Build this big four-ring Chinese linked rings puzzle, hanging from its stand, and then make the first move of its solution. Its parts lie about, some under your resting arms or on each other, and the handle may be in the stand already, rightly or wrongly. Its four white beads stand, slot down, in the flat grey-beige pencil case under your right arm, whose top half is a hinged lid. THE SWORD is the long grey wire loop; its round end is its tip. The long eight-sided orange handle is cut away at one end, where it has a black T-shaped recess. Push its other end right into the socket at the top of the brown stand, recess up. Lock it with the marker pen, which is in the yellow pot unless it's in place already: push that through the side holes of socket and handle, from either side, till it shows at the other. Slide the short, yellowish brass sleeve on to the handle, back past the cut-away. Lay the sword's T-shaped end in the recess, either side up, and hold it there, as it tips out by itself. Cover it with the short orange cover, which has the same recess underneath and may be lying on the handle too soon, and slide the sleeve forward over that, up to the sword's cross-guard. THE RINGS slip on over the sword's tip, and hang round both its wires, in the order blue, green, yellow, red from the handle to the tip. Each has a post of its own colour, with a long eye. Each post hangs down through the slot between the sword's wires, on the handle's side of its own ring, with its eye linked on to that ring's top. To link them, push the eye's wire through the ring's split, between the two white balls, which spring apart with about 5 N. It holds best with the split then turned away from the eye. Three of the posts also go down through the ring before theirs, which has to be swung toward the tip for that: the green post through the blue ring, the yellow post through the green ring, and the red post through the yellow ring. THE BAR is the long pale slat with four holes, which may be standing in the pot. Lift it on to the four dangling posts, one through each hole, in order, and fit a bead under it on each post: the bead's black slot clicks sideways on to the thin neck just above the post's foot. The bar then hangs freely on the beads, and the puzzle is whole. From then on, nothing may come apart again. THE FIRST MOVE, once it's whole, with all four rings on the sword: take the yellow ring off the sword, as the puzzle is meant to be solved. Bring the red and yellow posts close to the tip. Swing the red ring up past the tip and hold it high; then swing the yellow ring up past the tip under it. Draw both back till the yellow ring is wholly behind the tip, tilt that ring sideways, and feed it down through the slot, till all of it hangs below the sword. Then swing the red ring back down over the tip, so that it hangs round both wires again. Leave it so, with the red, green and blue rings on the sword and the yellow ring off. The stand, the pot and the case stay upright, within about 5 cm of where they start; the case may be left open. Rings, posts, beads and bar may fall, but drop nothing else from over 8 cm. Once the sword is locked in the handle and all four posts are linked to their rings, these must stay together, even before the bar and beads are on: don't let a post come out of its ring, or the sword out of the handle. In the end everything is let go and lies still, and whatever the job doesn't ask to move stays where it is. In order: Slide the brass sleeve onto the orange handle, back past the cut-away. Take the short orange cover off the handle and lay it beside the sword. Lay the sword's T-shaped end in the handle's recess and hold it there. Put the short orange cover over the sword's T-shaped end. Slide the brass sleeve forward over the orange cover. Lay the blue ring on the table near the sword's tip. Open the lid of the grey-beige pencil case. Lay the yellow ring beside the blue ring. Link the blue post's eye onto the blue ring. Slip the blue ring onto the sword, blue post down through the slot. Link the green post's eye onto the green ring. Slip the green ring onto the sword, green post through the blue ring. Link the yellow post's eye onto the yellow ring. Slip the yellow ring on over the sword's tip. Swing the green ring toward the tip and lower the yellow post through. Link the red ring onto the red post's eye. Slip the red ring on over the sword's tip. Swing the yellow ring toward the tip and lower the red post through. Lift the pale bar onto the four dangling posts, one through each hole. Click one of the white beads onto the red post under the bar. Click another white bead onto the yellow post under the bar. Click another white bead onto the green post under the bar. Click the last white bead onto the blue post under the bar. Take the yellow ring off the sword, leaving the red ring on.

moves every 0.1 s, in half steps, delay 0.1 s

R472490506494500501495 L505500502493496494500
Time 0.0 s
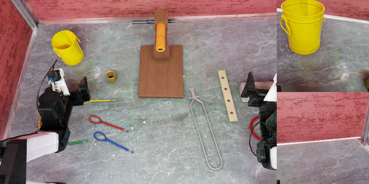C564 R586673342513502599599502487093 L426688352500533594599489503093

R445480509487498501495 L510502507484490489500
R425464513486498502500 L511498510480486485500
R428458516483502501494 L514488516479482481494
R437478515475508502494 L510490513478480479494
R439494511470508500500 L508500509474478481500
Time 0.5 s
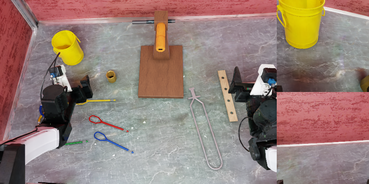C564 R571665345507506600600502493085 L429688353499542591598483509090

R440494509468510501494 L507506506471478480500
R442488508470510500494 L507504506471478480500
R440480509474510500500 L506502504472478482500
R441478506474508500494 L508504503472478482494
R440480507474508500494 L510508502470478481494
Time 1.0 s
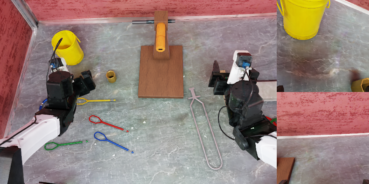C564 R555660348505521598600502495077 L432688356496556583594473523087

R439486509473508499500 L510512502468480481500
R436490508472508497494 L510518502466480482500
R435490507472506497494 L511520500466480482500
R437486506473506499500 L512518497468480481500
R437482506473506499494 L514516496468480481495
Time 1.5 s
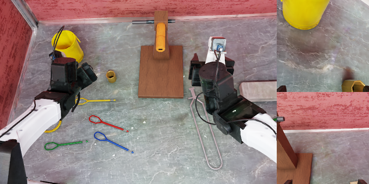C564 R538654351503534594600502496068 L434688358495569572587467537083

R437482506473506499494 L516514497468480481495
R436484504474506496500 L519512498468482481500
R437486501474506496493 L520514496467484480500
R437488501474506496494 L519514494467484480500
R439486501474504496500 L521516493467484480500
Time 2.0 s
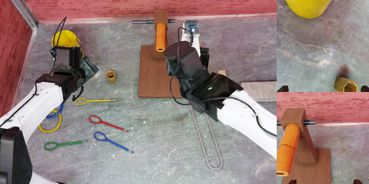C564 R521648354501547588600503497058 L437688360496580560578465552078

R438486503474504496494 L521514493464482479494
R436488504473504494494 L524514494462480477494
R450498500475504493500 L520514491465484480500
R474524505480502494500 L519514489464482477500
R497548512483502492500 L520516487458480475500
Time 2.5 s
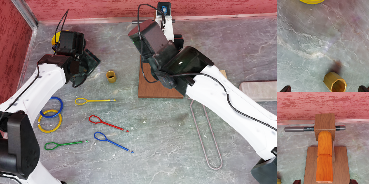C564 R505642358500556583600504497051 L441688363502589546567465565073

R505542511489502494500 L525514491455476472494
R502524510492502497500 L525514491452474471494
R505508507 L521516484450474470494
R504496505 L519516479448472471500
R504496505 L518516477448472471500
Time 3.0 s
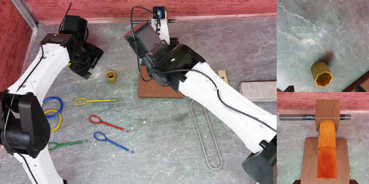C564 R504648358502561579600500498051 L446689367512595529553469579065

R504496505 L522514475445474469500
R504498505 L522514475445474469494
R505498507 L524514474445474469494
R505498507 L522516471446474471494
R505498507 L521518469446476471500
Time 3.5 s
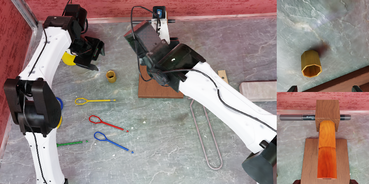C564 R504647358502561579600500498051 L450690370527596510536480591058

R505498507 L515514465456482480500
R505498507 L507516462465486485500
R504500505 L505516461472490491500
L502518471477492493500
L500526476478494494500
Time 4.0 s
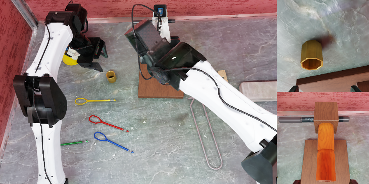C564 R505647359502561579600501497051 L453692370536593499528490596056

L500532476478494494500
L498530477481494495500
L497520479483494496500
L496516480485494496500
L496512482486496497500
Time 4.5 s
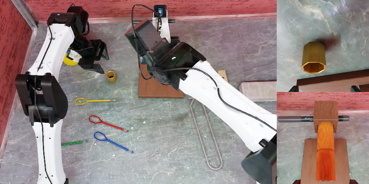C564 R505647359502562579600500497051 L454694369537593496526493596056

L495512483486496497500
L496512482486496497500
L496512482486496497500
L496512482486496497500
L496512482486496497500
L496512482486496497500
L495512483487496499500
L496506486491498500500
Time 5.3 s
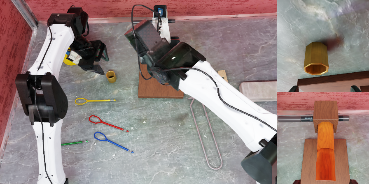C564 R505647359502562579600500497051 L454696368538592494525496597056

L499498492
L500494496
L500496496
L501496497
L501496497
L501496497
L501496497
L501496497
L501496497
L502496499
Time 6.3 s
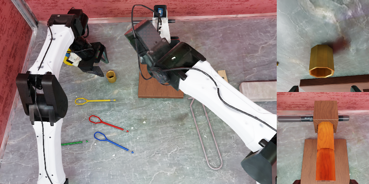C564 R505647359502562579600500497051 L453697367538592491524499597056

L500496500
L500496500
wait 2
R501508513 L507512497500502500500
R502518525502502499500 L515526494500506500500
R502526534 L520538491499508498500
R500526539 L523542492500510500500
R499516533 L523532497502510499500
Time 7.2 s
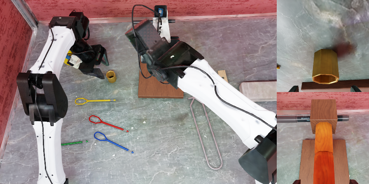C564 R506651362504562578600499495051 L453700365538592489524502597056

R496512526 L523530498504510498500
R494508522506498504500 L521534497502510499500
R494508520506498504500 L515536495502508499500
R494514516 L514530498502508499500
R497524512 L514530498502508499500
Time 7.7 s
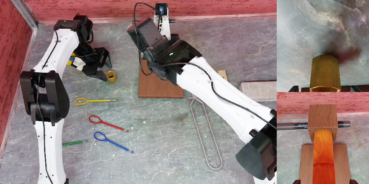C564 R506652366504560580600501494051 L455703365539592488526501596056

R500532509 L515528500504506500500
R500536509 L514530498503506501500
R499530507 L514528496502506499500
R499522507 L511516500503506501500
R498516505 L510514498503506501500
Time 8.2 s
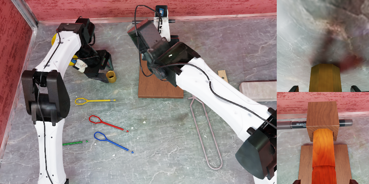C564 R506655367505560580600501494051 L456706365539592488527501596056

R499516503 L509514496
R499516503 L509514496
R499516503 L509514496
R499516503 L509514496
R499516503 L509514496
R499516503 L509514496
R499516503 L509514496
R499516503 L509514496
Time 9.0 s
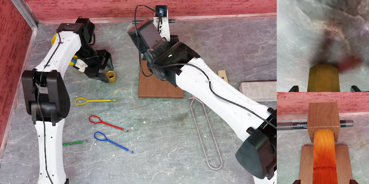C564 R506655367504560580600501494051 L456707365539592489527500596056

R501514502 L508512494
R498510501 L505510496
R498506501 L499506498
R496502500 L496504502
R496504500 L496502500
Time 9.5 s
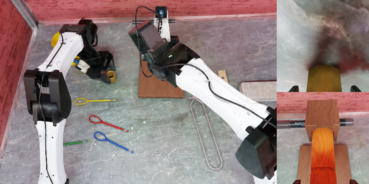C564 R506656367505560580600500494051 L458708365538592488529500596056

R497504499 L496504500
R496504500 L496502500
R497504499 L496502500
R497502499 L496502500
R497504499 L496502500
R497504499 L496502500
R497504499 L496502500
R497502499 L496502500
R497502499 L496502500
R497502499 L496502500
R497502499498498501495 L496502500500500500495
R497502499498498501495 L497502499500500500495
R497502499498500501495 L497502499500500500495
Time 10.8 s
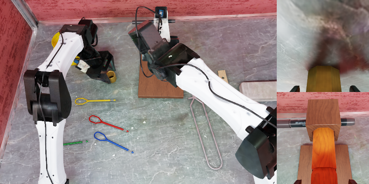C564 R506656367504560580600500495048 L458708365538592488530500595053

R497502499498500501495 L500500500500500500495
R499500498498500501495 L498500501500500500495
R499498498498500501495 L499498503500500500495
R499496498500500500495 L499498503500500500495
R499494498 L501498502500500500495
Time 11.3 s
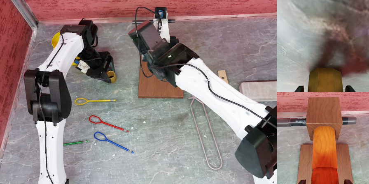C564 R506657368504560580600500495039 L458709364538591487530501595044

R499496498 L499494503502500499495
R499496498 L499492503503498501495
R499496498 L499492503
R499496498 L499492503
R499496498 L497490503
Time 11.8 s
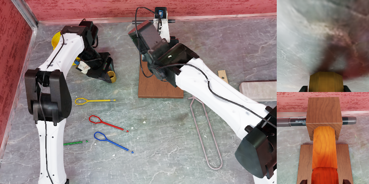C564 R506657368504560580600500495037 L458710364538591487530501595037

R499496498 L500488504
R499496498 L499490503
R499496498500500500495 L499488503502500499495
R499496498500500500495 L499488503502498499495
R499496498500500500495 L499488503502500499495
R499496498500500500495 L502488504502500499495
R499496498500500500495 L501488502502500499495
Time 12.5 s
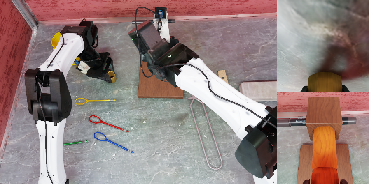C564 R506657368504560580600500495031 L458710364538592487530501595034

R499496498500500500495 L501488502502498499508
R499496498500500500495 L499488503
R499496498500500500495 L501488502
R499496498500500500495 L501488502
R499492498500500500508 L501482502
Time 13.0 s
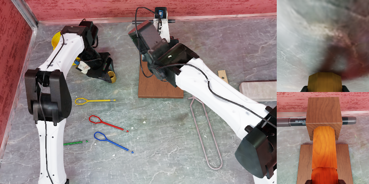C564 R506657368504560580600500495028 L458710364538592487530501595034

R501486497 L501476502
R501484497 L501472502
R501480497 L501466502
R503478497 L501460502
R503474497 L502458504
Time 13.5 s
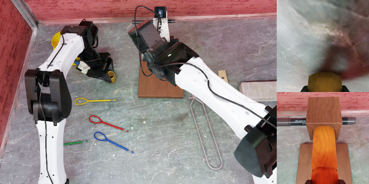C564 R506657367504561579600499495028 L458710364538592487530501595034

R503472497 L501454506
R503468497 L500452504
R505466496 L501454502
R504462494 L501460502
R503458492 L502462504
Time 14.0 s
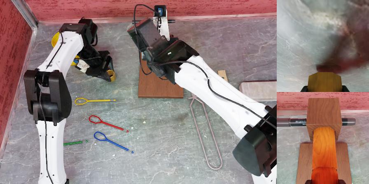C564 R506656367505562578600499495028 L458707364538591486530502595034

R503458492 L502464504
R500500500500500500500 L500500500500500500500
hold
hold
hold
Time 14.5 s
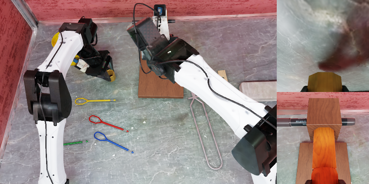C564 R506656367505563578600498495028 L457706364538592486530502595034

hold
R508480488 L497470479
R517460475501498502500 L495444459
R528450470505486502500 L503422453511506504500
R539442463509476505500 L514394468526512508500
R541434469516464511500 L527390488541520515500
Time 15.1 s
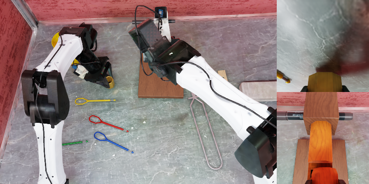C564 R508657364504564576600496498028 L456706356536591481530508595034

R538434483521456517500 L540406496546526519500
R532440493523450518500 L545428498547528523500
R523446492526444519500 L542440501546528526500
R513444490528440518500 L538440507549528527500
R510442487530438519500 L536432513552528525500
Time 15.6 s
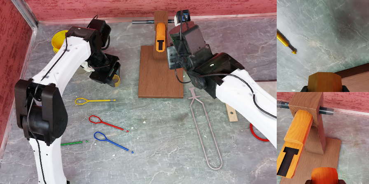C564 R520654360483561577598501520028 L465695352522597496547493588034

R509436485530438519500 L535428515555528526500
R510436483530438519500 L535426515557528525500
R510438478531436517500 L536424517557528525500
R508442474531434517500 L536424517557528525500
R509444470531434517500 L537422521557528525500
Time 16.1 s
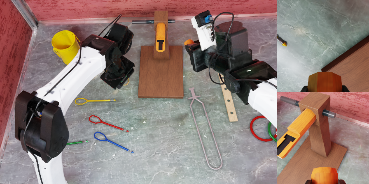C564 R529652358456552573587506548028 L474689349507598516566483574034

R510446467530434518500 L537422521557528525500
R510446463529432516500 L537418521559528524500
R510448458531432515500 L537416519559528524500
R511452456531432515500 L537412519561528524500
R513460455528432514500 L538408523560526522500
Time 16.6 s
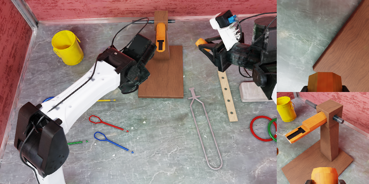C564 R537648356431540561568506573028 L483684347497592538583481553034

R516468456523430514500 L538406523562526521500
R516472458522432515500 L540404522562526521500
R505472461516446512500 L541404519562526521500
R493476459511462510500 L544400520562528521500
R485478465506474508500 L544396520563526518500
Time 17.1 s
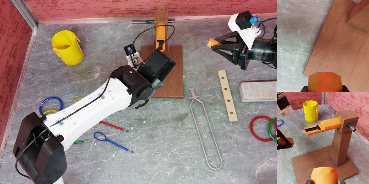C564 R543646354414530541543499590028 L492678346494580560595486529034

R486478473504482509500 L543394518563526518500
R489478481503488507500 L543390518564526516500
R491480484501490508500 L545388517561524515500
R492482486501492506500 L530396519551516506500
R492482486501492506500 L527398527547512503500
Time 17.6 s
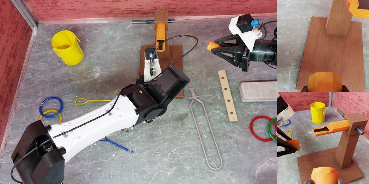C564 R542645352411529537538498593028 L500673345497562578600498505034

R492482486501492506500 L522402530544510500500
R492482486501492506500 L518408527538506497500
R492482486501492506500 L514414527532504493500
R492482486501492506500 L509422526526500489500
R493484488501492506500 L506430528523498488500
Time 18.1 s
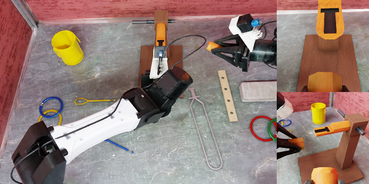C564 R542645351411528536537499593028 L504668348501552585600505496034

R496486491502494504500 L505434531521496489500
R498488495 L506436533519496487500
R498492496 L503440538519496487500
R499494498 L505440535518494486500
R500494500 L508442529518496486500
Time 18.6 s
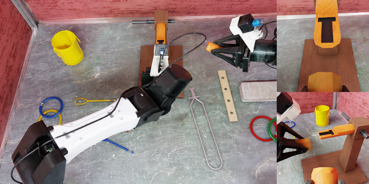C564 R542644350410527533534499594028 L504667350501550587600506495034

R500494500 L510442524516496486500
R500494500 L511442521516496486500
R500494500 L510442522515496485500
R500494500 L509444520516496486500
R500496500 L509446520516496486500
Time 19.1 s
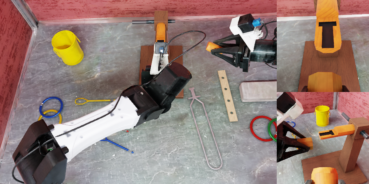C564 R541644350409526533534499594028 L504666351501550587600506496034

L509446520516496486500
L509446520516496486500
L509446520516496486500
L509446520516496486500
L505450517514496487500
L501464513511496491500
L497478508507496495500
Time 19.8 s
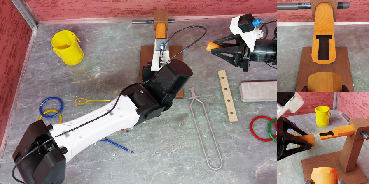C564 R541644350409526533534499594028 L505662353503546589600502496034

L495486504
L495486504
L497488503
L497488503
L497488503
L497488503
L497488503
L497490503
L496492502
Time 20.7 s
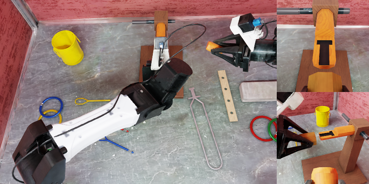C564 R541643350409526533534499594028 L505661353502544590600501497034

L498494501
L499494498
L499494498
L500494504501502497500
L500492511
L501492513503504497500
L504494509
L508498503
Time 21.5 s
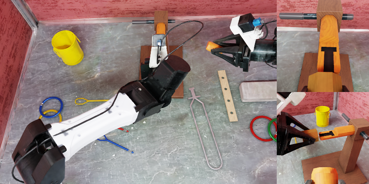C564 R541643350409526533534499594028 L504659355501543590600500499034

L510502498
L509506496
L507506497
L507506497
L507506497
L509506496
L507506497
L507508495
L507506497
L507508497
L507508497
L507508495
L507508495
L507508495
L507508495
L507508495
L507508495
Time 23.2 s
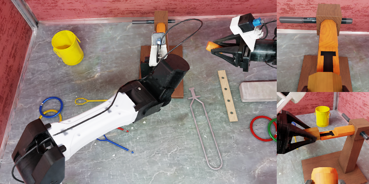C564 R541643350409526533534499594028 L504658356502542591600499498034

L505506496
L503506497
L501506497
L501506497
L501504497
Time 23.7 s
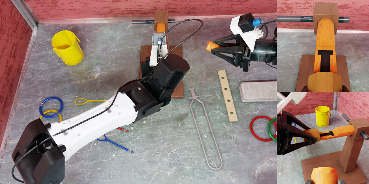C564 R541643350409526533534499594028 L505659356504542591600499496034

L501504497
L501508502
L502510505497502503500
L502510504
L502510504
L502508504
L503510503
L503508503
L503508501
L503508501
L503508501
L503508501
L503508501
L503508501
L503508501
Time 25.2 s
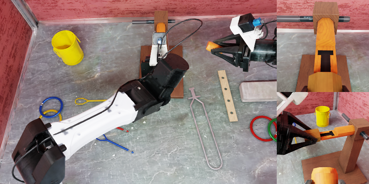C564 R541643350409526533534499594028 L505659356504543590600500496034

L503506501
hold
hold
hold
hold
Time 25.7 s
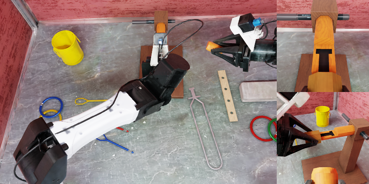C564 R541643350409526533534499594028 L506660356504543590600500496034

hold
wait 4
L499498503
L498498505
L499498507
L499498507
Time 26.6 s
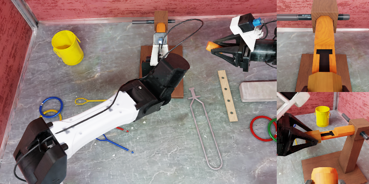C564 R541643350409526533534499594028 L505660357504543590600500496034

L500500509
L501502508
L501502513
L502500514
L501500513
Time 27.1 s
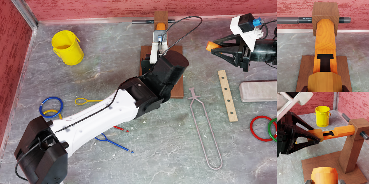C564 R541643350409526533534499594028 L505659358504543590600500496034

L501500513
L502502514500498500500
L502502514
L502500514
L500500515
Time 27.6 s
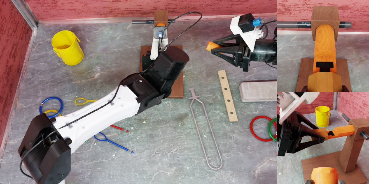C564 R541643350409526533534499594028 L505659361503543590600500496034

L500498515
L501498517
L501500517
L503498516
L501500517
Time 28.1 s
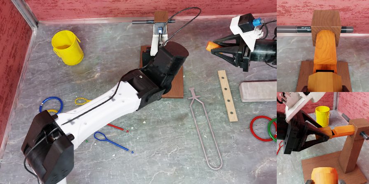C564 R541643350409526533534499594028 L505659364503543590600500497034

L502498519
L501498517
L502498519
L502498519
L502498519
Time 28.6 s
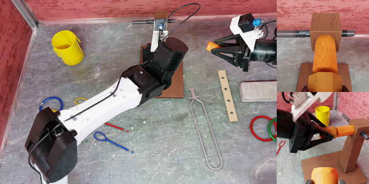C564 R541643350409526533534499594028 L506659368503544590600500496034

L502498519
L502498519
L502496519
L502496519
L502498519
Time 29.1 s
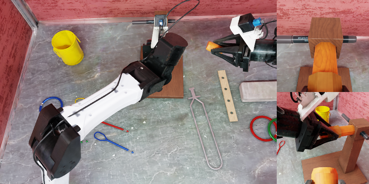C564 R541643350409526533534499594028 L506659370503544590600501497034

L502498519
L502498519
L503496521
L502496519
L502496519
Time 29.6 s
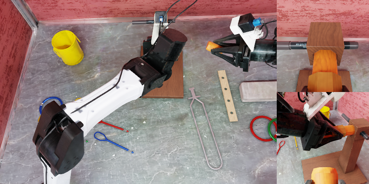C564 R541643350409526533534499594028 L506659374503544590600501497034

L502498519
L502496519
L503496521
L503496521
L502496519
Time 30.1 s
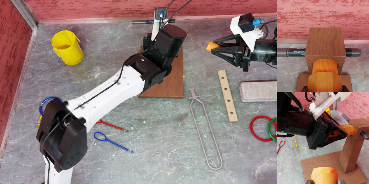C564 R541643350409526533534499594028 L506660377503544590600501497034

L501496513
L501496508
L501496506
L500496504
L502496504
L502496504
L500496504
L500496504
L502496504
L500496504
L500496504
L502496504
L502496504
L500496504
L500496504
L502496504
L502496504
L500496504
L500496504
L502496504
L502496504
L502496504
L500496504
L500496504
L502496504
R502530505497516497490 L502496504503500497521
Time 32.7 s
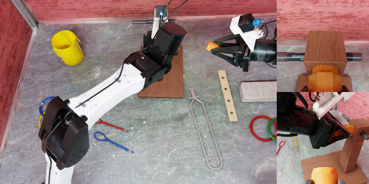C564 R541643350409526533534499594028 L506660378503544590600501496034

R505560511490530493490 L502496504503500497521
R505558511490530493490 L502498504503500497512
R506558519492536491490 L499480483
R510558528495544489490 L497462462502502499500
R511548519498538490490 L497462462
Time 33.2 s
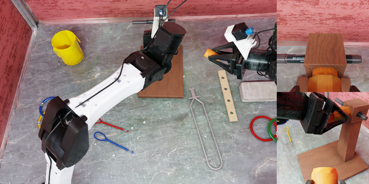C564 R542654350415532542546505589028 L506659379503543590600500496054

R512554523496542491490 L480454454502512499500
R515556530497548488490 L472456447504522498500
R513544525498538490490 L477472453502520499500
R516552526498542490490 L479470463507532495500
R520558531498548490490 L470474472508540494500
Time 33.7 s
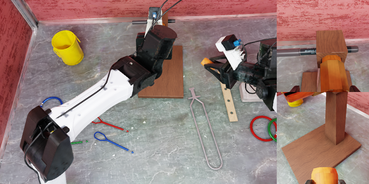C564 R542667352428541556564507577028 L503653372510543590599500489054

R516552521498540490490 L472486475505536496500
R517560523496544491490 L474474474508542494500
R523564532497550488490 L482464469513550490500
R522560525496542491490 L489476465510542493500
R523574523492546491490 L483472466510546493500
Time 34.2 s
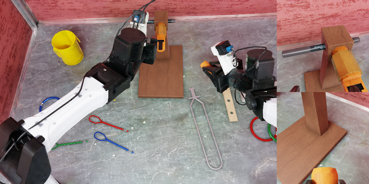C564 R543678354444548568579506561028 L494652369528542586595499469054

R526580526493550490490 L485470465512552493500
R522564521496542491490 L490482463508546494500
R521574519493544490490 L481478462510546493500
R528574523493550490490 L487476455512554493500
R524558520497542493490 L493484455508546494500
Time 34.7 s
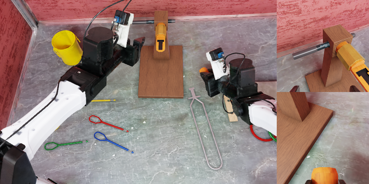C564 R544691357463556574591505542028 L487649367548538579586498449054

R524566516497542493490 L483480455510550493500
R529564516499542492490 L484478448510556493500
R523566514501536493490 L474482441510564493500
R519568509499528494490 L466482438511566495500
R519550509505520496490 L477486432509568496500
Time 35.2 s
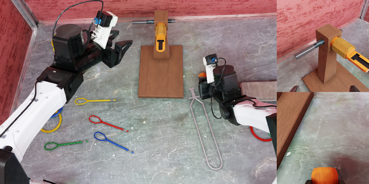C564 R545705358480563575597502524028 L478646364567532567571499429054

R517538508508514499490 L488490429507566495500
R513530505508510499490 L495486434507558495500
R510522502508508499490 L505486447504544494500
R511514500505508498490 L504494455502538495500
R511508500505508498490 L502504460498534496500
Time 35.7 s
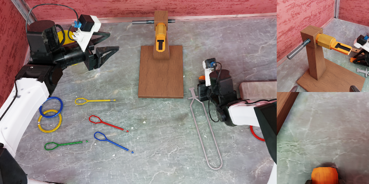C564 R546711360483562576598502520028 L472643358583528548549503413054

R510510498504508498490 L496506467497530497500
R511510495504508498490 L494506467496528495500
R511512495503506497490 L496506467496528495500
R511512495503506497490 L494506467496528495500
R511512495501506497490 L498506470494524496500
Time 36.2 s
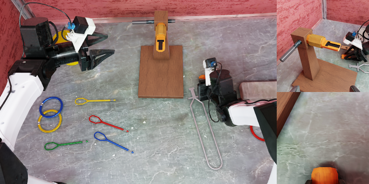C564 R546710360483561577598502520028 L469642355589527537537505407054

R511512495501506497490 L501508473493518494500
R511514495501506497490 L508508473491514495500
R511514495501506497490 L507508477491512495500
R511514495501506497490 L506508480491510495500
R511514495501506497490 L507506482493508494500
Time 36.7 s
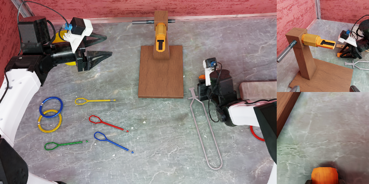C564 R546710360483561577598502520028 L468642354591527532532505405054

R511514495501506497490 L505506482493508494500
R509512496501506497490 L506506484493508494500
R507508497 L506506484493508494500
R505506496 L506506484493506494500
R504506494 L506506484493506494500
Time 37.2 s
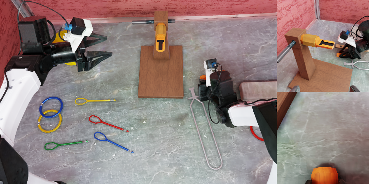C564 R547711360485560578598501518028 L468642354591527532531505405054

R502506495 L506506484494506496500
R502508495 L506506484494506496500
R502508495 L506506484494506496500
R502506495 L506506484493506494500
R502506495 L506506484493506494500
R502506495 L506506484494506496500
R502506495 L506506484494506496500
R502506495 L506506484494506496500
R502506495 L506506484493506494500
R500506496 L506506484493506494500
R500506496 L506506484493506494500
R500506496 L506506484494506496500
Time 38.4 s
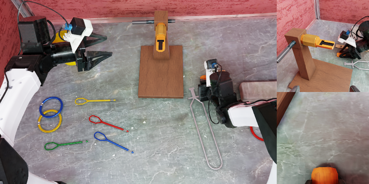C564 R547711360486560579598501517028 L468642354591527532531505405054

R500506496 L506506484494506496500
R500506496 L504508485494506496500
R500506496 L504506485494506496500
R500506496497500499520 L504508485494506496500
R500506496497500499520 L505508487492506497500
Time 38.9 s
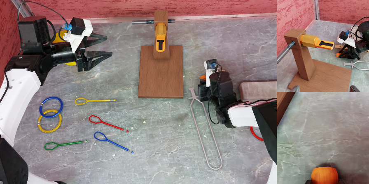C564 R547711360486560579599500517030 L469642353591526531531505405054

R500506496497500499514 L505508487492506497500
R500506496 L505508487492504497500
R501506497 L503508488494504496500
R501506497 L503506488494504496500
R504484483 L503508488494504496500
R504460470 L503506488494504496500
R502448445495498498500 L503506488494504496500
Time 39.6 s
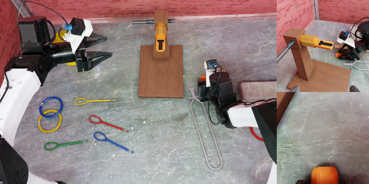C564 R547711359486560579599500517046 L469642353591526531531504405054

R496434432496498500500 L503506488494506496500
R493444453 L503506488494504496500
R492462447494500501513 L503508488494504496500
R492480436488500499513 L504508489494504496500
R489484420486500497507 L504508489495504498500
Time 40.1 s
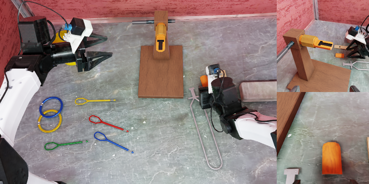C564 R546703348486563576598500518055 L469642353592526530530504405054

R485476415488500499509 L504508489495504498500
R487474416489502500508 L504508489495504498500
R492478416488502499505 L504508489494504496500
R496482421487504499509 L504508489494504496500
R498488431488504499509 L504508489494504496500
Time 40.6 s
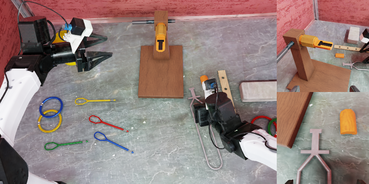C564 R542700331484569571598501521068 L469642353592526530530504405054

R502492440488504499505 L502508490495504498500
R504494450490504498500 L502508490495504498500
R504492459492504497500 L502508490495502498500
R504492474 L503510492495502498500
R506498484 L501510493495502498500
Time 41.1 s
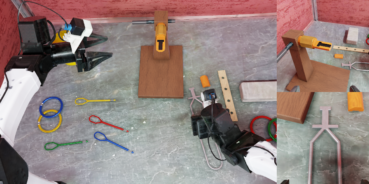C564 R540699320484573566598501521074 L469642353592526530530504405054

R507504490 L501508493
R505506491 L501508493
R500506496 L501508493
R497504499 L501508493
R495502502 L501508493
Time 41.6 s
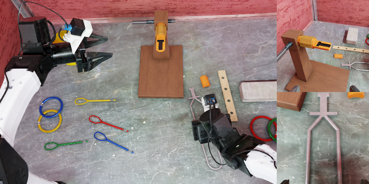C564 R541703317487575564598500520074 L469642353592526529529504404054

R495498504 L501508493
R495492509 L502506495
R496488511504500505500 L500502496
R495486509
R495486509
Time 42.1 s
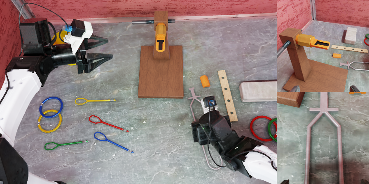C564 R541704316487575564598500520074 L469643352592526528529502404054

R494488507
R495488509
R495488509
R494488507
R494488507
R494488507
R495488509
R495488509
R495486509
R494486507
R494488507
R494488507
R494488507
R494488507
R495488509
R495488509
R495486509
R494486507
R494488507
R494488507
R494488507
R494488507
R494488507
R494488507
R494488507
R494488507
R496488506
R496488506
R496488506
R496488506
R496488506
R496488506
R496490506
R496492506
R498494505
R498494505
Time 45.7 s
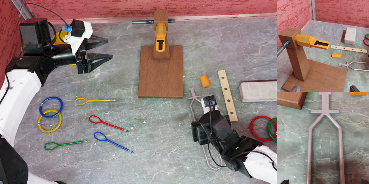C564 R541703317485575565598502520074 L469643352592525528529502404054

R498494505
R495494504
R495494504
R495494504
R495494504
R495494504
R497494503
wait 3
R499510512501502497500
R495520524
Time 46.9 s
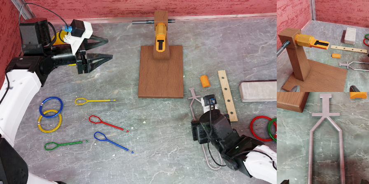C564 R540703317485574565598502520074 L469643352592525528529502404054

R494530531
R498536529
R500526524503502497500
R499520518
R499518513
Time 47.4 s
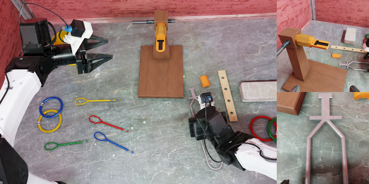C564 R539707321486574565598501519074 L469643352592525528529502404054

R502522510
R504528505
R507530501
R509532500
R512528497
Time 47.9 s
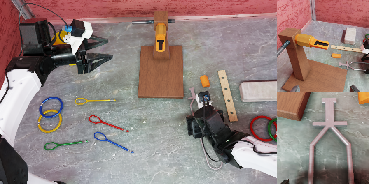C564 R538709324485573567598502520074 L469643352592525528529502404054

R513526494
R514524492496502495500
R515524489496502495500
R517526488495502493500
R517526488493502494500
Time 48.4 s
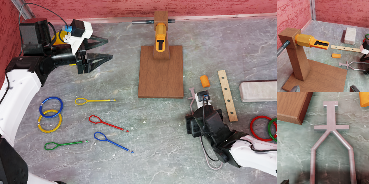C564 R537709325484571568598502520074 L469643352592525528529502404054

R518528486493502494500
R518528486493502494500
R515528485493502494500
R517528484492502492500
R517528484492502492500
R517528484492502492500
R517528484492502492500
R517528484492502492500
R517526484493502494500
R512520488496502495500
R508510494
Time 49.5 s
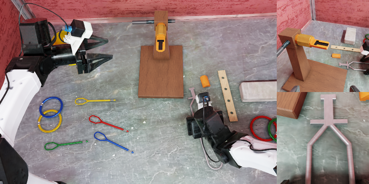C564 R538711324485572567598501520074 L469643352592525528529502404054

R508510494
R508510494
R508510492
R508510492
R508510492
R508510492
R508510492
R508510492
R506510493
R506510493
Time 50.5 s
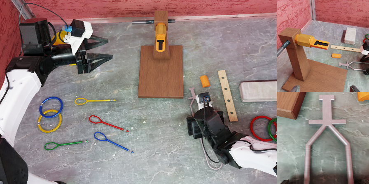C564 R538711324486572568598501519074 L469643352592525528529502404054

R506506493495500498481
R506502493495500498481
R503502492495500498460
R501502493495498498460
R499502494496498500460
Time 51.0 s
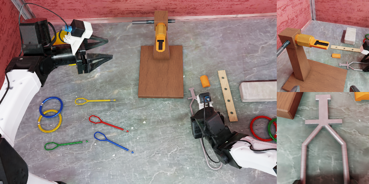C564 R539711324487572568598500518051 L469643352592525528529502404054

R499502494496498500460
R501502493496498500460
R503474486
R505446481
R504420479
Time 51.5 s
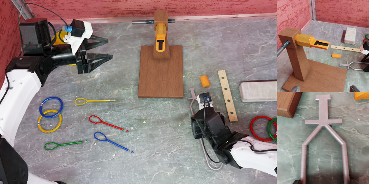C564 R540711323488573567598500518051 L469643352592525528529502404054

R496400486
R478384510502504504490
R463376525502508504490
R451368537503514503490
R453366542504518505490
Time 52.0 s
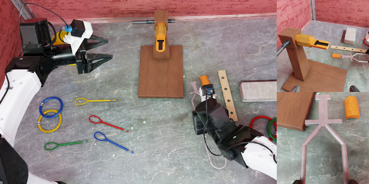C564 R538692324488573567599500517051 L469643352592525528529502404054

R456372543503522503490
R459376542503524501490
R459376542503524501490
R459372542503522501490
R461370541503524503490
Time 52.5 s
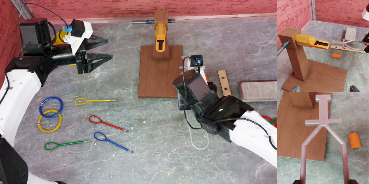C564 R526668334494571570600502506051 L469643352592525528529502404054

R462370538505524502490
R480410520503518501490
R497452503501512497490
R513484490498508496490
R508486492
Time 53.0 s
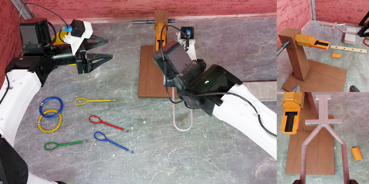C564 R520652341501570571600503496051 L469643352592525528529502404054

R499478498
R496476502506502504490
R495474502506502504490
R495474502506500504490
R495474504506500504490
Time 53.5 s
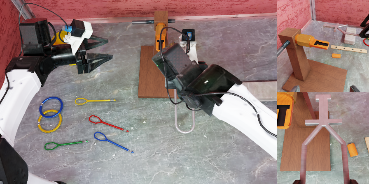C564 R521653340503571570600501495051 L469643352592525528529502404054

R493472505507500506490
R493472505507500506490
R493472505507500506490
R493472505507500506490
R493472505507500506490
R493472505507500506490
R495476502506500504490
R496486502
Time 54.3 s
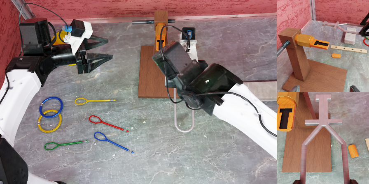C564 R520651340502571571600502495051 L469643352592525528529502404054

R498492501
R499494498
R497494499
R497494499
R497494499
R500494500
R500494500
R500494500
R480496500
R461500502502502499490
R444504503
R446516502498504496490
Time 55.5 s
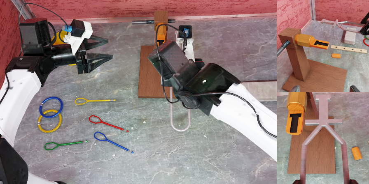C564 R516649340501569573600504496051 L469643352593525528529502404054

R470520500497506493490
R480518500498506495490
R485514500498506495490
R483514501498506496490
R485516500498504496490
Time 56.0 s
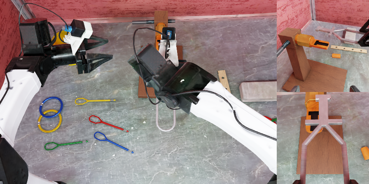C564 R508650341502569573600502495051 L469643352593525528529502404054

R490522498498504495490
R493522499498502495490
R491522500
R489522500
R490518502
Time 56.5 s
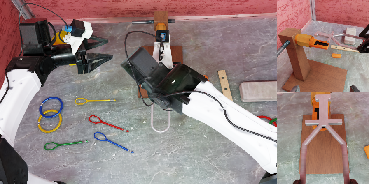C564 R505652341503569572600501494051 L469643352593525528529502404054

R495514502
R497510503
R499506503
R499506503
R499506503
R499508503
R499506503
R497506503
R497506503
R498508501
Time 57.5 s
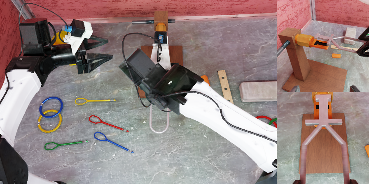C564 R505654341504569572600501494051 L469643352593525528529502404054

R498508501
R498506501
R498506501
R500506500
R498506501
R498506501
R498506501
R498506501
R498506501
R500506500
R501504502
hold
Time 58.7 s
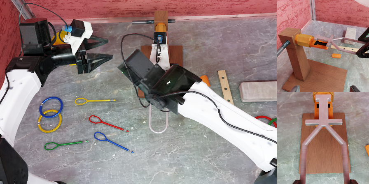C564 R504654341504569572600500494051 L469643352593525528529502404054

hold
R500508500
R500514500
R500518500
R502520499
R503518497
R503514497
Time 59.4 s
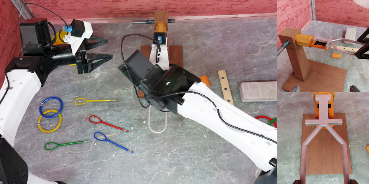C564 R504655341504569572600501494051 L469643352593525528529502404054

R503512497
R503512497
R505514496
R505514496
R505514496
R505512496
R505512496
R503508497
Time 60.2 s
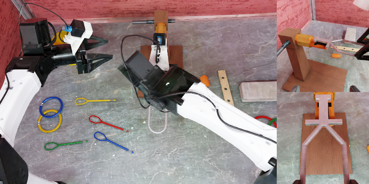C564 R504656341504569572600501494051 L469643352593525528529502404054

R503506497
R503504497
R503504497
R503506497
R503506497
R503504497
R503504497
R503504497
R503504497
R504504498
R504506498
R504504498
hold
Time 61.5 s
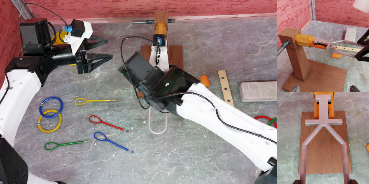C564 R504657341505569572600500494051 L469643352593525528529502404054

hold
hold
hold
hold
R502496499
R502494499
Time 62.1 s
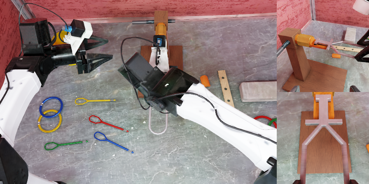C564 R504657341505570572600500494051 L469643352593525528529502404054

R502494499
R502494499 L500510485514496507500
R502494499 L499520468528494514500
R502494499 L497526453542490521500
R502494499 L496520456554488524500
R502494499 L497516462560488526500
R500494500 L498518466560488528500
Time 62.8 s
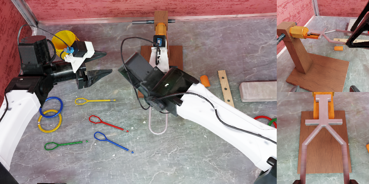C564 R504657341505570572600500494051 L468648342589528536532517407054

R502494499 L500520470560488528495
R502494499 L497522469560486528495
R502494499 L499520468560486528500
R502494499 L501516467560484526500
R500494500 L504510465560484526500
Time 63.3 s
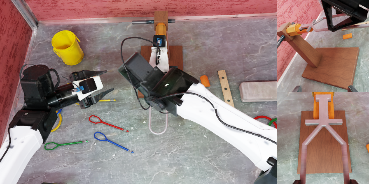C564 R504657341505570572600500494051 L468655331583528549531550419050

R502494499 L508508464560482526500
R500494500 L514506461558482527500
R502494499 L516504458558480527500
R502496499 L520502456555476526500
R502494499 L524500455555472526500
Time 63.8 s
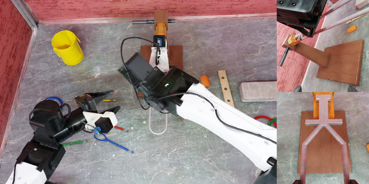C564 R504657341505570572600500494051 L473659317577522560523578441050

R500494500 L509496481540474517500
R500494500 L507496486536470517500
R500496500 L509490485535464515500
R500496500 L521498473533472516500
R500496500 L520494471532468514500
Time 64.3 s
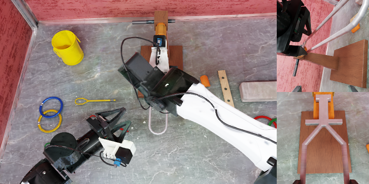C564 R504657341505570572600500494051 L482660304574517566513592462050

R500496500 L513482481535462511500
R500496500 L522474471537464510500
R500496500 L528480468535462511500
R500496500 L522478471537460510500
R500496500 L524470470537460505500
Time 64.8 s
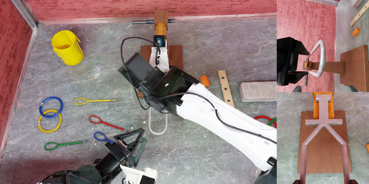C564 R504657341505570572600500494051 L493661292568512572502598481050

R500496500 L523458488532462499500
R500496500 L526448504527466492500
L524438531519472483500
L522442541511480480500
L517452543507486482500
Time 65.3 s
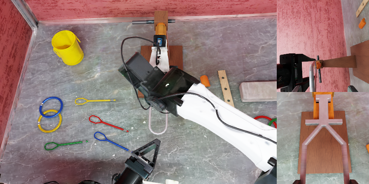C564 R504657341505569572600500494051 L502663289558506581492600498050

L511462530504492483500
L516472521503496488500
L519476518501500488500
L520478520502498490500
L519478518502500490500
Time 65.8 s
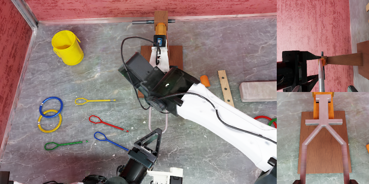C564 R504657341505569572600500494051 L503660295554503584495600500050

L520478515502500490500
L518478516500500491500
L519478518500500491500
L516480512500500491500
L514486507501500493500
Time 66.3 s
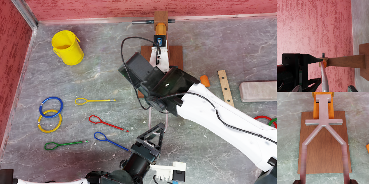C564 R504657341505569572600500494051 L505659298554502584496600500050

L510488502501500493500
L508484503500498491500
L508482503500498491500
L506484504500498491500
L506484504500498491500
L506484504500498491500
L506484504500498491500
L506484504500498491500
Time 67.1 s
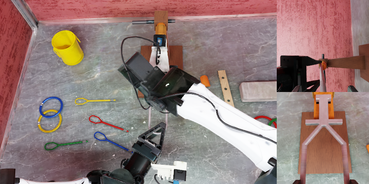C564 R504657341505569572600500494051 L505659298555502584496600500050

L505484502501498493500
L503488503501498493500
L501492502
hold
hold
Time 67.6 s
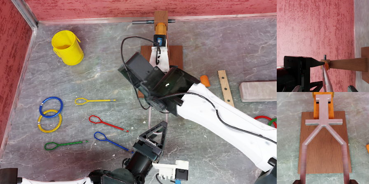C564 R504657341505569572600500494051 L507658298555500584499600501050

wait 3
R500504500498500501490
R500508500
R499512498
R497516499
R499516498
R502518499
R497520499497498499490 L498498501
R493520499497496499490 L498496501
R497518499496500502490 L499494498
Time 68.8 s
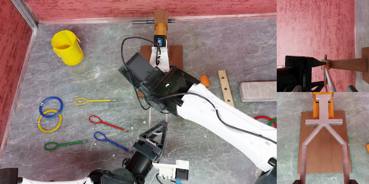C564 R504657341505569572600500494051 L507657298555499584500600501050

R506518499496506502490 L499492498
R506518499496504502490 L497494499
R497518497497498499490 L497494499500500504500
R490518498497492497490 L497494497
R490518498497492497490 L497494497
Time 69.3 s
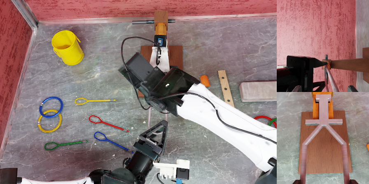C564 R504657341505569572600501493051 L507656299554499584500600501050

R496518500497496499490 L497496497
R500518500496500502490 L497500497
R500518500 L497500497
R499518498 L497498497
R499518498 L497498497
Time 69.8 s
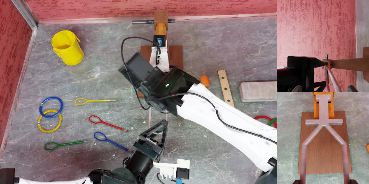C564 R504657341504569572600500494051 L507656299554500584500600501050

R499518498 L497498497
R499518498 L497496497
R498518496 L497496497
R498518496 L497496497
R499516498 L497496497
R497514499 L497496497
R497514499 L498498496
R497514499 L499500498
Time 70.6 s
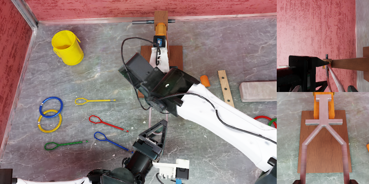C564 R504658341504570572600500494051 L506655299554500584500600501050

R497514499
R497514499
R499512498
R499512498
R499512498
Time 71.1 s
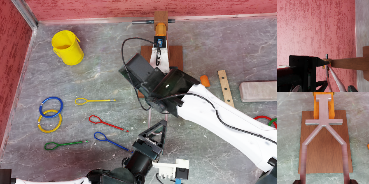C564 R504658341504569572600501494051 L506656299554500584499600501050

R499512498
R499510498
R499510498
R499508498
R499508498
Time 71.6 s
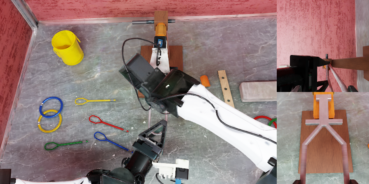C564 R504658341504570572600501494051 L506656299554500584499600501050

R499508498
R499508498
R499508498
R499508498
R500512500
R501516502499498498490
R502514505
R505512507500500496490
R505512507
R504512505
R504512505
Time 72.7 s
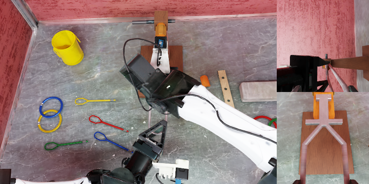C564 R504659341503569572600502494051 L506656299554501584498600501050

R504512505
R504512505
R504512505
R503512503
R503510503
R503510501
R503510501
R503510501
R503510501
R503510501
R503510501
R503510501
R503510501
R502484504504502500490
R502460504512504503490
R502458504513504505490
R502458504513504505528
R502460505512504503528
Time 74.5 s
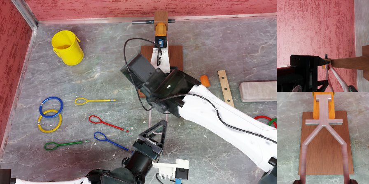C564 R504659341503569573600502494052 L506656299554501584498600501050

R502460504511504506525
R500460504511504506500 L500510500
R500460504511504506500 L500514500499500507500
R500460504511504506500 L500514500499500507500
R500460504511504506500 L500514500499500507500
R501442502511504506500 L500508500499500507500
R502428499511504506500 L500504500499500507500
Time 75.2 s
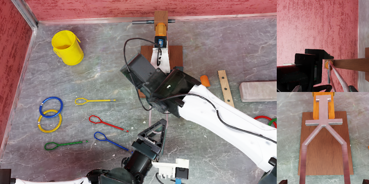C564 R504658341503569573600501494078 L506654299554498584502600501050

R501428497511504506500 L500504500499500507500
R502434495509504505500 L502502499499500507500
R505446491505502502500 L503504501498500510500
R506446493505502502500 L503506501498500510500
R504452494505502502500 L503506501498500510500
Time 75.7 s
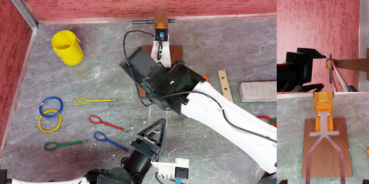C564 R504650342503567575600503494078 L506652299554497584503600502050

R504462494 L502510499498500510500
R502470495 L502508499498500510500
R502476495 L500502500498500510500
R500476496505502502500 L500498500499500507500
R499476498505502502500 L503496501499500507500
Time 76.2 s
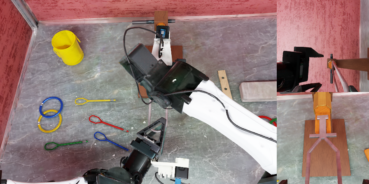C564 R505648341503567574600503494078 L506650298554497584502600501050

R499476498505504502500 L503504501500500509500
R499474498505502502500 L503508501498500510500
R497476499506502504500 L502512499498500510500
R497480499505502502500 L502512499498500510500
R497480499505502502500 L503512501499500507500
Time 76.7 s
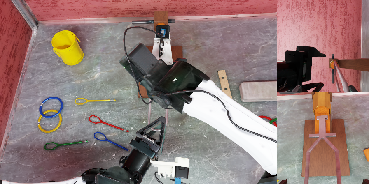C564 R505647341503567574600503494078 L506649298554497584502600501050

R497480499505502502500 L503512501499500507500
R497480499505502502500 L503510501499500507500
R497480499505502502500 L502512499499500507500
R497482499505502502500 L503510501499500507500
R497488497 L503510501499500507500
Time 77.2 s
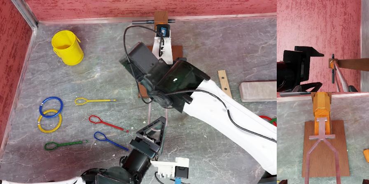C564 R505646341503566575600503493078 L506649298554498584502600501050

R497494497 L503510501499500507500
R499496498 L502510499499500507500
R499496498 L502512499499500507500
L503510501499500507500
L503510501499500507500
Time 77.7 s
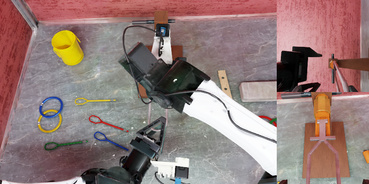C564 R505645341503565576600503493078 L506649298554498584502600501050

L503508501499500507500
L502508499
L502508499
L500508500
L501508502
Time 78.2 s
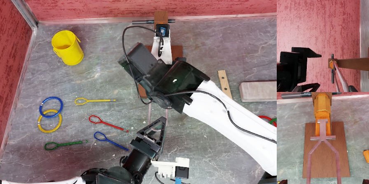C564 R505645341503565576600503493078 L506649299554499584501600501050

L501508502
L500508500
L502508499
L502508499
L500508500
R528502509503496501488 L501508502
R556506517506492499488 L501508502
R579508522508488499492 L502508499
R560492522509490505500 L502508499
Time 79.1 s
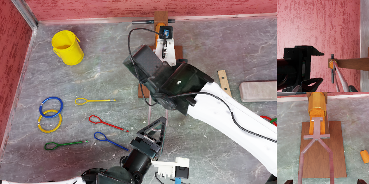C564 R510648341505565576600501493067 L506649299554499584501600501050

R548492525512484508486 L502508499
R544508525512480508487 L501508502
R548528520508480503493 L500508500
R550534524511482504500 L500508500
R536538523513480505500 L502508499
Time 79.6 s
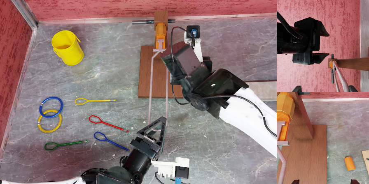C564 R525652345503563578600500497053 L506649299554499584501600501050

R528542518513478505500 L500508500
R524546520514480507500 L500508500
R520548522515480509500 L500508500
R520548520517480508500 L501508502
R517552519517482508500 L500508500
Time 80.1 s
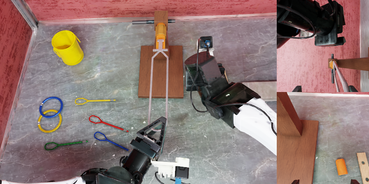C564 R535666347499562579600499503053 L506649299554499584501600501050

R514552518517482508500 L502506499
R514552518519482509500 L502506499
R505528517517484510500 L501504502
R505532517517484508500 L501504502
R504542518516484506500 L500504500
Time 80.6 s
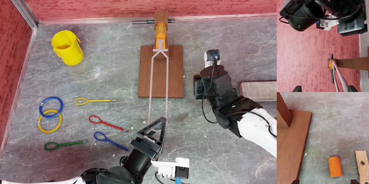C564 R541679348494559581600499508053 L506650299554499584500600501050

R515572515512484503500 L502504499
R510562509508486503500 L502504499
R508554509511486504500
R504540514516486506500
R510548513513486505500
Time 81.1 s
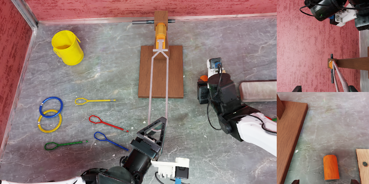C564 R545691350491556582599499511053 L506650299554499584500600501050

R510550509511486504500
R503528507511488504500
R496516506511488506500
R493514503511490504500
R496522500508490503500
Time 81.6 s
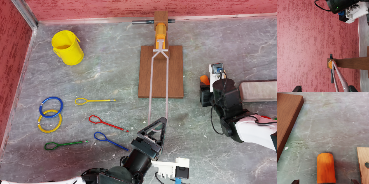C564 R548699351489553584599500514053 L506650299554500584499600501050

R498526496503492503500
R500524496503492503500
R500522496503492503500
R499524494503492503500
R499522494503492501500
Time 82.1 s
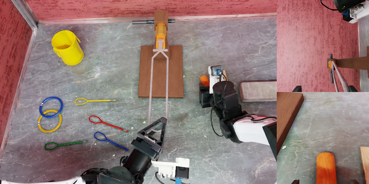C564 R548703352488552584599500515053 L506650299554500584498600501050

R499516494503494501500
R499508494503494503500
R501508493503494503500
R500510491501494502500
R500512491501494502500
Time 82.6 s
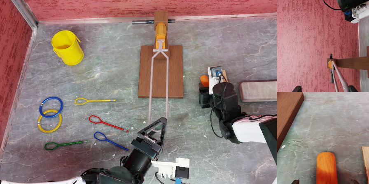C564 R548704352487551585599500515053 L506650299554500584498600501050

R500512491498494501500
R500512491498494501500
R500512489498494501500
R500512489498494501500
R500512489498494501500
R501512488498494501500
R500512491498494501500
R500510491
R499506494
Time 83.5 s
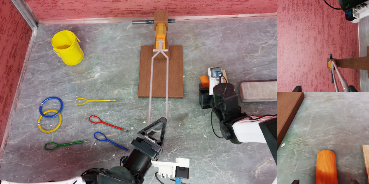C564 R548704352487551585599500516053 L506650299554500584498600501050

R499506494
R501506493
R499508494
R499508494
R501506493
R501506493
R499508494
R499506494
R499506494
R499506494
R499506494
R499506494
R500506496
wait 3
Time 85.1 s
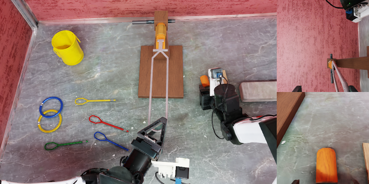C564 R548705351485551585599500517053 L506650299554500584498600501050

hold
hold
hold
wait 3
R499506518
R497510532503500501500
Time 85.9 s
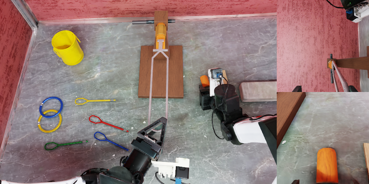C564 R548705351485551585598500517053 L506650299554500584498600501050

R495508537
R490496542506500504500
R489486540508500503500
R489488540508500503500
R492492532506500504500
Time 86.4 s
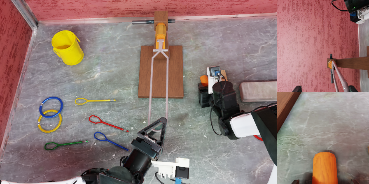C564 R548710356485552584599500517053 L506650299554500584498600501050

R493496525
R494498520
R492500521505500502500
R492502521
R494502516
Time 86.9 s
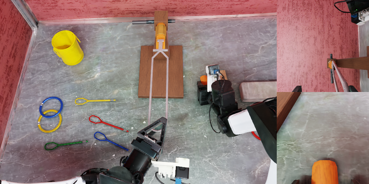C564 R547711358485551585599501517053 L506650299554500584498600501050

R495502509
R498502505
R498502505
R498502505
R498502505
R498502505
R498502505
R497502503
R499504503
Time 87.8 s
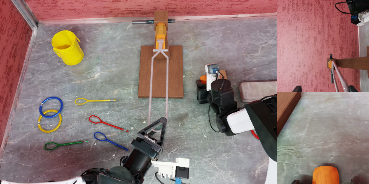C564 R547711360485549586599501517053 L506650299554500584498600501050

hold
hold
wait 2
R499502498498500501477
R499502498498500501477
R499502498498500501460
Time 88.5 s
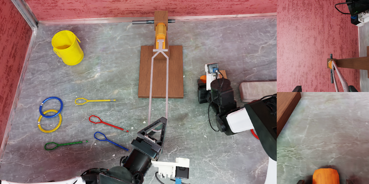C564 R547711360485549586599501517037 L506650299554500584499600501050

R499502498498500501469
R499502498498500501474
R499500498500500500474
R499502498498500501474
R498474490
R499446483
R495416478
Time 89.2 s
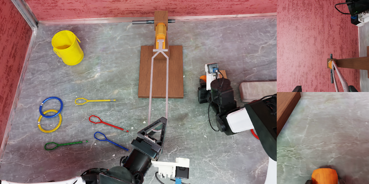C564 R547711360485551585599501517027 L506650299554500584499600501050

R491388480503502501490
R481372487501506502490
R471368493498508501490
R467360504496512500490
R469358505496514500490
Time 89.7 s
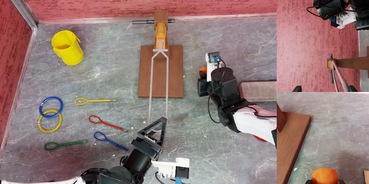C564 R543689359485550585599502516027 L506650299554500584499600501050

R472366501492518497490
R472374497489520496490
R468376497488522497490
R465376496489524496490
R451396504488530497490
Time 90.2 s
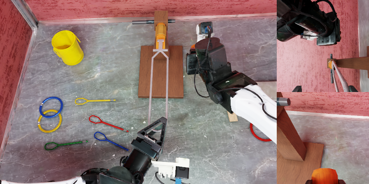C564 R533660363490551585599503510027 L506650299554500584499600501050

R439430509482534495490
R461480502482528493490
R497512488483522490490
R528518479489516490490
R528500490498512495490
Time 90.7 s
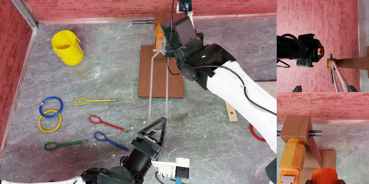C564 R520649366499557582600503499027 L506650299554500584499600501050

R518486496504510498490
R515484500504508500490
R513482501506508499490
R512480501506506499490
R512480501506506499490
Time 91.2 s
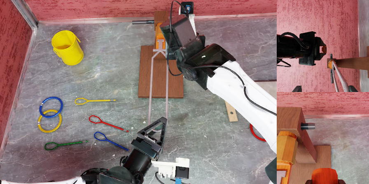C564 R522651364502560580600501497027 L506650299554500584499600501050

R510480502506506499490
R510480502506506499490
R510480502507506501490
R510478502507506501490
R511478504507506501490
R510478502507506501490
R510478502507506501490
R510478502507506501490
R510478502507506501490
R510478502507506501490
R508480503507504501490
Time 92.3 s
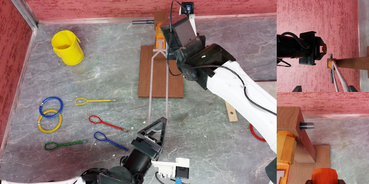C564 R522651364503560580600500496027 L506650299554500584499600501050

R505480502507504501490
R503482503505502502490
R503482501
R501482502
R501482502
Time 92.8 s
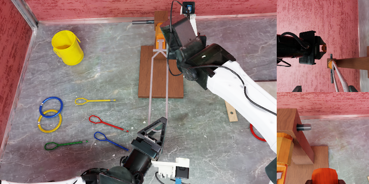C564 R523650365504559581600500495027 L506650299554500584499600501050

R479484503
R460484502
R441488504
R433506501
R448516497
R463518496
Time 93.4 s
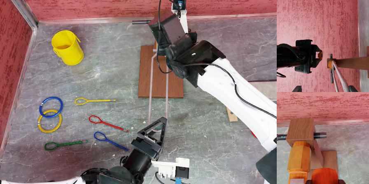C564 R514648366503557582600502495027 L506650299554500584499600501050

R471514498
R469508498
R471510498
R474516496
R479518496
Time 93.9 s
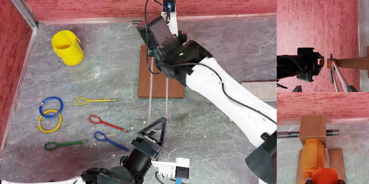C564 R510648366504557582600502494027 L506650299554500584499600501050

R479518498
R477520497
R478518499
R481512497
R484508498
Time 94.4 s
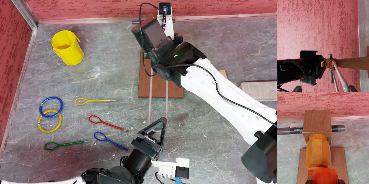C564 R508651366505558582600501493027 L506650299554500584499600501050

R488504499
R488502499
R488502499
R488502499
R488504499
R488504499
R488504499
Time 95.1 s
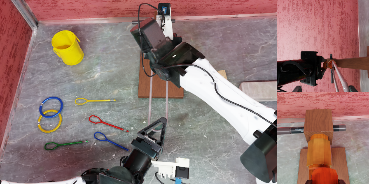C564 R507651366505557582600501493027 L506650299554500584499600501050

R493504499
R496502500
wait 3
R496506502
R495512504500496500490
R495514504
R494518507
R494526507500494500490
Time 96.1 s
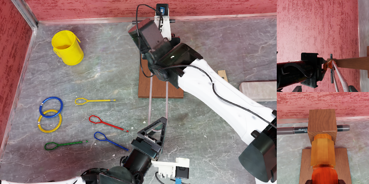C564 R506651366504557582600502494027 L506650299554500584499600501050

R496530506499494498490
R497528503497494497490
R497516503497494499490
R496512502
R496512502
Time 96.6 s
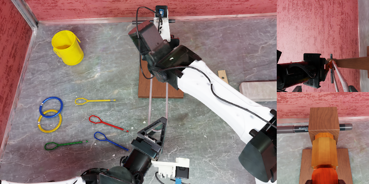C564 R506653367504556583600502494027 L506650299554500584499600501050

R496514502
R498514501
R498514501
R497514499
R497514499
R497514499
R498514501
R498514501
R497514499
R497514499
R498514501
R498514501
R498514501
R497514499
R498514501
R497514499
R499514498
R499514498
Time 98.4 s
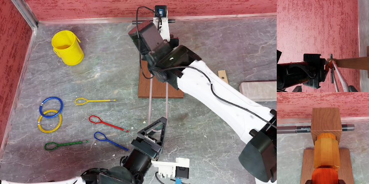C564 R505653367502556583600502496027 L506650299554500584499600501050

R499514498
R500512500
R500512500
R502516499
R504518500496496495490
R504518500496496495490
R504512500
R505512502
R505512502
R504512500
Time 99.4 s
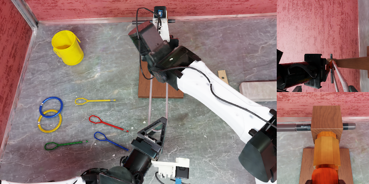C564 R505654367502556583600501497027 L506650299554500584499600501050

R504512500
R505512502
R504512500
R504512500
R505512502
R505512502
R505512502
R504512500
R504512500
R504512500
R504512500
R504512500
R503508501
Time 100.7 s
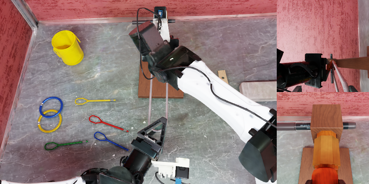C564 R505655367502557582600500497027 L506650299554500584499600501050

R503504501
hold
hold
hold
hold
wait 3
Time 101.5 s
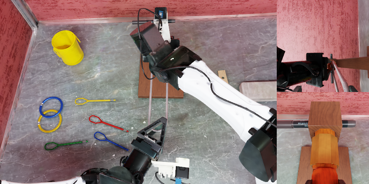C564 R506656367502558582600500497027 L506650299554500584499600501050

hold
R499500498
R498502496
hold
R501502497
R499504498
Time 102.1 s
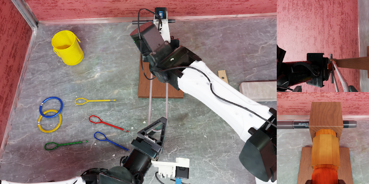C564 R505656368502557582600500497027 L506650299554500584499600501050

R499506498
R495506498498498501490
R493508499
R501508497497500499490
R510510498497502497490
R504510498497500499490
R495510498498498501490
R490510498499496503490
R488510499
R492510497
R501512497497500499490
R503512497
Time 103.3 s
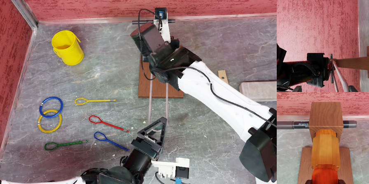C564 R505656368502557582600501497027 L506650299554500584499600501050

R503512497
R503512497
R503512497
R503512497
R503512497
R503512497
R503512497
R503512497
R496504491
R492498486496496502490
R494498487497498499490
R500498489
R495498489
R489500490496496502490
R493500490
R496500491496498500490
R496500491
R496500491
R495500489
R495500489
R496500491
R496500491
R496500491
R496500491
R496500491
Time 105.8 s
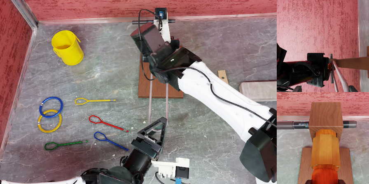C564 R506656368502557582600501498027 L506650299554500584499600501050

R496500491
R496500491
R497502493
R498502495
R498502495
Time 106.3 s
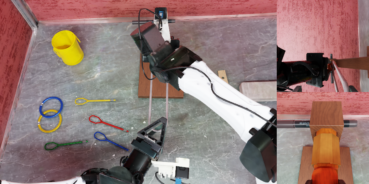C564 R505656367501558582600501498027 L506650299554500584499600501050

R498502495
R498502495
R498502495
R498502495
R498502495
R498502495
R498502495
R498502495
R498502496
R498502496
R498502496
hold
R505506502499504498490
R510510507498508496490
R513512510498510496490
R515512513500510496490
R518514516502512495490
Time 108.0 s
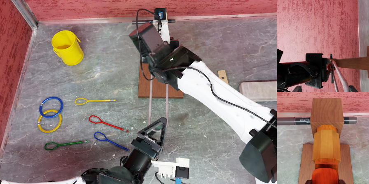C564 R505656366502559581600501497027 L506650299554500584499600501050

R518514516502510495490
R518514516501510493490
R512514517502508495490
R505514517503506497490
R504516518503504497490
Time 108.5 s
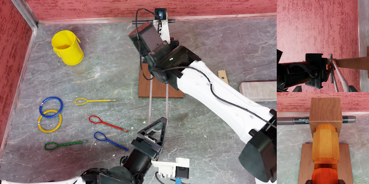C564 R505656366503559580600501496027 L506650299554500584499600501050

R504516518503504497490
R504514518503504497490
R504514518503504497490
R504514518503504497490
R504514518503504497490
R504514518503504497490
R505514517
R506514513
R506512508
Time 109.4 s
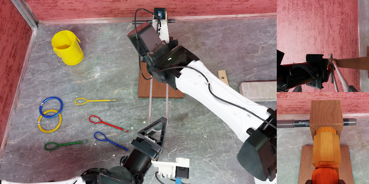C564 R505656367504558581600500495027 L506650299554500584499600501050

R505512507
R505512507
R505512507
R505512507
R504512505
R504512505
R504512505
R507512506
R506512504
R503512503
R503512503
R503512503
R503512503
R503512503
R503512503
R503512501
R503512501
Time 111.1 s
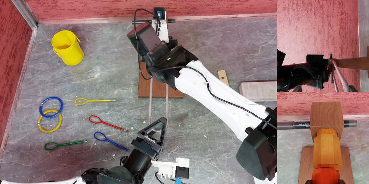C564 R505656367504557582600500495027 L506650299554500584499600501050

R504512500
R507498501501504502490
R512486503503506503490
R517486504503506501490
R519486503503508501490
R519488503503508501490
R521488502502508499490
R514488503503506501490
R508488503503504503490
R506488504
R506488504
R508488503
R508488503
R508488503
R508488503
R508488503
R508488503
R506488504
R506488504
R505490502
R505490502
R505490502
R505488502
R505490502
R505490502
R505490502
R505490502
R505490502
R505490502
R505490502
R505490502
R505490502
R505490502
R505490502
R505490502
R503498501
R501504502500502500490
R501506502
R501508502500500496490
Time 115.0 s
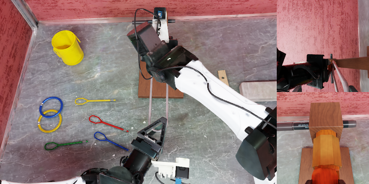C564 R505656368504557582600501494027 L506650299554500584499600501050

R503508501499498492490
R503510503499498492490
R503510503499500492490
R505510502500502496490
R505510502500506500490
R505510502500506500490
R507510501500506500490
R507510501499502492490
R508510503498498486490
R510510502498498486490
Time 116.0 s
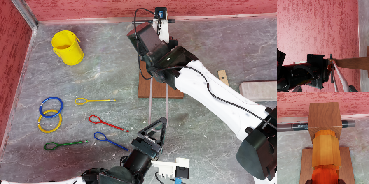C564 R505656368505557582600502493027 L506650299554500584499600501050

R510510502498500486490
R507510501499502494490
R503510503500504500490
R501512502
R501512502499502498490
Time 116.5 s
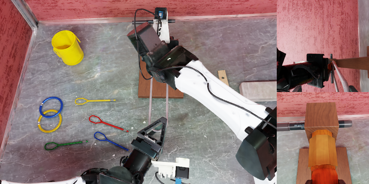C564 R506656368507557582600500492027 L506650299554500584499600501050

R499512503498498496490
R495514502498496495490
R496514502498496495490
R496514502498496495490
R496514502498496495490
R496514502498496495490
R496514502498496495490
R496514502498496495490
R496514502498496495490
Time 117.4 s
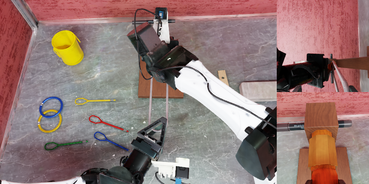C564 R506656368507557582600500492027 L506650299554500584499600501050

R496512502
R496512502
R496512502
R496512502
R497512503499500498509
R499512503
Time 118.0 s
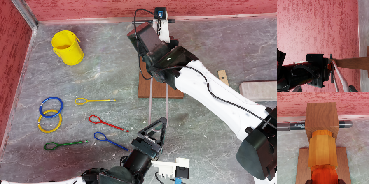C564 R506656368507557582600499493027 L506650299554500584499600501050

R499512503
R499512503
R497514503498500496500
R497514503498498495500
R497514503498496495500
R495514504
R495514502498500501500
R495516502499504507500
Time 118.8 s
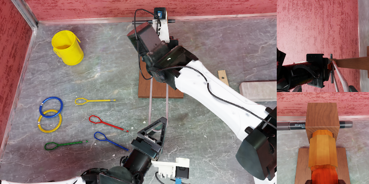C564 R506656368507557582600498494028 L506650299554500584499600501050

R495516502499504507500
R493516503499502507500
R493516503496498502500
R493516503497494497500
R495514502497496497500
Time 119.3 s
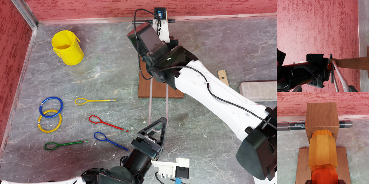C564 R506656368507557582600498493028 L506650299554500584499600501050

R496516502497498499500
R496516502
R496516502
R496516502
R496516502
R496516502
R496516502
R496516502
R496516502
R496516502497500499514
R496516502497500499510
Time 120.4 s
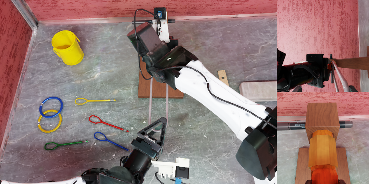C564 R506656368507557582600498493030 L506650299554500584499600501050

R494512501497498499505
R488502492
R488502492
R488502492
R488502492
R488502492
R487502490
R488502492
R490502491
R490502491
R490502491
R490502491
R490502491
R490502491
R492502492
R493502494
R493502494
R493502494
R493502494
R493502494
R493502494
R493502494
R496502495
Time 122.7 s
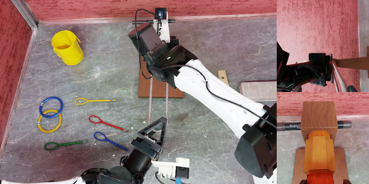C564 R507658369508557582600497492038 L506650299554500584499600501050

R496502495
R496502495
R496502495
R496500495
R496500495
R496500495
R498500495
R498500496
R498500496
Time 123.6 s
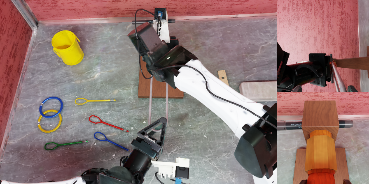C564 R507658369508557582600497493038 L506650299554500584499600501050

R498500496
R498496496500500500518
R496490495501500502518
R498484496503500501511
R502474504507502501500
R506464508510504502500
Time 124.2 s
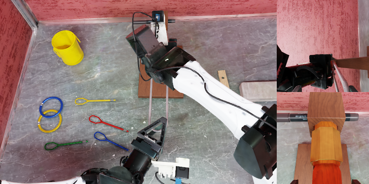C564 R505659367506559580600496495056 L506650299554500584499600501050

R507458510512504503500
R505458511512504503500
R506456513513504505500
R507456512513506505500
R508456514513506505500
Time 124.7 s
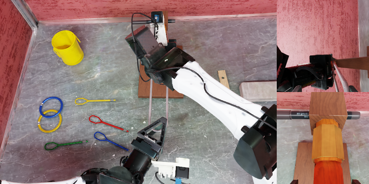C564 R505659366506560580600495496056 L506650299554500584499600501050

R508456514513506505500
R508456514513506505500
R508456514513506505500
R508456514513506505500
R507458512513506505500
R507464512511504504500
R506472508509504505500
R505474507508502503500
R505476507506502504500
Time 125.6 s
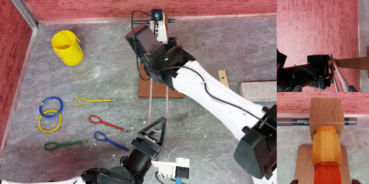C564 R505657367507558581600495495056 L506650299554500584499600501050

R505476507506502504500
R505476507507502506500
R504478505506502504500
R504480505506502504500
R504480505506502504500
R507480506506502504500
R507480506506502504500
R504480505506502504500
R504480505506502504500
R504480505506502504500
R506480504506502504500
R504480505506502504500
R504480505506502504500
R506482504505502502500
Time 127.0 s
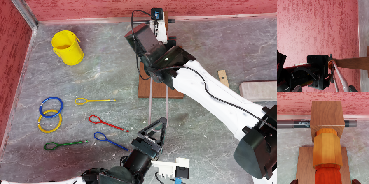C564 R505656368507557582600496495056 L506650299554500584499600501050

R505482502505502502500
R507482516504502505500
R507482530504502505500
R506482543505500507500
R506498550
R502526539
R496542535493496499494
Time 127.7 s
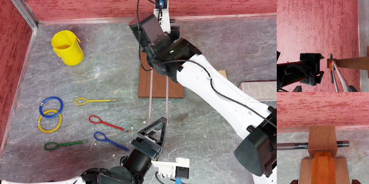C564 R507649373506552585600501493056 L506650299554500584499600501050

R493542529493496499494
R493530529495496502500
R497530528
R497536523
R495538518
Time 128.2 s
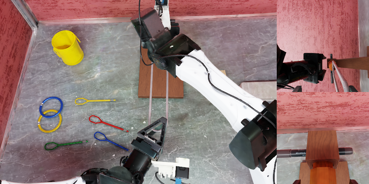C564 R507651376505553584600501493051 L506650299554500584499600501050

R493542518
R493546518
R493546518
R496544515
R497544512495498498500
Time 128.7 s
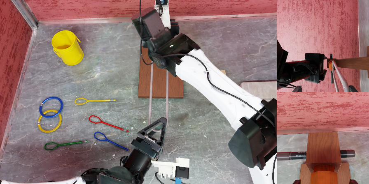C564 R506652378505553585600501494051 L506650299554500584499600501050

R496542511495498498500
R498544510495498498500
R498546510492498497500
R500546509492498497500
R499542507492498497500
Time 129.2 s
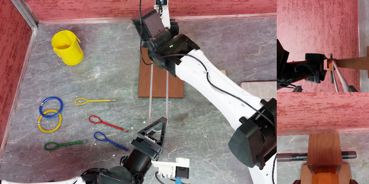C564 R506652378504552585600502494051 L506650299554500584499600501050

R499542507492498497500
R500542509492498497500
R500542509492498497500
R499542507492498497500
R499544507493498499500
R499542507493498499500
R500544509493498499500
R500542509493498499500
R500540509493498499500
R500540509493498499500
R499540507492498497500
R499540507492498497500
R499542507492498497500
R499540507493498499500
R499540507493498499500
R499540507493498499500
R499540507493498499500
R499540507492498497500
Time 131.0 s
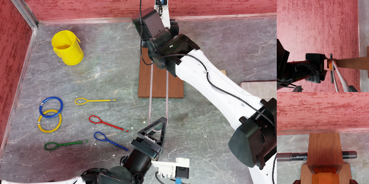C564 R506652378504553585600502494051 L506650299554500584499600501050

R499538507494500496500
R498532505
R499522503
R499516503
R499514503
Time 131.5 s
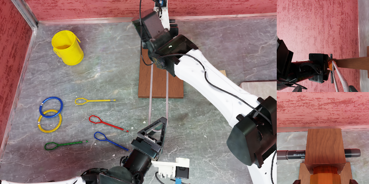C564 R506656379504554584600501494051 L506650299554500584499600501050

R499514503
R499514503
R499514503
R498514501
R499512503
R500510500
R500506500
R500506500
R500504500
R500506500
R500506500
R500506500
R500506500
R500506500
R500504500
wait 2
R500504500500500500495
R500504500500500500495
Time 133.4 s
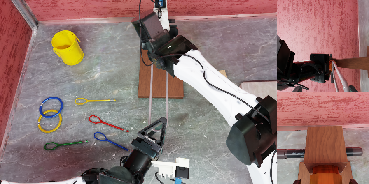C564 R506657379505555584600500494050 L506650299554500584499600501050

R500504500500500500492
R500502500500500500492
R500500500500500500492
R500500500500500500492
R500500500500500500492
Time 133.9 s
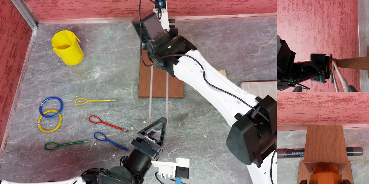C564 R506657379505555584600500494035 L506650299554500584499600501050

R500500500498498501492
R497500499498498501493
R497500499498498501495
R497500499498498501495
R497500493500498500506
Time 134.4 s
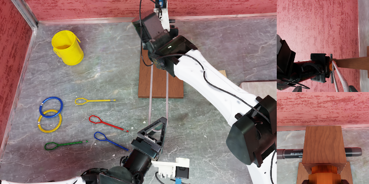C564 R506657379505555584600500494034 L506650299554500584499600501050

R496498486
R497500484
R499500478
R501498471
R500500470
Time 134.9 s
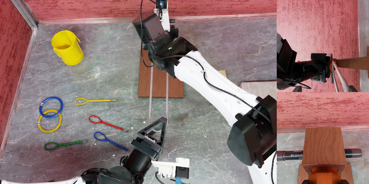C564 R506657380505553585600501494034 L506650299554500584499600501050

R500498465
R499498459494500496500
R500498456492500497500
R500498450492500497500
R500498445491500495500
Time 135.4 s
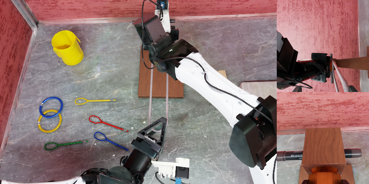C564 R506657380504551586600503494034 L506650299554500584499600501050

R498498442491500495500
R499494437491500495500
R498496435489500494500
R499496448491500495500
R500496454492500497500
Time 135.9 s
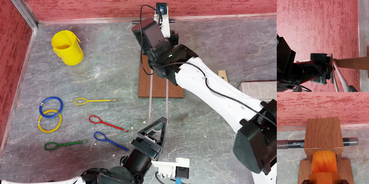C564 R506657375505552586600501494034 L506650299554500584499600501050

R500496454493500499500
R499496452493498499500
R500496450493498499500
R499496448493498499500
R499494452492500497500
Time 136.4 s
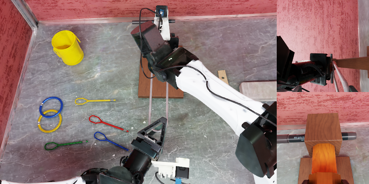C564 R506657372505551586600502494034 L506650299554500584499600501050

R499496459492500497500
R500496465495500498500
R501496467493498499500
R501494467493498499500
R501496467493498499500
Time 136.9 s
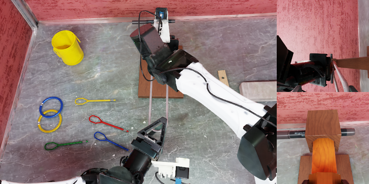C564 R506657371505551586600502493034 L506650299554500584499600501050

R501496467493498499500
R501496467493498499500
R501496467493498499500
R501496467493498499500
R500496470492500497500
R500496476495500498500
R501496478495500498500
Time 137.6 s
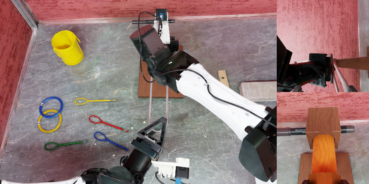C564 R506657370505552585600502494034 L506650299554500584499600501050

R501496478495500498500
R501496478495500498500
R501496478495500498500
R501496478495500498500
R501496478495500498500
R500496480
R502496490
R502496499
R502496499
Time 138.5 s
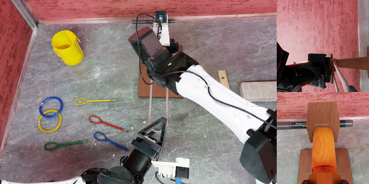C564 R506657367505554584600501493034 L506650299554500584499600501050

R500498496
R499500492497498499500
R499502492
R499500492
R499500494
R498500495
R498498495
R498498495
R498498495
R498498495
R504492505503502503490 L500514500
R512486517506504504490 L502530499
R514486516506504504523 L494538485
R513488514506504504524 L483542470
R512466508506504504517 L466522447
R511444504507504506500 L454506435
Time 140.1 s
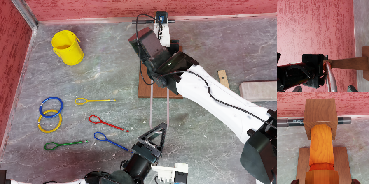C564 R507658366507556583600499492056 L505657294556502583496600501050

R508428503510504507500 L449494444499494494500
R524422505508512514500 L459492472475492458489
R544430505505520517500 L471502498449490428489
R568456505498532521507 L481512506429494402487
R586480506490540522507 L486512504420496387493
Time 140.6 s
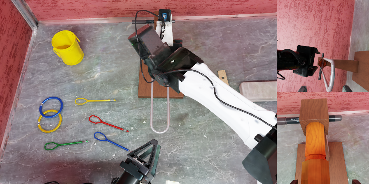C564 R509653362508559580599501489057 L501655286557499582519598489037

R601496510486546523508 L488512503416498378500
R604504509483546525505 L490512502411498373500
R599510507483546527507 L491512504411498371500
R593512503483544527505 L493510503410500369500
R580510504485540526507 L468522516429490407500
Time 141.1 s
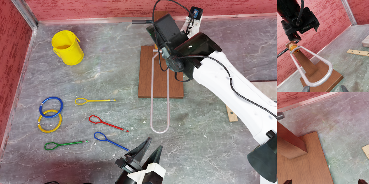C564 R527655359522572566592507462070 L500655286555499583575543450032

R570506506488536523500 L444534531443484444500
R561506510492532521500 L424546542455478478500
R541504515496522517500 L439550535470482496500
R542512516496522515500 L440568533473484512500
R545512517494524516500 L436576534473484518500
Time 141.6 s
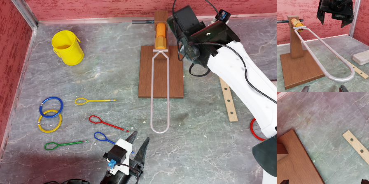C564 R539658356527581552582509443075 L491655291549505587587495451032

R556516517492528517500 L420572542470480517500
R545512522497522514500 L440560528477486517500
R545522522495522513507 L441566526474490520500
R546528519493522514507 L438566527471490519500
R556534517491526515500 L424564536468486516500
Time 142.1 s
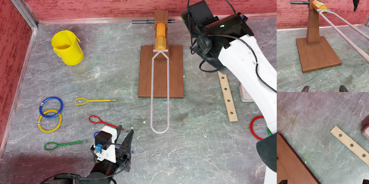C564 R547660354527586542572511431079 L479663299539519590592491463032

R546530521494520511500 L444548522475490513500
R547534519491520510500 L448550521473492514500
R548542514490522511500 L444550522471492513500
R558550512486524513500 L429550533468486512500
R548546516490520511500 L452534519475492509500
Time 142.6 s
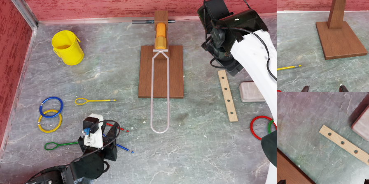C564 R556662352526591532561511421081 L465671306526535590597491476032

R550548515490520511500 L457530517474496505500
R549552513488522512500 L454532520472496506500
R558558512486524513500 L433536532470488507500
R548550516489520509500 L458526518476496506500
R550556515489520509500 L465528515476500506500
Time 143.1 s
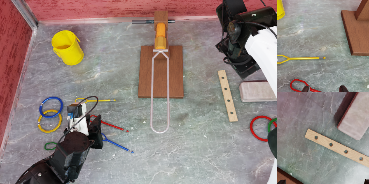C564 R565667350524595522548508413081 L451677313513548587599488491032

R549560513488522512500 L461530521475500507500
R559566509484524514500 L439532531470492507500
R552556514489520509500 L459522522476498506500
R553558512487520510500 L466520522477502503500
R552560510488520512500 L462522523477500503500
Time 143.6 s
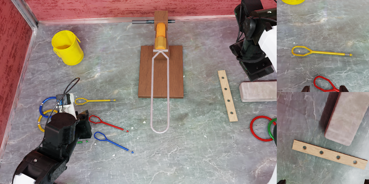C564 R574673349520597511535504406081 L440683319504562579599490503032

R560566507486524513500 L441526535474492505500
R553560507487520510500 L458518525480496504500
R553560507487520510500 L461518526480498504500
R554560505488522512500 L456518528479496503500
R563566503485524515500 L436518539477490503500
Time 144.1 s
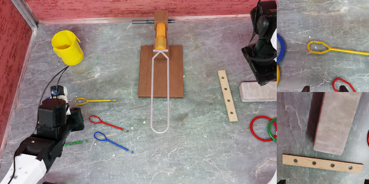C564 R582679347514599502522499403081 L430690324497573568599492512032

R554558505488520512500 L453516527482494504500
R554558503487520510500 L458518523482496504500
R545554504490518511500 L460516524482496504500
R545554504490518511500 L451518528479494503500
R548552505490516511500 L455518522482494504500
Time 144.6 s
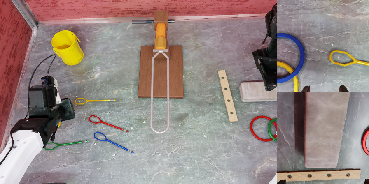C564 R589685345507599493510492401081 L419694331491581558597496522032

R544546507492514508500 L465516511484496503500
R533544512496508506500 L479520503487500501500
R526542515500506504500 L487522499490500502500
R522544516 L490522498490502502500
R524548516499504503500 L492520501492502501500
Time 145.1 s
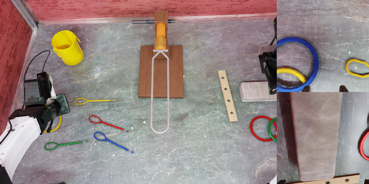C564 R593689344503599488504488401081 L414698334488585551596498526032

R526552515 L490518502
R526552515499504503500 L489516505
R526554515 L490516507499500503500
R526548515 L493514503
R524542516 L496512500
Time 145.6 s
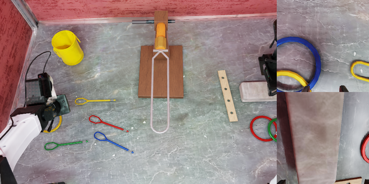C564 R594692343502599487503487401081 L413700334487586550596499527032

R524538516 L496510495
R522536515 L497510493
R523536514 L499512492494502501500
R523536512 L498512490494502501500
R523536512 L498512490494502501500
R523536512 L498512490494502501500
R523534512 L498512490494502501500
R521534513 L496512491494502501500
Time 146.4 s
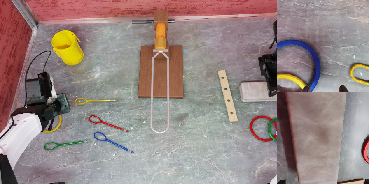C564 R594693344502599487502487401081 L412700335487585551596499527032

R518530512 L496510491494502501500
R513522510 L499508492
R513520510 L499506494
R513520510 L499506494
R512520508 L499506494
R512520508 L499506494
R512520508 L499506494
R512520508 L499504494
R512520508 L499504494
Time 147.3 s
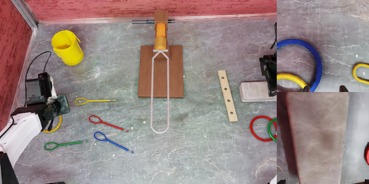C564 R596695344502599487501487401081 L412701335487586550597500526032

R511518506 L499504494
R509516505 L499504494
R509514505 L499504494
R506512504 L499504494
R506510504 L499504494
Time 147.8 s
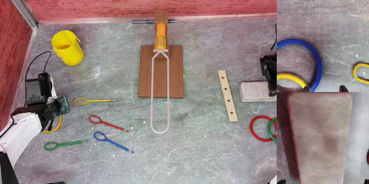C564 R596696345502599487501487401081 L412701335487586549597500526032

R504508505 L500502496
R504508505
R504508505
R504506505
R504506505
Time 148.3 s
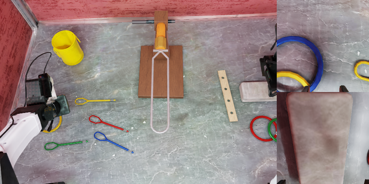C564 R596696345501599487501487401081 L412702334487587548597500526032

R504506505
R504506505
R504506505
R504506505
R504502505
R503500503
R502498504
hold
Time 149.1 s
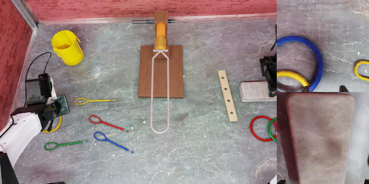C564 R597697345501599487501487401081 L412702334487587548597500526032

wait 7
R502510499500502500500 L494510511497498497500
R504520498 L488520523493498494500
R503532497 L484528529493498494500
R501542488 L483526531495498493500
R500546489 L491524524
R499544494 L493520525
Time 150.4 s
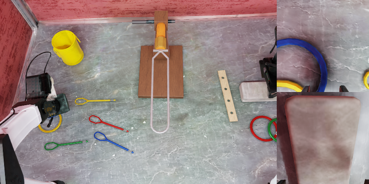C564 R597701345501599487501487401081 L410708336489590542596499528032

R499540498 L496516521506502499500
R499536498 L496514517506502499500
R500532496 L497514512
R499524494 L497512508
R499522494 L498510505
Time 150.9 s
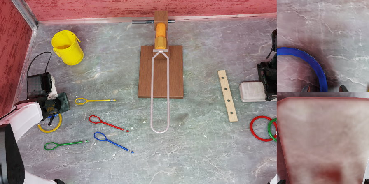C564 R597707345501599488501488401081 L409711339490590543596497527032

R499524492 L498508501
R499528492 L499508498
R498528490 L499508498
R498522490 L498508496
R498516490 L498508496
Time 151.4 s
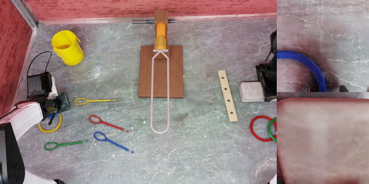C564 R598710346501599488501488401081 L409711340490589544596497527032

R498510490 L498510496
R498510490 L498510496
R497510488 L498508496
R497508488 L498510496
R497508488 L498510496
R497508488 L498510496
R497508488 L498508496
R497508488 L498508496
R498508490 L500508496
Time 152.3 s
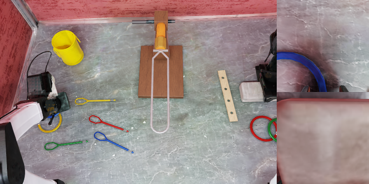C564 R598711345501599488501488401081 L409711340490589544596497527032

R499504494 L500508496
R498502496 L500508496
R498504496 L500508496
R498504496 L499508494
R498504496 L500508496
R498504496 L498504496
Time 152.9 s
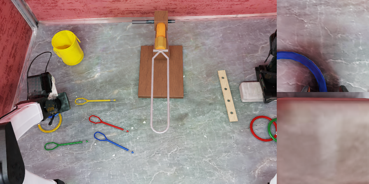C564 R597711345501599487501487401081 L409711339490589544596497527032

R498504496 L500502500
R498504496
R498504496
R499500498500502500500 L499502498500500500487
R499496503503500501500 L499502498500500500487
R499496503 L499502498500500500482
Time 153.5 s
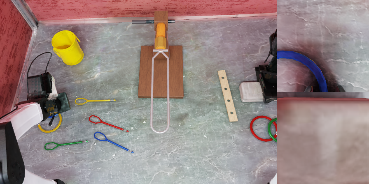C564 R597711345501599487501487401081 L409712339490589544596497527023

R499496503 L499502498500500500489
R500496504504500500500 L499502498500500500486
R501496506 L499502498500500500491
R501498508506500499500 L499502498500500500492
R500498511506500499500 L499502498500500500492
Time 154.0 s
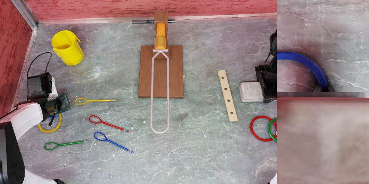C564 R597711345501599488501488401081 L409712339490589544596497527008

R500498511505500498500 L501502497498500501492
R500498511505500498500
R502498510505500498500
R500498511505500498500
R500498511505500498500
R502498510505500498500
R502498510505500498500
R500498511505500498500
R500498511505500498500
R500494511508500499500 L501472497
R499490513508500499500 L501444497
R500488515510500498500 L512424493503502501492
R501486517510500498500 L524410494509506505492
R501484513510500498500 L546428486517512508492
R501482513510500498500 L565454478518518512492
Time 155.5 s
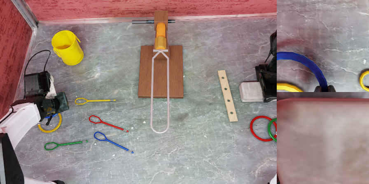C564 R598711346501599489501489401081 L412704337491589544597497524008

R501482513510500498500 L575480467519520513492
R501480513510500498500 L547488477516512511492
R502478514510500498500 L544482490521510513492
R500476515512500497500 L549474496527510512492
R501474517512500497500 L564476487531514515492
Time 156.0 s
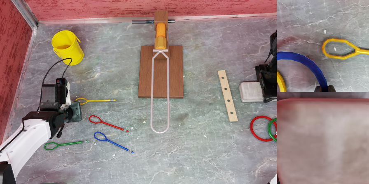C564 R598711346501599490501490401081 L425704329493587548600503509008

R501474517512500497500 L550474494528510509492
R501472517513500499500 L545472498528506509492
R501470517513500499500 L549472498530506509492
R501468517513500499500 L567476488531512511492
R503466516512500497500 L548476494527508508492
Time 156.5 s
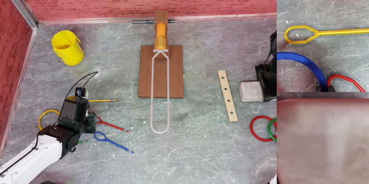C564 R597711346501600491501490400081 L439705323495582557599510494008

R503464516514500496500 L544474496528504505492
R503462516514500496500 L550472495528504505492
R504460518514500496500 L568476486529510507492
R503462516514500496500 L551474493525506502492
R503462516514500496500 L545478493522502501492
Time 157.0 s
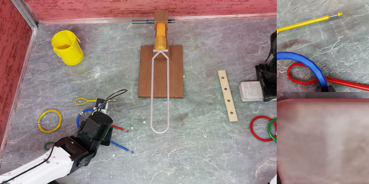C564 R598711347501600491501491400081 L453705316500577564596518479008

R503460516514500496500 L550482489521502502492
R503458516514500496500 L567486479521510502492
R502460514514500496500 L552482488518506501492
R502462514512500497500 L551476493516502497492
R502464514512500497500 L560474491515504495492
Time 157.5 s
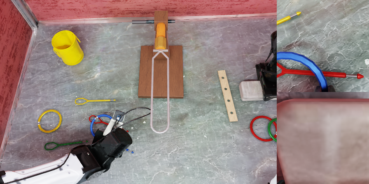C564 R598710347501600493501493400081 L464707310504574568592524469008

R501466513512500497500 L580474483514510496492
R501466513512500497500 L564472492513506494492
R501466513512502497500 L561472491511504495492
R501466513512502497500 L563474485507506495492
R501466513512500497500 L579476476505510496492
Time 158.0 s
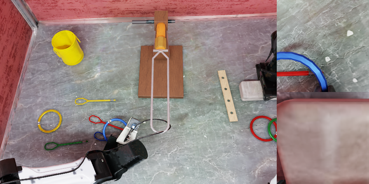C564 R598710347501600493501493400081 L476707305510572568588525460008

R501466513510500498500 L561478484505508496492
R501466513510500498500 L559480485502506495492
R501466513510500498500 L563480479498508496492
R501466513510500498500 L581480471496514495492
R501466513510500498500 L568480475497510493492
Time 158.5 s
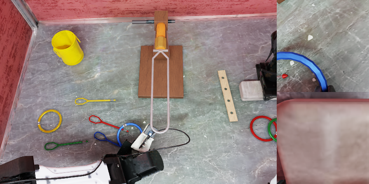C564 R598710347501600493501493400081 L489706299516574565583525451008

R501468513510500498500 L565484474492510492492
R500474511508500499500 L567488468489512494492
R501486508 L585488460484518494492
R501494506 L569486468488514492492
R501496506 L566486467486514493492
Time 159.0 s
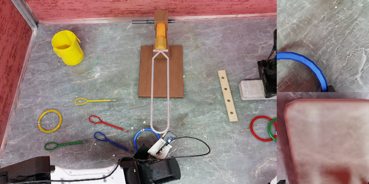C564 R598706348502600497501497400081 L502705293524577558578520441008

R500498504 L569488463485516496492
R500498504 L588488457482520495492
R501496506 L570486465487516495492
R501496506 L567486464487516495492
R501496506 L570488461486518497492
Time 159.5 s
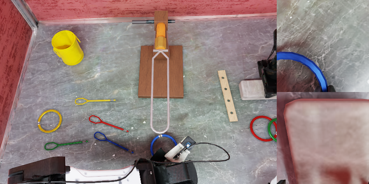C564 R598706348502600497501497400081 L515705286531582548572513432008

R501498506 L587488455483522496492
R501498506 L569486463487518495492
R500498504 L561490465488518497492
R500498504 L554494468489516496492
R500498504 L560496467489516496492
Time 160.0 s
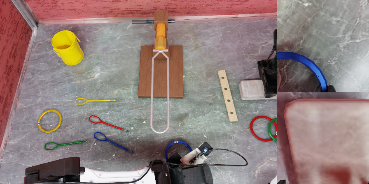C564 R598706348502600497501497400081 L526706280536585537565506424008

R500498504 L546494475492512497492
R500498504 L534500483496510495492
R500498504 L526506489498506495492
R500498504 L524510490498506496492
R500498504 L523510492499504494492
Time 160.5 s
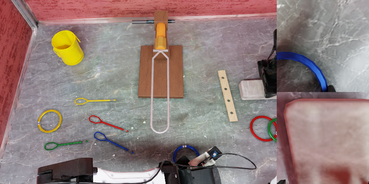C564 R598706348502600497501497400081 L531709277537587531561503421008

R502498504 L522506495501504493492
L523502497500502491492
L518506496501502493492
L515512495501502493492
L511510495
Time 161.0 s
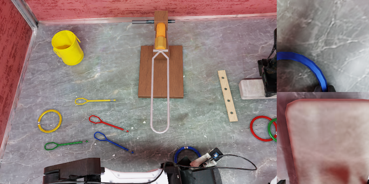C564 R598705349502600498501498400081 L533712277538587531560502420008

L511504495
L507504495
L505504496
L504504494
L504504494
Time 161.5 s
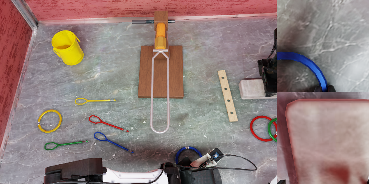C564 R598705349502600498501498400081 L534712277540586531560501420008

L504504494
L504504494
L502504495
L502504495
L501504497
L499504498
L499504498
L499504498
L499504498
L499504498
L499504498
L497504499
L497504499
L497504499
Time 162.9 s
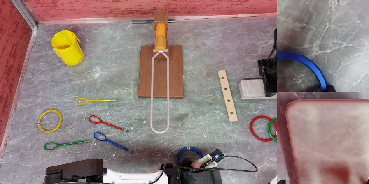C564 R598705349502600498501498400081 L535712276541586531560501420008

L497504499
L497504499
L497504499
L497504499
L497504499
L497504499
R499502498503500501500 L497504499499500503524
R498504496506500499500 L497504499499500503524
R499506494509498500500 L489476494499500503519
R498506490512498501500 L480448489
R499502492512498501500 L455434496497496503500
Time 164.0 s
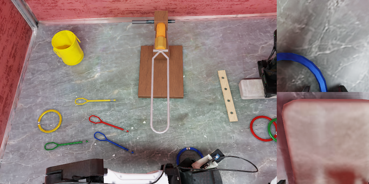C564 R598706349502600500501500400081 L534712276541586531559501420031

R497502493512498501500 L432422504495490502500
R498500495509496500500 L448428512497490497500
R498502495507496501500 L443444520496484495500
R497504493507496501500 L434462533496480495500
R496504491507496501500 L412472543495476498500
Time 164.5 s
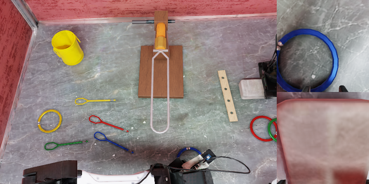C564 R598707348502600506501506400081 L524706275536588530560502420031

R496502491505496502500 L435464537496480495500
R498500495 L444458536496480491500
R498500495 L442460536496480491500
R498502490 L424466540495476493500
R497502488 L441466535497480493500
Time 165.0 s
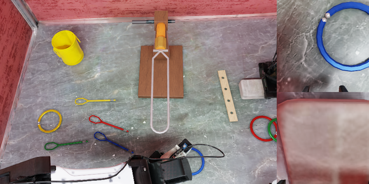C564 R598707348501600509501509400081 L509705281530590531568502427031

R497502488 L442466532497480493500
R497502488 L435468531497480493500
R497502488 L420470537496478495500
R497500488 L438470532498482495500
R497500488 L439472529498484495500
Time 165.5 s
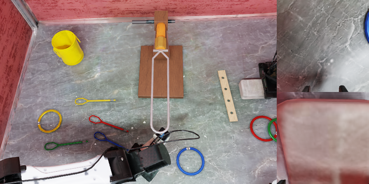C564 R598707348501600509502509400081 L495703287526591532577501436031

R497500488 L434476529497484497500
R497500488 L417476534497482497500
R497500488 L436474528498486496500
R496500491 L435476526499488498500
R498500495 L432478525497488499500
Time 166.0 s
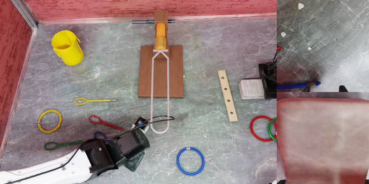C564 R598707347501600509502509400081 L481702293522592532584499445031

R498502496 L416478532497484499500
R498502496 L434478524499488498500
R498502496 L435478522499490498500
L433482523497490499500
L417482530497486499500
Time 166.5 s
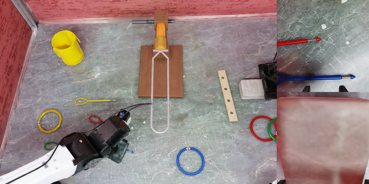C564 R598707347501600509503509400081 L466701299517593532589499455031

L435482522499490498500
L436480519499492498500
L435480520499492498500
L418480527498488501500
L437480521500492500500
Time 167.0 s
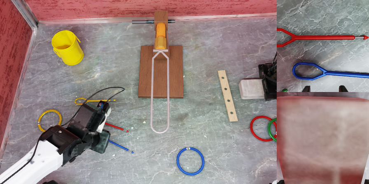C564 R598707347501600509503509400081 L452700304512594531594499465031

L442478521502494499500
L440474527502494499500
L424472536504488498500
L443470534504492498500
L444468536505494498500
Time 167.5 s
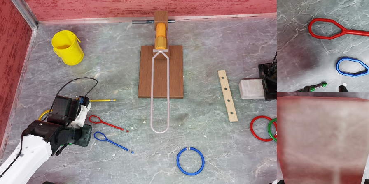C564 R598707347501600509503509400081 L437701307507596527597500475031

L441466539505494498500
L423466545504488500500
L440466537506492499500
L444468536506494499500
L446468532506494499500
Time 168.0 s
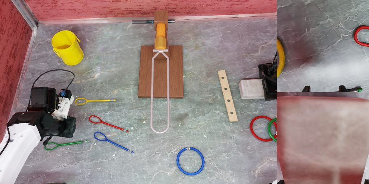C564 R598707347501600509503509400081 L424700312504597525599500483031

L444470536504492500500
L451470532507492501500
L460470528507494501500
L473470523509496500500
L479476522509496500500
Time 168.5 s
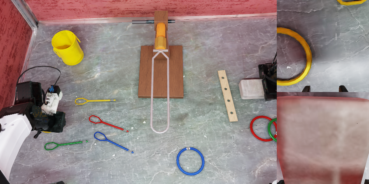C564 R598707347501600509503509400081 L415700316502597523599501488031

L482484519508498499500
L483488521508496499500
L484488522511496500500
L484488524513496501500
L484490522513496501500
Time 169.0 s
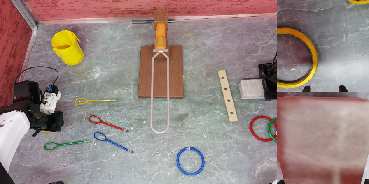C564 R598707347501600509503509400081 L413702316502598522599501489031

L486492517511496500500
L490492513508496499500
L493488510508498499500
L493486510508498499500
L493486510508498499500
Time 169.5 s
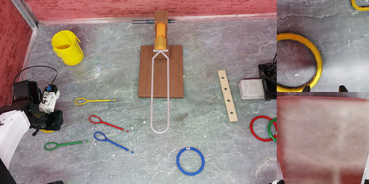C564 R598707347501600509503509400081 L412703318501597523599502490031

L492486508508496499500
L494486507506496499500
L494486507506496499500
L494484507506496499500
L494484507506496499500
L494484507506496499500
L494484507506496499500
L494484507506496499500
L494484507506496499500
L496486506506498499500
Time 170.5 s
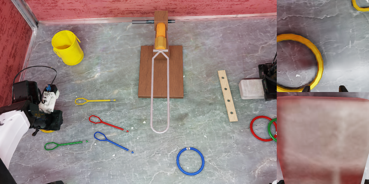C564 R598707347501600509503509400081 L411703318501597524599502490031

L499486507506498499500
L501488506
L501490506
L501490506
L501490506
L501490506
L501490506
L501490506
L500492504
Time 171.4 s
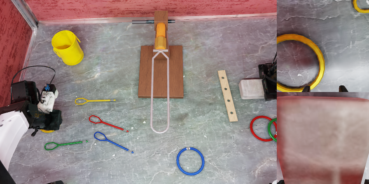C564 R598707347501600509503509400081 L411702318501597525600502491031

L500492504
L500494504
L500496504
L499496503
R500498500500504500500 L499496503501462488500
R500496500 L499496503501422478500
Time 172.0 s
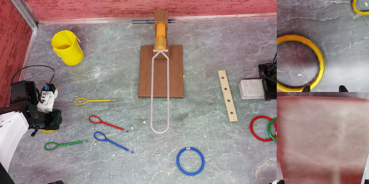C564 R598707347501600509503509400081 L411702318501597526600501492031

R500498500500506500495 L499496503499390468500
R501496502500506500495 L497498503499374463500
R501496502500504500494 L497498503498366461500
R502496504500504500494 L497498503498362461500
R502496504502504499494 L497498503498360461500
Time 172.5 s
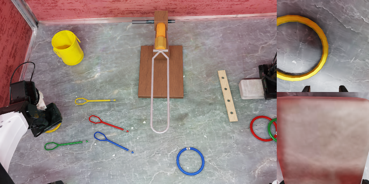C564 R598707347501600509502509400075 L411701319502596526583484553031

R502496504502504499494 L497498503498358461500
R501494502496504500494 L497498503498358461500
R502492499491504500494 L497498503498358461500
R502490499485504500494 L496498502498358461500
R504494498482504499495 L496498502498358461500
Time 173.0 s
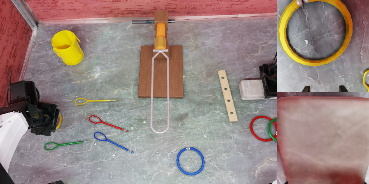C564 R597705347500600508501508400067 L411701319502596526510474596031

R505504496478502499495 L480494515489388481500
R503512488473502499507 L464488527479420498500
R502514484471502498500 L451486537467446510500
R502512484471502498500 L445496524458460518500
R502510484477502497500 L446502506451468522500
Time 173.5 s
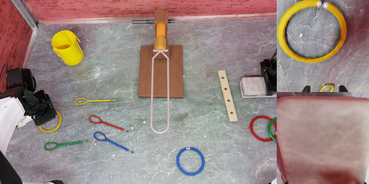C564 R598703348500600500501500400067 L407697328497597523454478586031

R500512485481502497500 L452504495449472522500
R500512485486502497500 L464506483456480519500
R500512491488502497500 L468508477458484518500
R500514496489502496500 L473512473459488516500
R501514497492502497500 L472512482461488515500
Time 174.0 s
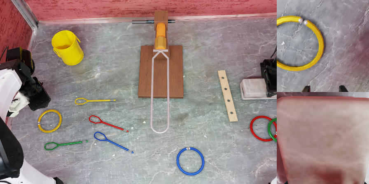C564 R598703346500600494501494400067 L399695334487599504442489581031

R501514497492502497500 L480514478466492513500
R501514497492502497500 L487518471472496510500
R501514497492502497500 L493524468475498509500
R501514497492502497500 L494528472477500508500
R501514497492502497500 L494532476479500507500
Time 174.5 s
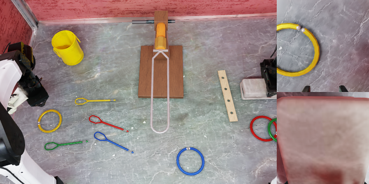C564 R598703346500600494501494400067 L396696335484599495438494578031

R501514497492502497500 L492534477480500509500
R501514497492502497500 L493528479482500508500
R502510495495502498500 L494524481484502507500
R502506495 L496520480484502507500
R502502495 L496518482485502506500
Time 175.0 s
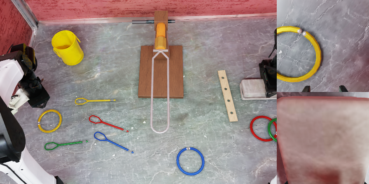C564 R598704346501600491500491400067 L395699334484598492437496578031

R502502495 L496518482485502506500
R502502495 L496518482485504506500
R500502496 L496518482485504506500
R502502495 L496518482485504506500
R502502495 L496518482485504506500
R500502496 L496518482485504506500
R500502496 L496516482487502506500
R500502496 L497510484489502505500
R500502496 L500504485492502501500
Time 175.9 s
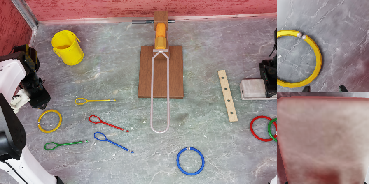C564 R598704346501600491500491400067 L395700334481598489438497578031

R500502496 L501504487494500501500
R500502496 L503504486494500501500
R500502496 L503504486494500501500
R500502496 L503504486493500499500
R502502495 L503504486493500499500
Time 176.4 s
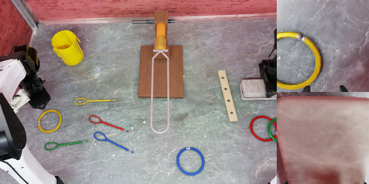C564 R598704346501600491500491400067 L395701333480597488438497578031

R501502497 L503504486493500499500
L503504488493500499500
L503504488493500499500
L503504488
L501502488
L501500488
L501502488
L501502488
L502500490
L502500490
L501500488
L502500490
L502502490
L502500490
L502500490
L502502490
L502500490
L502500490
L502500490
L502502490
L502500490
L502500490
L501500493
L501500493
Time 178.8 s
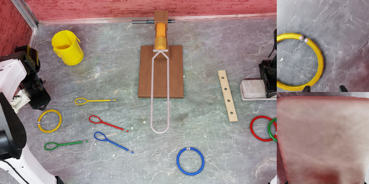C564 R598705346501600490500490400067 L395701333481597487438498578031

L501500493
R501498497494500501500 L501518493496514502500
R499498494489500500500 L502534490495528502500
R500496496487500501500 L502546490495536502500
R502494495487500499500 L502544495497536503500
R500494496489500500500 L497532503502530504500
R499494494488500499500 L495528509503522503500
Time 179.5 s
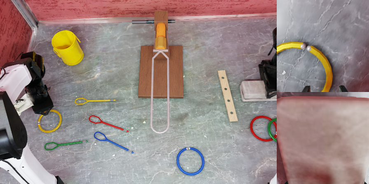C564 R598705346501599484500484401067 L396708330478597486451501587031

R500494491488500499500 L495522509503514503500
R500494489487500499500 L494522507503510503500
R500494489487500499500 L496524502501506502500
R500494489487500499500 L497526499
R497494488485500500500 L497526499
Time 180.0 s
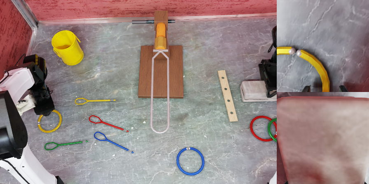C564 R598704345501598479500479402067 L395711331477597489455499589031

R497494488487500499500 L497522499
R497496488491500500500 L497516499
R497496488493500499500 L497512499
R498498490493500499500 L497512499
R497498493 L497512499
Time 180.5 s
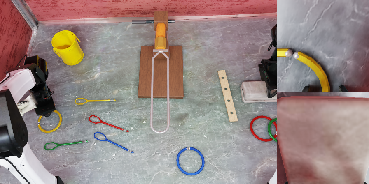C564 R598704345501597475500475403067 L395712331477597489455500589031

R498498495496500500514 L497512499
R498498495497500499510 L497512499
R497498497497500499505 L497512499
L497512497
R497498499 L497512497
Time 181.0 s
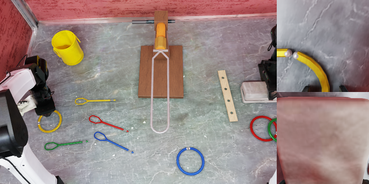C564 R598704344501596474500474404077 L395712331476597489456500590031

R496498500 L498512496
R496498500 L498512496
R496498500 L498512496
R496498502 L498512496
R496498500 L498512496
R496498502 L498512496
R496498502 L498512496
R496498502 L498512496
R496498502 L498512496
R496498502 L499512498
R496498502 L499512498
R496498502 L498512496
L498512496
L498512496
L499512498
L499510498
R502500504518500501505 L498504496500500500495
R501500502533500501505 L498498496500500500495
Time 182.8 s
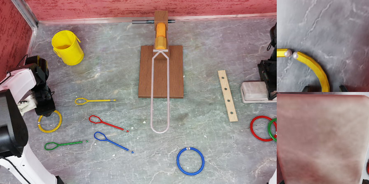C564 R598704344501596473500473404077 L395712331476596489457500590031

R500496504548500501509 L497498499500500500494
R503474527565500500506 L498498501502500499494
R505466546577500501507 L498470501502500499494
R506468550579500500500 L498442501502500499494
R508470549577498501500 L509422492501506502494
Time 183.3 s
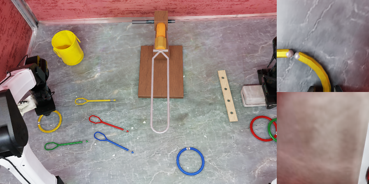C564 R597706338502600493499493400089 L395712331476596488457501590020

R509468551577498501500 L519408483502514504494
R507462551576496499500 L539412463501526506494
R507458551574496500500 L556426449500536509495
R507458551561496499500 L548452446494532507495
R508456553558496498500 L547462442492532508495
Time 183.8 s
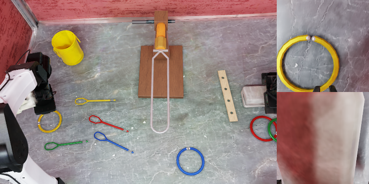C564 R597705338501597525498525403090 L402701327472596492469498595009

R508456549558494498500 L546464445493534510495
R506460539552494499500 L538466448495530509500
R506454539552496499500 L546460449498534510500
R507450545553496496500 L547460447498536510500
R504454540547496497500 L537466449495530509500
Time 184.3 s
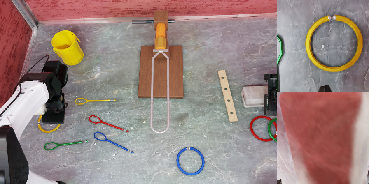C564 R597705340501590544498544410090 L412697318466594496491501600000

R506454539545496498500 L542464447495532509500
R509452540545496498500 L543464444496534511500
R507454536541496499500 L535470445496528511500
R507450536540496498500 L540466443495530509500
R506448539542498497500 L540466441494530511500
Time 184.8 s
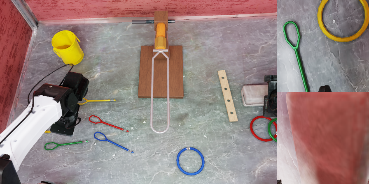C564 R597705341500584554498554416090 L423693310462592504515502599000

R505448535540498498500 L531470445496526511500
R505444535534498498500 L537468440496528511500
R505440537530496498500 L538466437496528511500
R507440536527496497500 L531470445496522511500
R505436537524496496500 L533470442496524511500
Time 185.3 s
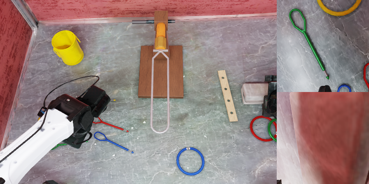C564 R597704342501581559498559419090 L434689302459590511539506592000

R507430541524496496500 L534470439496524511500
R507432541523496497500 L528470449497520508500
R504432540521496497500 L534470452499520507500
R503436536516496497500 L541470454498520505500
R501442532516496497500 L539470463499518503500
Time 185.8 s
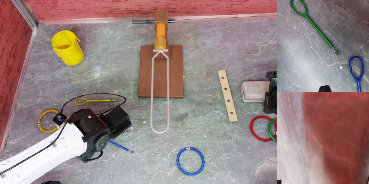C564 R598701345501580560498560420090 L444687293457588517556511582000

R503446531512496497500 L546476465499518503500
R502452530505496498500 L550482465496516502500
R502454530507496497500 L543484468496514502500
R500460535503496497500 L553488470495514498500
R500470530498496496500 L559490470492512497500
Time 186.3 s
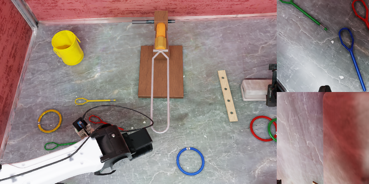C564 R598696348501581559498559419090 L456685288459587526571512570000

R499474529 L552492475492510497500
R500472530499496498500 L559498476491510495500
R502472530497496497500 L564504481492508492500
R501472532497496497500 L563504485493508490500
R501474532497496497500 L574510489494508485500
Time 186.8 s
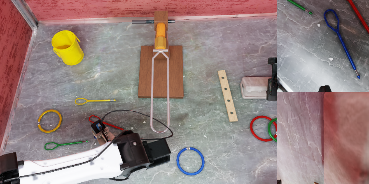C564 R598694351500586551498551414090 L467687285462588528578514561000

R501478528494498496500 L577514497493506484500
R501480528494498496500 L582516499490506482500
R501484522 L587522503490506482500
R502484514 L589524504491506480500
R503484512506498499500 L595526507490506478500
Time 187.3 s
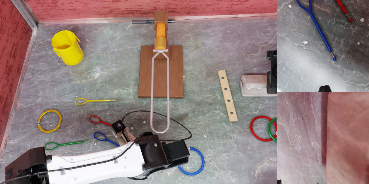C564 R598693354501590544498544410090 L481692286468591528581511558000

R502484514508498499500 L571516502492504482500
R504482518510498498500 L571514502492504482500
R504482520510498498500 L576516504490504482500
R504482520512498497500 L591522508489506481500
R504482520512498497500 L571516504490504482500
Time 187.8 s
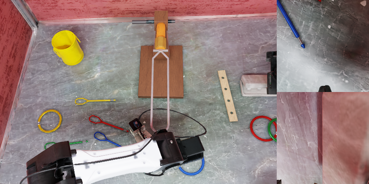C564 R597693354501591542498542409090 L494699288476594526583506555000

R504482520512498497500 L563518503491504484500
R503482521513498499500 L557516501493504484500
R503482521513498499500 L563518503493504484500
R503482521513498499500 L546512501493502488500
R503482521513498499500 L535512500493502490500
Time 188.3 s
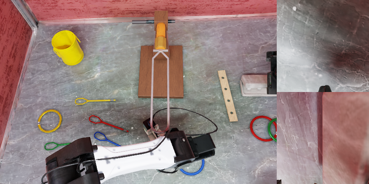C564 R598693354501591542498542409090 L504705290482595525585502553000

R503482521513498499500 L526512500493500490500
R503482521512498497500 L523514497494500492500
R503484516510498498500 L515512495495500493500
R501486513508498499500 L510512493496500495500
R502488510506498499500 L507512495494500496500
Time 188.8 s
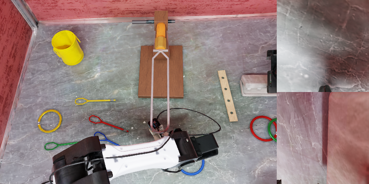C564 R598692355501590544498544410090 L508708291486596524585499552000

R500488509506498499500 L501516493495500498500
R500488509506498499500 L499520494493500499500
R501488508506498499500 L499520492493500499500
R500488509506498499500 L501514493493500499500
R500488509506498499500 L500508491495500498500
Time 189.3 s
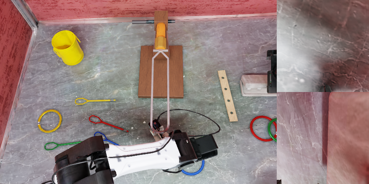C564 R598692355501590544498544410090 L509711291487596525585499552000

R501488508506498499500 L501502493
R500488509506498499500 L499500492493500499500
R500488509506498499500 L499500494493500499500
R500488509506498499500 L499500492493500499500
R500488509506498499500 L499498492
R500488509506498499500 L499498492
R501488508506498499500 L499498492
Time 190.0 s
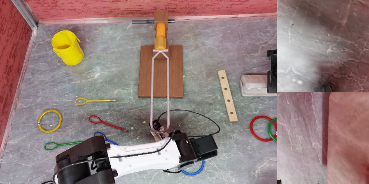C564 R598692355501590544498544410090 L509712291487596524585498552000

R501490506 L499498492
R500490504 L499498492
R500492504 L499498492
R501492502 L498498495
R501492502 L498498495
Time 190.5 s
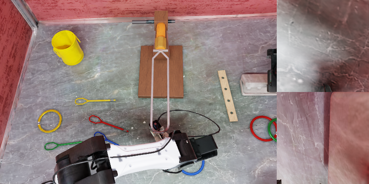C564 R598692356501589546499546411090 L509712290487596523586499552000

R501492502 L498498495
R501492502 L498498495
R501492502 L498498495
R501492502 L498498495
R501492502 L498498496
R499492503 L498498496
R498492501 L498498496
R500494500 L498498496
R500494500 L498498496
R500494500 L498498496
R500494500 L498498496
R500494500 L498498496
R500494500
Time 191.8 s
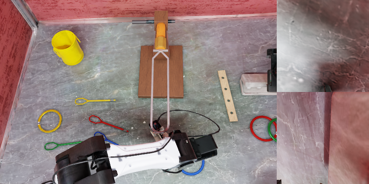C564 R598692356501589546499546411090 L509712290488597522586499552000

R500494500
R500494500
R500494500
R500494500
R502494499
R502496499
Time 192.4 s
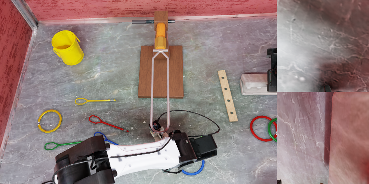C564 R598691356501588547499547412090 L509712290488597521586500552000

hold
hold
hold
hold
hold
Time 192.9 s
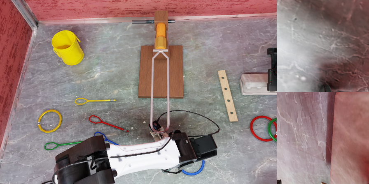C564 R598691356501588547500547412090 L509712289487597521586500552000

L502498504
L502498505
L504498505
R499498487 L502470505504500498514
R498496477 L502442504504500498514
R498500466511500500491 L478430499507496495516
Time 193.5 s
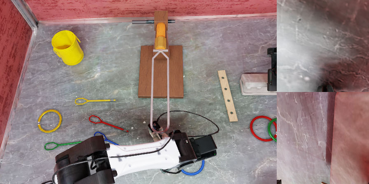C564 R598690356501588548500548412090 L507712289485597520586502552009

R499510457520500500491 L457426497510494487507
R501516467518500501495 L457448497509494490500
R507510486524500500489 L443476494509492492500
R506506499530500500489 L437496497511490491500
R504510489533500501494 L421502495513488490500
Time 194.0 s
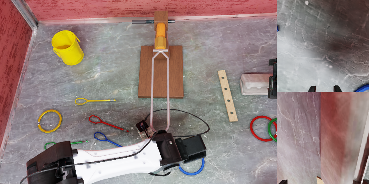C564 R597691349501583556500556417075 L498702286489597521585498553020

R505504496526500500500 L454492505514490487500
R504498500529500501490 L464488512518488481500
R505496502532500499490 L455494513518488481500
R504504489535502500494 L431496506517486484500
R504502494527502501500 L455492511518488486500
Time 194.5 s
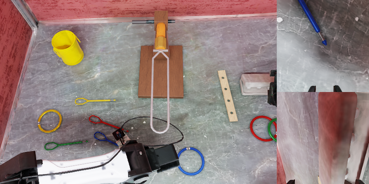C564 R598693346501573568500568427062 L483702281491597523582494557020

R504496500529502501489 L459490511517488484505
R505492502533502501489 L450496511518488486505
R505500491535502500494 L430496505518486486500
R504500494527502501500 L449492509517488488500
R504494505524500500494 L449492509517488488500
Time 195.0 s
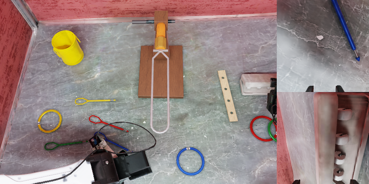C564 R598695342502563578500578437052 L469701279497596527578485560024

R503492512522500501494 L440496507516486491500
R502504505521500502500 L418498501516486491500
R500514500512500503500 L439496505515488494500
R500522500508500503494 L436496504514488496500
R499524503508502503494 L429498503514486496500
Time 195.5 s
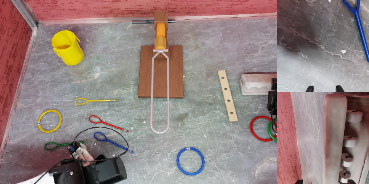C564 R599693343502553584501584446045 L457700277504594533573475563024

R500524500504502505500 L441502504511488500500
R498524496 L464498507511492500500
R501516497 L485498511508494503500
R500518496 L492500512506494504500
R499520494 L497500514508496503500
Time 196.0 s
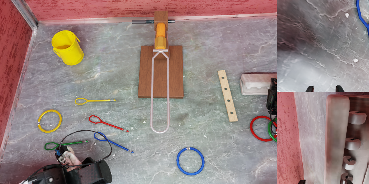C564 R599694344502551586501586449041 L450700276505594535571472565024

R499522494 L499500513507496501500
R499522494 L500500515507496501500
R499522492 L500500515507496501500
R499522492 L500500515507496501500
R499524492 L502500514507496501500
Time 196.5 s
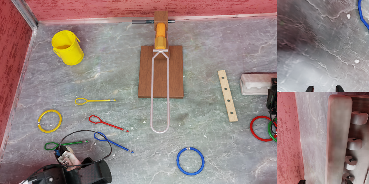C564 R599694344502550586501586450041 L449700276505594535570472565024

R499522492 L502500514507496501500
R499524492 L501498513506496499500
R499524492 L503498512508496499500
R499524492 L503498512507498497500
R499524492 L505498511507498497500
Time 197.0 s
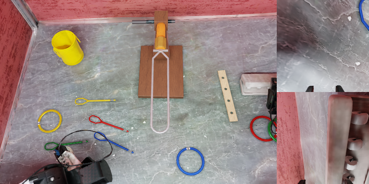C564 R599694344502550586501586450041 L449700276503594535570473566024

R499524492 L505498511507498497500
R499520492 L505498511507498497500
R500510496 L505498511505498498500
L507496510505498498500
L507496510507498497500
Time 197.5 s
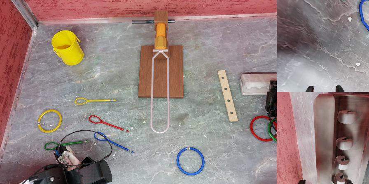C564 R599696343502552586499586448041 L448700276503593535570473566024

L507496510507498497500
L507496510505498498500
L505496511505498498500
L507496510505498498500
L507496510505498498500
L507496510505498498500
L507496510505498498500
L507496510505498498500
L507496510505498498500
L507498510505498498500
L506498508505500498500
L505498507
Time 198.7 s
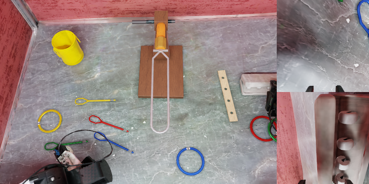C564 R599696343502551586499586449041 L449700277503593537570472566024

L504498505
L503498503
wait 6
R500502504502500499500 L482498523497494499507
R499504507 L464496547493488499507
R498506510504500498500 L449496562488488499500
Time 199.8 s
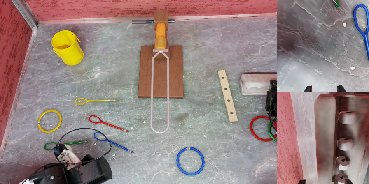C564 R599697344502551586499586449041 L447700280501592538566471569029

R498502510 L471496539488504497500
R498500510 L483494540487514495500
R499498512506502499500 L487490549486514493500
R499500513 L472486567487504490500
R499500512 L487484556493510490500
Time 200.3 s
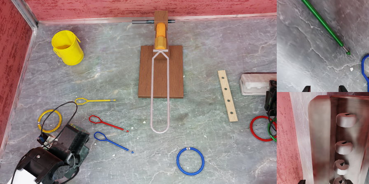C564 R599698345502550586498586450041 L434700289492596529555480581031

R497498512 L490484561497512488500
R497496514 L485482566497510488500
R496496517 L469480579495500489500
R500496515 L481482565498504490500
R499492518 L481484565498504490500
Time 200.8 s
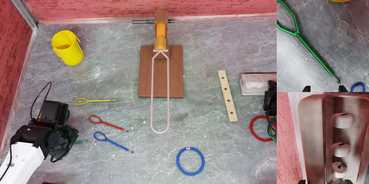C564 R599701345501551586497586449041 L425700301492598517549489586031

R501488522505502496500 L475482568498500490500
R502488525505500496500 L461480580496492491500
R502488523505500496500 L475484561499496492500
R503486521505502496500 L473486558499496492500
R502484519505502496500 L469486559496496491500
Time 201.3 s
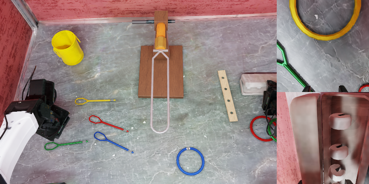C564 R599702346501551586497586449041 L418698312493599513544491589031

R501484517505500496500 L457486571492490492500
R503484516505500496500 L471488554492494492500
R503484516505500496500 L474490544492494492500
R503484516505500496500 L475490537490494491500
R503484516505500496500 L471492539490492491500
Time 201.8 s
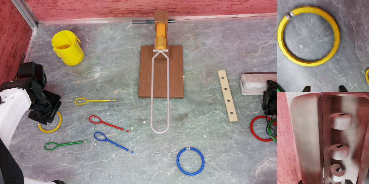C564 R598702346502551586497586449041 L410697323493599509538495593031

R503484516505500496500 L476494535492494492500
R502486514 L484496524492496492500
R500492509 L493496514492498492500
L497504508495500493500
L500510504495500493500
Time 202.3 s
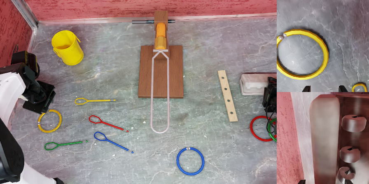C564 R599700349502549587498587451041 L405697330493600504533498594031

L499514503497500493500
L498516505498500495500
L498514510
L499514512500500496500
L499514512
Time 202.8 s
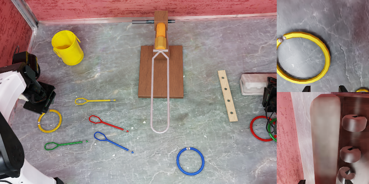C564 R599700349502549587498587451041 L404699330494600502532501595031

L500508511
L500504509
L500500509
L500500509
L501500506
L501500506
L501500506
L501500506
L501500506
L501500506
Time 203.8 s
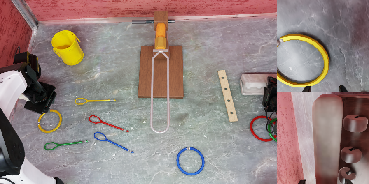C564 R599699349503549587499587451041 L404701331494600501532501595031

L503500507
L503498507
L502498505
L502498504
hold
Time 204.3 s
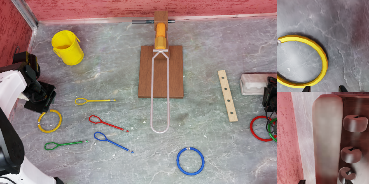C564 R599699349503549587499587451041 L403701331495600502532500595031

hold
R502502499501500502471 L499514503499496498500
R501502497501500502471 L495530502499492498500
R499498498492500501485 L492542501499488498500
R501494497486500502500 L492548501499484498500
R501492497478500501500 L496548495497486499500
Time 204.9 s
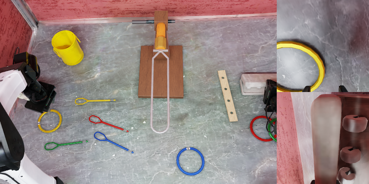C564 R599700349502550587499587450017 L402704333496600502530499595031

R499492492474502500500 L499546492497488499500
R498494490480502500506 L502534490497492499500
R498494490481502502500 L502530490497494499500
R500494491483500501500 L502528490
R500494491483500501500 L504528485
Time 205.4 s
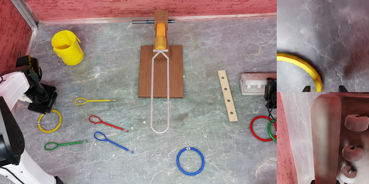C564 R599698350502560580498580440017 L401710334496600502527499596031

R500494489478500501500 L504524483496496500500
R500494489476502500500 L504518485
R500492489474502500500 L504514485
R499492487472502501500 L504512485496496500500
R499492487472502501500 L505512482496496500500
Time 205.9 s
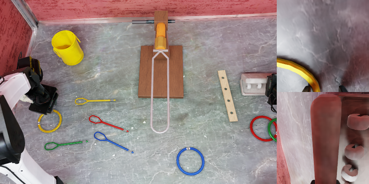C564 R599697351502569572498572431017 L401711334496600503527498596031

R500494489471502499500 L505512482495496498500
R499496492471500499500 L505512482495496498500
R500500491470500500500 L505512482495496498500
R500506489478500501500 L505512481496496500500
R501506487485502500500 L505512481496496500500
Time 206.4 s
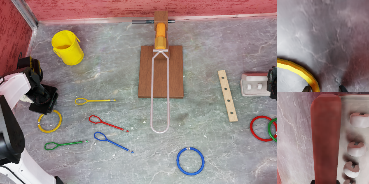C564 R599695352502580561498561420017 L401711335496600503527498596031

R500508485491502500500 L505512481496496500500
R500504491494502501500 L504510483496496500500
R502500495 L504508485496496500500
L503506488
L501506488
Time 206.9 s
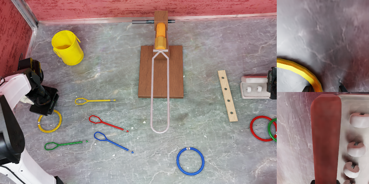C564 R598696350502582557498557418017 L402712334496600502526499597031

L501504488
L501506488
L501506488
L501504488
L501504488
L501506488
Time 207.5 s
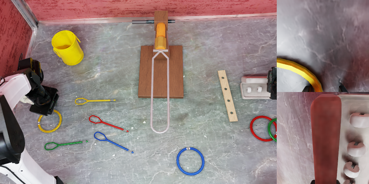C564 R598696350502583556498556417017 L402712334496600502526499597031

L501506488
L501504488
L501504488
L501506488
L501506488
L501504488
L501506488
L501504488
L501504488
L501506488
L501504488
L501504488
R499498503493500499500 L501502488496498500481
R500496504485500500500 L501500488496498500481
R501496506478498501500 L501500488496498500477
R497502503474498500500 L501500488496498500487
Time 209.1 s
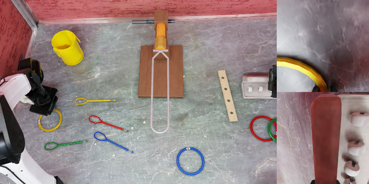C564 R599694351503584554497554416017 L402712334496600502526499597011

R493512494470496502500 L501472488496498500492
R490516487468496501500 L503442488496498500492
R490518487466496502500 L516422476500504504492
R490516487466496502500 L529410466506510508492
R491516484474496500500 L527428466506510508492
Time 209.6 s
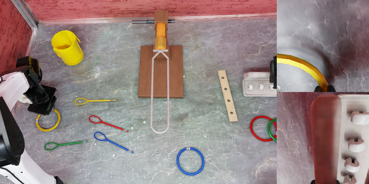C564 R600693354502591541496541409017 L402707332496600501526500597009

R489516481476496500500 L538452448503518512492
R491518480476496500500 L545474434498522516492
R492516486474496500500 L555478421500526520492
R493516490481496502500 L538474448504522518492
R492516486479496503500 L534470452509522520492
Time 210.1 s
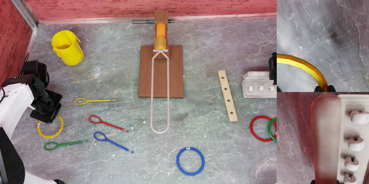C564 R600693354502595531496531405017 L412699322491600505538499593008

R491514484478496501500 L534474448507522521492
R493514488477496502500 L545474432508526523492
R492516486478496501500 L531476451508520518492
R491516484478496501500 L528476450506516519492
R490516482477496502500 L530478443505516522492
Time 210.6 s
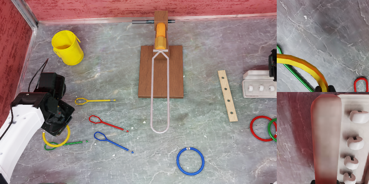C564 R600692355502597524496524403017 L421694313485598513553497585008

R491516484475496502500 L541476430506522524492
R493518484478496501500 L526480445506516519492
R492518482477496502500 L519480444506512519492
R491518480475496502500 L522480440505512522492
R492518482472496501500 L536478427507520525492
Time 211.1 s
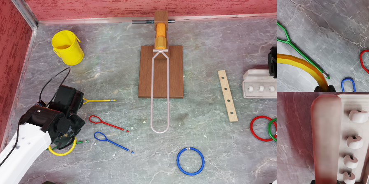C564 R600692355502599517496517401017 L431690304479596520565499576008

R491518480477496502500 L522480445507512521492
R491518475475496502500 L515482445507508521492
R491516475472496501500 L517484444508510523492
R491516480472496501500 L532480438508518523492
R490520478470496502500 L538478442509518520492
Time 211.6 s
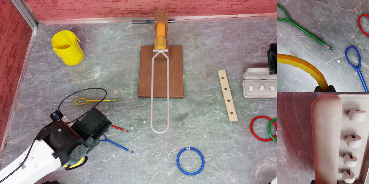C564 R600692357502600509497509401017 L442687292475593526578503563008

R490520472466498502500 L541478449510516518492
R490518472468498501500 L538476462511514515492
R490518467472498501500 L545482469507518512492
R488516464477498502500 L552484473506520508492
R491514465479498503500 L546488480503518507492
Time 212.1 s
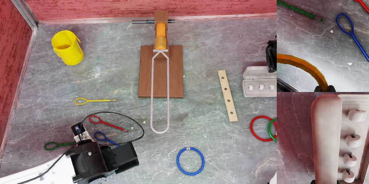C564 R600693358502600501497501400017 L454686282473591531587509548008

R492514471484498503500 L554494483502522504492
R493516475486498502500 L562500486496526502492
R491516475486498502500 L558500488496524500492
R491516475486498502500 L570508491492530497492
R491516475486498502500 L578512494489534494492
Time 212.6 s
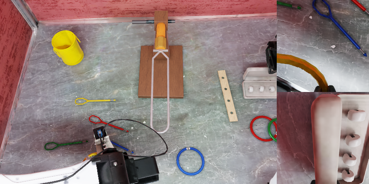C564 R600693358502600499497499400017 L466687279476591533593512535008

R493516475486498502500 L574514494487532495492
R491516475486498502500 L580518498483534492492
R492516477486498502500 L583522501482536488492
R493516479487498501500 L582522503482534488492
R494516481487500501500 L586524506481536487492
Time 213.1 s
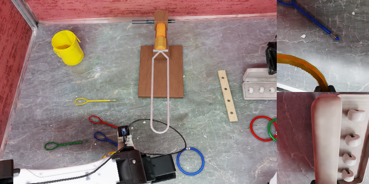C564 R600693357502600498497498400017 L479692278484595528598512517008

R495514483489498500500 L590524511478536485492
R495514483489498500500 L587522510481534487492
R495514483490498502500 L590524511478536485492
R495514483490498502500 L593526507478538485492
R495514483490498502500 L586524508478534485492
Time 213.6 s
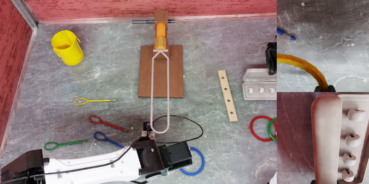C564 R600693356502600497497497400017 L494698281493598517600507498008

R495514483489500500500 L581526506481532487492
R495514483490500502500 L571524504483530486492
R495514483490498502500 L563522503486526489492
R495514483490498502500 L546524501491520489492
R495514483490498502500 L534522503494514492492
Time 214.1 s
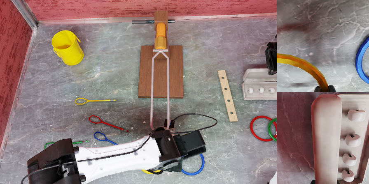C564 R600693356502600497497497400017 L506705282500600506598501482008

R495514483490500502500 L524522500497510493492
R495514483490498502500 L516516502498508495492
R495514483490498502500 L512516501498506496492
R495514483490498502500 L506518499
R495514483490500502500 L504522498
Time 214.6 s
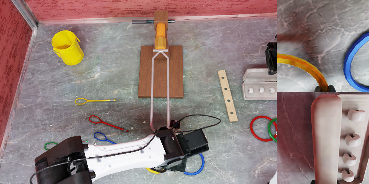C564 R600693356502600497497497400017 L510708283503600504597497477008

R495514483490498502500 L501524497
R495514485490498502500 L499526498
R495514485490500502500 L497522497
R494514485490500502500 L497516497
R494512487492500501500 L497512497
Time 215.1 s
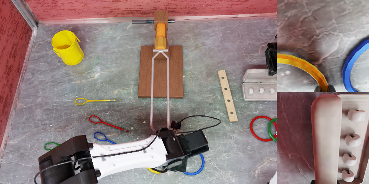C564 R599693356501600496497496400017 L511711283504600504597497477008

R494510487492498501500 L497510497
R495510489492498501500 L497510497
R495510489492498501500 L494510496
R495510489494500501500 L494510496
R495508489494498501500 L494508496
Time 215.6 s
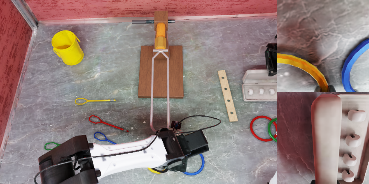C564 R599694356501600495497495400017 L511711283505600504597496477008

R495508489494498501500 L494510496
R495508489494498501500 L494508496
R495508489494500501500 L494508496
R495508489494498501500 L494510496
R496506491494500501500 L494508496
R496506491494500501500 L494510496
R498506490 L494508496
R497506493 L494510496
R497506493 L494510496
R497506493 L494510496
R499506492 L494508496
R497506493 L494510496
R497506493 L494508496
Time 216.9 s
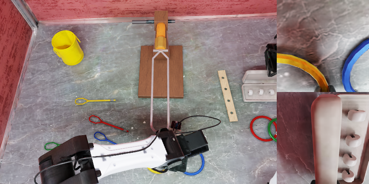C564 R599694355501600495498495400017 L511711283504600504597497477008

R499506492 L497506497
R499506492 L497506497
R497506493 L497506497
R497506493 L497506497
R499506492 L497506497
R499506492 L497506497
R497506493 L494508496
R497506493 L494508496
R499506492 L497504497
R499506492
R497506493
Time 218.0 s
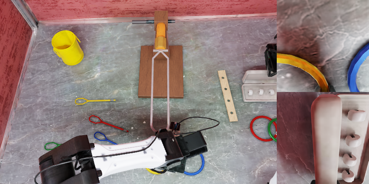C564 R599694355501600494498494400017 L510712282504600503597497476008

R497506493
R499506492
R499506492
R499506492
R497506493
R499506492
R499506492
R499506494
R498506495
R498506495
R498506495
R498506495
R498504495
R498504495
R498504495
R498504495
R498504495
R499504494
R500504496
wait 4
R501502497498500501508
hold
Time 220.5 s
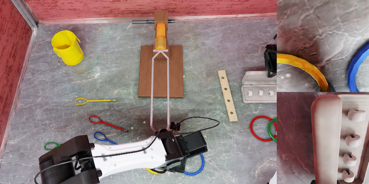C564 R599695355501600493498493400017 L510712282504600503597497476008

hold
hold
hold
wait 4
R501498502502500499522 L500500500500500500524
R501498502502500499522 L500500500500500500524
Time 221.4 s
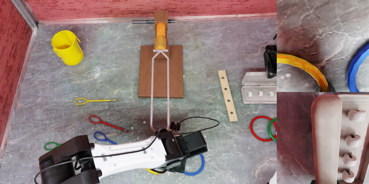C564 R599695354501600492498492400021 L510712282504600503597497476011

R499498503502500499513 L500500500500500500519
hold
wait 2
R501472502515500500500 L499472498
R501446502528500499500 L499442498
R492432492536492497500 L482420493500492500500
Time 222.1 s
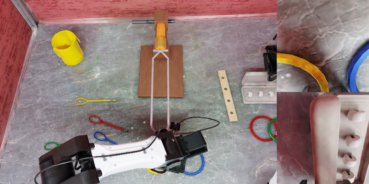C564 R599696353501600492498492400038 L509712282503600503597498476031

R480416494545484498500 L467402490503486497500
R469434489540474498500 L442410482504476494500
R461460486531466497500 L422428477505466496500
R452484486524462496500 L405452474502462499500
R449494483520460496500 L404462475503458501500
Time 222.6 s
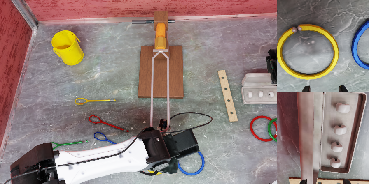C564 R595686346503600507508507401038 L502698280507600504599494485032

R452488480522460495500 L407462477504458500500
R457480482524460494500 L411460482506458499500
R453478477525456493500 L409462487506454499500
R449480472525454493500 L405466492507450501500
R458484479521462493500 L420474496505458502500
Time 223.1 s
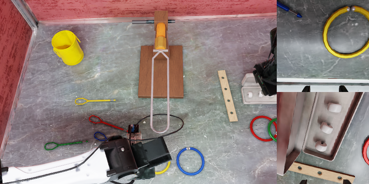C564 R584687336503599513535511407038 L485691274509599507599491511032

R457484477523458492495 L422480506504454505500
R455488472525454491495 L421484515504448505500
R447492458524448490500 L418492527502442505500
R442488458524444490500 L422494532501440506500
R445488463526444491500 L434502544499442507500
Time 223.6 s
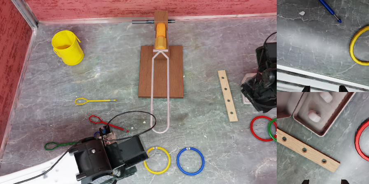C564 R575687326503598520558514420034 L473688275508599509593490536032

R446494462526444491500 L443510549499442507500
R448498462524444490500 L453516558497444508500
R447498464524444490500 L464522562494446507500
R448500466525444491500 L473526569494446507500
R450502465525446491500 L482524573495446502500
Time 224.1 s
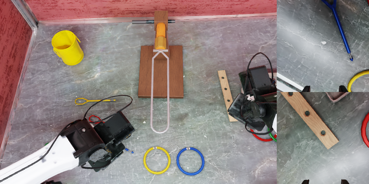C564 R565688315500596528583516447034 L464691286500600506574496567032

R452502464525446491500 L492518576497448499500
R451502467525446491500 L497514578499448498500
R452504466525446493500 L502526560503460497500
R452506466524446494500 L503538542503472497500
R454508465524446494500 L503526523503482497500
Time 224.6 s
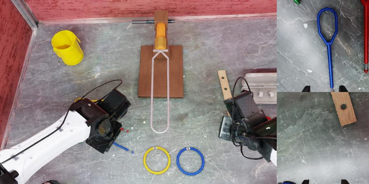C564 R555690303495594535597513480034 L461698299496600501552501586032

R453508468524446494500 L500516511501488497500
R452510466524446494500 L498506505501492497500
R452510466522446495500 L496502502500494500500
R451508467522448495500 L495502498498494501500
R452508466523450497500 L492502497498494501500
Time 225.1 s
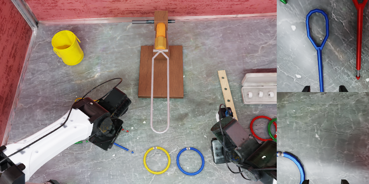C564 R547694292487591539598506521034 L462701301498600503548499588032

R463504481520464500500 L492502497498494501500
R468504486518470501500 L492502497498494501500
R467504490516472502500 L492502497498494501500
R465506485514472503500 L492502497499494503500
R473504492513480505500 L494500496
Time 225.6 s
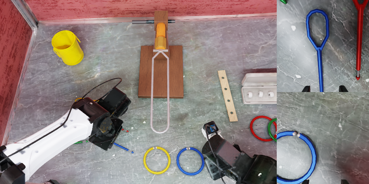C564 R542696286482590540591499541034 L462701301498600502548499588032

R478506501512486508500 L497500497
R483508505510492509500 L497500497
R481512506508492509500 L497500497
R478510505508492509500 L497500497
R478512505508492509500 L497500497
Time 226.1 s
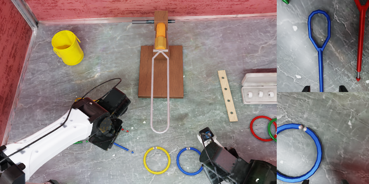C564 R541699284481589541588497548034 L462701301498600502546499589032

R479514503508492509500 L497500497
R480510504508494509500 L497500497
R481504506507496510500 L497498497
R482498508507498510500 L497498497
R484498507506498508500 L496498500
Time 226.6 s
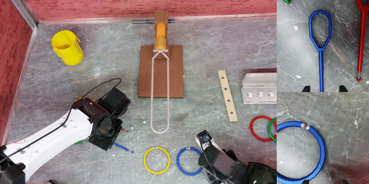C564 R540702284480589541586497550034 L462701301498600502546499589032

R485498506506498508500 L496498500
R485498506506498508500 L496498500
R485496506506498508500
R485496506506498508500
R485496506506498508500
R485498506504498509500
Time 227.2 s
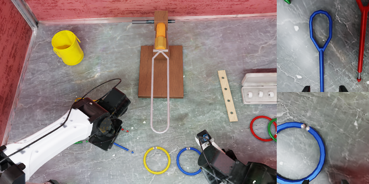C564 R540702284480589542586496550034 L461701301498600502545499589032

R485498506504498509500
R487498506504498509500
R490500502503498507500
R490500502503498507500
R490498502503498507500
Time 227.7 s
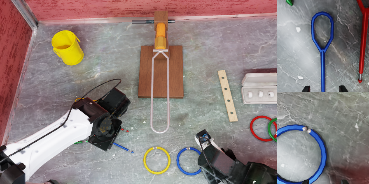C564 R539701284479588542586497550034 L461701301497600502545500589032

R490498502503498507500
R490498502503498507500
R490498502503498507500
R490498502503498507500
R490498502502498505500
R492496501
R494498501
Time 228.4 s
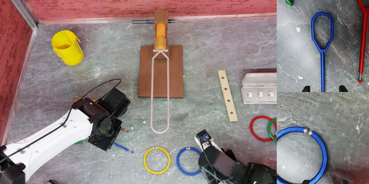C564 R539701284477587543586498550034 L461701301497600502545500589032

hold
hold
R493510510501492502500 L496518502
R487520521501486502500 L492538501
R488520518499488503500 L492538501
R484518522499486503500 L493542503501500502500
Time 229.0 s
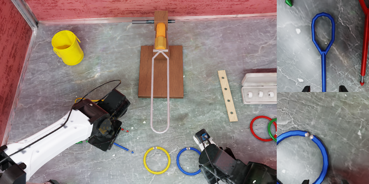C564 R538703286475586544585498553034 L460703300497600502546500589032

R478518520500482504500 L497542508
R481514521502484505500 L496544506
R482516514502486505500 L495542504
R482514510501490506500 L499536507
R486514508500492504500 L499534507
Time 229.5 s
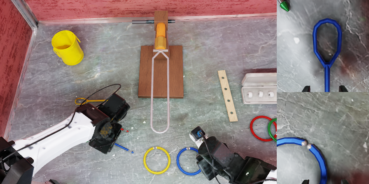C564 R537707289472587542581497559034 L460709300496600502546500589032

R490512507 L496530506
R492512506 L495524504
R493514505 L495518504
R495518504 L496516502
R497514503 L496516500
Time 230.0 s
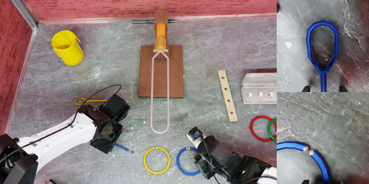C564 R535710290471586541579497561034 L460711301497600503546499589032

R496508502 L493516499
R495504502 L493516499
R496504502 L493516499
R500504500 L493516499
R499504498 L493514499
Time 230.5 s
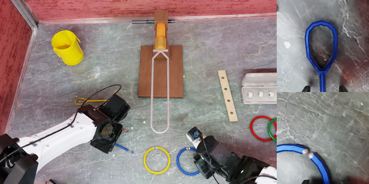C564 R535711291470586542579498561034 L460711301497600503546498589032

R499504498 L493514499
R499504498 L495512498
R501504497 L497510499
R499504498 L497510499
R502504499 L497510497
L497510497
L497510497
L497510499
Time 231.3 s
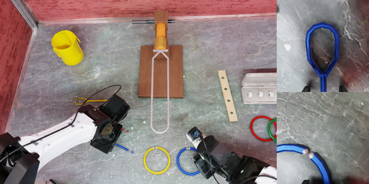C564 R535711291470586541579498561034 L460712301497600503546499589032

L497508499
L497508499
L497506499
L497506499
L497506499
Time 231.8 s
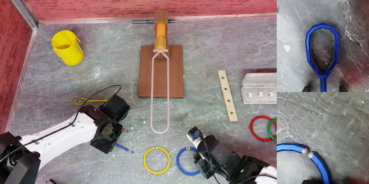C564 R535711291470586541579499561034 L460712301496600503546499589032

L497506499
L497504499
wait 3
R500502500
R502504499
hold
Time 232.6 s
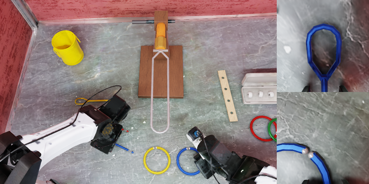C564 R535711291470586541579499561034 L460713301496600503546500589032

hold
hold
hold
R498496501500500500495 L498500501500500500478
R501492502500500500495 L498498501500500500478
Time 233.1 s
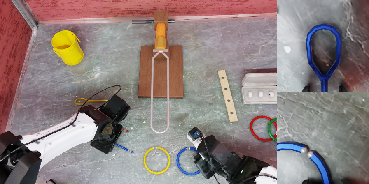C564 R535712291470586541579499561032 L459713301496600502546500589022

R501492502500500500495 L501498502500500500478
R500492500500500500495 L501498502500500500489
R497492499500500500495 L503498501500500500495
R497492499500500500495 L503498501500500500495
R498492501500500500495 L503498501500500500495
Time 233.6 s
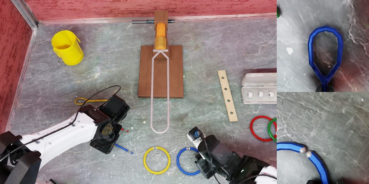C564 R535712291470586541579499561024 L459713301496600502546500589006

R498492501500500500495
R498492501500500500495
R498492501500500500495
R498492501500500500495
R498492501500500500495
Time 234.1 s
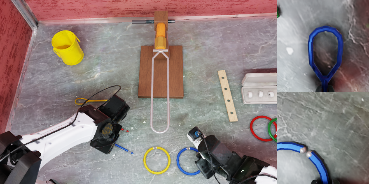C564 R535712291470586540579499561015 L459713301496600502546500589006

R498492501500500500495
R498492501500500500495
R496492502500500500495
R496492502502500499495
R495492504503500501495
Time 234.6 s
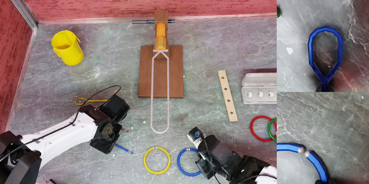C564 R536712290471587540579499561008 L459713301496600502546500589006

R495492504503502501495
R496462506503502503508 L501476502
R493432505 L501454502
R496400517507502506500 L501434502
R503390523508502503500 L499422498
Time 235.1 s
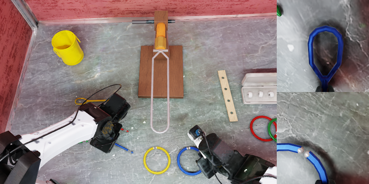C564 R535705291469586541579499561008 L459710301495600501546501589006

R515406524506502499500 L497440493500530500495
R519420524504502498500 L493464490498558501495
R519430524504502500500 L491484489495582504495
R512448517 L494488492496572502495
R506442519506498504500 L498488496498578501495
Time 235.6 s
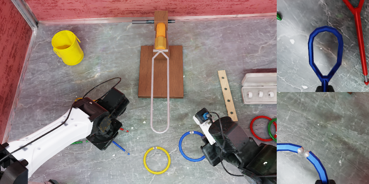C564 R537685298468582548582498557008 L459703301495600501565502576006

R503434523509498505500 L499488498498586501495
R504418533511500506500 L500488500500596500495
R499430527511498506500 L501488502499578498495
R499432527510498507500 L501488502499582498495
R500436526509498505500 L503488501499588498495
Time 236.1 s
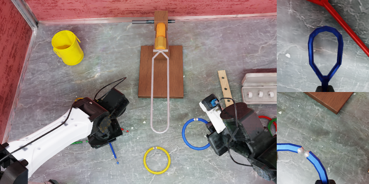C564 R538672303467578553583497556008 L459703301494600500593505537006

R502422534510500507500 L503488503499598498495
R498436529509498505500 L503488503501580497495
R496438530509496505500 L504488505501582497495
R494438531508496503500 L504488505501588497495
R493424538511498504500 L504488505501600497495
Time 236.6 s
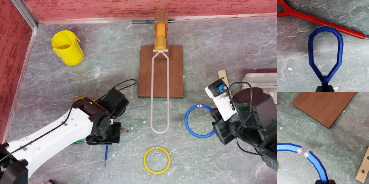C564 R540659309466574558584496555008 L459703301494600500599506489006

R489436531509498505500 L504488505501578497495
R487438530510496502500 L504488505501582497495
R486438532507496501500 L503488503501590497495
R484426542509496500500 L506488504500602496495
R487442534509496500500 L506488504500578496495
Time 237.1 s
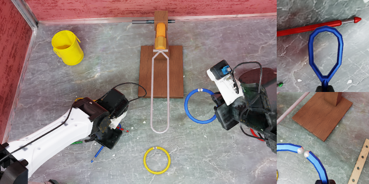C564 R539646315465570562583493555008 L458703301494600500581505441006

R479446531507494497500 L506488504500580496495
R471448533507492490500 L506488504500586496495
R461434546508492488500 L508488503500600496495
R470452535507492490500 L508488503500578496495
R465460529508492488500 L508488503500582496495
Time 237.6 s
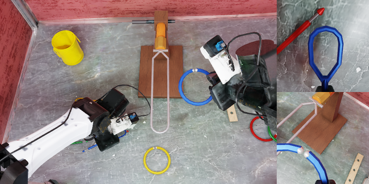C564 R534633323464568564581488557008 L458703301493600500542503409006

R457462526509490485500 L508488503500588496495
R439448535511488484500 L508488503498600496495
R455464531509492490500 L508488503499578494495
R452474525509494490500 L508488503499580494495
R444478516510492489500 L510488502499586494495
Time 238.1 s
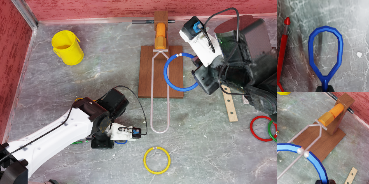C564 R525624328464567565576480562008 L458703301493600500494500400006

R422466521516488491500 L510488502498596495495
R437474521513490494500 L510488502499578494495
R468488516509498496500 L510488502498598495495
R490498513 L512488501496622495495
R495496509 L517462514505598487495
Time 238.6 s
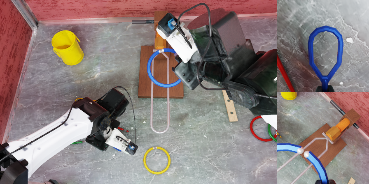C564 R515620330463565566571474566008 L458703301492600501445496417006

R492496508 L522434525512562477495
R490496507 L529410535517528469495
R490496507 L525422526513514470495
R490496507 L526426519511508469495
R490496507 L526428515508504468495
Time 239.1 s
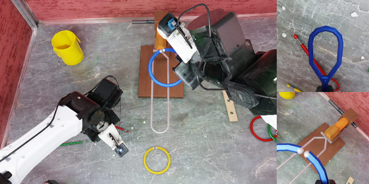C564 R516620330464566566571473565008 L460692307501599510422508437006

R490496507 L530412524510500463495
R490496507 L529424520510500467495
R491496508 L530422519511502465495
R492496508 L531420517511502465495
R493496510 L533404525513500459495
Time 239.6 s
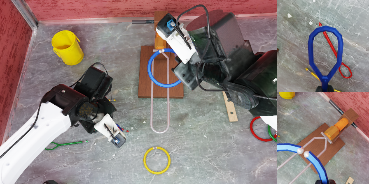C564 R515620330464565567571472565008 L462681313514598516426521437006

R492496508 L530418519513502466495
R492496508 L532416519514502463495
R492496508 L534414518514502463495
R492496508 L535398526516502458495
R492496508 L539386529522504455495
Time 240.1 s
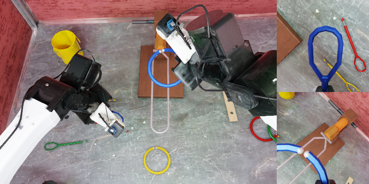C564 R515620330464565567571472565008 L464669318527594523431535436006

R492496508 L540384526522506455495
R495496504 L539390520522508455495
R499496503 L539386520524510455495
R500494500 L540382517524512455495
R500496500 L540384517526514456495
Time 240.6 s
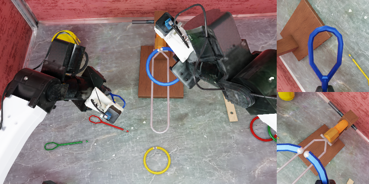C564 R514620331464565567571472565008 L468653324543585532440553440006

L542378516529516457495
L543378514531520456495
L540386511530520459495
L542380510534522457495
L543376508536526458495
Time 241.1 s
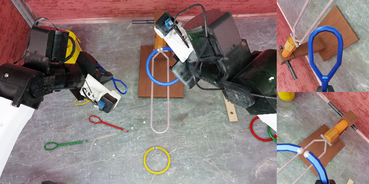C564 R514620331464565567571472565008 L472638328558572538448569449006

L539386505533524461495
L540378502537530460495
L542376501539532459495
L535392500535530465495
L538390503539532465495
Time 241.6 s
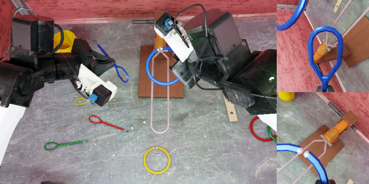C564 R514620331464564567571472565008 L476624329572556540457582463006

L542390506541534464495
L546388515549538461495
L546386519552538460495
L545398528557538462495
L546408535560538463495
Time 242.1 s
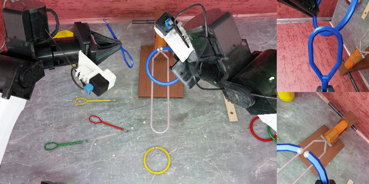C564 R514620331464564567571472565008 L483611335587534537469594487006

L547432547561534465495
L547456558560532467495
L536466541548526475495
L533468540549524478495
L531468536551522478495
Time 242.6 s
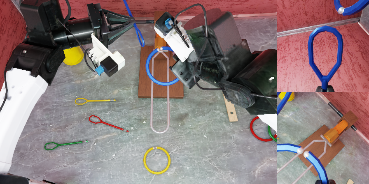C564 R514620331464564567571472565008 L491610348594515531481598511006

L529474537552522479495
L530488533547520482495
L527488521543518483495
L523480507539516485495
L518478486534514487495
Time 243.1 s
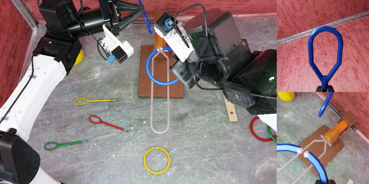C564 R514620331464564567571472565008 L496613360596501527490595531006

L517480469526514491495
L515484460521512493495
L512482458517512495495
L509480457515510494495
L506476454515508494495
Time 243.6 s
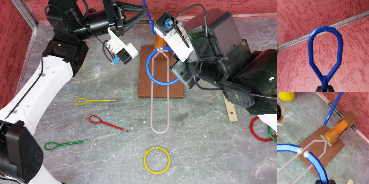C564 R514620331464564567571472565008 L498615360597497525493593537006

L507470451515508494495
L504460450517508495495
L500452454519508494495
L498452460517506495495
L499456463517506495495
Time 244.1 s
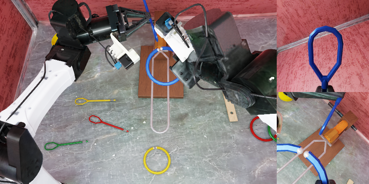C564 R514620331464564567571472565008 L499617357597497523494593537006

L498460466515506495495
L498460466515506495495
L498460466515506495495
L498462466515506495495
L498460466515506495495
L500462470515506495495
L502470475514506496495
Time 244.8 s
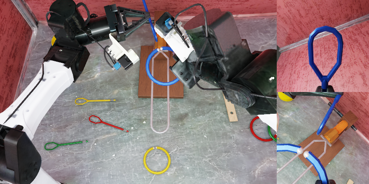C564 R514620331464564567571472565008 L499616356597496523494592538006

L501476478511506495495
L501476478511506495495
L501478478509506496495
L502478479509506496495
L502480479507506497495
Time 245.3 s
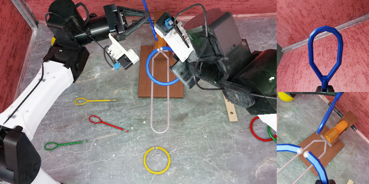C564 R514620331464564567571472565008 L499615356597495523495591540006

L502480479507506497495
L502480479507504497495
L502480479507504497495
L502480479507506497495
L501480478507506497495
L499480478507506497495
L500480480507506497495
L500480480507506497494
L500480480507504497495
L500480480507504497495
L500480480507504497495
L500480480507506497495
L499480478507506497495
L500480480507506497495
L501482482505504498495
L501482482505504498495
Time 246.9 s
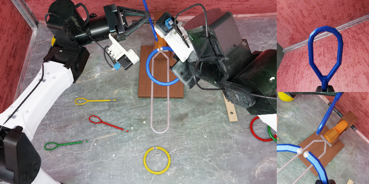C564 R514619331464564568571472565008 L499614355597495523495591541006

L499482483505504498495
L499482483505504498495
L499484483505504498495
L500484485505504498495
L500484485505504498495
L500482485505504498495
L500482485505504498495
L500482485505504498495
L500482485505504498495
L500482485505504498495
L500484485505504498495
L501488488
L501496493
hold
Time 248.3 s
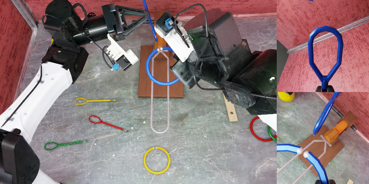C564 R514619331464564568571472565008 L499612353598493521497590544006

L500504500
L501504502
L501504502
L501504502
L501504502
L501504502
L501504502
L501504502
L500504500
L500504500
L501504502
hold
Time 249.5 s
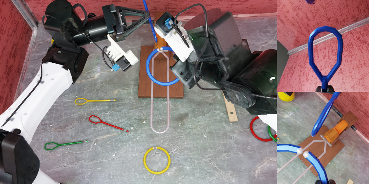C564 R514619331464564568571472565008 L499612353598493520498590544006

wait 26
L506490493499502498495
L509480485498506496495
L512484482497508497495
L509488481497508499495
L507492482500508500495
L505494482500508500495
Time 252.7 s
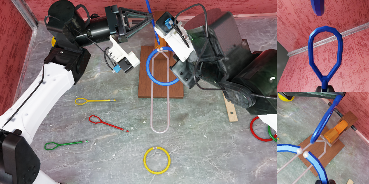C564 R514619331464564568571472565008 L501612351598493517499591541006

L503494488
L502492490
L499492494
L499492494
L500492496
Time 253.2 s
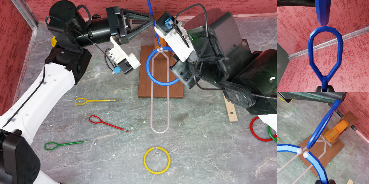C564 R514619331464564568571472565008 L502612349599493514500591540006

L498492496
L498492496
L498492496
L498492496
L498492496
L498492496
L498492496
L499492498
L499492498
L499492498
L499492498
L499492498
L499494498
L499496498
L499496498
L499496498
L499496498
L499496498
L499496498
L499496498
L502498495
L503500492501502502494
R501494506501502502500 L506504484499508503494
R502488510503504503500 L511508475499512503494
R503480516507506506500 L513510470497514503495
R503478521510508507500 L515514465497518503494
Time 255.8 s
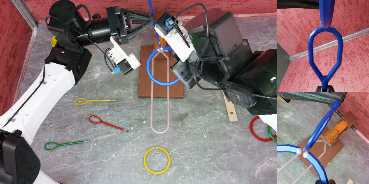C564 R514619331464564568571472565008 L502611349599493513501591541006

R500478520510506507500 L515514465497518503494
R501476522510508509500 L516514462497520503495
R500472524512508508500 L517516460496520506495
R499472522511508510500 L518518462496520506495
R499472522511508510500 L516518462496518506495
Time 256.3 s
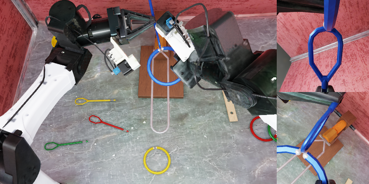C564 R515619331464564568571472564008 L502611348599493511502591541006

R498476521510506509500 L513516470495516504495
R496482517507504506500 L507512482497508503495
R499496507 L496508502498498501495
R501506502497500499500 L492506512498492501495
R500512500 L492504512498492501495
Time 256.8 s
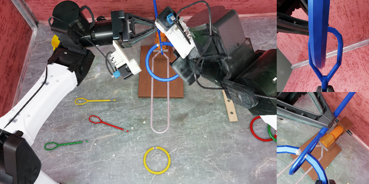C564 R514616332463561571573471562008 L504612344600494504504591541006

R501510502 L492504512498492501495
R500510500 L493506510498494501495
R503510501 L495504509498494501495
R501510502 L495504509498494501495
R503512501 L495504509498494501495
R501510502 L495506509498494501495
R503510501 L495504509498494501495
R501510502 L495506509498494501495
R501510502 L495504509498494501495
R501510502 L494504507
R501510502 L494504507
R501510502 L496504506
R501510502 L494504507
R500510500 L494504507
R500510500 L496504506
R500510500 L496504506
R500510500 L496504506
R500510500 L496504506
R500510500 L495504504
R500510500 L495504504
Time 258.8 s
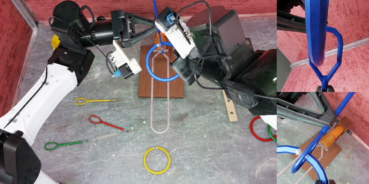C564 R514616332463561570573471563008 L504612345600494506503591540006

R500510500 L495504502
R500508500 L496502502
R499508503 L496502502
R499508503 L496502500
R499506503 L496502500
R499508503 L496502500
R499506503 L496502500
R499506503 L496502500
R499506503 L496504502
R499506503 L496506502
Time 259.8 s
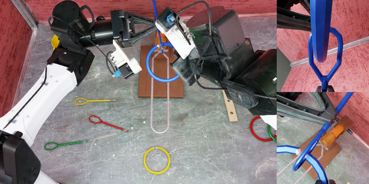C564 R514617332464561570572471563008 L504611345600494507503591541006

R499506503 L497508503
R499506503 L497508503
R499506503 L497510503
R499506503 L497510503
R499506503 L499508503
R499506503 L499508503
R499506503 L499508503
R499506503 L499508503
R501504502 L499508503
L499508503
L499506503
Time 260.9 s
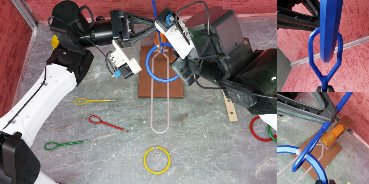C564 R514617332464562570573472563008 L504612345600494507502591541006

L499504503
hold
hold
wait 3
R503502497503512507500 L498508501491498500494
R508508494505524517500 L497512499483494496494
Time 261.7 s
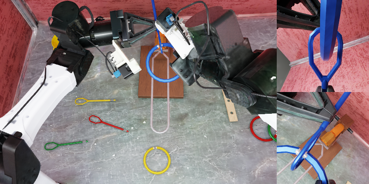C564 R514618332464562570573472562008 L504612345600494508502592540006

R511504491509532525500 L495514498476490495495
R512484488516538532500 L495504493477490493495
R514470492521542537500 L495488489480490489495
R517470495521546539500 L495484489480490489495
R519474498520546541500 L498488490479490487495
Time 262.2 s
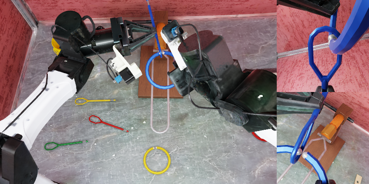C564 R515625330470559575585480549008 L502619346599496515500597525006

R517478499518546542500 L498490490479490487495
R514480498518546542500 L500492489478490485495
R514478496517546543500 L501492488478490485495
R513478494517546545500 L503490486478492485494
R515480495516546546500 L504488485478492485494
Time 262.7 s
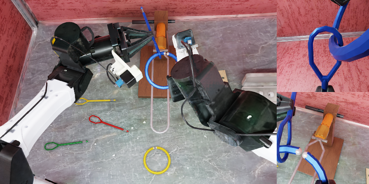C564 R516629328481550585597498523008 L500623346597495525504600507006

R515480494516544547500 L503490486478492485495
R515482494516544547500 L503490486478492484495
R514482492515544550500 L503490486479492483494
R512482493515542550500 L504490485479494483494
R510482493514540551500 L505488487479494483495
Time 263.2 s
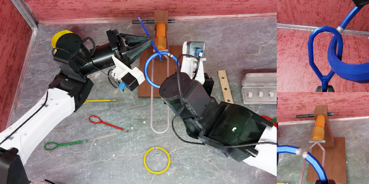C564 R516632327490544589598518503008 L500625345594494532509599493006

R509486496514540551500 L506486489479496483495
R507488495512538552500 L506484489477496482495
R503496497511536550500 L506486489477496482494
R499500498509536551500 L507488486477496482495
R497502499507536551500 L508490488477498482495
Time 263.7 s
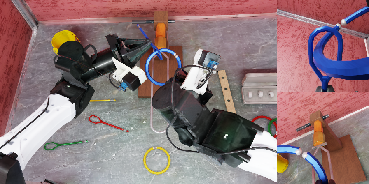C564 R516633326496539592588545485008 L499627344592493538517596478006

R496502500505534552500 L508490488477498482495
R497500499505534552500 L510490487477498482495
R497496497505532550500 L509488485479498481495
R494494496503532551500 L508488483479498481495
R492490497503530551500 L509486485479498481494
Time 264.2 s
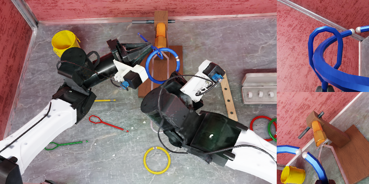C564 R514637326501540592566569470008 L499629343590493543525589463006

R492488497501528552500 L507484486479496481495
R492486497501528552500 L508484483480498480495
R489486496498526551500 L508488483479498481495
R491486495499518538500 L509488485486500484495
R498484495502512523500 L510486487493502488495
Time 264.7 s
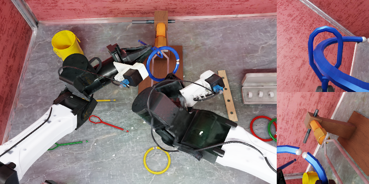C564 R511639326502543590537584460008 L499630342587493549534581451006

R500482496503506512514 L510484489499502492495
R500482496502504505514 L510482489501504493495
R500482496503502501509 L510480489503504492495
R500482496 L510482487504504494495
R500484496 L510480487504504494495
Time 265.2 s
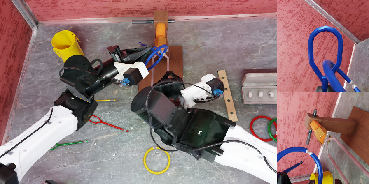C564 R511639326502543590528587458021 L499631342586493550536578449006

R500484496 L510480487504504494495
R500484496 L510478487504506494495
R500484496 L510478487504506494495
R501474473503498497500 L510480487506506493494
R501466452504494494500 L510478487506506493495
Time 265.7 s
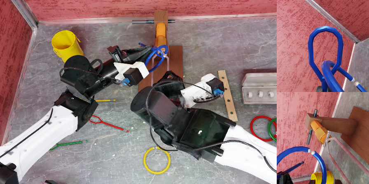C564 R511639326502543590527587458021 L499631342586493550536578448006

R502452440507494495507 L510478487506504493495
R513438440508496494507 L510478487507504495495
R524416459508500499500 L511484456503516497494
R528404475507504497500 L512488427499528498495
R529410487507506495500 L513492409496534500494
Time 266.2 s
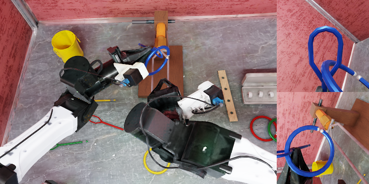C564 R507631317496542591530587461028 L499632341587494550536577447006

R526414491505504491500 L517492394494540501495
R521428493501504487500 L519498389492544501495
R515438494500502485500 L519506393490544502494
R515464495500490454500 L519510393489546505494
R519492494502478425500 L518512392487546506495
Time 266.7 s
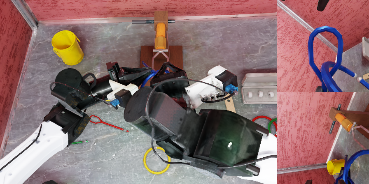C564 R509612316495539592526589463028 L499632325594497533524575439006

R515506495502472410500 L517512394487546506494
R512508497504466400500 L514512391486546504494
R510504498505462393500 L513514390486546504494
R510500498505462397500 L510514393487544506495
R510500498506456384500 L509518396487544506495
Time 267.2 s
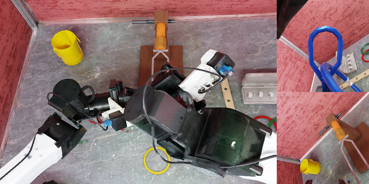C564 R510612315496541591574562475028 L501635305600502509505571430006

R508500499507450370500 L508526398487542506494
R508498499506444360500 L507546422486534504494
R508498499508442354500 L505560447487524501494
R519502489509444396500 L504562470491516500494
R532506477508446438500 L507556482496514495494
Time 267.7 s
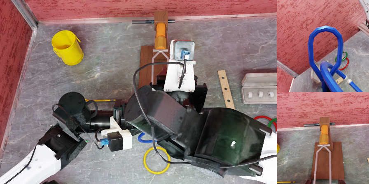C564 R510613315496541591600502503028 L501644294600506495493565424006

R542506466505448476500 L509530500501512493494
R544488461503448503500 L509510516505512491494
R536490462505448515500 L507488532507510490494
R525510463504446518500 L506480543508510492494
R519534463503446516500 L510472557505508491494
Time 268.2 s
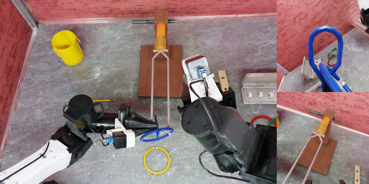C564 R521618309476543587594487532028 L502654297600506493490561421006

R514544463503444516500 L512476567501508493494
R500526470505456515500 L511478545501510493494
R496526471507456516500 L511478539500510496494
R496532471508456518500 L510480537500510496494
R509546472506460515500 L510482544498510496494
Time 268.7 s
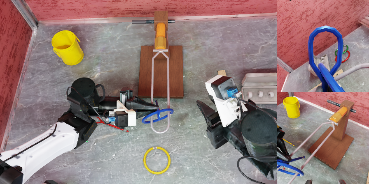C564 R529629304454543578584494554028 L503653309600505494492560420006

R511542465507458516500 L510486548496510495494
R505538463511454519500 L510486548496510495494
R505544463510454518500 L509484546498510495495
R492522466510462513500 L511484554496510495495
R475494474511466510500 L510486563496510495495
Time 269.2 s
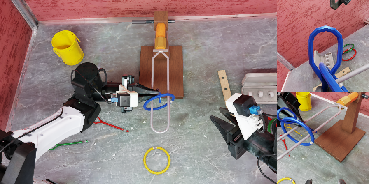C564 R538643300440539570576502565028 L504653320600504493492556418006

R470478481510474509500 L512486567496510495495
R480480489510484507500 L510488559497510497495
R487486495509490505500 L509488546497510497495
R491488495508492503500 L507490525497510497495
R492488497508494503500 L507494521495510498495
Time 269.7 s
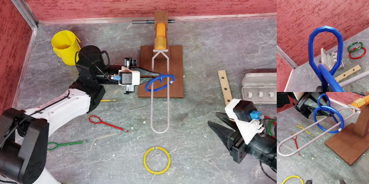C564 R535642297432536563569503572028 L505652333600502493493553416006

R493490499507494501500 L506498519497510499495
R495490498507496501500 L508494523499508498495
R495490498507496501500 L505494522499508498495
R495490498507496501500 L506498519497508499495
R496490500507496501500 L506500519497508499495
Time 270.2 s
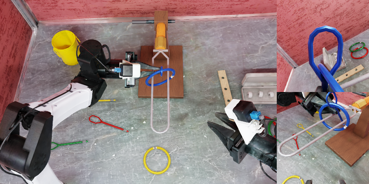C564 R535642297431536563568503573028 L506651337600502492492551415006

R496490500507496501500 L506500519497508499495
R496490500507496501500 L505500515497508499495
R495490498507496501500 L505498511499508498495
R495490498507496501500 L504498505500508500495
R496492500505496502500 L505498502502508499495
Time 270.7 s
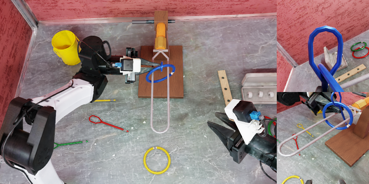C564 R535642297431536563568502573028 L506652340600502492492550414006

R496492500505498502500 L504496500502508499495
R496492500505496502500 L504498500502506499495
R496492500505498502500 L504498500502506499495
R497492499505498502500 L504498500502506499494
R496494500505498502500 L504498500502506499494
R498494501 L504498500502506499495
R498494501 L504498500502506499494
R497494499
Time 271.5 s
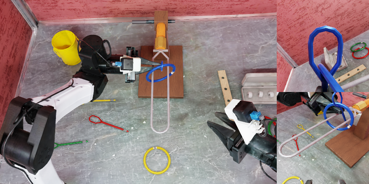C564 R534642297431535563568502573028 L506651341600502491492550414006

R497494499
R497494499
R497496499
R498496501
R498494501
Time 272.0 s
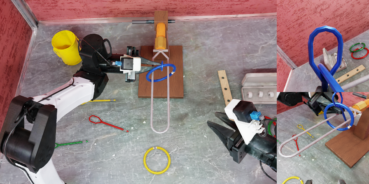C564 R534642297431535563568502573028 L506651341599502490490550414006

R497496499
R497496499
R497496499
R497496499
R498496501
R497496499
R497496499
R497496499
R497496499
R497496499 L500500500500500500514
R500496500 L500500500500500500508
R500494500 L500502500500500500506
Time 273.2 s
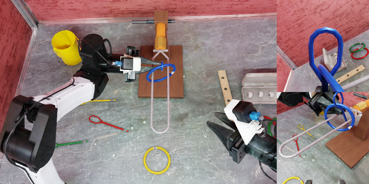C564 R534642297430534563568502574028 L506651341599501489490551414012

R500496500
hold
L500504500
L500504500
L500506500
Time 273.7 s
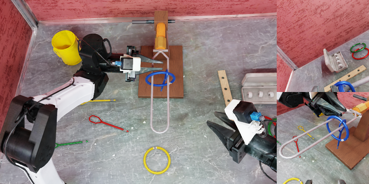C564 R534641297430534563568501574028 L506651341599501489490552415014

L500506500
L481502502496496502500
L460498504496492502500
L448494505496488502500
L442492502496486502500
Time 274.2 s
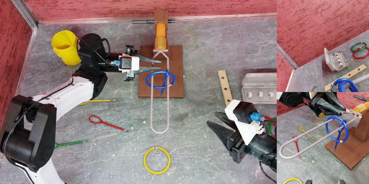C564 R534641297430533563567501574028 L504651342600501491492551414014

L451486493498490501500
L468486488498494501500
L473492488498496501500
L475496489496494502500
L472496491496494502500
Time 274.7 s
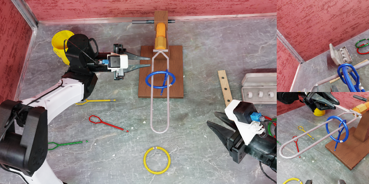C564 R534641297430533563567501574028 L497650343600501497497552414014

L472492491496494502500
L472492491498494501500
L473496488496494502500
L477498488
L484498488
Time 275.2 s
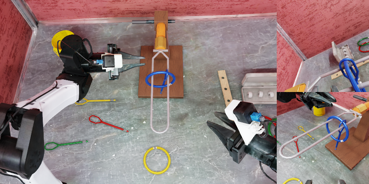C564 R534641297430533563567501574028 L493649344600501500500551414014

L488498488
L492498486
L492498486
L493498488
L492500492
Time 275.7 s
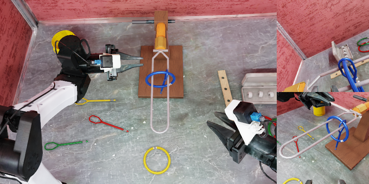C564 R534641297430533563567501574028 L493648343600501501500551414014

L492502492
L493502494
L495502493
L494502492
L494502492
L495502493
L495500493
L495500493
L495500493
L495500493
L495500493
L495500493
L496500495
hold
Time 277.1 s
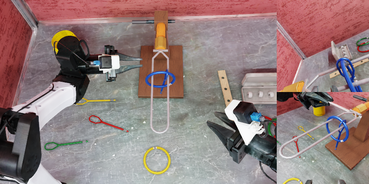C564 R534641297430533563567501574028 L492648342600502501500550413014

hold
hold
hold
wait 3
R500500500470514526500 L500500500458500499500
R500500500440528553500 L500500500416500498500
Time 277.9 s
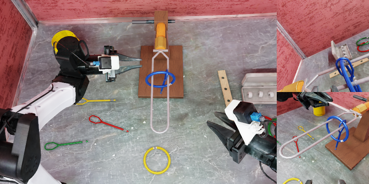C564 R534641297430533563568502574028 L492648342600502501500549413014

R500500500417538576500 L500500500381498498509
R500500500403546586500 L501498502364498499509
R500500500397548593500 L501498502355498498510
R500498500393550595500 L501498502351498498505
R500498500392550598500 L501498502348498497505
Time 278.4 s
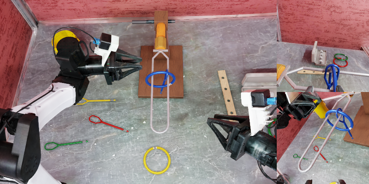C564 R534641297430533563567561542028 L492649342600502501501482402026

R500498500392550598500 L501498502346498498500
R500498500392552598500 L502498504348498497500
R500498500392550598500 L502496504349498499500
R521516502413550565500 L502498504349498499500
R539532505430544531500 L502498504349498499500
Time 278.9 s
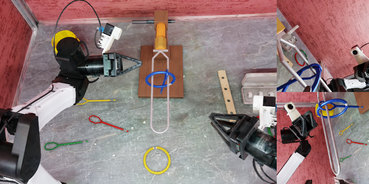C564 R534641297430534563523594475028 L491649342600502501502410456029

R557548506444540503500 L502496504349498499500
R566550506453538488500 L502496504348498497500
R569554503456536480500 L479510492381486508500
R570558500458534475500 L458524479417478519500
R572560499457534473500 L441538469443472529500
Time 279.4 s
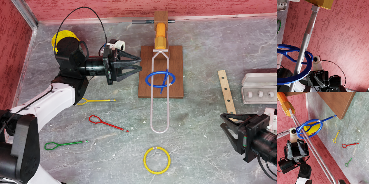C564 R543649298445552565510582443028 L490649341600504502503407537029

R573560496459534472500 L435552467457470536500
R575560496459534472500 L435576467459470542500
R575558496459532472500 L434590464458470544500
R575554496461532471500 L432588460461470546500
R574552494461532471500 L431580456464470547500
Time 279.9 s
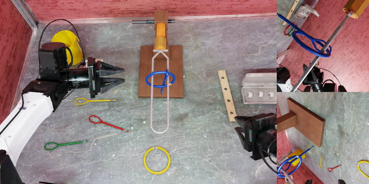C564 R555661300467574559508564424028 L477654334595526518510420560029

R575550491463530470500 L431578456465472546500
R577548490463532470500 L428576455466472548500
R577548490461532471500 L426578456465472546500
R575546491461532471500 L425576454464472547500
R577544490461534471500 L423574453464472547500
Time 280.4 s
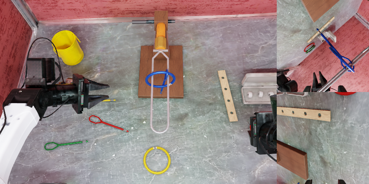C564 R567672301490589544501544410028 L464664326581552527516436575029

R577544490463534470500 L423572453464472547500
R578542488462534469500 L422570451464472548500
R578540488462534469500 L421570449464472548500
R579538487462534469500 L419568450464472547500
R579538487462534469500 L417566449464470547500
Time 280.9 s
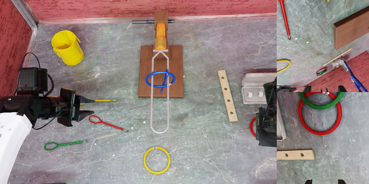C564 R579683302511597522489523403028 L451674318559575528516455588029

R579538485462534469500 L417566449464470547500
R578536488462534469500 L416564447464470547500
R576536489462532469500 L415562446464468547500
R574534489464532468500 L413560446464466547500
R558538488473524473500 L413556446464466547500
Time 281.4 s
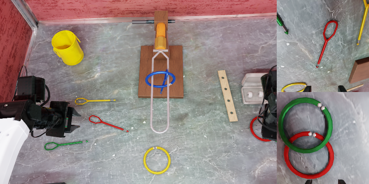C564 R591694303528596496472504404028 L437684310534592521510474596029

R544542485480518478500 L414552448464468547500
R530526483487512486500 L433540457472476536500
R523514477487508490500 L441538460472478532500
R518504472487506490500 L446538462473480529500
R516500471485506491500 L447536464475480528500
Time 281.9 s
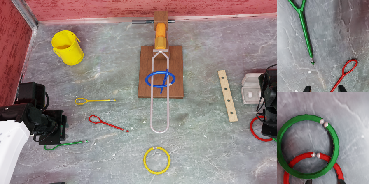C564 R596701305534594490465503406028 L426691304513598512499488599029

R515500469483504492500 L455532467476482526500
R512500468482504495500 L465532474480486520500
R512500468482504495500 L473532479485490515500
R512500468482504495500 L478532484486492513500
R512500468482504495500 L480528489490494511500
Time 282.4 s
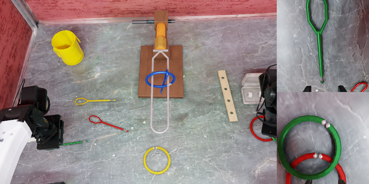C564 R596701305535593491465503406028 L421696300503600505493495600029

R512500468482504495500 L482526493490494511500
R512500468482504495500 L481526491491494510500
R511498469485504496500 L483526490490494511500
R507496475488502497500 L483520492491494508500
R504496483492502497500 L486514493491494508500
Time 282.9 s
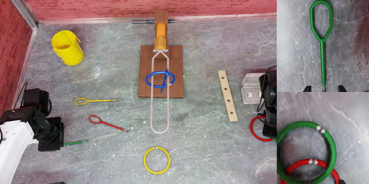C564 R597701303536592486464500407028 L420699300501600504492496600029

R501496488495500498500 L488512492492496508500
R501498488 L487510490492496508500
R500498489 L489510490491496508500
R500498489 L488508492491496508500
R500498489 L490508491490496507500
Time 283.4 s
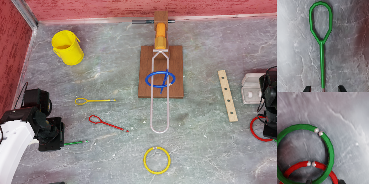C564 R598701303536592485463499407028 L420700300501600504491496600029

R500498489 L490508491492498506500
R500498489 L490508491492498506500
R500498489 L490508491492498506500
R499498492 L490508491492498506500
R499498494 L490508491492498506500
L490506491492498506500
L492504492493498505500
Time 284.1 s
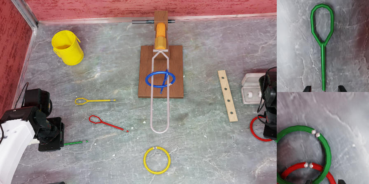C564 R598701302537592484463498407028 L419700300500600502491498600029

L496502495
L498500496
L498500496
L498500496
hold
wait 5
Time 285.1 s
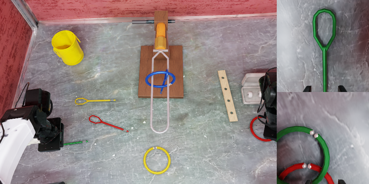C564 R598701301537591483463497407028 L418701299498600501491499600029

hold
hold
hold
hold
hold
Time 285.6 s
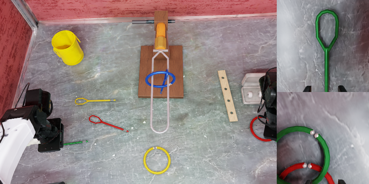C564 R598701301537592483463498407028 L418701299498600500490500600029

hold
R512512493497494503500 L495516504
R520522487495490504500 L489530505
R522522486495488504500 L489534505
R519522498500486504500 L488538503504500500500
R514520507502486504500 L491534504507502501500
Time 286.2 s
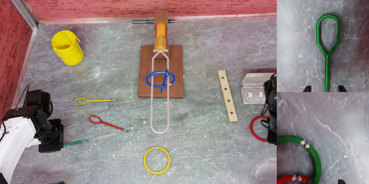C564 R601704297536591480466493406028 L417705298498600498489502599029

R513520510503490503500 L492532506507502501500
R511518510503492503500 L492528506
R507520512503494503500 L492526508
R505520511503494503500 L495526504
R503524512 L497526503
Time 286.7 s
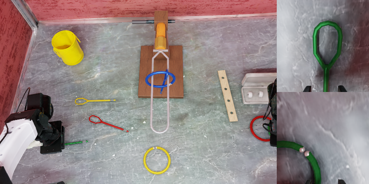C564 R602706297535592481470492405028 L416709299498600500488500599029

R502526510 L496528502
R502522510 L497520503
R502518510 L496514502
R501514508 L496510502
R501512508 L497508499
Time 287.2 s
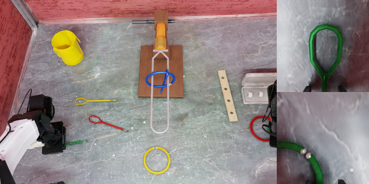C564 R603708297536592483472494404028 L416711299498600500488499599029

R501512506 L498508496
R501512506 L498508496
R501512506 L498508496
R501512506 L498508496
R500510504 L498508496
R498506505 L498508496
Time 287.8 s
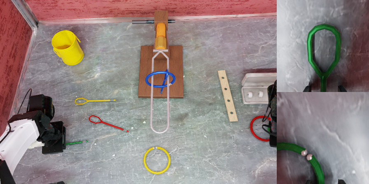C564 R603709297536592483472493404028 L416712300497600501488499599029

R497504503 L498506496
R497502503
R496502502
R496502502
hold
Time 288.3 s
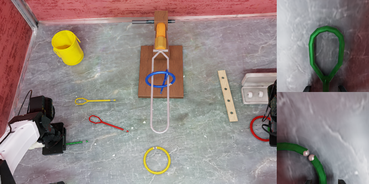C564 R603709298536592483472493404028 L416712299497600501489499599029

hold
hold
hold
hold
hold
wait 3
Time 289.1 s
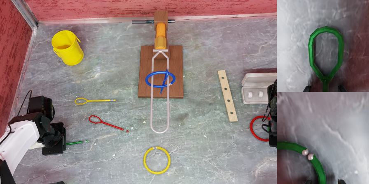C564 R603709298535592483472493404028 L416712299497600501489499599029

R501498502502500499495 L500500500500500500480
R501498502502500499495 L500500500500500500480
R501498502502500499495 L499500503500500500479
R501498502502502499495 L500498504500500500490
R500498500502502499495 L499498503500500500495
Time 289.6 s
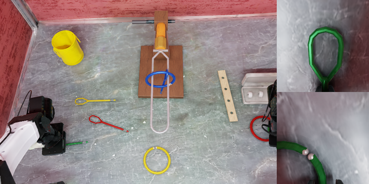C564 R603710298535592483472493404022 L416713299497600501489499599006

R500498500502500499495 L501498502500500500495
R500498500500500500495 L501498502500500500495
R500498500500500500495
R502498499502502499495
R500498500502502499495
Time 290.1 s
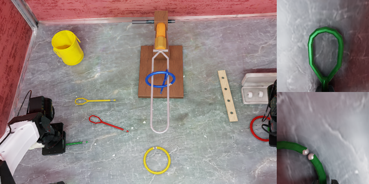C564 R603710298535592483472493404013 L416713299497600501489499599006

R500498500500500500495
R500498500500500500495
R502498499500500500495
hold
hold
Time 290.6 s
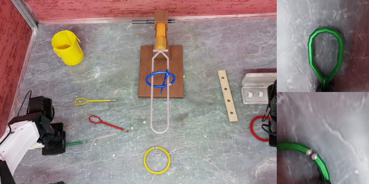C564 R603709298535592483472493404000 L416713299497600501489499599006

hold
hold
R500474500 L499476503
R500450500 L500454500
R500424500 L499432503
R501410497 L501424497
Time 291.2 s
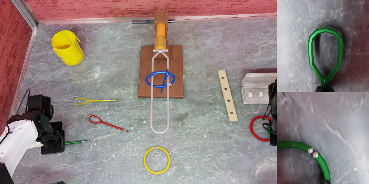C564 R603706299535592483472493404000 L416709300497600502489498599006

R500404489 L502450490494532501495
R498402481 L504476483489564500495
R498418477493502499500 L503494481489574500495
R498416477493502499500 L501498488492586501495
R498412477491500500500 L502498495496594500495
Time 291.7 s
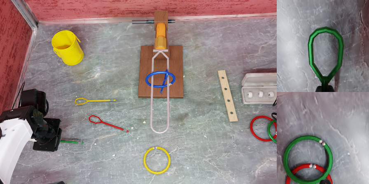C564 R603688300535593486472496404000 L416701299497600501518499598006

R500416480493500499500 L502498499496590502495
R500440480481460506500 L500498500498602501495
R500468476464422512500 L501496502498616501495
R501484478453388516500 L500498500496630502495
R503488486450372520500 L501498502496636502495
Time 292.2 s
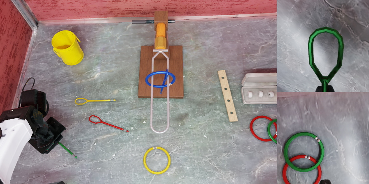C564 R602679299534593484492486401000 L416701299497600501566501575006

R503488492449362522500 L509486511508612508495
R504488494447358523500 L520474520519586513495
R504488494447356523500 L528466529530564519495
R503488497447356523500 L532464532535552520495
R504488498450356524500 L528472529535542520495
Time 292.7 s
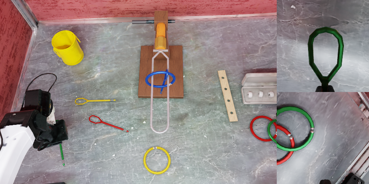C564 R602679298534592482567463436000 L419697301493599511597504525006

R504488498450356524500 L525472533535538520495
R479474507470386517500 L522474534534532518495
R456458515493416514500 L518474536534528518495
R439446520509442511500 L515478535531524515495
R427438523520456511500 L517476534531524515495
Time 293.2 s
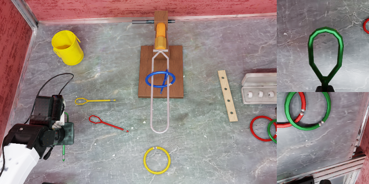C564 R599677299534593487594466504000 L424691304487594532599513503006

R425440522521466513500 L519474538532524514495
R427446519519472513500 L521474537532524512495
R426446520522474515500 L521472537532524512495
R423446519522472515500 L521470539532524514495
R425446518523474514500 L521470539532524514495
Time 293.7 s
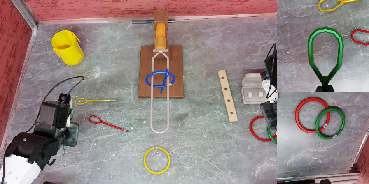C564 R585667304529595506593470523000 L428687308486587547597522490006

R426444520524474516500 L521470539534524513495
R425444522524476516500 L522468541534524513495
R425444522524476516500 L524466540535524511495
R423442523526476515500 L527462541535526511495
R423442523527476517500 L527460541535526511495
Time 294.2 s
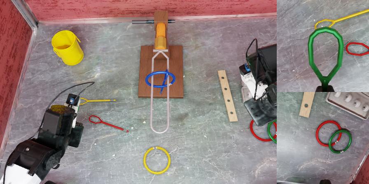C564 R571657308520595522588472538000 L431684311487578561592532479006

R425442524525478517500 L527460541535526511495
R422440527527476517500 L528460540538526512495
R420440531528476518500 L530458539538526512495
R419444534527474517500 L530456539537526510495
R418444536525474517500 L531452541539526509495
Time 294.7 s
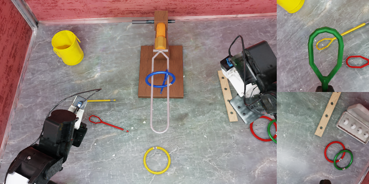C564 R557648311508592537583473549000 L435680315492567574585544470006

R415442540527472517500 L531450541539528509495
R414442538528472518500 L534450538539528509495
R412440539528472518500 L537448539539530509495
R409436538528470518500 L540446537541532508495
R410436539528470518500 L542446536540532506495
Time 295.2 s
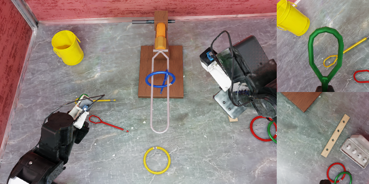C564 R544639315495587548575472559000 L438676319497555583575556466006

R409436538529470520500 L544442535540532506495
R407434537530470519500 L544440535542534506495
R407432537530470519500 L543440534541534504495
R405428537531468521500 L544440531542534506495
R405426537531468521500 L542436532542534506495
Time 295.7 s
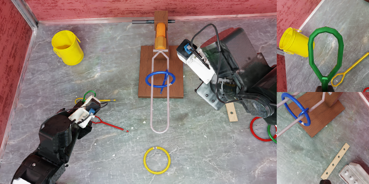C564 R530630320480580557566468568000 L442672323508543590564567463006

R406426535529468522500 L541434530542534506495
R426440526523476518500 L544428531546536506495
R451456517517484514500 L550428530548542510495
R470468511512492512500 L556424532551546512495
R475472509512494512500 L558416532556548513495
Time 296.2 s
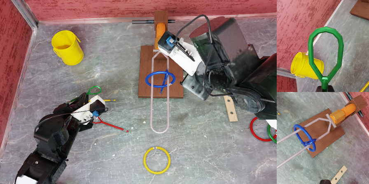C564 R520624324469573560558464573000 L447666328521529593552577464006

R475472509510494513500 L560410528558550514495
R475472509510496513500 L562406523561550515495
R477474508509496511500 L563402518561552515495
R477474508509496511500 L564392516565552513495
R477474508509496511500 L564386516566552515495
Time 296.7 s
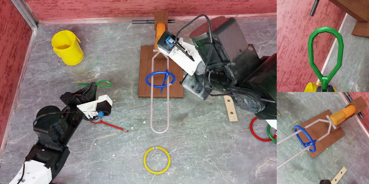C564 R519624324468573561558464573000 L455662335541516590535588468006

R477474508509496511500 L566376517567552514495
R477474508509496511500 L567370514569552513495
R477474508509496511500 L566374510567550514495
R481476506508496509500 L566380506566550515495
R485482506506498508500 L566386506564550518495
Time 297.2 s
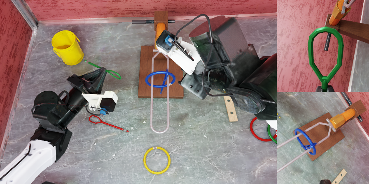C564 R518622324466571562558464573000 L465651341563501578519597483006

R493490503504498505500 L568388505563548518495
R495496502 L568394505560548517495
R496498502 L571398502556546517495
L574404498552544519495
L560424491543536514495
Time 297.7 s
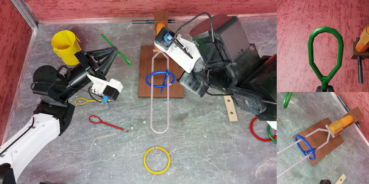C564 R517620325464569563558464573000 L476634347580489559508599508006

L563432490537534514495
L564442496533534516495
L564442502531532515495
L565440504531532515495
L566442502529534516495
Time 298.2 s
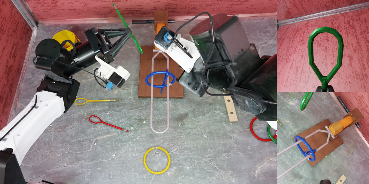C564 R516620325463568563558464573000 L487620350590486541503596527006

R502504499 L564448502527532517495
R502504499 L559456496524530516495
L552470490522526515495
L545480489518524512495
L533490490513518510495
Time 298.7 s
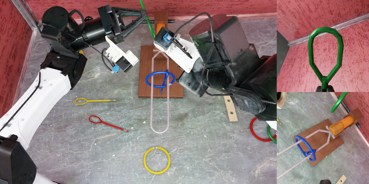C564 R516620325463569563558464573000 L498609352596489525500591540006

L523502483510514507495
L520506476506512504495
L518504472507512501495
L515504469507510501495
L511506469507508501495
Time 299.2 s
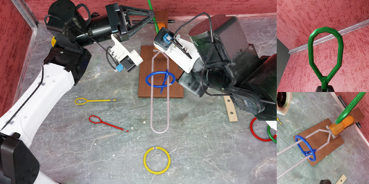C564 R516621325463569563558464573000 L502609351598492520499591542006

L508506468506506499495
L507498462508506499495
L505488463510506498495
L502478469514504496495
L500476476514504496495
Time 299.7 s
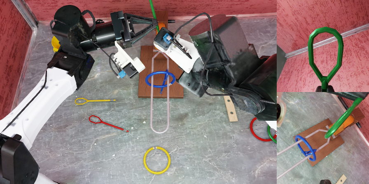C564 R516621325463569563558464573000 L504614348598494519498591540006

L500480480511504495495
L501480482511504495495
L501482482511504495495
L501482482511504495495
L501482482509504496495
L501482482509504496495
L501482482509504496495
L501482482509504496495
L501482482509504496495
L501482482509504496495
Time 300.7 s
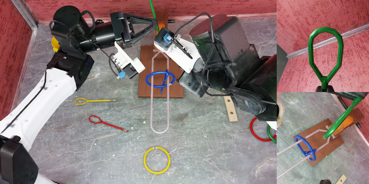C564 R516621325463569563558464573000 L503613348598494518498591541006

L499482483509502496495
L500484485507502497495
L500488489
L499494494
hold
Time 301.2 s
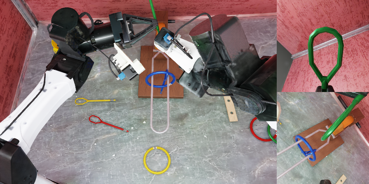C564 R516621325463569563558464573000 L503611346598492517500589545006

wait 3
R517514495497516503506
R534530492497532508506
R547540488497546512506
R551532491500554515505
R551526497504558518505
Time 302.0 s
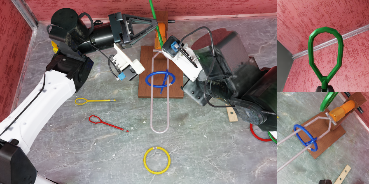C564 R522627322470571564567467567002 L503611345598491517500589545006

R553528501504562518505
R553532501501562517505
R555532500503562516505
R556534499503564516505
R559534496503564516500
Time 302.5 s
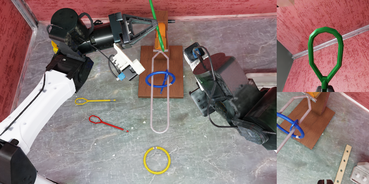C564 R531636319487571570587474542004 L503611345598491517500589545006

R559534494503564516500
R560536493503562516500
R563538490501562513500
R564540487500562511500
R566540486500564511500
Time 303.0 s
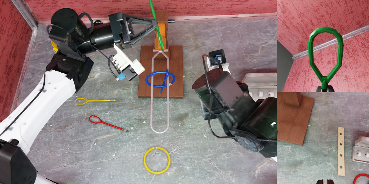C564 R540644317504571570598484510006 L503611345598491517500589545006

R570544485498564510500
R573544481498564510505
R574542480500564509505
R574544480499564507500
R574542480499562507500
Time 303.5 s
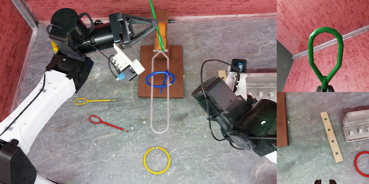C564 R550653315521575563597493476010 L503611345598491517500589545006

R574542479498562505500
R574544479498562505500
R573544477497560503500
R573546477495560504500
R569548474493560503506
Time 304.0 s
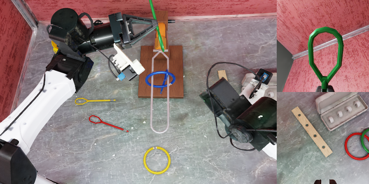C564 R561662312535578552583501444010 L503611345598491517500589545006

R565548474493558503506
R561554471491558504500
R561556471489556505500
R561556469488556507500
R559554470488556507500
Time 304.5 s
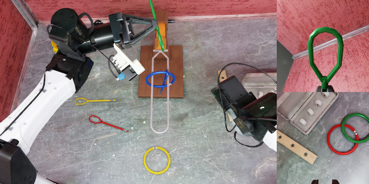C564 R572670309545582536558505418015 L503611345598491517500589545006

R555554471488554507500
R553554472488554507500
R553554470488554507505
R553552470489554509505
R552554469489554509500
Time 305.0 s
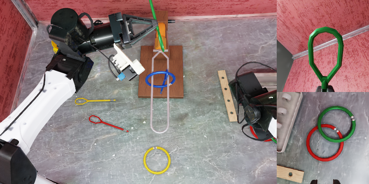C564 R583680306547587518526506404019 L503611345598491517500589545006

R550554469487552510500
R548554470487552510500
R548552470487552510500
R532538473487536506500
R527536473487532506500
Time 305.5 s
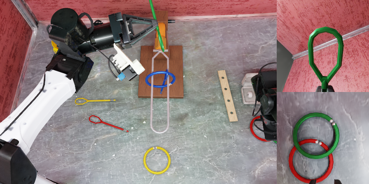C564 R593689303542591500491504400020 L503611345598491517500589545006

R524534474486528504500
R527536473486530504500
R521528473486522502500
R511526475487514501500
R507526477487508501500
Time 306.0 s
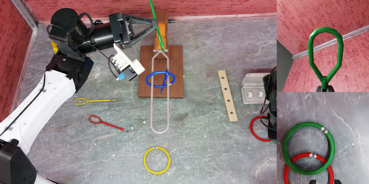C564 R597694302537593494475503403020 L503611345598491517500589545006

R507528475487508499500
R507528475485508500500
R507526477486506497500
R507526477486506497500
R507524477486506497500
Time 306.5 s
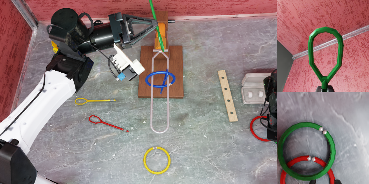C564 R598698302536593493473503404020 L503611345598491517500589545006

R507516477486506497500
R507512477487504499500
R507508475486504497500
R506508473484504498500
R503508472484502498500
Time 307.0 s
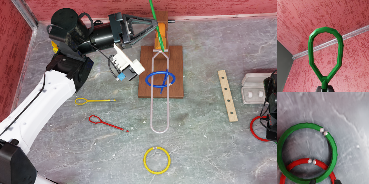C564 R598699302536593493471504404020 L503611345598491517500589545006

R503508472484502498500
R503508472484502498500
R503506472484502498500
R503506472484502498500
R504506474486502497500
R504504474486502497500
R504504474486502497500
R505504476486502497500
R504504474486502497500
R504504474486502497500
R505504476486502497500
R505504476486502497500
R505504476486502497500
R505502476488502497500
R505502476488502497500
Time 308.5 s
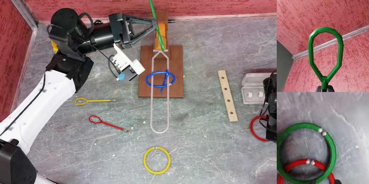C564 R598700302535593491471502404020 L503611345598491517500589545006

R504502479488502499500
R505502481490502498500
R505500481490502498500
R505500482490502498500
R504500483490502498500
R504500483490502498500
R504500483492502497500
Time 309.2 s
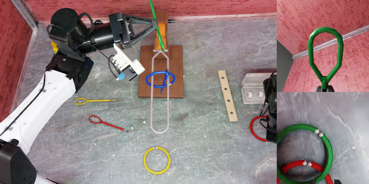C564 R598700301535593490471500404020 L503611345598491517500589545006

R504500485492502497500
R504500485492502497500
R504500485492502497500
R504500485492500497500
R504500485492500497500
R503500488492500497500
R503500488492500497500
R503500488492500497500
R504500489495500498500
R504500489495500498500
R505500491
R504500489
R504500489
R504500489
R505498491
R505498491
R503500492
R503500492
R503498492
R503500492
R503500492
R503500492
R503500492
R503498492
R504498494
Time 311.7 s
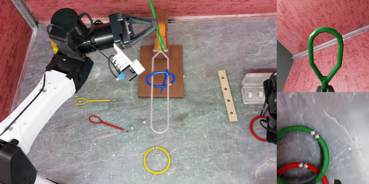C564 R598701299535593488470498405020 L503611345598491517500589545006

R503498497
R503498497
R504498498
R513514494497498497506
R520526491496496500506
R521528493496494500500
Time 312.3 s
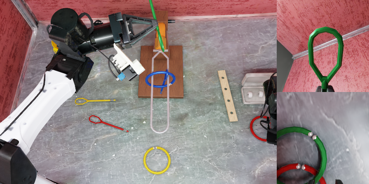C564 R599701298535593486470497405024 L503611345598491517500589545006

R518526501497492499500
R513522510502492499500
R513522510502492499500
R513518510504494498500
R509516511504494498500
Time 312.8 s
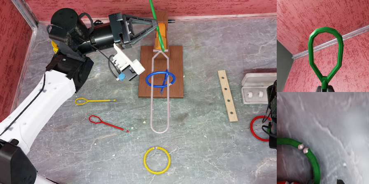C564 R601707296534592483472493404025 L503611345598491517500589545006

R507516512
R507518510
R507518510
R507512510
R505506511
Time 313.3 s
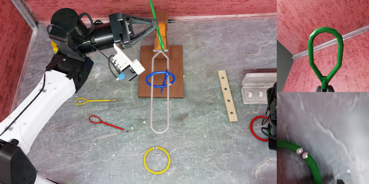C564 R602710296534593483473493404025 L503611345598491517500589545006

R505502511
R504502509
R505502507
R505502507
R505502507
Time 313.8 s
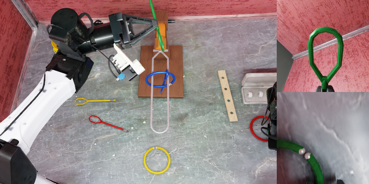C564 R602710296534593484473494404025 L503611345598491517500589545006

R505500507
R505500507
R505500507
R502500505
R503500507
R502500505
R502500505
R502500505
R502500505
R502500505
R502500505
R502500504
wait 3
R501500502500500500475
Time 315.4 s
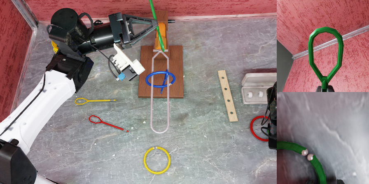C564 R602710297535592485474494404025 L503611345598491517500589545006

R501500502500500500475
R501500502500500500490
R501500502500500500493
R499500503500500500493
R499500503500500500493
R498478501
R500454500
R500434500
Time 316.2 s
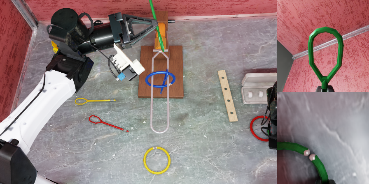C564 R602710297535592484474494404008 L503611345598491517500589545006

R500416504
R500434500
R499460492
R498480486
R498486490
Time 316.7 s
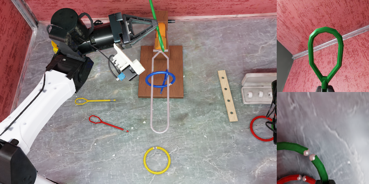C564 R602701298535592485474495404008 L503611345598491517500589545006

R500486496
R499486498
R500486500
R500486500
R500486500
R500486500
R500486500
R501486502
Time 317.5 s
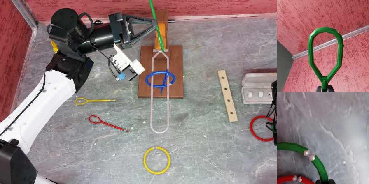C564 R602701297535592484474493404008 L503611345598491517500589545006

R502490504
R502494504
R502496504
R502496504
R502496504
R502496504
R502496504
R502496504
hold
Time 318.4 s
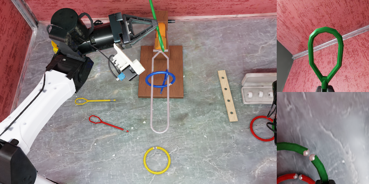C564 R602699297535592485474494404008 L503611345598491517500589545006

hold
hold
hold
R500500500500502500508
hold
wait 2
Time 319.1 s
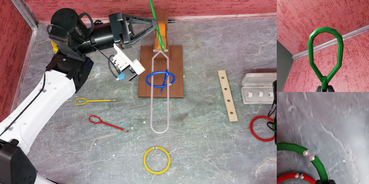C564 R602699297535592485474494404008 L503611345598491517500589545006

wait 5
R500472500 L514496522493504503495
R500442500 L527492543486508504495
R500426500 L537490554483510505495
R499416492 L528506540483508505495
R496416482 L517520519483508505495
R497422479492498501500 L507518506488506503495
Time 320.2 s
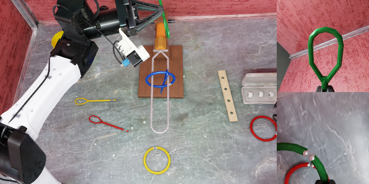C564 R603687300536593488473498404008 L507608352599493515500591541006

R497450479479460507500 L506510504494504501495
R497478479464422512500 L504506505496504500495
R496496480451388517500 L505506507
R497500488447372519500 L505506507
R498502495446364521500 L505506507
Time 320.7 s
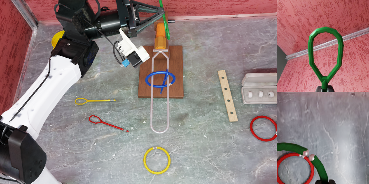C564 R603679298535593486505483402008 L507609352599494515500592539006

R499502498446360521500 L505506507
R499502498446358521500 L505506507
R500502500446356521500 L504504505
R498502501445356524500
R498502501445356524500 L500496500
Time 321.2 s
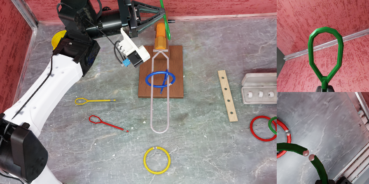C564 R603679297536592485575462446008 L508610353599495514500593537006

R474486509467384519500 L499494498
R449470518489414516500 L499494498
R436460524505440515500 L500494500
R424452527514454518500 L500494500
R421454524517462519500 L500494500
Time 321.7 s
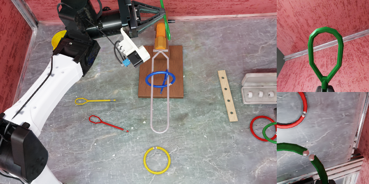C564 R598674299536593493593464503008 L508610353599495513500593537006

R420460522515468520500 L500494500
R418460523517468519500 L500496500
R416458524518468521500
R418460523517470519500
R417456525518470521500
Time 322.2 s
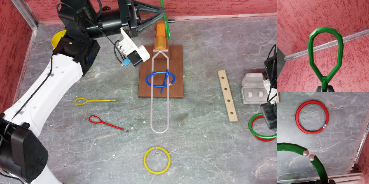C564 R585664304530595511593469519008 L508610353599495513500593537006

R415454526518470521500
R419458525518472521500
R415458526520470520500
R414456527520470520500
R415456526520470520500
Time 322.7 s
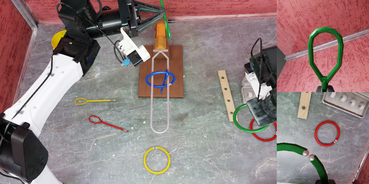C564 R572655307520595525591472532008 L508610353599494513500593537006

R414454529520470520500
R411456530520468520500
R412458532517468519500
R409458536519466518500
R406456539520466520500
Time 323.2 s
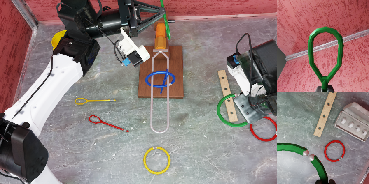C564 R559645310508592539586474544008 L508610353599494513500593538006

R408456538520466520500
R405452542522466521500
R400448542522464521500
R399450540522464521500
R398448541522464521500
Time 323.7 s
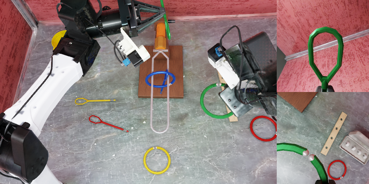C564 R546636315495587548579474555008 L508610353599494513500593538006

R395446540524464520500
R399446540524464520500
R397444539525464522500
R401446537522464521500
R403448534522466521500
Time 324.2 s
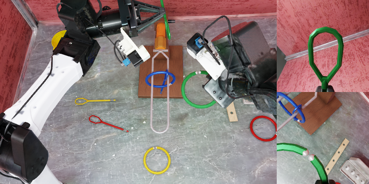C564 R534628320481581556571472564008 L508610353599494513500593538006

R413454530520468520500
R433468521515476515500
R446476517513482514500
R455482513510486513500 L502504490
R458484514507486512500 L505506481
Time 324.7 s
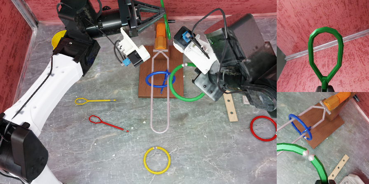C564 R527623322473576559566470569008 L508610353599494513500593538006

R460486513507488512500 L505508481
R460486513507488512500 L504510474
R462488512507488512500 L501504471
R462488512507488512500 L497498469
R462488512507488512500 L496492467
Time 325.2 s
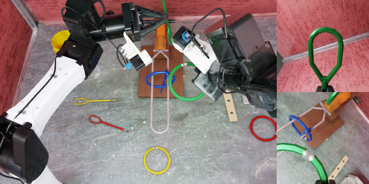C564 R527623322473576559565470569008 L510613351599496512500594535006

R462488512506488513500 L496486467505496498495
R462488512506488513500 L497488469505496498495
R465490511505490511500 L497490473505496498495
R470492511506492508500 L496492480505496498495
R473492512506494508500 L494490485504494498495
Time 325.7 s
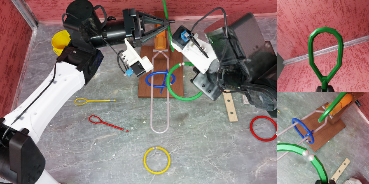C564 R525622322470575558564471571008 L510614347599495511501594535006

R473492512506494508500 L493490488504494498495
R473492512506494508500 L493488488504494500495
R473492512505492507500 L493488488504496500495
R472492510505492507500 L494490487
R473492512505494507500 L494490487
R474492509506494508500 L494490487
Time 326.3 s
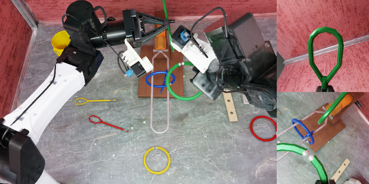C564 R525622323470575558564471571008 L510614347599495511501593536006

R474490509506494508500 L494490487
R474490509506494508500 L494490487
R476490510506494508500 L495492489
R476490510506494508500 L498498495
R476490510506494508500 L498506501
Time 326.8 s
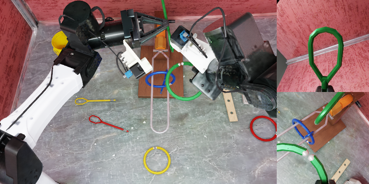C564 R525623323470575558564471571008 L510611345599494512501592538006

R476490510506494508500 L500512504
R476490510506494508500 L500512504
R477492508505494507500 L500510504
R483496505502496504500 L500510504
R488502503 L499508503
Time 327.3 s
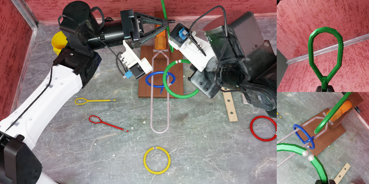C564 R523621323467573560564471571008 L510611345599495512500592538006

R493504503 L499508503
R495500502 L499508503
R494498501 L499506503
R494498501 L499506503
R496498500 L499504503
R496498502 L499504503
R496498502 L499504503
R496498502 L504506500
R496498502 L509508500
R496498502 L513510494498502501495
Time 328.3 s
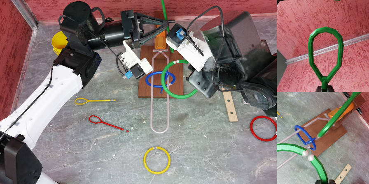C564 R522622324467573559564471572008 L510612345599495512500593538006

R496498502 L513512490498504501495
R496498502 L510514487496506502495
R498498501 L507512490496506502495
R498496501 L503506492
R498494501 L503504492
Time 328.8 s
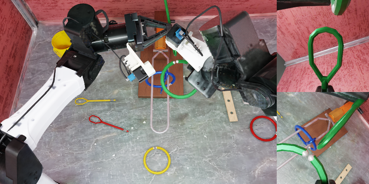C564 R522622324467574559563472572008 L512613344599496511500593537006

R500494500 L502504495
R500496500 L502504495
L502504495
L502504495
L502504495
L502504495
L503504497
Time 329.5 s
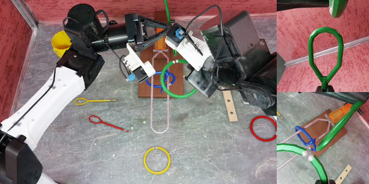C564 R522622324466573559563472572008 L512613344599496511500593537006

L503504497
L501504497
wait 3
L501508497499502503495
L499514498
L500514500
L501512497502502504495
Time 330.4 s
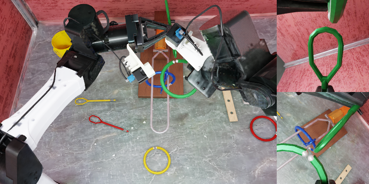C564 R522622324466573559563471572008 L512614343599496510500593536006

L501506497
L501504497
hold
hold
hold
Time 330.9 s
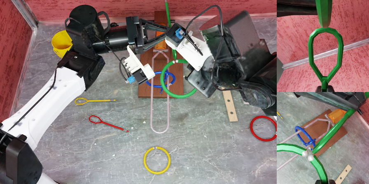C564 R522622324466573559563471572008 L512616343600497509499593536006

hold
hold
hold
hold
L499494498499502498495
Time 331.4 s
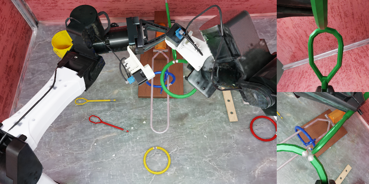C564 R522622324466573559563471572008 L512616342600498509499593536006

L498490496
L499492494497504499495
L501492493
L501492493
L501492493
L501492493
L501492493
L501492493
L501492493
L499492494
L500492496
L501492497
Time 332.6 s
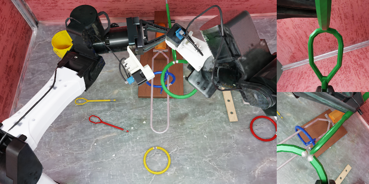C564 R522622324466573559563471572008 L512616342600498508499594535006

L501492497
L501492497
L501492497
L501492497
L501492497
L499492498
L499494498
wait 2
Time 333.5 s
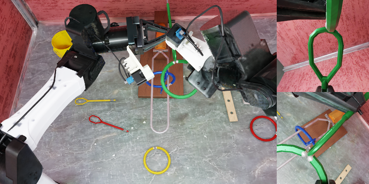C564 R522622324466573559563471572008 L512615341600497506500594535006

hold
hold
L499502503
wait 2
L500502504
L500502504
L499508507
L498512510501496502495
L499512507
L500514504501498502495
L500514504
L500514504
L500514504
L500514504
L500514504
L501514506
L501514506
L501514506
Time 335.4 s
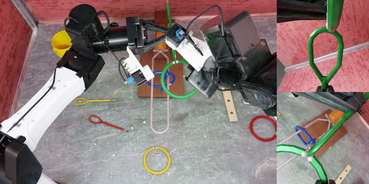C564 R522622324466573559563471572008 L512615341600497506500593537006

L500514504
L500514504
L500514504
L501512506
L501512506
L501512506
L501512506
L501512506
L501512506
L501512506
L500512504
L500510504
L502508504
L502506504
L502506504
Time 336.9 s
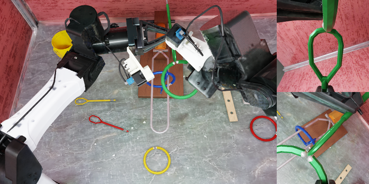C564 R522622324466574559563471572008 L512616341600498507499593536006

L502506504
L502506504
L504508498496502502495
L504510494496504502495
R501494506503502503500 L509510485497510503495
R501490513506504504500 L511512475495514504495
R501484517509506505500 L513514466495518504495
R499480522511506506500 L516514458493524505495
R498480521511506506500 L515512459495522502495
R504490514507506501500 L509506470496516502495
R510496509502508499500 L503504481496512502495
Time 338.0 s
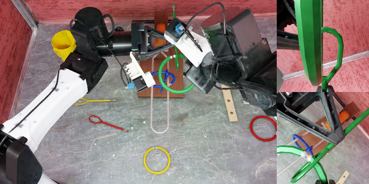C564 R520619326464569563565470570008 L514617337600499499501593535006

R510496509502508499500 L502506484495510502495
R510496509502508499500 L502506484495510502495
R511498504502506499500 L501504493496506502495
R509502500499504498500 L497502499496502502495
R507504497498502496500 L496502506496500502495
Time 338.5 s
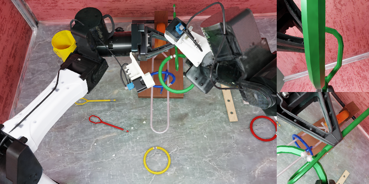C564 R520619326464569563565470570008 L514617336600499498501593536006

R508508492497500497500 L494500511496496500495
R508510492 L495500513
R508510492 L495500513
R508510492 L496500511
R508510492 L496500511
R508510492 L497500508
R508508492496500495500 L497500508
R509508490496500495500 L497500508
R509508490496500495500 L497500508
R509508490496500495500 L497500508
R509508490496500495500 L497500508
R507508490496500495500 L497500508
R507508490496500495500 L499500507
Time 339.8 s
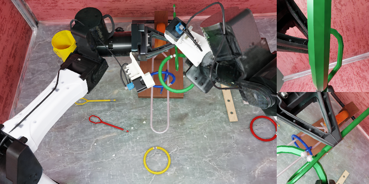C564 R520619327465569563565470570008 L514617336600499498501594535006

R507508490 L499500507
R508508492 L498498505
R508508492 L497498503
R508508492 L497498503
R505508491 L499498503
R505508491 L499498503
R505508491 L499496503
R507508490 L499498503
R507508490 L499498503
R506506493 L499496503
R506506493 L499498503
R506506493 L499498503
R503506492 L499496503
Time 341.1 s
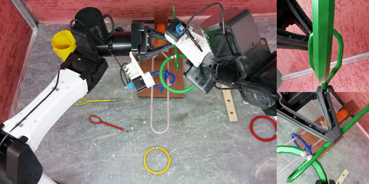C564 R521620326466570563565470569008 L514618337600499498501594533006

R504506494 L499496503
R504506494 L499496503
R506506493 L499496503
R504506494 L499498503
R504506494 L499498503
R504506494 L499496503
R504506494 L499496503
R504506494 L499496503
R504504494
R504504494
R503502497 L500496500
L500494500
L500494500
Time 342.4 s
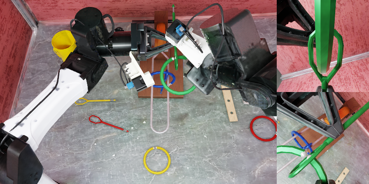C564 R521620326466571562565470570008 L514618337600500499501594533006

L500494500
L500494500
L500494500
L500494500
L500494500
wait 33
R503502497504512509500 L498504501494494501495
R508504494508524518500 L496506500487490499495
R513500494515536529500 L494508501479486498495
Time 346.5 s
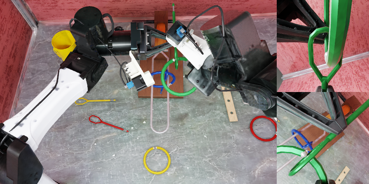C564 R522622325467571562566471569008 L514617337600499499501594533006

R514486498520544535500 L492508497472484497495
R511482506521548539500 L490500491472484495495
R507480510523550542500 L490490487475482493495
R507484510521550543500 L490486487474482492495
R508484509520550546500 L490490487474482492495
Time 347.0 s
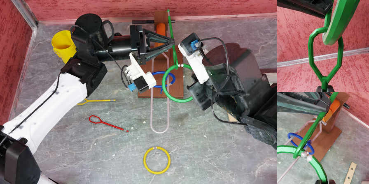C564 R524626321471562573583479551008 L513621339600500508498598518006

R510484509518550547500 L491490489474482492495
R510486509516550547500 L492490486474482490495
R510486507517550549500 L493488484475482489495
R510490507517550549500 L493490484475482487495
R507490506516548552500 L493490484475484487495
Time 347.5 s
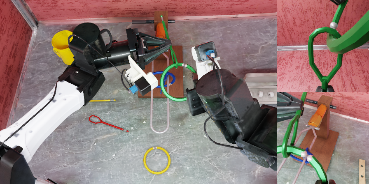C564 R525628320479551583596496527008 L511623339598499519500600502006

R507490506514548553500 L493490484475484487495
R507490506514548553500 L492490482475484487495
R506490504514548553500 L494490481474484485495
R506492504513546553500 L494492481474486485495
R507494506513544553500 L495494483475488487495
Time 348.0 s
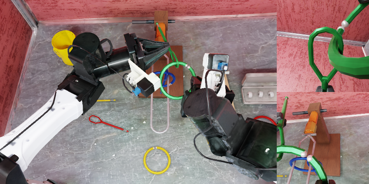C564 R525631319487543589598521504008 L510624338596499528505599486006

R505498507510544552500 L495494483475490487495
R502502505510542552500 L496494482475490487495
R498506505507540551500 L496494480474490485495
R495512504506538550500 L497496479474490485495
R493512505505538550500 L496494480474490485495
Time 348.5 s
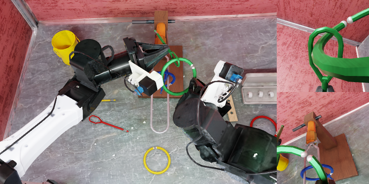C564 R524632318495538592586549485008 L510626338594499534512595471006

R493512505503538551500 L496494480474490485495
R493512505502536549500 L495494478475490483495
R493510503500534550500 L495496478473488483495
R492502501500532550500 L495494478475488483495
R490498502501532552500 L496492480475488483495
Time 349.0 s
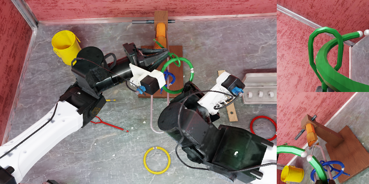C564 R522637318500539592564571470008 L510628337592500540519588456006

R490496502498532551500 L496492480477488482495
R488498503498530549500 L496494480477490482495
R495496502498522536500 L494492481483492486495
R498496501501516522500 L495488483491496489495
R500492500502510510515 L495486483496498491495
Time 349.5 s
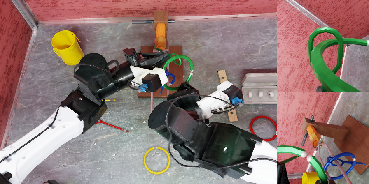C564 R520638318502542591536584460008 L510629336589500546528580446006

R501492502502506504515 L496488482499498492495
R499490503503504501509 L496488482499498494495
R499492503 L496486482502500495495
R499492503 L496484482502500495495
R499492503 L497484479502500495495
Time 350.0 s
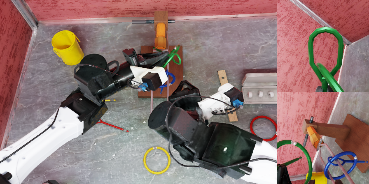C564 R520638318502542591532586459022 L510630336588501547529578445006

R499492503 L497484479502500495495
R499492503 L497484479502500495495
R498482481503498497500 L496484480502500495495
R497476458505494496500 L496484480502500495495
R500466445507490495506 L497484484502502495495
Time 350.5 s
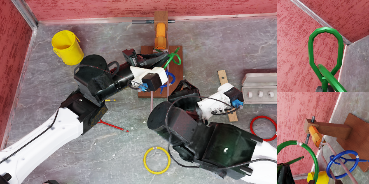C564 R518637317501542591532586460022 L509629336588500547529578445006

R510454443507492495506 L499490487
R521430463507498497500 L495500459498514496495
R523416479505500498500 L488506429495524498495
R525426491505504496500 L487506416493530499495
R522432495500504491500 L488500403493538499495
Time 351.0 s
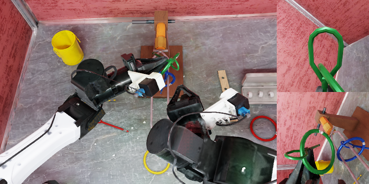C564 R517624309494538592532588466027 L508630331590501544527577443006

R516436497499502487500 L490506397491542500495
R512444497498502486500 L489518405487540501495
R514472498500490454500 L486524403486540502495
R514500498501476423500 L485526402486542504495
R511516500500472410500 L484524409486538504495
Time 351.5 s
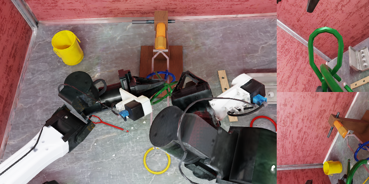C564 R518610308494537593537587468027 L506630314597501523514575435006

R507514501502466399500 L484522404486540504495
R507512501503462392500 L483524401486542504495
R505508502504464400500 L483526407486538504495
R505506502506458388500 L485540421486534504495
R505506502504452376500 L489552435486528504495
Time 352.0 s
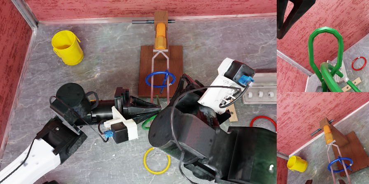C564 R519612308495538592582554482027 L504633299600503502499571430006

R505506502505448362500 L493568455486520504495
R505506502506444355500 L497570469489514500495
R513524494508446398500 L499560483495510498495
R521544489505448441500 L501556493497508497495
R528556479502448479500 L501534513500506496495
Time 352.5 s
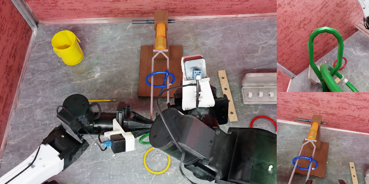C564 R520615308494539592598485513027 L502646294600506494492565424006

R525542478501448506500 L501514528502506495495
R512536477502446519500 L500500546502506495495
R499542478501446522500 L503492556504506494495
R492546477501444522500 L506482563506506493495
R489546474499442522500 L507484565507506495495
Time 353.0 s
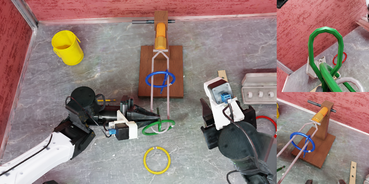C564 R531627303471541587591484538027 L503652303600506494492563423006

R488544473500440524500 L507488567505508496495
R487542466502438523500 L508492568503508497495
R484540463503438523500 L508496562503508497495
R479532463504440520500 L505496552503506497495
R474522466504444518500 L503494542503506497495
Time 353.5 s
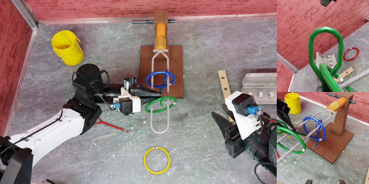C564 R538639301448538576582496558027 L505652318600505494492563423006

R467510469504452514500 L502494523504506498495
R466496471507462510500 L503494521502506499495
R468488477508472509500 L501496517500506500495
R478490485508482508500 L501502522
R485492491507488506500 L500508520
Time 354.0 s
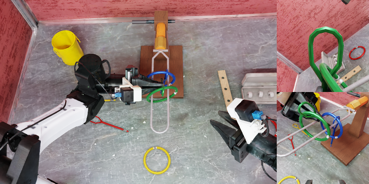C564 R536642298434536566570500571027 L506650325600504493492565424006

R489496494506490504500 L499510518
R489496494506492504500 L501508517
R489496496506492504500 L501506517
R489496496506492504500 L499506513
R489496496506492504500 L499506507
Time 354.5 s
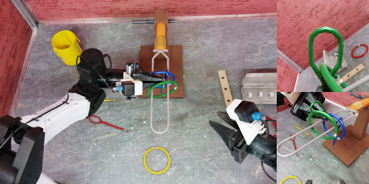C564 R536641297432535565569500572027 L507650329600504493492564424006

R489496496504492505500 L497506503
R491496495504492505500 L498506501
R491496495504492505500 L498506501
R489496496504492505500 L498508501
R491498495506494504500 L498506501
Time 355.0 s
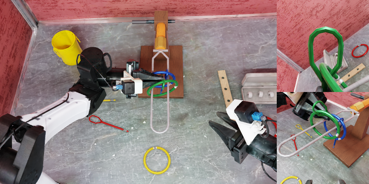C564 R535641297432535564569501573027 L507650329600504493492564424006

R492496497506494504500 L498506501
R493496499506494504500 L498504501
R493496499506494504500 L498504501
R492496497504494505500 L498504501
R490496498504494505500 L498504501
R492496497504494505500 L498504501
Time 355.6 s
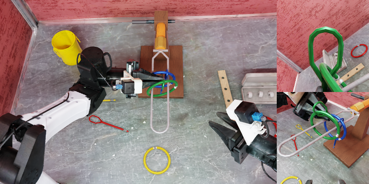C564 R535641297432535564569500573027 L507651329600504492491564424006

R492498497504494505500
R493498499504494505500
R490498498504494505500
R490496498504494505500
R492498497504494505500
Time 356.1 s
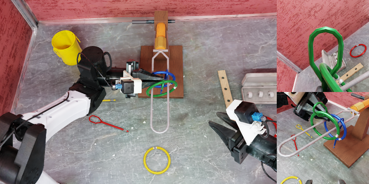C564 R535641297431535564568500573027 L506651329600504491490564424006

R493498499504494505500
R493498499504494505500
R492496497504494505500
R492496497504494505500
R492496497503494503500
R492498497503494503500
R492498497503494503500
R493496499504494505500
R493496499504494505500 L500500500500500500514
R492496497504494505500 L500500500500500500509
R492498497503494503500 L500500500500500500506
R493498499503494503500
R493496499503494503500
R493498499503494503500
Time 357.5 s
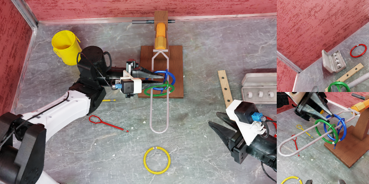C564 R535641297431535564568501573027 L506651329600504491491564424014

R493498499503494503500
R493496499503494503500
R492498497503494503500
R492498497503494503500 L481498502500496500500
R493498499503494503500 L462492503500494500500
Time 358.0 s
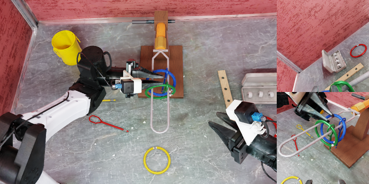C564 R535641297431535564568500573027 L506651329600504491491564424014

R493496499503496503500 L447490504500492500500
R492498497503494503500 L446486495500492500500
R493498499503494503500 L457484486
R493496499504496505500 L472488482
R493496499503494503500 L478494484498500501500
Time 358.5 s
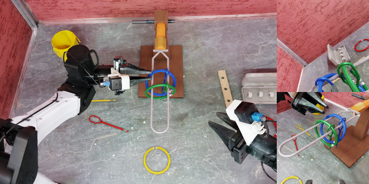C564 R535641297431535564568500573027 L498649332600504497496565424014

R493498499503494503500 L478498485
R493498499503496503500 L477496486498498501500
R492496497503494503500 L477494486
R493496499504496505500 L478494484498498501500
R493496499504496505500 L478496485
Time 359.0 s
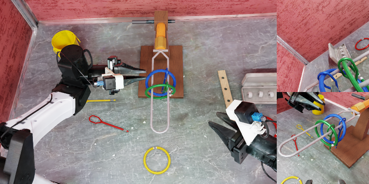C564 R535641297431535564568500573027 L494648333600504499497564424014

R493498499503496503500 L483496486498498501500
R496498500505496502500 L487498486
R495498498505496502500 L493500484
R493496499504496505500 L495500485
R493496499504496505500 L495500485
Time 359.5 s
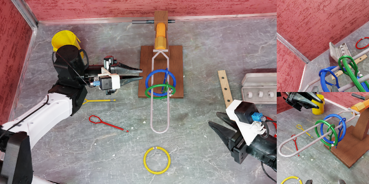C564 R535641297431535564568500573027 L492648333600504500498564423014

R493498499504496505500 L495500485
R493498499503496503500 L495500485
R493498499503496503500 L496500486
R493496499503494503500 L496498486
R493498499503494503500 L495496489
R493496499503496503500 L496498491
R493498499503494503500 L497500493
R495496498503496503500 L497500493
R495498498503496503500 L497500493
R493496499503494503500 L497500493
R496498500503496503500 L497500493
R493496499503496503500 L497500493
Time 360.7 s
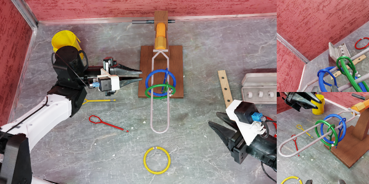C564 R535641297431535564568500573027 L492648332600504500497564423014

R493496499503494503500 L498500495
R493496499503496503500
R493498499503496503500
R493498499503496503500
R495496498504496505500
R493496499504496505500
R493496499504496505500
R496496500503496503500
R495498498503496503500
R500526509504500500500 L500498500471500499504
R505554517504504498500 L500500500441498500500
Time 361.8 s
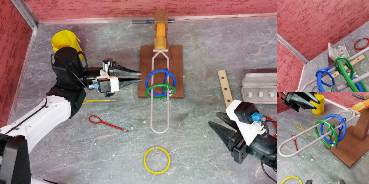C564 R535641297431535564568500573027 L491648331600504500497563423015

R511578526504508494500 L500500500415496500500
R510552522505506496500 L501500502428498499500
R509544525510506498500 L501498502421496500505
R510544528513506499500 L501498502415496500505
R512568532509508496500 L501498502404496501500
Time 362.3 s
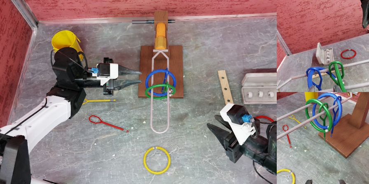C564 R537655300436540566571499570027 L491648331600504500499527404021

R509546525509506496500 L501498502423496499500
R508540527512506497500 L501498502419496500505
R507546532512508497500 L501496502412496499505
R513570534508510494500 L502496504403496499500
R509554526507508497500 L502494504424496501500
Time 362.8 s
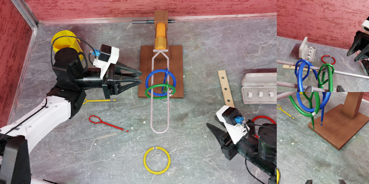C564 R540669304442543569575496566027 L491649330600504500501475403026

R510546528509508496500 L502494504421496500500
R508544534514508496500 L502494504412496499500
R511560535511510495500 L502492504403496499500
R507574532508510492500 L502494504386496500500
R502566530508510492500 L502492504373494499500
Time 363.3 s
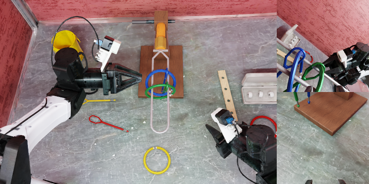C564 R542686308450550571579492561027 L491649330600504500503428431026

R496536526512506497500 L502492504395496500500
R484526518509504496500 L502494504386496500500
R476524510507502495500 L502492504373494499500
R460526498497498493500 L502492504353494499500
R454528485488500492500 L502492504345494500500
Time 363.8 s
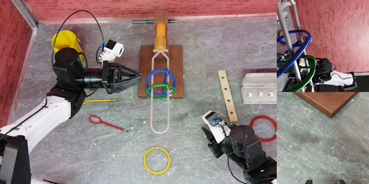C564 R541700310458558569580487559027 L491649330600505500505400498026

R440504474483498492500 L488506507381486508500
R432486469480496494500 L476518510420482517500
R450490470480498494500 L474518511454482520500
R460502459471500489500 L475518518473482523500
R461510447467498484500 L475526518481482526500
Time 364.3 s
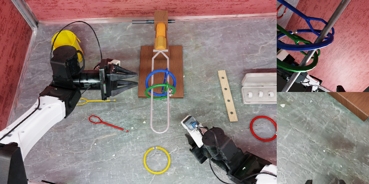C564 R527699304457567561574488566027 L488651330599512503508418556026

R450502441465494485500 L471532519484480529500
R446498441465494485500 L468534516486480532500
R450502437462494484500 L465534515487480534500
R456506439464494483500 L468532516490482533500
R472528451470496487500 L462538517487482536500
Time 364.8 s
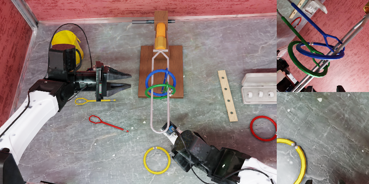C564 R514697295460580544569495572027 L482657332595529511514427567026

R482546460476498491500 L457542517485480541500
R491538474483498496500 L452544519483478545500
R493520484489498500500 L449552518481476547500
R492504491493500505500 L446560517478476549500
R492502492495500504500 L443564519476474550500
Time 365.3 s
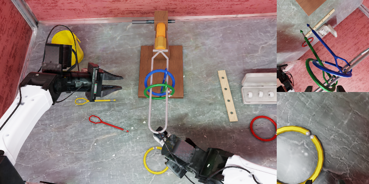C564 R512702290465587535568497574027 L475663334584551518521438576026

R492502492495500504500 L442564521475474548500
R492502492495498504500 L440564522475474548500
R492502492495498504500 L439564520473474549500
R492502492495498504500 L439562520474472551500
R492502492495498504500 L436562519474472551500
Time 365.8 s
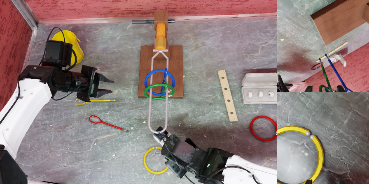C564 R512702290465587535568497573027 L465672336565573521524455586026

R492502492495498504500 L437562517474472551500
R493502494495498504500 L437562517472472550500
R493502494 L439560516472472550500
R497502497 L438558514472470550500
L438558512474472551500
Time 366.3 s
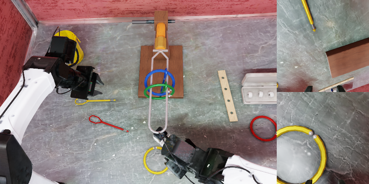C564 R511702289464587534568499574027 L455682339540590517519473594026

L439558509472472551500
L440556507472472551500
L454542505480480539500
L459538501481482537500
L462534499482484534500
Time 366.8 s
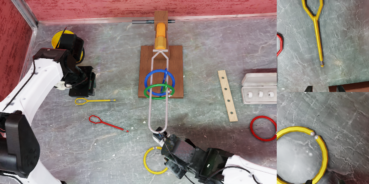C564 R511702289463587533567500574027 L446691341516598509510489599026

L464536503482484534500
L474530500485488526500
R502504499 L479528498487492521500
R504504498 L486526497492494517500
R504504498 L488528499492496517500
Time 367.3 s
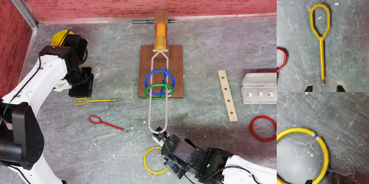C564 R510702289463587533567500574027 L441695342505600504504496600026

L490532498493496514500
L491536500493498514500
L491538500492498512500
R504502498 L491538495490498513500
L492534492490498513500
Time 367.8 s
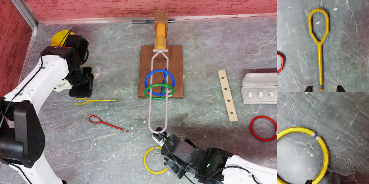C564 R510702289463587533567500574027 L440697342503600504503496600026

L492530492492498512500
L494526492491498510500
L494524492491498510500
L494524492491500510500
L494524492491500510500
L494524492491500510500
L494524492491500510500
L494524492491500510500
L494524492491500510500
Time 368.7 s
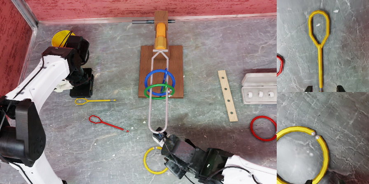C564 R510702289463587533567500574027 L440698342502600504502496600026

L497520493493500510500
L498510495496498506500
L496502495
L496500495
L497500497
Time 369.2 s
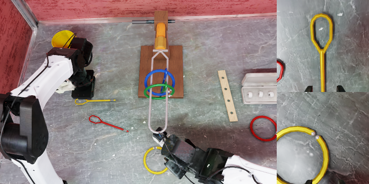C564 R510702289463587533567500574027 L440701342498600501502499600027

L497500497
L498500496
L498500496
L497500497
hold
hold
L498500496
L498500496
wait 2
R491510508503512503500 L497518497
R482518514506522504500 L496534495
R479522518509524505500 L495536498
R481524517508520503500 L498536505
R485518520509518505500 L499530512
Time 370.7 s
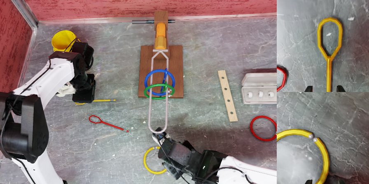C564 R510705289466587536572500569027 L439705340497600499502501600027

R485514520509514505500 L499528512
R487514515506512504500 L498524510
R488516512505508502500 L498522510
R489516509505504502500 L497520508
R492518508 L499522507
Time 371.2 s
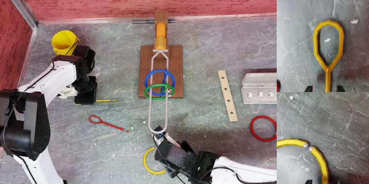C564 R508708291467585541577500563027 L439710340497600500502500600027

R492520508 L498522505
R492514508 L499516507
R492510506 L496510506
R493506505 L499504507
R493506505 L498502505
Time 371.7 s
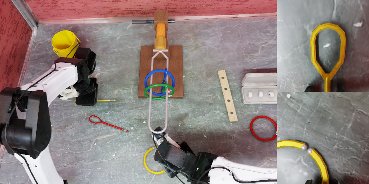C564 R508710291467585541577500563027 L440712341497600500502500600027

R495506504 L497502503
R495506504 L497502503
R495506504 L497502503
R495506504 L497504503
R495506504 L497502503
R497504503
R497502503
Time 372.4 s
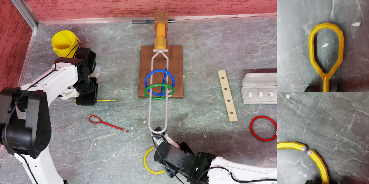C564 R508710292467585542578499563027 L440712341497600500502500600027

R497498503
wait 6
R500502500
R500504500
hold
hold
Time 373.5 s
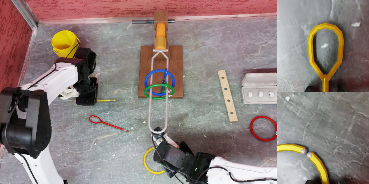C564 R507711292467584543578499563027 L440713341497600500502500600027

hold
hold
hold
hold
hold
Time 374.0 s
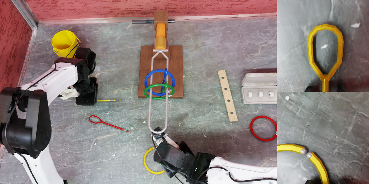C564 R507711292467584543578499563027 L439713341497600500502500600027

hold
hold
R500498500499500498495 L500500500500500500483
R500494500499500498495 L500498500500500500483
R500494500499500498495 L500498500500500500481
R500494500499500498495 L500498500500500500489
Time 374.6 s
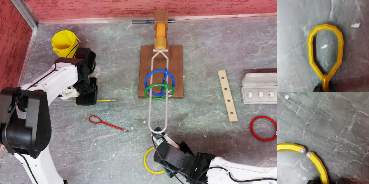C564 R507711292467584542578499563023 L439713341497600500502500600008

R498494501500500500495 L500498500500500500495
R498494501500500500495 L500498500500500500495
R496492502500500500495 L500498500500500500495
R496492502500500500495
R496492502501500502495
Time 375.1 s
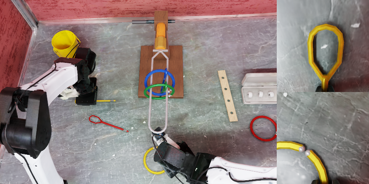C564 R508711292468585542578498563015 L439713341497600500502500600006

R495492502501500502495
R495492502501500502495
R495492502501500502495
R495492502501500502495
R495492502501500502495
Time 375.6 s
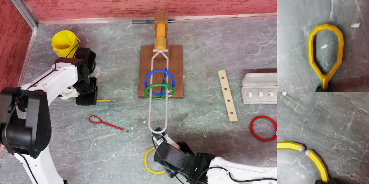C564 R508711292468585542578498563009 L439713341497600500502500600006

R502470499501500502508 L500476500
R510448493 L500454500
R534436487 L500436500
R554434483 L501426502
R560452482 L500430500
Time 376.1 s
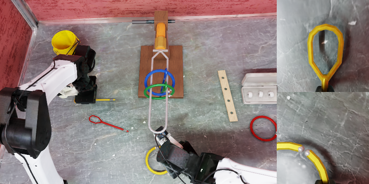C564 R510704291466584543578499563009 L439709341497600499502501600006

R577468481498500495500 L499444498503538501495
R587476484499502492500 L501462497500576500495
R579480485499502494500 L501472497500584500495
R566468497506504499500 L503476501502596499495
R560460513512506501500 L502476504502606499495
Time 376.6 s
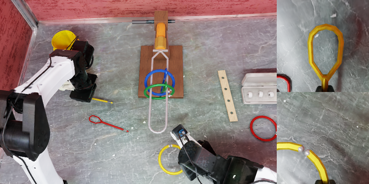C564 R521693289464581547579500561009 L439704340497600497530504595006

R555456522514508503500 L502476505504604498495
R550448530519510505500 L502476505504608498495
R546446535523510507500 L503476507504610498495
R543440538526510508500 L503476507504608498495
R538430542527510512500 L504476509505612498495
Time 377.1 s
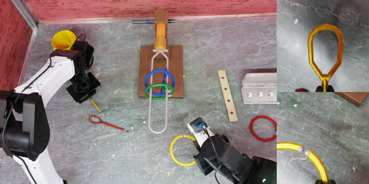C564 R530682294463573558583498555009 L439704340496600496580505559006

R535426544529510511500 L502476510505614498495
R529426542526510510500 L505476511505610498495
R519414544527508512500 L505476511505616498495
R513402549527506512500 L505476511505620496495
R507406547527504512500 L505476511505610496495
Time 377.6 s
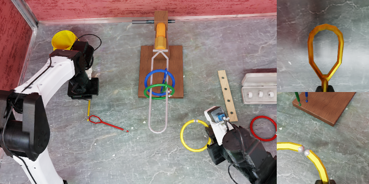C564 R538671301465562570588495547009 L439704340496600496600504496006

R496402545524500509500 L505476511505616496495
R487402545520496506500 L506476513505622496495
R483408540518494505500 L506476513507608495495
R476416541511492500500 L506476513507612495495
R469420538506490493500 L507476512507618495495
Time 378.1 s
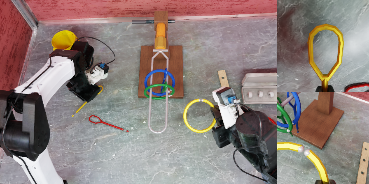C564 R539655310467553578590492543009 L438704340496600496575501434006

R471424534504490494500 L508476514507606495495
R464428531498488490500 L508478514506608493495
R462440528490486482500 L510476513506612493495
R458438525489486481500 L510476513506606493495
R454440525489484479500 L510476513506610493495
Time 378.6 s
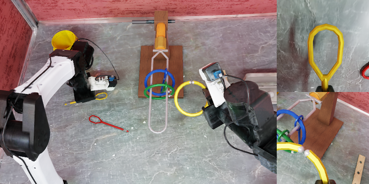C564 R532642318468557576587486548009 L438704340494600496519497402006

R454450520485482476500 L510478513506616493495
R457456517485482476500 L510478513506608493495
R452450521486480478500 L529452520520582485495
R451444522487476475500 L549426527531558476495
R450434531501474487500 L567404534541542464495
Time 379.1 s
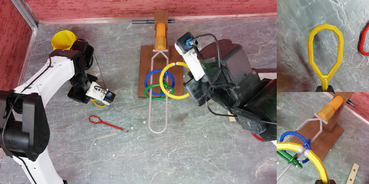C564 R522629326471566569580477555009 L438703340495600498461496408006

R454436533512470497500 L582396532545534458495
R475468513509476500500 L586404528542530456495
R483480505505482502500 L591414523539528454495
R489488505503490503500 L577438516530522463495
R491490504502492505500 L578434518531522462495
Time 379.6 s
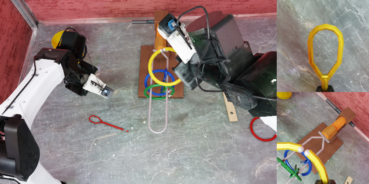C564 R516620330466565568572472563009 L446687346513597520448524418006

R493490505502494505500 L581424519533524461495
R493490505502496505500 L571430517530522465495
R493490505502496505500 L576418519534524463495
R493490505502496505500 L581412519537524460495
R493490505502496505500 L573424516530522465495
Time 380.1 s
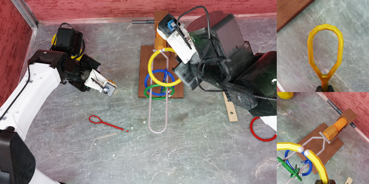C564 R516620330465565567571472564009 L454678349528591531446542427006

R493490505502496505500 L577416516536524462495
R493490505502496505500 L582406517540526461495
R494490507502498505500 L571416513535524465495
R494490507 L575406513539528463495
R495492504 L578398514540530461495
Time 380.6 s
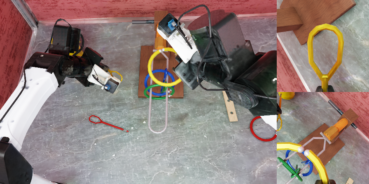C564 R516620330464565567571472565009 L462669352544580541447559440006

R495492504 L583390516545534458495
R495492504 L587378514548536455495
R495492504 L588370512552538455495
R497492503 L586366508555540456495
R497494503 L584364502555542456495
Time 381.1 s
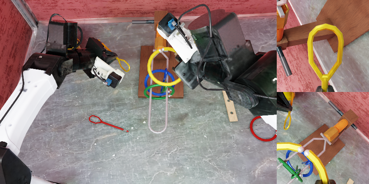C564 R515620330463565567571473565009 L471657356561563548452578459006

R497494503 L582364499556542458495
R497494503 L579364496557544460495
R497494503 L576362493557544462495
R497494503 L573364492556546462495
R497494503 L571364493556546464495
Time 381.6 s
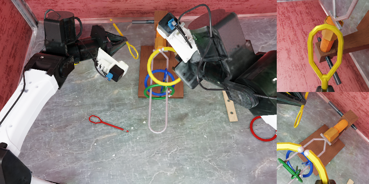C564 R515620331463564567571473565009 L481641359579538548463592488006

R497496503 L571366493556546464495
L570366489556546464495
L565366484557546466495
L559370481554544468495
L546390475545536474495
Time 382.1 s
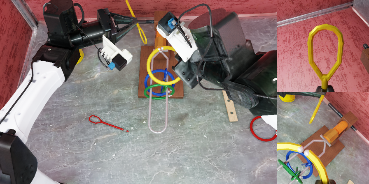C564 R515619331463564567571473565009 L491626363592513538479596518006

L542404466541532478495
L540416461535530480495
L534428463530526485495
L529446457525522487495
L524458455519518489495
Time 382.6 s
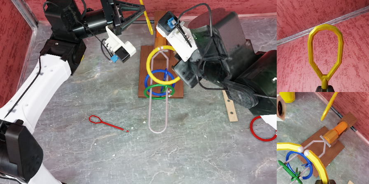C564 R515619331462563568571473565009 L496616362596499528491593535006

L521466454516516491495
L521478454512514493495
L516480452511512495495
L515476450511510495495
L512468447513510494495
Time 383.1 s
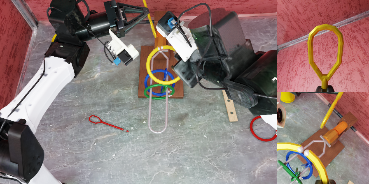C564 R515619331462563568571473565009 L498617360597497525493593537006

L512460447515510494495
L510456452516510493495
L508456459516508493495
L507458462515508494495
L505458463515508494495
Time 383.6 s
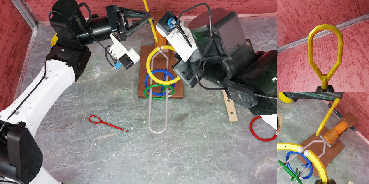C564 R515619331462563568571473565009 L499618358597497524494593537006

L505458463515508494495
L505458463515508494495
L505458463515508494495
L505458463515508494495
L505458463515508494495
L505460467513508494495
L506472478509506496495
L502490490
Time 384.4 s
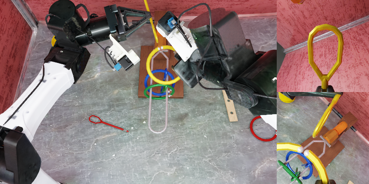C564 R515619331462563568571473565009 L500613354597494522497591542006

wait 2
L502504499
L503504501
L503504501
L503504501
L503504501
L503504501
L501504502
L501504502
L501504502
L501504502
L501504502
L505496498499502498495
L509490492497504497495
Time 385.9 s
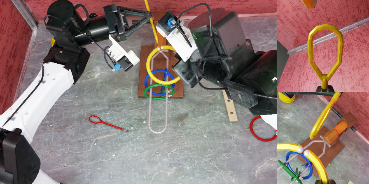C564 R515619331462563568571473565009 L500612353598493520498590543006

L511492486497506497495
L511498486497508499495
L507500490
L502500495
hold
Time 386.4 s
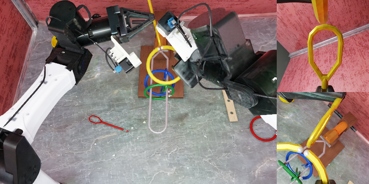C564 R515619331462563568571473565009 L502611350598492516500591542006

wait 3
L503504497498502501495
L506506493498504501495
R502494504503502501500 L509508485497508503495
R502488510505504502500 L512512477497512503495
R505482515509506505500 L516514471495516504495
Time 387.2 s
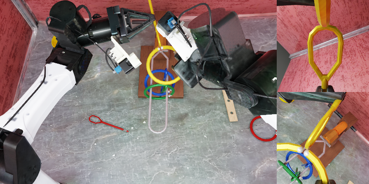C564 R515619331462563568571473565009 L502611350599492515501591542006

R504476518510508507500 L519516463495520504495
R503476516510506507500 L518516466495518504495
R502474519512508508500 L519516463495520504495
R501470522512508508500 L520518461495522504495
R503472521512508508500 L516514467495518504495
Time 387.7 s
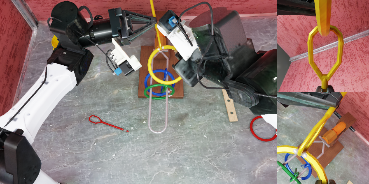C564 R515618332462562569572473564009 L504612347599493510502591541006

R504482514508506503500 L504510485497508503495
R504496505 L496506502498500501495
R503500501500502500500 L493504510498496501495
R501506497499500498500 L491502515498492501495
R500510496497500497500 L489500520500490500495
R499510494 L491500519500490500495
R499510494 L493500518500490500495
R499510494 L492500517500490500495
R502510495 L492500517500492500495
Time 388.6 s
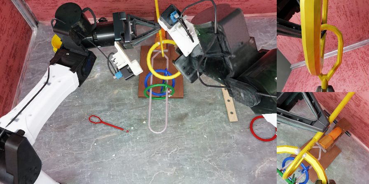C564 R515616333462559571573472562009 L505613344600494505504591541006

R502510495 L492500517500492500495
R502510495 L491500515500492500495
R502510495 L491500515500492500495
R502510495 L493500514500492500495
R502510495 L491500515500492500495
R502510495 L491500515500492500495
R502510495 L493500514500492500495
R502510495 L491500515500492500495
R503510497 L491500515500492500495
R503510497 L493500514500492500495
R501508497 L493500514500492500495
R501508497 L491500515500492500495
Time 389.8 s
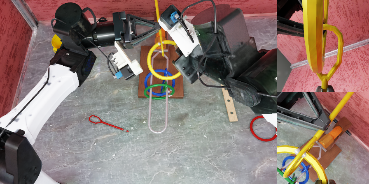C564 R515617333462560571573472562009 L505613344600494505504591541006

R501508497 L491500515500492500495
R501508497 L493500514500492500495
R501508497 L493500514500492500495
R501506497 L491500515500492500495
R501508497 L493500514500492500495
R501506497 L493500514500492500495
R501506497 L493500514500492500495
R501506497 L491500515500492500495
R501506497 L493500514500492500495
R501506497 L493500514500494500495
R501506497 L492502512500494500495
R501506497 L492500512
R501506497 L492502512
R499506498 L492502512
R501506497 L494500511
R501506497 L492502512
R502506499 L492500512
R502506499 L492500512
R502506499 L492500512
R502506499 L492502512
R502506499 L492500512
R502506499 L493502510
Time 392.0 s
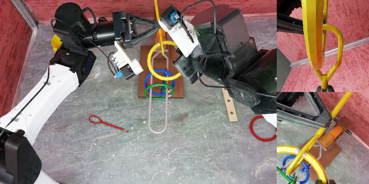C564 R515617333462560570573473562009 L505613345600494507503591541006

R502504499 L495502509
L495502509
L495502509
L495502509
L497502508
L496502506
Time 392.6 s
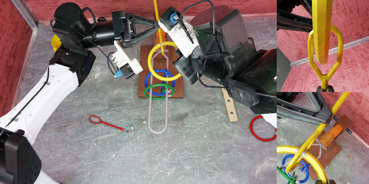C564 R515618333463561570573472562009 L505613345600493507503591541006

L498502505
L499502503
hold
R503504497504510509500 L497508503491496500495
R508508492507522516500 L496512502482492499495
R511506491511532526500 L496516500475490498495
R513486494518540536500 L494512496472488495495
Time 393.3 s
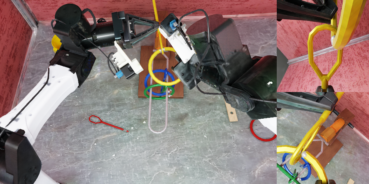C564 R516622331466562571576474559009 L504615346599494510502593537006

R513480501520544541500 L493504494473488492495
R517480504518546542500 L494502492474488492495
R518484505518548542500 L497500493474488490495
R518486505517546545500 L499500492474488490495
R514488503517546545500 L498500490475488489495
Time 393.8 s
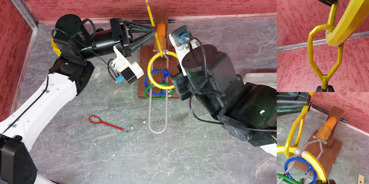C564 R517626328473552581591486539009 L502619347598495520501598520006

R516488502516546547500 L500498489475488489495
R513488501516546547500 L501498487477490486495
R513488501515546550500 L501498488477490486495
R513490501514544551500 L503500486477490486495
R513490501514544553500 L503498486477490486495
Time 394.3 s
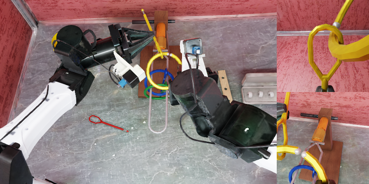C564 R517630327484543589599505516009 L501623346596494529505600503006

R513492499514544553500 L503498486476492484495
R513492499513542553500 L503496488476492484495
R511494500513540553500 L502496490476494484495
R510498502510540552500 L504496489476494484495
R505504502509538551500 L503494488476496484495
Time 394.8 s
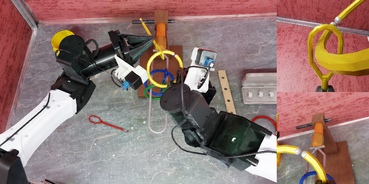C564 R518631325493536593595532495008 L501625345593494536512598487006

R502510504507536551500 L505494487476496484495
R500512504506536550500 L505498487476496484495
R498514505505534550500 L505500487475496483495
R498512505503534551500 L505500487475496483495
R497510503503532551500 L507496486475498483495
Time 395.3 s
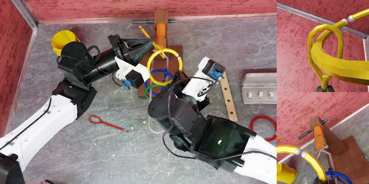C564 R516634325501533594579558479008 L500627345591494542520594472006

R496504502501532552500 L506492484477498482495
R494500501501530552500 L506490484479498481495
R492500501499528553500 L506492484479496481495
R495502502498528551500 L506494484477496482495
R493502503496526550500 L506494484477496482495
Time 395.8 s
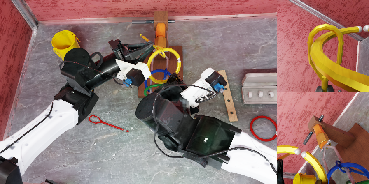C564 R513637325504536593552579467008 L501629344588493546529586458006

R490502502494526551500 L506494484477496482495
R494500501496518537500 L507492486485500485495
R498500501497512523500 L505492487492502491495
R500498500498506510514 L506492489497502493495
R500498500497502503514 L506490489
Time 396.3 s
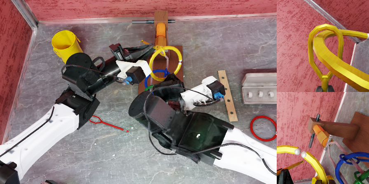C564 R512638325506539592528588461011 L501630343586493550536579449006

R500498500498502501509 L506490489
R498500501 L508488488503504497494
R499500503 L508486488505504496495
L508486488505504496495
L508486488505504496495
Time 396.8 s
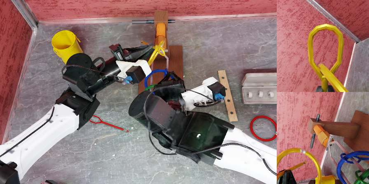C564 R512638325506539592524589461021 L501631343586494551536578449006

L508486488505504496495
R497490479499496494500 L508486488505504496495
R497482458503490492500 L508486488505504496495
R499468444504488494507 L506486489503504497495
R509452441507492495507 L502488490
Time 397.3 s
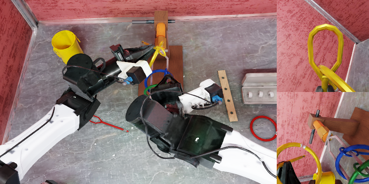C564 R509637321502540592527588461023 L501630343586493550536578449006

R523430462507498495500 L501496462500514500495
R523416479507502497500 L500502435496524502495
R526416491507504497500 L502504420493530503494
R524420496504504494500 L504508409492536506494
R520426496501504488500 L508516403488540507495
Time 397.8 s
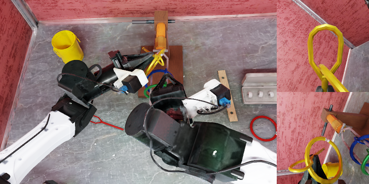C564 R509623315497537593526590465028 L500629335590492543533578446006

R517434499501504487500 L508528409485538511495
R515468500500494461500 L509532406483540512495
R517498499498486435500 L507532405481542513494
R515512500500482426500 L506534408481540513494
R512508501502476420500 L504532404481540513495
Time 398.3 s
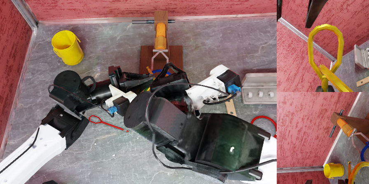C564 R510612315497537593538587467028 L501630318597497524518576438006

R510504502502474416500 L502534401481542513494
R510504502502476420500 L503532407481540513494
R510504502503472413500 L503536407481540513494
R510502502502468405500 L502542405481540513494
R510502502502474420500 L499540424483532512494
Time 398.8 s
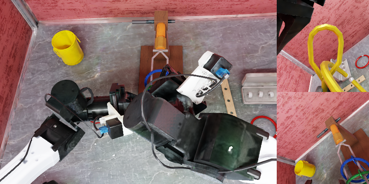C564 R510613315498537593576561477028 L501632301600502503500573431006

R514504507511470445500 L499552448484524509494
R517508510516464467500 L498562470485516506494
R518506512521454482500 L500576480487512506494
R514482516525448498500 L501576487490510502494
R501474517528444505500 L505558502494508501494
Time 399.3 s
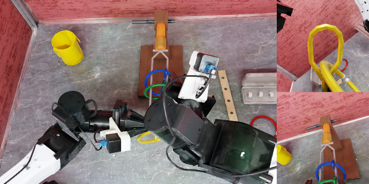C564 R515619315490536593594533497028 L501643293600506492490567426006

R489482516528440505500 L504544514496506500494
R482494514528438503500 L505518531499506498494
R481500511529436502500 L502508540499506498494
R478506505530434504500 L503502557487506499494
R478508501533432505500 L510490568478506499494
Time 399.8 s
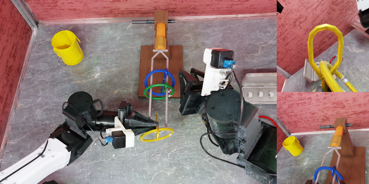C564 R520625320461527588590531531028 L502652299599507491489562422006

R479510496533430505500 L514484572466506497494
R480512494536430506500 L514486572457506497495
R478514490536428506500 L515490574451506498495
R478518485537428505500 L515492574449506498495
R479522483537426505500 L509490551462506499495
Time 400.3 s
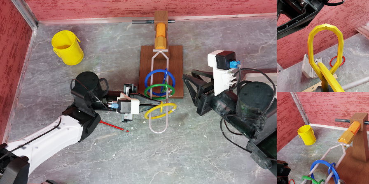C564 R522635324437520575577528557028 L505652312599503490490544411006

R481532482539426505500 L503492527478506499495
R483546481539428505500 L497494508488506499495
R488550477539428505500 L498496505494506501495
R486520473535444504500 L499500507
R492516471537448505500 L498502510
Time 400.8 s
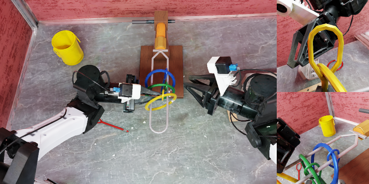C564 R522651327415513550552523582028 L506650316599501489489533406006

R494516472537452505500 L499502512
R501536478532454503500 L499502512
R502530479524466500500 L499504512
R502518475525470502500 L499504512
R502510475525472502500 L499504512
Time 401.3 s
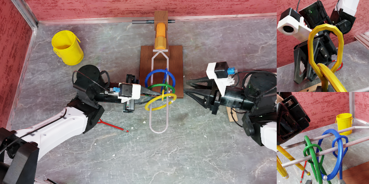C564 R522658327405507531531515594028 L506650316599501488489533406006

R505522482521476502500 L499504512
R506526484515480500500 L499504512
R504518485515482500500 L499504512
R504514485515484500500 L498506510
R506514489513486501500 L500506504
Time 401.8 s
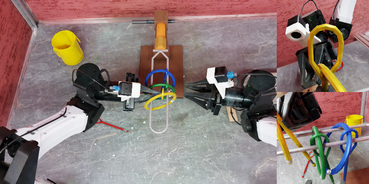C564 R522662326402505520521508597028 L506650317599501488488533406006

R507514490512486501500 L500506500
R508512492512486501500 L500504500
R506506493511490500500
R504498494511492500500
R504492494511494500500
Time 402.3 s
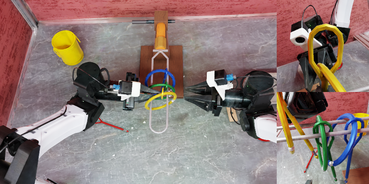C564 R523666325401504515515506599028 L506650317599501487487532406006

R505494496507496501500
R505496496504496500500
R505496496504496500500
R505496496
R505496496
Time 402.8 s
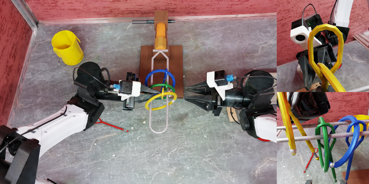C564 R522665325401504514514504599028 L506651317599502487487531406006

R505496498
R505496498
R505496498
R505498498
R505498498
R503498497
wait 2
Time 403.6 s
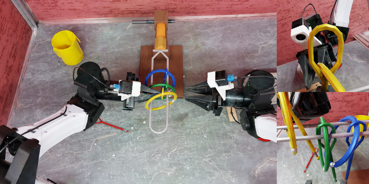C564 R523665325401504513513504599028 L506651317599502487487531406006

hold
hold
hold
hold
hold
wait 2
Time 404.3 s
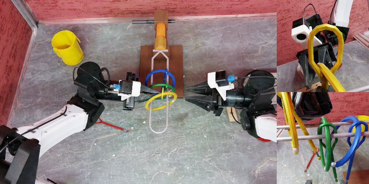C564 R523665324401504512513503599028 L506651317599502487487531406006

R483494505498506501495
R468490507496512502495
R465488509496514502495
R465488509496512502500
R473486512498512501500
R474486511498510501500
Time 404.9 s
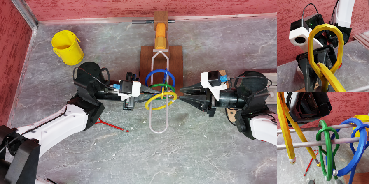C564 R518665325401504515515505599022 L506651317599502487487531406006

R480486509499508503500
R482490508499508503500
R482492508499506503500
R479492507
R477492508
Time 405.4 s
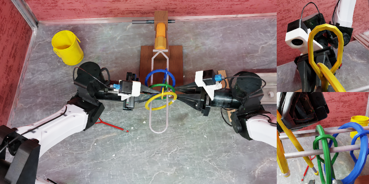C564 R515664326402504518518506598022 L506651317599502487487531406006

R482496508
R488498507
R492502508
R494502507
R493502505
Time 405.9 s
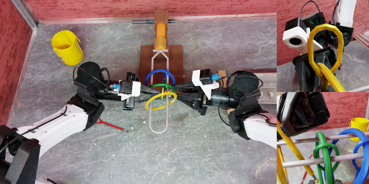C564 R513663326402503518518505598022 L506651317599502487487531406006

R493502505
R493502505
R493502505
R493502505
R493504505
R495502504
R497500503
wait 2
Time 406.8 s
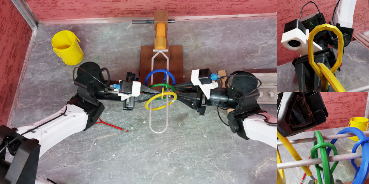C564 R513664327402504519519506598022 L506651317599502487487531406006

R498500501500502500495
R498500501500500500495
R498500501500500500495
R500500500500500500495
R500502500500500500495
R500502500500500500495
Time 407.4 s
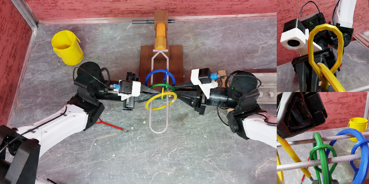C564 R512663327402503519519506598013 L506651317599502487487531406006

R499502498500500500495
hold
hold
hold
hold
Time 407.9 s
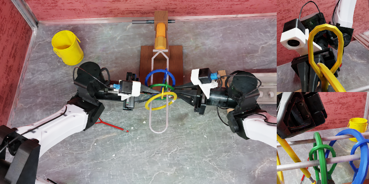C564 R512663327402503519520505598007 L506651317599502487487531406006

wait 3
R499500494485500500500
R499498487470500502500
R499498483459500501500
R500496480451500502500
R499496478448500501500
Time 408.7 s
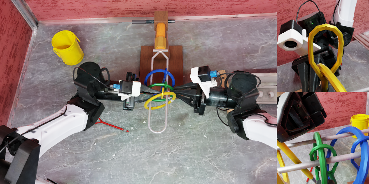C564 R512663326402505519520516597007 L506651317599502487487531406006

R499494478446498502500
R500492480446498502500
R501492482446498502500
R501490482446498502500
R499488483446496502500
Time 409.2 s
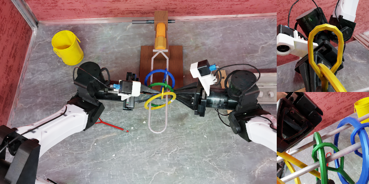C564 R512663324402509519521544587007 L506651317599502487487531406006

R500490485460496502500
R501490487475496502500
R500492489486496502500
R500492489491496500500
R500492491494496501500
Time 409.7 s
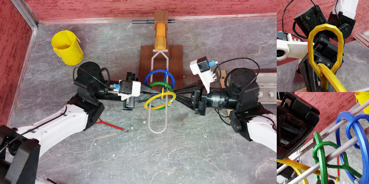C564 R512662323402511517520560578007 L506651317599502487487531406006

R500492491496496500500
R500492491
R500492491
R500492491
R500492491
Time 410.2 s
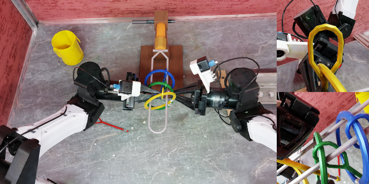C564 R512662323402511517520561577007 L506651317599502487487531406006

R500492491
R500492491
R499494494
R499494498
R499494498
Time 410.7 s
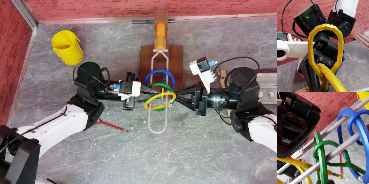C564 R512662322402512515519563575007 L506651317599502487487531406006

R499494498
R500494500
R500494500
R500494500
R500494500
R500494500
R500494500
R500494500
R501494502
R501494502
R501494502 L500504504494500501494
R501494502 L500506511487500501494
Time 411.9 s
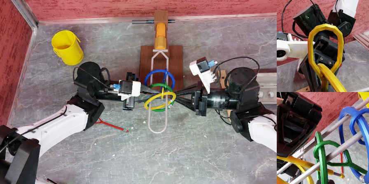C564 R512662322402512514518563576007 L506651317599502487487531406006

R501494502 L500508515483500501494
R501494502 L500508515478500501494
R501494502 L501506508483500501494
R501494502 L502504504487500501494
R499496503 L501504502489500500514
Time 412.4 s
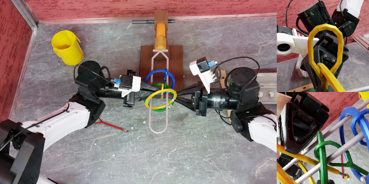C564 R512662322402511514518563576006 L506652320599501487487525404006

R499496503 L500506500492500501508
R499496503 L500506500494500501506
R500496504 L500506500
R499496503 L500506500
R500496504 L500508500495500502500
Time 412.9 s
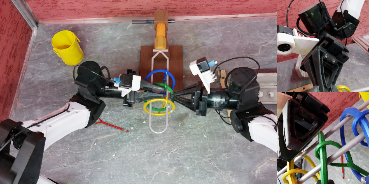C564 R512662322402511514518563576006 L506651320599500487487524404014

R500498504 L500508500495500502500
R500496504 L500508500495500502500
R502498504 L500508500495500502500
R500498504 L481504502495496502500
R500498504 L461500506495492502500
R500498504503502501514 L445498504495490502500
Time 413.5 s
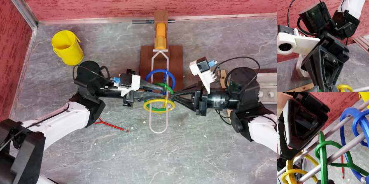C564 R512662322402511514518563576006 L505651321599500488489524403014

R502498504503502501514 L437494497494490501500
R502498504502502499509 L438492488494492501500
R501500502 L440492487494492501500
R520498500 L459496485495496502500
R536498497 L479500483
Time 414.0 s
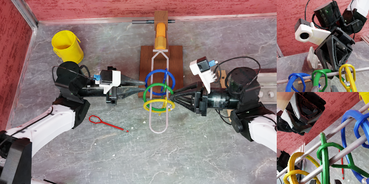C564 R512661321402511514518562577020 L493649324600500498498523403014

R544500496 L496506482494502501500
R536508497 L499510483492502501500
R529516492 L500510485494502501500
R525522491492498497500 L498510486495502502500
R527520492492500497500 L498510486
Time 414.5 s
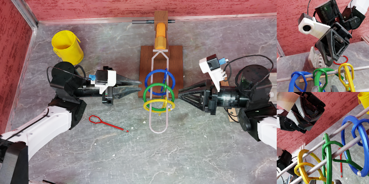C564 R518658322402510515518560578020 L491648324600500498498523403014

R526520491495500498500 L500510485
R525518491495500498500 L498508486
R523520492493500499500 L498506486
R522522490492500497500 L498506486
R518522492492500497500 L498506486
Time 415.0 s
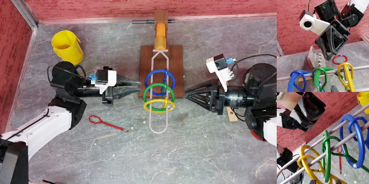C564 R522657321402510515517559579020 L491649324600500498498522403014

R514522492492502497500 L498506486
R508520494493502499500 L498506486
R507520495493502499500 L499506487
R505520496493502499500 L500506489
R505520498493502499500 L500506489
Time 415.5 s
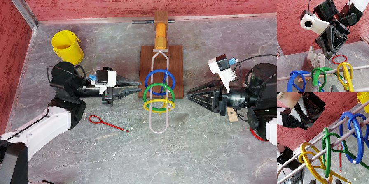C564 R523657321402510514517559579020 L491649323600500498498522402014

R505520498493502499500 L500506489
R505520498493502499500 L500506489
R505520498493502499500 L500506489
R505520498493502499500 L500506489
R505520498493502499500 L500506489
R504516498495502498500 L500504489
R502510499 L501502493
R500508500 L500502496
R500506500
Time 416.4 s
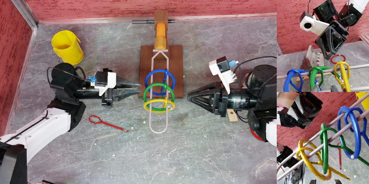C564 R524659320402511515518561577020 L491649322600501498498521402014

R500506500
R501504502
R501504502
R501504502
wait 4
R501502502473504503507 L502470499
R501502502447506508507 L500438500
R501500502432508510500 L500420500
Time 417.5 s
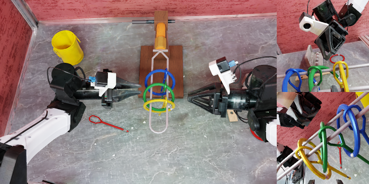C564 R524660320402511515518565574024 L491649322600501498497520402014

R500500500422508512500 L500402504
R498500501414510514500 L502406504
R498500501416510513500 L502420505
R498500501405510513500 L502448505451500502506
R498500501395512515500 L501476506408500503506
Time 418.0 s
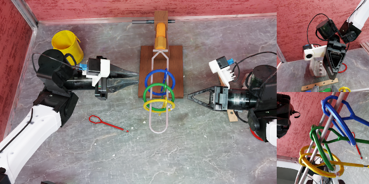C564 R524660320402512515516592536026 L491631321600500497498522403015

R514510498412522504500 L501492506373500505510
R530518493435530491500 L501492506357498504507
R542524492455536478500 L502490505351498504507
R549526492467538471500 L502488505347498504500
R549538492471538465500 L501488506347498504500
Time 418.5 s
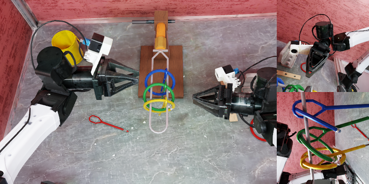C564 R528662318405520523519598491026 L491631321600501497498451413028

R551540493473538464500 L501486506347498504500
R552536495477538462500 L501486506347498504500
R555532496479538461500 L502486505347498504500
R555530496480538461500 L492506506381488513500
R557528497480538461500 L481524506416478522500
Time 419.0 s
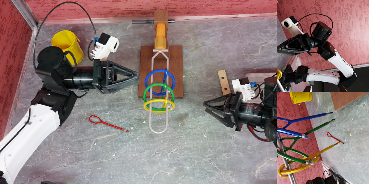C564 R537669315419544538534589470026 L491632321600502498501401486029

R559528496480538461500 L472538506446472532500
R559526496480538461500 L466550508464468538500
R561526495479540461500 L462566512470466541500
R560524493479540461500 L462578512472466545500
R560522491479540463500 L459576511473468547500
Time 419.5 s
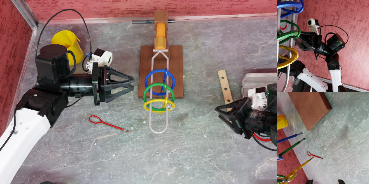C564 R548676313441566546545574450026 L487640320598521508518404522029

R560520491481540462500 L458568510477468547500
R560520491481542462500 L456564510480468548500
R562518492481542462500 L454564509480468548500
R562518492483542462500 L456562509480470548500
R565516493483544462500 L456562509479470546500
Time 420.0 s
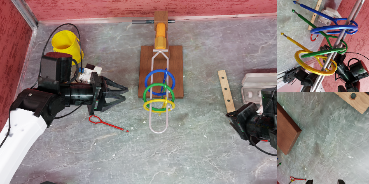C564 R557682310467583545546556431026 L480654320585549518538418543029

R564518492481544462500 L456560509481470546500
R566520491480544461500 L458562508479470546500
R566520491482544460500 L458562508477468547500
R566518491482544460500 L456564510477468547500
R568516490484544459500 L455566511475466548500
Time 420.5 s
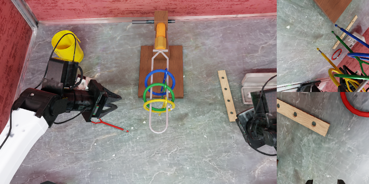C564 R566687307495593537539536415026 L473666319566572522549436559029

R568514490484544459500 L455568511475466548500
R567514488483542457500 L454566509475466548500
R566512486483542457500 L454564509475466548500
R566512486483542457500 L451562508475464548500
R568510486485542456500 L451562508475464548500
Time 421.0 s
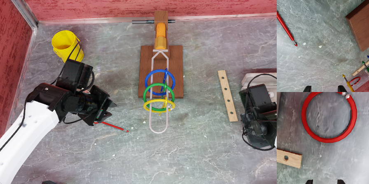C564 R576693304523595522525516404026 L466679318541589518552461576029

R565512484485540456500 L450562506476464550500
R563512485485538456500 L450562505476466550500
R552518488491528465500 L451556504479468546500
R539520494496520471500 L455548502482470543500
R531518497499514478500 L460540502486474537500
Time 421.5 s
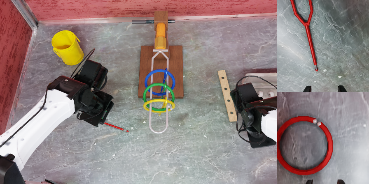C564 R584700302543590505508502400026 L460691318515599508545486588029

R526514495499510483500 L470524502491482528500
R521506493498508486500 L477520503494486520500
R517500495499506487500 L482518504496490517500
R516498493499504487500 L484522503496492515500
R516498493499504487500 L486526502495494513500
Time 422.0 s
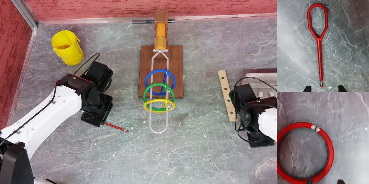C564 R586702303546589504504503400026 L457695318505600504539494592029

R516498493497504488500 L487528501495494513500
R518498490497504488500 L487530499495494513500
R518498490497502488500 L486532497495494513500
R518498490497502488500 L485526496495496513500
R518496490497502488500 L487522495495496513500
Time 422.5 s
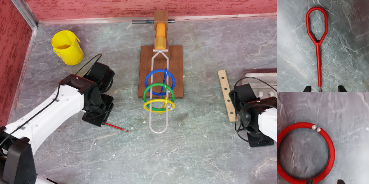C564 R586702303546589505503504400026 L456698319503600504538495592029

R516496491497502488500 L487516495496496511500
R516496491497502488500 L487516495494496511500
R516496491497502488500 L487516495494496511500
R516496491497502488500 L487516495494496511500
R516496491497502488500 L487514495494496511500
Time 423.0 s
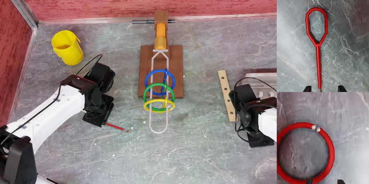C564 R586702303546589505503504400026 L456699319503600504538495592029

R514496492495502489500 L487514495496496511500
R511498491494502492500 L487514495496496511500
R507498490496502495500 L487514495494496511500
R504498494 L487514495494496511500
R502498495 L487514495494496511500
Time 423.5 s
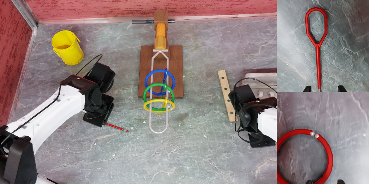C564 R588702302550587504503503400026 L456699319503600504538495592029

R502498495 L487514495494496511500
R502498495 L487514495494496511500
R502498495 L486512493494496511500
R502498495 L489510494495498509500
R502498495 L491502495498498505500
L493500494
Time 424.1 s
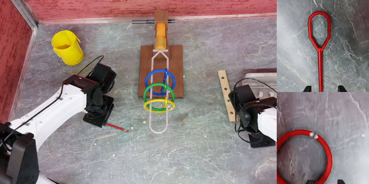C564 R588702302550586503502503400026 L456700319500600503537498593029

L493500494
L493500494
L493500494
L493500494
L493500494
L496502495
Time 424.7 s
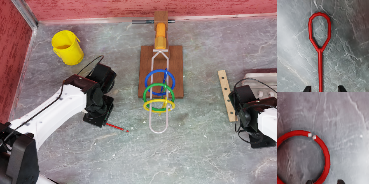C564 R588702301550586503502502400026 L455700319499600503537498593029

L496500495
L498500496
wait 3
R512512497498496496500 L497520499
R522524495496492495500 L495536498
R522526495496492495500 L496538500500502500500
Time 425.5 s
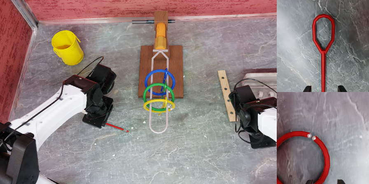C564 R589702301551586502502501400026 L454701318498600501536500593029

R518526501498490496500 L498536510
R511524510500490496500 L501532517
R510524509501490497500 L501530517
R508522509499492498500 L501528513
R508522508499494498500 L502524514
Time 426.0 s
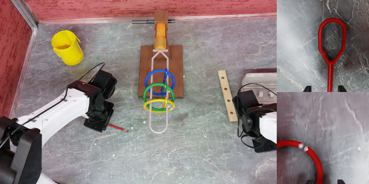C564 R592706299553585502505499400026 L454708316497600500536501593029

R504522509 L501524513
R503524507 L501524513
R502524505 L499526513
R501518506 L501518513
R501514506 L501512513
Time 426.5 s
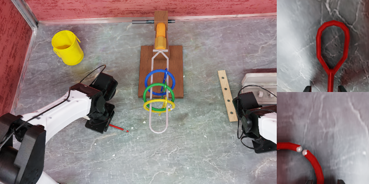C564 R593709300554584502506498400026 L454711316498600500536501593029

R501508506 L500508511
R500508504 L500506509
R501508502 L498506510
R501508502 L497506508
R501508502 L500506509
R501508502 L500506509
R501506502 L498506510
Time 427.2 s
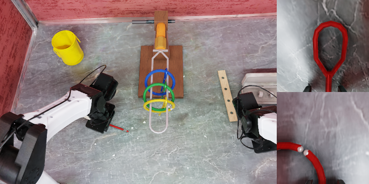C564 R593710300554584503506499400026 L454712317498600501536500593029

R501506502 L498506510
L500506509
L499506507
L499506507
L497506508
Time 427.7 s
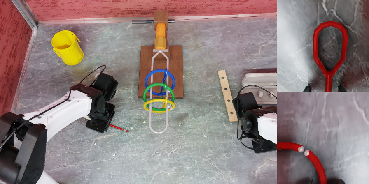C564 R593711300554584503507499400026 L454712317498600501536500593029

L498506510
L500506509
L500506509
L500506509
L499506507
L500506509
L499506507
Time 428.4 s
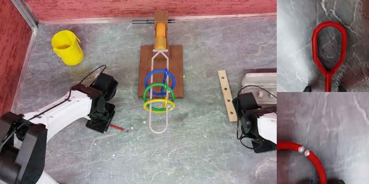C564 R593711300554584503508499400026 L454712317498600501537500593029

L498504505
L498504505
L498504505
L498504505
L498504505
R500500500500500500495 L498504505500502500491
R500500500500500500495 L498504505500502500491
R500500500500500500488 L497502503500502500486
R500500500500500500490 L498500505502500499491
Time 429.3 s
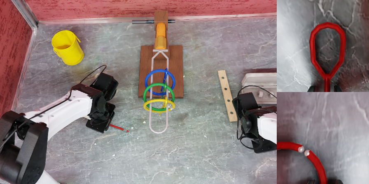C564 R593711300554584503508499400020 L454713317498600501538500593019

R500500500500500500482 L498498505502500499483
R500500500500500500487 L498498505502500499488
R500500500500500500494 L499498503500500500495
R500500500500500500494 L499498503499500498495
R500500500500500500494 L499498503500500500495
R500478500 L499476503
R500454500 L499452503
R499430498 L501430502
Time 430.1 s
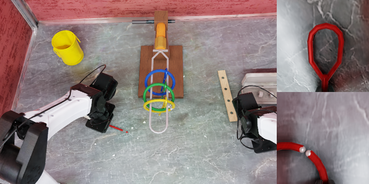C564 R593711300554584502508498400007 L454712317498600500538501593006

R500412504 L503412507
R499432503 L502426505
R500460496 L500450500
R501480493 L498472495
R501484497 L498480496
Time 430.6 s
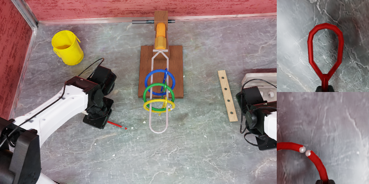C564 R593701300554584503507499400007 L454704318497600500538501593006

R499486503 L502480504
R498486505 L504480509507500495495
R499486507 L504480509507500495495
R499486507 L505480511507500495495
R499486507 L504482509507500495495
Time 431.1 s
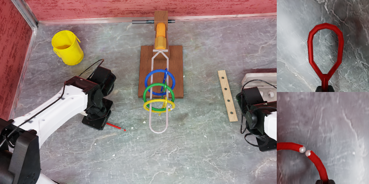C564 R593701299554584501507497400007 L453703317497600499538502592006

R499486507 L504484509505500496495
R499486507 L504484509505500496495
R499486507 L504484509505500496495
R499488507 L504484509505498496495
R498492505 L504484509505498496495
R499496503 L504484509505500496495
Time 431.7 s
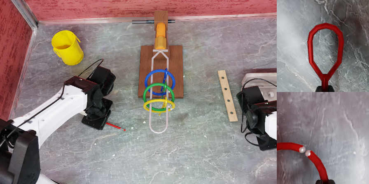C564 R593700300554584502508498400007 L453703317497600499538502592006

R499496503 L506486508505500496495
R500496504 L506486508505500496495
R500496504 L506486508505500496495
R500496504 L506486508505500496495
R500496504 L506486508505500496495
R500496504 L506488508
R499496503 L504494505
hold
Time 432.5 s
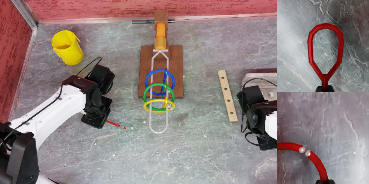C564 R593700300554584502508498400007 L453701318498600501538500593006

hold
hold
hold
R498500501501500502508
hold
hold
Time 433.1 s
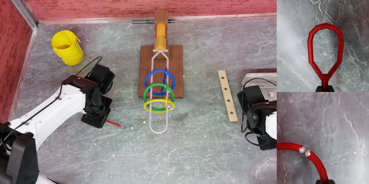C564 R593699300554584503508498400008 L454701318498600501538500593006

hold
hold
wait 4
R498470501 L500500500501532502495
R498440501 L500500500501566502495
R500426500 L500500500499584503495
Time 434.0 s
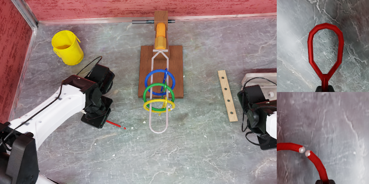C564 R593697301554584504508499400008 L454701318499600501544500590006

R500420491 L500500500499598503495
R502424479490500498500 L500500500499608503495
R503430477488498499500 L500500500499604503495
R503456477468466497500 L500500500499620503495
R503482477447434495500 L500500500499634503495
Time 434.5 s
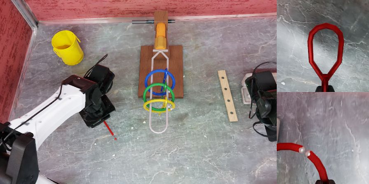C564 R593680303553585507509503400008 L454701318499600501586501551006

R503500481431406493500 L501500502499648503495
R501504488425392494500 L501500502499656503495
R499504494425386494500 L501500502501660502495
R500504496423382494500 L502500504501662502495
R499504498423382494500 L502500504501664502495
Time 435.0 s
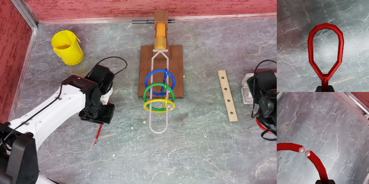C564 R593679300553585504558467425008 L453701317499600500594501466006

R499504498423380494500 L502500504501664502495
R475486509449402498500 L502500504501652502495
R452470519475424502500 L502500504501640502495
R439458525495446509500 L500500504501622502495
R429454527506456513500 L500500504501616502495
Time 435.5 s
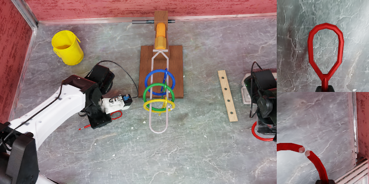C564 R590676302552585509585450485008 L453701318499600500531500405006

R427456523509464516500 L500500504502616504495
R429462522509468516500 L500500504501610502495
R418454527513464519500 L511460500511582491495
R407446532515460520500 L523418497520558476495
R394438538519456522500 L534382492525538463495
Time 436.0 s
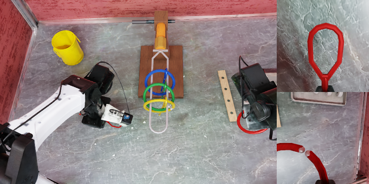C564 R577665307542587527590456503008 L453699318500600502470502404006

R391434541519456524500 L541368489526530454495
R391436541519456524500 L546372486520526452495
R388436543519454522500 L548380481516524452495
R383440547519452522500 L552382484517524453495
R379440553519452524500 L553380487519526453495
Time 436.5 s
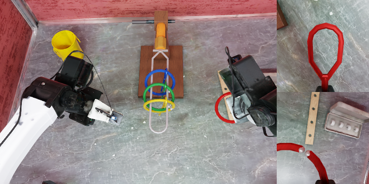C564 R559650313520585548591465523008 L458674317525595518459528413006

R377438554521450523500 L555376500522526451495
R374434555522450525500 L555376506522528451495
R369430555525448526500 L557378514525528452495
R367428556525448526500 L559378520527530453495
R365426555525446528500 L559378529528532455495
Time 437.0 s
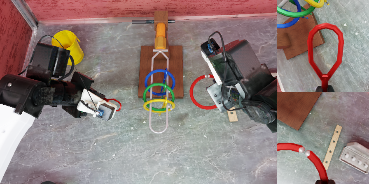C564 R541637321496580560585471544008 L465650318551582527459551425006

R364422553527446527500 L561378539531534456495
R362420554527446527500 L561384550532534458495
R359418551528444529500 L562390556532536460495
R391440539521458523500 L558394558533534461495
R424464525514470518500 L556398558536532462495
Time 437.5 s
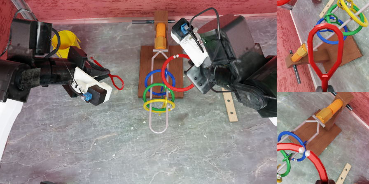C564 R522624329469569565573473563008 L473629326571563531461572443006

R448482512510482513500 L546420545530528469495
R456486510507486512500 L546424545535526470495
R460486513507490512500 L547420552539528470495
R462488512507490510500 L538436542533522475495
R464488512507492510500 L538438547537522475495
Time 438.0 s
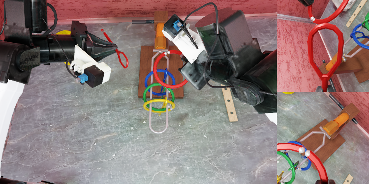C564 R519622330464568564569473567008 L479616335583546530467586461006

R464488512507492510500 L539442549541522473495
R464488512506492513500 L542442556549522472495
R464488512506492513500 L544448560553522472495
R464488513506492513500 L541464558556520473495
R464488513507492510500 L542476556557520475495
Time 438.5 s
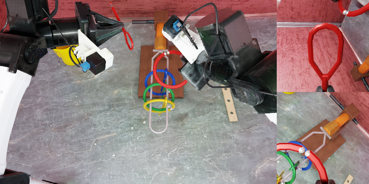C564 R518622330463568564569473568008 L484608343591529531475596485006

R466488513507492510500 L541488554557518475495
R466488513507492510500 L541492550559516476495
R466488513507494510500 L539494544560514478495
R466488513506494513500 L539490540563514479495
R467488514506494513500 L540490526557514480495
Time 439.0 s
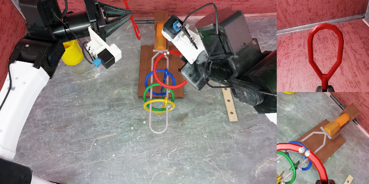C564 R518622330463568564568473568008 L489610353594510532485598515006

R466488513507494510500 L539492514551512482495
R466488513507492510500 L533496496539510485495
R466488513507494510500 L530496485530508489495
R466488513507494510500 L524498481520506491495
R467488514506494513500 L520500480515506494495
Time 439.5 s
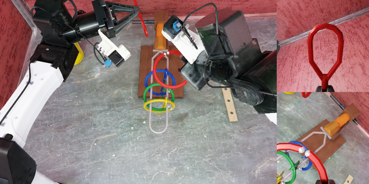C564 R518622330463568564568473568008 L493611356596497528492593537006

R466488513506494513500 L517500479510504493495
R466488513507494510500 L516498476508504494495
R467488514507494510500 L516496471508504494494
R467488514507494510500 L514488472508502494495
R466488513507494510500 L511480475510502493495
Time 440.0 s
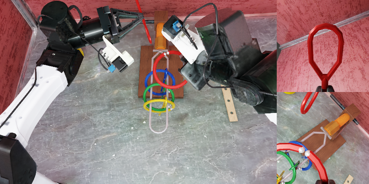C564 R518622330463568564568473568008 L495615354596496526493592538006

R466488513507492512500 L509478481510502493495
R464488513506492513500 L507480486508500494495
R466488513505494511500 L508484488507500495495
R466488513505494511500 L508486488507500495495
R467488514507494510500 L508486488507500495495
R469490514505494511500 L508486488507500495495
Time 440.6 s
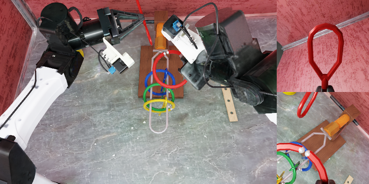C564 R518622330463567564568473568008 L495614353597496526494592540006

R467490514505494511500 L508486488507500495495
R467492514505494511500 L508486488507500495495
R469490514505494511500 L507486490505500496495
R469490514505494511500 L502486495
R466490513505494511500 L500492500
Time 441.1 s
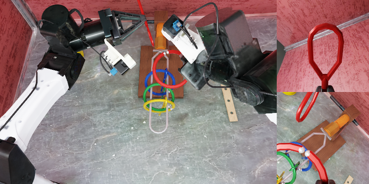C564 R518622330463567564568473568008 L496613351597494525495591541006

R467492514505494511500 L498496501
R467492514505494511500
R469490514505494511500
R467490514505494511500
R467492514505494511500
R467490514505494511500
R469490514505494511500
R469490514505494511500
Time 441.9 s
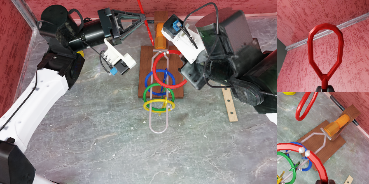C564 R518622330463567564568473568008 L496612351596493525495591542006

R467492514505494511500
R467490514505494511500
R467490514505494511500
R466492513505494511500
R467492514505494511500
R467492514505494511500
R467490514505494511500
R467490514505494511500
R466490513505494511500
R467490514505494511500
R467492514505494511500
R467492514505494511500
R469492514505494511500
R469490514505494511500
R467490514505494511500
R467490514505494511500
R467490514505494511500
R467490514505494511500
R469490514505494511500
R471490513506494508500
R477490508506496508500
R481490506505496507500
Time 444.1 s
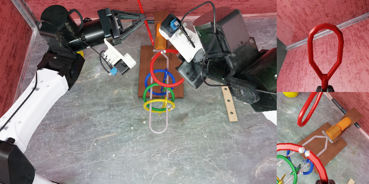C564 R516622331461566564568474569008 L496612351596493526495591542006

R483490505505496507500
R485492505502498505500
R485494505502498505500
R486492504502498505500
R486494504502498505500
R486494504502498505500
R486494504502498505500
R486494504502498505500
R486494504502498505500
R486494504
R490498502
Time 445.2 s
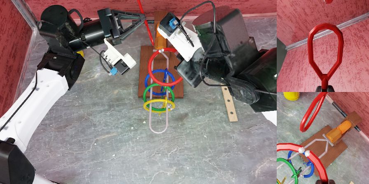C564 R515621331459565564568474569008 L496612351596493526495591542006

R495500502
hold
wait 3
L507500501
L513500501502500499494
L518500501
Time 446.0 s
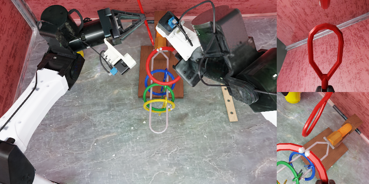C564 R514620332458564565568475569008 L496612351596493526495591542006

L520500500504498498494
L517502499502500499494
L512506497501502502494
L508506499
L506506499
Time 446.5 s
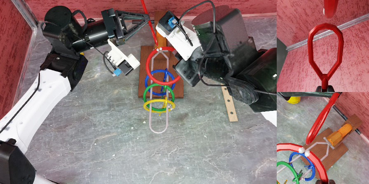C564 R514620332458564565568475569008 L499612350596493526496591542006

L506506499
L506508499
L506506499
L506506499
L506506499
L506506499
L504506500
L504506500
L504506500
L504506500
L504506500
L504506500
L503504501
L503504501
L502504504
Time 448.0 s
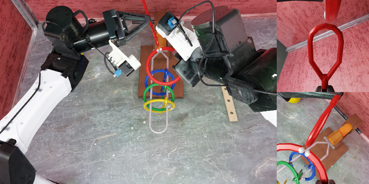C564 R514620332458564564568475569008 L499612350597493525495590542006

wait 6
L504504498500502500495
L507506495498504501495
R501494506503502501500 L511508486498510501495
R502488510505504502500 L515512478496514502495
R503482516509506505500 L517514473497518503495
R504476520511508506500 L518516466495522504495
R503476521511506506500 L518516466495520504494
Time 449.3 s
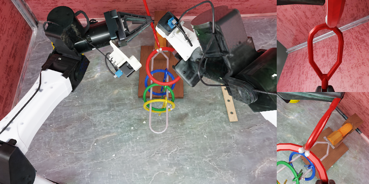C564 R514621332458564564568475569008 L500612349597493523496590543006

R503470521512508508500 L520516465495520504494
R502466523515508509500 L521518463495522504494
R501466522514508507500 L521518464495522504495
R502466523514508507500 L520518465495522504495
R500470520512506508500 L517516473495518502494
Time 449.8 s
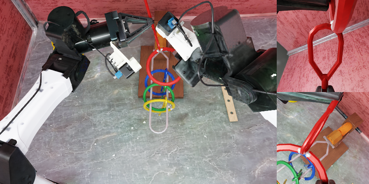C564 R514621332459564565568475568008 L501612347598494520497590543006

R501478513509504505500 L506512489496508502494
R502488504503500503500 L498508505496500500494
R502496499500500500500 L493506514497494499494
R503498497 L491506515497494499494
R503498497 L492506512
R506498499 L494506511
R504498500 L496506511
R506496499 L496506511
R506496499 L496506511
R504498500 L496506511
R504498500 L496506511
R504498500 L496506511
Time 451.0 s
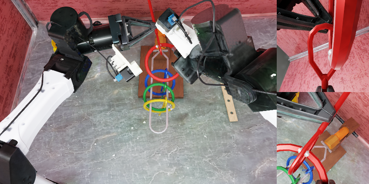C564 R514619333458561567569474567008 L503613345599494516498590543006

R506498499 L497506508
R506496499 L496506506
R504498500 L495504504
R504496500 L497504503
R504496500 L497504503
R506496499 L497504503
R506496499 L497504503
R506496499 L497504503
R504498500 L497504503
R506498499 L497504503
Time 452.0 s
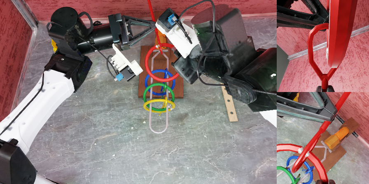C564 R514619333458561567569474567008 L503613346598494517498591542006

R504496498 L497502503
R504498500
R504498500
R504498498
R504498498
R504496498
R504498498
R504498498
R504498498
R504498498
R504498498
R504498498
R504498498
R504498498
R504498498
R504498498
R504498498
R504498498
R501498497
R501498497
R501496497
R502496499
R507500495503510507500 L497506499492496497495
R509502492509522516500 L497510497483494496494
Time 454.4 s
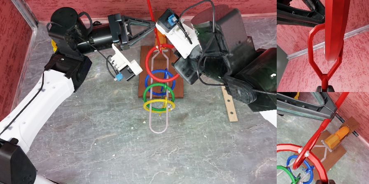C564 R514620333458562567570474567008 L502614346598494518498591541006

R511502491513532525500 L494514496477490493495
R509486492521536532500 L492506492476490491495
R511476500523540538500 L492494486477488488495
R511474504524542540500 L492482482479488487495
R511476504522544541500 L492478482480486485495
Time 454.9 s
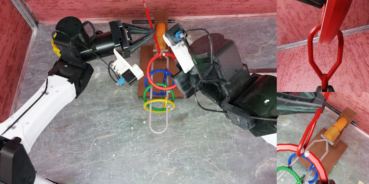C564 R515626329464556575582481554008 L501621347597496524498597524006

R515478504520546541500 L493480484480486485495
R515480504519546544500 L495484483478488485495
R512480503520544546500 L496484482478488484495
R510482502518542547500 L497484477479490483494
R510482502518542547500 L498484477479490483495
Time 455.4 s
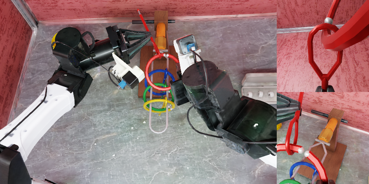C564 R516629327473544585594495533008 L499624347594495533502600507006

R509482500517542549500 L498482477479490483495
R511486500515542550500 L498482477479490483495
R510486498514540553500 L498480477481492482495
R511486500514540553500 L497480479481492482495
R510488498513540553500 L500480480481492482495
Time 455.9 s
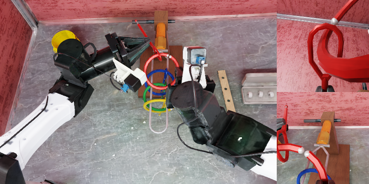C564 R516632326483535592598517512008 L498627346591495541510599491006

R508490499510540552500 L500480480481494482495
R504494500508538553500 L502480479481496482495
R503500503508540553500 L501484482479496483495
R502504504506540554500 L503488481478496484495
R502504504504538553500 L504490479478496484495
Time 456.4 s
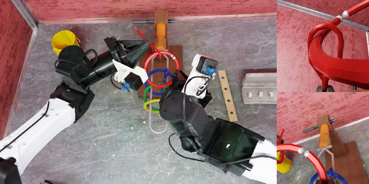C564 R515633325491530595590544494008 L498628345588493546519595477006

R499502503504536553500 L504488479478496484495
R499500503502536554500 L504486479479496483495
R496496500502534554500 L504486479479496483495
R494496501499532553500 L504486479479496483495
R496496500498532551500 L504486479479498483495
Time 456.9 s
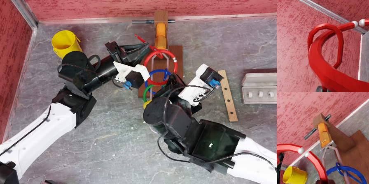C564 R513637325499531595569569478008 L498631344586494551528588463006

R496494500497532552500 L506488478479498483495
R496496500497532552500 L505488476479498483495
R496496500496530550500 L507490475479498481495
R501494502498524536500 L505488476485500487495
R505492502501518522500 L506486478493502490495
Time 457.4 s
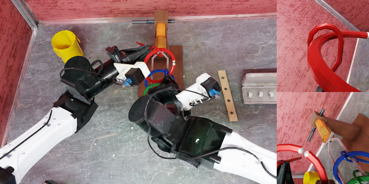C564 R509639324502537593541585466008 L498632343583495556538579451006

R507488501502512510515 L505484481499502494495
R507488501503508503515 L505482481
R505490502504506498510 L505480482505504496495
R507494501502504495500 L505476482505504498495
R507494501504504494500 L505476482505502498495
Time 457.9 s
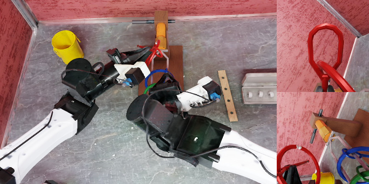C564 R509638324503537593531588463022 L498633343583496556539576448006

R507494501504504494500 L504476483507502497495
R507494501504504494500 L504474483507502497495
R507494501504504494500 L504474483507504497494
R506490493504504494500 L504474483507504497495
R505488487504502494500 L504474483507504497495
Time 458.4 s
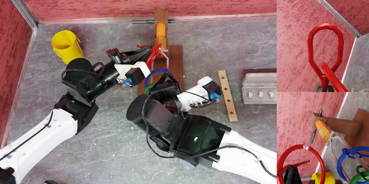C564 R509638324503537593531588464022 L498633343583496556539576448006

R505488481504502494500 L504474483507504497494
R506486480504500494500 L504474483507504497494
R508484479504502494500 L504474483507502497494
R511482480502502495500 L504478485505502498494
R513482479 L504486489
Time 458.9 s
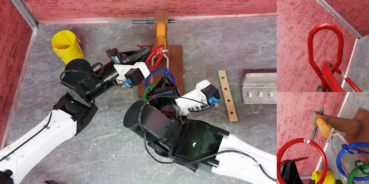C564 R508638321503536593532588465022 L498631342583494556540576449006

R512480484 L503494497
R515480489 L501496497
R515480494
R513482494 L501496497
R513480494 L501496497
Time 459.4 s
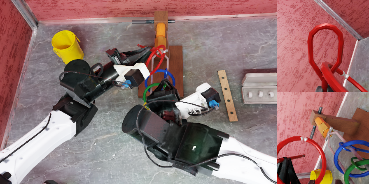C564 R508637320503537593533587464022 L499630341583494555540577449006

R511480495 L501496497
R511480495
R511482495
R511482495
R511482495
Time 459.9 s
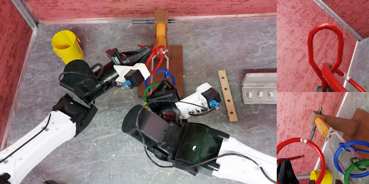C564 R508637320503537593533587464022 L499630341583493555540577450006

R511482495
R511482495
R511482495
R509484496
R505488498
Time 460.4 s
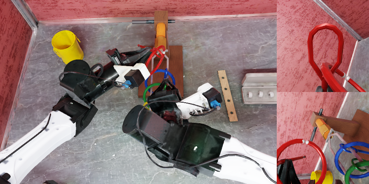C564 R509636319504536593533588465022 L499630341583493555539577449006

R504496498
hold
hold
hold
hold
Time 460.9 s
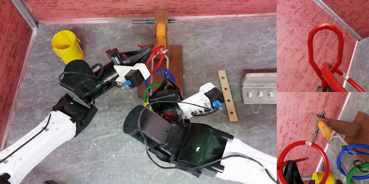C564 R510635319505535593533588465022 L499630341583493555539577449006

hold
hold
R497488484502496499506
R496472467502494499506
R499444468
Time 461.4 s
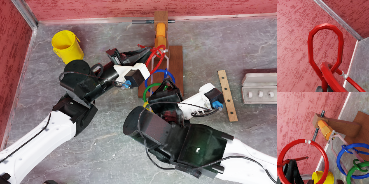C564 R509634318503535594534588466026 L499630341583493555539577450006

R505420481
R510430493
R510440498499504494500
R504454500497502488500
R496462502496502486500
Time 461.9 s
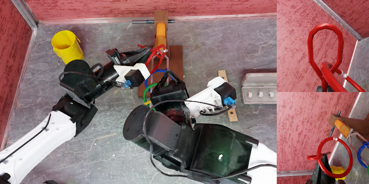C564 R510616314500532595530590469027 L499630341583493555539577450006

R496486502494490457500
R495510504495480424500
R493526505494470398500
R489526505494464387500
R489524505494462382500
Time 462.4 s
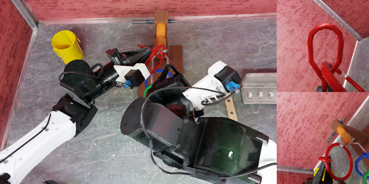C564 R511610314501532595556578473027 L499630341583493555539577450006

R487522506495462380500
R492524506504458411500
R496526506511452441500
R502524505515448469500
R499498507518442492500
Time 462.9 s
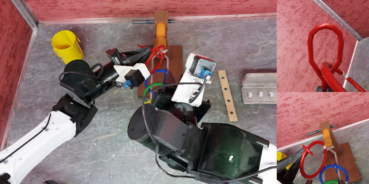C564 R513616313497533594594532492027 L499630341583493555539577450006

R485486511521444504500 L502504471498512501494
R472496510521444504500 L504508439495524502494
R462502508519450503500 L505512428493528503494
R463510505517450504500 L509522411487536506494
R469510503518448505500 L513536405484542507494
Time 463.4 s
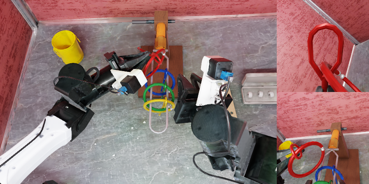C564 R518618314473525593594528520027 L498627334587492549536578448006

R474510500516452506500 L512546412480540509494
R474510496518450505500 L512546407480540509494
R471512493518446507500 L510544404479542511494
R473516494518450505500 L509542411481538511494
R474520492518448505500 L507542407479540511494
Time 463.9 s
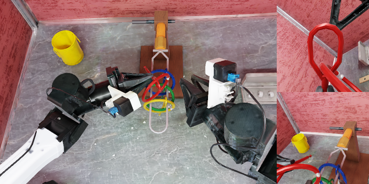C564 R520624315453520586587525542027 L500629318595497530522576439006

R473518488520444506500 L508548403479542511494
R475518487519448505500 L507548412479540511494
R478522484520444506500 L507550407476540510494
R477526482522440506500 L506550404476542510494
R481520482520448506500 L504548420479534511494
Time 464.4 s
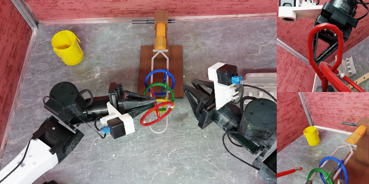C564 R521632316435516575576522561027 L501631303600501509505573432006

R479528477524442505500 L501558443480526509494
R480534474527436506500 L499572463482518508494
R488560477528432503500 L500590476482514508494
R491572474528430503500 L501588482485510505494
R483540466526440504500 L501562488490508502494
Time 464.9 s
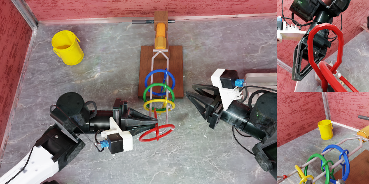C564 R523645317419512557558518579027 L502641294600505497494568427006

R486532463529442507500 L500550496487506501494
R493532464534442507500 L501540502487506499494
R500544470526450504500 L502540504487506499494
R504556470523450503500 L499538513478506501494
R502544464528450503500 L498526521477506502494
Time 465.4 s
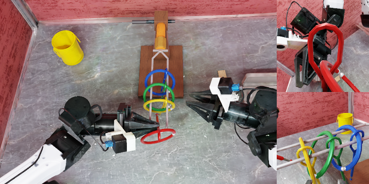C564 R523658317406508534535512593027 L503648295600505496493564424006

R505548467526452504500 L496518526474506500494
R504538465521460502500 L497512519478506501494
R502516464519470503500 L503502521475506498494
R501502467516480502500 L506496524472506497494
R502502475510486502500 L508498527471504498494
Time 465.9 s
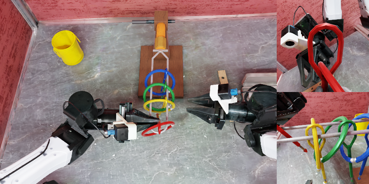C564 R523664315402504517517504598027 L503651299600505494492554416006

R504508479504488500500 L504500520476504500495
R505510481500490500500 L502500514478504499495
R504512483500492500500 L502500514478504499495
R504512483498492501500 L504504518476504500495
R504512485498492501500 L506504519476504500495
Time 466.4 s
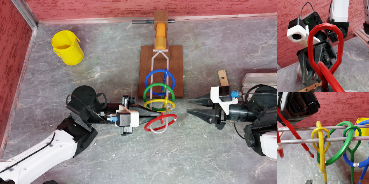C564 R523663314401503515515500599027 L505650303600503493493542410006

R504512483498492501500 L506504519476504500495
R504514485496492500500 L502502514480502500495
R504516485496492500500 L500502509487502501495
R504516485496492500500 L496502506494502501495
R504516485496492500500 L496502506
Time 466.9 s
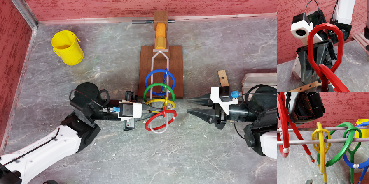C564 R523663314401503515515499599027 L506651305600503493492533406006

R504516485496492500500 L496504506
R504516485496492500500 L496504506
R504516485496492500500 L496504506
R504516485496492500500 L496504506
R503514488496494500500 L496504506
R502510490 L498506505
R502504495 L499506503
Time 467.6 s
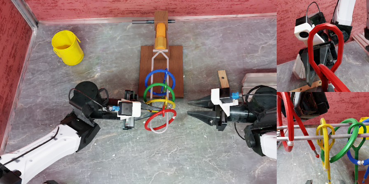C564 R523664313401503512512500599027 L506650305600503492492532406006

R501502497 L500504500
hold
hold
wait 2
R481498502498506501495
R467494506498510501495
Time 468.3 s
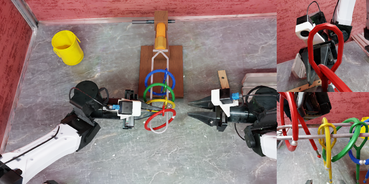C564 R524665313401503512512500599027 L506651306600503492491531405006

R462492508498512501500
R464490512498514501500
R470490517498514501500
R474488516499512503500
R480488515501510502500
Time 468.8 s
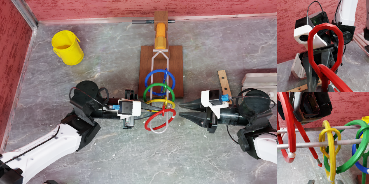C564 R517665312401504515515502599023 L506651306600503492491531405006

R482488514501508502500
R480490515501506502500
R478490514
R476488515
R480482515505504502500
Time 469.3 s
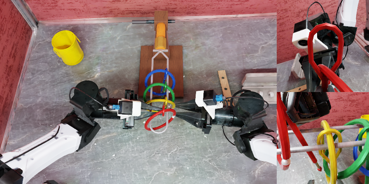C564 R514666313401504517517504599023 L506651306600503492491531405006

R487478515505504502500
R491480515505504502500
R492482512505504502500
R492482512
R491482510
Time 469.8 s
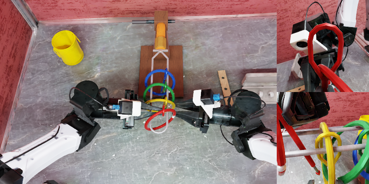C564 R513666313402504517518503598023 L506651306600503492491531405006

R493482510
R493482510
R493482510
R493482510
R493482510
R493482510
R493482510
R492486508
R495490504
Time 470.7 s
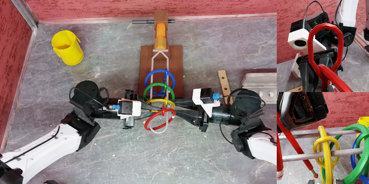C564 R512665314402504518518502598023 L506651306600503492491531405006

R498496501
hold
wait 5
R500496500500500500495
R500498500500500500495
R500496500500500500495
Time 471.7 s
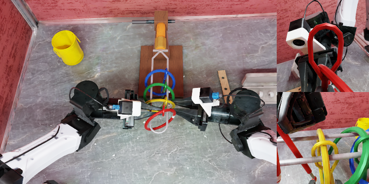C564 R512664315402503519519502598020 L506651306600503492491531405006

R500496500500500500495
R500496500500500500495
R500496500500500500495
R500496500501500502495
R500496500501500502495
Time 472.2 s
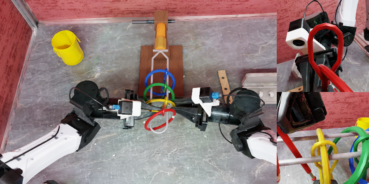C564 R512664315402503519519502598011 L506651306600503492491531405006

hold
hold
hold
hold
hold
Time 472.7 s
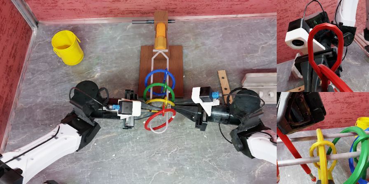C564 R512664315402503519519503598006 L506651306600503492491531405006

hold
R499496494487498501500
R500496489472498501500
R498494486457498501500
R499492483451498502500
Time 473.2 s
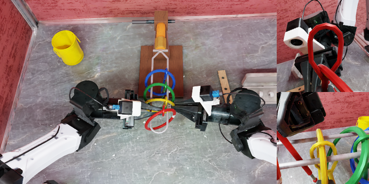C564 R512664314402503519519509598006 L506651306600503492491531405006

R497494484446498502500
R499498487444498501500
R499498487442498502500
R500496489442498502500
R499496487442498502500
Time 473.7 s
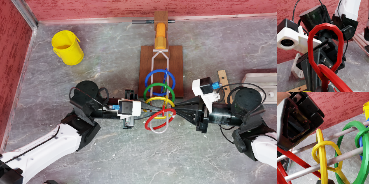C564 R512662312402507518519537591006 L506651306600503492491531405006

R498494486442496502500
R499496487457496501500
R500498489471496499500
R500500489485496500500
R500496491491496500500
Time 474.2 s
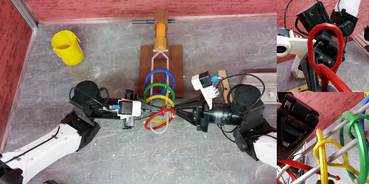C564 R512662311402511516519560578006 L506651306600503492491531405006

R499494492
R499494492
R499492492
R499492494
R499492494
R499490494
R499490494
R499490494
R499490494
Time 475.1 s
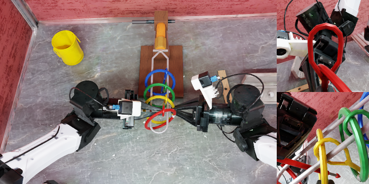C564 R512662311402511516520563575006 L506651306600503492491531405006

R499490494
R499492494
R500494496
hold
hold
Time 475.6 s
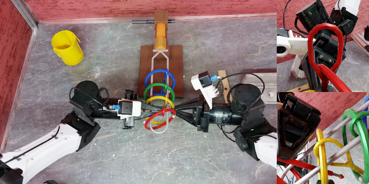C564 R512661310402511515518563576006 L506651306600503492491531405006

hold
hold
L500502509489500500494
R501500502 L501506517480500500494
R500500504 L502508523472500501494
R500500504 L502504523471502499494
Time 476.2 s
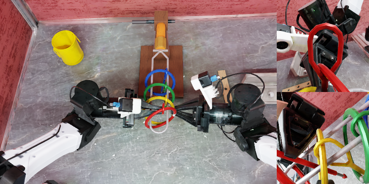C564 R512661310402511514518563576006 L505652307600503493492526404006

R500502504 L503498516478502501495
R502504504 L503498512485502500495
R501504502 L505496507492502501514
R501504502 L505496507495502502508
R499504503 L505496507496500502506
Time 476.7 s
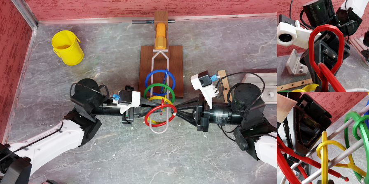C564 R512661310402511514518562576006 L505652309600501492492517402012

R501504502 L504500505
R501504502 L504498505
R501504502 L504500505
R499504503 L504498505
R499504503 L504498505
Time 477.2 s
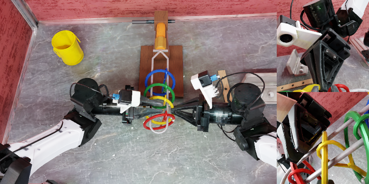C564 R512661310402511514518562576006 L505652309600501492492517402014

R501504502 L504498505
R501504502 L485494506
R501504502 L464490507
R501504502502500499515 L449486507
R501504502502500499515 L440480498498502501500
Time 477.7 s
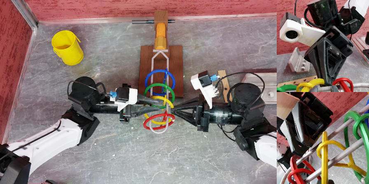C564 R512661310402511514518562576009 L502652311600502494494516401014

R501504502500500500509 L440480487
R501506502 L440486483496506502500
R520504500 L461496480495508502500
R536504497 L481502478495508502500
R546502495 L497506477495508502500
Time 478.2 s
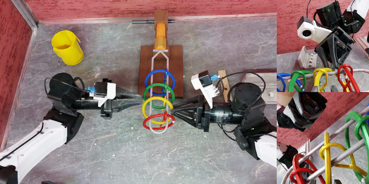C564 R513660311401510514517561577020 L491648313600501496496518402014

R533508490 L498506481495506502500
R525518487494498496500 L499504483496506502500
R523526488491498495500 L497502484
R526526491489500496500 L497502484
R525524491489500496500 L498502486
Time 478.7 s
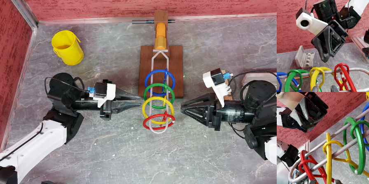C564 R519657311401509514517559579020 L491649313600502495495516401014

R522524490490500498500 L498502486
R522524490490500498500 L499500487
R522522490490500498500 L499500487
R518524490490500498500 L499500487
R511524491490500498500 L498500486
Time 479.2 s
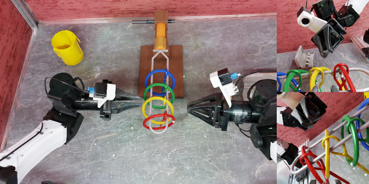C564 R523657310402509515517558579020 L491649312600502495494516401014

R505524491490500498500 L499502487
R504524494490500498500 L499502487
R504524494490500498500 L500502489
R504524494490500498500 L498502490
R505522496490500498500 L498502490
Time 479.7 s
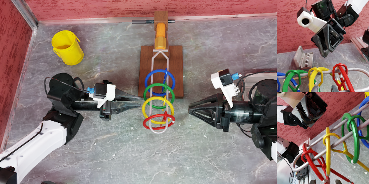C564 R523657310401510514517559579020 L491649312600502494494516401014

R505522496490502498500 L500502489
R505520498490502498500 L499502492
R504520498490502498500 L499502492
R504520498491502500500 L499500492
R504518498491502500500 L499502492
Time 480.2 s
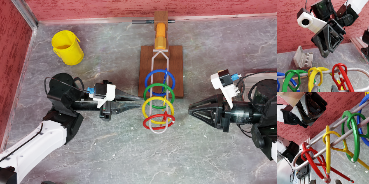C564 R523658309401510513517559579020 L491649312600502494494516401014

R504518498493502499500 L499502492
R504518498491502500500 L499502492
R504518498491502500500 L499502492
R504518498491502500500 L499502492
R504518498491502500500 L499500492
R504520498491502500500 L499500494
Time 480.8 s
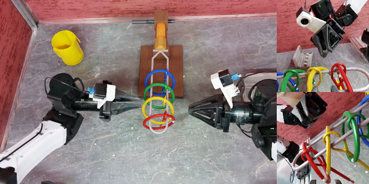C564 R523657309401510513517559579020 L491649311600502493493515401014

R504520498493502499500 L500500496
R504520498493502499500
R503520497492502497500
R503520497492502497500
R503520497492502497500
R504518498493502499500
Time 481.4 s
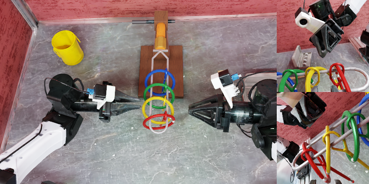C564 R523658309401510513517560579020 L491649311600502493493515401014

R504516498493502499500
R504516498493502499500
R504516498493502499500
R519530509489510485500
R537546519483518470500
R550554528478524459505
R554560529477526453505
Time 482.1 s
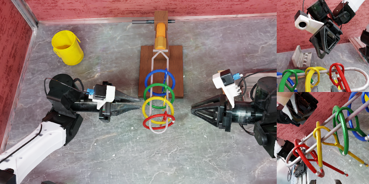C564 R526660312403517518524561576021 L491649311600502493493515401014

R555576522471526449506
R556586519467528449500
R559586520466528447505
R562582521468528446500
R562576523470528447505
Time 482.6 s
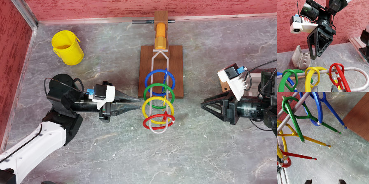C564 R536668318416545530553558562029 L491649311600502493493515401014

R565574524470528447500
R567574523470530447500
R568570525470530447500
R568568525470530447505
R568566525471532449505
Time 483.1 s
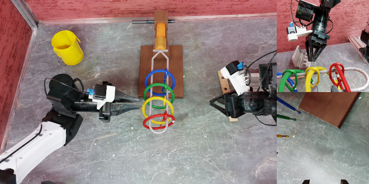C564 R546678324439571534577545545034 L491649311600502493493515401014

R569566522471532449506
R565564519471532449500
R565562519473532448505
R566560521473532448500
R551546511479524461500
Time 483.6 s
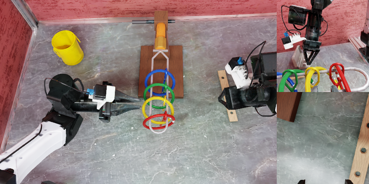C564 R557687330468589532594525525042 L491649311600502493493515401014

R547542508480522465500
R544538505481522467500
R540538506482520469500
R529532502485516476500
R522532495487512481500
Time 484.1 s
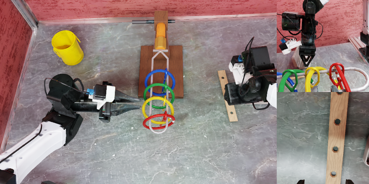C564 R564693334489596527599508513043 L491649311600502493493515401014

R517530495490508487500
R511534495491506489500
R509536496492506491500
R509536496492506491500
R508538494492506492500
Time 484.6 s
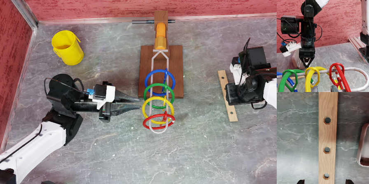C564 R566696334494597525599503510043 L491649311600502493493515401014

R508538492490506493500
R507536490490504493500
R505532487490504493500
R507528486490504493500
R504526485491504495500
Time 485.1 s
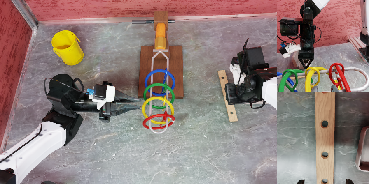C564 R567698335496597526600502509043 L491649311600502493493515401014

R504528485491504495500
R504528485491502495500
R506526484489502496500
R505526482489502494500
R505526482489502494500
R505526482489502494500
R505526482489502494500
R505526482489502496500
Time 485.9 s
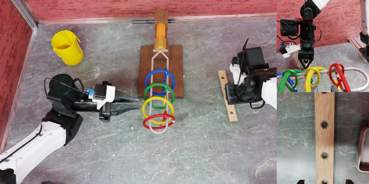C564 R567698335496597526600502508043 L491649311600502493493515401014

R504522485491502495500
R503516486492502497500
R501510488495502498500
R502510490
R502510490
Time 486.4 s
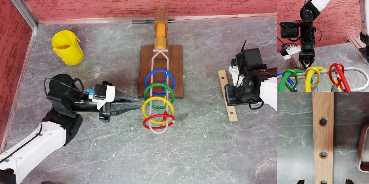C564 R567700335498597524600501508043 L491649311600502493493515401014

R502510490
R502510490
R502510490
R502510490
R502508490
R501504493
R500502496
hold
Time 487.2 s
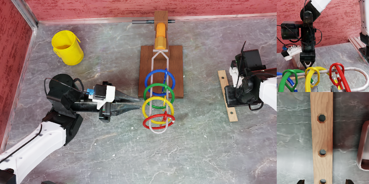C564 R567701334498598522600500507043 L491649311600502493493515401014

hold
R497516499
R495530502
R495528504
R494526511
R494520516506500499500
R495518518507500501500
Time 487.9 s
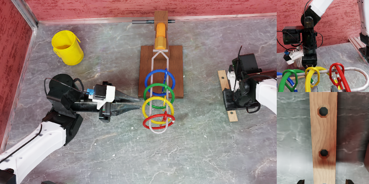C564 R567706332499598519600500507043 L491649311600502493493515401014

R496520515
R497518514
R497514514
R499514513
R499514513
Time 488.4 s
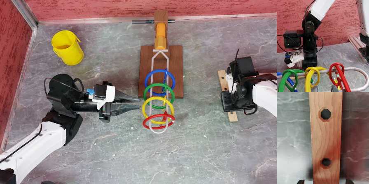C564 R566710333499598520600500507043 L491649311600502493493515401014

R499512512
R499508512
R499502512
R499500512
R500500509
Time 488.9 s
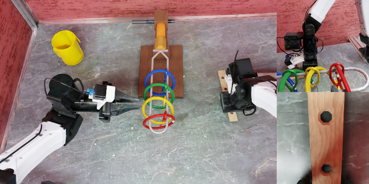C564 R566712333499598520600500507043 L491649311600502493493515401014

R500500509
R500500509
R500500509
R500500509
R499500507
R500500509
R499500507
R500500509
R499500507
R500500504
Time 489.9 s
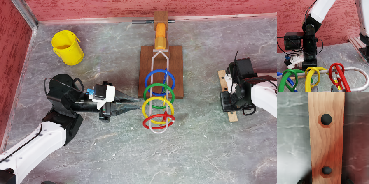C564 R566712334499598521600500507043 L491649311600502493493515401014

R500500504
R500500504
R500500504
R500500504
R500500504
R500500504
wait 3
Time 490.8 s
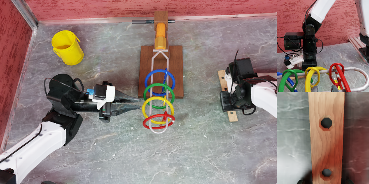C564 R566712334498598522600500508043 L491649311600502493493515401014

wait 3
R502502499499500498493
R502502499499500498493
R502502499499500498460
R502502499500500500463
R502502499499500498474
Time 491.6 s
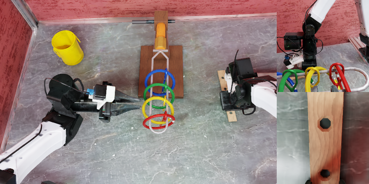C564 R566712334498597522600500508027 L491649311600502493493515401014

R502502499499500498474
R502502499499500498474
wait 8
R502476499
R502452499
R502428499
R498408501
R495416504506500504490
R495432504507498506490
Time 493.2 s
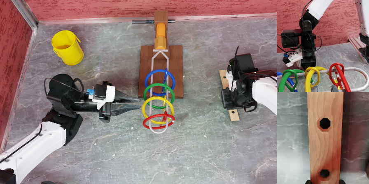C564 R567707334501598518600498507027 L491649311600502493493515401014

R495454502507498506490
R495466502506498504490
R492466508509498505490
R491464510509498505490
R491464510509498505490
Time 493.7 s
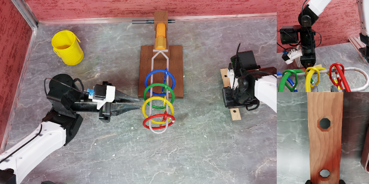C564 R567704333501599517600498507027 L491649311600502493493515401014

R492464512511498506490
R493464514511498506490
R491464515511498506490
R491464515511498506490
R491464515511498506490
R491464515511498506490
R491464515511498506490
R491466515511498506490
R494472511509498505490
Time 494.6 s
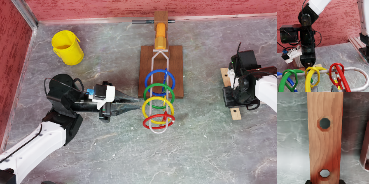C564 R567702333501598519600498507027 L491649311600502493493515401014

R495486504
R496498500
R497500499
hold
R485476500514494503490
R471454499530490504490
R462436499544486505490
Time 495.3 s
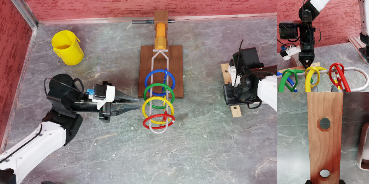C564 R566698334499597524600499508027 L491649311600502493493515401014

R454432500551482506490
R456436509551482506490
R457440512550484504490
R458438514552484503490
R456436515554484503490
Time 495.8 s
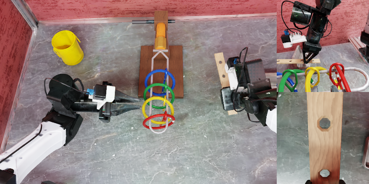C564 R558684332491586551598500518027 L491649311600502493493515401014

R459432516556486504490 L503458512490492498507
R460428518556486504490 L505418522480484494507
R460426518556486504490 L512384536472478491512
R458422518559486505490 L517370549467476490509
R458422518559486505490 L533388566459478492505
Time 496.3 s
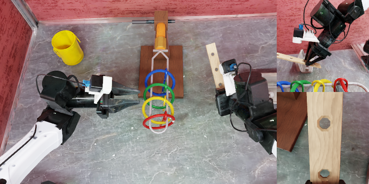C564 R550672332482566573596495528027 L491638313600499498498510401026

R459418516559486505490 L543412579451480493500
R459416516560488507490 L556444587452480495500
R458414514560488507490 L561470589450480496500
R469432514548492505490 L546490569462482497500
R471426513549492507490 L542500551470474500500
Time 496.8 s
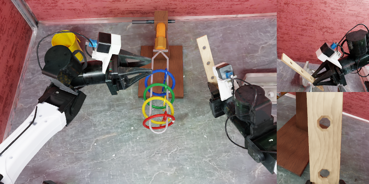C564 R542659332471539588592487536027 L501622326600495508507486401029

R470422511551490506490 L539504540478466501500
R475436507542492506490 L533500531486472502500
R473434503543492508490 L530498528492470501500
R477436502541492508490 L523496527496470502500
R476440500540492506490 L522494525498472501500
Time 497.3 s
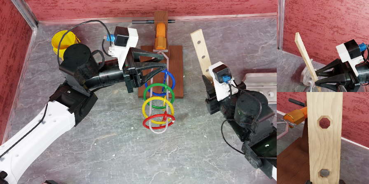C564 R537651333466522592591481538027 L508625328598499520519476405029

R480448500534494507490 L519490518501476502500
R485460500527496506490 L515486520504482500500
R491476500518498505490 L515482520506486499500
R494490501511498504490 L517478519507490497500
R496496500508498503490 L520478520507492497500
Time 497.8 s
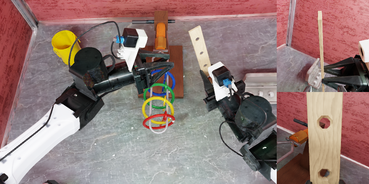C564 R535644333463508593590478538027 L511627330596501529528474408029

R496500500505498502490 L522486521505492498500
R496500500505498502490 L524490520504494498500
R496502500 L521490517504494498500
R496502500 L514486516505496498500
R496502500 L509486516505496498500
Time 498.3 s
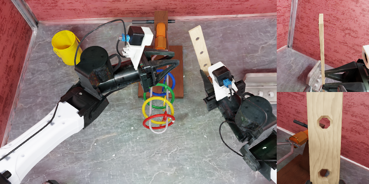C564 R535643333463507593590477538027 L514626331595501531530474408029

R496502500 L508486514505496498500
R496502500 L506488515505496498500
R496500502 L506486513505496498500
R496498502 L507486512505496498500
R496496502 L507488512506496499500
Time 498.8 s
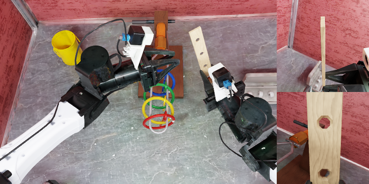C564 R535644333463506593590477537027 L514626331595501531530474408029

L507488512506496499500
L507486510505498498500
L507488510
L507488510
L507488510
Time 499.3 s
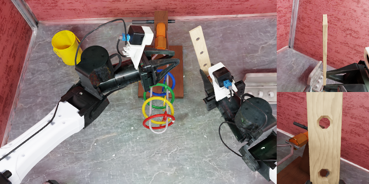C564 R535643333463505593590477537027 L514626331595501532531475408029

L507488510
L507488510
L506488508
L505488507
L503488503
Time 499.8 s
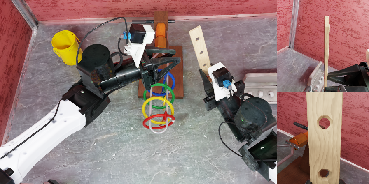C564 R535643333463505593590477537027 L515626332595501532531475408029

L501492502
L500496500
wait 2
L516494506
L531490511500500500500
L541488515
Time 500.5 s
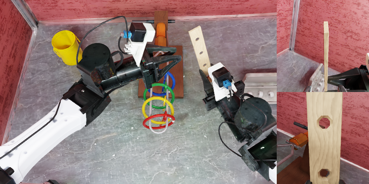C564 R535644333463505593590477537027 L516624333595500532531476408029

L540492515
L525502513495498504500
L520508511493498505500
L519512509493498505500
L519514509495500504500
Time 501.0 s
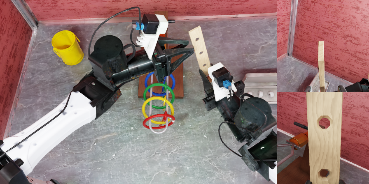C564 R535644333463505593590477537027 L523621335595498531530477408029

L514516507495500504500
L512516508495500504493
L514512507495498504493
L518508507
L518510507
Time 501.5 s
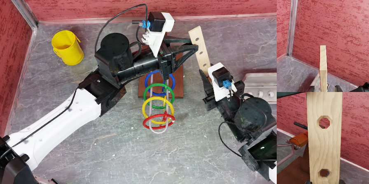C564 R535644333463505593590477537027 L526621336595498531530476408022

L511514506495500504500
L504516505495500504500
L502516504495500504500
L501514502
L501514502
L501514502
L501514502
L501514502
L501512502
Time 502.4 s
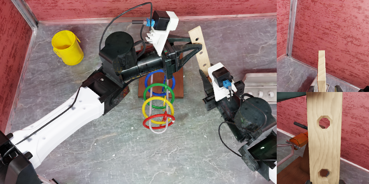C564 R535644333463505593590477537027 L528621337595499531530476408022

L501510502
L501506502
hold
hold
hold
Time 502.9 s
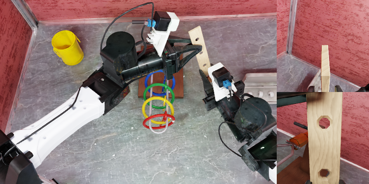C564 R535644333463505593590477537027 L528623337595501531531475408022

hold
L501500502501500502494
L503502501501500502494
L503502501501498502491
L503504501501498502494
L502504499501500502486
L502504499501500502488
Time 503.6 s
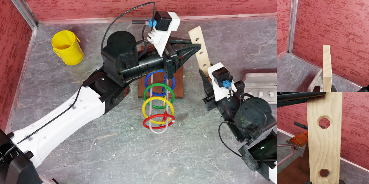C564 R535644333463505593590477537027 L528623337595502532531475408008

L501502502501498502495
L501502502501498502495
L501502502501498502495
hold
hold
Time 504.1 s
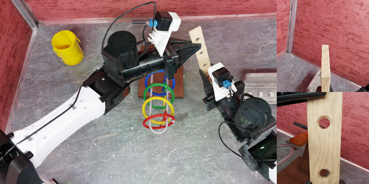C564 R535644333463505593590477537027 L528623337595502531531475408005

hold
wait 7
R499500498500500500520
R499500498500500500520
R499500498500500500518
hold
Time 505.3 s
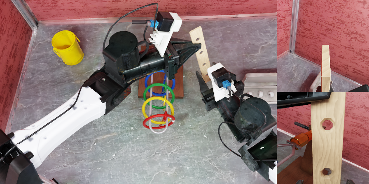C564 R534644333462505592590477538045 L528624338594503534533478408005

R504500500 L499496494496506495496
R505500502 L499496494496506495496
R516500476 L499496494496504495496
R525498448 L499496494496504495496
R526510434496494500500 L500496496496504495496
R522524440491490500500 L500496496496504495496
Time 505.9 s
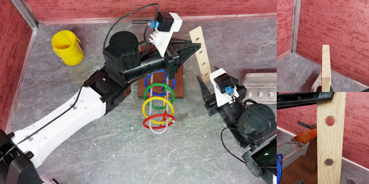C564 R536643328461503592589477539046 L528624338594503534534478409005

R505566461481478495495 L498484495512506501496
R488600473473466492495 L495472493527510506496
R480612478469458494493 L492460492542512510496
R471606473468450497500 L493452490549514513495
R463598470470446500494 L490452491553514516495
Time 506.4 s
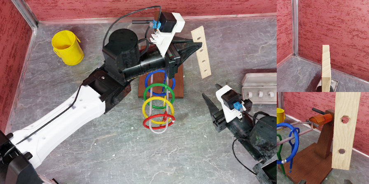C564 R537654321448513584582480554039 L529621337595503532532491406005

R461590467472444501500 L486458493554514518495
R461586465475442502494 L483462492554514518495
R462578464480442504495 L480466489552514519495
R470544472492456506500 L484478489536512513495
R472542471492456506500 L477478486536514513495
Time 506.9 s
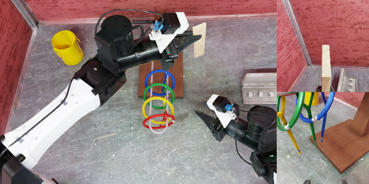C564 R532676316426531560562495578031 L527614338596503529527525407005

R473542473492454506500 L469476483539514514495
R481536482493466503500 L471474484533512510495
R488514488499478503500 L448474477534512509495
R491482495509486505500 L426476465536514508495
R496480502509492505500 L422476462533512505495
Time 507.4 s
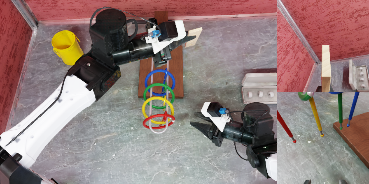C564 R529685312416534542545503589030 L523614338596507526520545413005

R498484505506496504500 L415486456531512506495
R501486506 L420500452529514507495
R501488506 L412514453528516509495
R501490506 L431510463520514506495
R501490506 L432508460522514506495
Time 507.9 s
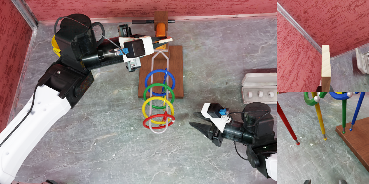C564 R528684311414532541543501590030 L506614335596508526515563424005

R501490506 L430510454523516507495
R501490506 L414516453526516508495
R501490506 L432508455520514506495
R501490506 L437514451520516506495
R501490506 L434524450521518508495
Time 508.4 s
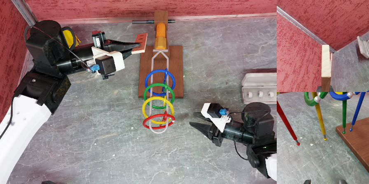C564 R528684311414532540543501590030 L492616332596509525510575435005

R501492506 L422532451521516508495
R501492506 L427546449523516507495
R500494504 L444560442523518507495
R500496504 L460562443520518506495
R500496504 L473568448518516505495
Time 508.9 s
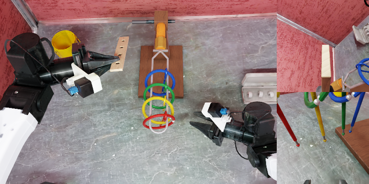C564 R528683312414531540543501590030 L479624328596512524503585448005

R500496504 L481574452519516505495
R502496504 L487582451519514503495
R502496504 L490554463515512500495
R500496504 L491548465518510501495
R500496504 L491548465522512499495
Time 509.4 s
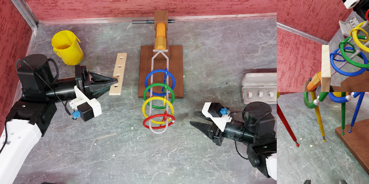C564 R529683312414531540543501590030 L476640323597515521496589455005

R500496504 L489570461522512499495
R500496504 L491554465515510500495
R500496504 L492552466517510499495
R500498504 L493552468520510500495
L490574463520510500495
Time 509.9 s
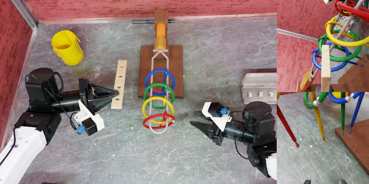C564 R529683312414531541543500590030 L475653319596516521492593465005

L493556468514510498495
L496556471514510498495
L501560471516510497495
L501570467514510498495
L507576466513510499495
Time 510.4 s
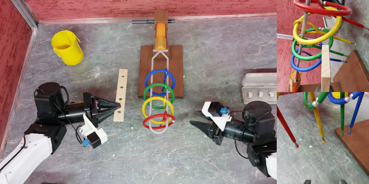C564 R529683312414531541543501590030 L474668316596518520488596474005

L515570469514508498495
L515552474514508498495
L520548476514506496495
L521538482514504496495
L522540481510504498495
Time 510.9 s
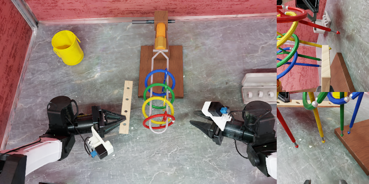C564 R529683312414531541543501590030 L477683312597518518485597479005

L513520485507502497495
L510510489507500495495
L510512487
L512520482
L510516483
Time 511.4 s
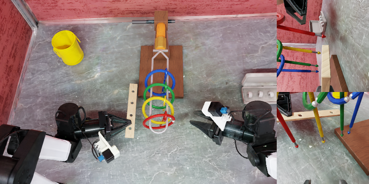C564 R529683312414531541543501590030 L480690311597518519485598485005

L506510484
L506510484497502497495
L505512482495502498495
L506512480495502498495
L505512481494502496495
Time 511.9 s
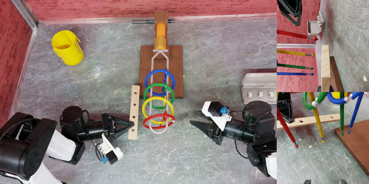C564 R529683312414531541543501590030 L482693311597518519485598487005

L501506482492502497495
L499500483492502497495
L499496483492502497495
L499496483492504497495
L498496481492504497495
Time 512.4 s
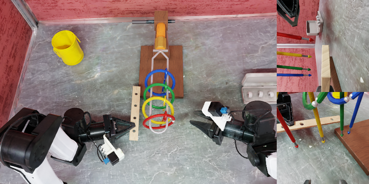C564 R529683312414531541543501590030 L482695311596518520485598488005

L498496481489504496495
L498496481489504496495
L498498481489504496495
L498498481490504498495
L498498481490504498495
L498500481489504496495
L498500481489504496495
L498500481489504496495
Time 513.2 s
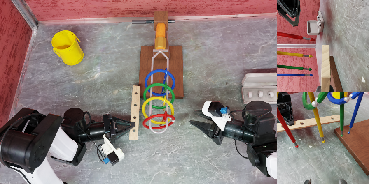C564 R529683312414531541543501590030 L482694311596517520485598489005

L497500479488504497495
L497500479488504497495
L497502479486504497495
L497502479486504497495
L497502479486504497495
L497502479486504497495
L497502479486504497495
L498500481488504499495
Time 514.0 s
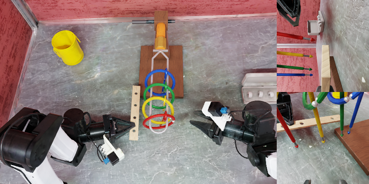C564 R529683312414531541543501590030 L482695310596517520485598488005

L501498487493504499495
L500496491
L501496493
L501496493
L501494493
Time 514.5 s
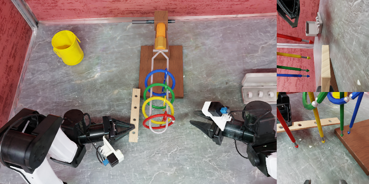C564 R529683312414531541543501590030 L482695309597518519485598484005

L501494493
L499496494
L501496493
L501496493
L501496493
L501496493
L519502505499506498495
L538506516499508498495
L556510528499510498495
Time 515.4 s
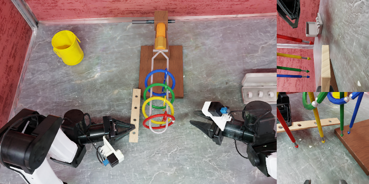C564 R529683312414531541543501590030 L483695309597518518485598484005

L559512540501508497495
L555508537
L552506529501500497495
L549502518
L543500514
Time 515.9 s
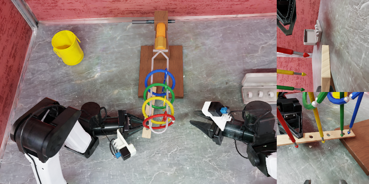C564 R529683312414531541543501590030 L494698313598517510485598484005

L532498514
L526496515504494498495
L522496516504494498495
L523496514504494500495
L521498513
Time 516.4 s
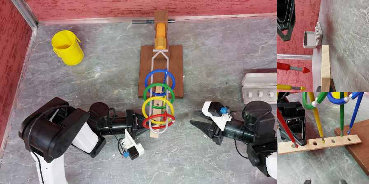C564 R529683312414531541543501590030 L500698313598517510485597484005

L523494512
L523490512
L518492512
L512492512
L506490515
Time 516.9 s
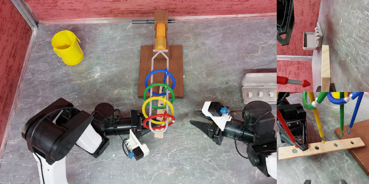C564 R529683312414531541543501590030 L504698313598517511484597484005

L506490513
L506488513
L506488513
L505488511
L505488511
L506488513
L506488513
L506488513
L505488511
L505488511
L504490509
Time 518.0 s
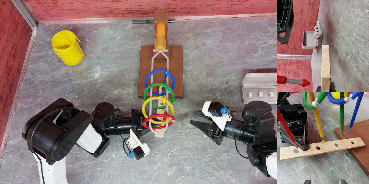C564 R529683312414531541543501590030 L504698313598518511484597483005

L504490509
L504490509
L503490507
L503490507
L503490507
L503490507
L503490507
L503490507
L503490507
L502490505
L502492504
L503496501
L503498501
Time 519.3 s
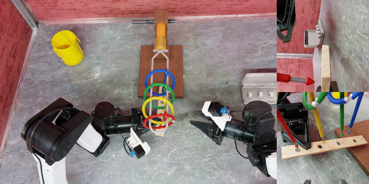C564 R529683312414531541543501590030 L504697314598517513485598484005

hold
L502494499
L500490500
L500484500501502497495
L500480500
L499484498494502496495
L499488498488502499495
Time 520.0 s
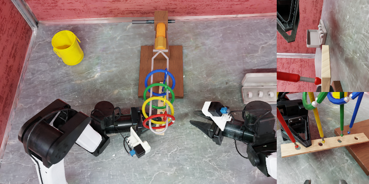C564 R529683312414531541543501590030 L504694315598516513486598485005

L499494498487502499495
L500496496487502499495
L500498496491504500495
L500500496494504501495
L500498496
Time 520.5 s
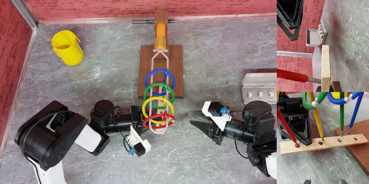C564 R529683312414531541543501590030 L504694315598517513486597479005

L500496496
L500496496
L500496496
L500496496
L500494496
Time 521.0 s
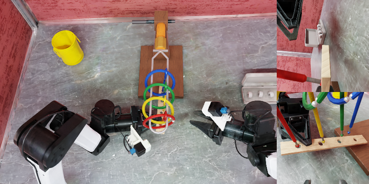C564 R529683312414531541543501590030 L504694315598518512485596478005

L500494496
L500494496
L500494496
L500496496
L500496496
L500496496
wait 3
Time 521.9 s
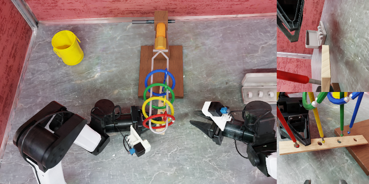C564 R529683312414531541543501590030 L505693314598517511486596478005

hold
hold
hold
hold
hold
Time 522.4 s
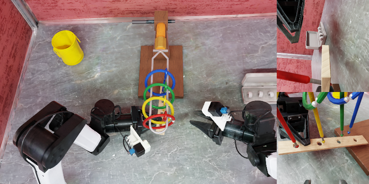C564 R529683312414531541543501590030 L505693314598517511486597478005

hold
L499504503
L499508503
L502508505
L504508509
L507508512
L507510512
L506516508
L502520504495498502495
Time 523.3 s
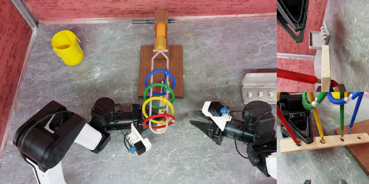C564 R529683312414531541543501590030 L506691316598515511487597480005

L501522502493498505495
L500522500495498504495
L500522500495498504495
L501520502
L501520502
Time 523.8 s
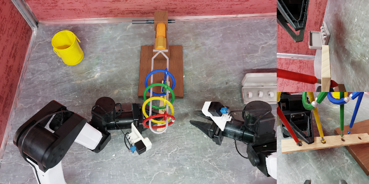C564 R529683312414531541543501590030 L506692316598516511487597480005

L501520502
L501520502
L501520502
L499518503
L500512504
L500508504
L500508504
L500508504
L500508504
L500508504
L500506504
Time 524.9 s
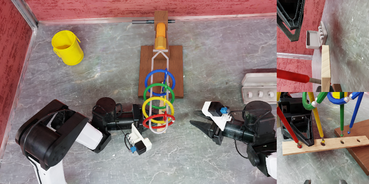C564 R529683312414531541543501590030 L506693316598517511486597478005

L500502504
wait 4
L500496500
L502492499
L502486499501500497495
L501480497
L502474499494502496495
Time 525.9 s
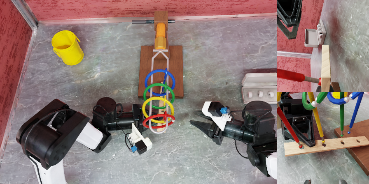C564 R529683312414531541543501590030 L506694316598517512486596477005

L502468499488502497495
L503466501486502497495
L501470497486502497495
L495480493488504499495
L490486491493504499495
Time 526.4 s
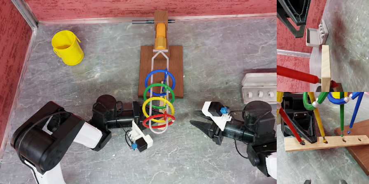C564 R529683312414531541543501590030 L506691317598518512486595472005

L490486491495504498495
L492484492
L494484492
L495484489
L495484489
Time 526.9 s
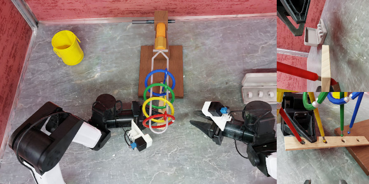C564 R529683312414531541543501590030 L505692317598519511486594469005

L496484491
L496484491
L496484491
L496484491
L496484491
L494486492
L495494493
L495502493
L498506495
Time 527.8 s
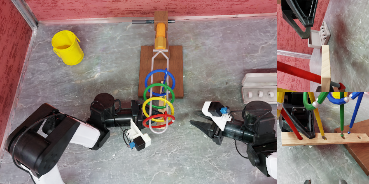C564 R529683312414531541543501590030 L505689317598517510487595470005

L498506495
L498506495
L498506495
L498506495
L498506495
L498506495
L498504496
L499504498
hold
L499504498
L499504498
L497502499
L495502498
L495502498
L493502499
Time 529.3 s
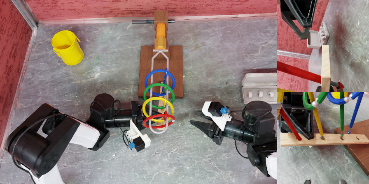C564 R529683312414531541543501590030 L505689316598517509487594469005

L496500500
hold
hold
hold
L498496501
L496492502502500499495
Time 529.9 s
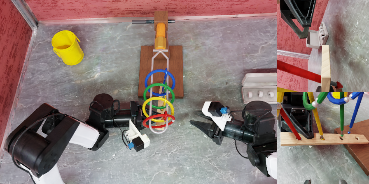C564 R529683312414531541543501590030 L504690316598517509486594469005

L496486502
L498482501503500497495
L499484498
L500488500497500499495
L500492500
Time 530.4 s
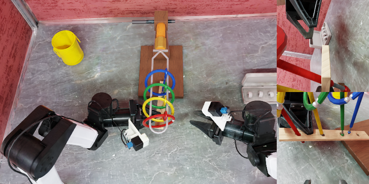C564 R529683312414531541543501590030 L504687316598516509487594469005

L501492502
L501494502
L501494502
L501494502
L502494504
L502494504
L502494504
L502494504
L502494504
L502494504
L502494504
L502496504
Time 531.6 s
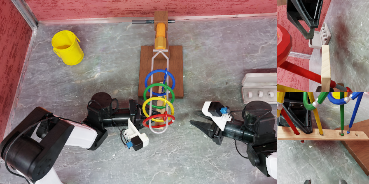C564 R529683312414531541543501590030 L504687316598517509487594468005

L502496504
L501496502
L501496502
L501496502
L502496504
L502496504
L501496502
L501496502
L501496502
L502496504
L502496504
L501496502
L501496502
L501496502
L500496496
L497496488
L496496480501502497495
L494500476
L494504476
L496502476
L496498476
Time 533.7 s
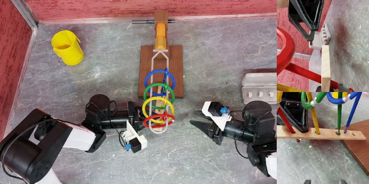C564 R529683312414531541543501590030 L503686314598516509488594467005

L498498475
L498500481
L501500487
L502500490
L502500490
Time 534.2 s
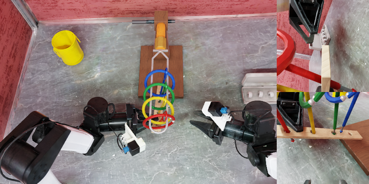C564 R529683312414531541543501590030 L502686312598516509488594467005

L502502490
L502502490
L502502490
L502502490
L502502490
L503502492
L501502493
L501502493
L502502495
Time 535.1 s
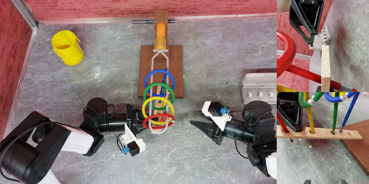C564 R529683312414531541543501590030 L502686312598515509488594468005

L502502495
L503502497
L503502497
L503502497
L503502497
L503502497
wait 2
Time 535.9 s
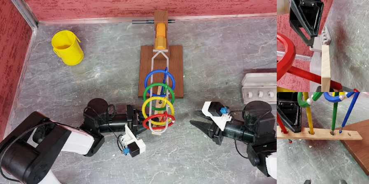C564 R529683312414531541543501590030 L502686311598515508488594468005

L498504501
L498504501
L498504501
L499504503
L499504503
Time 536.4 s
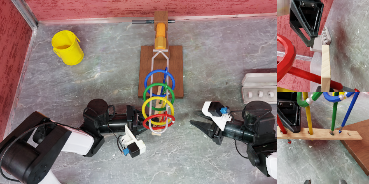C564 R529683312414531541543501590030 L502686311599515509489594469005

L499504503
L499508503
L499512503
L496512495
L493514490
L491514484497500503495
L491512484
L493506488
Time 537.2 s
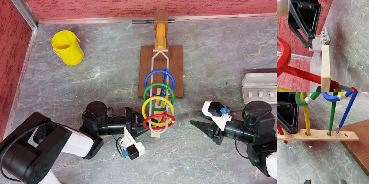C564 R529683312414531541543501590030 L501687309598515509488594468005

L492502486
L494500485
L494500487502502499495
L497500493
L498498496
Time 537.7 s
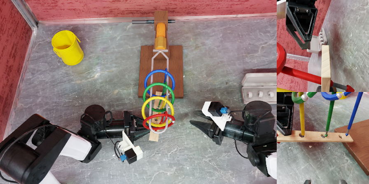C564 R529683312414531541543501590030 L500687307598516508488594468005

hold
hold
hold
hold
L504498500
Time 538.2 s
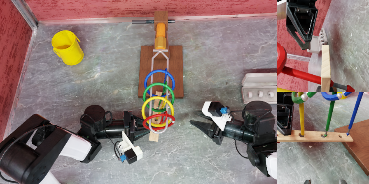C564 R529683312414531541543501590030 L500687307598515508488594468005

L508496503
L511496504
L515494509
L517492514
L518492516
L513496514
L507502512
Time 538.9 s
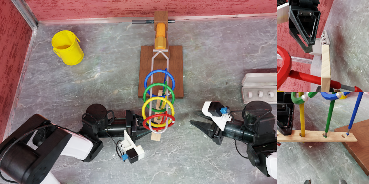C564 R529683312414531541543501590030 L502686307599514507489595470005

L505504511
L505504511
L504504509
L504504509
L504504509
L503504507
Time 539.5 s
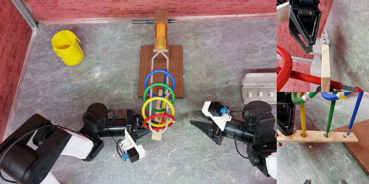C564 R529683312414531541543501590030 L502686307599514507488595470005

L503504507
L503502507
L503502507
L503504507
L502502505
L502502505
L502502505
L502502505
L502502505
L502502505
L502502504
hold
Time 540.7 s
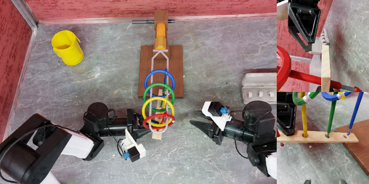C564 R529683312414531541543501590030 L502686308599515508488594469005

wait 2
L502502504
L502502505
L503500507
L502504505
L502506504
L501506502
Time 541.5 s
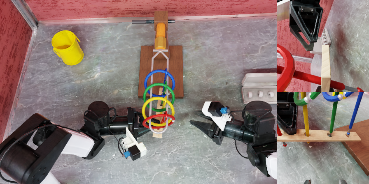C564 R529683312414531541543501590030 L503685309599515508488595470005

L501508502
L500508500
L500508500
L500508500
L500508500
L500508500
L500508500
L500508500
L500508500
L500508500
L500508500
L500508500
L500506500
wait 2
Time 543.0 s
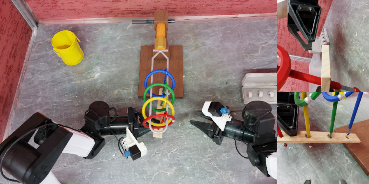C564 R529683312414531541543501590030 L503686309598515508488594468005

hold
L497498499502500499495
L497498499505500498495
L496498495512500497495
L496498495518500496495
L496502491526500495495
L495506489531500495495
L495504489524500496495
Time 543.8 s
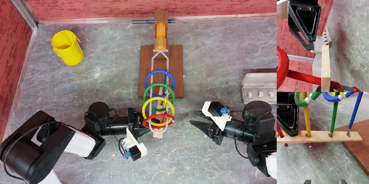C564 R529683312414531541543501590030 L503687309599514509489596473005

L495496493520500496495
L496490495515498495495
L495494493512500497495
L495498493508500499495
L495500493506500499495
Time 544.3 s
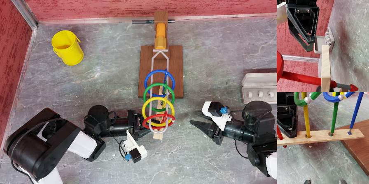C564 R529683312414531541543501590030 L503687309599511510491598480005

L494502492
L494502492
L494502492
L494502492
L494502492
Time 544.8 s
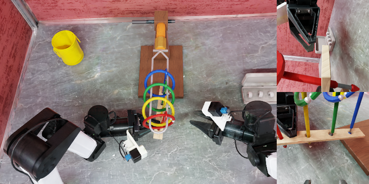C564 R529683312414531541543501590030 L503687309599511510491598481005

L496502495
hold
hold
hold
hold
hold
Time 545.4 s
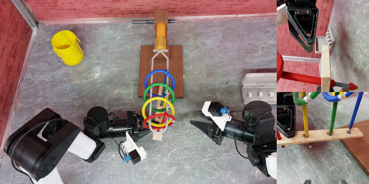C564 R529683312414531541543501590030 L503687308599511510491598482005

hold
hold
hold
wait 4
R523504512491512495500
R545508524484524489500
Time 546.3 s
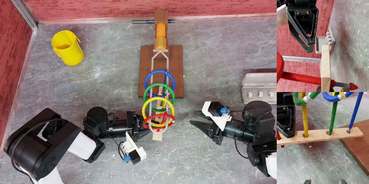C564 R529683312414531541543501590030 L503687308599511510491598483005

R565508533478536485500
R570506539477540482500
R573514538472540482500 L507496501504496500495
R574522535470542481500 L517494504511494500495
R577524532468542481500 L524490505514492498495
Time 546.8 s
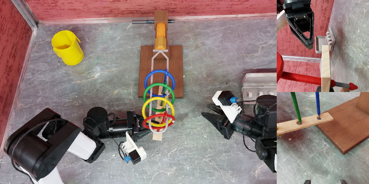C564 R540683319427543553562507578030 L503687308599511511491598483005

R576522530468542481500 L529486507518490496495
R578520533470542481500 L530482513520488496495
R578520533468544481500 L531478517522488495495
R579526531466544482500 L532474519524486494495
R581526530466546482500 L533470520525486493495
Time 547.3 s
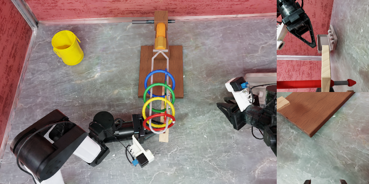C564 R554686326447559561580510559030 L507687307598511516491599491005

R581524530468546481500 L526472519521490493495
R581522530468546481500 L516474517515492494495
R582520527468546481500 L509478516510494493495
R584518527468546481500 L507480512508496494495
R584518527468546481500 L508480509508498494495
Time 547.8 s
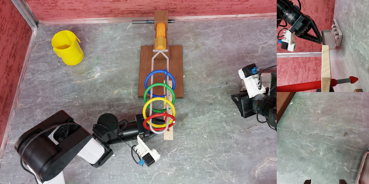C564 R568689334471575560594510534030 L510686309597509521492600497005

R580518524470544482500 L510482507507500495495
R560514513477534486500 L510482507507500495495
R553514507479530487500 L510482507507500495495
R546514506482528488500 L510482507507500495495
R546514510482528488500 L510482507507500495495
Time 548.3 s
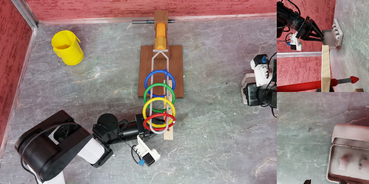C564 R579691339489584553599504513030 L510686309597508521492600497005

R538510507485522491500 L510482507507500495495
R529514502489516494500 L509484505507500495495
R522516499493512494500 L505488502
R517518499494510496500 L503494501
R515520500496508495500 L500496500
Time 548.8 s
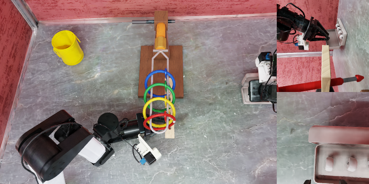C564 R584694340497588548600502503030 L511684310598506521494600500005

R513522501497508497500 L500496500
R514522503497508497500
R513520501497506497500
R510516498497506497500
R510512498
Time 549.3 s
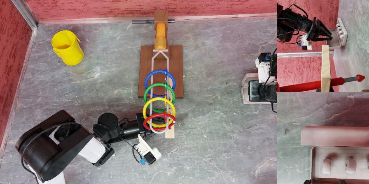C564 R585696341498589547600501501030 L511684310598506521494600500005

R507510497
R507510497
R507510497
R507510495
R507510495
R507510495
R507510495
R507510495
R507510495
R505510496
R504506498
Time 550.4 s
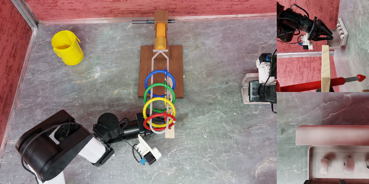C564 R585697341500589546600500500030 L511684310598506521494600501005

R502504499
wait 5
R499518498500506500500
R497530497500510500500
R497530497500510500500
R495524502502510499500
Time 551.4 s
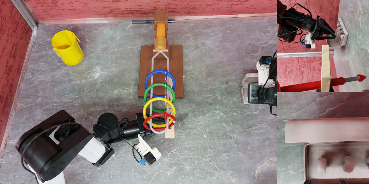C564 R586700339502589545600500496030 L511684310598506521494600501005

R491516508504508500500
R491514508504508500500
R492514508503506501500
R495514509
R494512511
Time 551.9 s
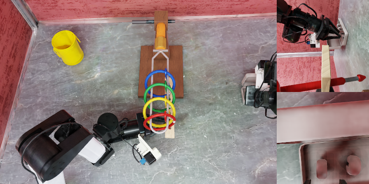C564 R586705339504589545600500490030 L511684310598506521494600501005

R494514511
R493510510
R494504507
R493500505
R493498503
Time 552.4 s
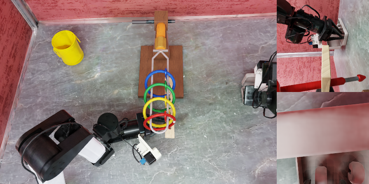C564 R586707341505589545599501489030 L511684310598506521494600501005

R492500501
R494500501
R494500501
R494500501
R494498501
R494500501
R494500501
R494500501
R494500501
R494500501
R494500501
R496500500
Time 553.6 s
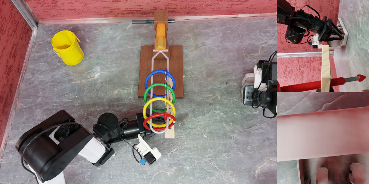C564 R585707341504589545599500489030 L511684310598506521494600501005

hold
hold
hold
R501500502500502500495
R501500502502502499495
R499502503502500499495
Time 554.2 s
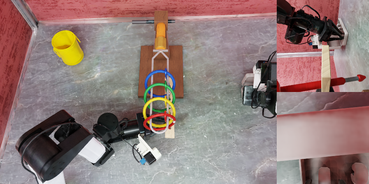C564 R585707341504589545599500490027 L511684310598506521494600501005

R499504503500500500495
hold
hold
R502498504
R502496504
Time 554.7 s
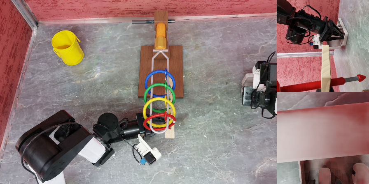C564 R585708341505589545599500490021 L511684310598506521494600501005

R502496504
R502496504
R500496504
R500496504
R502496504
R502496504
R502496504
R500496504
R500496504
R502496504
R502496504
R500496504
R502496504
R502496504
R500496504
R500496504
R500496504
R500496504
R502496504
R502496504
R500496504
R502496504502500499495
R502496504502500499495
R500496504502500499495
R500496504502500499495
R502496504502500499495
R502496504502500499495
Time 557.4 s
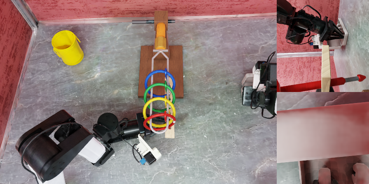C564 R585708341505589545599500490013 L511684310598505521494600501005

R502496504502500499495
R500496504502500499495
R500496504502500499495
R500496504502500499495
R498468496502500499508
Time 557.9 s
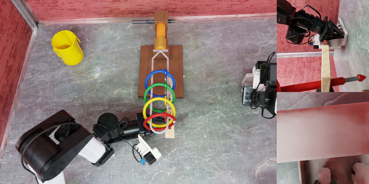C564 R585708341505589545599500489011 L511684310598505521494600501005

R497440488
R492416482502500504500
R489400479502498505500
R470422472497496519500
R452452460489492531500
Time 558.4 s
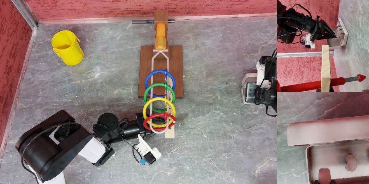C564 R585697340505588547599500489011 L511684310598505521494600501005

R434480450484488544500
R426488450484486553500
R418482453488484558500
R415478456489484559500
R415478455490484561500
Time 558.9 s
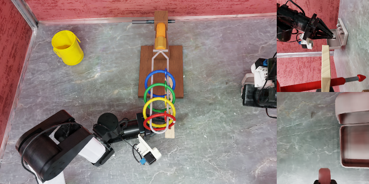C564 R574695334480590539597523496011 L511684310598505521494600501005

R416480452490484561500
R415482450488484562500
R415484446486484563500
R413482446487484565500
R413482446485484566500
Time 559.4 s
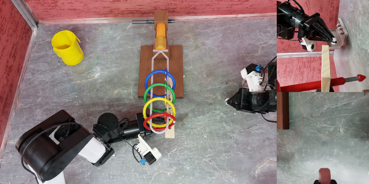C564 R560693328449580531585553501011 L511684310598505521494600501005

R414482448485484566500
R414482453487484565500
R412482453487484565500
R412478453488482567500
R415474456488484567500
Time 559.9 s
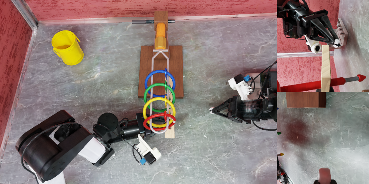C564 R546693320423561520562578501011 L511684310598505521494600501005

R419472459490484568500
R419468459490484568500
R422464462490484568500
R427462469494484562500
R437458475497486554500
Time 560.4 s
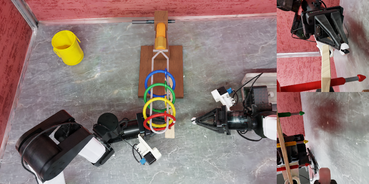C564 R531694312406532510532595495011 L511684310598505521494600501005

R455454487505488541500
R459452487509490531500
R462454484510492524500
R466458482513492519500
R479468487510496513500
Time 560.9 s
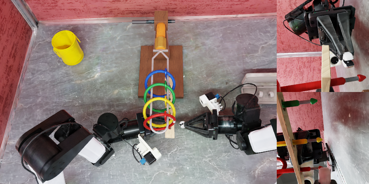C564 R522691309401514505513599492011 L511684310598505521494600501005

R484478489508498509500
R486484489507500506500
R484490488506500504500
R485494487
R485498487
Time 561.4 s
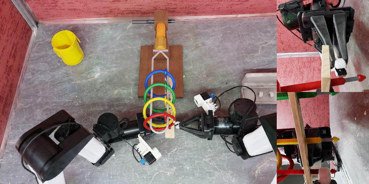C564 R518688307401509504509599495011 L511684310598505521494600501005

R491500489
R496500491
R499500494
R501500493
R501502493
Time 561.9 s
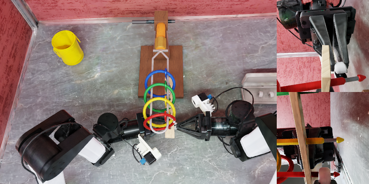C564 R516688307400509504508600496011 L511684310598505521494600501005

R502502490
R502502490
R502502490
R502502490
R502502490
R502502490
R502502490
R501500493
hold
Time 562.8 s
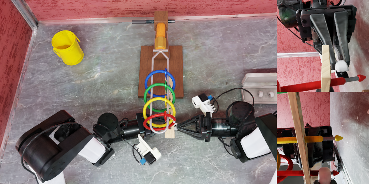C564 R517688306400509505509600496011 L511684310598505521494600501005

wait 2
R494500496500498500500
R489500494500496500500
R489500496
R495500498
hold
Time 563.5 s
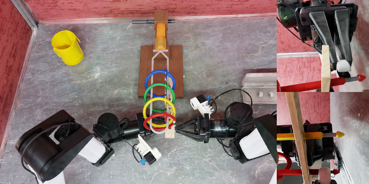C564 R515688305400509503509600496011 L511684310598505521494600501005

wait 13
R502500504
R503500503
R502500505
R501500506
hold
hold
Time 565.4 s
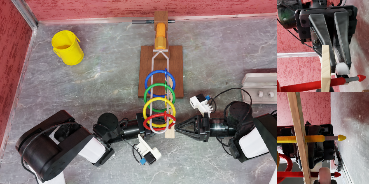C564 R515688306400508503508600497011 L511684310598505521494600501005

R502504499
R502504499
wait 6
R504502500499502498500
R504500500
R504500500
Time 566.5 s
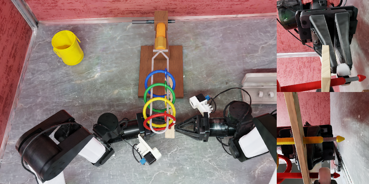C564 R515689306400509503509600495011 L511684310598505521494600501005

R504498500
R504496500
R504496500
R504496500
R504496498
R504494498
R504496498
R504496498
R504496498
R504496498
R504496498
R504496498
R502496499
R501494497
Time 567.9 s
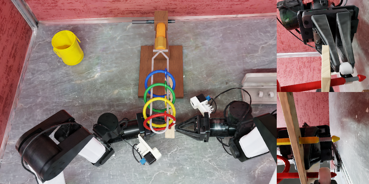C564 R516689306401510503509599495011 L511684310598505521494600501005

R500494500
R500494500
R500494500
R500494500
R500494500
R500494500
R500494500
R500494500
R500494500
R500494500
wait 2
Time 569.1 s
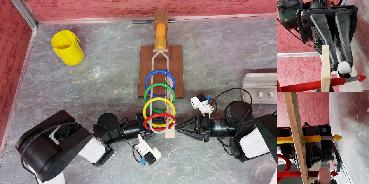C564 R516689306400509503509599496011 L511684310598505521494600501005

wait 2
R495500498
R492500497500498500500
R490500498
R490500498
R490502498
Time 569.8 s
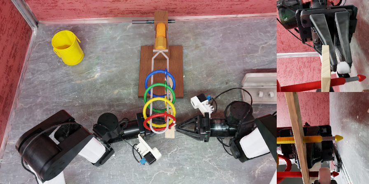C564 R516688306401509504509599496011 L511684310598505521494600501005

R490504498499498498500
R493508499
R493512499
R493508499
R492506497
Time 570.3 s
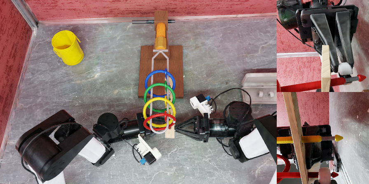C564 R515689305401510504510599497011 L511684310598505521494600501005

R490504498
R490502498497496499500
R492502497
R493502499
R493500499
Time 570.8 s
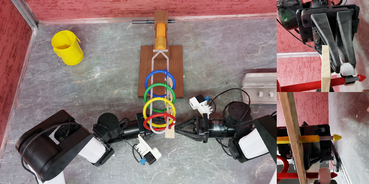C564 R515689305401510503510599496011 L511684310598505521494600501005

R493498499
R493498499
R493498499
R493498499
R493498499
R493498499
R494498501
R496498502
hold
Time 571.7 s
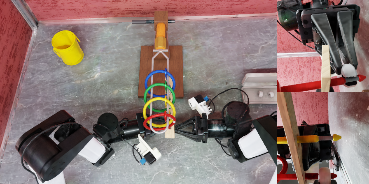C564 R514689305401510502510599496011 L511684310598505521494600501005

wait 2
R493498494498496501500 L501500502
R489496490496492502500 L502498504
R489496485504490505500 L502498504
R491496484510490509500 L502496504
R494496485504490505500 L503496503500498500495
R494496487493492499500 L503496503
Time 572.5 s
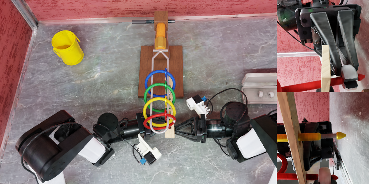C564 R513689304400509500509600498011 L511684310597506522494600500005

R496494491484496494500 L502496504
R498494495479496492500 L503496503
R502502499487500495500 L503498501
R504510505495504498500
R507510510503506501500 L502502499500502500495
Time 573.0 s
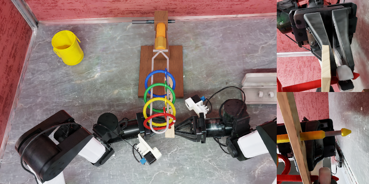C564 R512687303401511498511599492011 L511683310597505522494600501005

R506510515507508501500 L501502497
R507510512505506502500
R507508510503506501500
R506508508
R505508507
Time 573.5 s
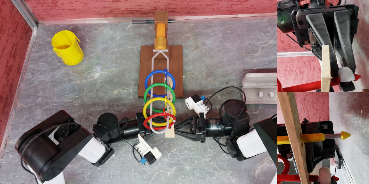C564 R512688304401510499510599495011 L511683310597505522494600501005

R505508507
R505508507
R505508507
R505510507
R505510507
R505510507
R505510507
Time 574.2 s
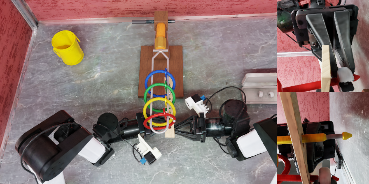C564 R512688304401510499510599496011 L511683310597505522494600501005

R505510507
R506508504
R505506502
R503504503
R503504501
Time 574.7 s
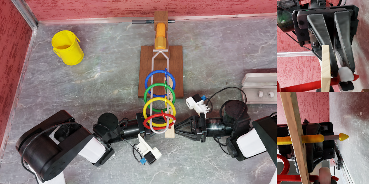C564 R513688305400510500510599496011 L511684310597506522494600500005

R503504501
R503504501
R503504501
R503504501
R503504501
hold
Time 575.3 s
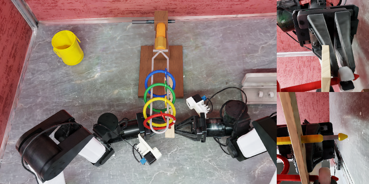C564 R513688305401510500510599495011 L511684310597506522494600500005

hold
R500504500500500500514
R501506502500500500505
R500506500
hold
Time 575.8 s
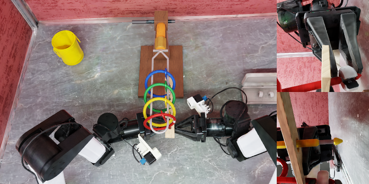C564 R513689305401511502510599494019 L511683310598505521495600501005

R498498496
R498498495
R498498495
R526496495
R553494496
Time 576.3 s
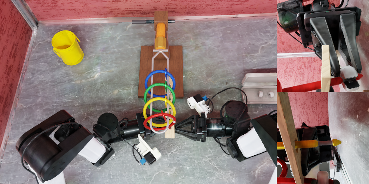C564 R514689306401510503510599495017 L511683310598505521495600501005

R574496498503498492500
R576492493505494487500
R568494492507492475500
R568506496502494464500
R577516497498500455500
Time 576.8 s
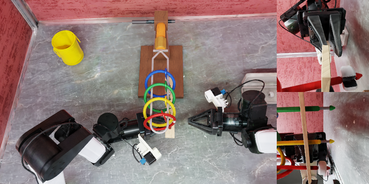C564 R527688311402517510517598500017 L511683310598505521495600501005

R589512498498504446500
R597504501502506440500
R598500500504506435500
R594502496502506436504
R582506488498504440500
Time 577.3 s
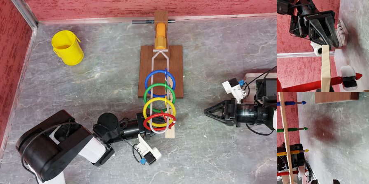C564 R542690319413544521545589501017 L511683310598505521495600501005

R571508488496504447500
R570502500499506448500
R573494512504508450500
R572488521507508451500
R573486522509510450500
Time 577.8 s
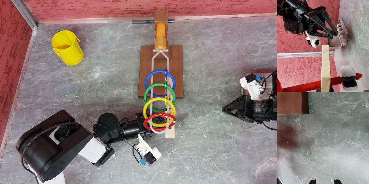C564 R558693322435571527573568497020 L511683310598505521495600501005

R574486524509510450500
R574484524509510450500
R576482528511512449500
R576482530511512449500
R577480532512512449500
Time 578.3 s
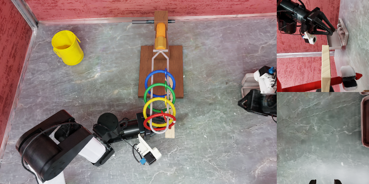C564 R572695327463586534590542492020 L511683310598505521495600501005

R580476539514512448500
R579472540515510450500
R558472533514508463500
R550476530512506468500
R543480529511506471500
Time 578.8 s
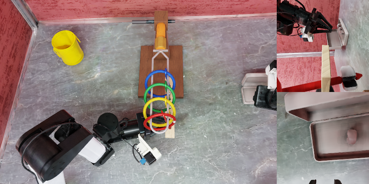C564 R586695332491591540598516486020 L511683310598505521495600501005

R540482526510504474500
R530484524508502479500
R519494518504500485505
R510502513504500489505
R505506511504498494500
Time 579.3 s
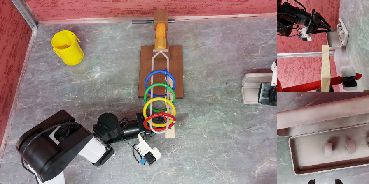C564 R592694335505590544598503482023 L511683310598505521495600501005

R501508508
R499514503501496497500
R498518501498498496500
R498512501
R496506500
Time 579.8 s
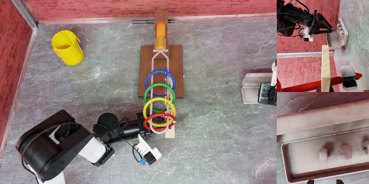C564 R594697337509589545598500481024 L511683310598505521494600501005

R494500501
R491500500
R490500498
R490500498
R490500498
R490500498
R490500498
R490500498
R490500498
R492500497
R492500497
R492500497
R492500497
R494500496
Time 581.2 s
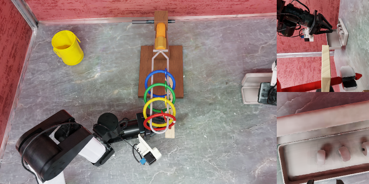C564 R594697337510589545598499481024 L511683310598505521494600501005

hold
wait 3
R499516507501502502500
R497528512501504502500
R497532514
R498534516501506502500
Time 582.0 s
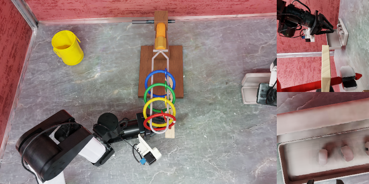C564 R594699337509589544598499482024 L511683310598505521494600501005

R502528519504508500500
R503524521504510500500
R503522516504508500500
R506516513504508500500
R508514514504508498500
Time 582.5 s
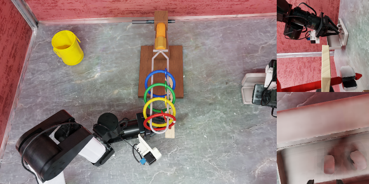C564 R592704339508590543598500480024 L511683310598505521494600501005

R508516514504506498500
R508520514504506498500
R508518514504506498500
R507512512504506498500
R507508510504504498500
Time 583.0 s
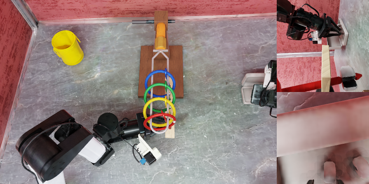C564 R593707340509590544598501480024 L511683310598505521494600501005

R508506508
R507504506
R506506504
R506506504
R506506504
R506506504
R506506504
R506506504
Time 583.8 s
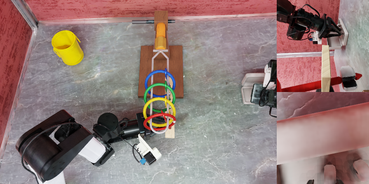C564 R593707341509589545598501479024 L511683310598505521494600501005

R505506502
R504504500
R504502500
hold
hold
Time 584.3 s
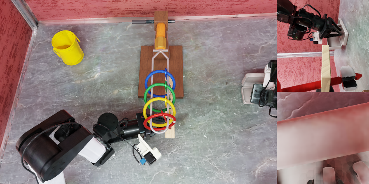C564 R593708341510589545598500478024 L511683310598505521494600501005

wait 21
R500502500
hold
hold
hold
hold
R502500499
hold
R504500498499502498500
R504502498
R504502498499502498495
R504502498499500498495
R502500499500500500495
R502500499500500500495
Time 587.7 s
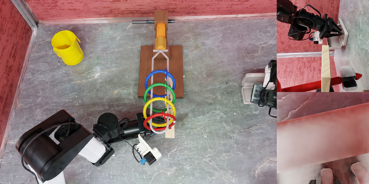C564 R594708341511589545597499478020 L511683310598505521494600501005

R502500499500500500495
R502500499500500500495
R502500499500500500495
R502500499500500500495
R502500499500500500495
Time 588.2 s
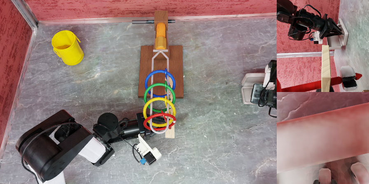C564 R594708341511589545597499478012 L511683310598505521494600501005

R502500499500500500495
R502500499500500500495
R500500500500500500508
R497472493
R494444487
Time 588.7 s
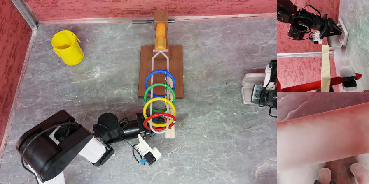C564 R594708341511589545597499477011 L511683310598505521494600501005

R487422481499498503500
R484402483502498505500
R467412488503494516500
R450434485499490527500
R431462478495486539500
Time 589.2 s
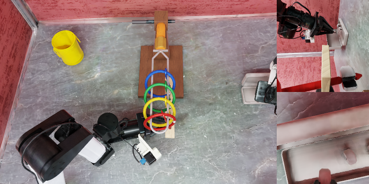C564 R592697338508589545598502478011 L511683310598505521494600501005

R420472476495484548500
R412472479497484554500
R410466483501484556500
R408466484502484558500
R407466482502484558500
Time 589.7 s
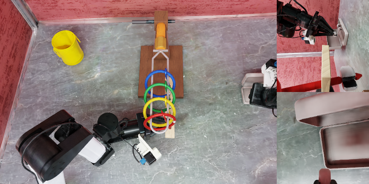C564 R580696334481590540595527485011 L511683310598505521494600501005

R406468480501484561500
R405472474498484560500
R405472474499482562500
R404472475499482562500
R403472479499482562500
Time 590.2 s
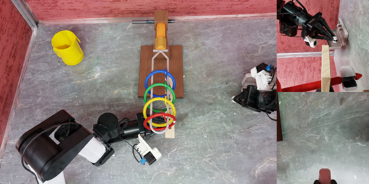C564 R566694331451579536583556491011 L511683310598505521494600501005

R404474481499482562500
R402474480499480562500
R403472479499480562500
R404468481501480563500
R407466482501480563500
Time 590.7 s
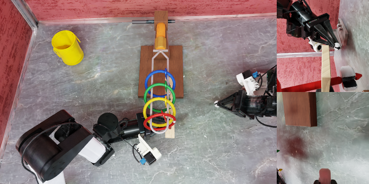C564 R551694327425560529561579495011 L511683310598505521494600501005

R410464483501480563500
R412462484502480565500
R413458486504480564500
R416454487506480563500
R420446491510482557500
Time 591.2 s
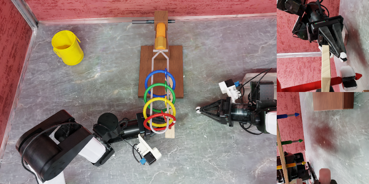C564 R536695322408532521532595493011 L511683310598505521494600501005

R428440495513484549500
R441440495517486538500
R445444489515486530500
R452448486516488521500
R462450488517492514500
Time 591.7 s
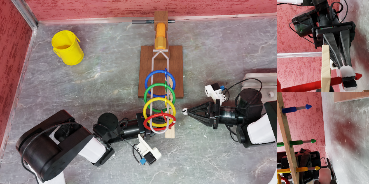C564 R525694321402512517511599492011 L511683310598505521494600501005

R474462492514494511500
R478478494510498507500
R480488494506498504500
R477490493505498502500
R475492493
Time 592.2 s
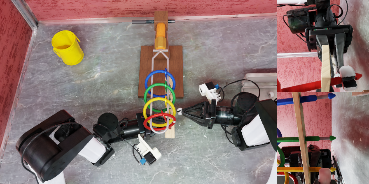C564 R521689319401506514505600497011 L511683310598505521494600501005

R475494493
R482494495
R488494497
R493494499
R493494499
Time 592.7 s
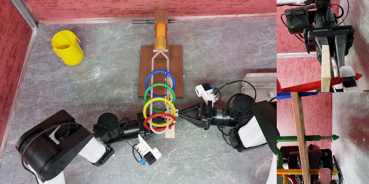C564 R518689318401506514505600497011 L511683310598505521494600501005

R493494499
R493494499
R495494498
R496496500
R496496500
R496496500
R496496500
R496496500
R496496500
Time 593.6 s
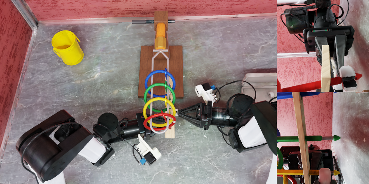C564 R518689318401505514505600498011 L511683310598505521494600501005

R497496499
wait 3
R498500501
R496504500503500497500
R493504499
R493506499
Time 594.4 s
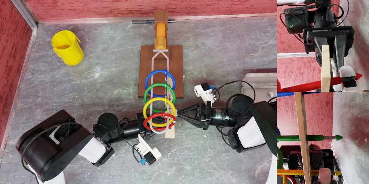C564 R517689318401505513505600499011 L511683310598505521494600501005

R497504499
hold
hold
hold
R497500499
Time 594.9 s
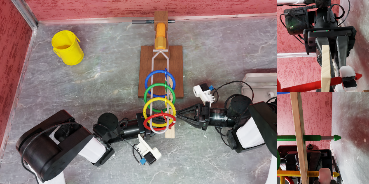C564 R517689318401506513506600500011 L511683310598505521494600501005

R495500498501498497500
R492500497
R490498498
R494496501
R496496502502500499500
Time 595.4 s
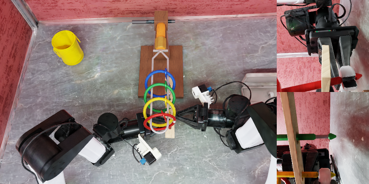C564 R516690317401507513507600499011 L511683310598505521494600501005

R499500503501500497500
R499502503
R497498503
R496490502
R495488502
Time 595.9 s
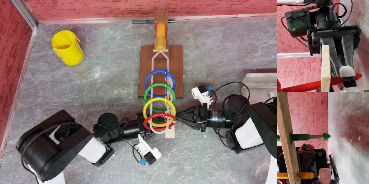C564 R515692317401509513509600498011 L511683310598505521494600501005

R492484501505496502500
R494484501505496502500
R495484502505496502500
R495484502505498502500
R495484502505498502500
R495484502505498502500
R495484502505496502500
R495484502505496502500
R494484501505496502500
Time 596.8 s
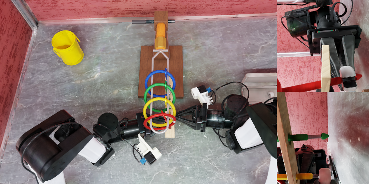C564 R515692317401509513509600497011 L511683310597505522494600501005

R496484500505496502500
R496486500505496502500
R496486500505496502500
R496486500505496502500
R496486500505496502500
R496484500505496502500
R496486500505498502500
R496486500505498502500
R497490499
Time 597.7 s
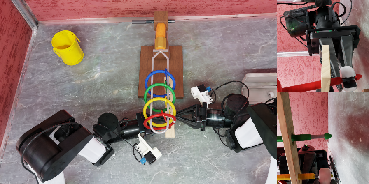C564 R515691317401509513509600498011 L511683310597505522494600501005

R497490499
R497490499
R497492499
R497492499
R497492499
R497492499
R497492499
R497492499
R503492501
R508492503505500502500
R515492504503502501500
R515496504
R513498505498504501500
R511498506496504502500
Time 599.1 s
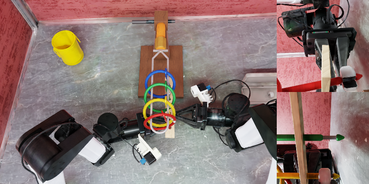C564 R515689317401507512508600502011 L511683310598505521494600501005

R511500506
R511500506
R511502506
R511504506
R511504506
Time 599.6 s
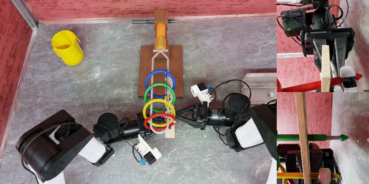C564 R515688317401507512507600501011 L511683310598505521494600501005

R511506506
R511506506
R511506506
R511506506
R511506506
R511506506
R511506506
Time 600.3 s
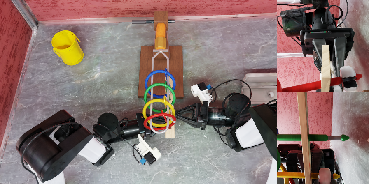C564 R515688317401506512507600502011 L511683310598505521494600501005

R508506503
R504506500
R502506499
R502506499
R502506499
R502506499
R502506499
R502506499
R502506499
R502506499
R502506499
R501506497
R501506497
R501506497
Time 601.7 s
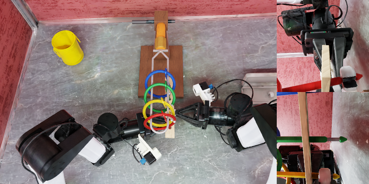C564 R516688318401506513507600501011 L511683310598505521494600501005

R500504500
R500504500
R497504497
R496504495500498500500
R493506494
R491506495
R492506497499498498500
R492508497
R491506495
R489506494
R489504496
R491504495
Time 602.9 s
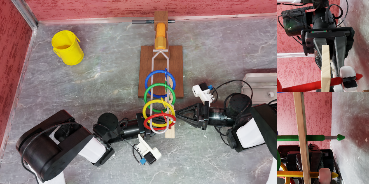C564 R516688317401507512507600500011 L511683310598505521494600501005

R493504499
R493504499
R493504499
R493504499
R493504499
R495504498
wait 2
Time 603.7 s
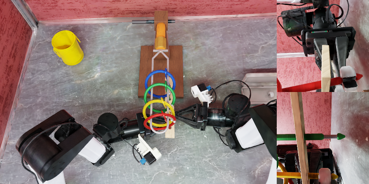C564 R515689317401507512507600500011 L511683310598505521494600501005

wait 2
R498504501
R498506501
R498506501
R498506501
R497504499500498500500
R497504499
R498504501
R498504501
R498504501
R498504501
R498504501
R498504501
R498504501
R499504503
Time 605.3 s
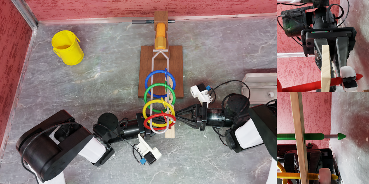C564 R514689317401507512507600501011 L511683310598505521494600501005

hold
hold
hold
hold
R495498493496496500500 L502498499
R490496487493492499500
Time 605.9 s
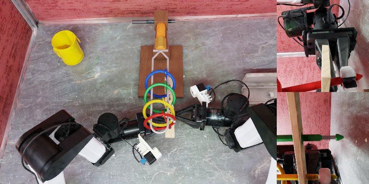C564 R514689317401507512507600500011 L511683310597505522494600501005

R488496483501490502500
R489496481509490505500 L504496498
R493492484503492503500 L504494500
R496492486493492499500 L503494501
R496490486483494496500 L503492501
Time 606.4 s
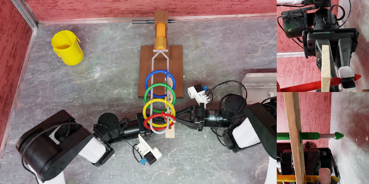C564 R513690316401507509507600501011 L511684310597506522494600500005

R496488486477494493500 L503492501
R499490492485496496500 L503492501
R502490499496500500500 L501494502
R505494507505502502500 L501494502
R507494510511506504500 L500496500
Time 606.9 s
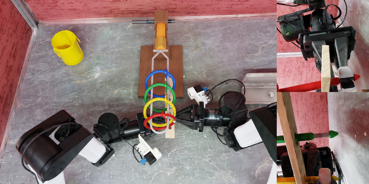C564 R513690316401511508510599493011 L511684310597506521494600500005

R507494512511506504500 L500496500
R506492508508504503500 L500496500
R507492506505504502500 L500496500
R507492506 L500496500
R507492506 L500496500
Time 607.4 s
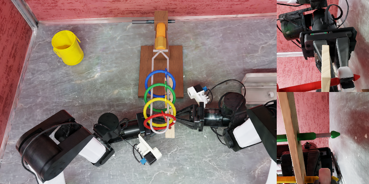C564 R513690316401509509509600496011 L511684310597506522494600500005

R507492506 L500496500
R507492506 L500496500
R506494504 L500496500
R503496503 L500496500
hold
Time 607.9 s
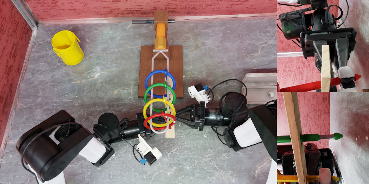C564 R513689317401509510508600498011 L511684310597506522494600500005

hold
hold
hold
R501502497497500499514
R501504493496498500505
R500504491
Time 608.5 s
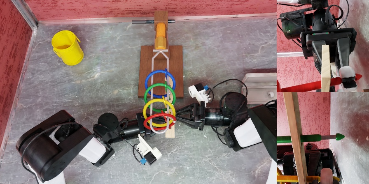C564 R513689317401508510508600498018 L511684310597505522494600501005

R500504491
R501504493
R499504494
R499504494
R523504492
R545502489
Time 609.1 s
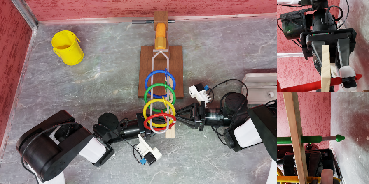C564 R514689317401508510508600498017 L511684310598505521494600501005

R562500488
R564494481499494498500
R538490477541486493508
R515494474577480490508
R500502474605478486505
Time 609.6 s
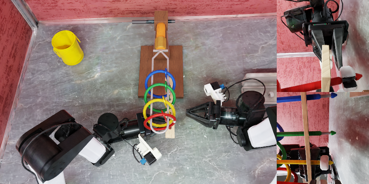C564 R525688318402509515510599506021 L511684310598505521494600501005

R497506477620478485500
R526508489589486474500
R554510498553496466500
R553504501525500472500
R564514501505504467500
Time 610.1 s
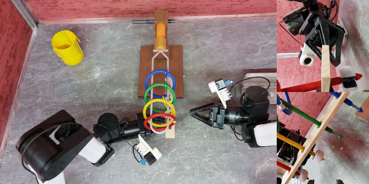C564 R529687319402514517521578559024 L511684310598505521494600501005

R573532492488508462500
R558530483484508468500
R567522484484510463500
R572516484485510461500
R554510483487506471500
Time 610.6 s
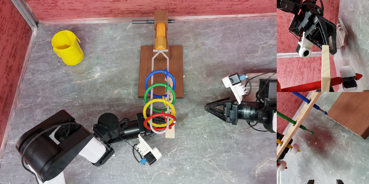C564 R543690324410534527543570557024 L511684310598505521494600501005

R556508484486508469500
R563506483486510467500
R552498488489508474500
R559494496492510471500
R561498495491512469500
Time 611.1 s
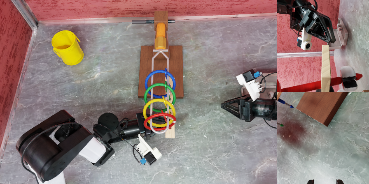C564 R557692326422553534563560550024 L511683310598505521494600501005

R550494494491510475500
R559492500492512473500
R564492502491512469500
R552490499493510475500
R559492500492512473500
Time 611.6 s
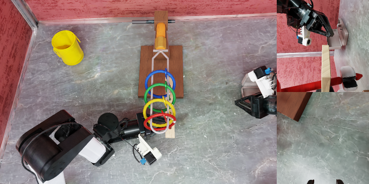C564 R570693329438568540578547542024 L511683310598505521494600501005

R565494498491514469500
R552490499493510475500
R558488503494512472500
R564490502493514468500
R553488501493512475500
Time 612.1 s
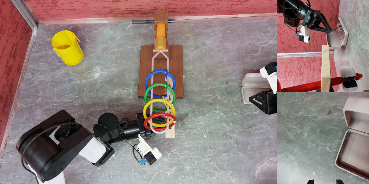C564 R582694332457579544589531533024 L511683310598505521494600501005

R561488504494514472500
R563492505493514470500
R556492504493512475500
R553492505496512476500
R548498505495510478500
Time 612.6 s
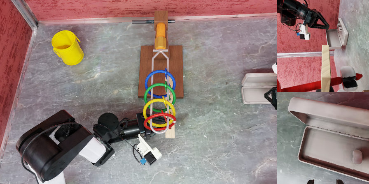C564 R595693334477586546597513523024 L511683310598505521494600501005

R544500505494508481500
R540500506495508483500
R524498505495504489500
R513504501497502493500
R506510499
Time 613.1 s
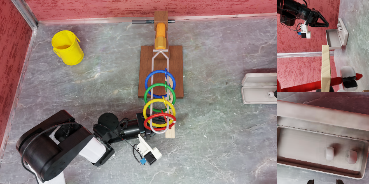C564 R603693336491588546599501517024 L511683310598505521494600501005

R504514500
R501522497496500500500
R497526493494500501500
R496528491494500501500
R493524488493498503500
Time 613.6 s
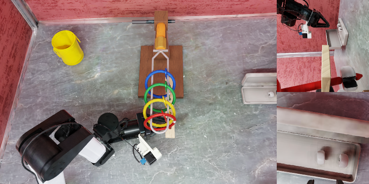C564 R605695337495588548599497515024 L511683310598505521494600501005

R491520489493498505500
R488514488493498505500
R488514488493498505500
R487514486492498506500
R487514486492498506500
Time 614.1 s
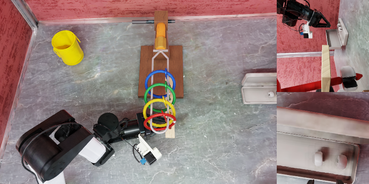C564 R606696338496588548599496515024 L511683310598505521494600501005

R486514484492498506500
R486514484492498506500
R486514484492498506500
R485514485492498506500
R485514485492498506500
R487512486492498506500
R487512486492498506500
R487512486492498506500
R485512487492498506500
R487512486492498506500
R487512486492498506500
R487512486493498505500
R485510487493498505500
R487510486493498505500
R488508488493498505500
R488508488493498505500
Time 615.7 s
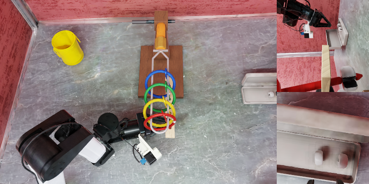C564 R606696337496588547599496515024 L511683310598505521494600501005

R486508489493498505500
R486508489493498505500
R489508490493498505500
R489508490493498505500
R489508490493498505500
R488508488493498505500
R489508490493498505500
R488508488493498505500
R486508489493498505500
R487508490493498505500
R489508490493498505500
R489508490493498505500
R489508490493498505500
R486508489493498505500
R489508490493498505500
R489508490493498505500
R488508488493498505500
R487508490493498505500
R486508489493498505500
R489508490493498505500
R489508490493498505500
R489508490493498505500
R488508488493498505500
R489508490493498505500
R489508490493498505500
R490506491495498504500
R490506491495498504500
R490506491495498504500
R490506491495498504500
R490506491495498504500
R492504492495498504500
R493504494
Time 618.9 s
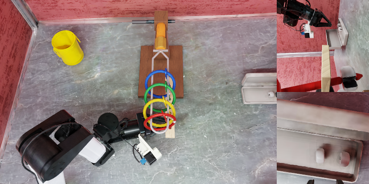C564 R605697336496589546599497515024 L511683310598505521494600501005

R495502498
R496498500
R496498502
R496498502
R497496503
R493514510
R492526517
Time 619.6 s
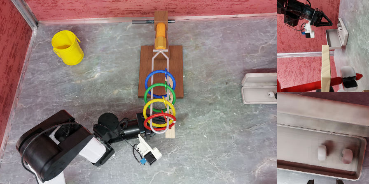C564 R605698335495590544599498515024 L511683310598505521494600501005

R492528517
R491526519
R492520521507500501500
R494518522507502501500
R495518519507502501500
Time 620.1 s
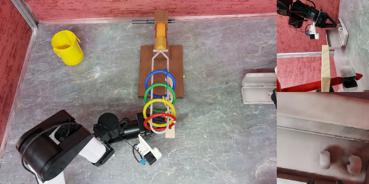C564 R604703337494590543599499516024 L511683310598505521494600501005

R495510518
R495508518
R495508518
R495512518
R496514515
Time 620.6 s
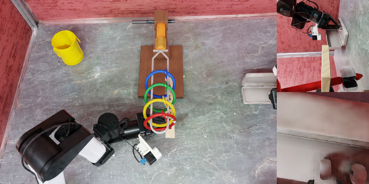C564 R604706339494590544599499515024 L511683310598505521494600501005

R496510511
R497504508
R497500508
R497498508
R497500508
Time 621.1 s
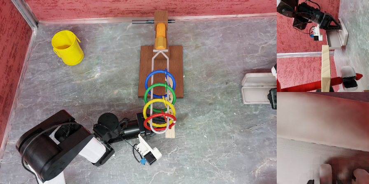C564 R604708340494589544599499515024 L511683310598505521494600501005

R497498508
R496500506
R496500506
R496500506
R496500506
R496500506
R496500506
R497500503
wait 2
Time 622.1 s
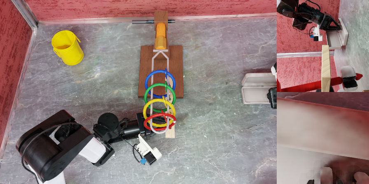C564 R603708340494589545599499515024 L511683310598505521494600501005

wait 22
R501500502
hold
hold
hold
hold
hold
hold
hold
hold
hold
R503498503
R503496503
R503496503
R506494504501500497500
R506494504501502497495
R506494504501500497495
R506494504501500497495
R506494504501500497495
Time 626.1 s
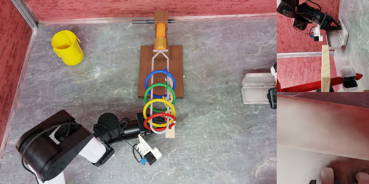C564 R603708340493589545599500515019 L511683310598505521494600501005

R506494504501500497495
R506494504501500497495
R506494504501502497495
R505494502501502497495
R505496502501502497495
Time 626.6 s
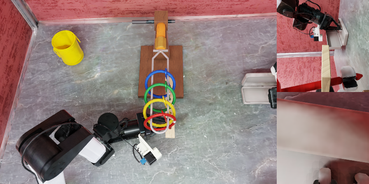C564 R603708341494589545599499515012 L511683310598505521494600501005

R504496500499500498495
R504496500501500497495
R504468494499500498508
R504442485
R504416479
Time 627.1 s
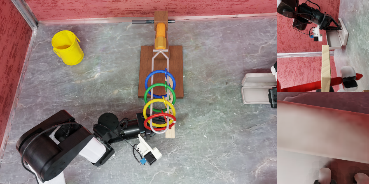C564 R603707340493589545599500515011 L511683310598505521494600501005

R502396475
R502422475497538519500
R503458477492576541500
R501490478487608560500
R498498481488624567500
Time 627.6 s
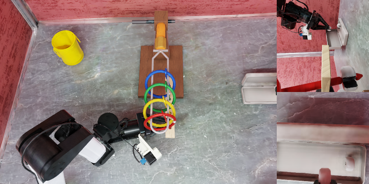C564 R603694339494589546600508497011 L511683310598505521494600501005

R468492488491588565500
R438490488497546558500
R442490486501518543500
R425490483502500540500
R411486482505490541500
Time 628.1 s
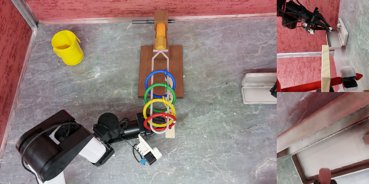C564 R598695338484587546583537458011 L511683310598505521494600501005

R426486485506488534500
R418486483507486536500
R413484486509484540500
R426484486507486532500
R421480489509484535500
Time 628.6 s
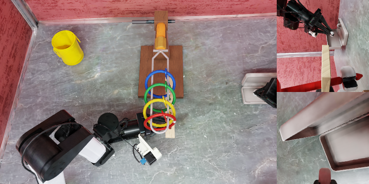C564 R584695336462581545575555464011 L511683310598505521494600501005

R415478491512482538500
R428482490510486533500
R421482489512484536500
R416478493513482540500
R431480493512484532500
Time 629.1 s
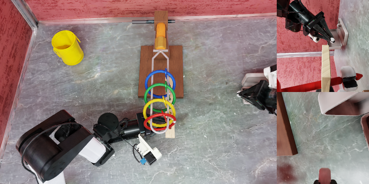C564 R570693335443570543566570473011 L511683310598505521494600501005

R424480492512484536500
R418484492511482541500
R430490489506486534500
R425488489508484538500
R422484493510482542500
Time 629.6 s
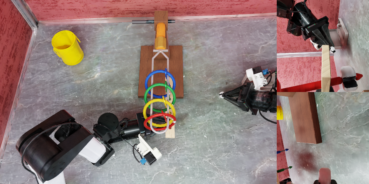C564 R556692334426554540552584483011 L511683310598505521494600501005

R435486491509484535500
R427484493510482537500
R423478494511482541500
R436480493511486535500
R431478493512484536500
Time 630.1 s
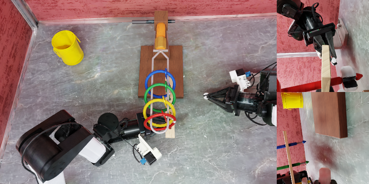C564 R542692333413536533534593489011 L511683310598505521494600501005

R429468496515484539500
R440470498515486535500
R440468492515486530500
R447460495518490527500
R456462493519492522500
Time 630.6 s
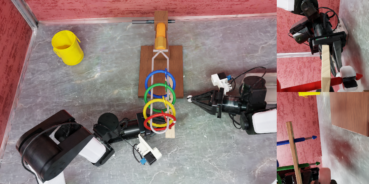C564 R530692332405518526516598493011 L511683310598505521494600501005

R458470488514492518500
R468474488512496512500
R472478491510500509500
R482486493507502506500
R487492495506504504500
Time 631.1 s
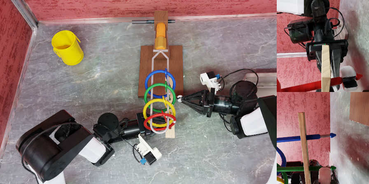C564 R521689330402508520507600498011 L511683310598505521494600501005

R489498496503506503500
R487500495503506501500
R484502494
R485502496503506501500
R492502497503506501500
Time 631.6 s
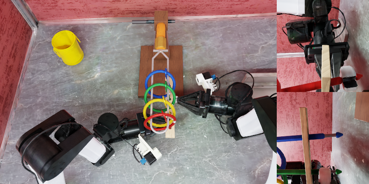C564 R518688329402506520506600499011 L511683310598505521494600501005

R497502499503506501500
R502500499502506499500
R504500498502506499500
hold
R503502497
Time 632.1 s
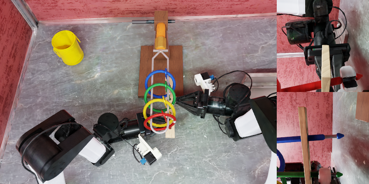C564 R517688329402506520506600499011 L511683310598505521494600501005

hold
hold
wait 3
R501494502
R501492502507502501500
R501492502
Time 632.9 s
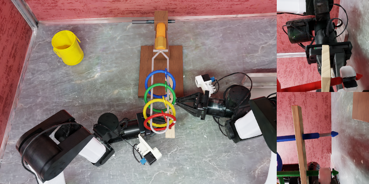C564 R517689329403507522506600498011 L511683310598505521494600501005

R500492500
R500496500
hold
hold
R496502495500498500500
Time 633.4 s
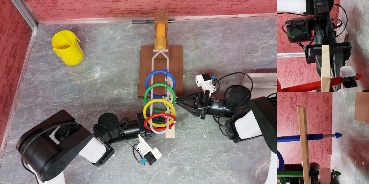C564 R517688329403506523506600499011 L511683310598505521494600501005

R492506492499496498500
R492506492
R496506495
R499506498
R500506500
R500506500
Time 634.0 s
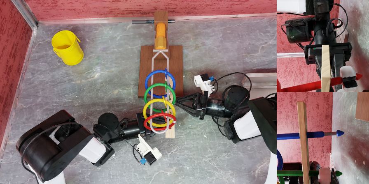C564 R516688328403506522506600501011 L511683310598505521494600501005

R500504500
R500504500
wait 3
R496502500
R493502499
R490502498499498498500
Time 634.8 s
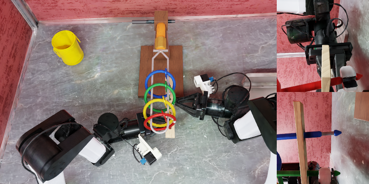C564 R516689328403507521507600500011 L511683310598505521494600501005

R489500500
R492502501
R495502502
R496504502500498500500
R496506502499498498500
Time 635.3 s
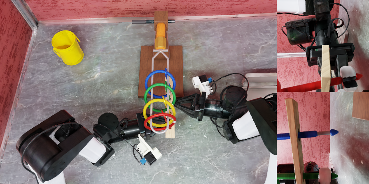C564 R515690328403508521508600499011 L511683310598505521494600501005

R496504502
R495502502
R492498501
R489496500500496500500
R491496500
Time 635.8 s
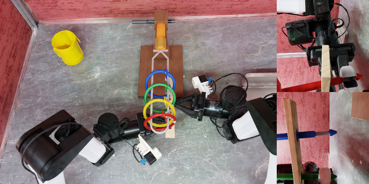C564 R515690328403508521508600499011 L511683310598505521494600501005

R492496501
R494496501
R494496501
R494496501
R494496501
R494496501
R496496500
hold
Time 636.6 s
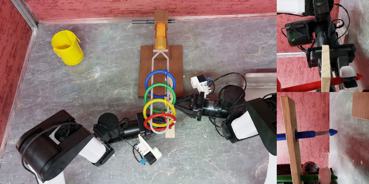C564 R514690328402509520508600498011 L511684310598505522494600501005

hold
R503496501
R503496501
R503496501
R503496501
R501496502
R501496502
hold
R503498501
R503498501501502502514
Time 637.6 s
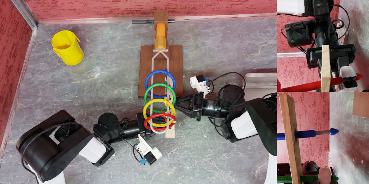C564 R513690328402508519508600499011 L511684310598505522494600501005

R503498503501502502506
R503498503
hold
hold
hold
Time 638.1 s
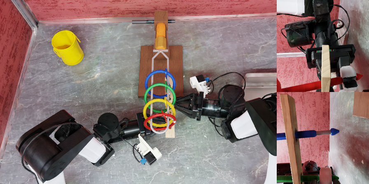C564 R513690328402508519508600499018 L511684310598505521494600501005

hold
R523500497
R545502493
R564502487
R570498480
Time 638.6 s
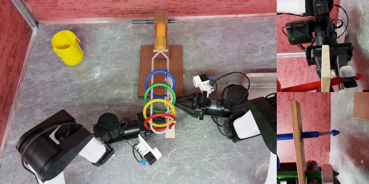C564 R517690328402508521507600498017 L511683310598505521494600501005

R543492479540492491507
R518486481580488483507
R502490484610486476505
R498494486623486472500
R527500492588494466500
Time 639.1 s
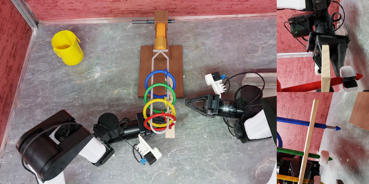C564 R525689328403507521514594531024 L511683310598505521494600501005

R558502498552504460500
R560502498522510466500
R571518497502514464500
R574538494485516461500
R562538492481514467500
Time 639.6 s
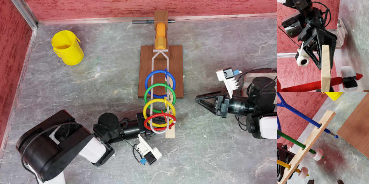C564 R535686330406519529533574558024 L511683310598505521494600501005

R572528490482516464500
R574530485480516461500
R563526483481514467500
R572518486483516466500
R575520482482516464500
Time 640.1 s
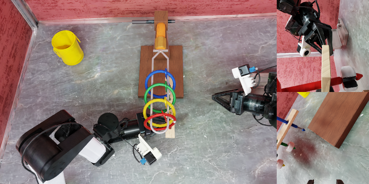C564 R549689332417539539555568549024 L511683310598505521494600501005

R566514486484514468500
R571508487485516465500
R575508487486516463500
R564506487486514469500
R571504488487516466500
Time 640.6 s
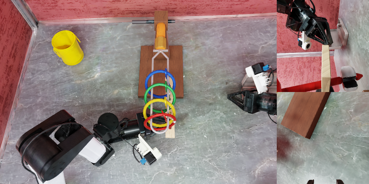C564 R564691334432557546573558537024 L511683310598505521494600501005

R575504487485518465500
R566500486486514469500
R575498491487516466500
R578500490487518464500
R567500488487516471500
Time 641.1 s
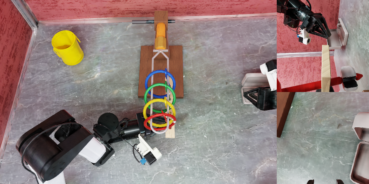C564 R578692335450571549586544525024 L511683310598505521494600501005

R573498488487518466500
R578498490487518464500
R568496490488516468500
R576494493487518466500
R578500490486520467500
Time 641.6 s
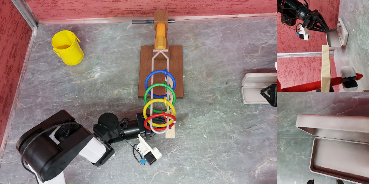C564 R592692337471581551596526513024 L511683310598505521494600501005

R570500489487518471500
R567506488485516471500
R560510487485514476500
R557510490486514478500
R550508489487512480500
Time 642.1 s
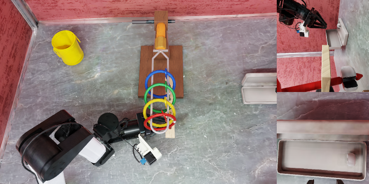C564 R604691338491586551600509502024 L511683310598505521494600501005

R535506489489508485500
R524510490491506489500
R518516490492504492500
R514520492493504494500
R514524492493502494500
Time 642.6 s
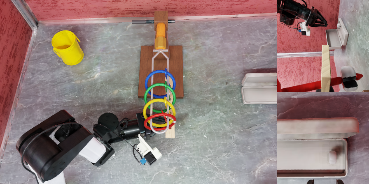C564 R610693338500588548600501497024 L511683310598505521494600501005

R510526489494502496500
R510530487494502496500
R505528482492502497500
R503524481491502500500
R501518482491502500500
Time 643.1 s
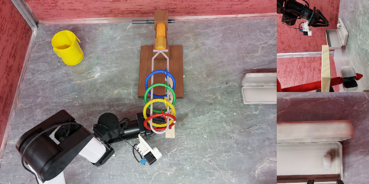C564 R612694339503587549600499496024 L511684310598505521494600501005

R501518482491500500500
R501518482492500501500
R498518481492500501500
R498518481492500501500
R496516482492500501500
R496516482492500501500
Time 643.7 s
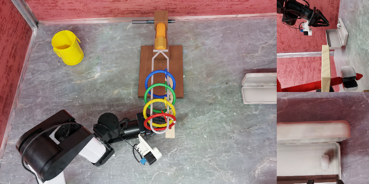C564 R612695339504587549600498495024 L511684310598505521494600501005

R496516480492500501500
R496518480492500501500
R496518480492500501500
R496516480492500501500
R496516482492500501500
R496516482492500501500
R496516482492500501500
R496516482492500501500
R496516482492500501500
R496514482492500501500
R497512484492500501500
R497508488494500501500
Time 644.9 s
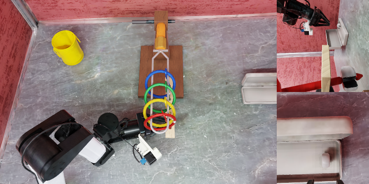C564 R612696338503588548600498496024 L511684310598505521494600501005

R498506490
R498506490
R498506490
R496506491
R496506491
R496506491
R496506491
R496506491
R497506493
R498504495
hold
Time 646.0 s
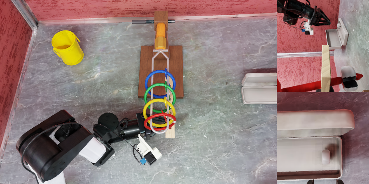C564 R612696337503589546600498496024 L511684310598505521494600501005

hold
hold
R502518505
R503530512
R504532514
R505526517502502499500
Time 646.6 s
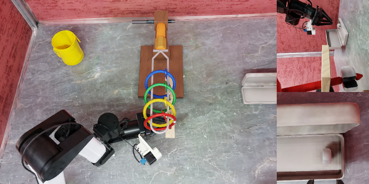C564 R612701336502590543600500496024 L511684310598505521494600501005

R507516521506502499500
R509514525508502499500
R507514521506502499500
R504508518
R502506519506502499500
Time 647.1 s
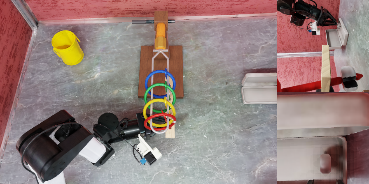C564 R612705337502590543600499496024 L511684310598505521494600501005

R503506521506502499500
R503510521
R503512521
R502504519
R501498517
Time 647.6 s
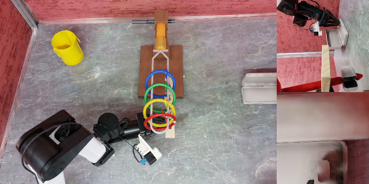C564 R613708339502590543600500495024 L511684310598505521494600501005

R500494515506500499500
R500492515
R499494513
R499494513
R499494513
R499494513
R499494513
R499494512
R498496510
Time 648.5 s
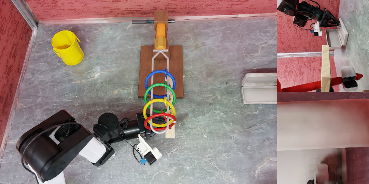C564 R613708340503590544600499495024 L511684310598505521494600501005

R497496508
R498496505
R498498505
R498498505
R498498505
R498496505
R498496505
R498496505
R498496505
R498496505
R498496505
R498496505
R500496504
R500496504
R502496504
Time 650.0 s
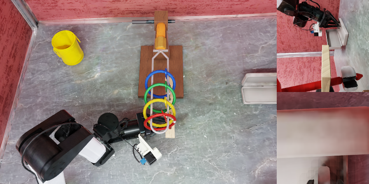C564 R613708340503589545600500495024 L511684310598505521494600501005

R502496504
R502496504
R502498505
R502498505
R502498505
R502498504
R502496505
R502496504
R500496504
R502496504
R502496504
R502496504
R502498504
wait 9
R500500500500500500495
R500500500500500500495
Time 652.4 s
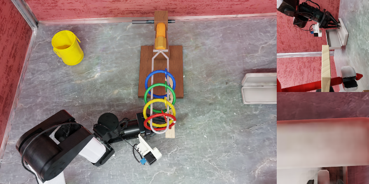C564 R613708341503589546600500495023 L511684310598505521494600501005

R499500498500500500495
R500498500502502499495
R500500500500502500495
R499500498500500500495
R500500496499500498495
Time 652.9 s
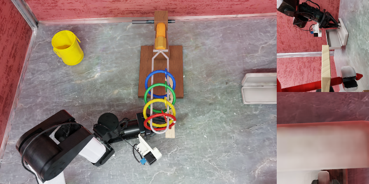C564 R613708342503589546600500495015 L511684310598505521494600501005

R500500496499500498495
R500500496499500498495
R500500496499500498495
R500500496499500498495
R500500496499500498508
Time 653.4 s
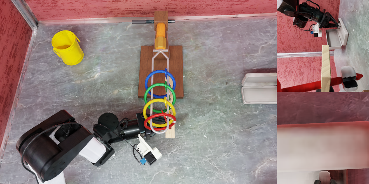C564 R613708342503589546600500495011 L511684310598505521494600501005

R501472487
R499444478
R498416470
R500396470
R501422478501536517500
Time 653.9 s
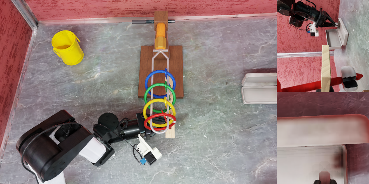C564 R612701340503589546600499495011 L511684310598505521494600501005

R502458479497570538500
R502492479496598556500
R503502481498614564500
R474498490501580561500
R444494496503542556500
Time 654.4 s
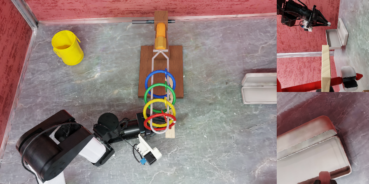C564 R611694338503589546587520456011 L511684310598505521494600501005

R444494496502516540500
R428494495504498540500
R413494495507486541500
R425496494506486533500
R420490496509482535500
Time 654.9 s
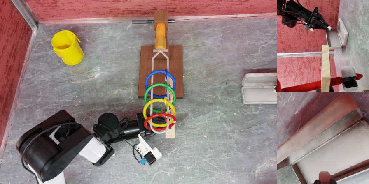C564 R601694339485586549575542449011 L511684310598505521494600501005

R412486499512480536500
R427488497509484531500
R419486500511482535500
R417482504514480537500
R431484502514482531500
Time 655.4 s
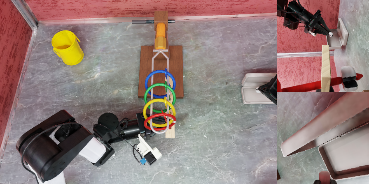C564 R587694340464579550571557459011 L511684310598505521494600501005

R422486501513480534500
R417486504512478536500
R429490503509482531500
R424494501509480535500
R419498500509480540500
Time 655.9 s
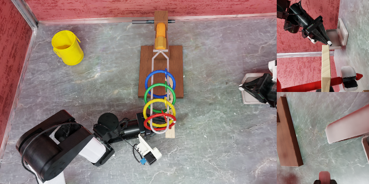C564 R574691341445567550564572472011 L511684310598505521494600501005

R432500499506484534500
R424496501507480536500
R421488504511480539500
R434490503510482533500
R428492499509480535500
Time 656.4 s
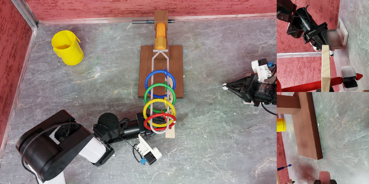C564 R560691342428553545551584483011 L511684310598505521494600501005

R423486503512478538500
R435488502510482533500
R430488500511480535500
R427480504512480538500
R440484502512482532500
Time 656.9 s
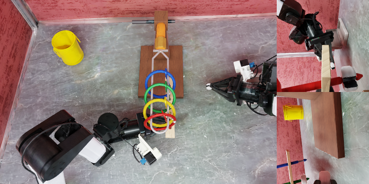C564 R546691343415536539536593491011 L511684310598505521494600501005

R430482500513480534500
R429474503516478537500
R442476502514482531500
R442478497513482529500
R450470496515486524500
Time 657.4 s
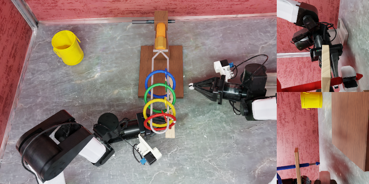C564 R532692344406517530517598498011 L511684310598505521494600501005

R459474496515490520500
R460478494511492515500
R470478496511496510500
R473484499510498507500
R483490501506500504500
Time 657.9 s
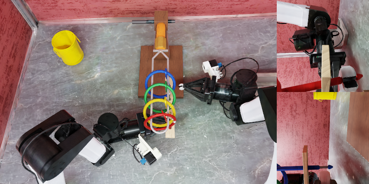C564 R524689342403507523507600503011 L511684310598505521494600501005

R486496504505502502500
R490500507503504503500
R485502506503504501500
R485504505
R485502505504504500500
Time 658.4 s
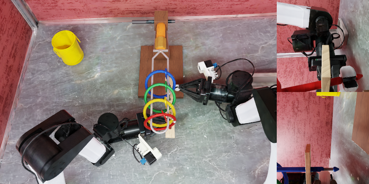C564 R520688341403505522506600503011 L511684310598505521494600501005

R492502508504506500500
R498502510504506500500
R502504510503506501500
R503504507
R503504507
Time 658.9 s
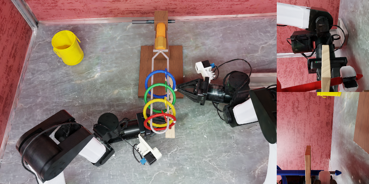C564 R518688341403505522506600504011 L511684310598505521494600501005

R502504505
R502504505
R502504505
R502504505
R502504505
R502504505
R502504505
R502504505
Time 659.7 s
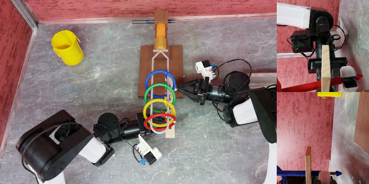C564 R518688342403504523505600505011 L511684310598505521494600501005

R502504504
hold
hold
hold
R498502501
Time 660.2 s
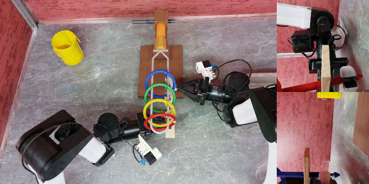C564 R518688342403504524505600505011 L511684310598505521494600501005

R494504501501500497500
R494504501
R496504500
hold
hold
hold
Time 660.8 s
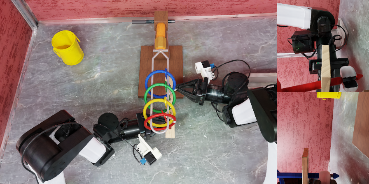C564 R518689342403504524506600505011 L511684310598505521494600501005

R494500501
R488498499499498498500
R486498497
R487496499500496500500
R492496501
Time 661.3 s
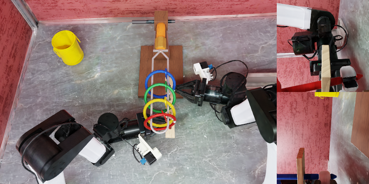C564 R516690341403506523507600504011 L511684310598505521494600501005

R494500501
R497506499499498498500
R497510499
R497506499
R496502500
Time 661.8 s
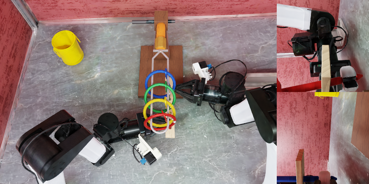C564 R516690342403506523507600505011 L511684310598505521494600501005

R493498499
R490498498
R493498499
R493498499
R495498498
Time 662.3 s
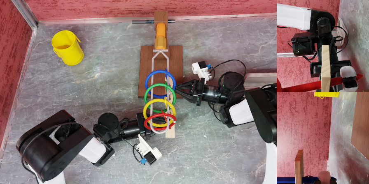C564 R515690342403506523507600505011 L511684310598505522494600501005

R495498498
R495498498
R495498498
R495496498
R494498496
R497498497
R498498496
hold
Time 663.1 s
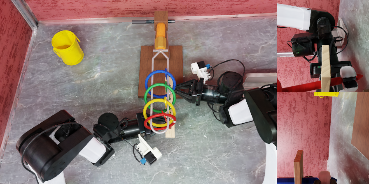C564 R514690342403506523507600505011 L511684310597505522494600501005

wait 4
R492496492498494501500 L502498495
R485496487498492501500 L504498494500504500495
R484496483505490502500 L504496494
R486496482513488505500 L505496491502504499495
R485496480506488504500 L505494491
R485496480496488502500 L505494491
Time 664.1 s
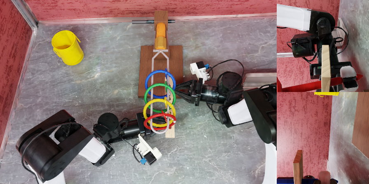C564 R514690341403506522507600506011 L511684310597505522494600501005

R485496480486490497500 L505494491
R485496480479490496500 L505494491
R490494487484492498500 L504494494
R494492492494496501500 L503496497
R498492496503498503500 L501496497500502500495
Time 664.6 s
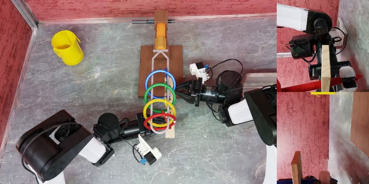C564 R514690341403508522509600500011 L511684310597506522494600500005

R501492502508500503500 L500496500
R505490507510502502500 L501498502500500500495
R505490507510502502500
R504492505510502502500
R504492505510502502500
R504492505510502502500
R504492505508502503500
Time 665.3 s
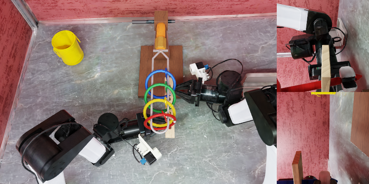C564 R514690341403508522508600500011 L511684310597506522494600500005

R504494505508502503500
R504494505508502503500
R504494505508500503500
R504496505505500502500
R504496505505502502500
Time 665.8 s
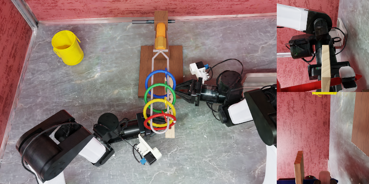C564 R513690341403508522508600501011 L511684310597506522494600500005

R504496505505502502500
R504496505505502502500
R504496505505502502500
R504496505505502502500
R503496503505500502500
R503496503505500502500
R503496503505500502500
R503496503505500502500
R503496503505500502500
R503496503505500502500
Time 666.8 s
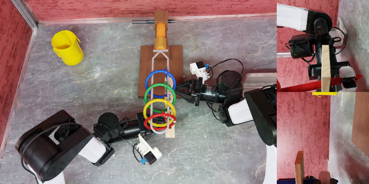C564 R514690341403508522508600502011 L511684310597506522494600500005

R503496503
R501496502
R500496500
hold
R501496502
R503498501501500502514
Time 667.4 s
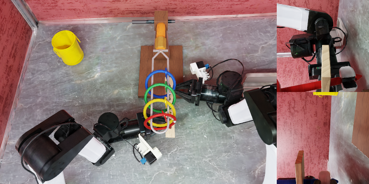C564 R514690342403507522508600503011 L511684310597506522494600500005

R505500502500502500506
R504500500
R503504501
R503504501
R503504501
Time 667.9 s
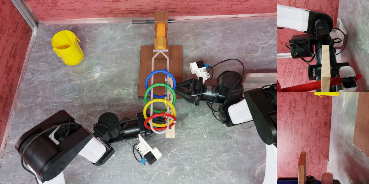C564 R514689342403506522507600504017 L511684310598506521494600500005

R503504501
R531502495
R559502490
R570494476504500498500
R563480464514496496500
R533456451533490494500 L490506502501498502495
R514442442544488491500 L484514503502500504495
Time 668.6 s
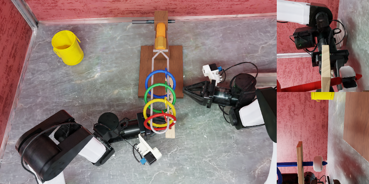C564 R525691340404508526509600504017 L511684310598506521494600500005

R503444437550486489500 L477522502503500507495
R502450436552488488500 L472528501502502510495
R501454436551490486500 L476528500501500508514
R502458436551490486500 L483524496499500507511
R501458436551490486500 L489522494496500506509
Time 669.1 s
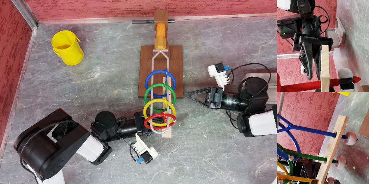C564 R526679330403506522514593535017 L509685310598507520492600503012

R500460435551490486500 L491520495496500506500
R499464433548490485500 L468518492496498506500
R499466433546490486500 L447516488495498504500
R497468434546488486500 L428514486495498504500
R499472433544490485500 L427510482
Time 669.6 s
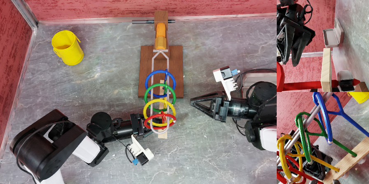C564 R527668319402506520518573566017 L504685309598508520492600503016

R498476431542490486500 L451512482455498496500
R500476430541490484500 L474514485411496487500
R499494448526492489500 L491514489375494478500
R499510468508494492500 L493514494355490474500
R496522482494496496500 L492514497345488474500
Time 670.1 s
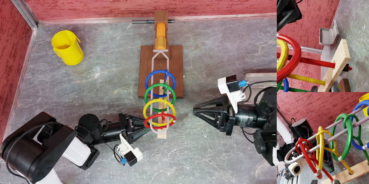C564 R527659309402507519520547586017 L498684308598507519499595468016

R498522486489496496500 L492514497339486472500
R498518486490496498500 L492516497337486473500
R499516487490496498500 L493516499337486471500
R497512488493496499500 L473540494382492491500
R498510490493496499500 L456564489429500507500
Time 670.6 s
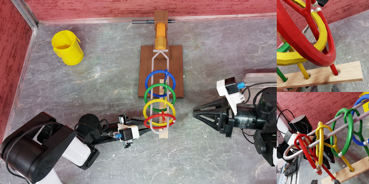C564 R527661309402509518520547586017 L498684307598507519515535407016

R498508490494498501500 L445578485464508518500
R498508490494498501500 L448572475476514519500
R498508490494498501500 L451562469482520519500
R498508490494496501500 L461526465476520510500
R498508490494498501500 L468488466472520501500
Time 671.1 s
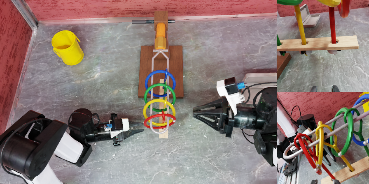C564 R527661309402509518520547586017 L488692308598516514512515402016

R498508490494498501500 L482454469464518494500
R498508490494498501500 L486440473457516491500
R498508490494498501500 L491458480457510492500
R497508488493498499500 L489458479456506493500
R497508488493498499500 L487460480456502493500
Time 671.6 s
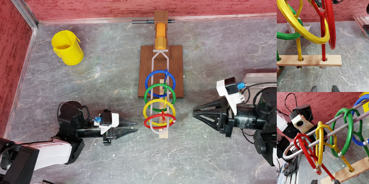C564 R527661309402509518520546586017 L485680304599512504503504400016

R498508490491498500500 L486454482462500493500
R498508490494498501500 L484458483469498494500
R498506490494498501500 L482474484471496498500
R498506490494498501500 L482486484473494499500
R498506490494498501500 L483496486476494500500
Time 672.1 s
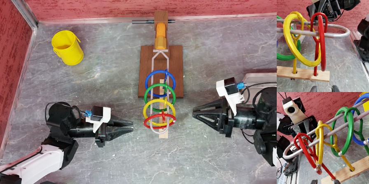C564 R526661309402509518520547586017 L483667301600506503503493400016

R498506490494498501500 L485506487477494502500
R498506490494498501500 L487508490479494503500
R498506490494498501500 L487508490481494502500
R500506489494498501500 L488510492481494502500
R499506492 L488510492481492502500
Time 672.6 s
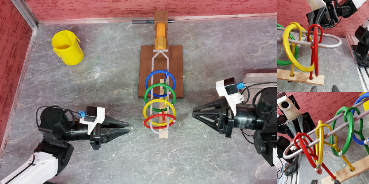C564 R526662308402509518520547586017 L481664299600505505505489401016

R499504492 L491512495483494501500
R499502494 L493516499486494502500
R499502494 L495524502484496503500
R499502494 L495524504486496504500
R499502494 L495524504486496504500
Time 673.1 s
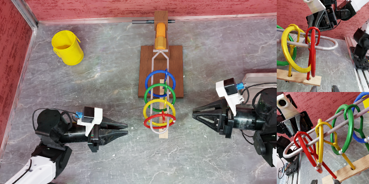C564 R526662308402510517520548585017 L481662297600504505506487401016

R499502494 L495522504488496503500
R499500494 L495520504490496502500
R500498496 L495518504490496502500
L495518504490496502500
L495518504490496502500
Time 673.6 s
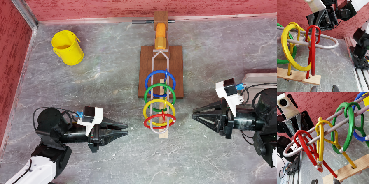C564 R526662308402509517519549585017 L480663298600504506506485401016

L495518504490496502500
L495518504492496501500
L495518504492496501500
L497518503492496501500
L497516503495496502500
L497514503495496502500
L497514503495496502500
L497512503495496502500
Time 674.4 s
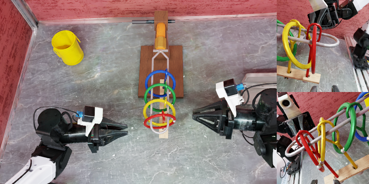C564 R526662307402509516519549585017 L480663297600505506506483402016

L497512503
L497512503
L497510503
L497510503
L497510503
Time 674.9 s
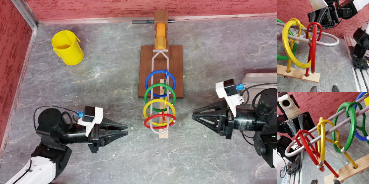C564 R526662307402510516519550585017 L480664297600505506506482402016

L498512505
L498512505
L498510505
L498510505
L498510505
L498510505
L498510505
L498510505
L499508503
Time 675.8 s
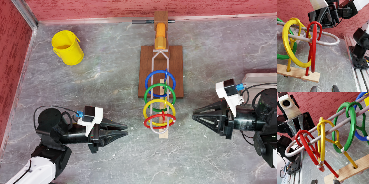C564 R526662307402510516519550585017 L480664297600505506507482402016

L499508503
L499508503
L499508503
L499506503
L499506503
L499506503
L499506503
L499506503
L499506503
L517506510505496498500
L537506519510494493500
L549502522516492491500
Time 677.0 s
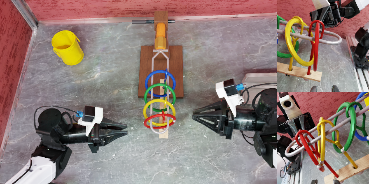C564 R526662307402510516519550585017 L481665298600506507508482402016

L549488522521490489500
L536472521526488489500
L530470519521490489500
L527474517514492492500
L525480513508494494500
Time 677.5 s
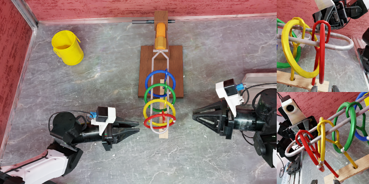C564 R526662307402510516519550585017 L489668301599503510511487401016

L518478512508496494500
L519478513508496494500
L523478514507498495500
L527478512507500495500
L526478510507500495500
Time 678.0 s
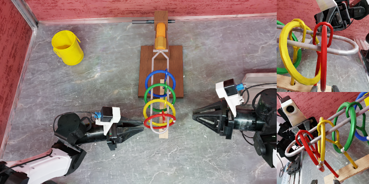C564 R526662307402510516519550585017 L491668301599502512512488401016

L519480509507498495500
L512482508507498495500
L510480509507498495500
L510480507507500495500
L509482505505500496500
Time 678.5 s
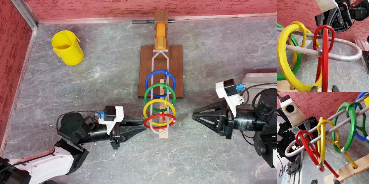C564 R526662307402510516519550585017 L493667302599502513513488402016

L509482505505500496500
L509482505505500496500
L509482505505502496500
L509480505505502496500
L509482505505502496500
L509482505505502496500
L508482503505502496500
L508482503505502496500
L508482503505502496500
L508482503505502496500
L508482503505502496500
L508484503505502496500
L507490501
L504496498
hold
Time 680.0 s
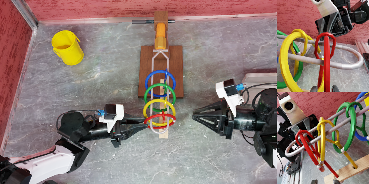C564 R526662307402510516519550585017 L494665303599500513512490401016

hold
hold
hold
L502498499500500500484
L502500499500500500484
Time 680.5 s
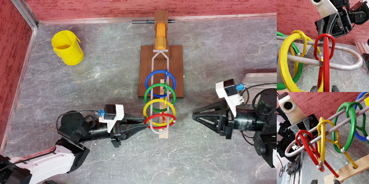C564 R526662307402510516519550585017 L494665303599500512512491401011

L500500500500500500495
L500500500500500500495
L500500500500500500495
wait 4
L499498498488504499495
L498498496478508499495
L498496496467514499495
L497496493462518499495
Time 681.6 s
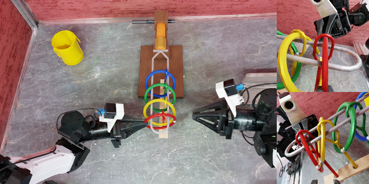C564 R526662307402510516519550585017 L494665302599500511511485402005

L495496493458518499495
L494498492458518499495
L495498493469514498495
L496496495482510499495
L497496497491506500495
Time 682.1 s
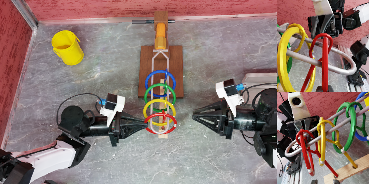C564 R526662307402510516519550585017 L494664302600500502502464407005

L497496497
L496498500
L496498500
L496498500
L496498500
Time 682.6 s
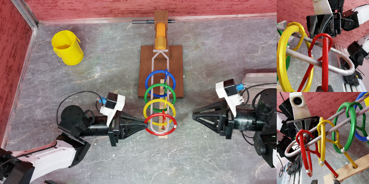C564 R526662307402510516519550585017 L494664301600500501501461408005

L496496500
L496498502
L496498502
L496498502
L498496501
L499498503
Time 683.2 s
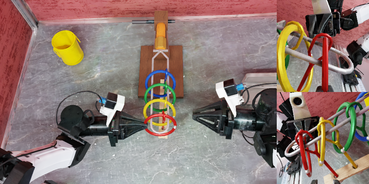C564 R526662307402510516519550585017 L494664301600500500500461408005

L499498503
L499496503
L499496503
L497498503
L497498503
L499496503
L499498503
L497498503
L497498503
L499498503
L499496503
R480496504496496506500 L497496503
R463492510490492513500 L497496503
R451494513486492517500 L499498503
R454492514484494518500 L499498503
R465486511490498517500 L497496503
R471484508495500513500 L499498503
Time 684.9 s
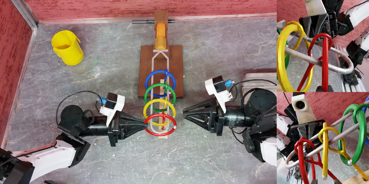C564 R519662308401504510510555583017 L494664301600500500500461408005

R475488509497502508500 L499498503
R477494508498504505500 L499498503
R484500509496504502500 L497496503
R485508511494506501500 L499498503
R485510511492506501500 L499498503
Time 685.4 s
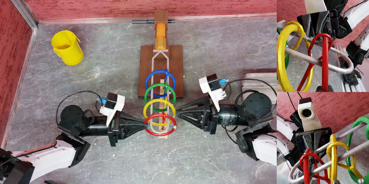C564 R515659309400499508506554584017 L494664301600500500500461408005

R481512511491504500500 L499498503
R481512511491504500500 L499498503
R487510510493504499500 L499498503
R491512508493504499500
R495516509491504500500
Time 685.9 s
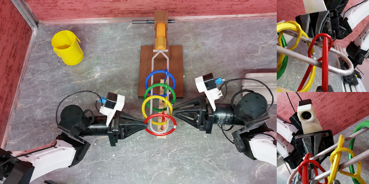C564 R512658309400498508506554584017 L494664301600500500499461408005

R496516506490504498500
R496514506491504500500
R496514506493504499500
R498514505493504499500
R498514505493502499500
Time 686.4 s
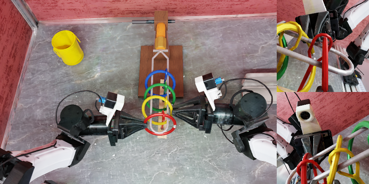C564 R512659309400498509507554584017 L494664301600500500500461408005

R497514503493502499500
R497514503493502499500
R498514505493502499500
R497514503493502499500
R497514503493502499500
R497514503493502499500
R498514505493502499500
R498514505493502499500
R497512503493502499500
R497510503493502499500
R497508503493502499500
R499508503493502499500
R499508503493502499500
R499508503493502499500
R499508503493502499500
R499508503493502499500
R499508503
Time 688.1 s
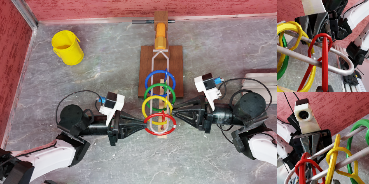C564 R512659310400498509507555583017 L494664301600500500500461408005

R499508503
R498506501
R498506501
R500506500
R500506500
R500506500
R501506502
R500506500
R500504500
R500506500
R500506500
R500506500
R501506502
R500504500
R501504502
R500506500
R500504500
R500504500
R500504500
R501504502
R500504500
R500504500
R500504500
R500504500
R500504500500500500483
R500504500500500500483
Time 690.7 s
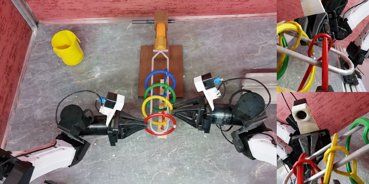C564 R512660310401499510508557582012 L494664301600500500500461408006

R500504500500500500495
hold
hold
hold
hold
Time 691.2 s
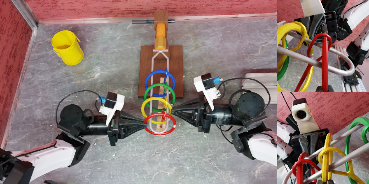C564 R512660310400499510507557582006 L494664301600500500500461408006

hold
hold
hold
R503500497493496503496 L498498496496496500495
R505498496485492506496 L499496494491492500495
R508496492480490509496 L499494492487490499495
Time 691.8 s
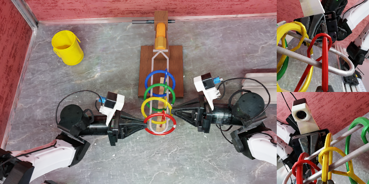C564 R511660310400498509507558581006 L494664301600500500500461408006

R508494488475486509496 L498494490482488499495
R509492485474486509496 L498500486476488500495
R507490482472486510496 L499502483470488500495
R507486477474488509496 L498502481461488500495
R507484475473488508496 L500500480454488499495
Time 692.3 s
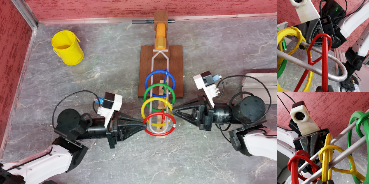C564 R512660310400493505499571570006 L494661300600499505504454411006

R507482475475490507496 L499502478445490498495
R505482476476494506496 L498502477438492499495
R505486476474496505496 L497502477436492498495
R504484479474498505496 L497500477433494497495
R503476481476498506496 L497502479433494497495
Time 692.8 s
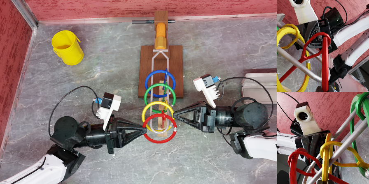C564 R513660306400491503495583555006 L494657295600498508504432427006

R502476479476498506496 L499502483431494497495
R503476481476500506496 L498500486433494497495
R503476481476500506496 L499498487436494498495
R502476484476500506496 L498496490436494498495
R501478487475500507496 L500494489437494497495
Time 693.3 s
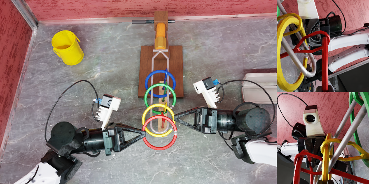C564 R513658304401490505493592539006 L494655292599498510503411455006

R501478488472500506496 L500486491441494495495
R502478490472500506496 L501480493443492494495
R502476490472500506496 L499472498447492493495
R500478491470500507496 L500466500451492493495
R501480493467500506496 L499464503456492493495
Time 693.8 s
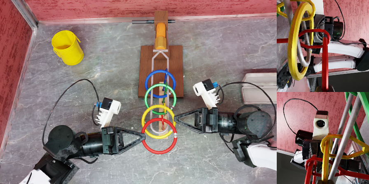C564 R513656302401489506490597522006 L493653289599500513502401487006

R502480495466500506496 L500462500457492492495
R504478498467500506496 L498464501462494493495
R504478500471500504496 L496466502466494493495
R506476508479498496496 L496472506473494494495
R506474515486498493496 L495476509481494495495
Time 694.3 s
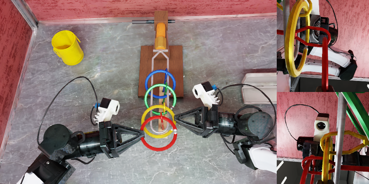C564 R513655302401489509489599498006 L493647289599501516499401511006

R508472523494496487496 L494480511488496497495
R510474522501494487496 L494482511494496496495
R510482518504494485496 L492484512
R508488508506494489496 L496486506
R507486506506494489496 L497484503
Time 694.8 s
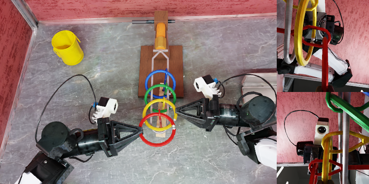C564 R514653307400496509495600493006 L492646291598501518498401516006

R507482506509492490496 L497482503
R508474509513492490496 L496482506
R508472509513492490496 L496482506
R508476503512494493496 L498482501
R507478495512494497496 L499480498
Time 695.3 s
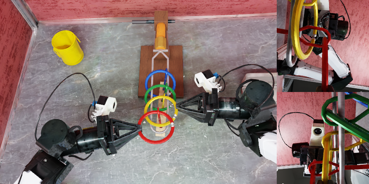C564 R514653310400503507503600492006 L491647293598502519499402517006

R505480491513494499496 L499480498502502495495
R505476491513494501496 L499480498502502495495
R505476491512496501496 L499480498502502495495
R505476491510496502496 L499478498504502494495
R505476491510496502496 L499478498505502496495
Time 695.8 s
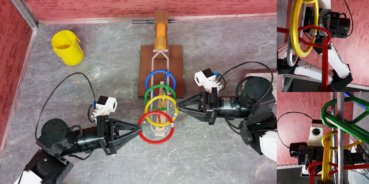C564 R515653310400505507505600493006 L491647293598502518499402518006

R505476491510496502496 L500478500505500496495
R505476491510496502496 L499478498505500496495
R505476491510496502496 L499482498505500496495
R505476491510496502496 L499482498505500496495
R504478494510496502496 L499482498
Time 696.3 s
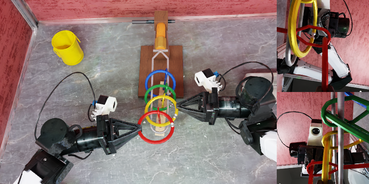C564 R515653310400505506505600493006 L491646293598502518499402518006

R503482497507496501496 L499482498
R500486500507498501496 L499482498
R501488502 L499482498
R501490502 L499484498
R501490502 L499484498
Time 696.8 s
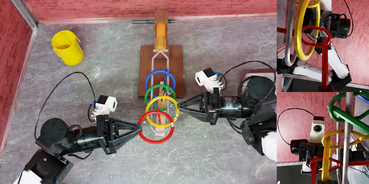C564 R515651309400505505504600495006 L491646293598502518499402518006

R500490500 L499488498
R498490501 L499488498
R499490503 L499490498
R499490503 L499490498
R499490503 L499490498
R499490503 L500490500
R499490503 L499490498
R500490500 L499490498
R500494500 L500490500
R500496500 L500490500
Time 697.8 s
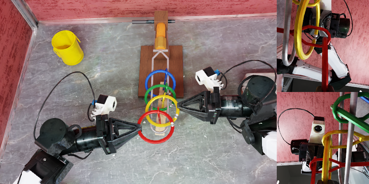C564 R515651309400504505504600496006 L491645293598501518498401517006

R500496500 L499490498
L499490498
R505490502502500484496 L500490500
R511486504502500469496 L500490500
R516484502499500457496 L499490498
R521508493492502447496 L499492498
R524534490483504442496 L499506498
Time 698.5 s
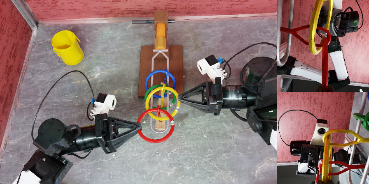C564 R516642312401514506514599505006 L491643293598499518496401514006

R525542487480504439496 L500512500
R518550486478502444496 L500514500495500502495
R513556485478502451496 L500514500495500502495
R505560487480502459496 L500514500495502502495
R496558491483502466496 L502514499495502502495
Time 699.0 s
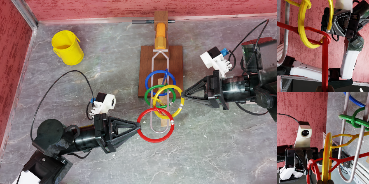C564 R518641312409541508541591502005 L491642293598498518496401513006

R489550494485502471496 L500516496495502502495
R485544496488502477496 L499516492495500502495
R482540499489502479496 L498518490495500502495
R478538499487502480496 L497522488493500503495
R474538500487504480496 L497526488493500503495
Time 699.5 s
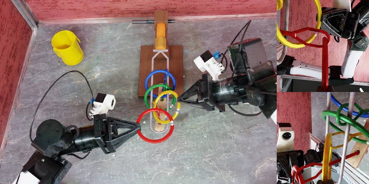C564 R515646311416553507554584501005 L491642292598498518496401513006

R471540499487504480496 L497532488491500504495
R472540497486504478496 L499536487491500504495
R473540499488504477496 L500538485489502505495
R478540499488506477496 L500538485489502505495
R482542495487506475496 L499538487489500505495
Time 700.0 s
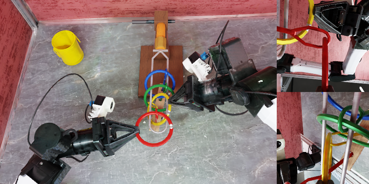C564 R509649311422562506562578501005 L490642290598498517495401513006

R484542494487506475496 L500536491491500504495
R484542494487506475496 L500532496491498504495
R485542491487506475496 L501530497491498504495
R487542490487506475496 L501528497491498504495
R492538492487504480496 L501528497491498504495
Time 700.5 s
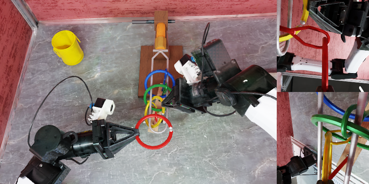C564 R506652311429570507571571500005 L490643289599498517496401514006

R499534494486504484496 L499528498493498503495
R504532494486504489514 L499528498493500503495
R503530492487504490510 L501526497493500503495
R503528492487504490507 L501526497493500503495
R501528493487504490500 L501524497495500502495
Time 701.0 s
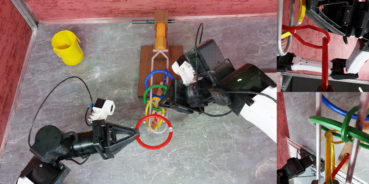C564 R505653311432573507573568500015 L490644289599499517496401515006

R501528493487504490500 L499524498495500502495
R501528493488504492500 L501524497495500502495
R501530493487502490500 L499526498495498504495
R501530493489502490500 L502524499495498502495
R505524491487502481500 L499524498495498502495
R509518490488502473500 L501524497495500502495
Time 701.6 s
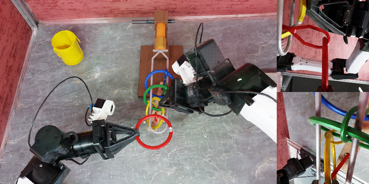C564 R505653311432573507574568499015 L490644289599499517496401515006

R510516489488502468500 L501524497495500502495
R515522485487502464500 L501524497495500504495
R522528481485502461500 L501524497495500502495
R525530482484502459500 L501524497495500502495
R523534483485502465500 L501524497495500502495
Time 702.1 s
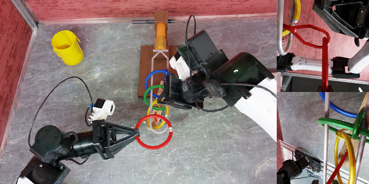C564 R504648312441580508581559499015 L490644289599499517496401515006

R522540481485502471500 L501524497495500502495
R521544482486502478500 L501524497495500502495
R515540485486502482500 L501520497
R510536487487502486500 L502510499
R508536488487502486500
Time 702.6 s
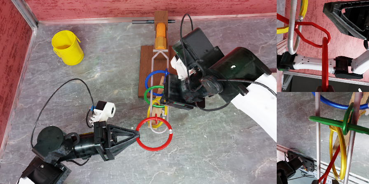C564 R506648311447585507585553498015 L490647289599500517497402518006

R508534488488502488500
R508534488488500488500
R508534488488500488500
R508534488488500488500
R508534488488502488500
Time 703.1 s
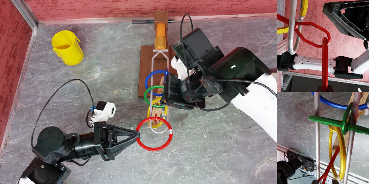C564 R506648311448585507585553498015 L490647289599500517497402517006

R508534488488502488500
R506532489488502488500
R505532491489502490500
R505530491489502490500
R505528491492502491500
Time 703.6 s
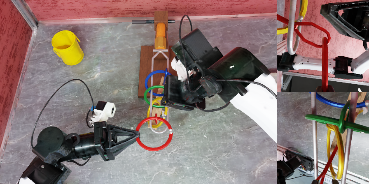C564 R507649310449586507586552498015 L490647289599500517497402517006

R505528491492502491500
R505528491492502491500
R505528491490502491500
R506528493490502491500
R506526493490502491500
R506526493490502491500
R504522494492502492500
R504520494492502492500
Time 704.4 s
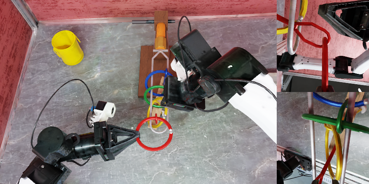C564 R507650310450586506586550497015 L490647289599500517497402517006

R504520494493502494500
R504520494493502494500
R505520496492502491494
R506520499492500486494
R507520501493500484494
R505516502495500485500
R505520498494500487495
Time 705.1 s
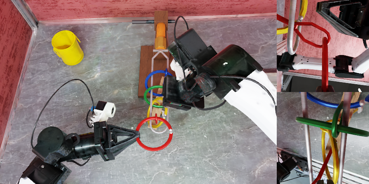C564 R507652311453588504588547496003 L490647289599500517497402517006

R507522495495500489500
R505524498496500491500
R503526497497500493500
R500532496495498493500
R498536496495498493500
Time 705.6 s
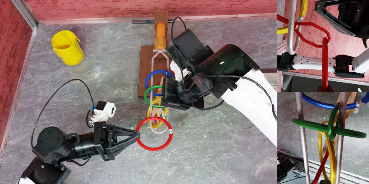C564 R507653311456590504590544496000 L490647289599500517497402517006

R497530499496500495500
R496530500
R496530500
R495532498
R497528497
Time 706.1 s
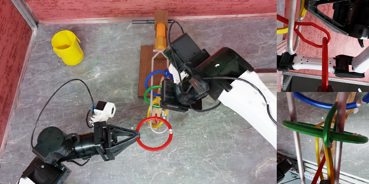C564 R506656311456590503590544497000 L490647289599500517497402517006

R497528497
R497530497496502495500
R497532497496502495500
R498530496496502495500
R502524495496504495500
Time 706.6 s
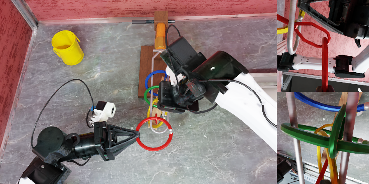C564 R505659311456590503590544498000 L490647289599500517497402517006

R505520496495504493500
R507512495495504493500
R508506494495504493500
R508504494495504493500
R508498494495504493500
R507492495495502493500
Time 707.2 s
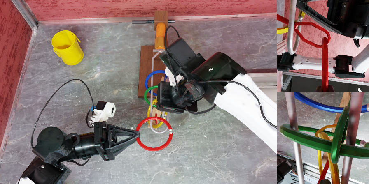C564 R504659311456590504590544498000 L490647289599500517497402517006

R505492496495502493500
R505500496493502494500
R507510495493502494500
R507514495493502494500
R505514496495502493500
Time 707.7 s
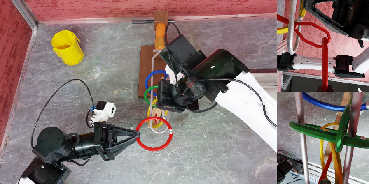C564 R504656311456590504590544498000 L490647289599500517497402517006

R505512498495502493500
R505512498495502493500
R505512496493502494500
R504512498496502495500
R504512498496502495500
R504512498496502495500
R504510498496502495500
R504510498496502495500
R504510498496502495500
R504510498496502495500
R504512498496502495500
R504510498496502495500
R502508499
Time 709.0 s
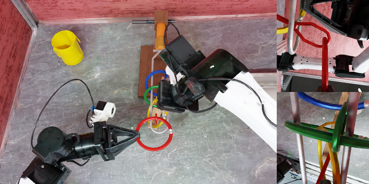C564 R505657311457590503590543497000 L490647289599500517497402517006

R502504499
hold
hold
hold
R504494498
R508488499
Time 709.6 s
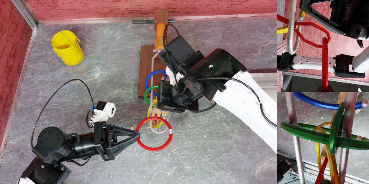C564 R505658310458591502591542497000 L490647289599500517497402517006

R511482500
R514480498
R516486497
R522492499
R520496500
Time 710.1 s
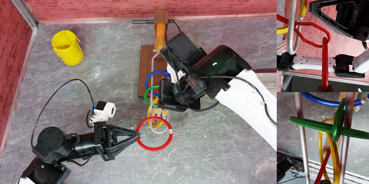C564 R506654310458591502591542496000 L490647289599500517497402517006

R515496500
R509494500
R506494499
R506494499
R507494501
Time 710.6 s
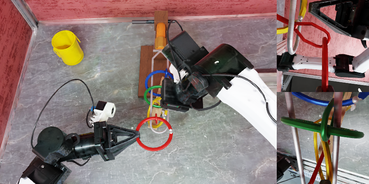C564 R508655310459591501591541495000 L490647289599500517497402517006

R507494501
R507494501
R504494500
R504494500
R504494500
R504494500
R504494500
R504494500
R504494500
R504494498
R502494499
R501494497
R501494497
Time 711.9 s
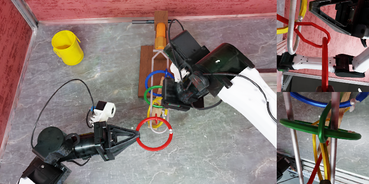C564 R508655310459591502591541496000 L490647289599500517497402517006

R501494497
R501494497
R501494497
R501494497
R501494497
R501494497
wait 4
R498506501
R496512500
R494516501
R492522501
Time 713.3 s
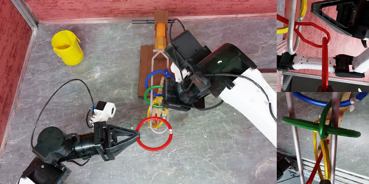C564 R508654310459591502591541496000 L490647289599500517497402517006

R490524502
R487524501
R486522502
R486524502
R485528500
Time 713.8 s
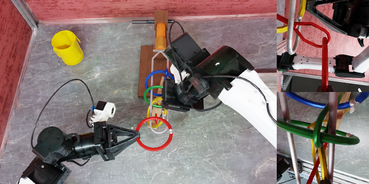C564 R508656311458591502591542496000 L490647289599500517497402517006

R485532500
R483534501
R485532500
R487526499
R489522500
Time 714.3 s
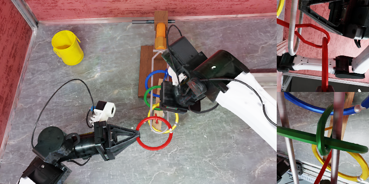C564 R506659311458591503590542497000 L490647289598500518497402517006

R492520501
R494520501
R494514501
R496508500
R496508500
R496502500
R496496500
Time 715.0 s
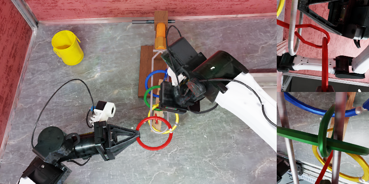C564 R506659311458591503590543497000 L490647289598500518497402517006

R496496502
R496502502
R497510499
R496514502
R496514502
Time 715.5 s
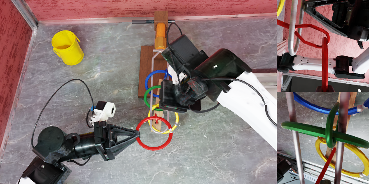C564 R506657310457590503590543497000 L490647289598500518497402517006

R496514502
R495514502
R496514502
R495514502
R495514502
R496514502
R496514502
R495514502
R495514502
R496514502
R495514502
R495514502
R495514502
R496514502
R496514502
R496514502
R496514502
R495514502
R496512502
R496510502
R496506502
R496506500
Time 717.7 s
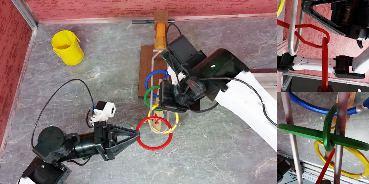C564 R506658311458591502591542496000 L490647289598500518497402517006

R496506502
R499488498 L504506498508502503495
R502472499 L508510499515502504495
R508458499499500503514 L510514498523504503495
R518456496498500505506 L513516499528504503495
R535462491497500512509 L512518501532504503495
R548458490498498521500 L511514500537504504495
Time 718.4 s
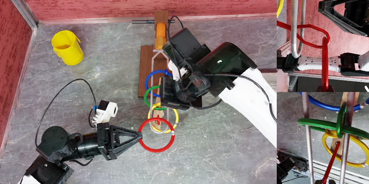C564 R507651311456590504590544496008 L492649289599501516500400510006

R558448488500496530514 L507512501545504502495
R559442481503494536510 L505512502549504502495
R556444478502492540515 L503514503555504502495
R551448478501490541510 L502516505558504503495
R528464479500488530506 L501516506563504503495
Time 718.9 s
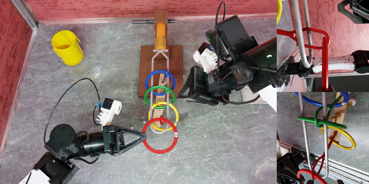C564 R520642312442581506581559493027 L494654290599502513504401487006

R506478480500488520500 L499514507564504502495
R490492478499486512500 L499512512564504502495
R492496482500490509500 L497512514564502502495
R494498485499492507500 L496510515564502502495
R494498487498494505500 L496510515564502502495
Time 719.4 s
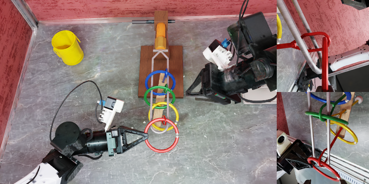C564 R523639311435576505575565495030 L495658292599502510506410456006

R494498487500494504500 L495510518562502501495
R497498488500496504500 L496510517560502502495
R495498489500496504500 L495508518558502503495
R495498489500496504500 L495506518555502502495
R495498489500496504500 L495506519553502501495
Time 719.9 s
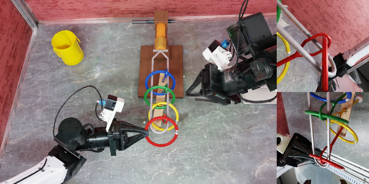C564 R523639311435575505575566495030 L495662295600502509507429430006

R495498489500496504500 L498504521551500502495
R495498489500496504500 L498498516539500500495
R496496491500496504500 L499498518533500501495
R497494493502496504500 L498500521531500502495
R498494495 L498500521527498501495
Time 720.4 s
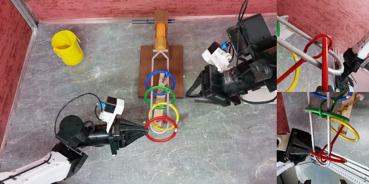C564 R523639310434575503575566495030 L495663297600501508507448415006

R498496496 L499502522529498501495
R499496498 L500502524529498502495
R499496498 L500502524527498501495
R499496498 L498502521516496502495
R499498498 L497500514509498500495
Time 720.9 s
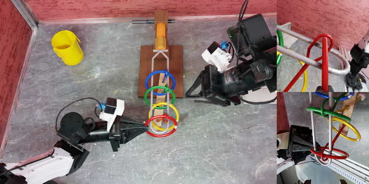C564 R522639310433575503574567496030 L495664299600500507507464407006

R499498498 L497500514
L499500513
L499500513
L499500512
L499500512
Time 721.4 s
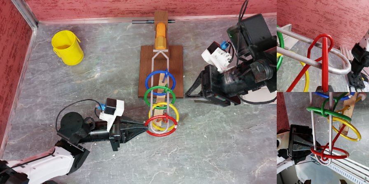C564 R522639310433574503574567496030 L495664299600499507506465406006

L499500512
L499500512
L499500512
L499500512
L500500509
L500500504
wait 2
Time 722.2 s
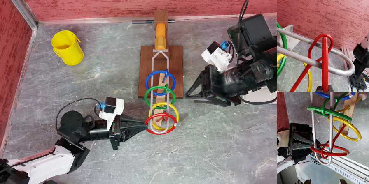C564 R522639310433574503574567496030 L495664301600499508507466406006

L499500503498498501515
L499500503498498501515
L499500503498498501512
hold
hold
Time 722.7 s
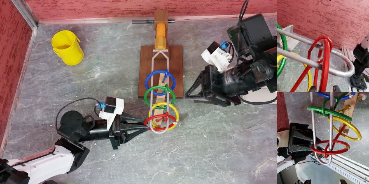C564 R522639310433574503574567496030 L495664301600499508507466406019

hold
hold
hold
L478500499
L455502496
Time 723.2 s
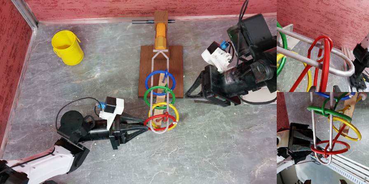C564 R522639310433574503574567496030 L494664301600500508508465407019

L459504492
L460514478497506503507
L464518472493510503507
L456520475493508503500
L472520475493508503500
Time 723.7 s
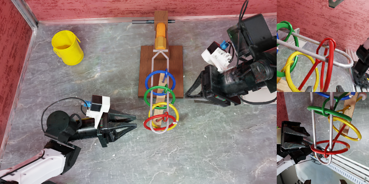C564 R522639310433574503574567496030 L486661303599499512511469406026

L480520474493510503500
L482520475492510501500
L478520479490508502500
L480520478490506502500
L482516479492506501500
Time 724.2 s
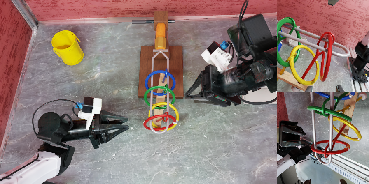C564 R522639310433574503574567496030 L480662302599499511510469406026

L484516479492506501500
L482518479490506502500
L489518481490506502500
L494516481489506500500
L499518483489506500500
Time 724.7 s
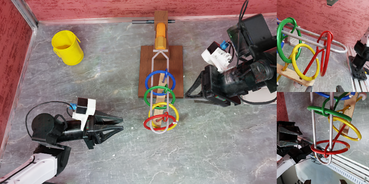C564 R522639310433574503574567496030 L477662301599499511510470405026

L500520485489506500500
L499518487489504500500
L499518487490504502500
L499516487492504501500
L499516487492504501500
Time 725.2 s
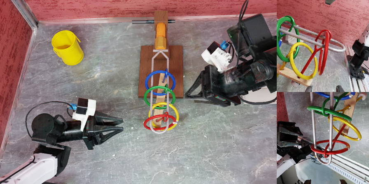C564 R522639310433574503574567496030 L477662301600499510509469405026

L500516489492502501500
L500516489492502501500
L500516489492502501500
L500516489494502501500
L500516491494502501500
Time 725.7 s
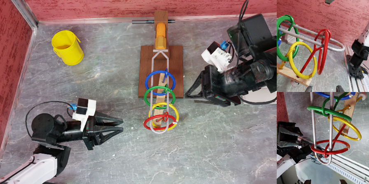C564 R522639310433574503574567496030 L477662300600500509509468406026

L500516491494502501500
L500516491494502501500
L500516491494502501500
L500516491494502501500
L500514491494502501500
L501508493
L500504496
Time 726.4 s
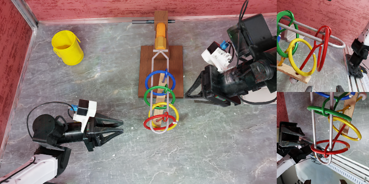C564 R522639310433574503574567496030 L477664300600500509509467406026

L500502496
L500502496
L500502496
L500502496
L500502496
L500502496
hold
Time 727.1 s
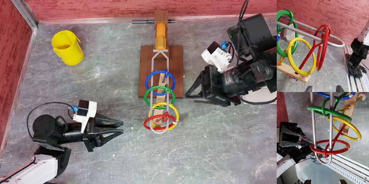C564 R522639310433574503574567496030 L477664299600500509508466406026

hold
hold
hold
hold
hold
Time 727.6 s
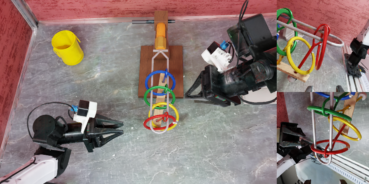C564 R522639310433574503574567496030 L477664299600500508508465407026

hold
hold
hold
hold
hold
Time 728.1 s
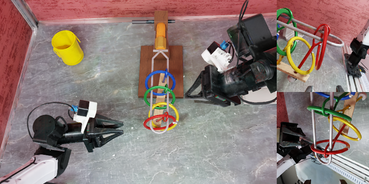C564 R522639310433574503574567496030 L477664299600500508508465407026

done
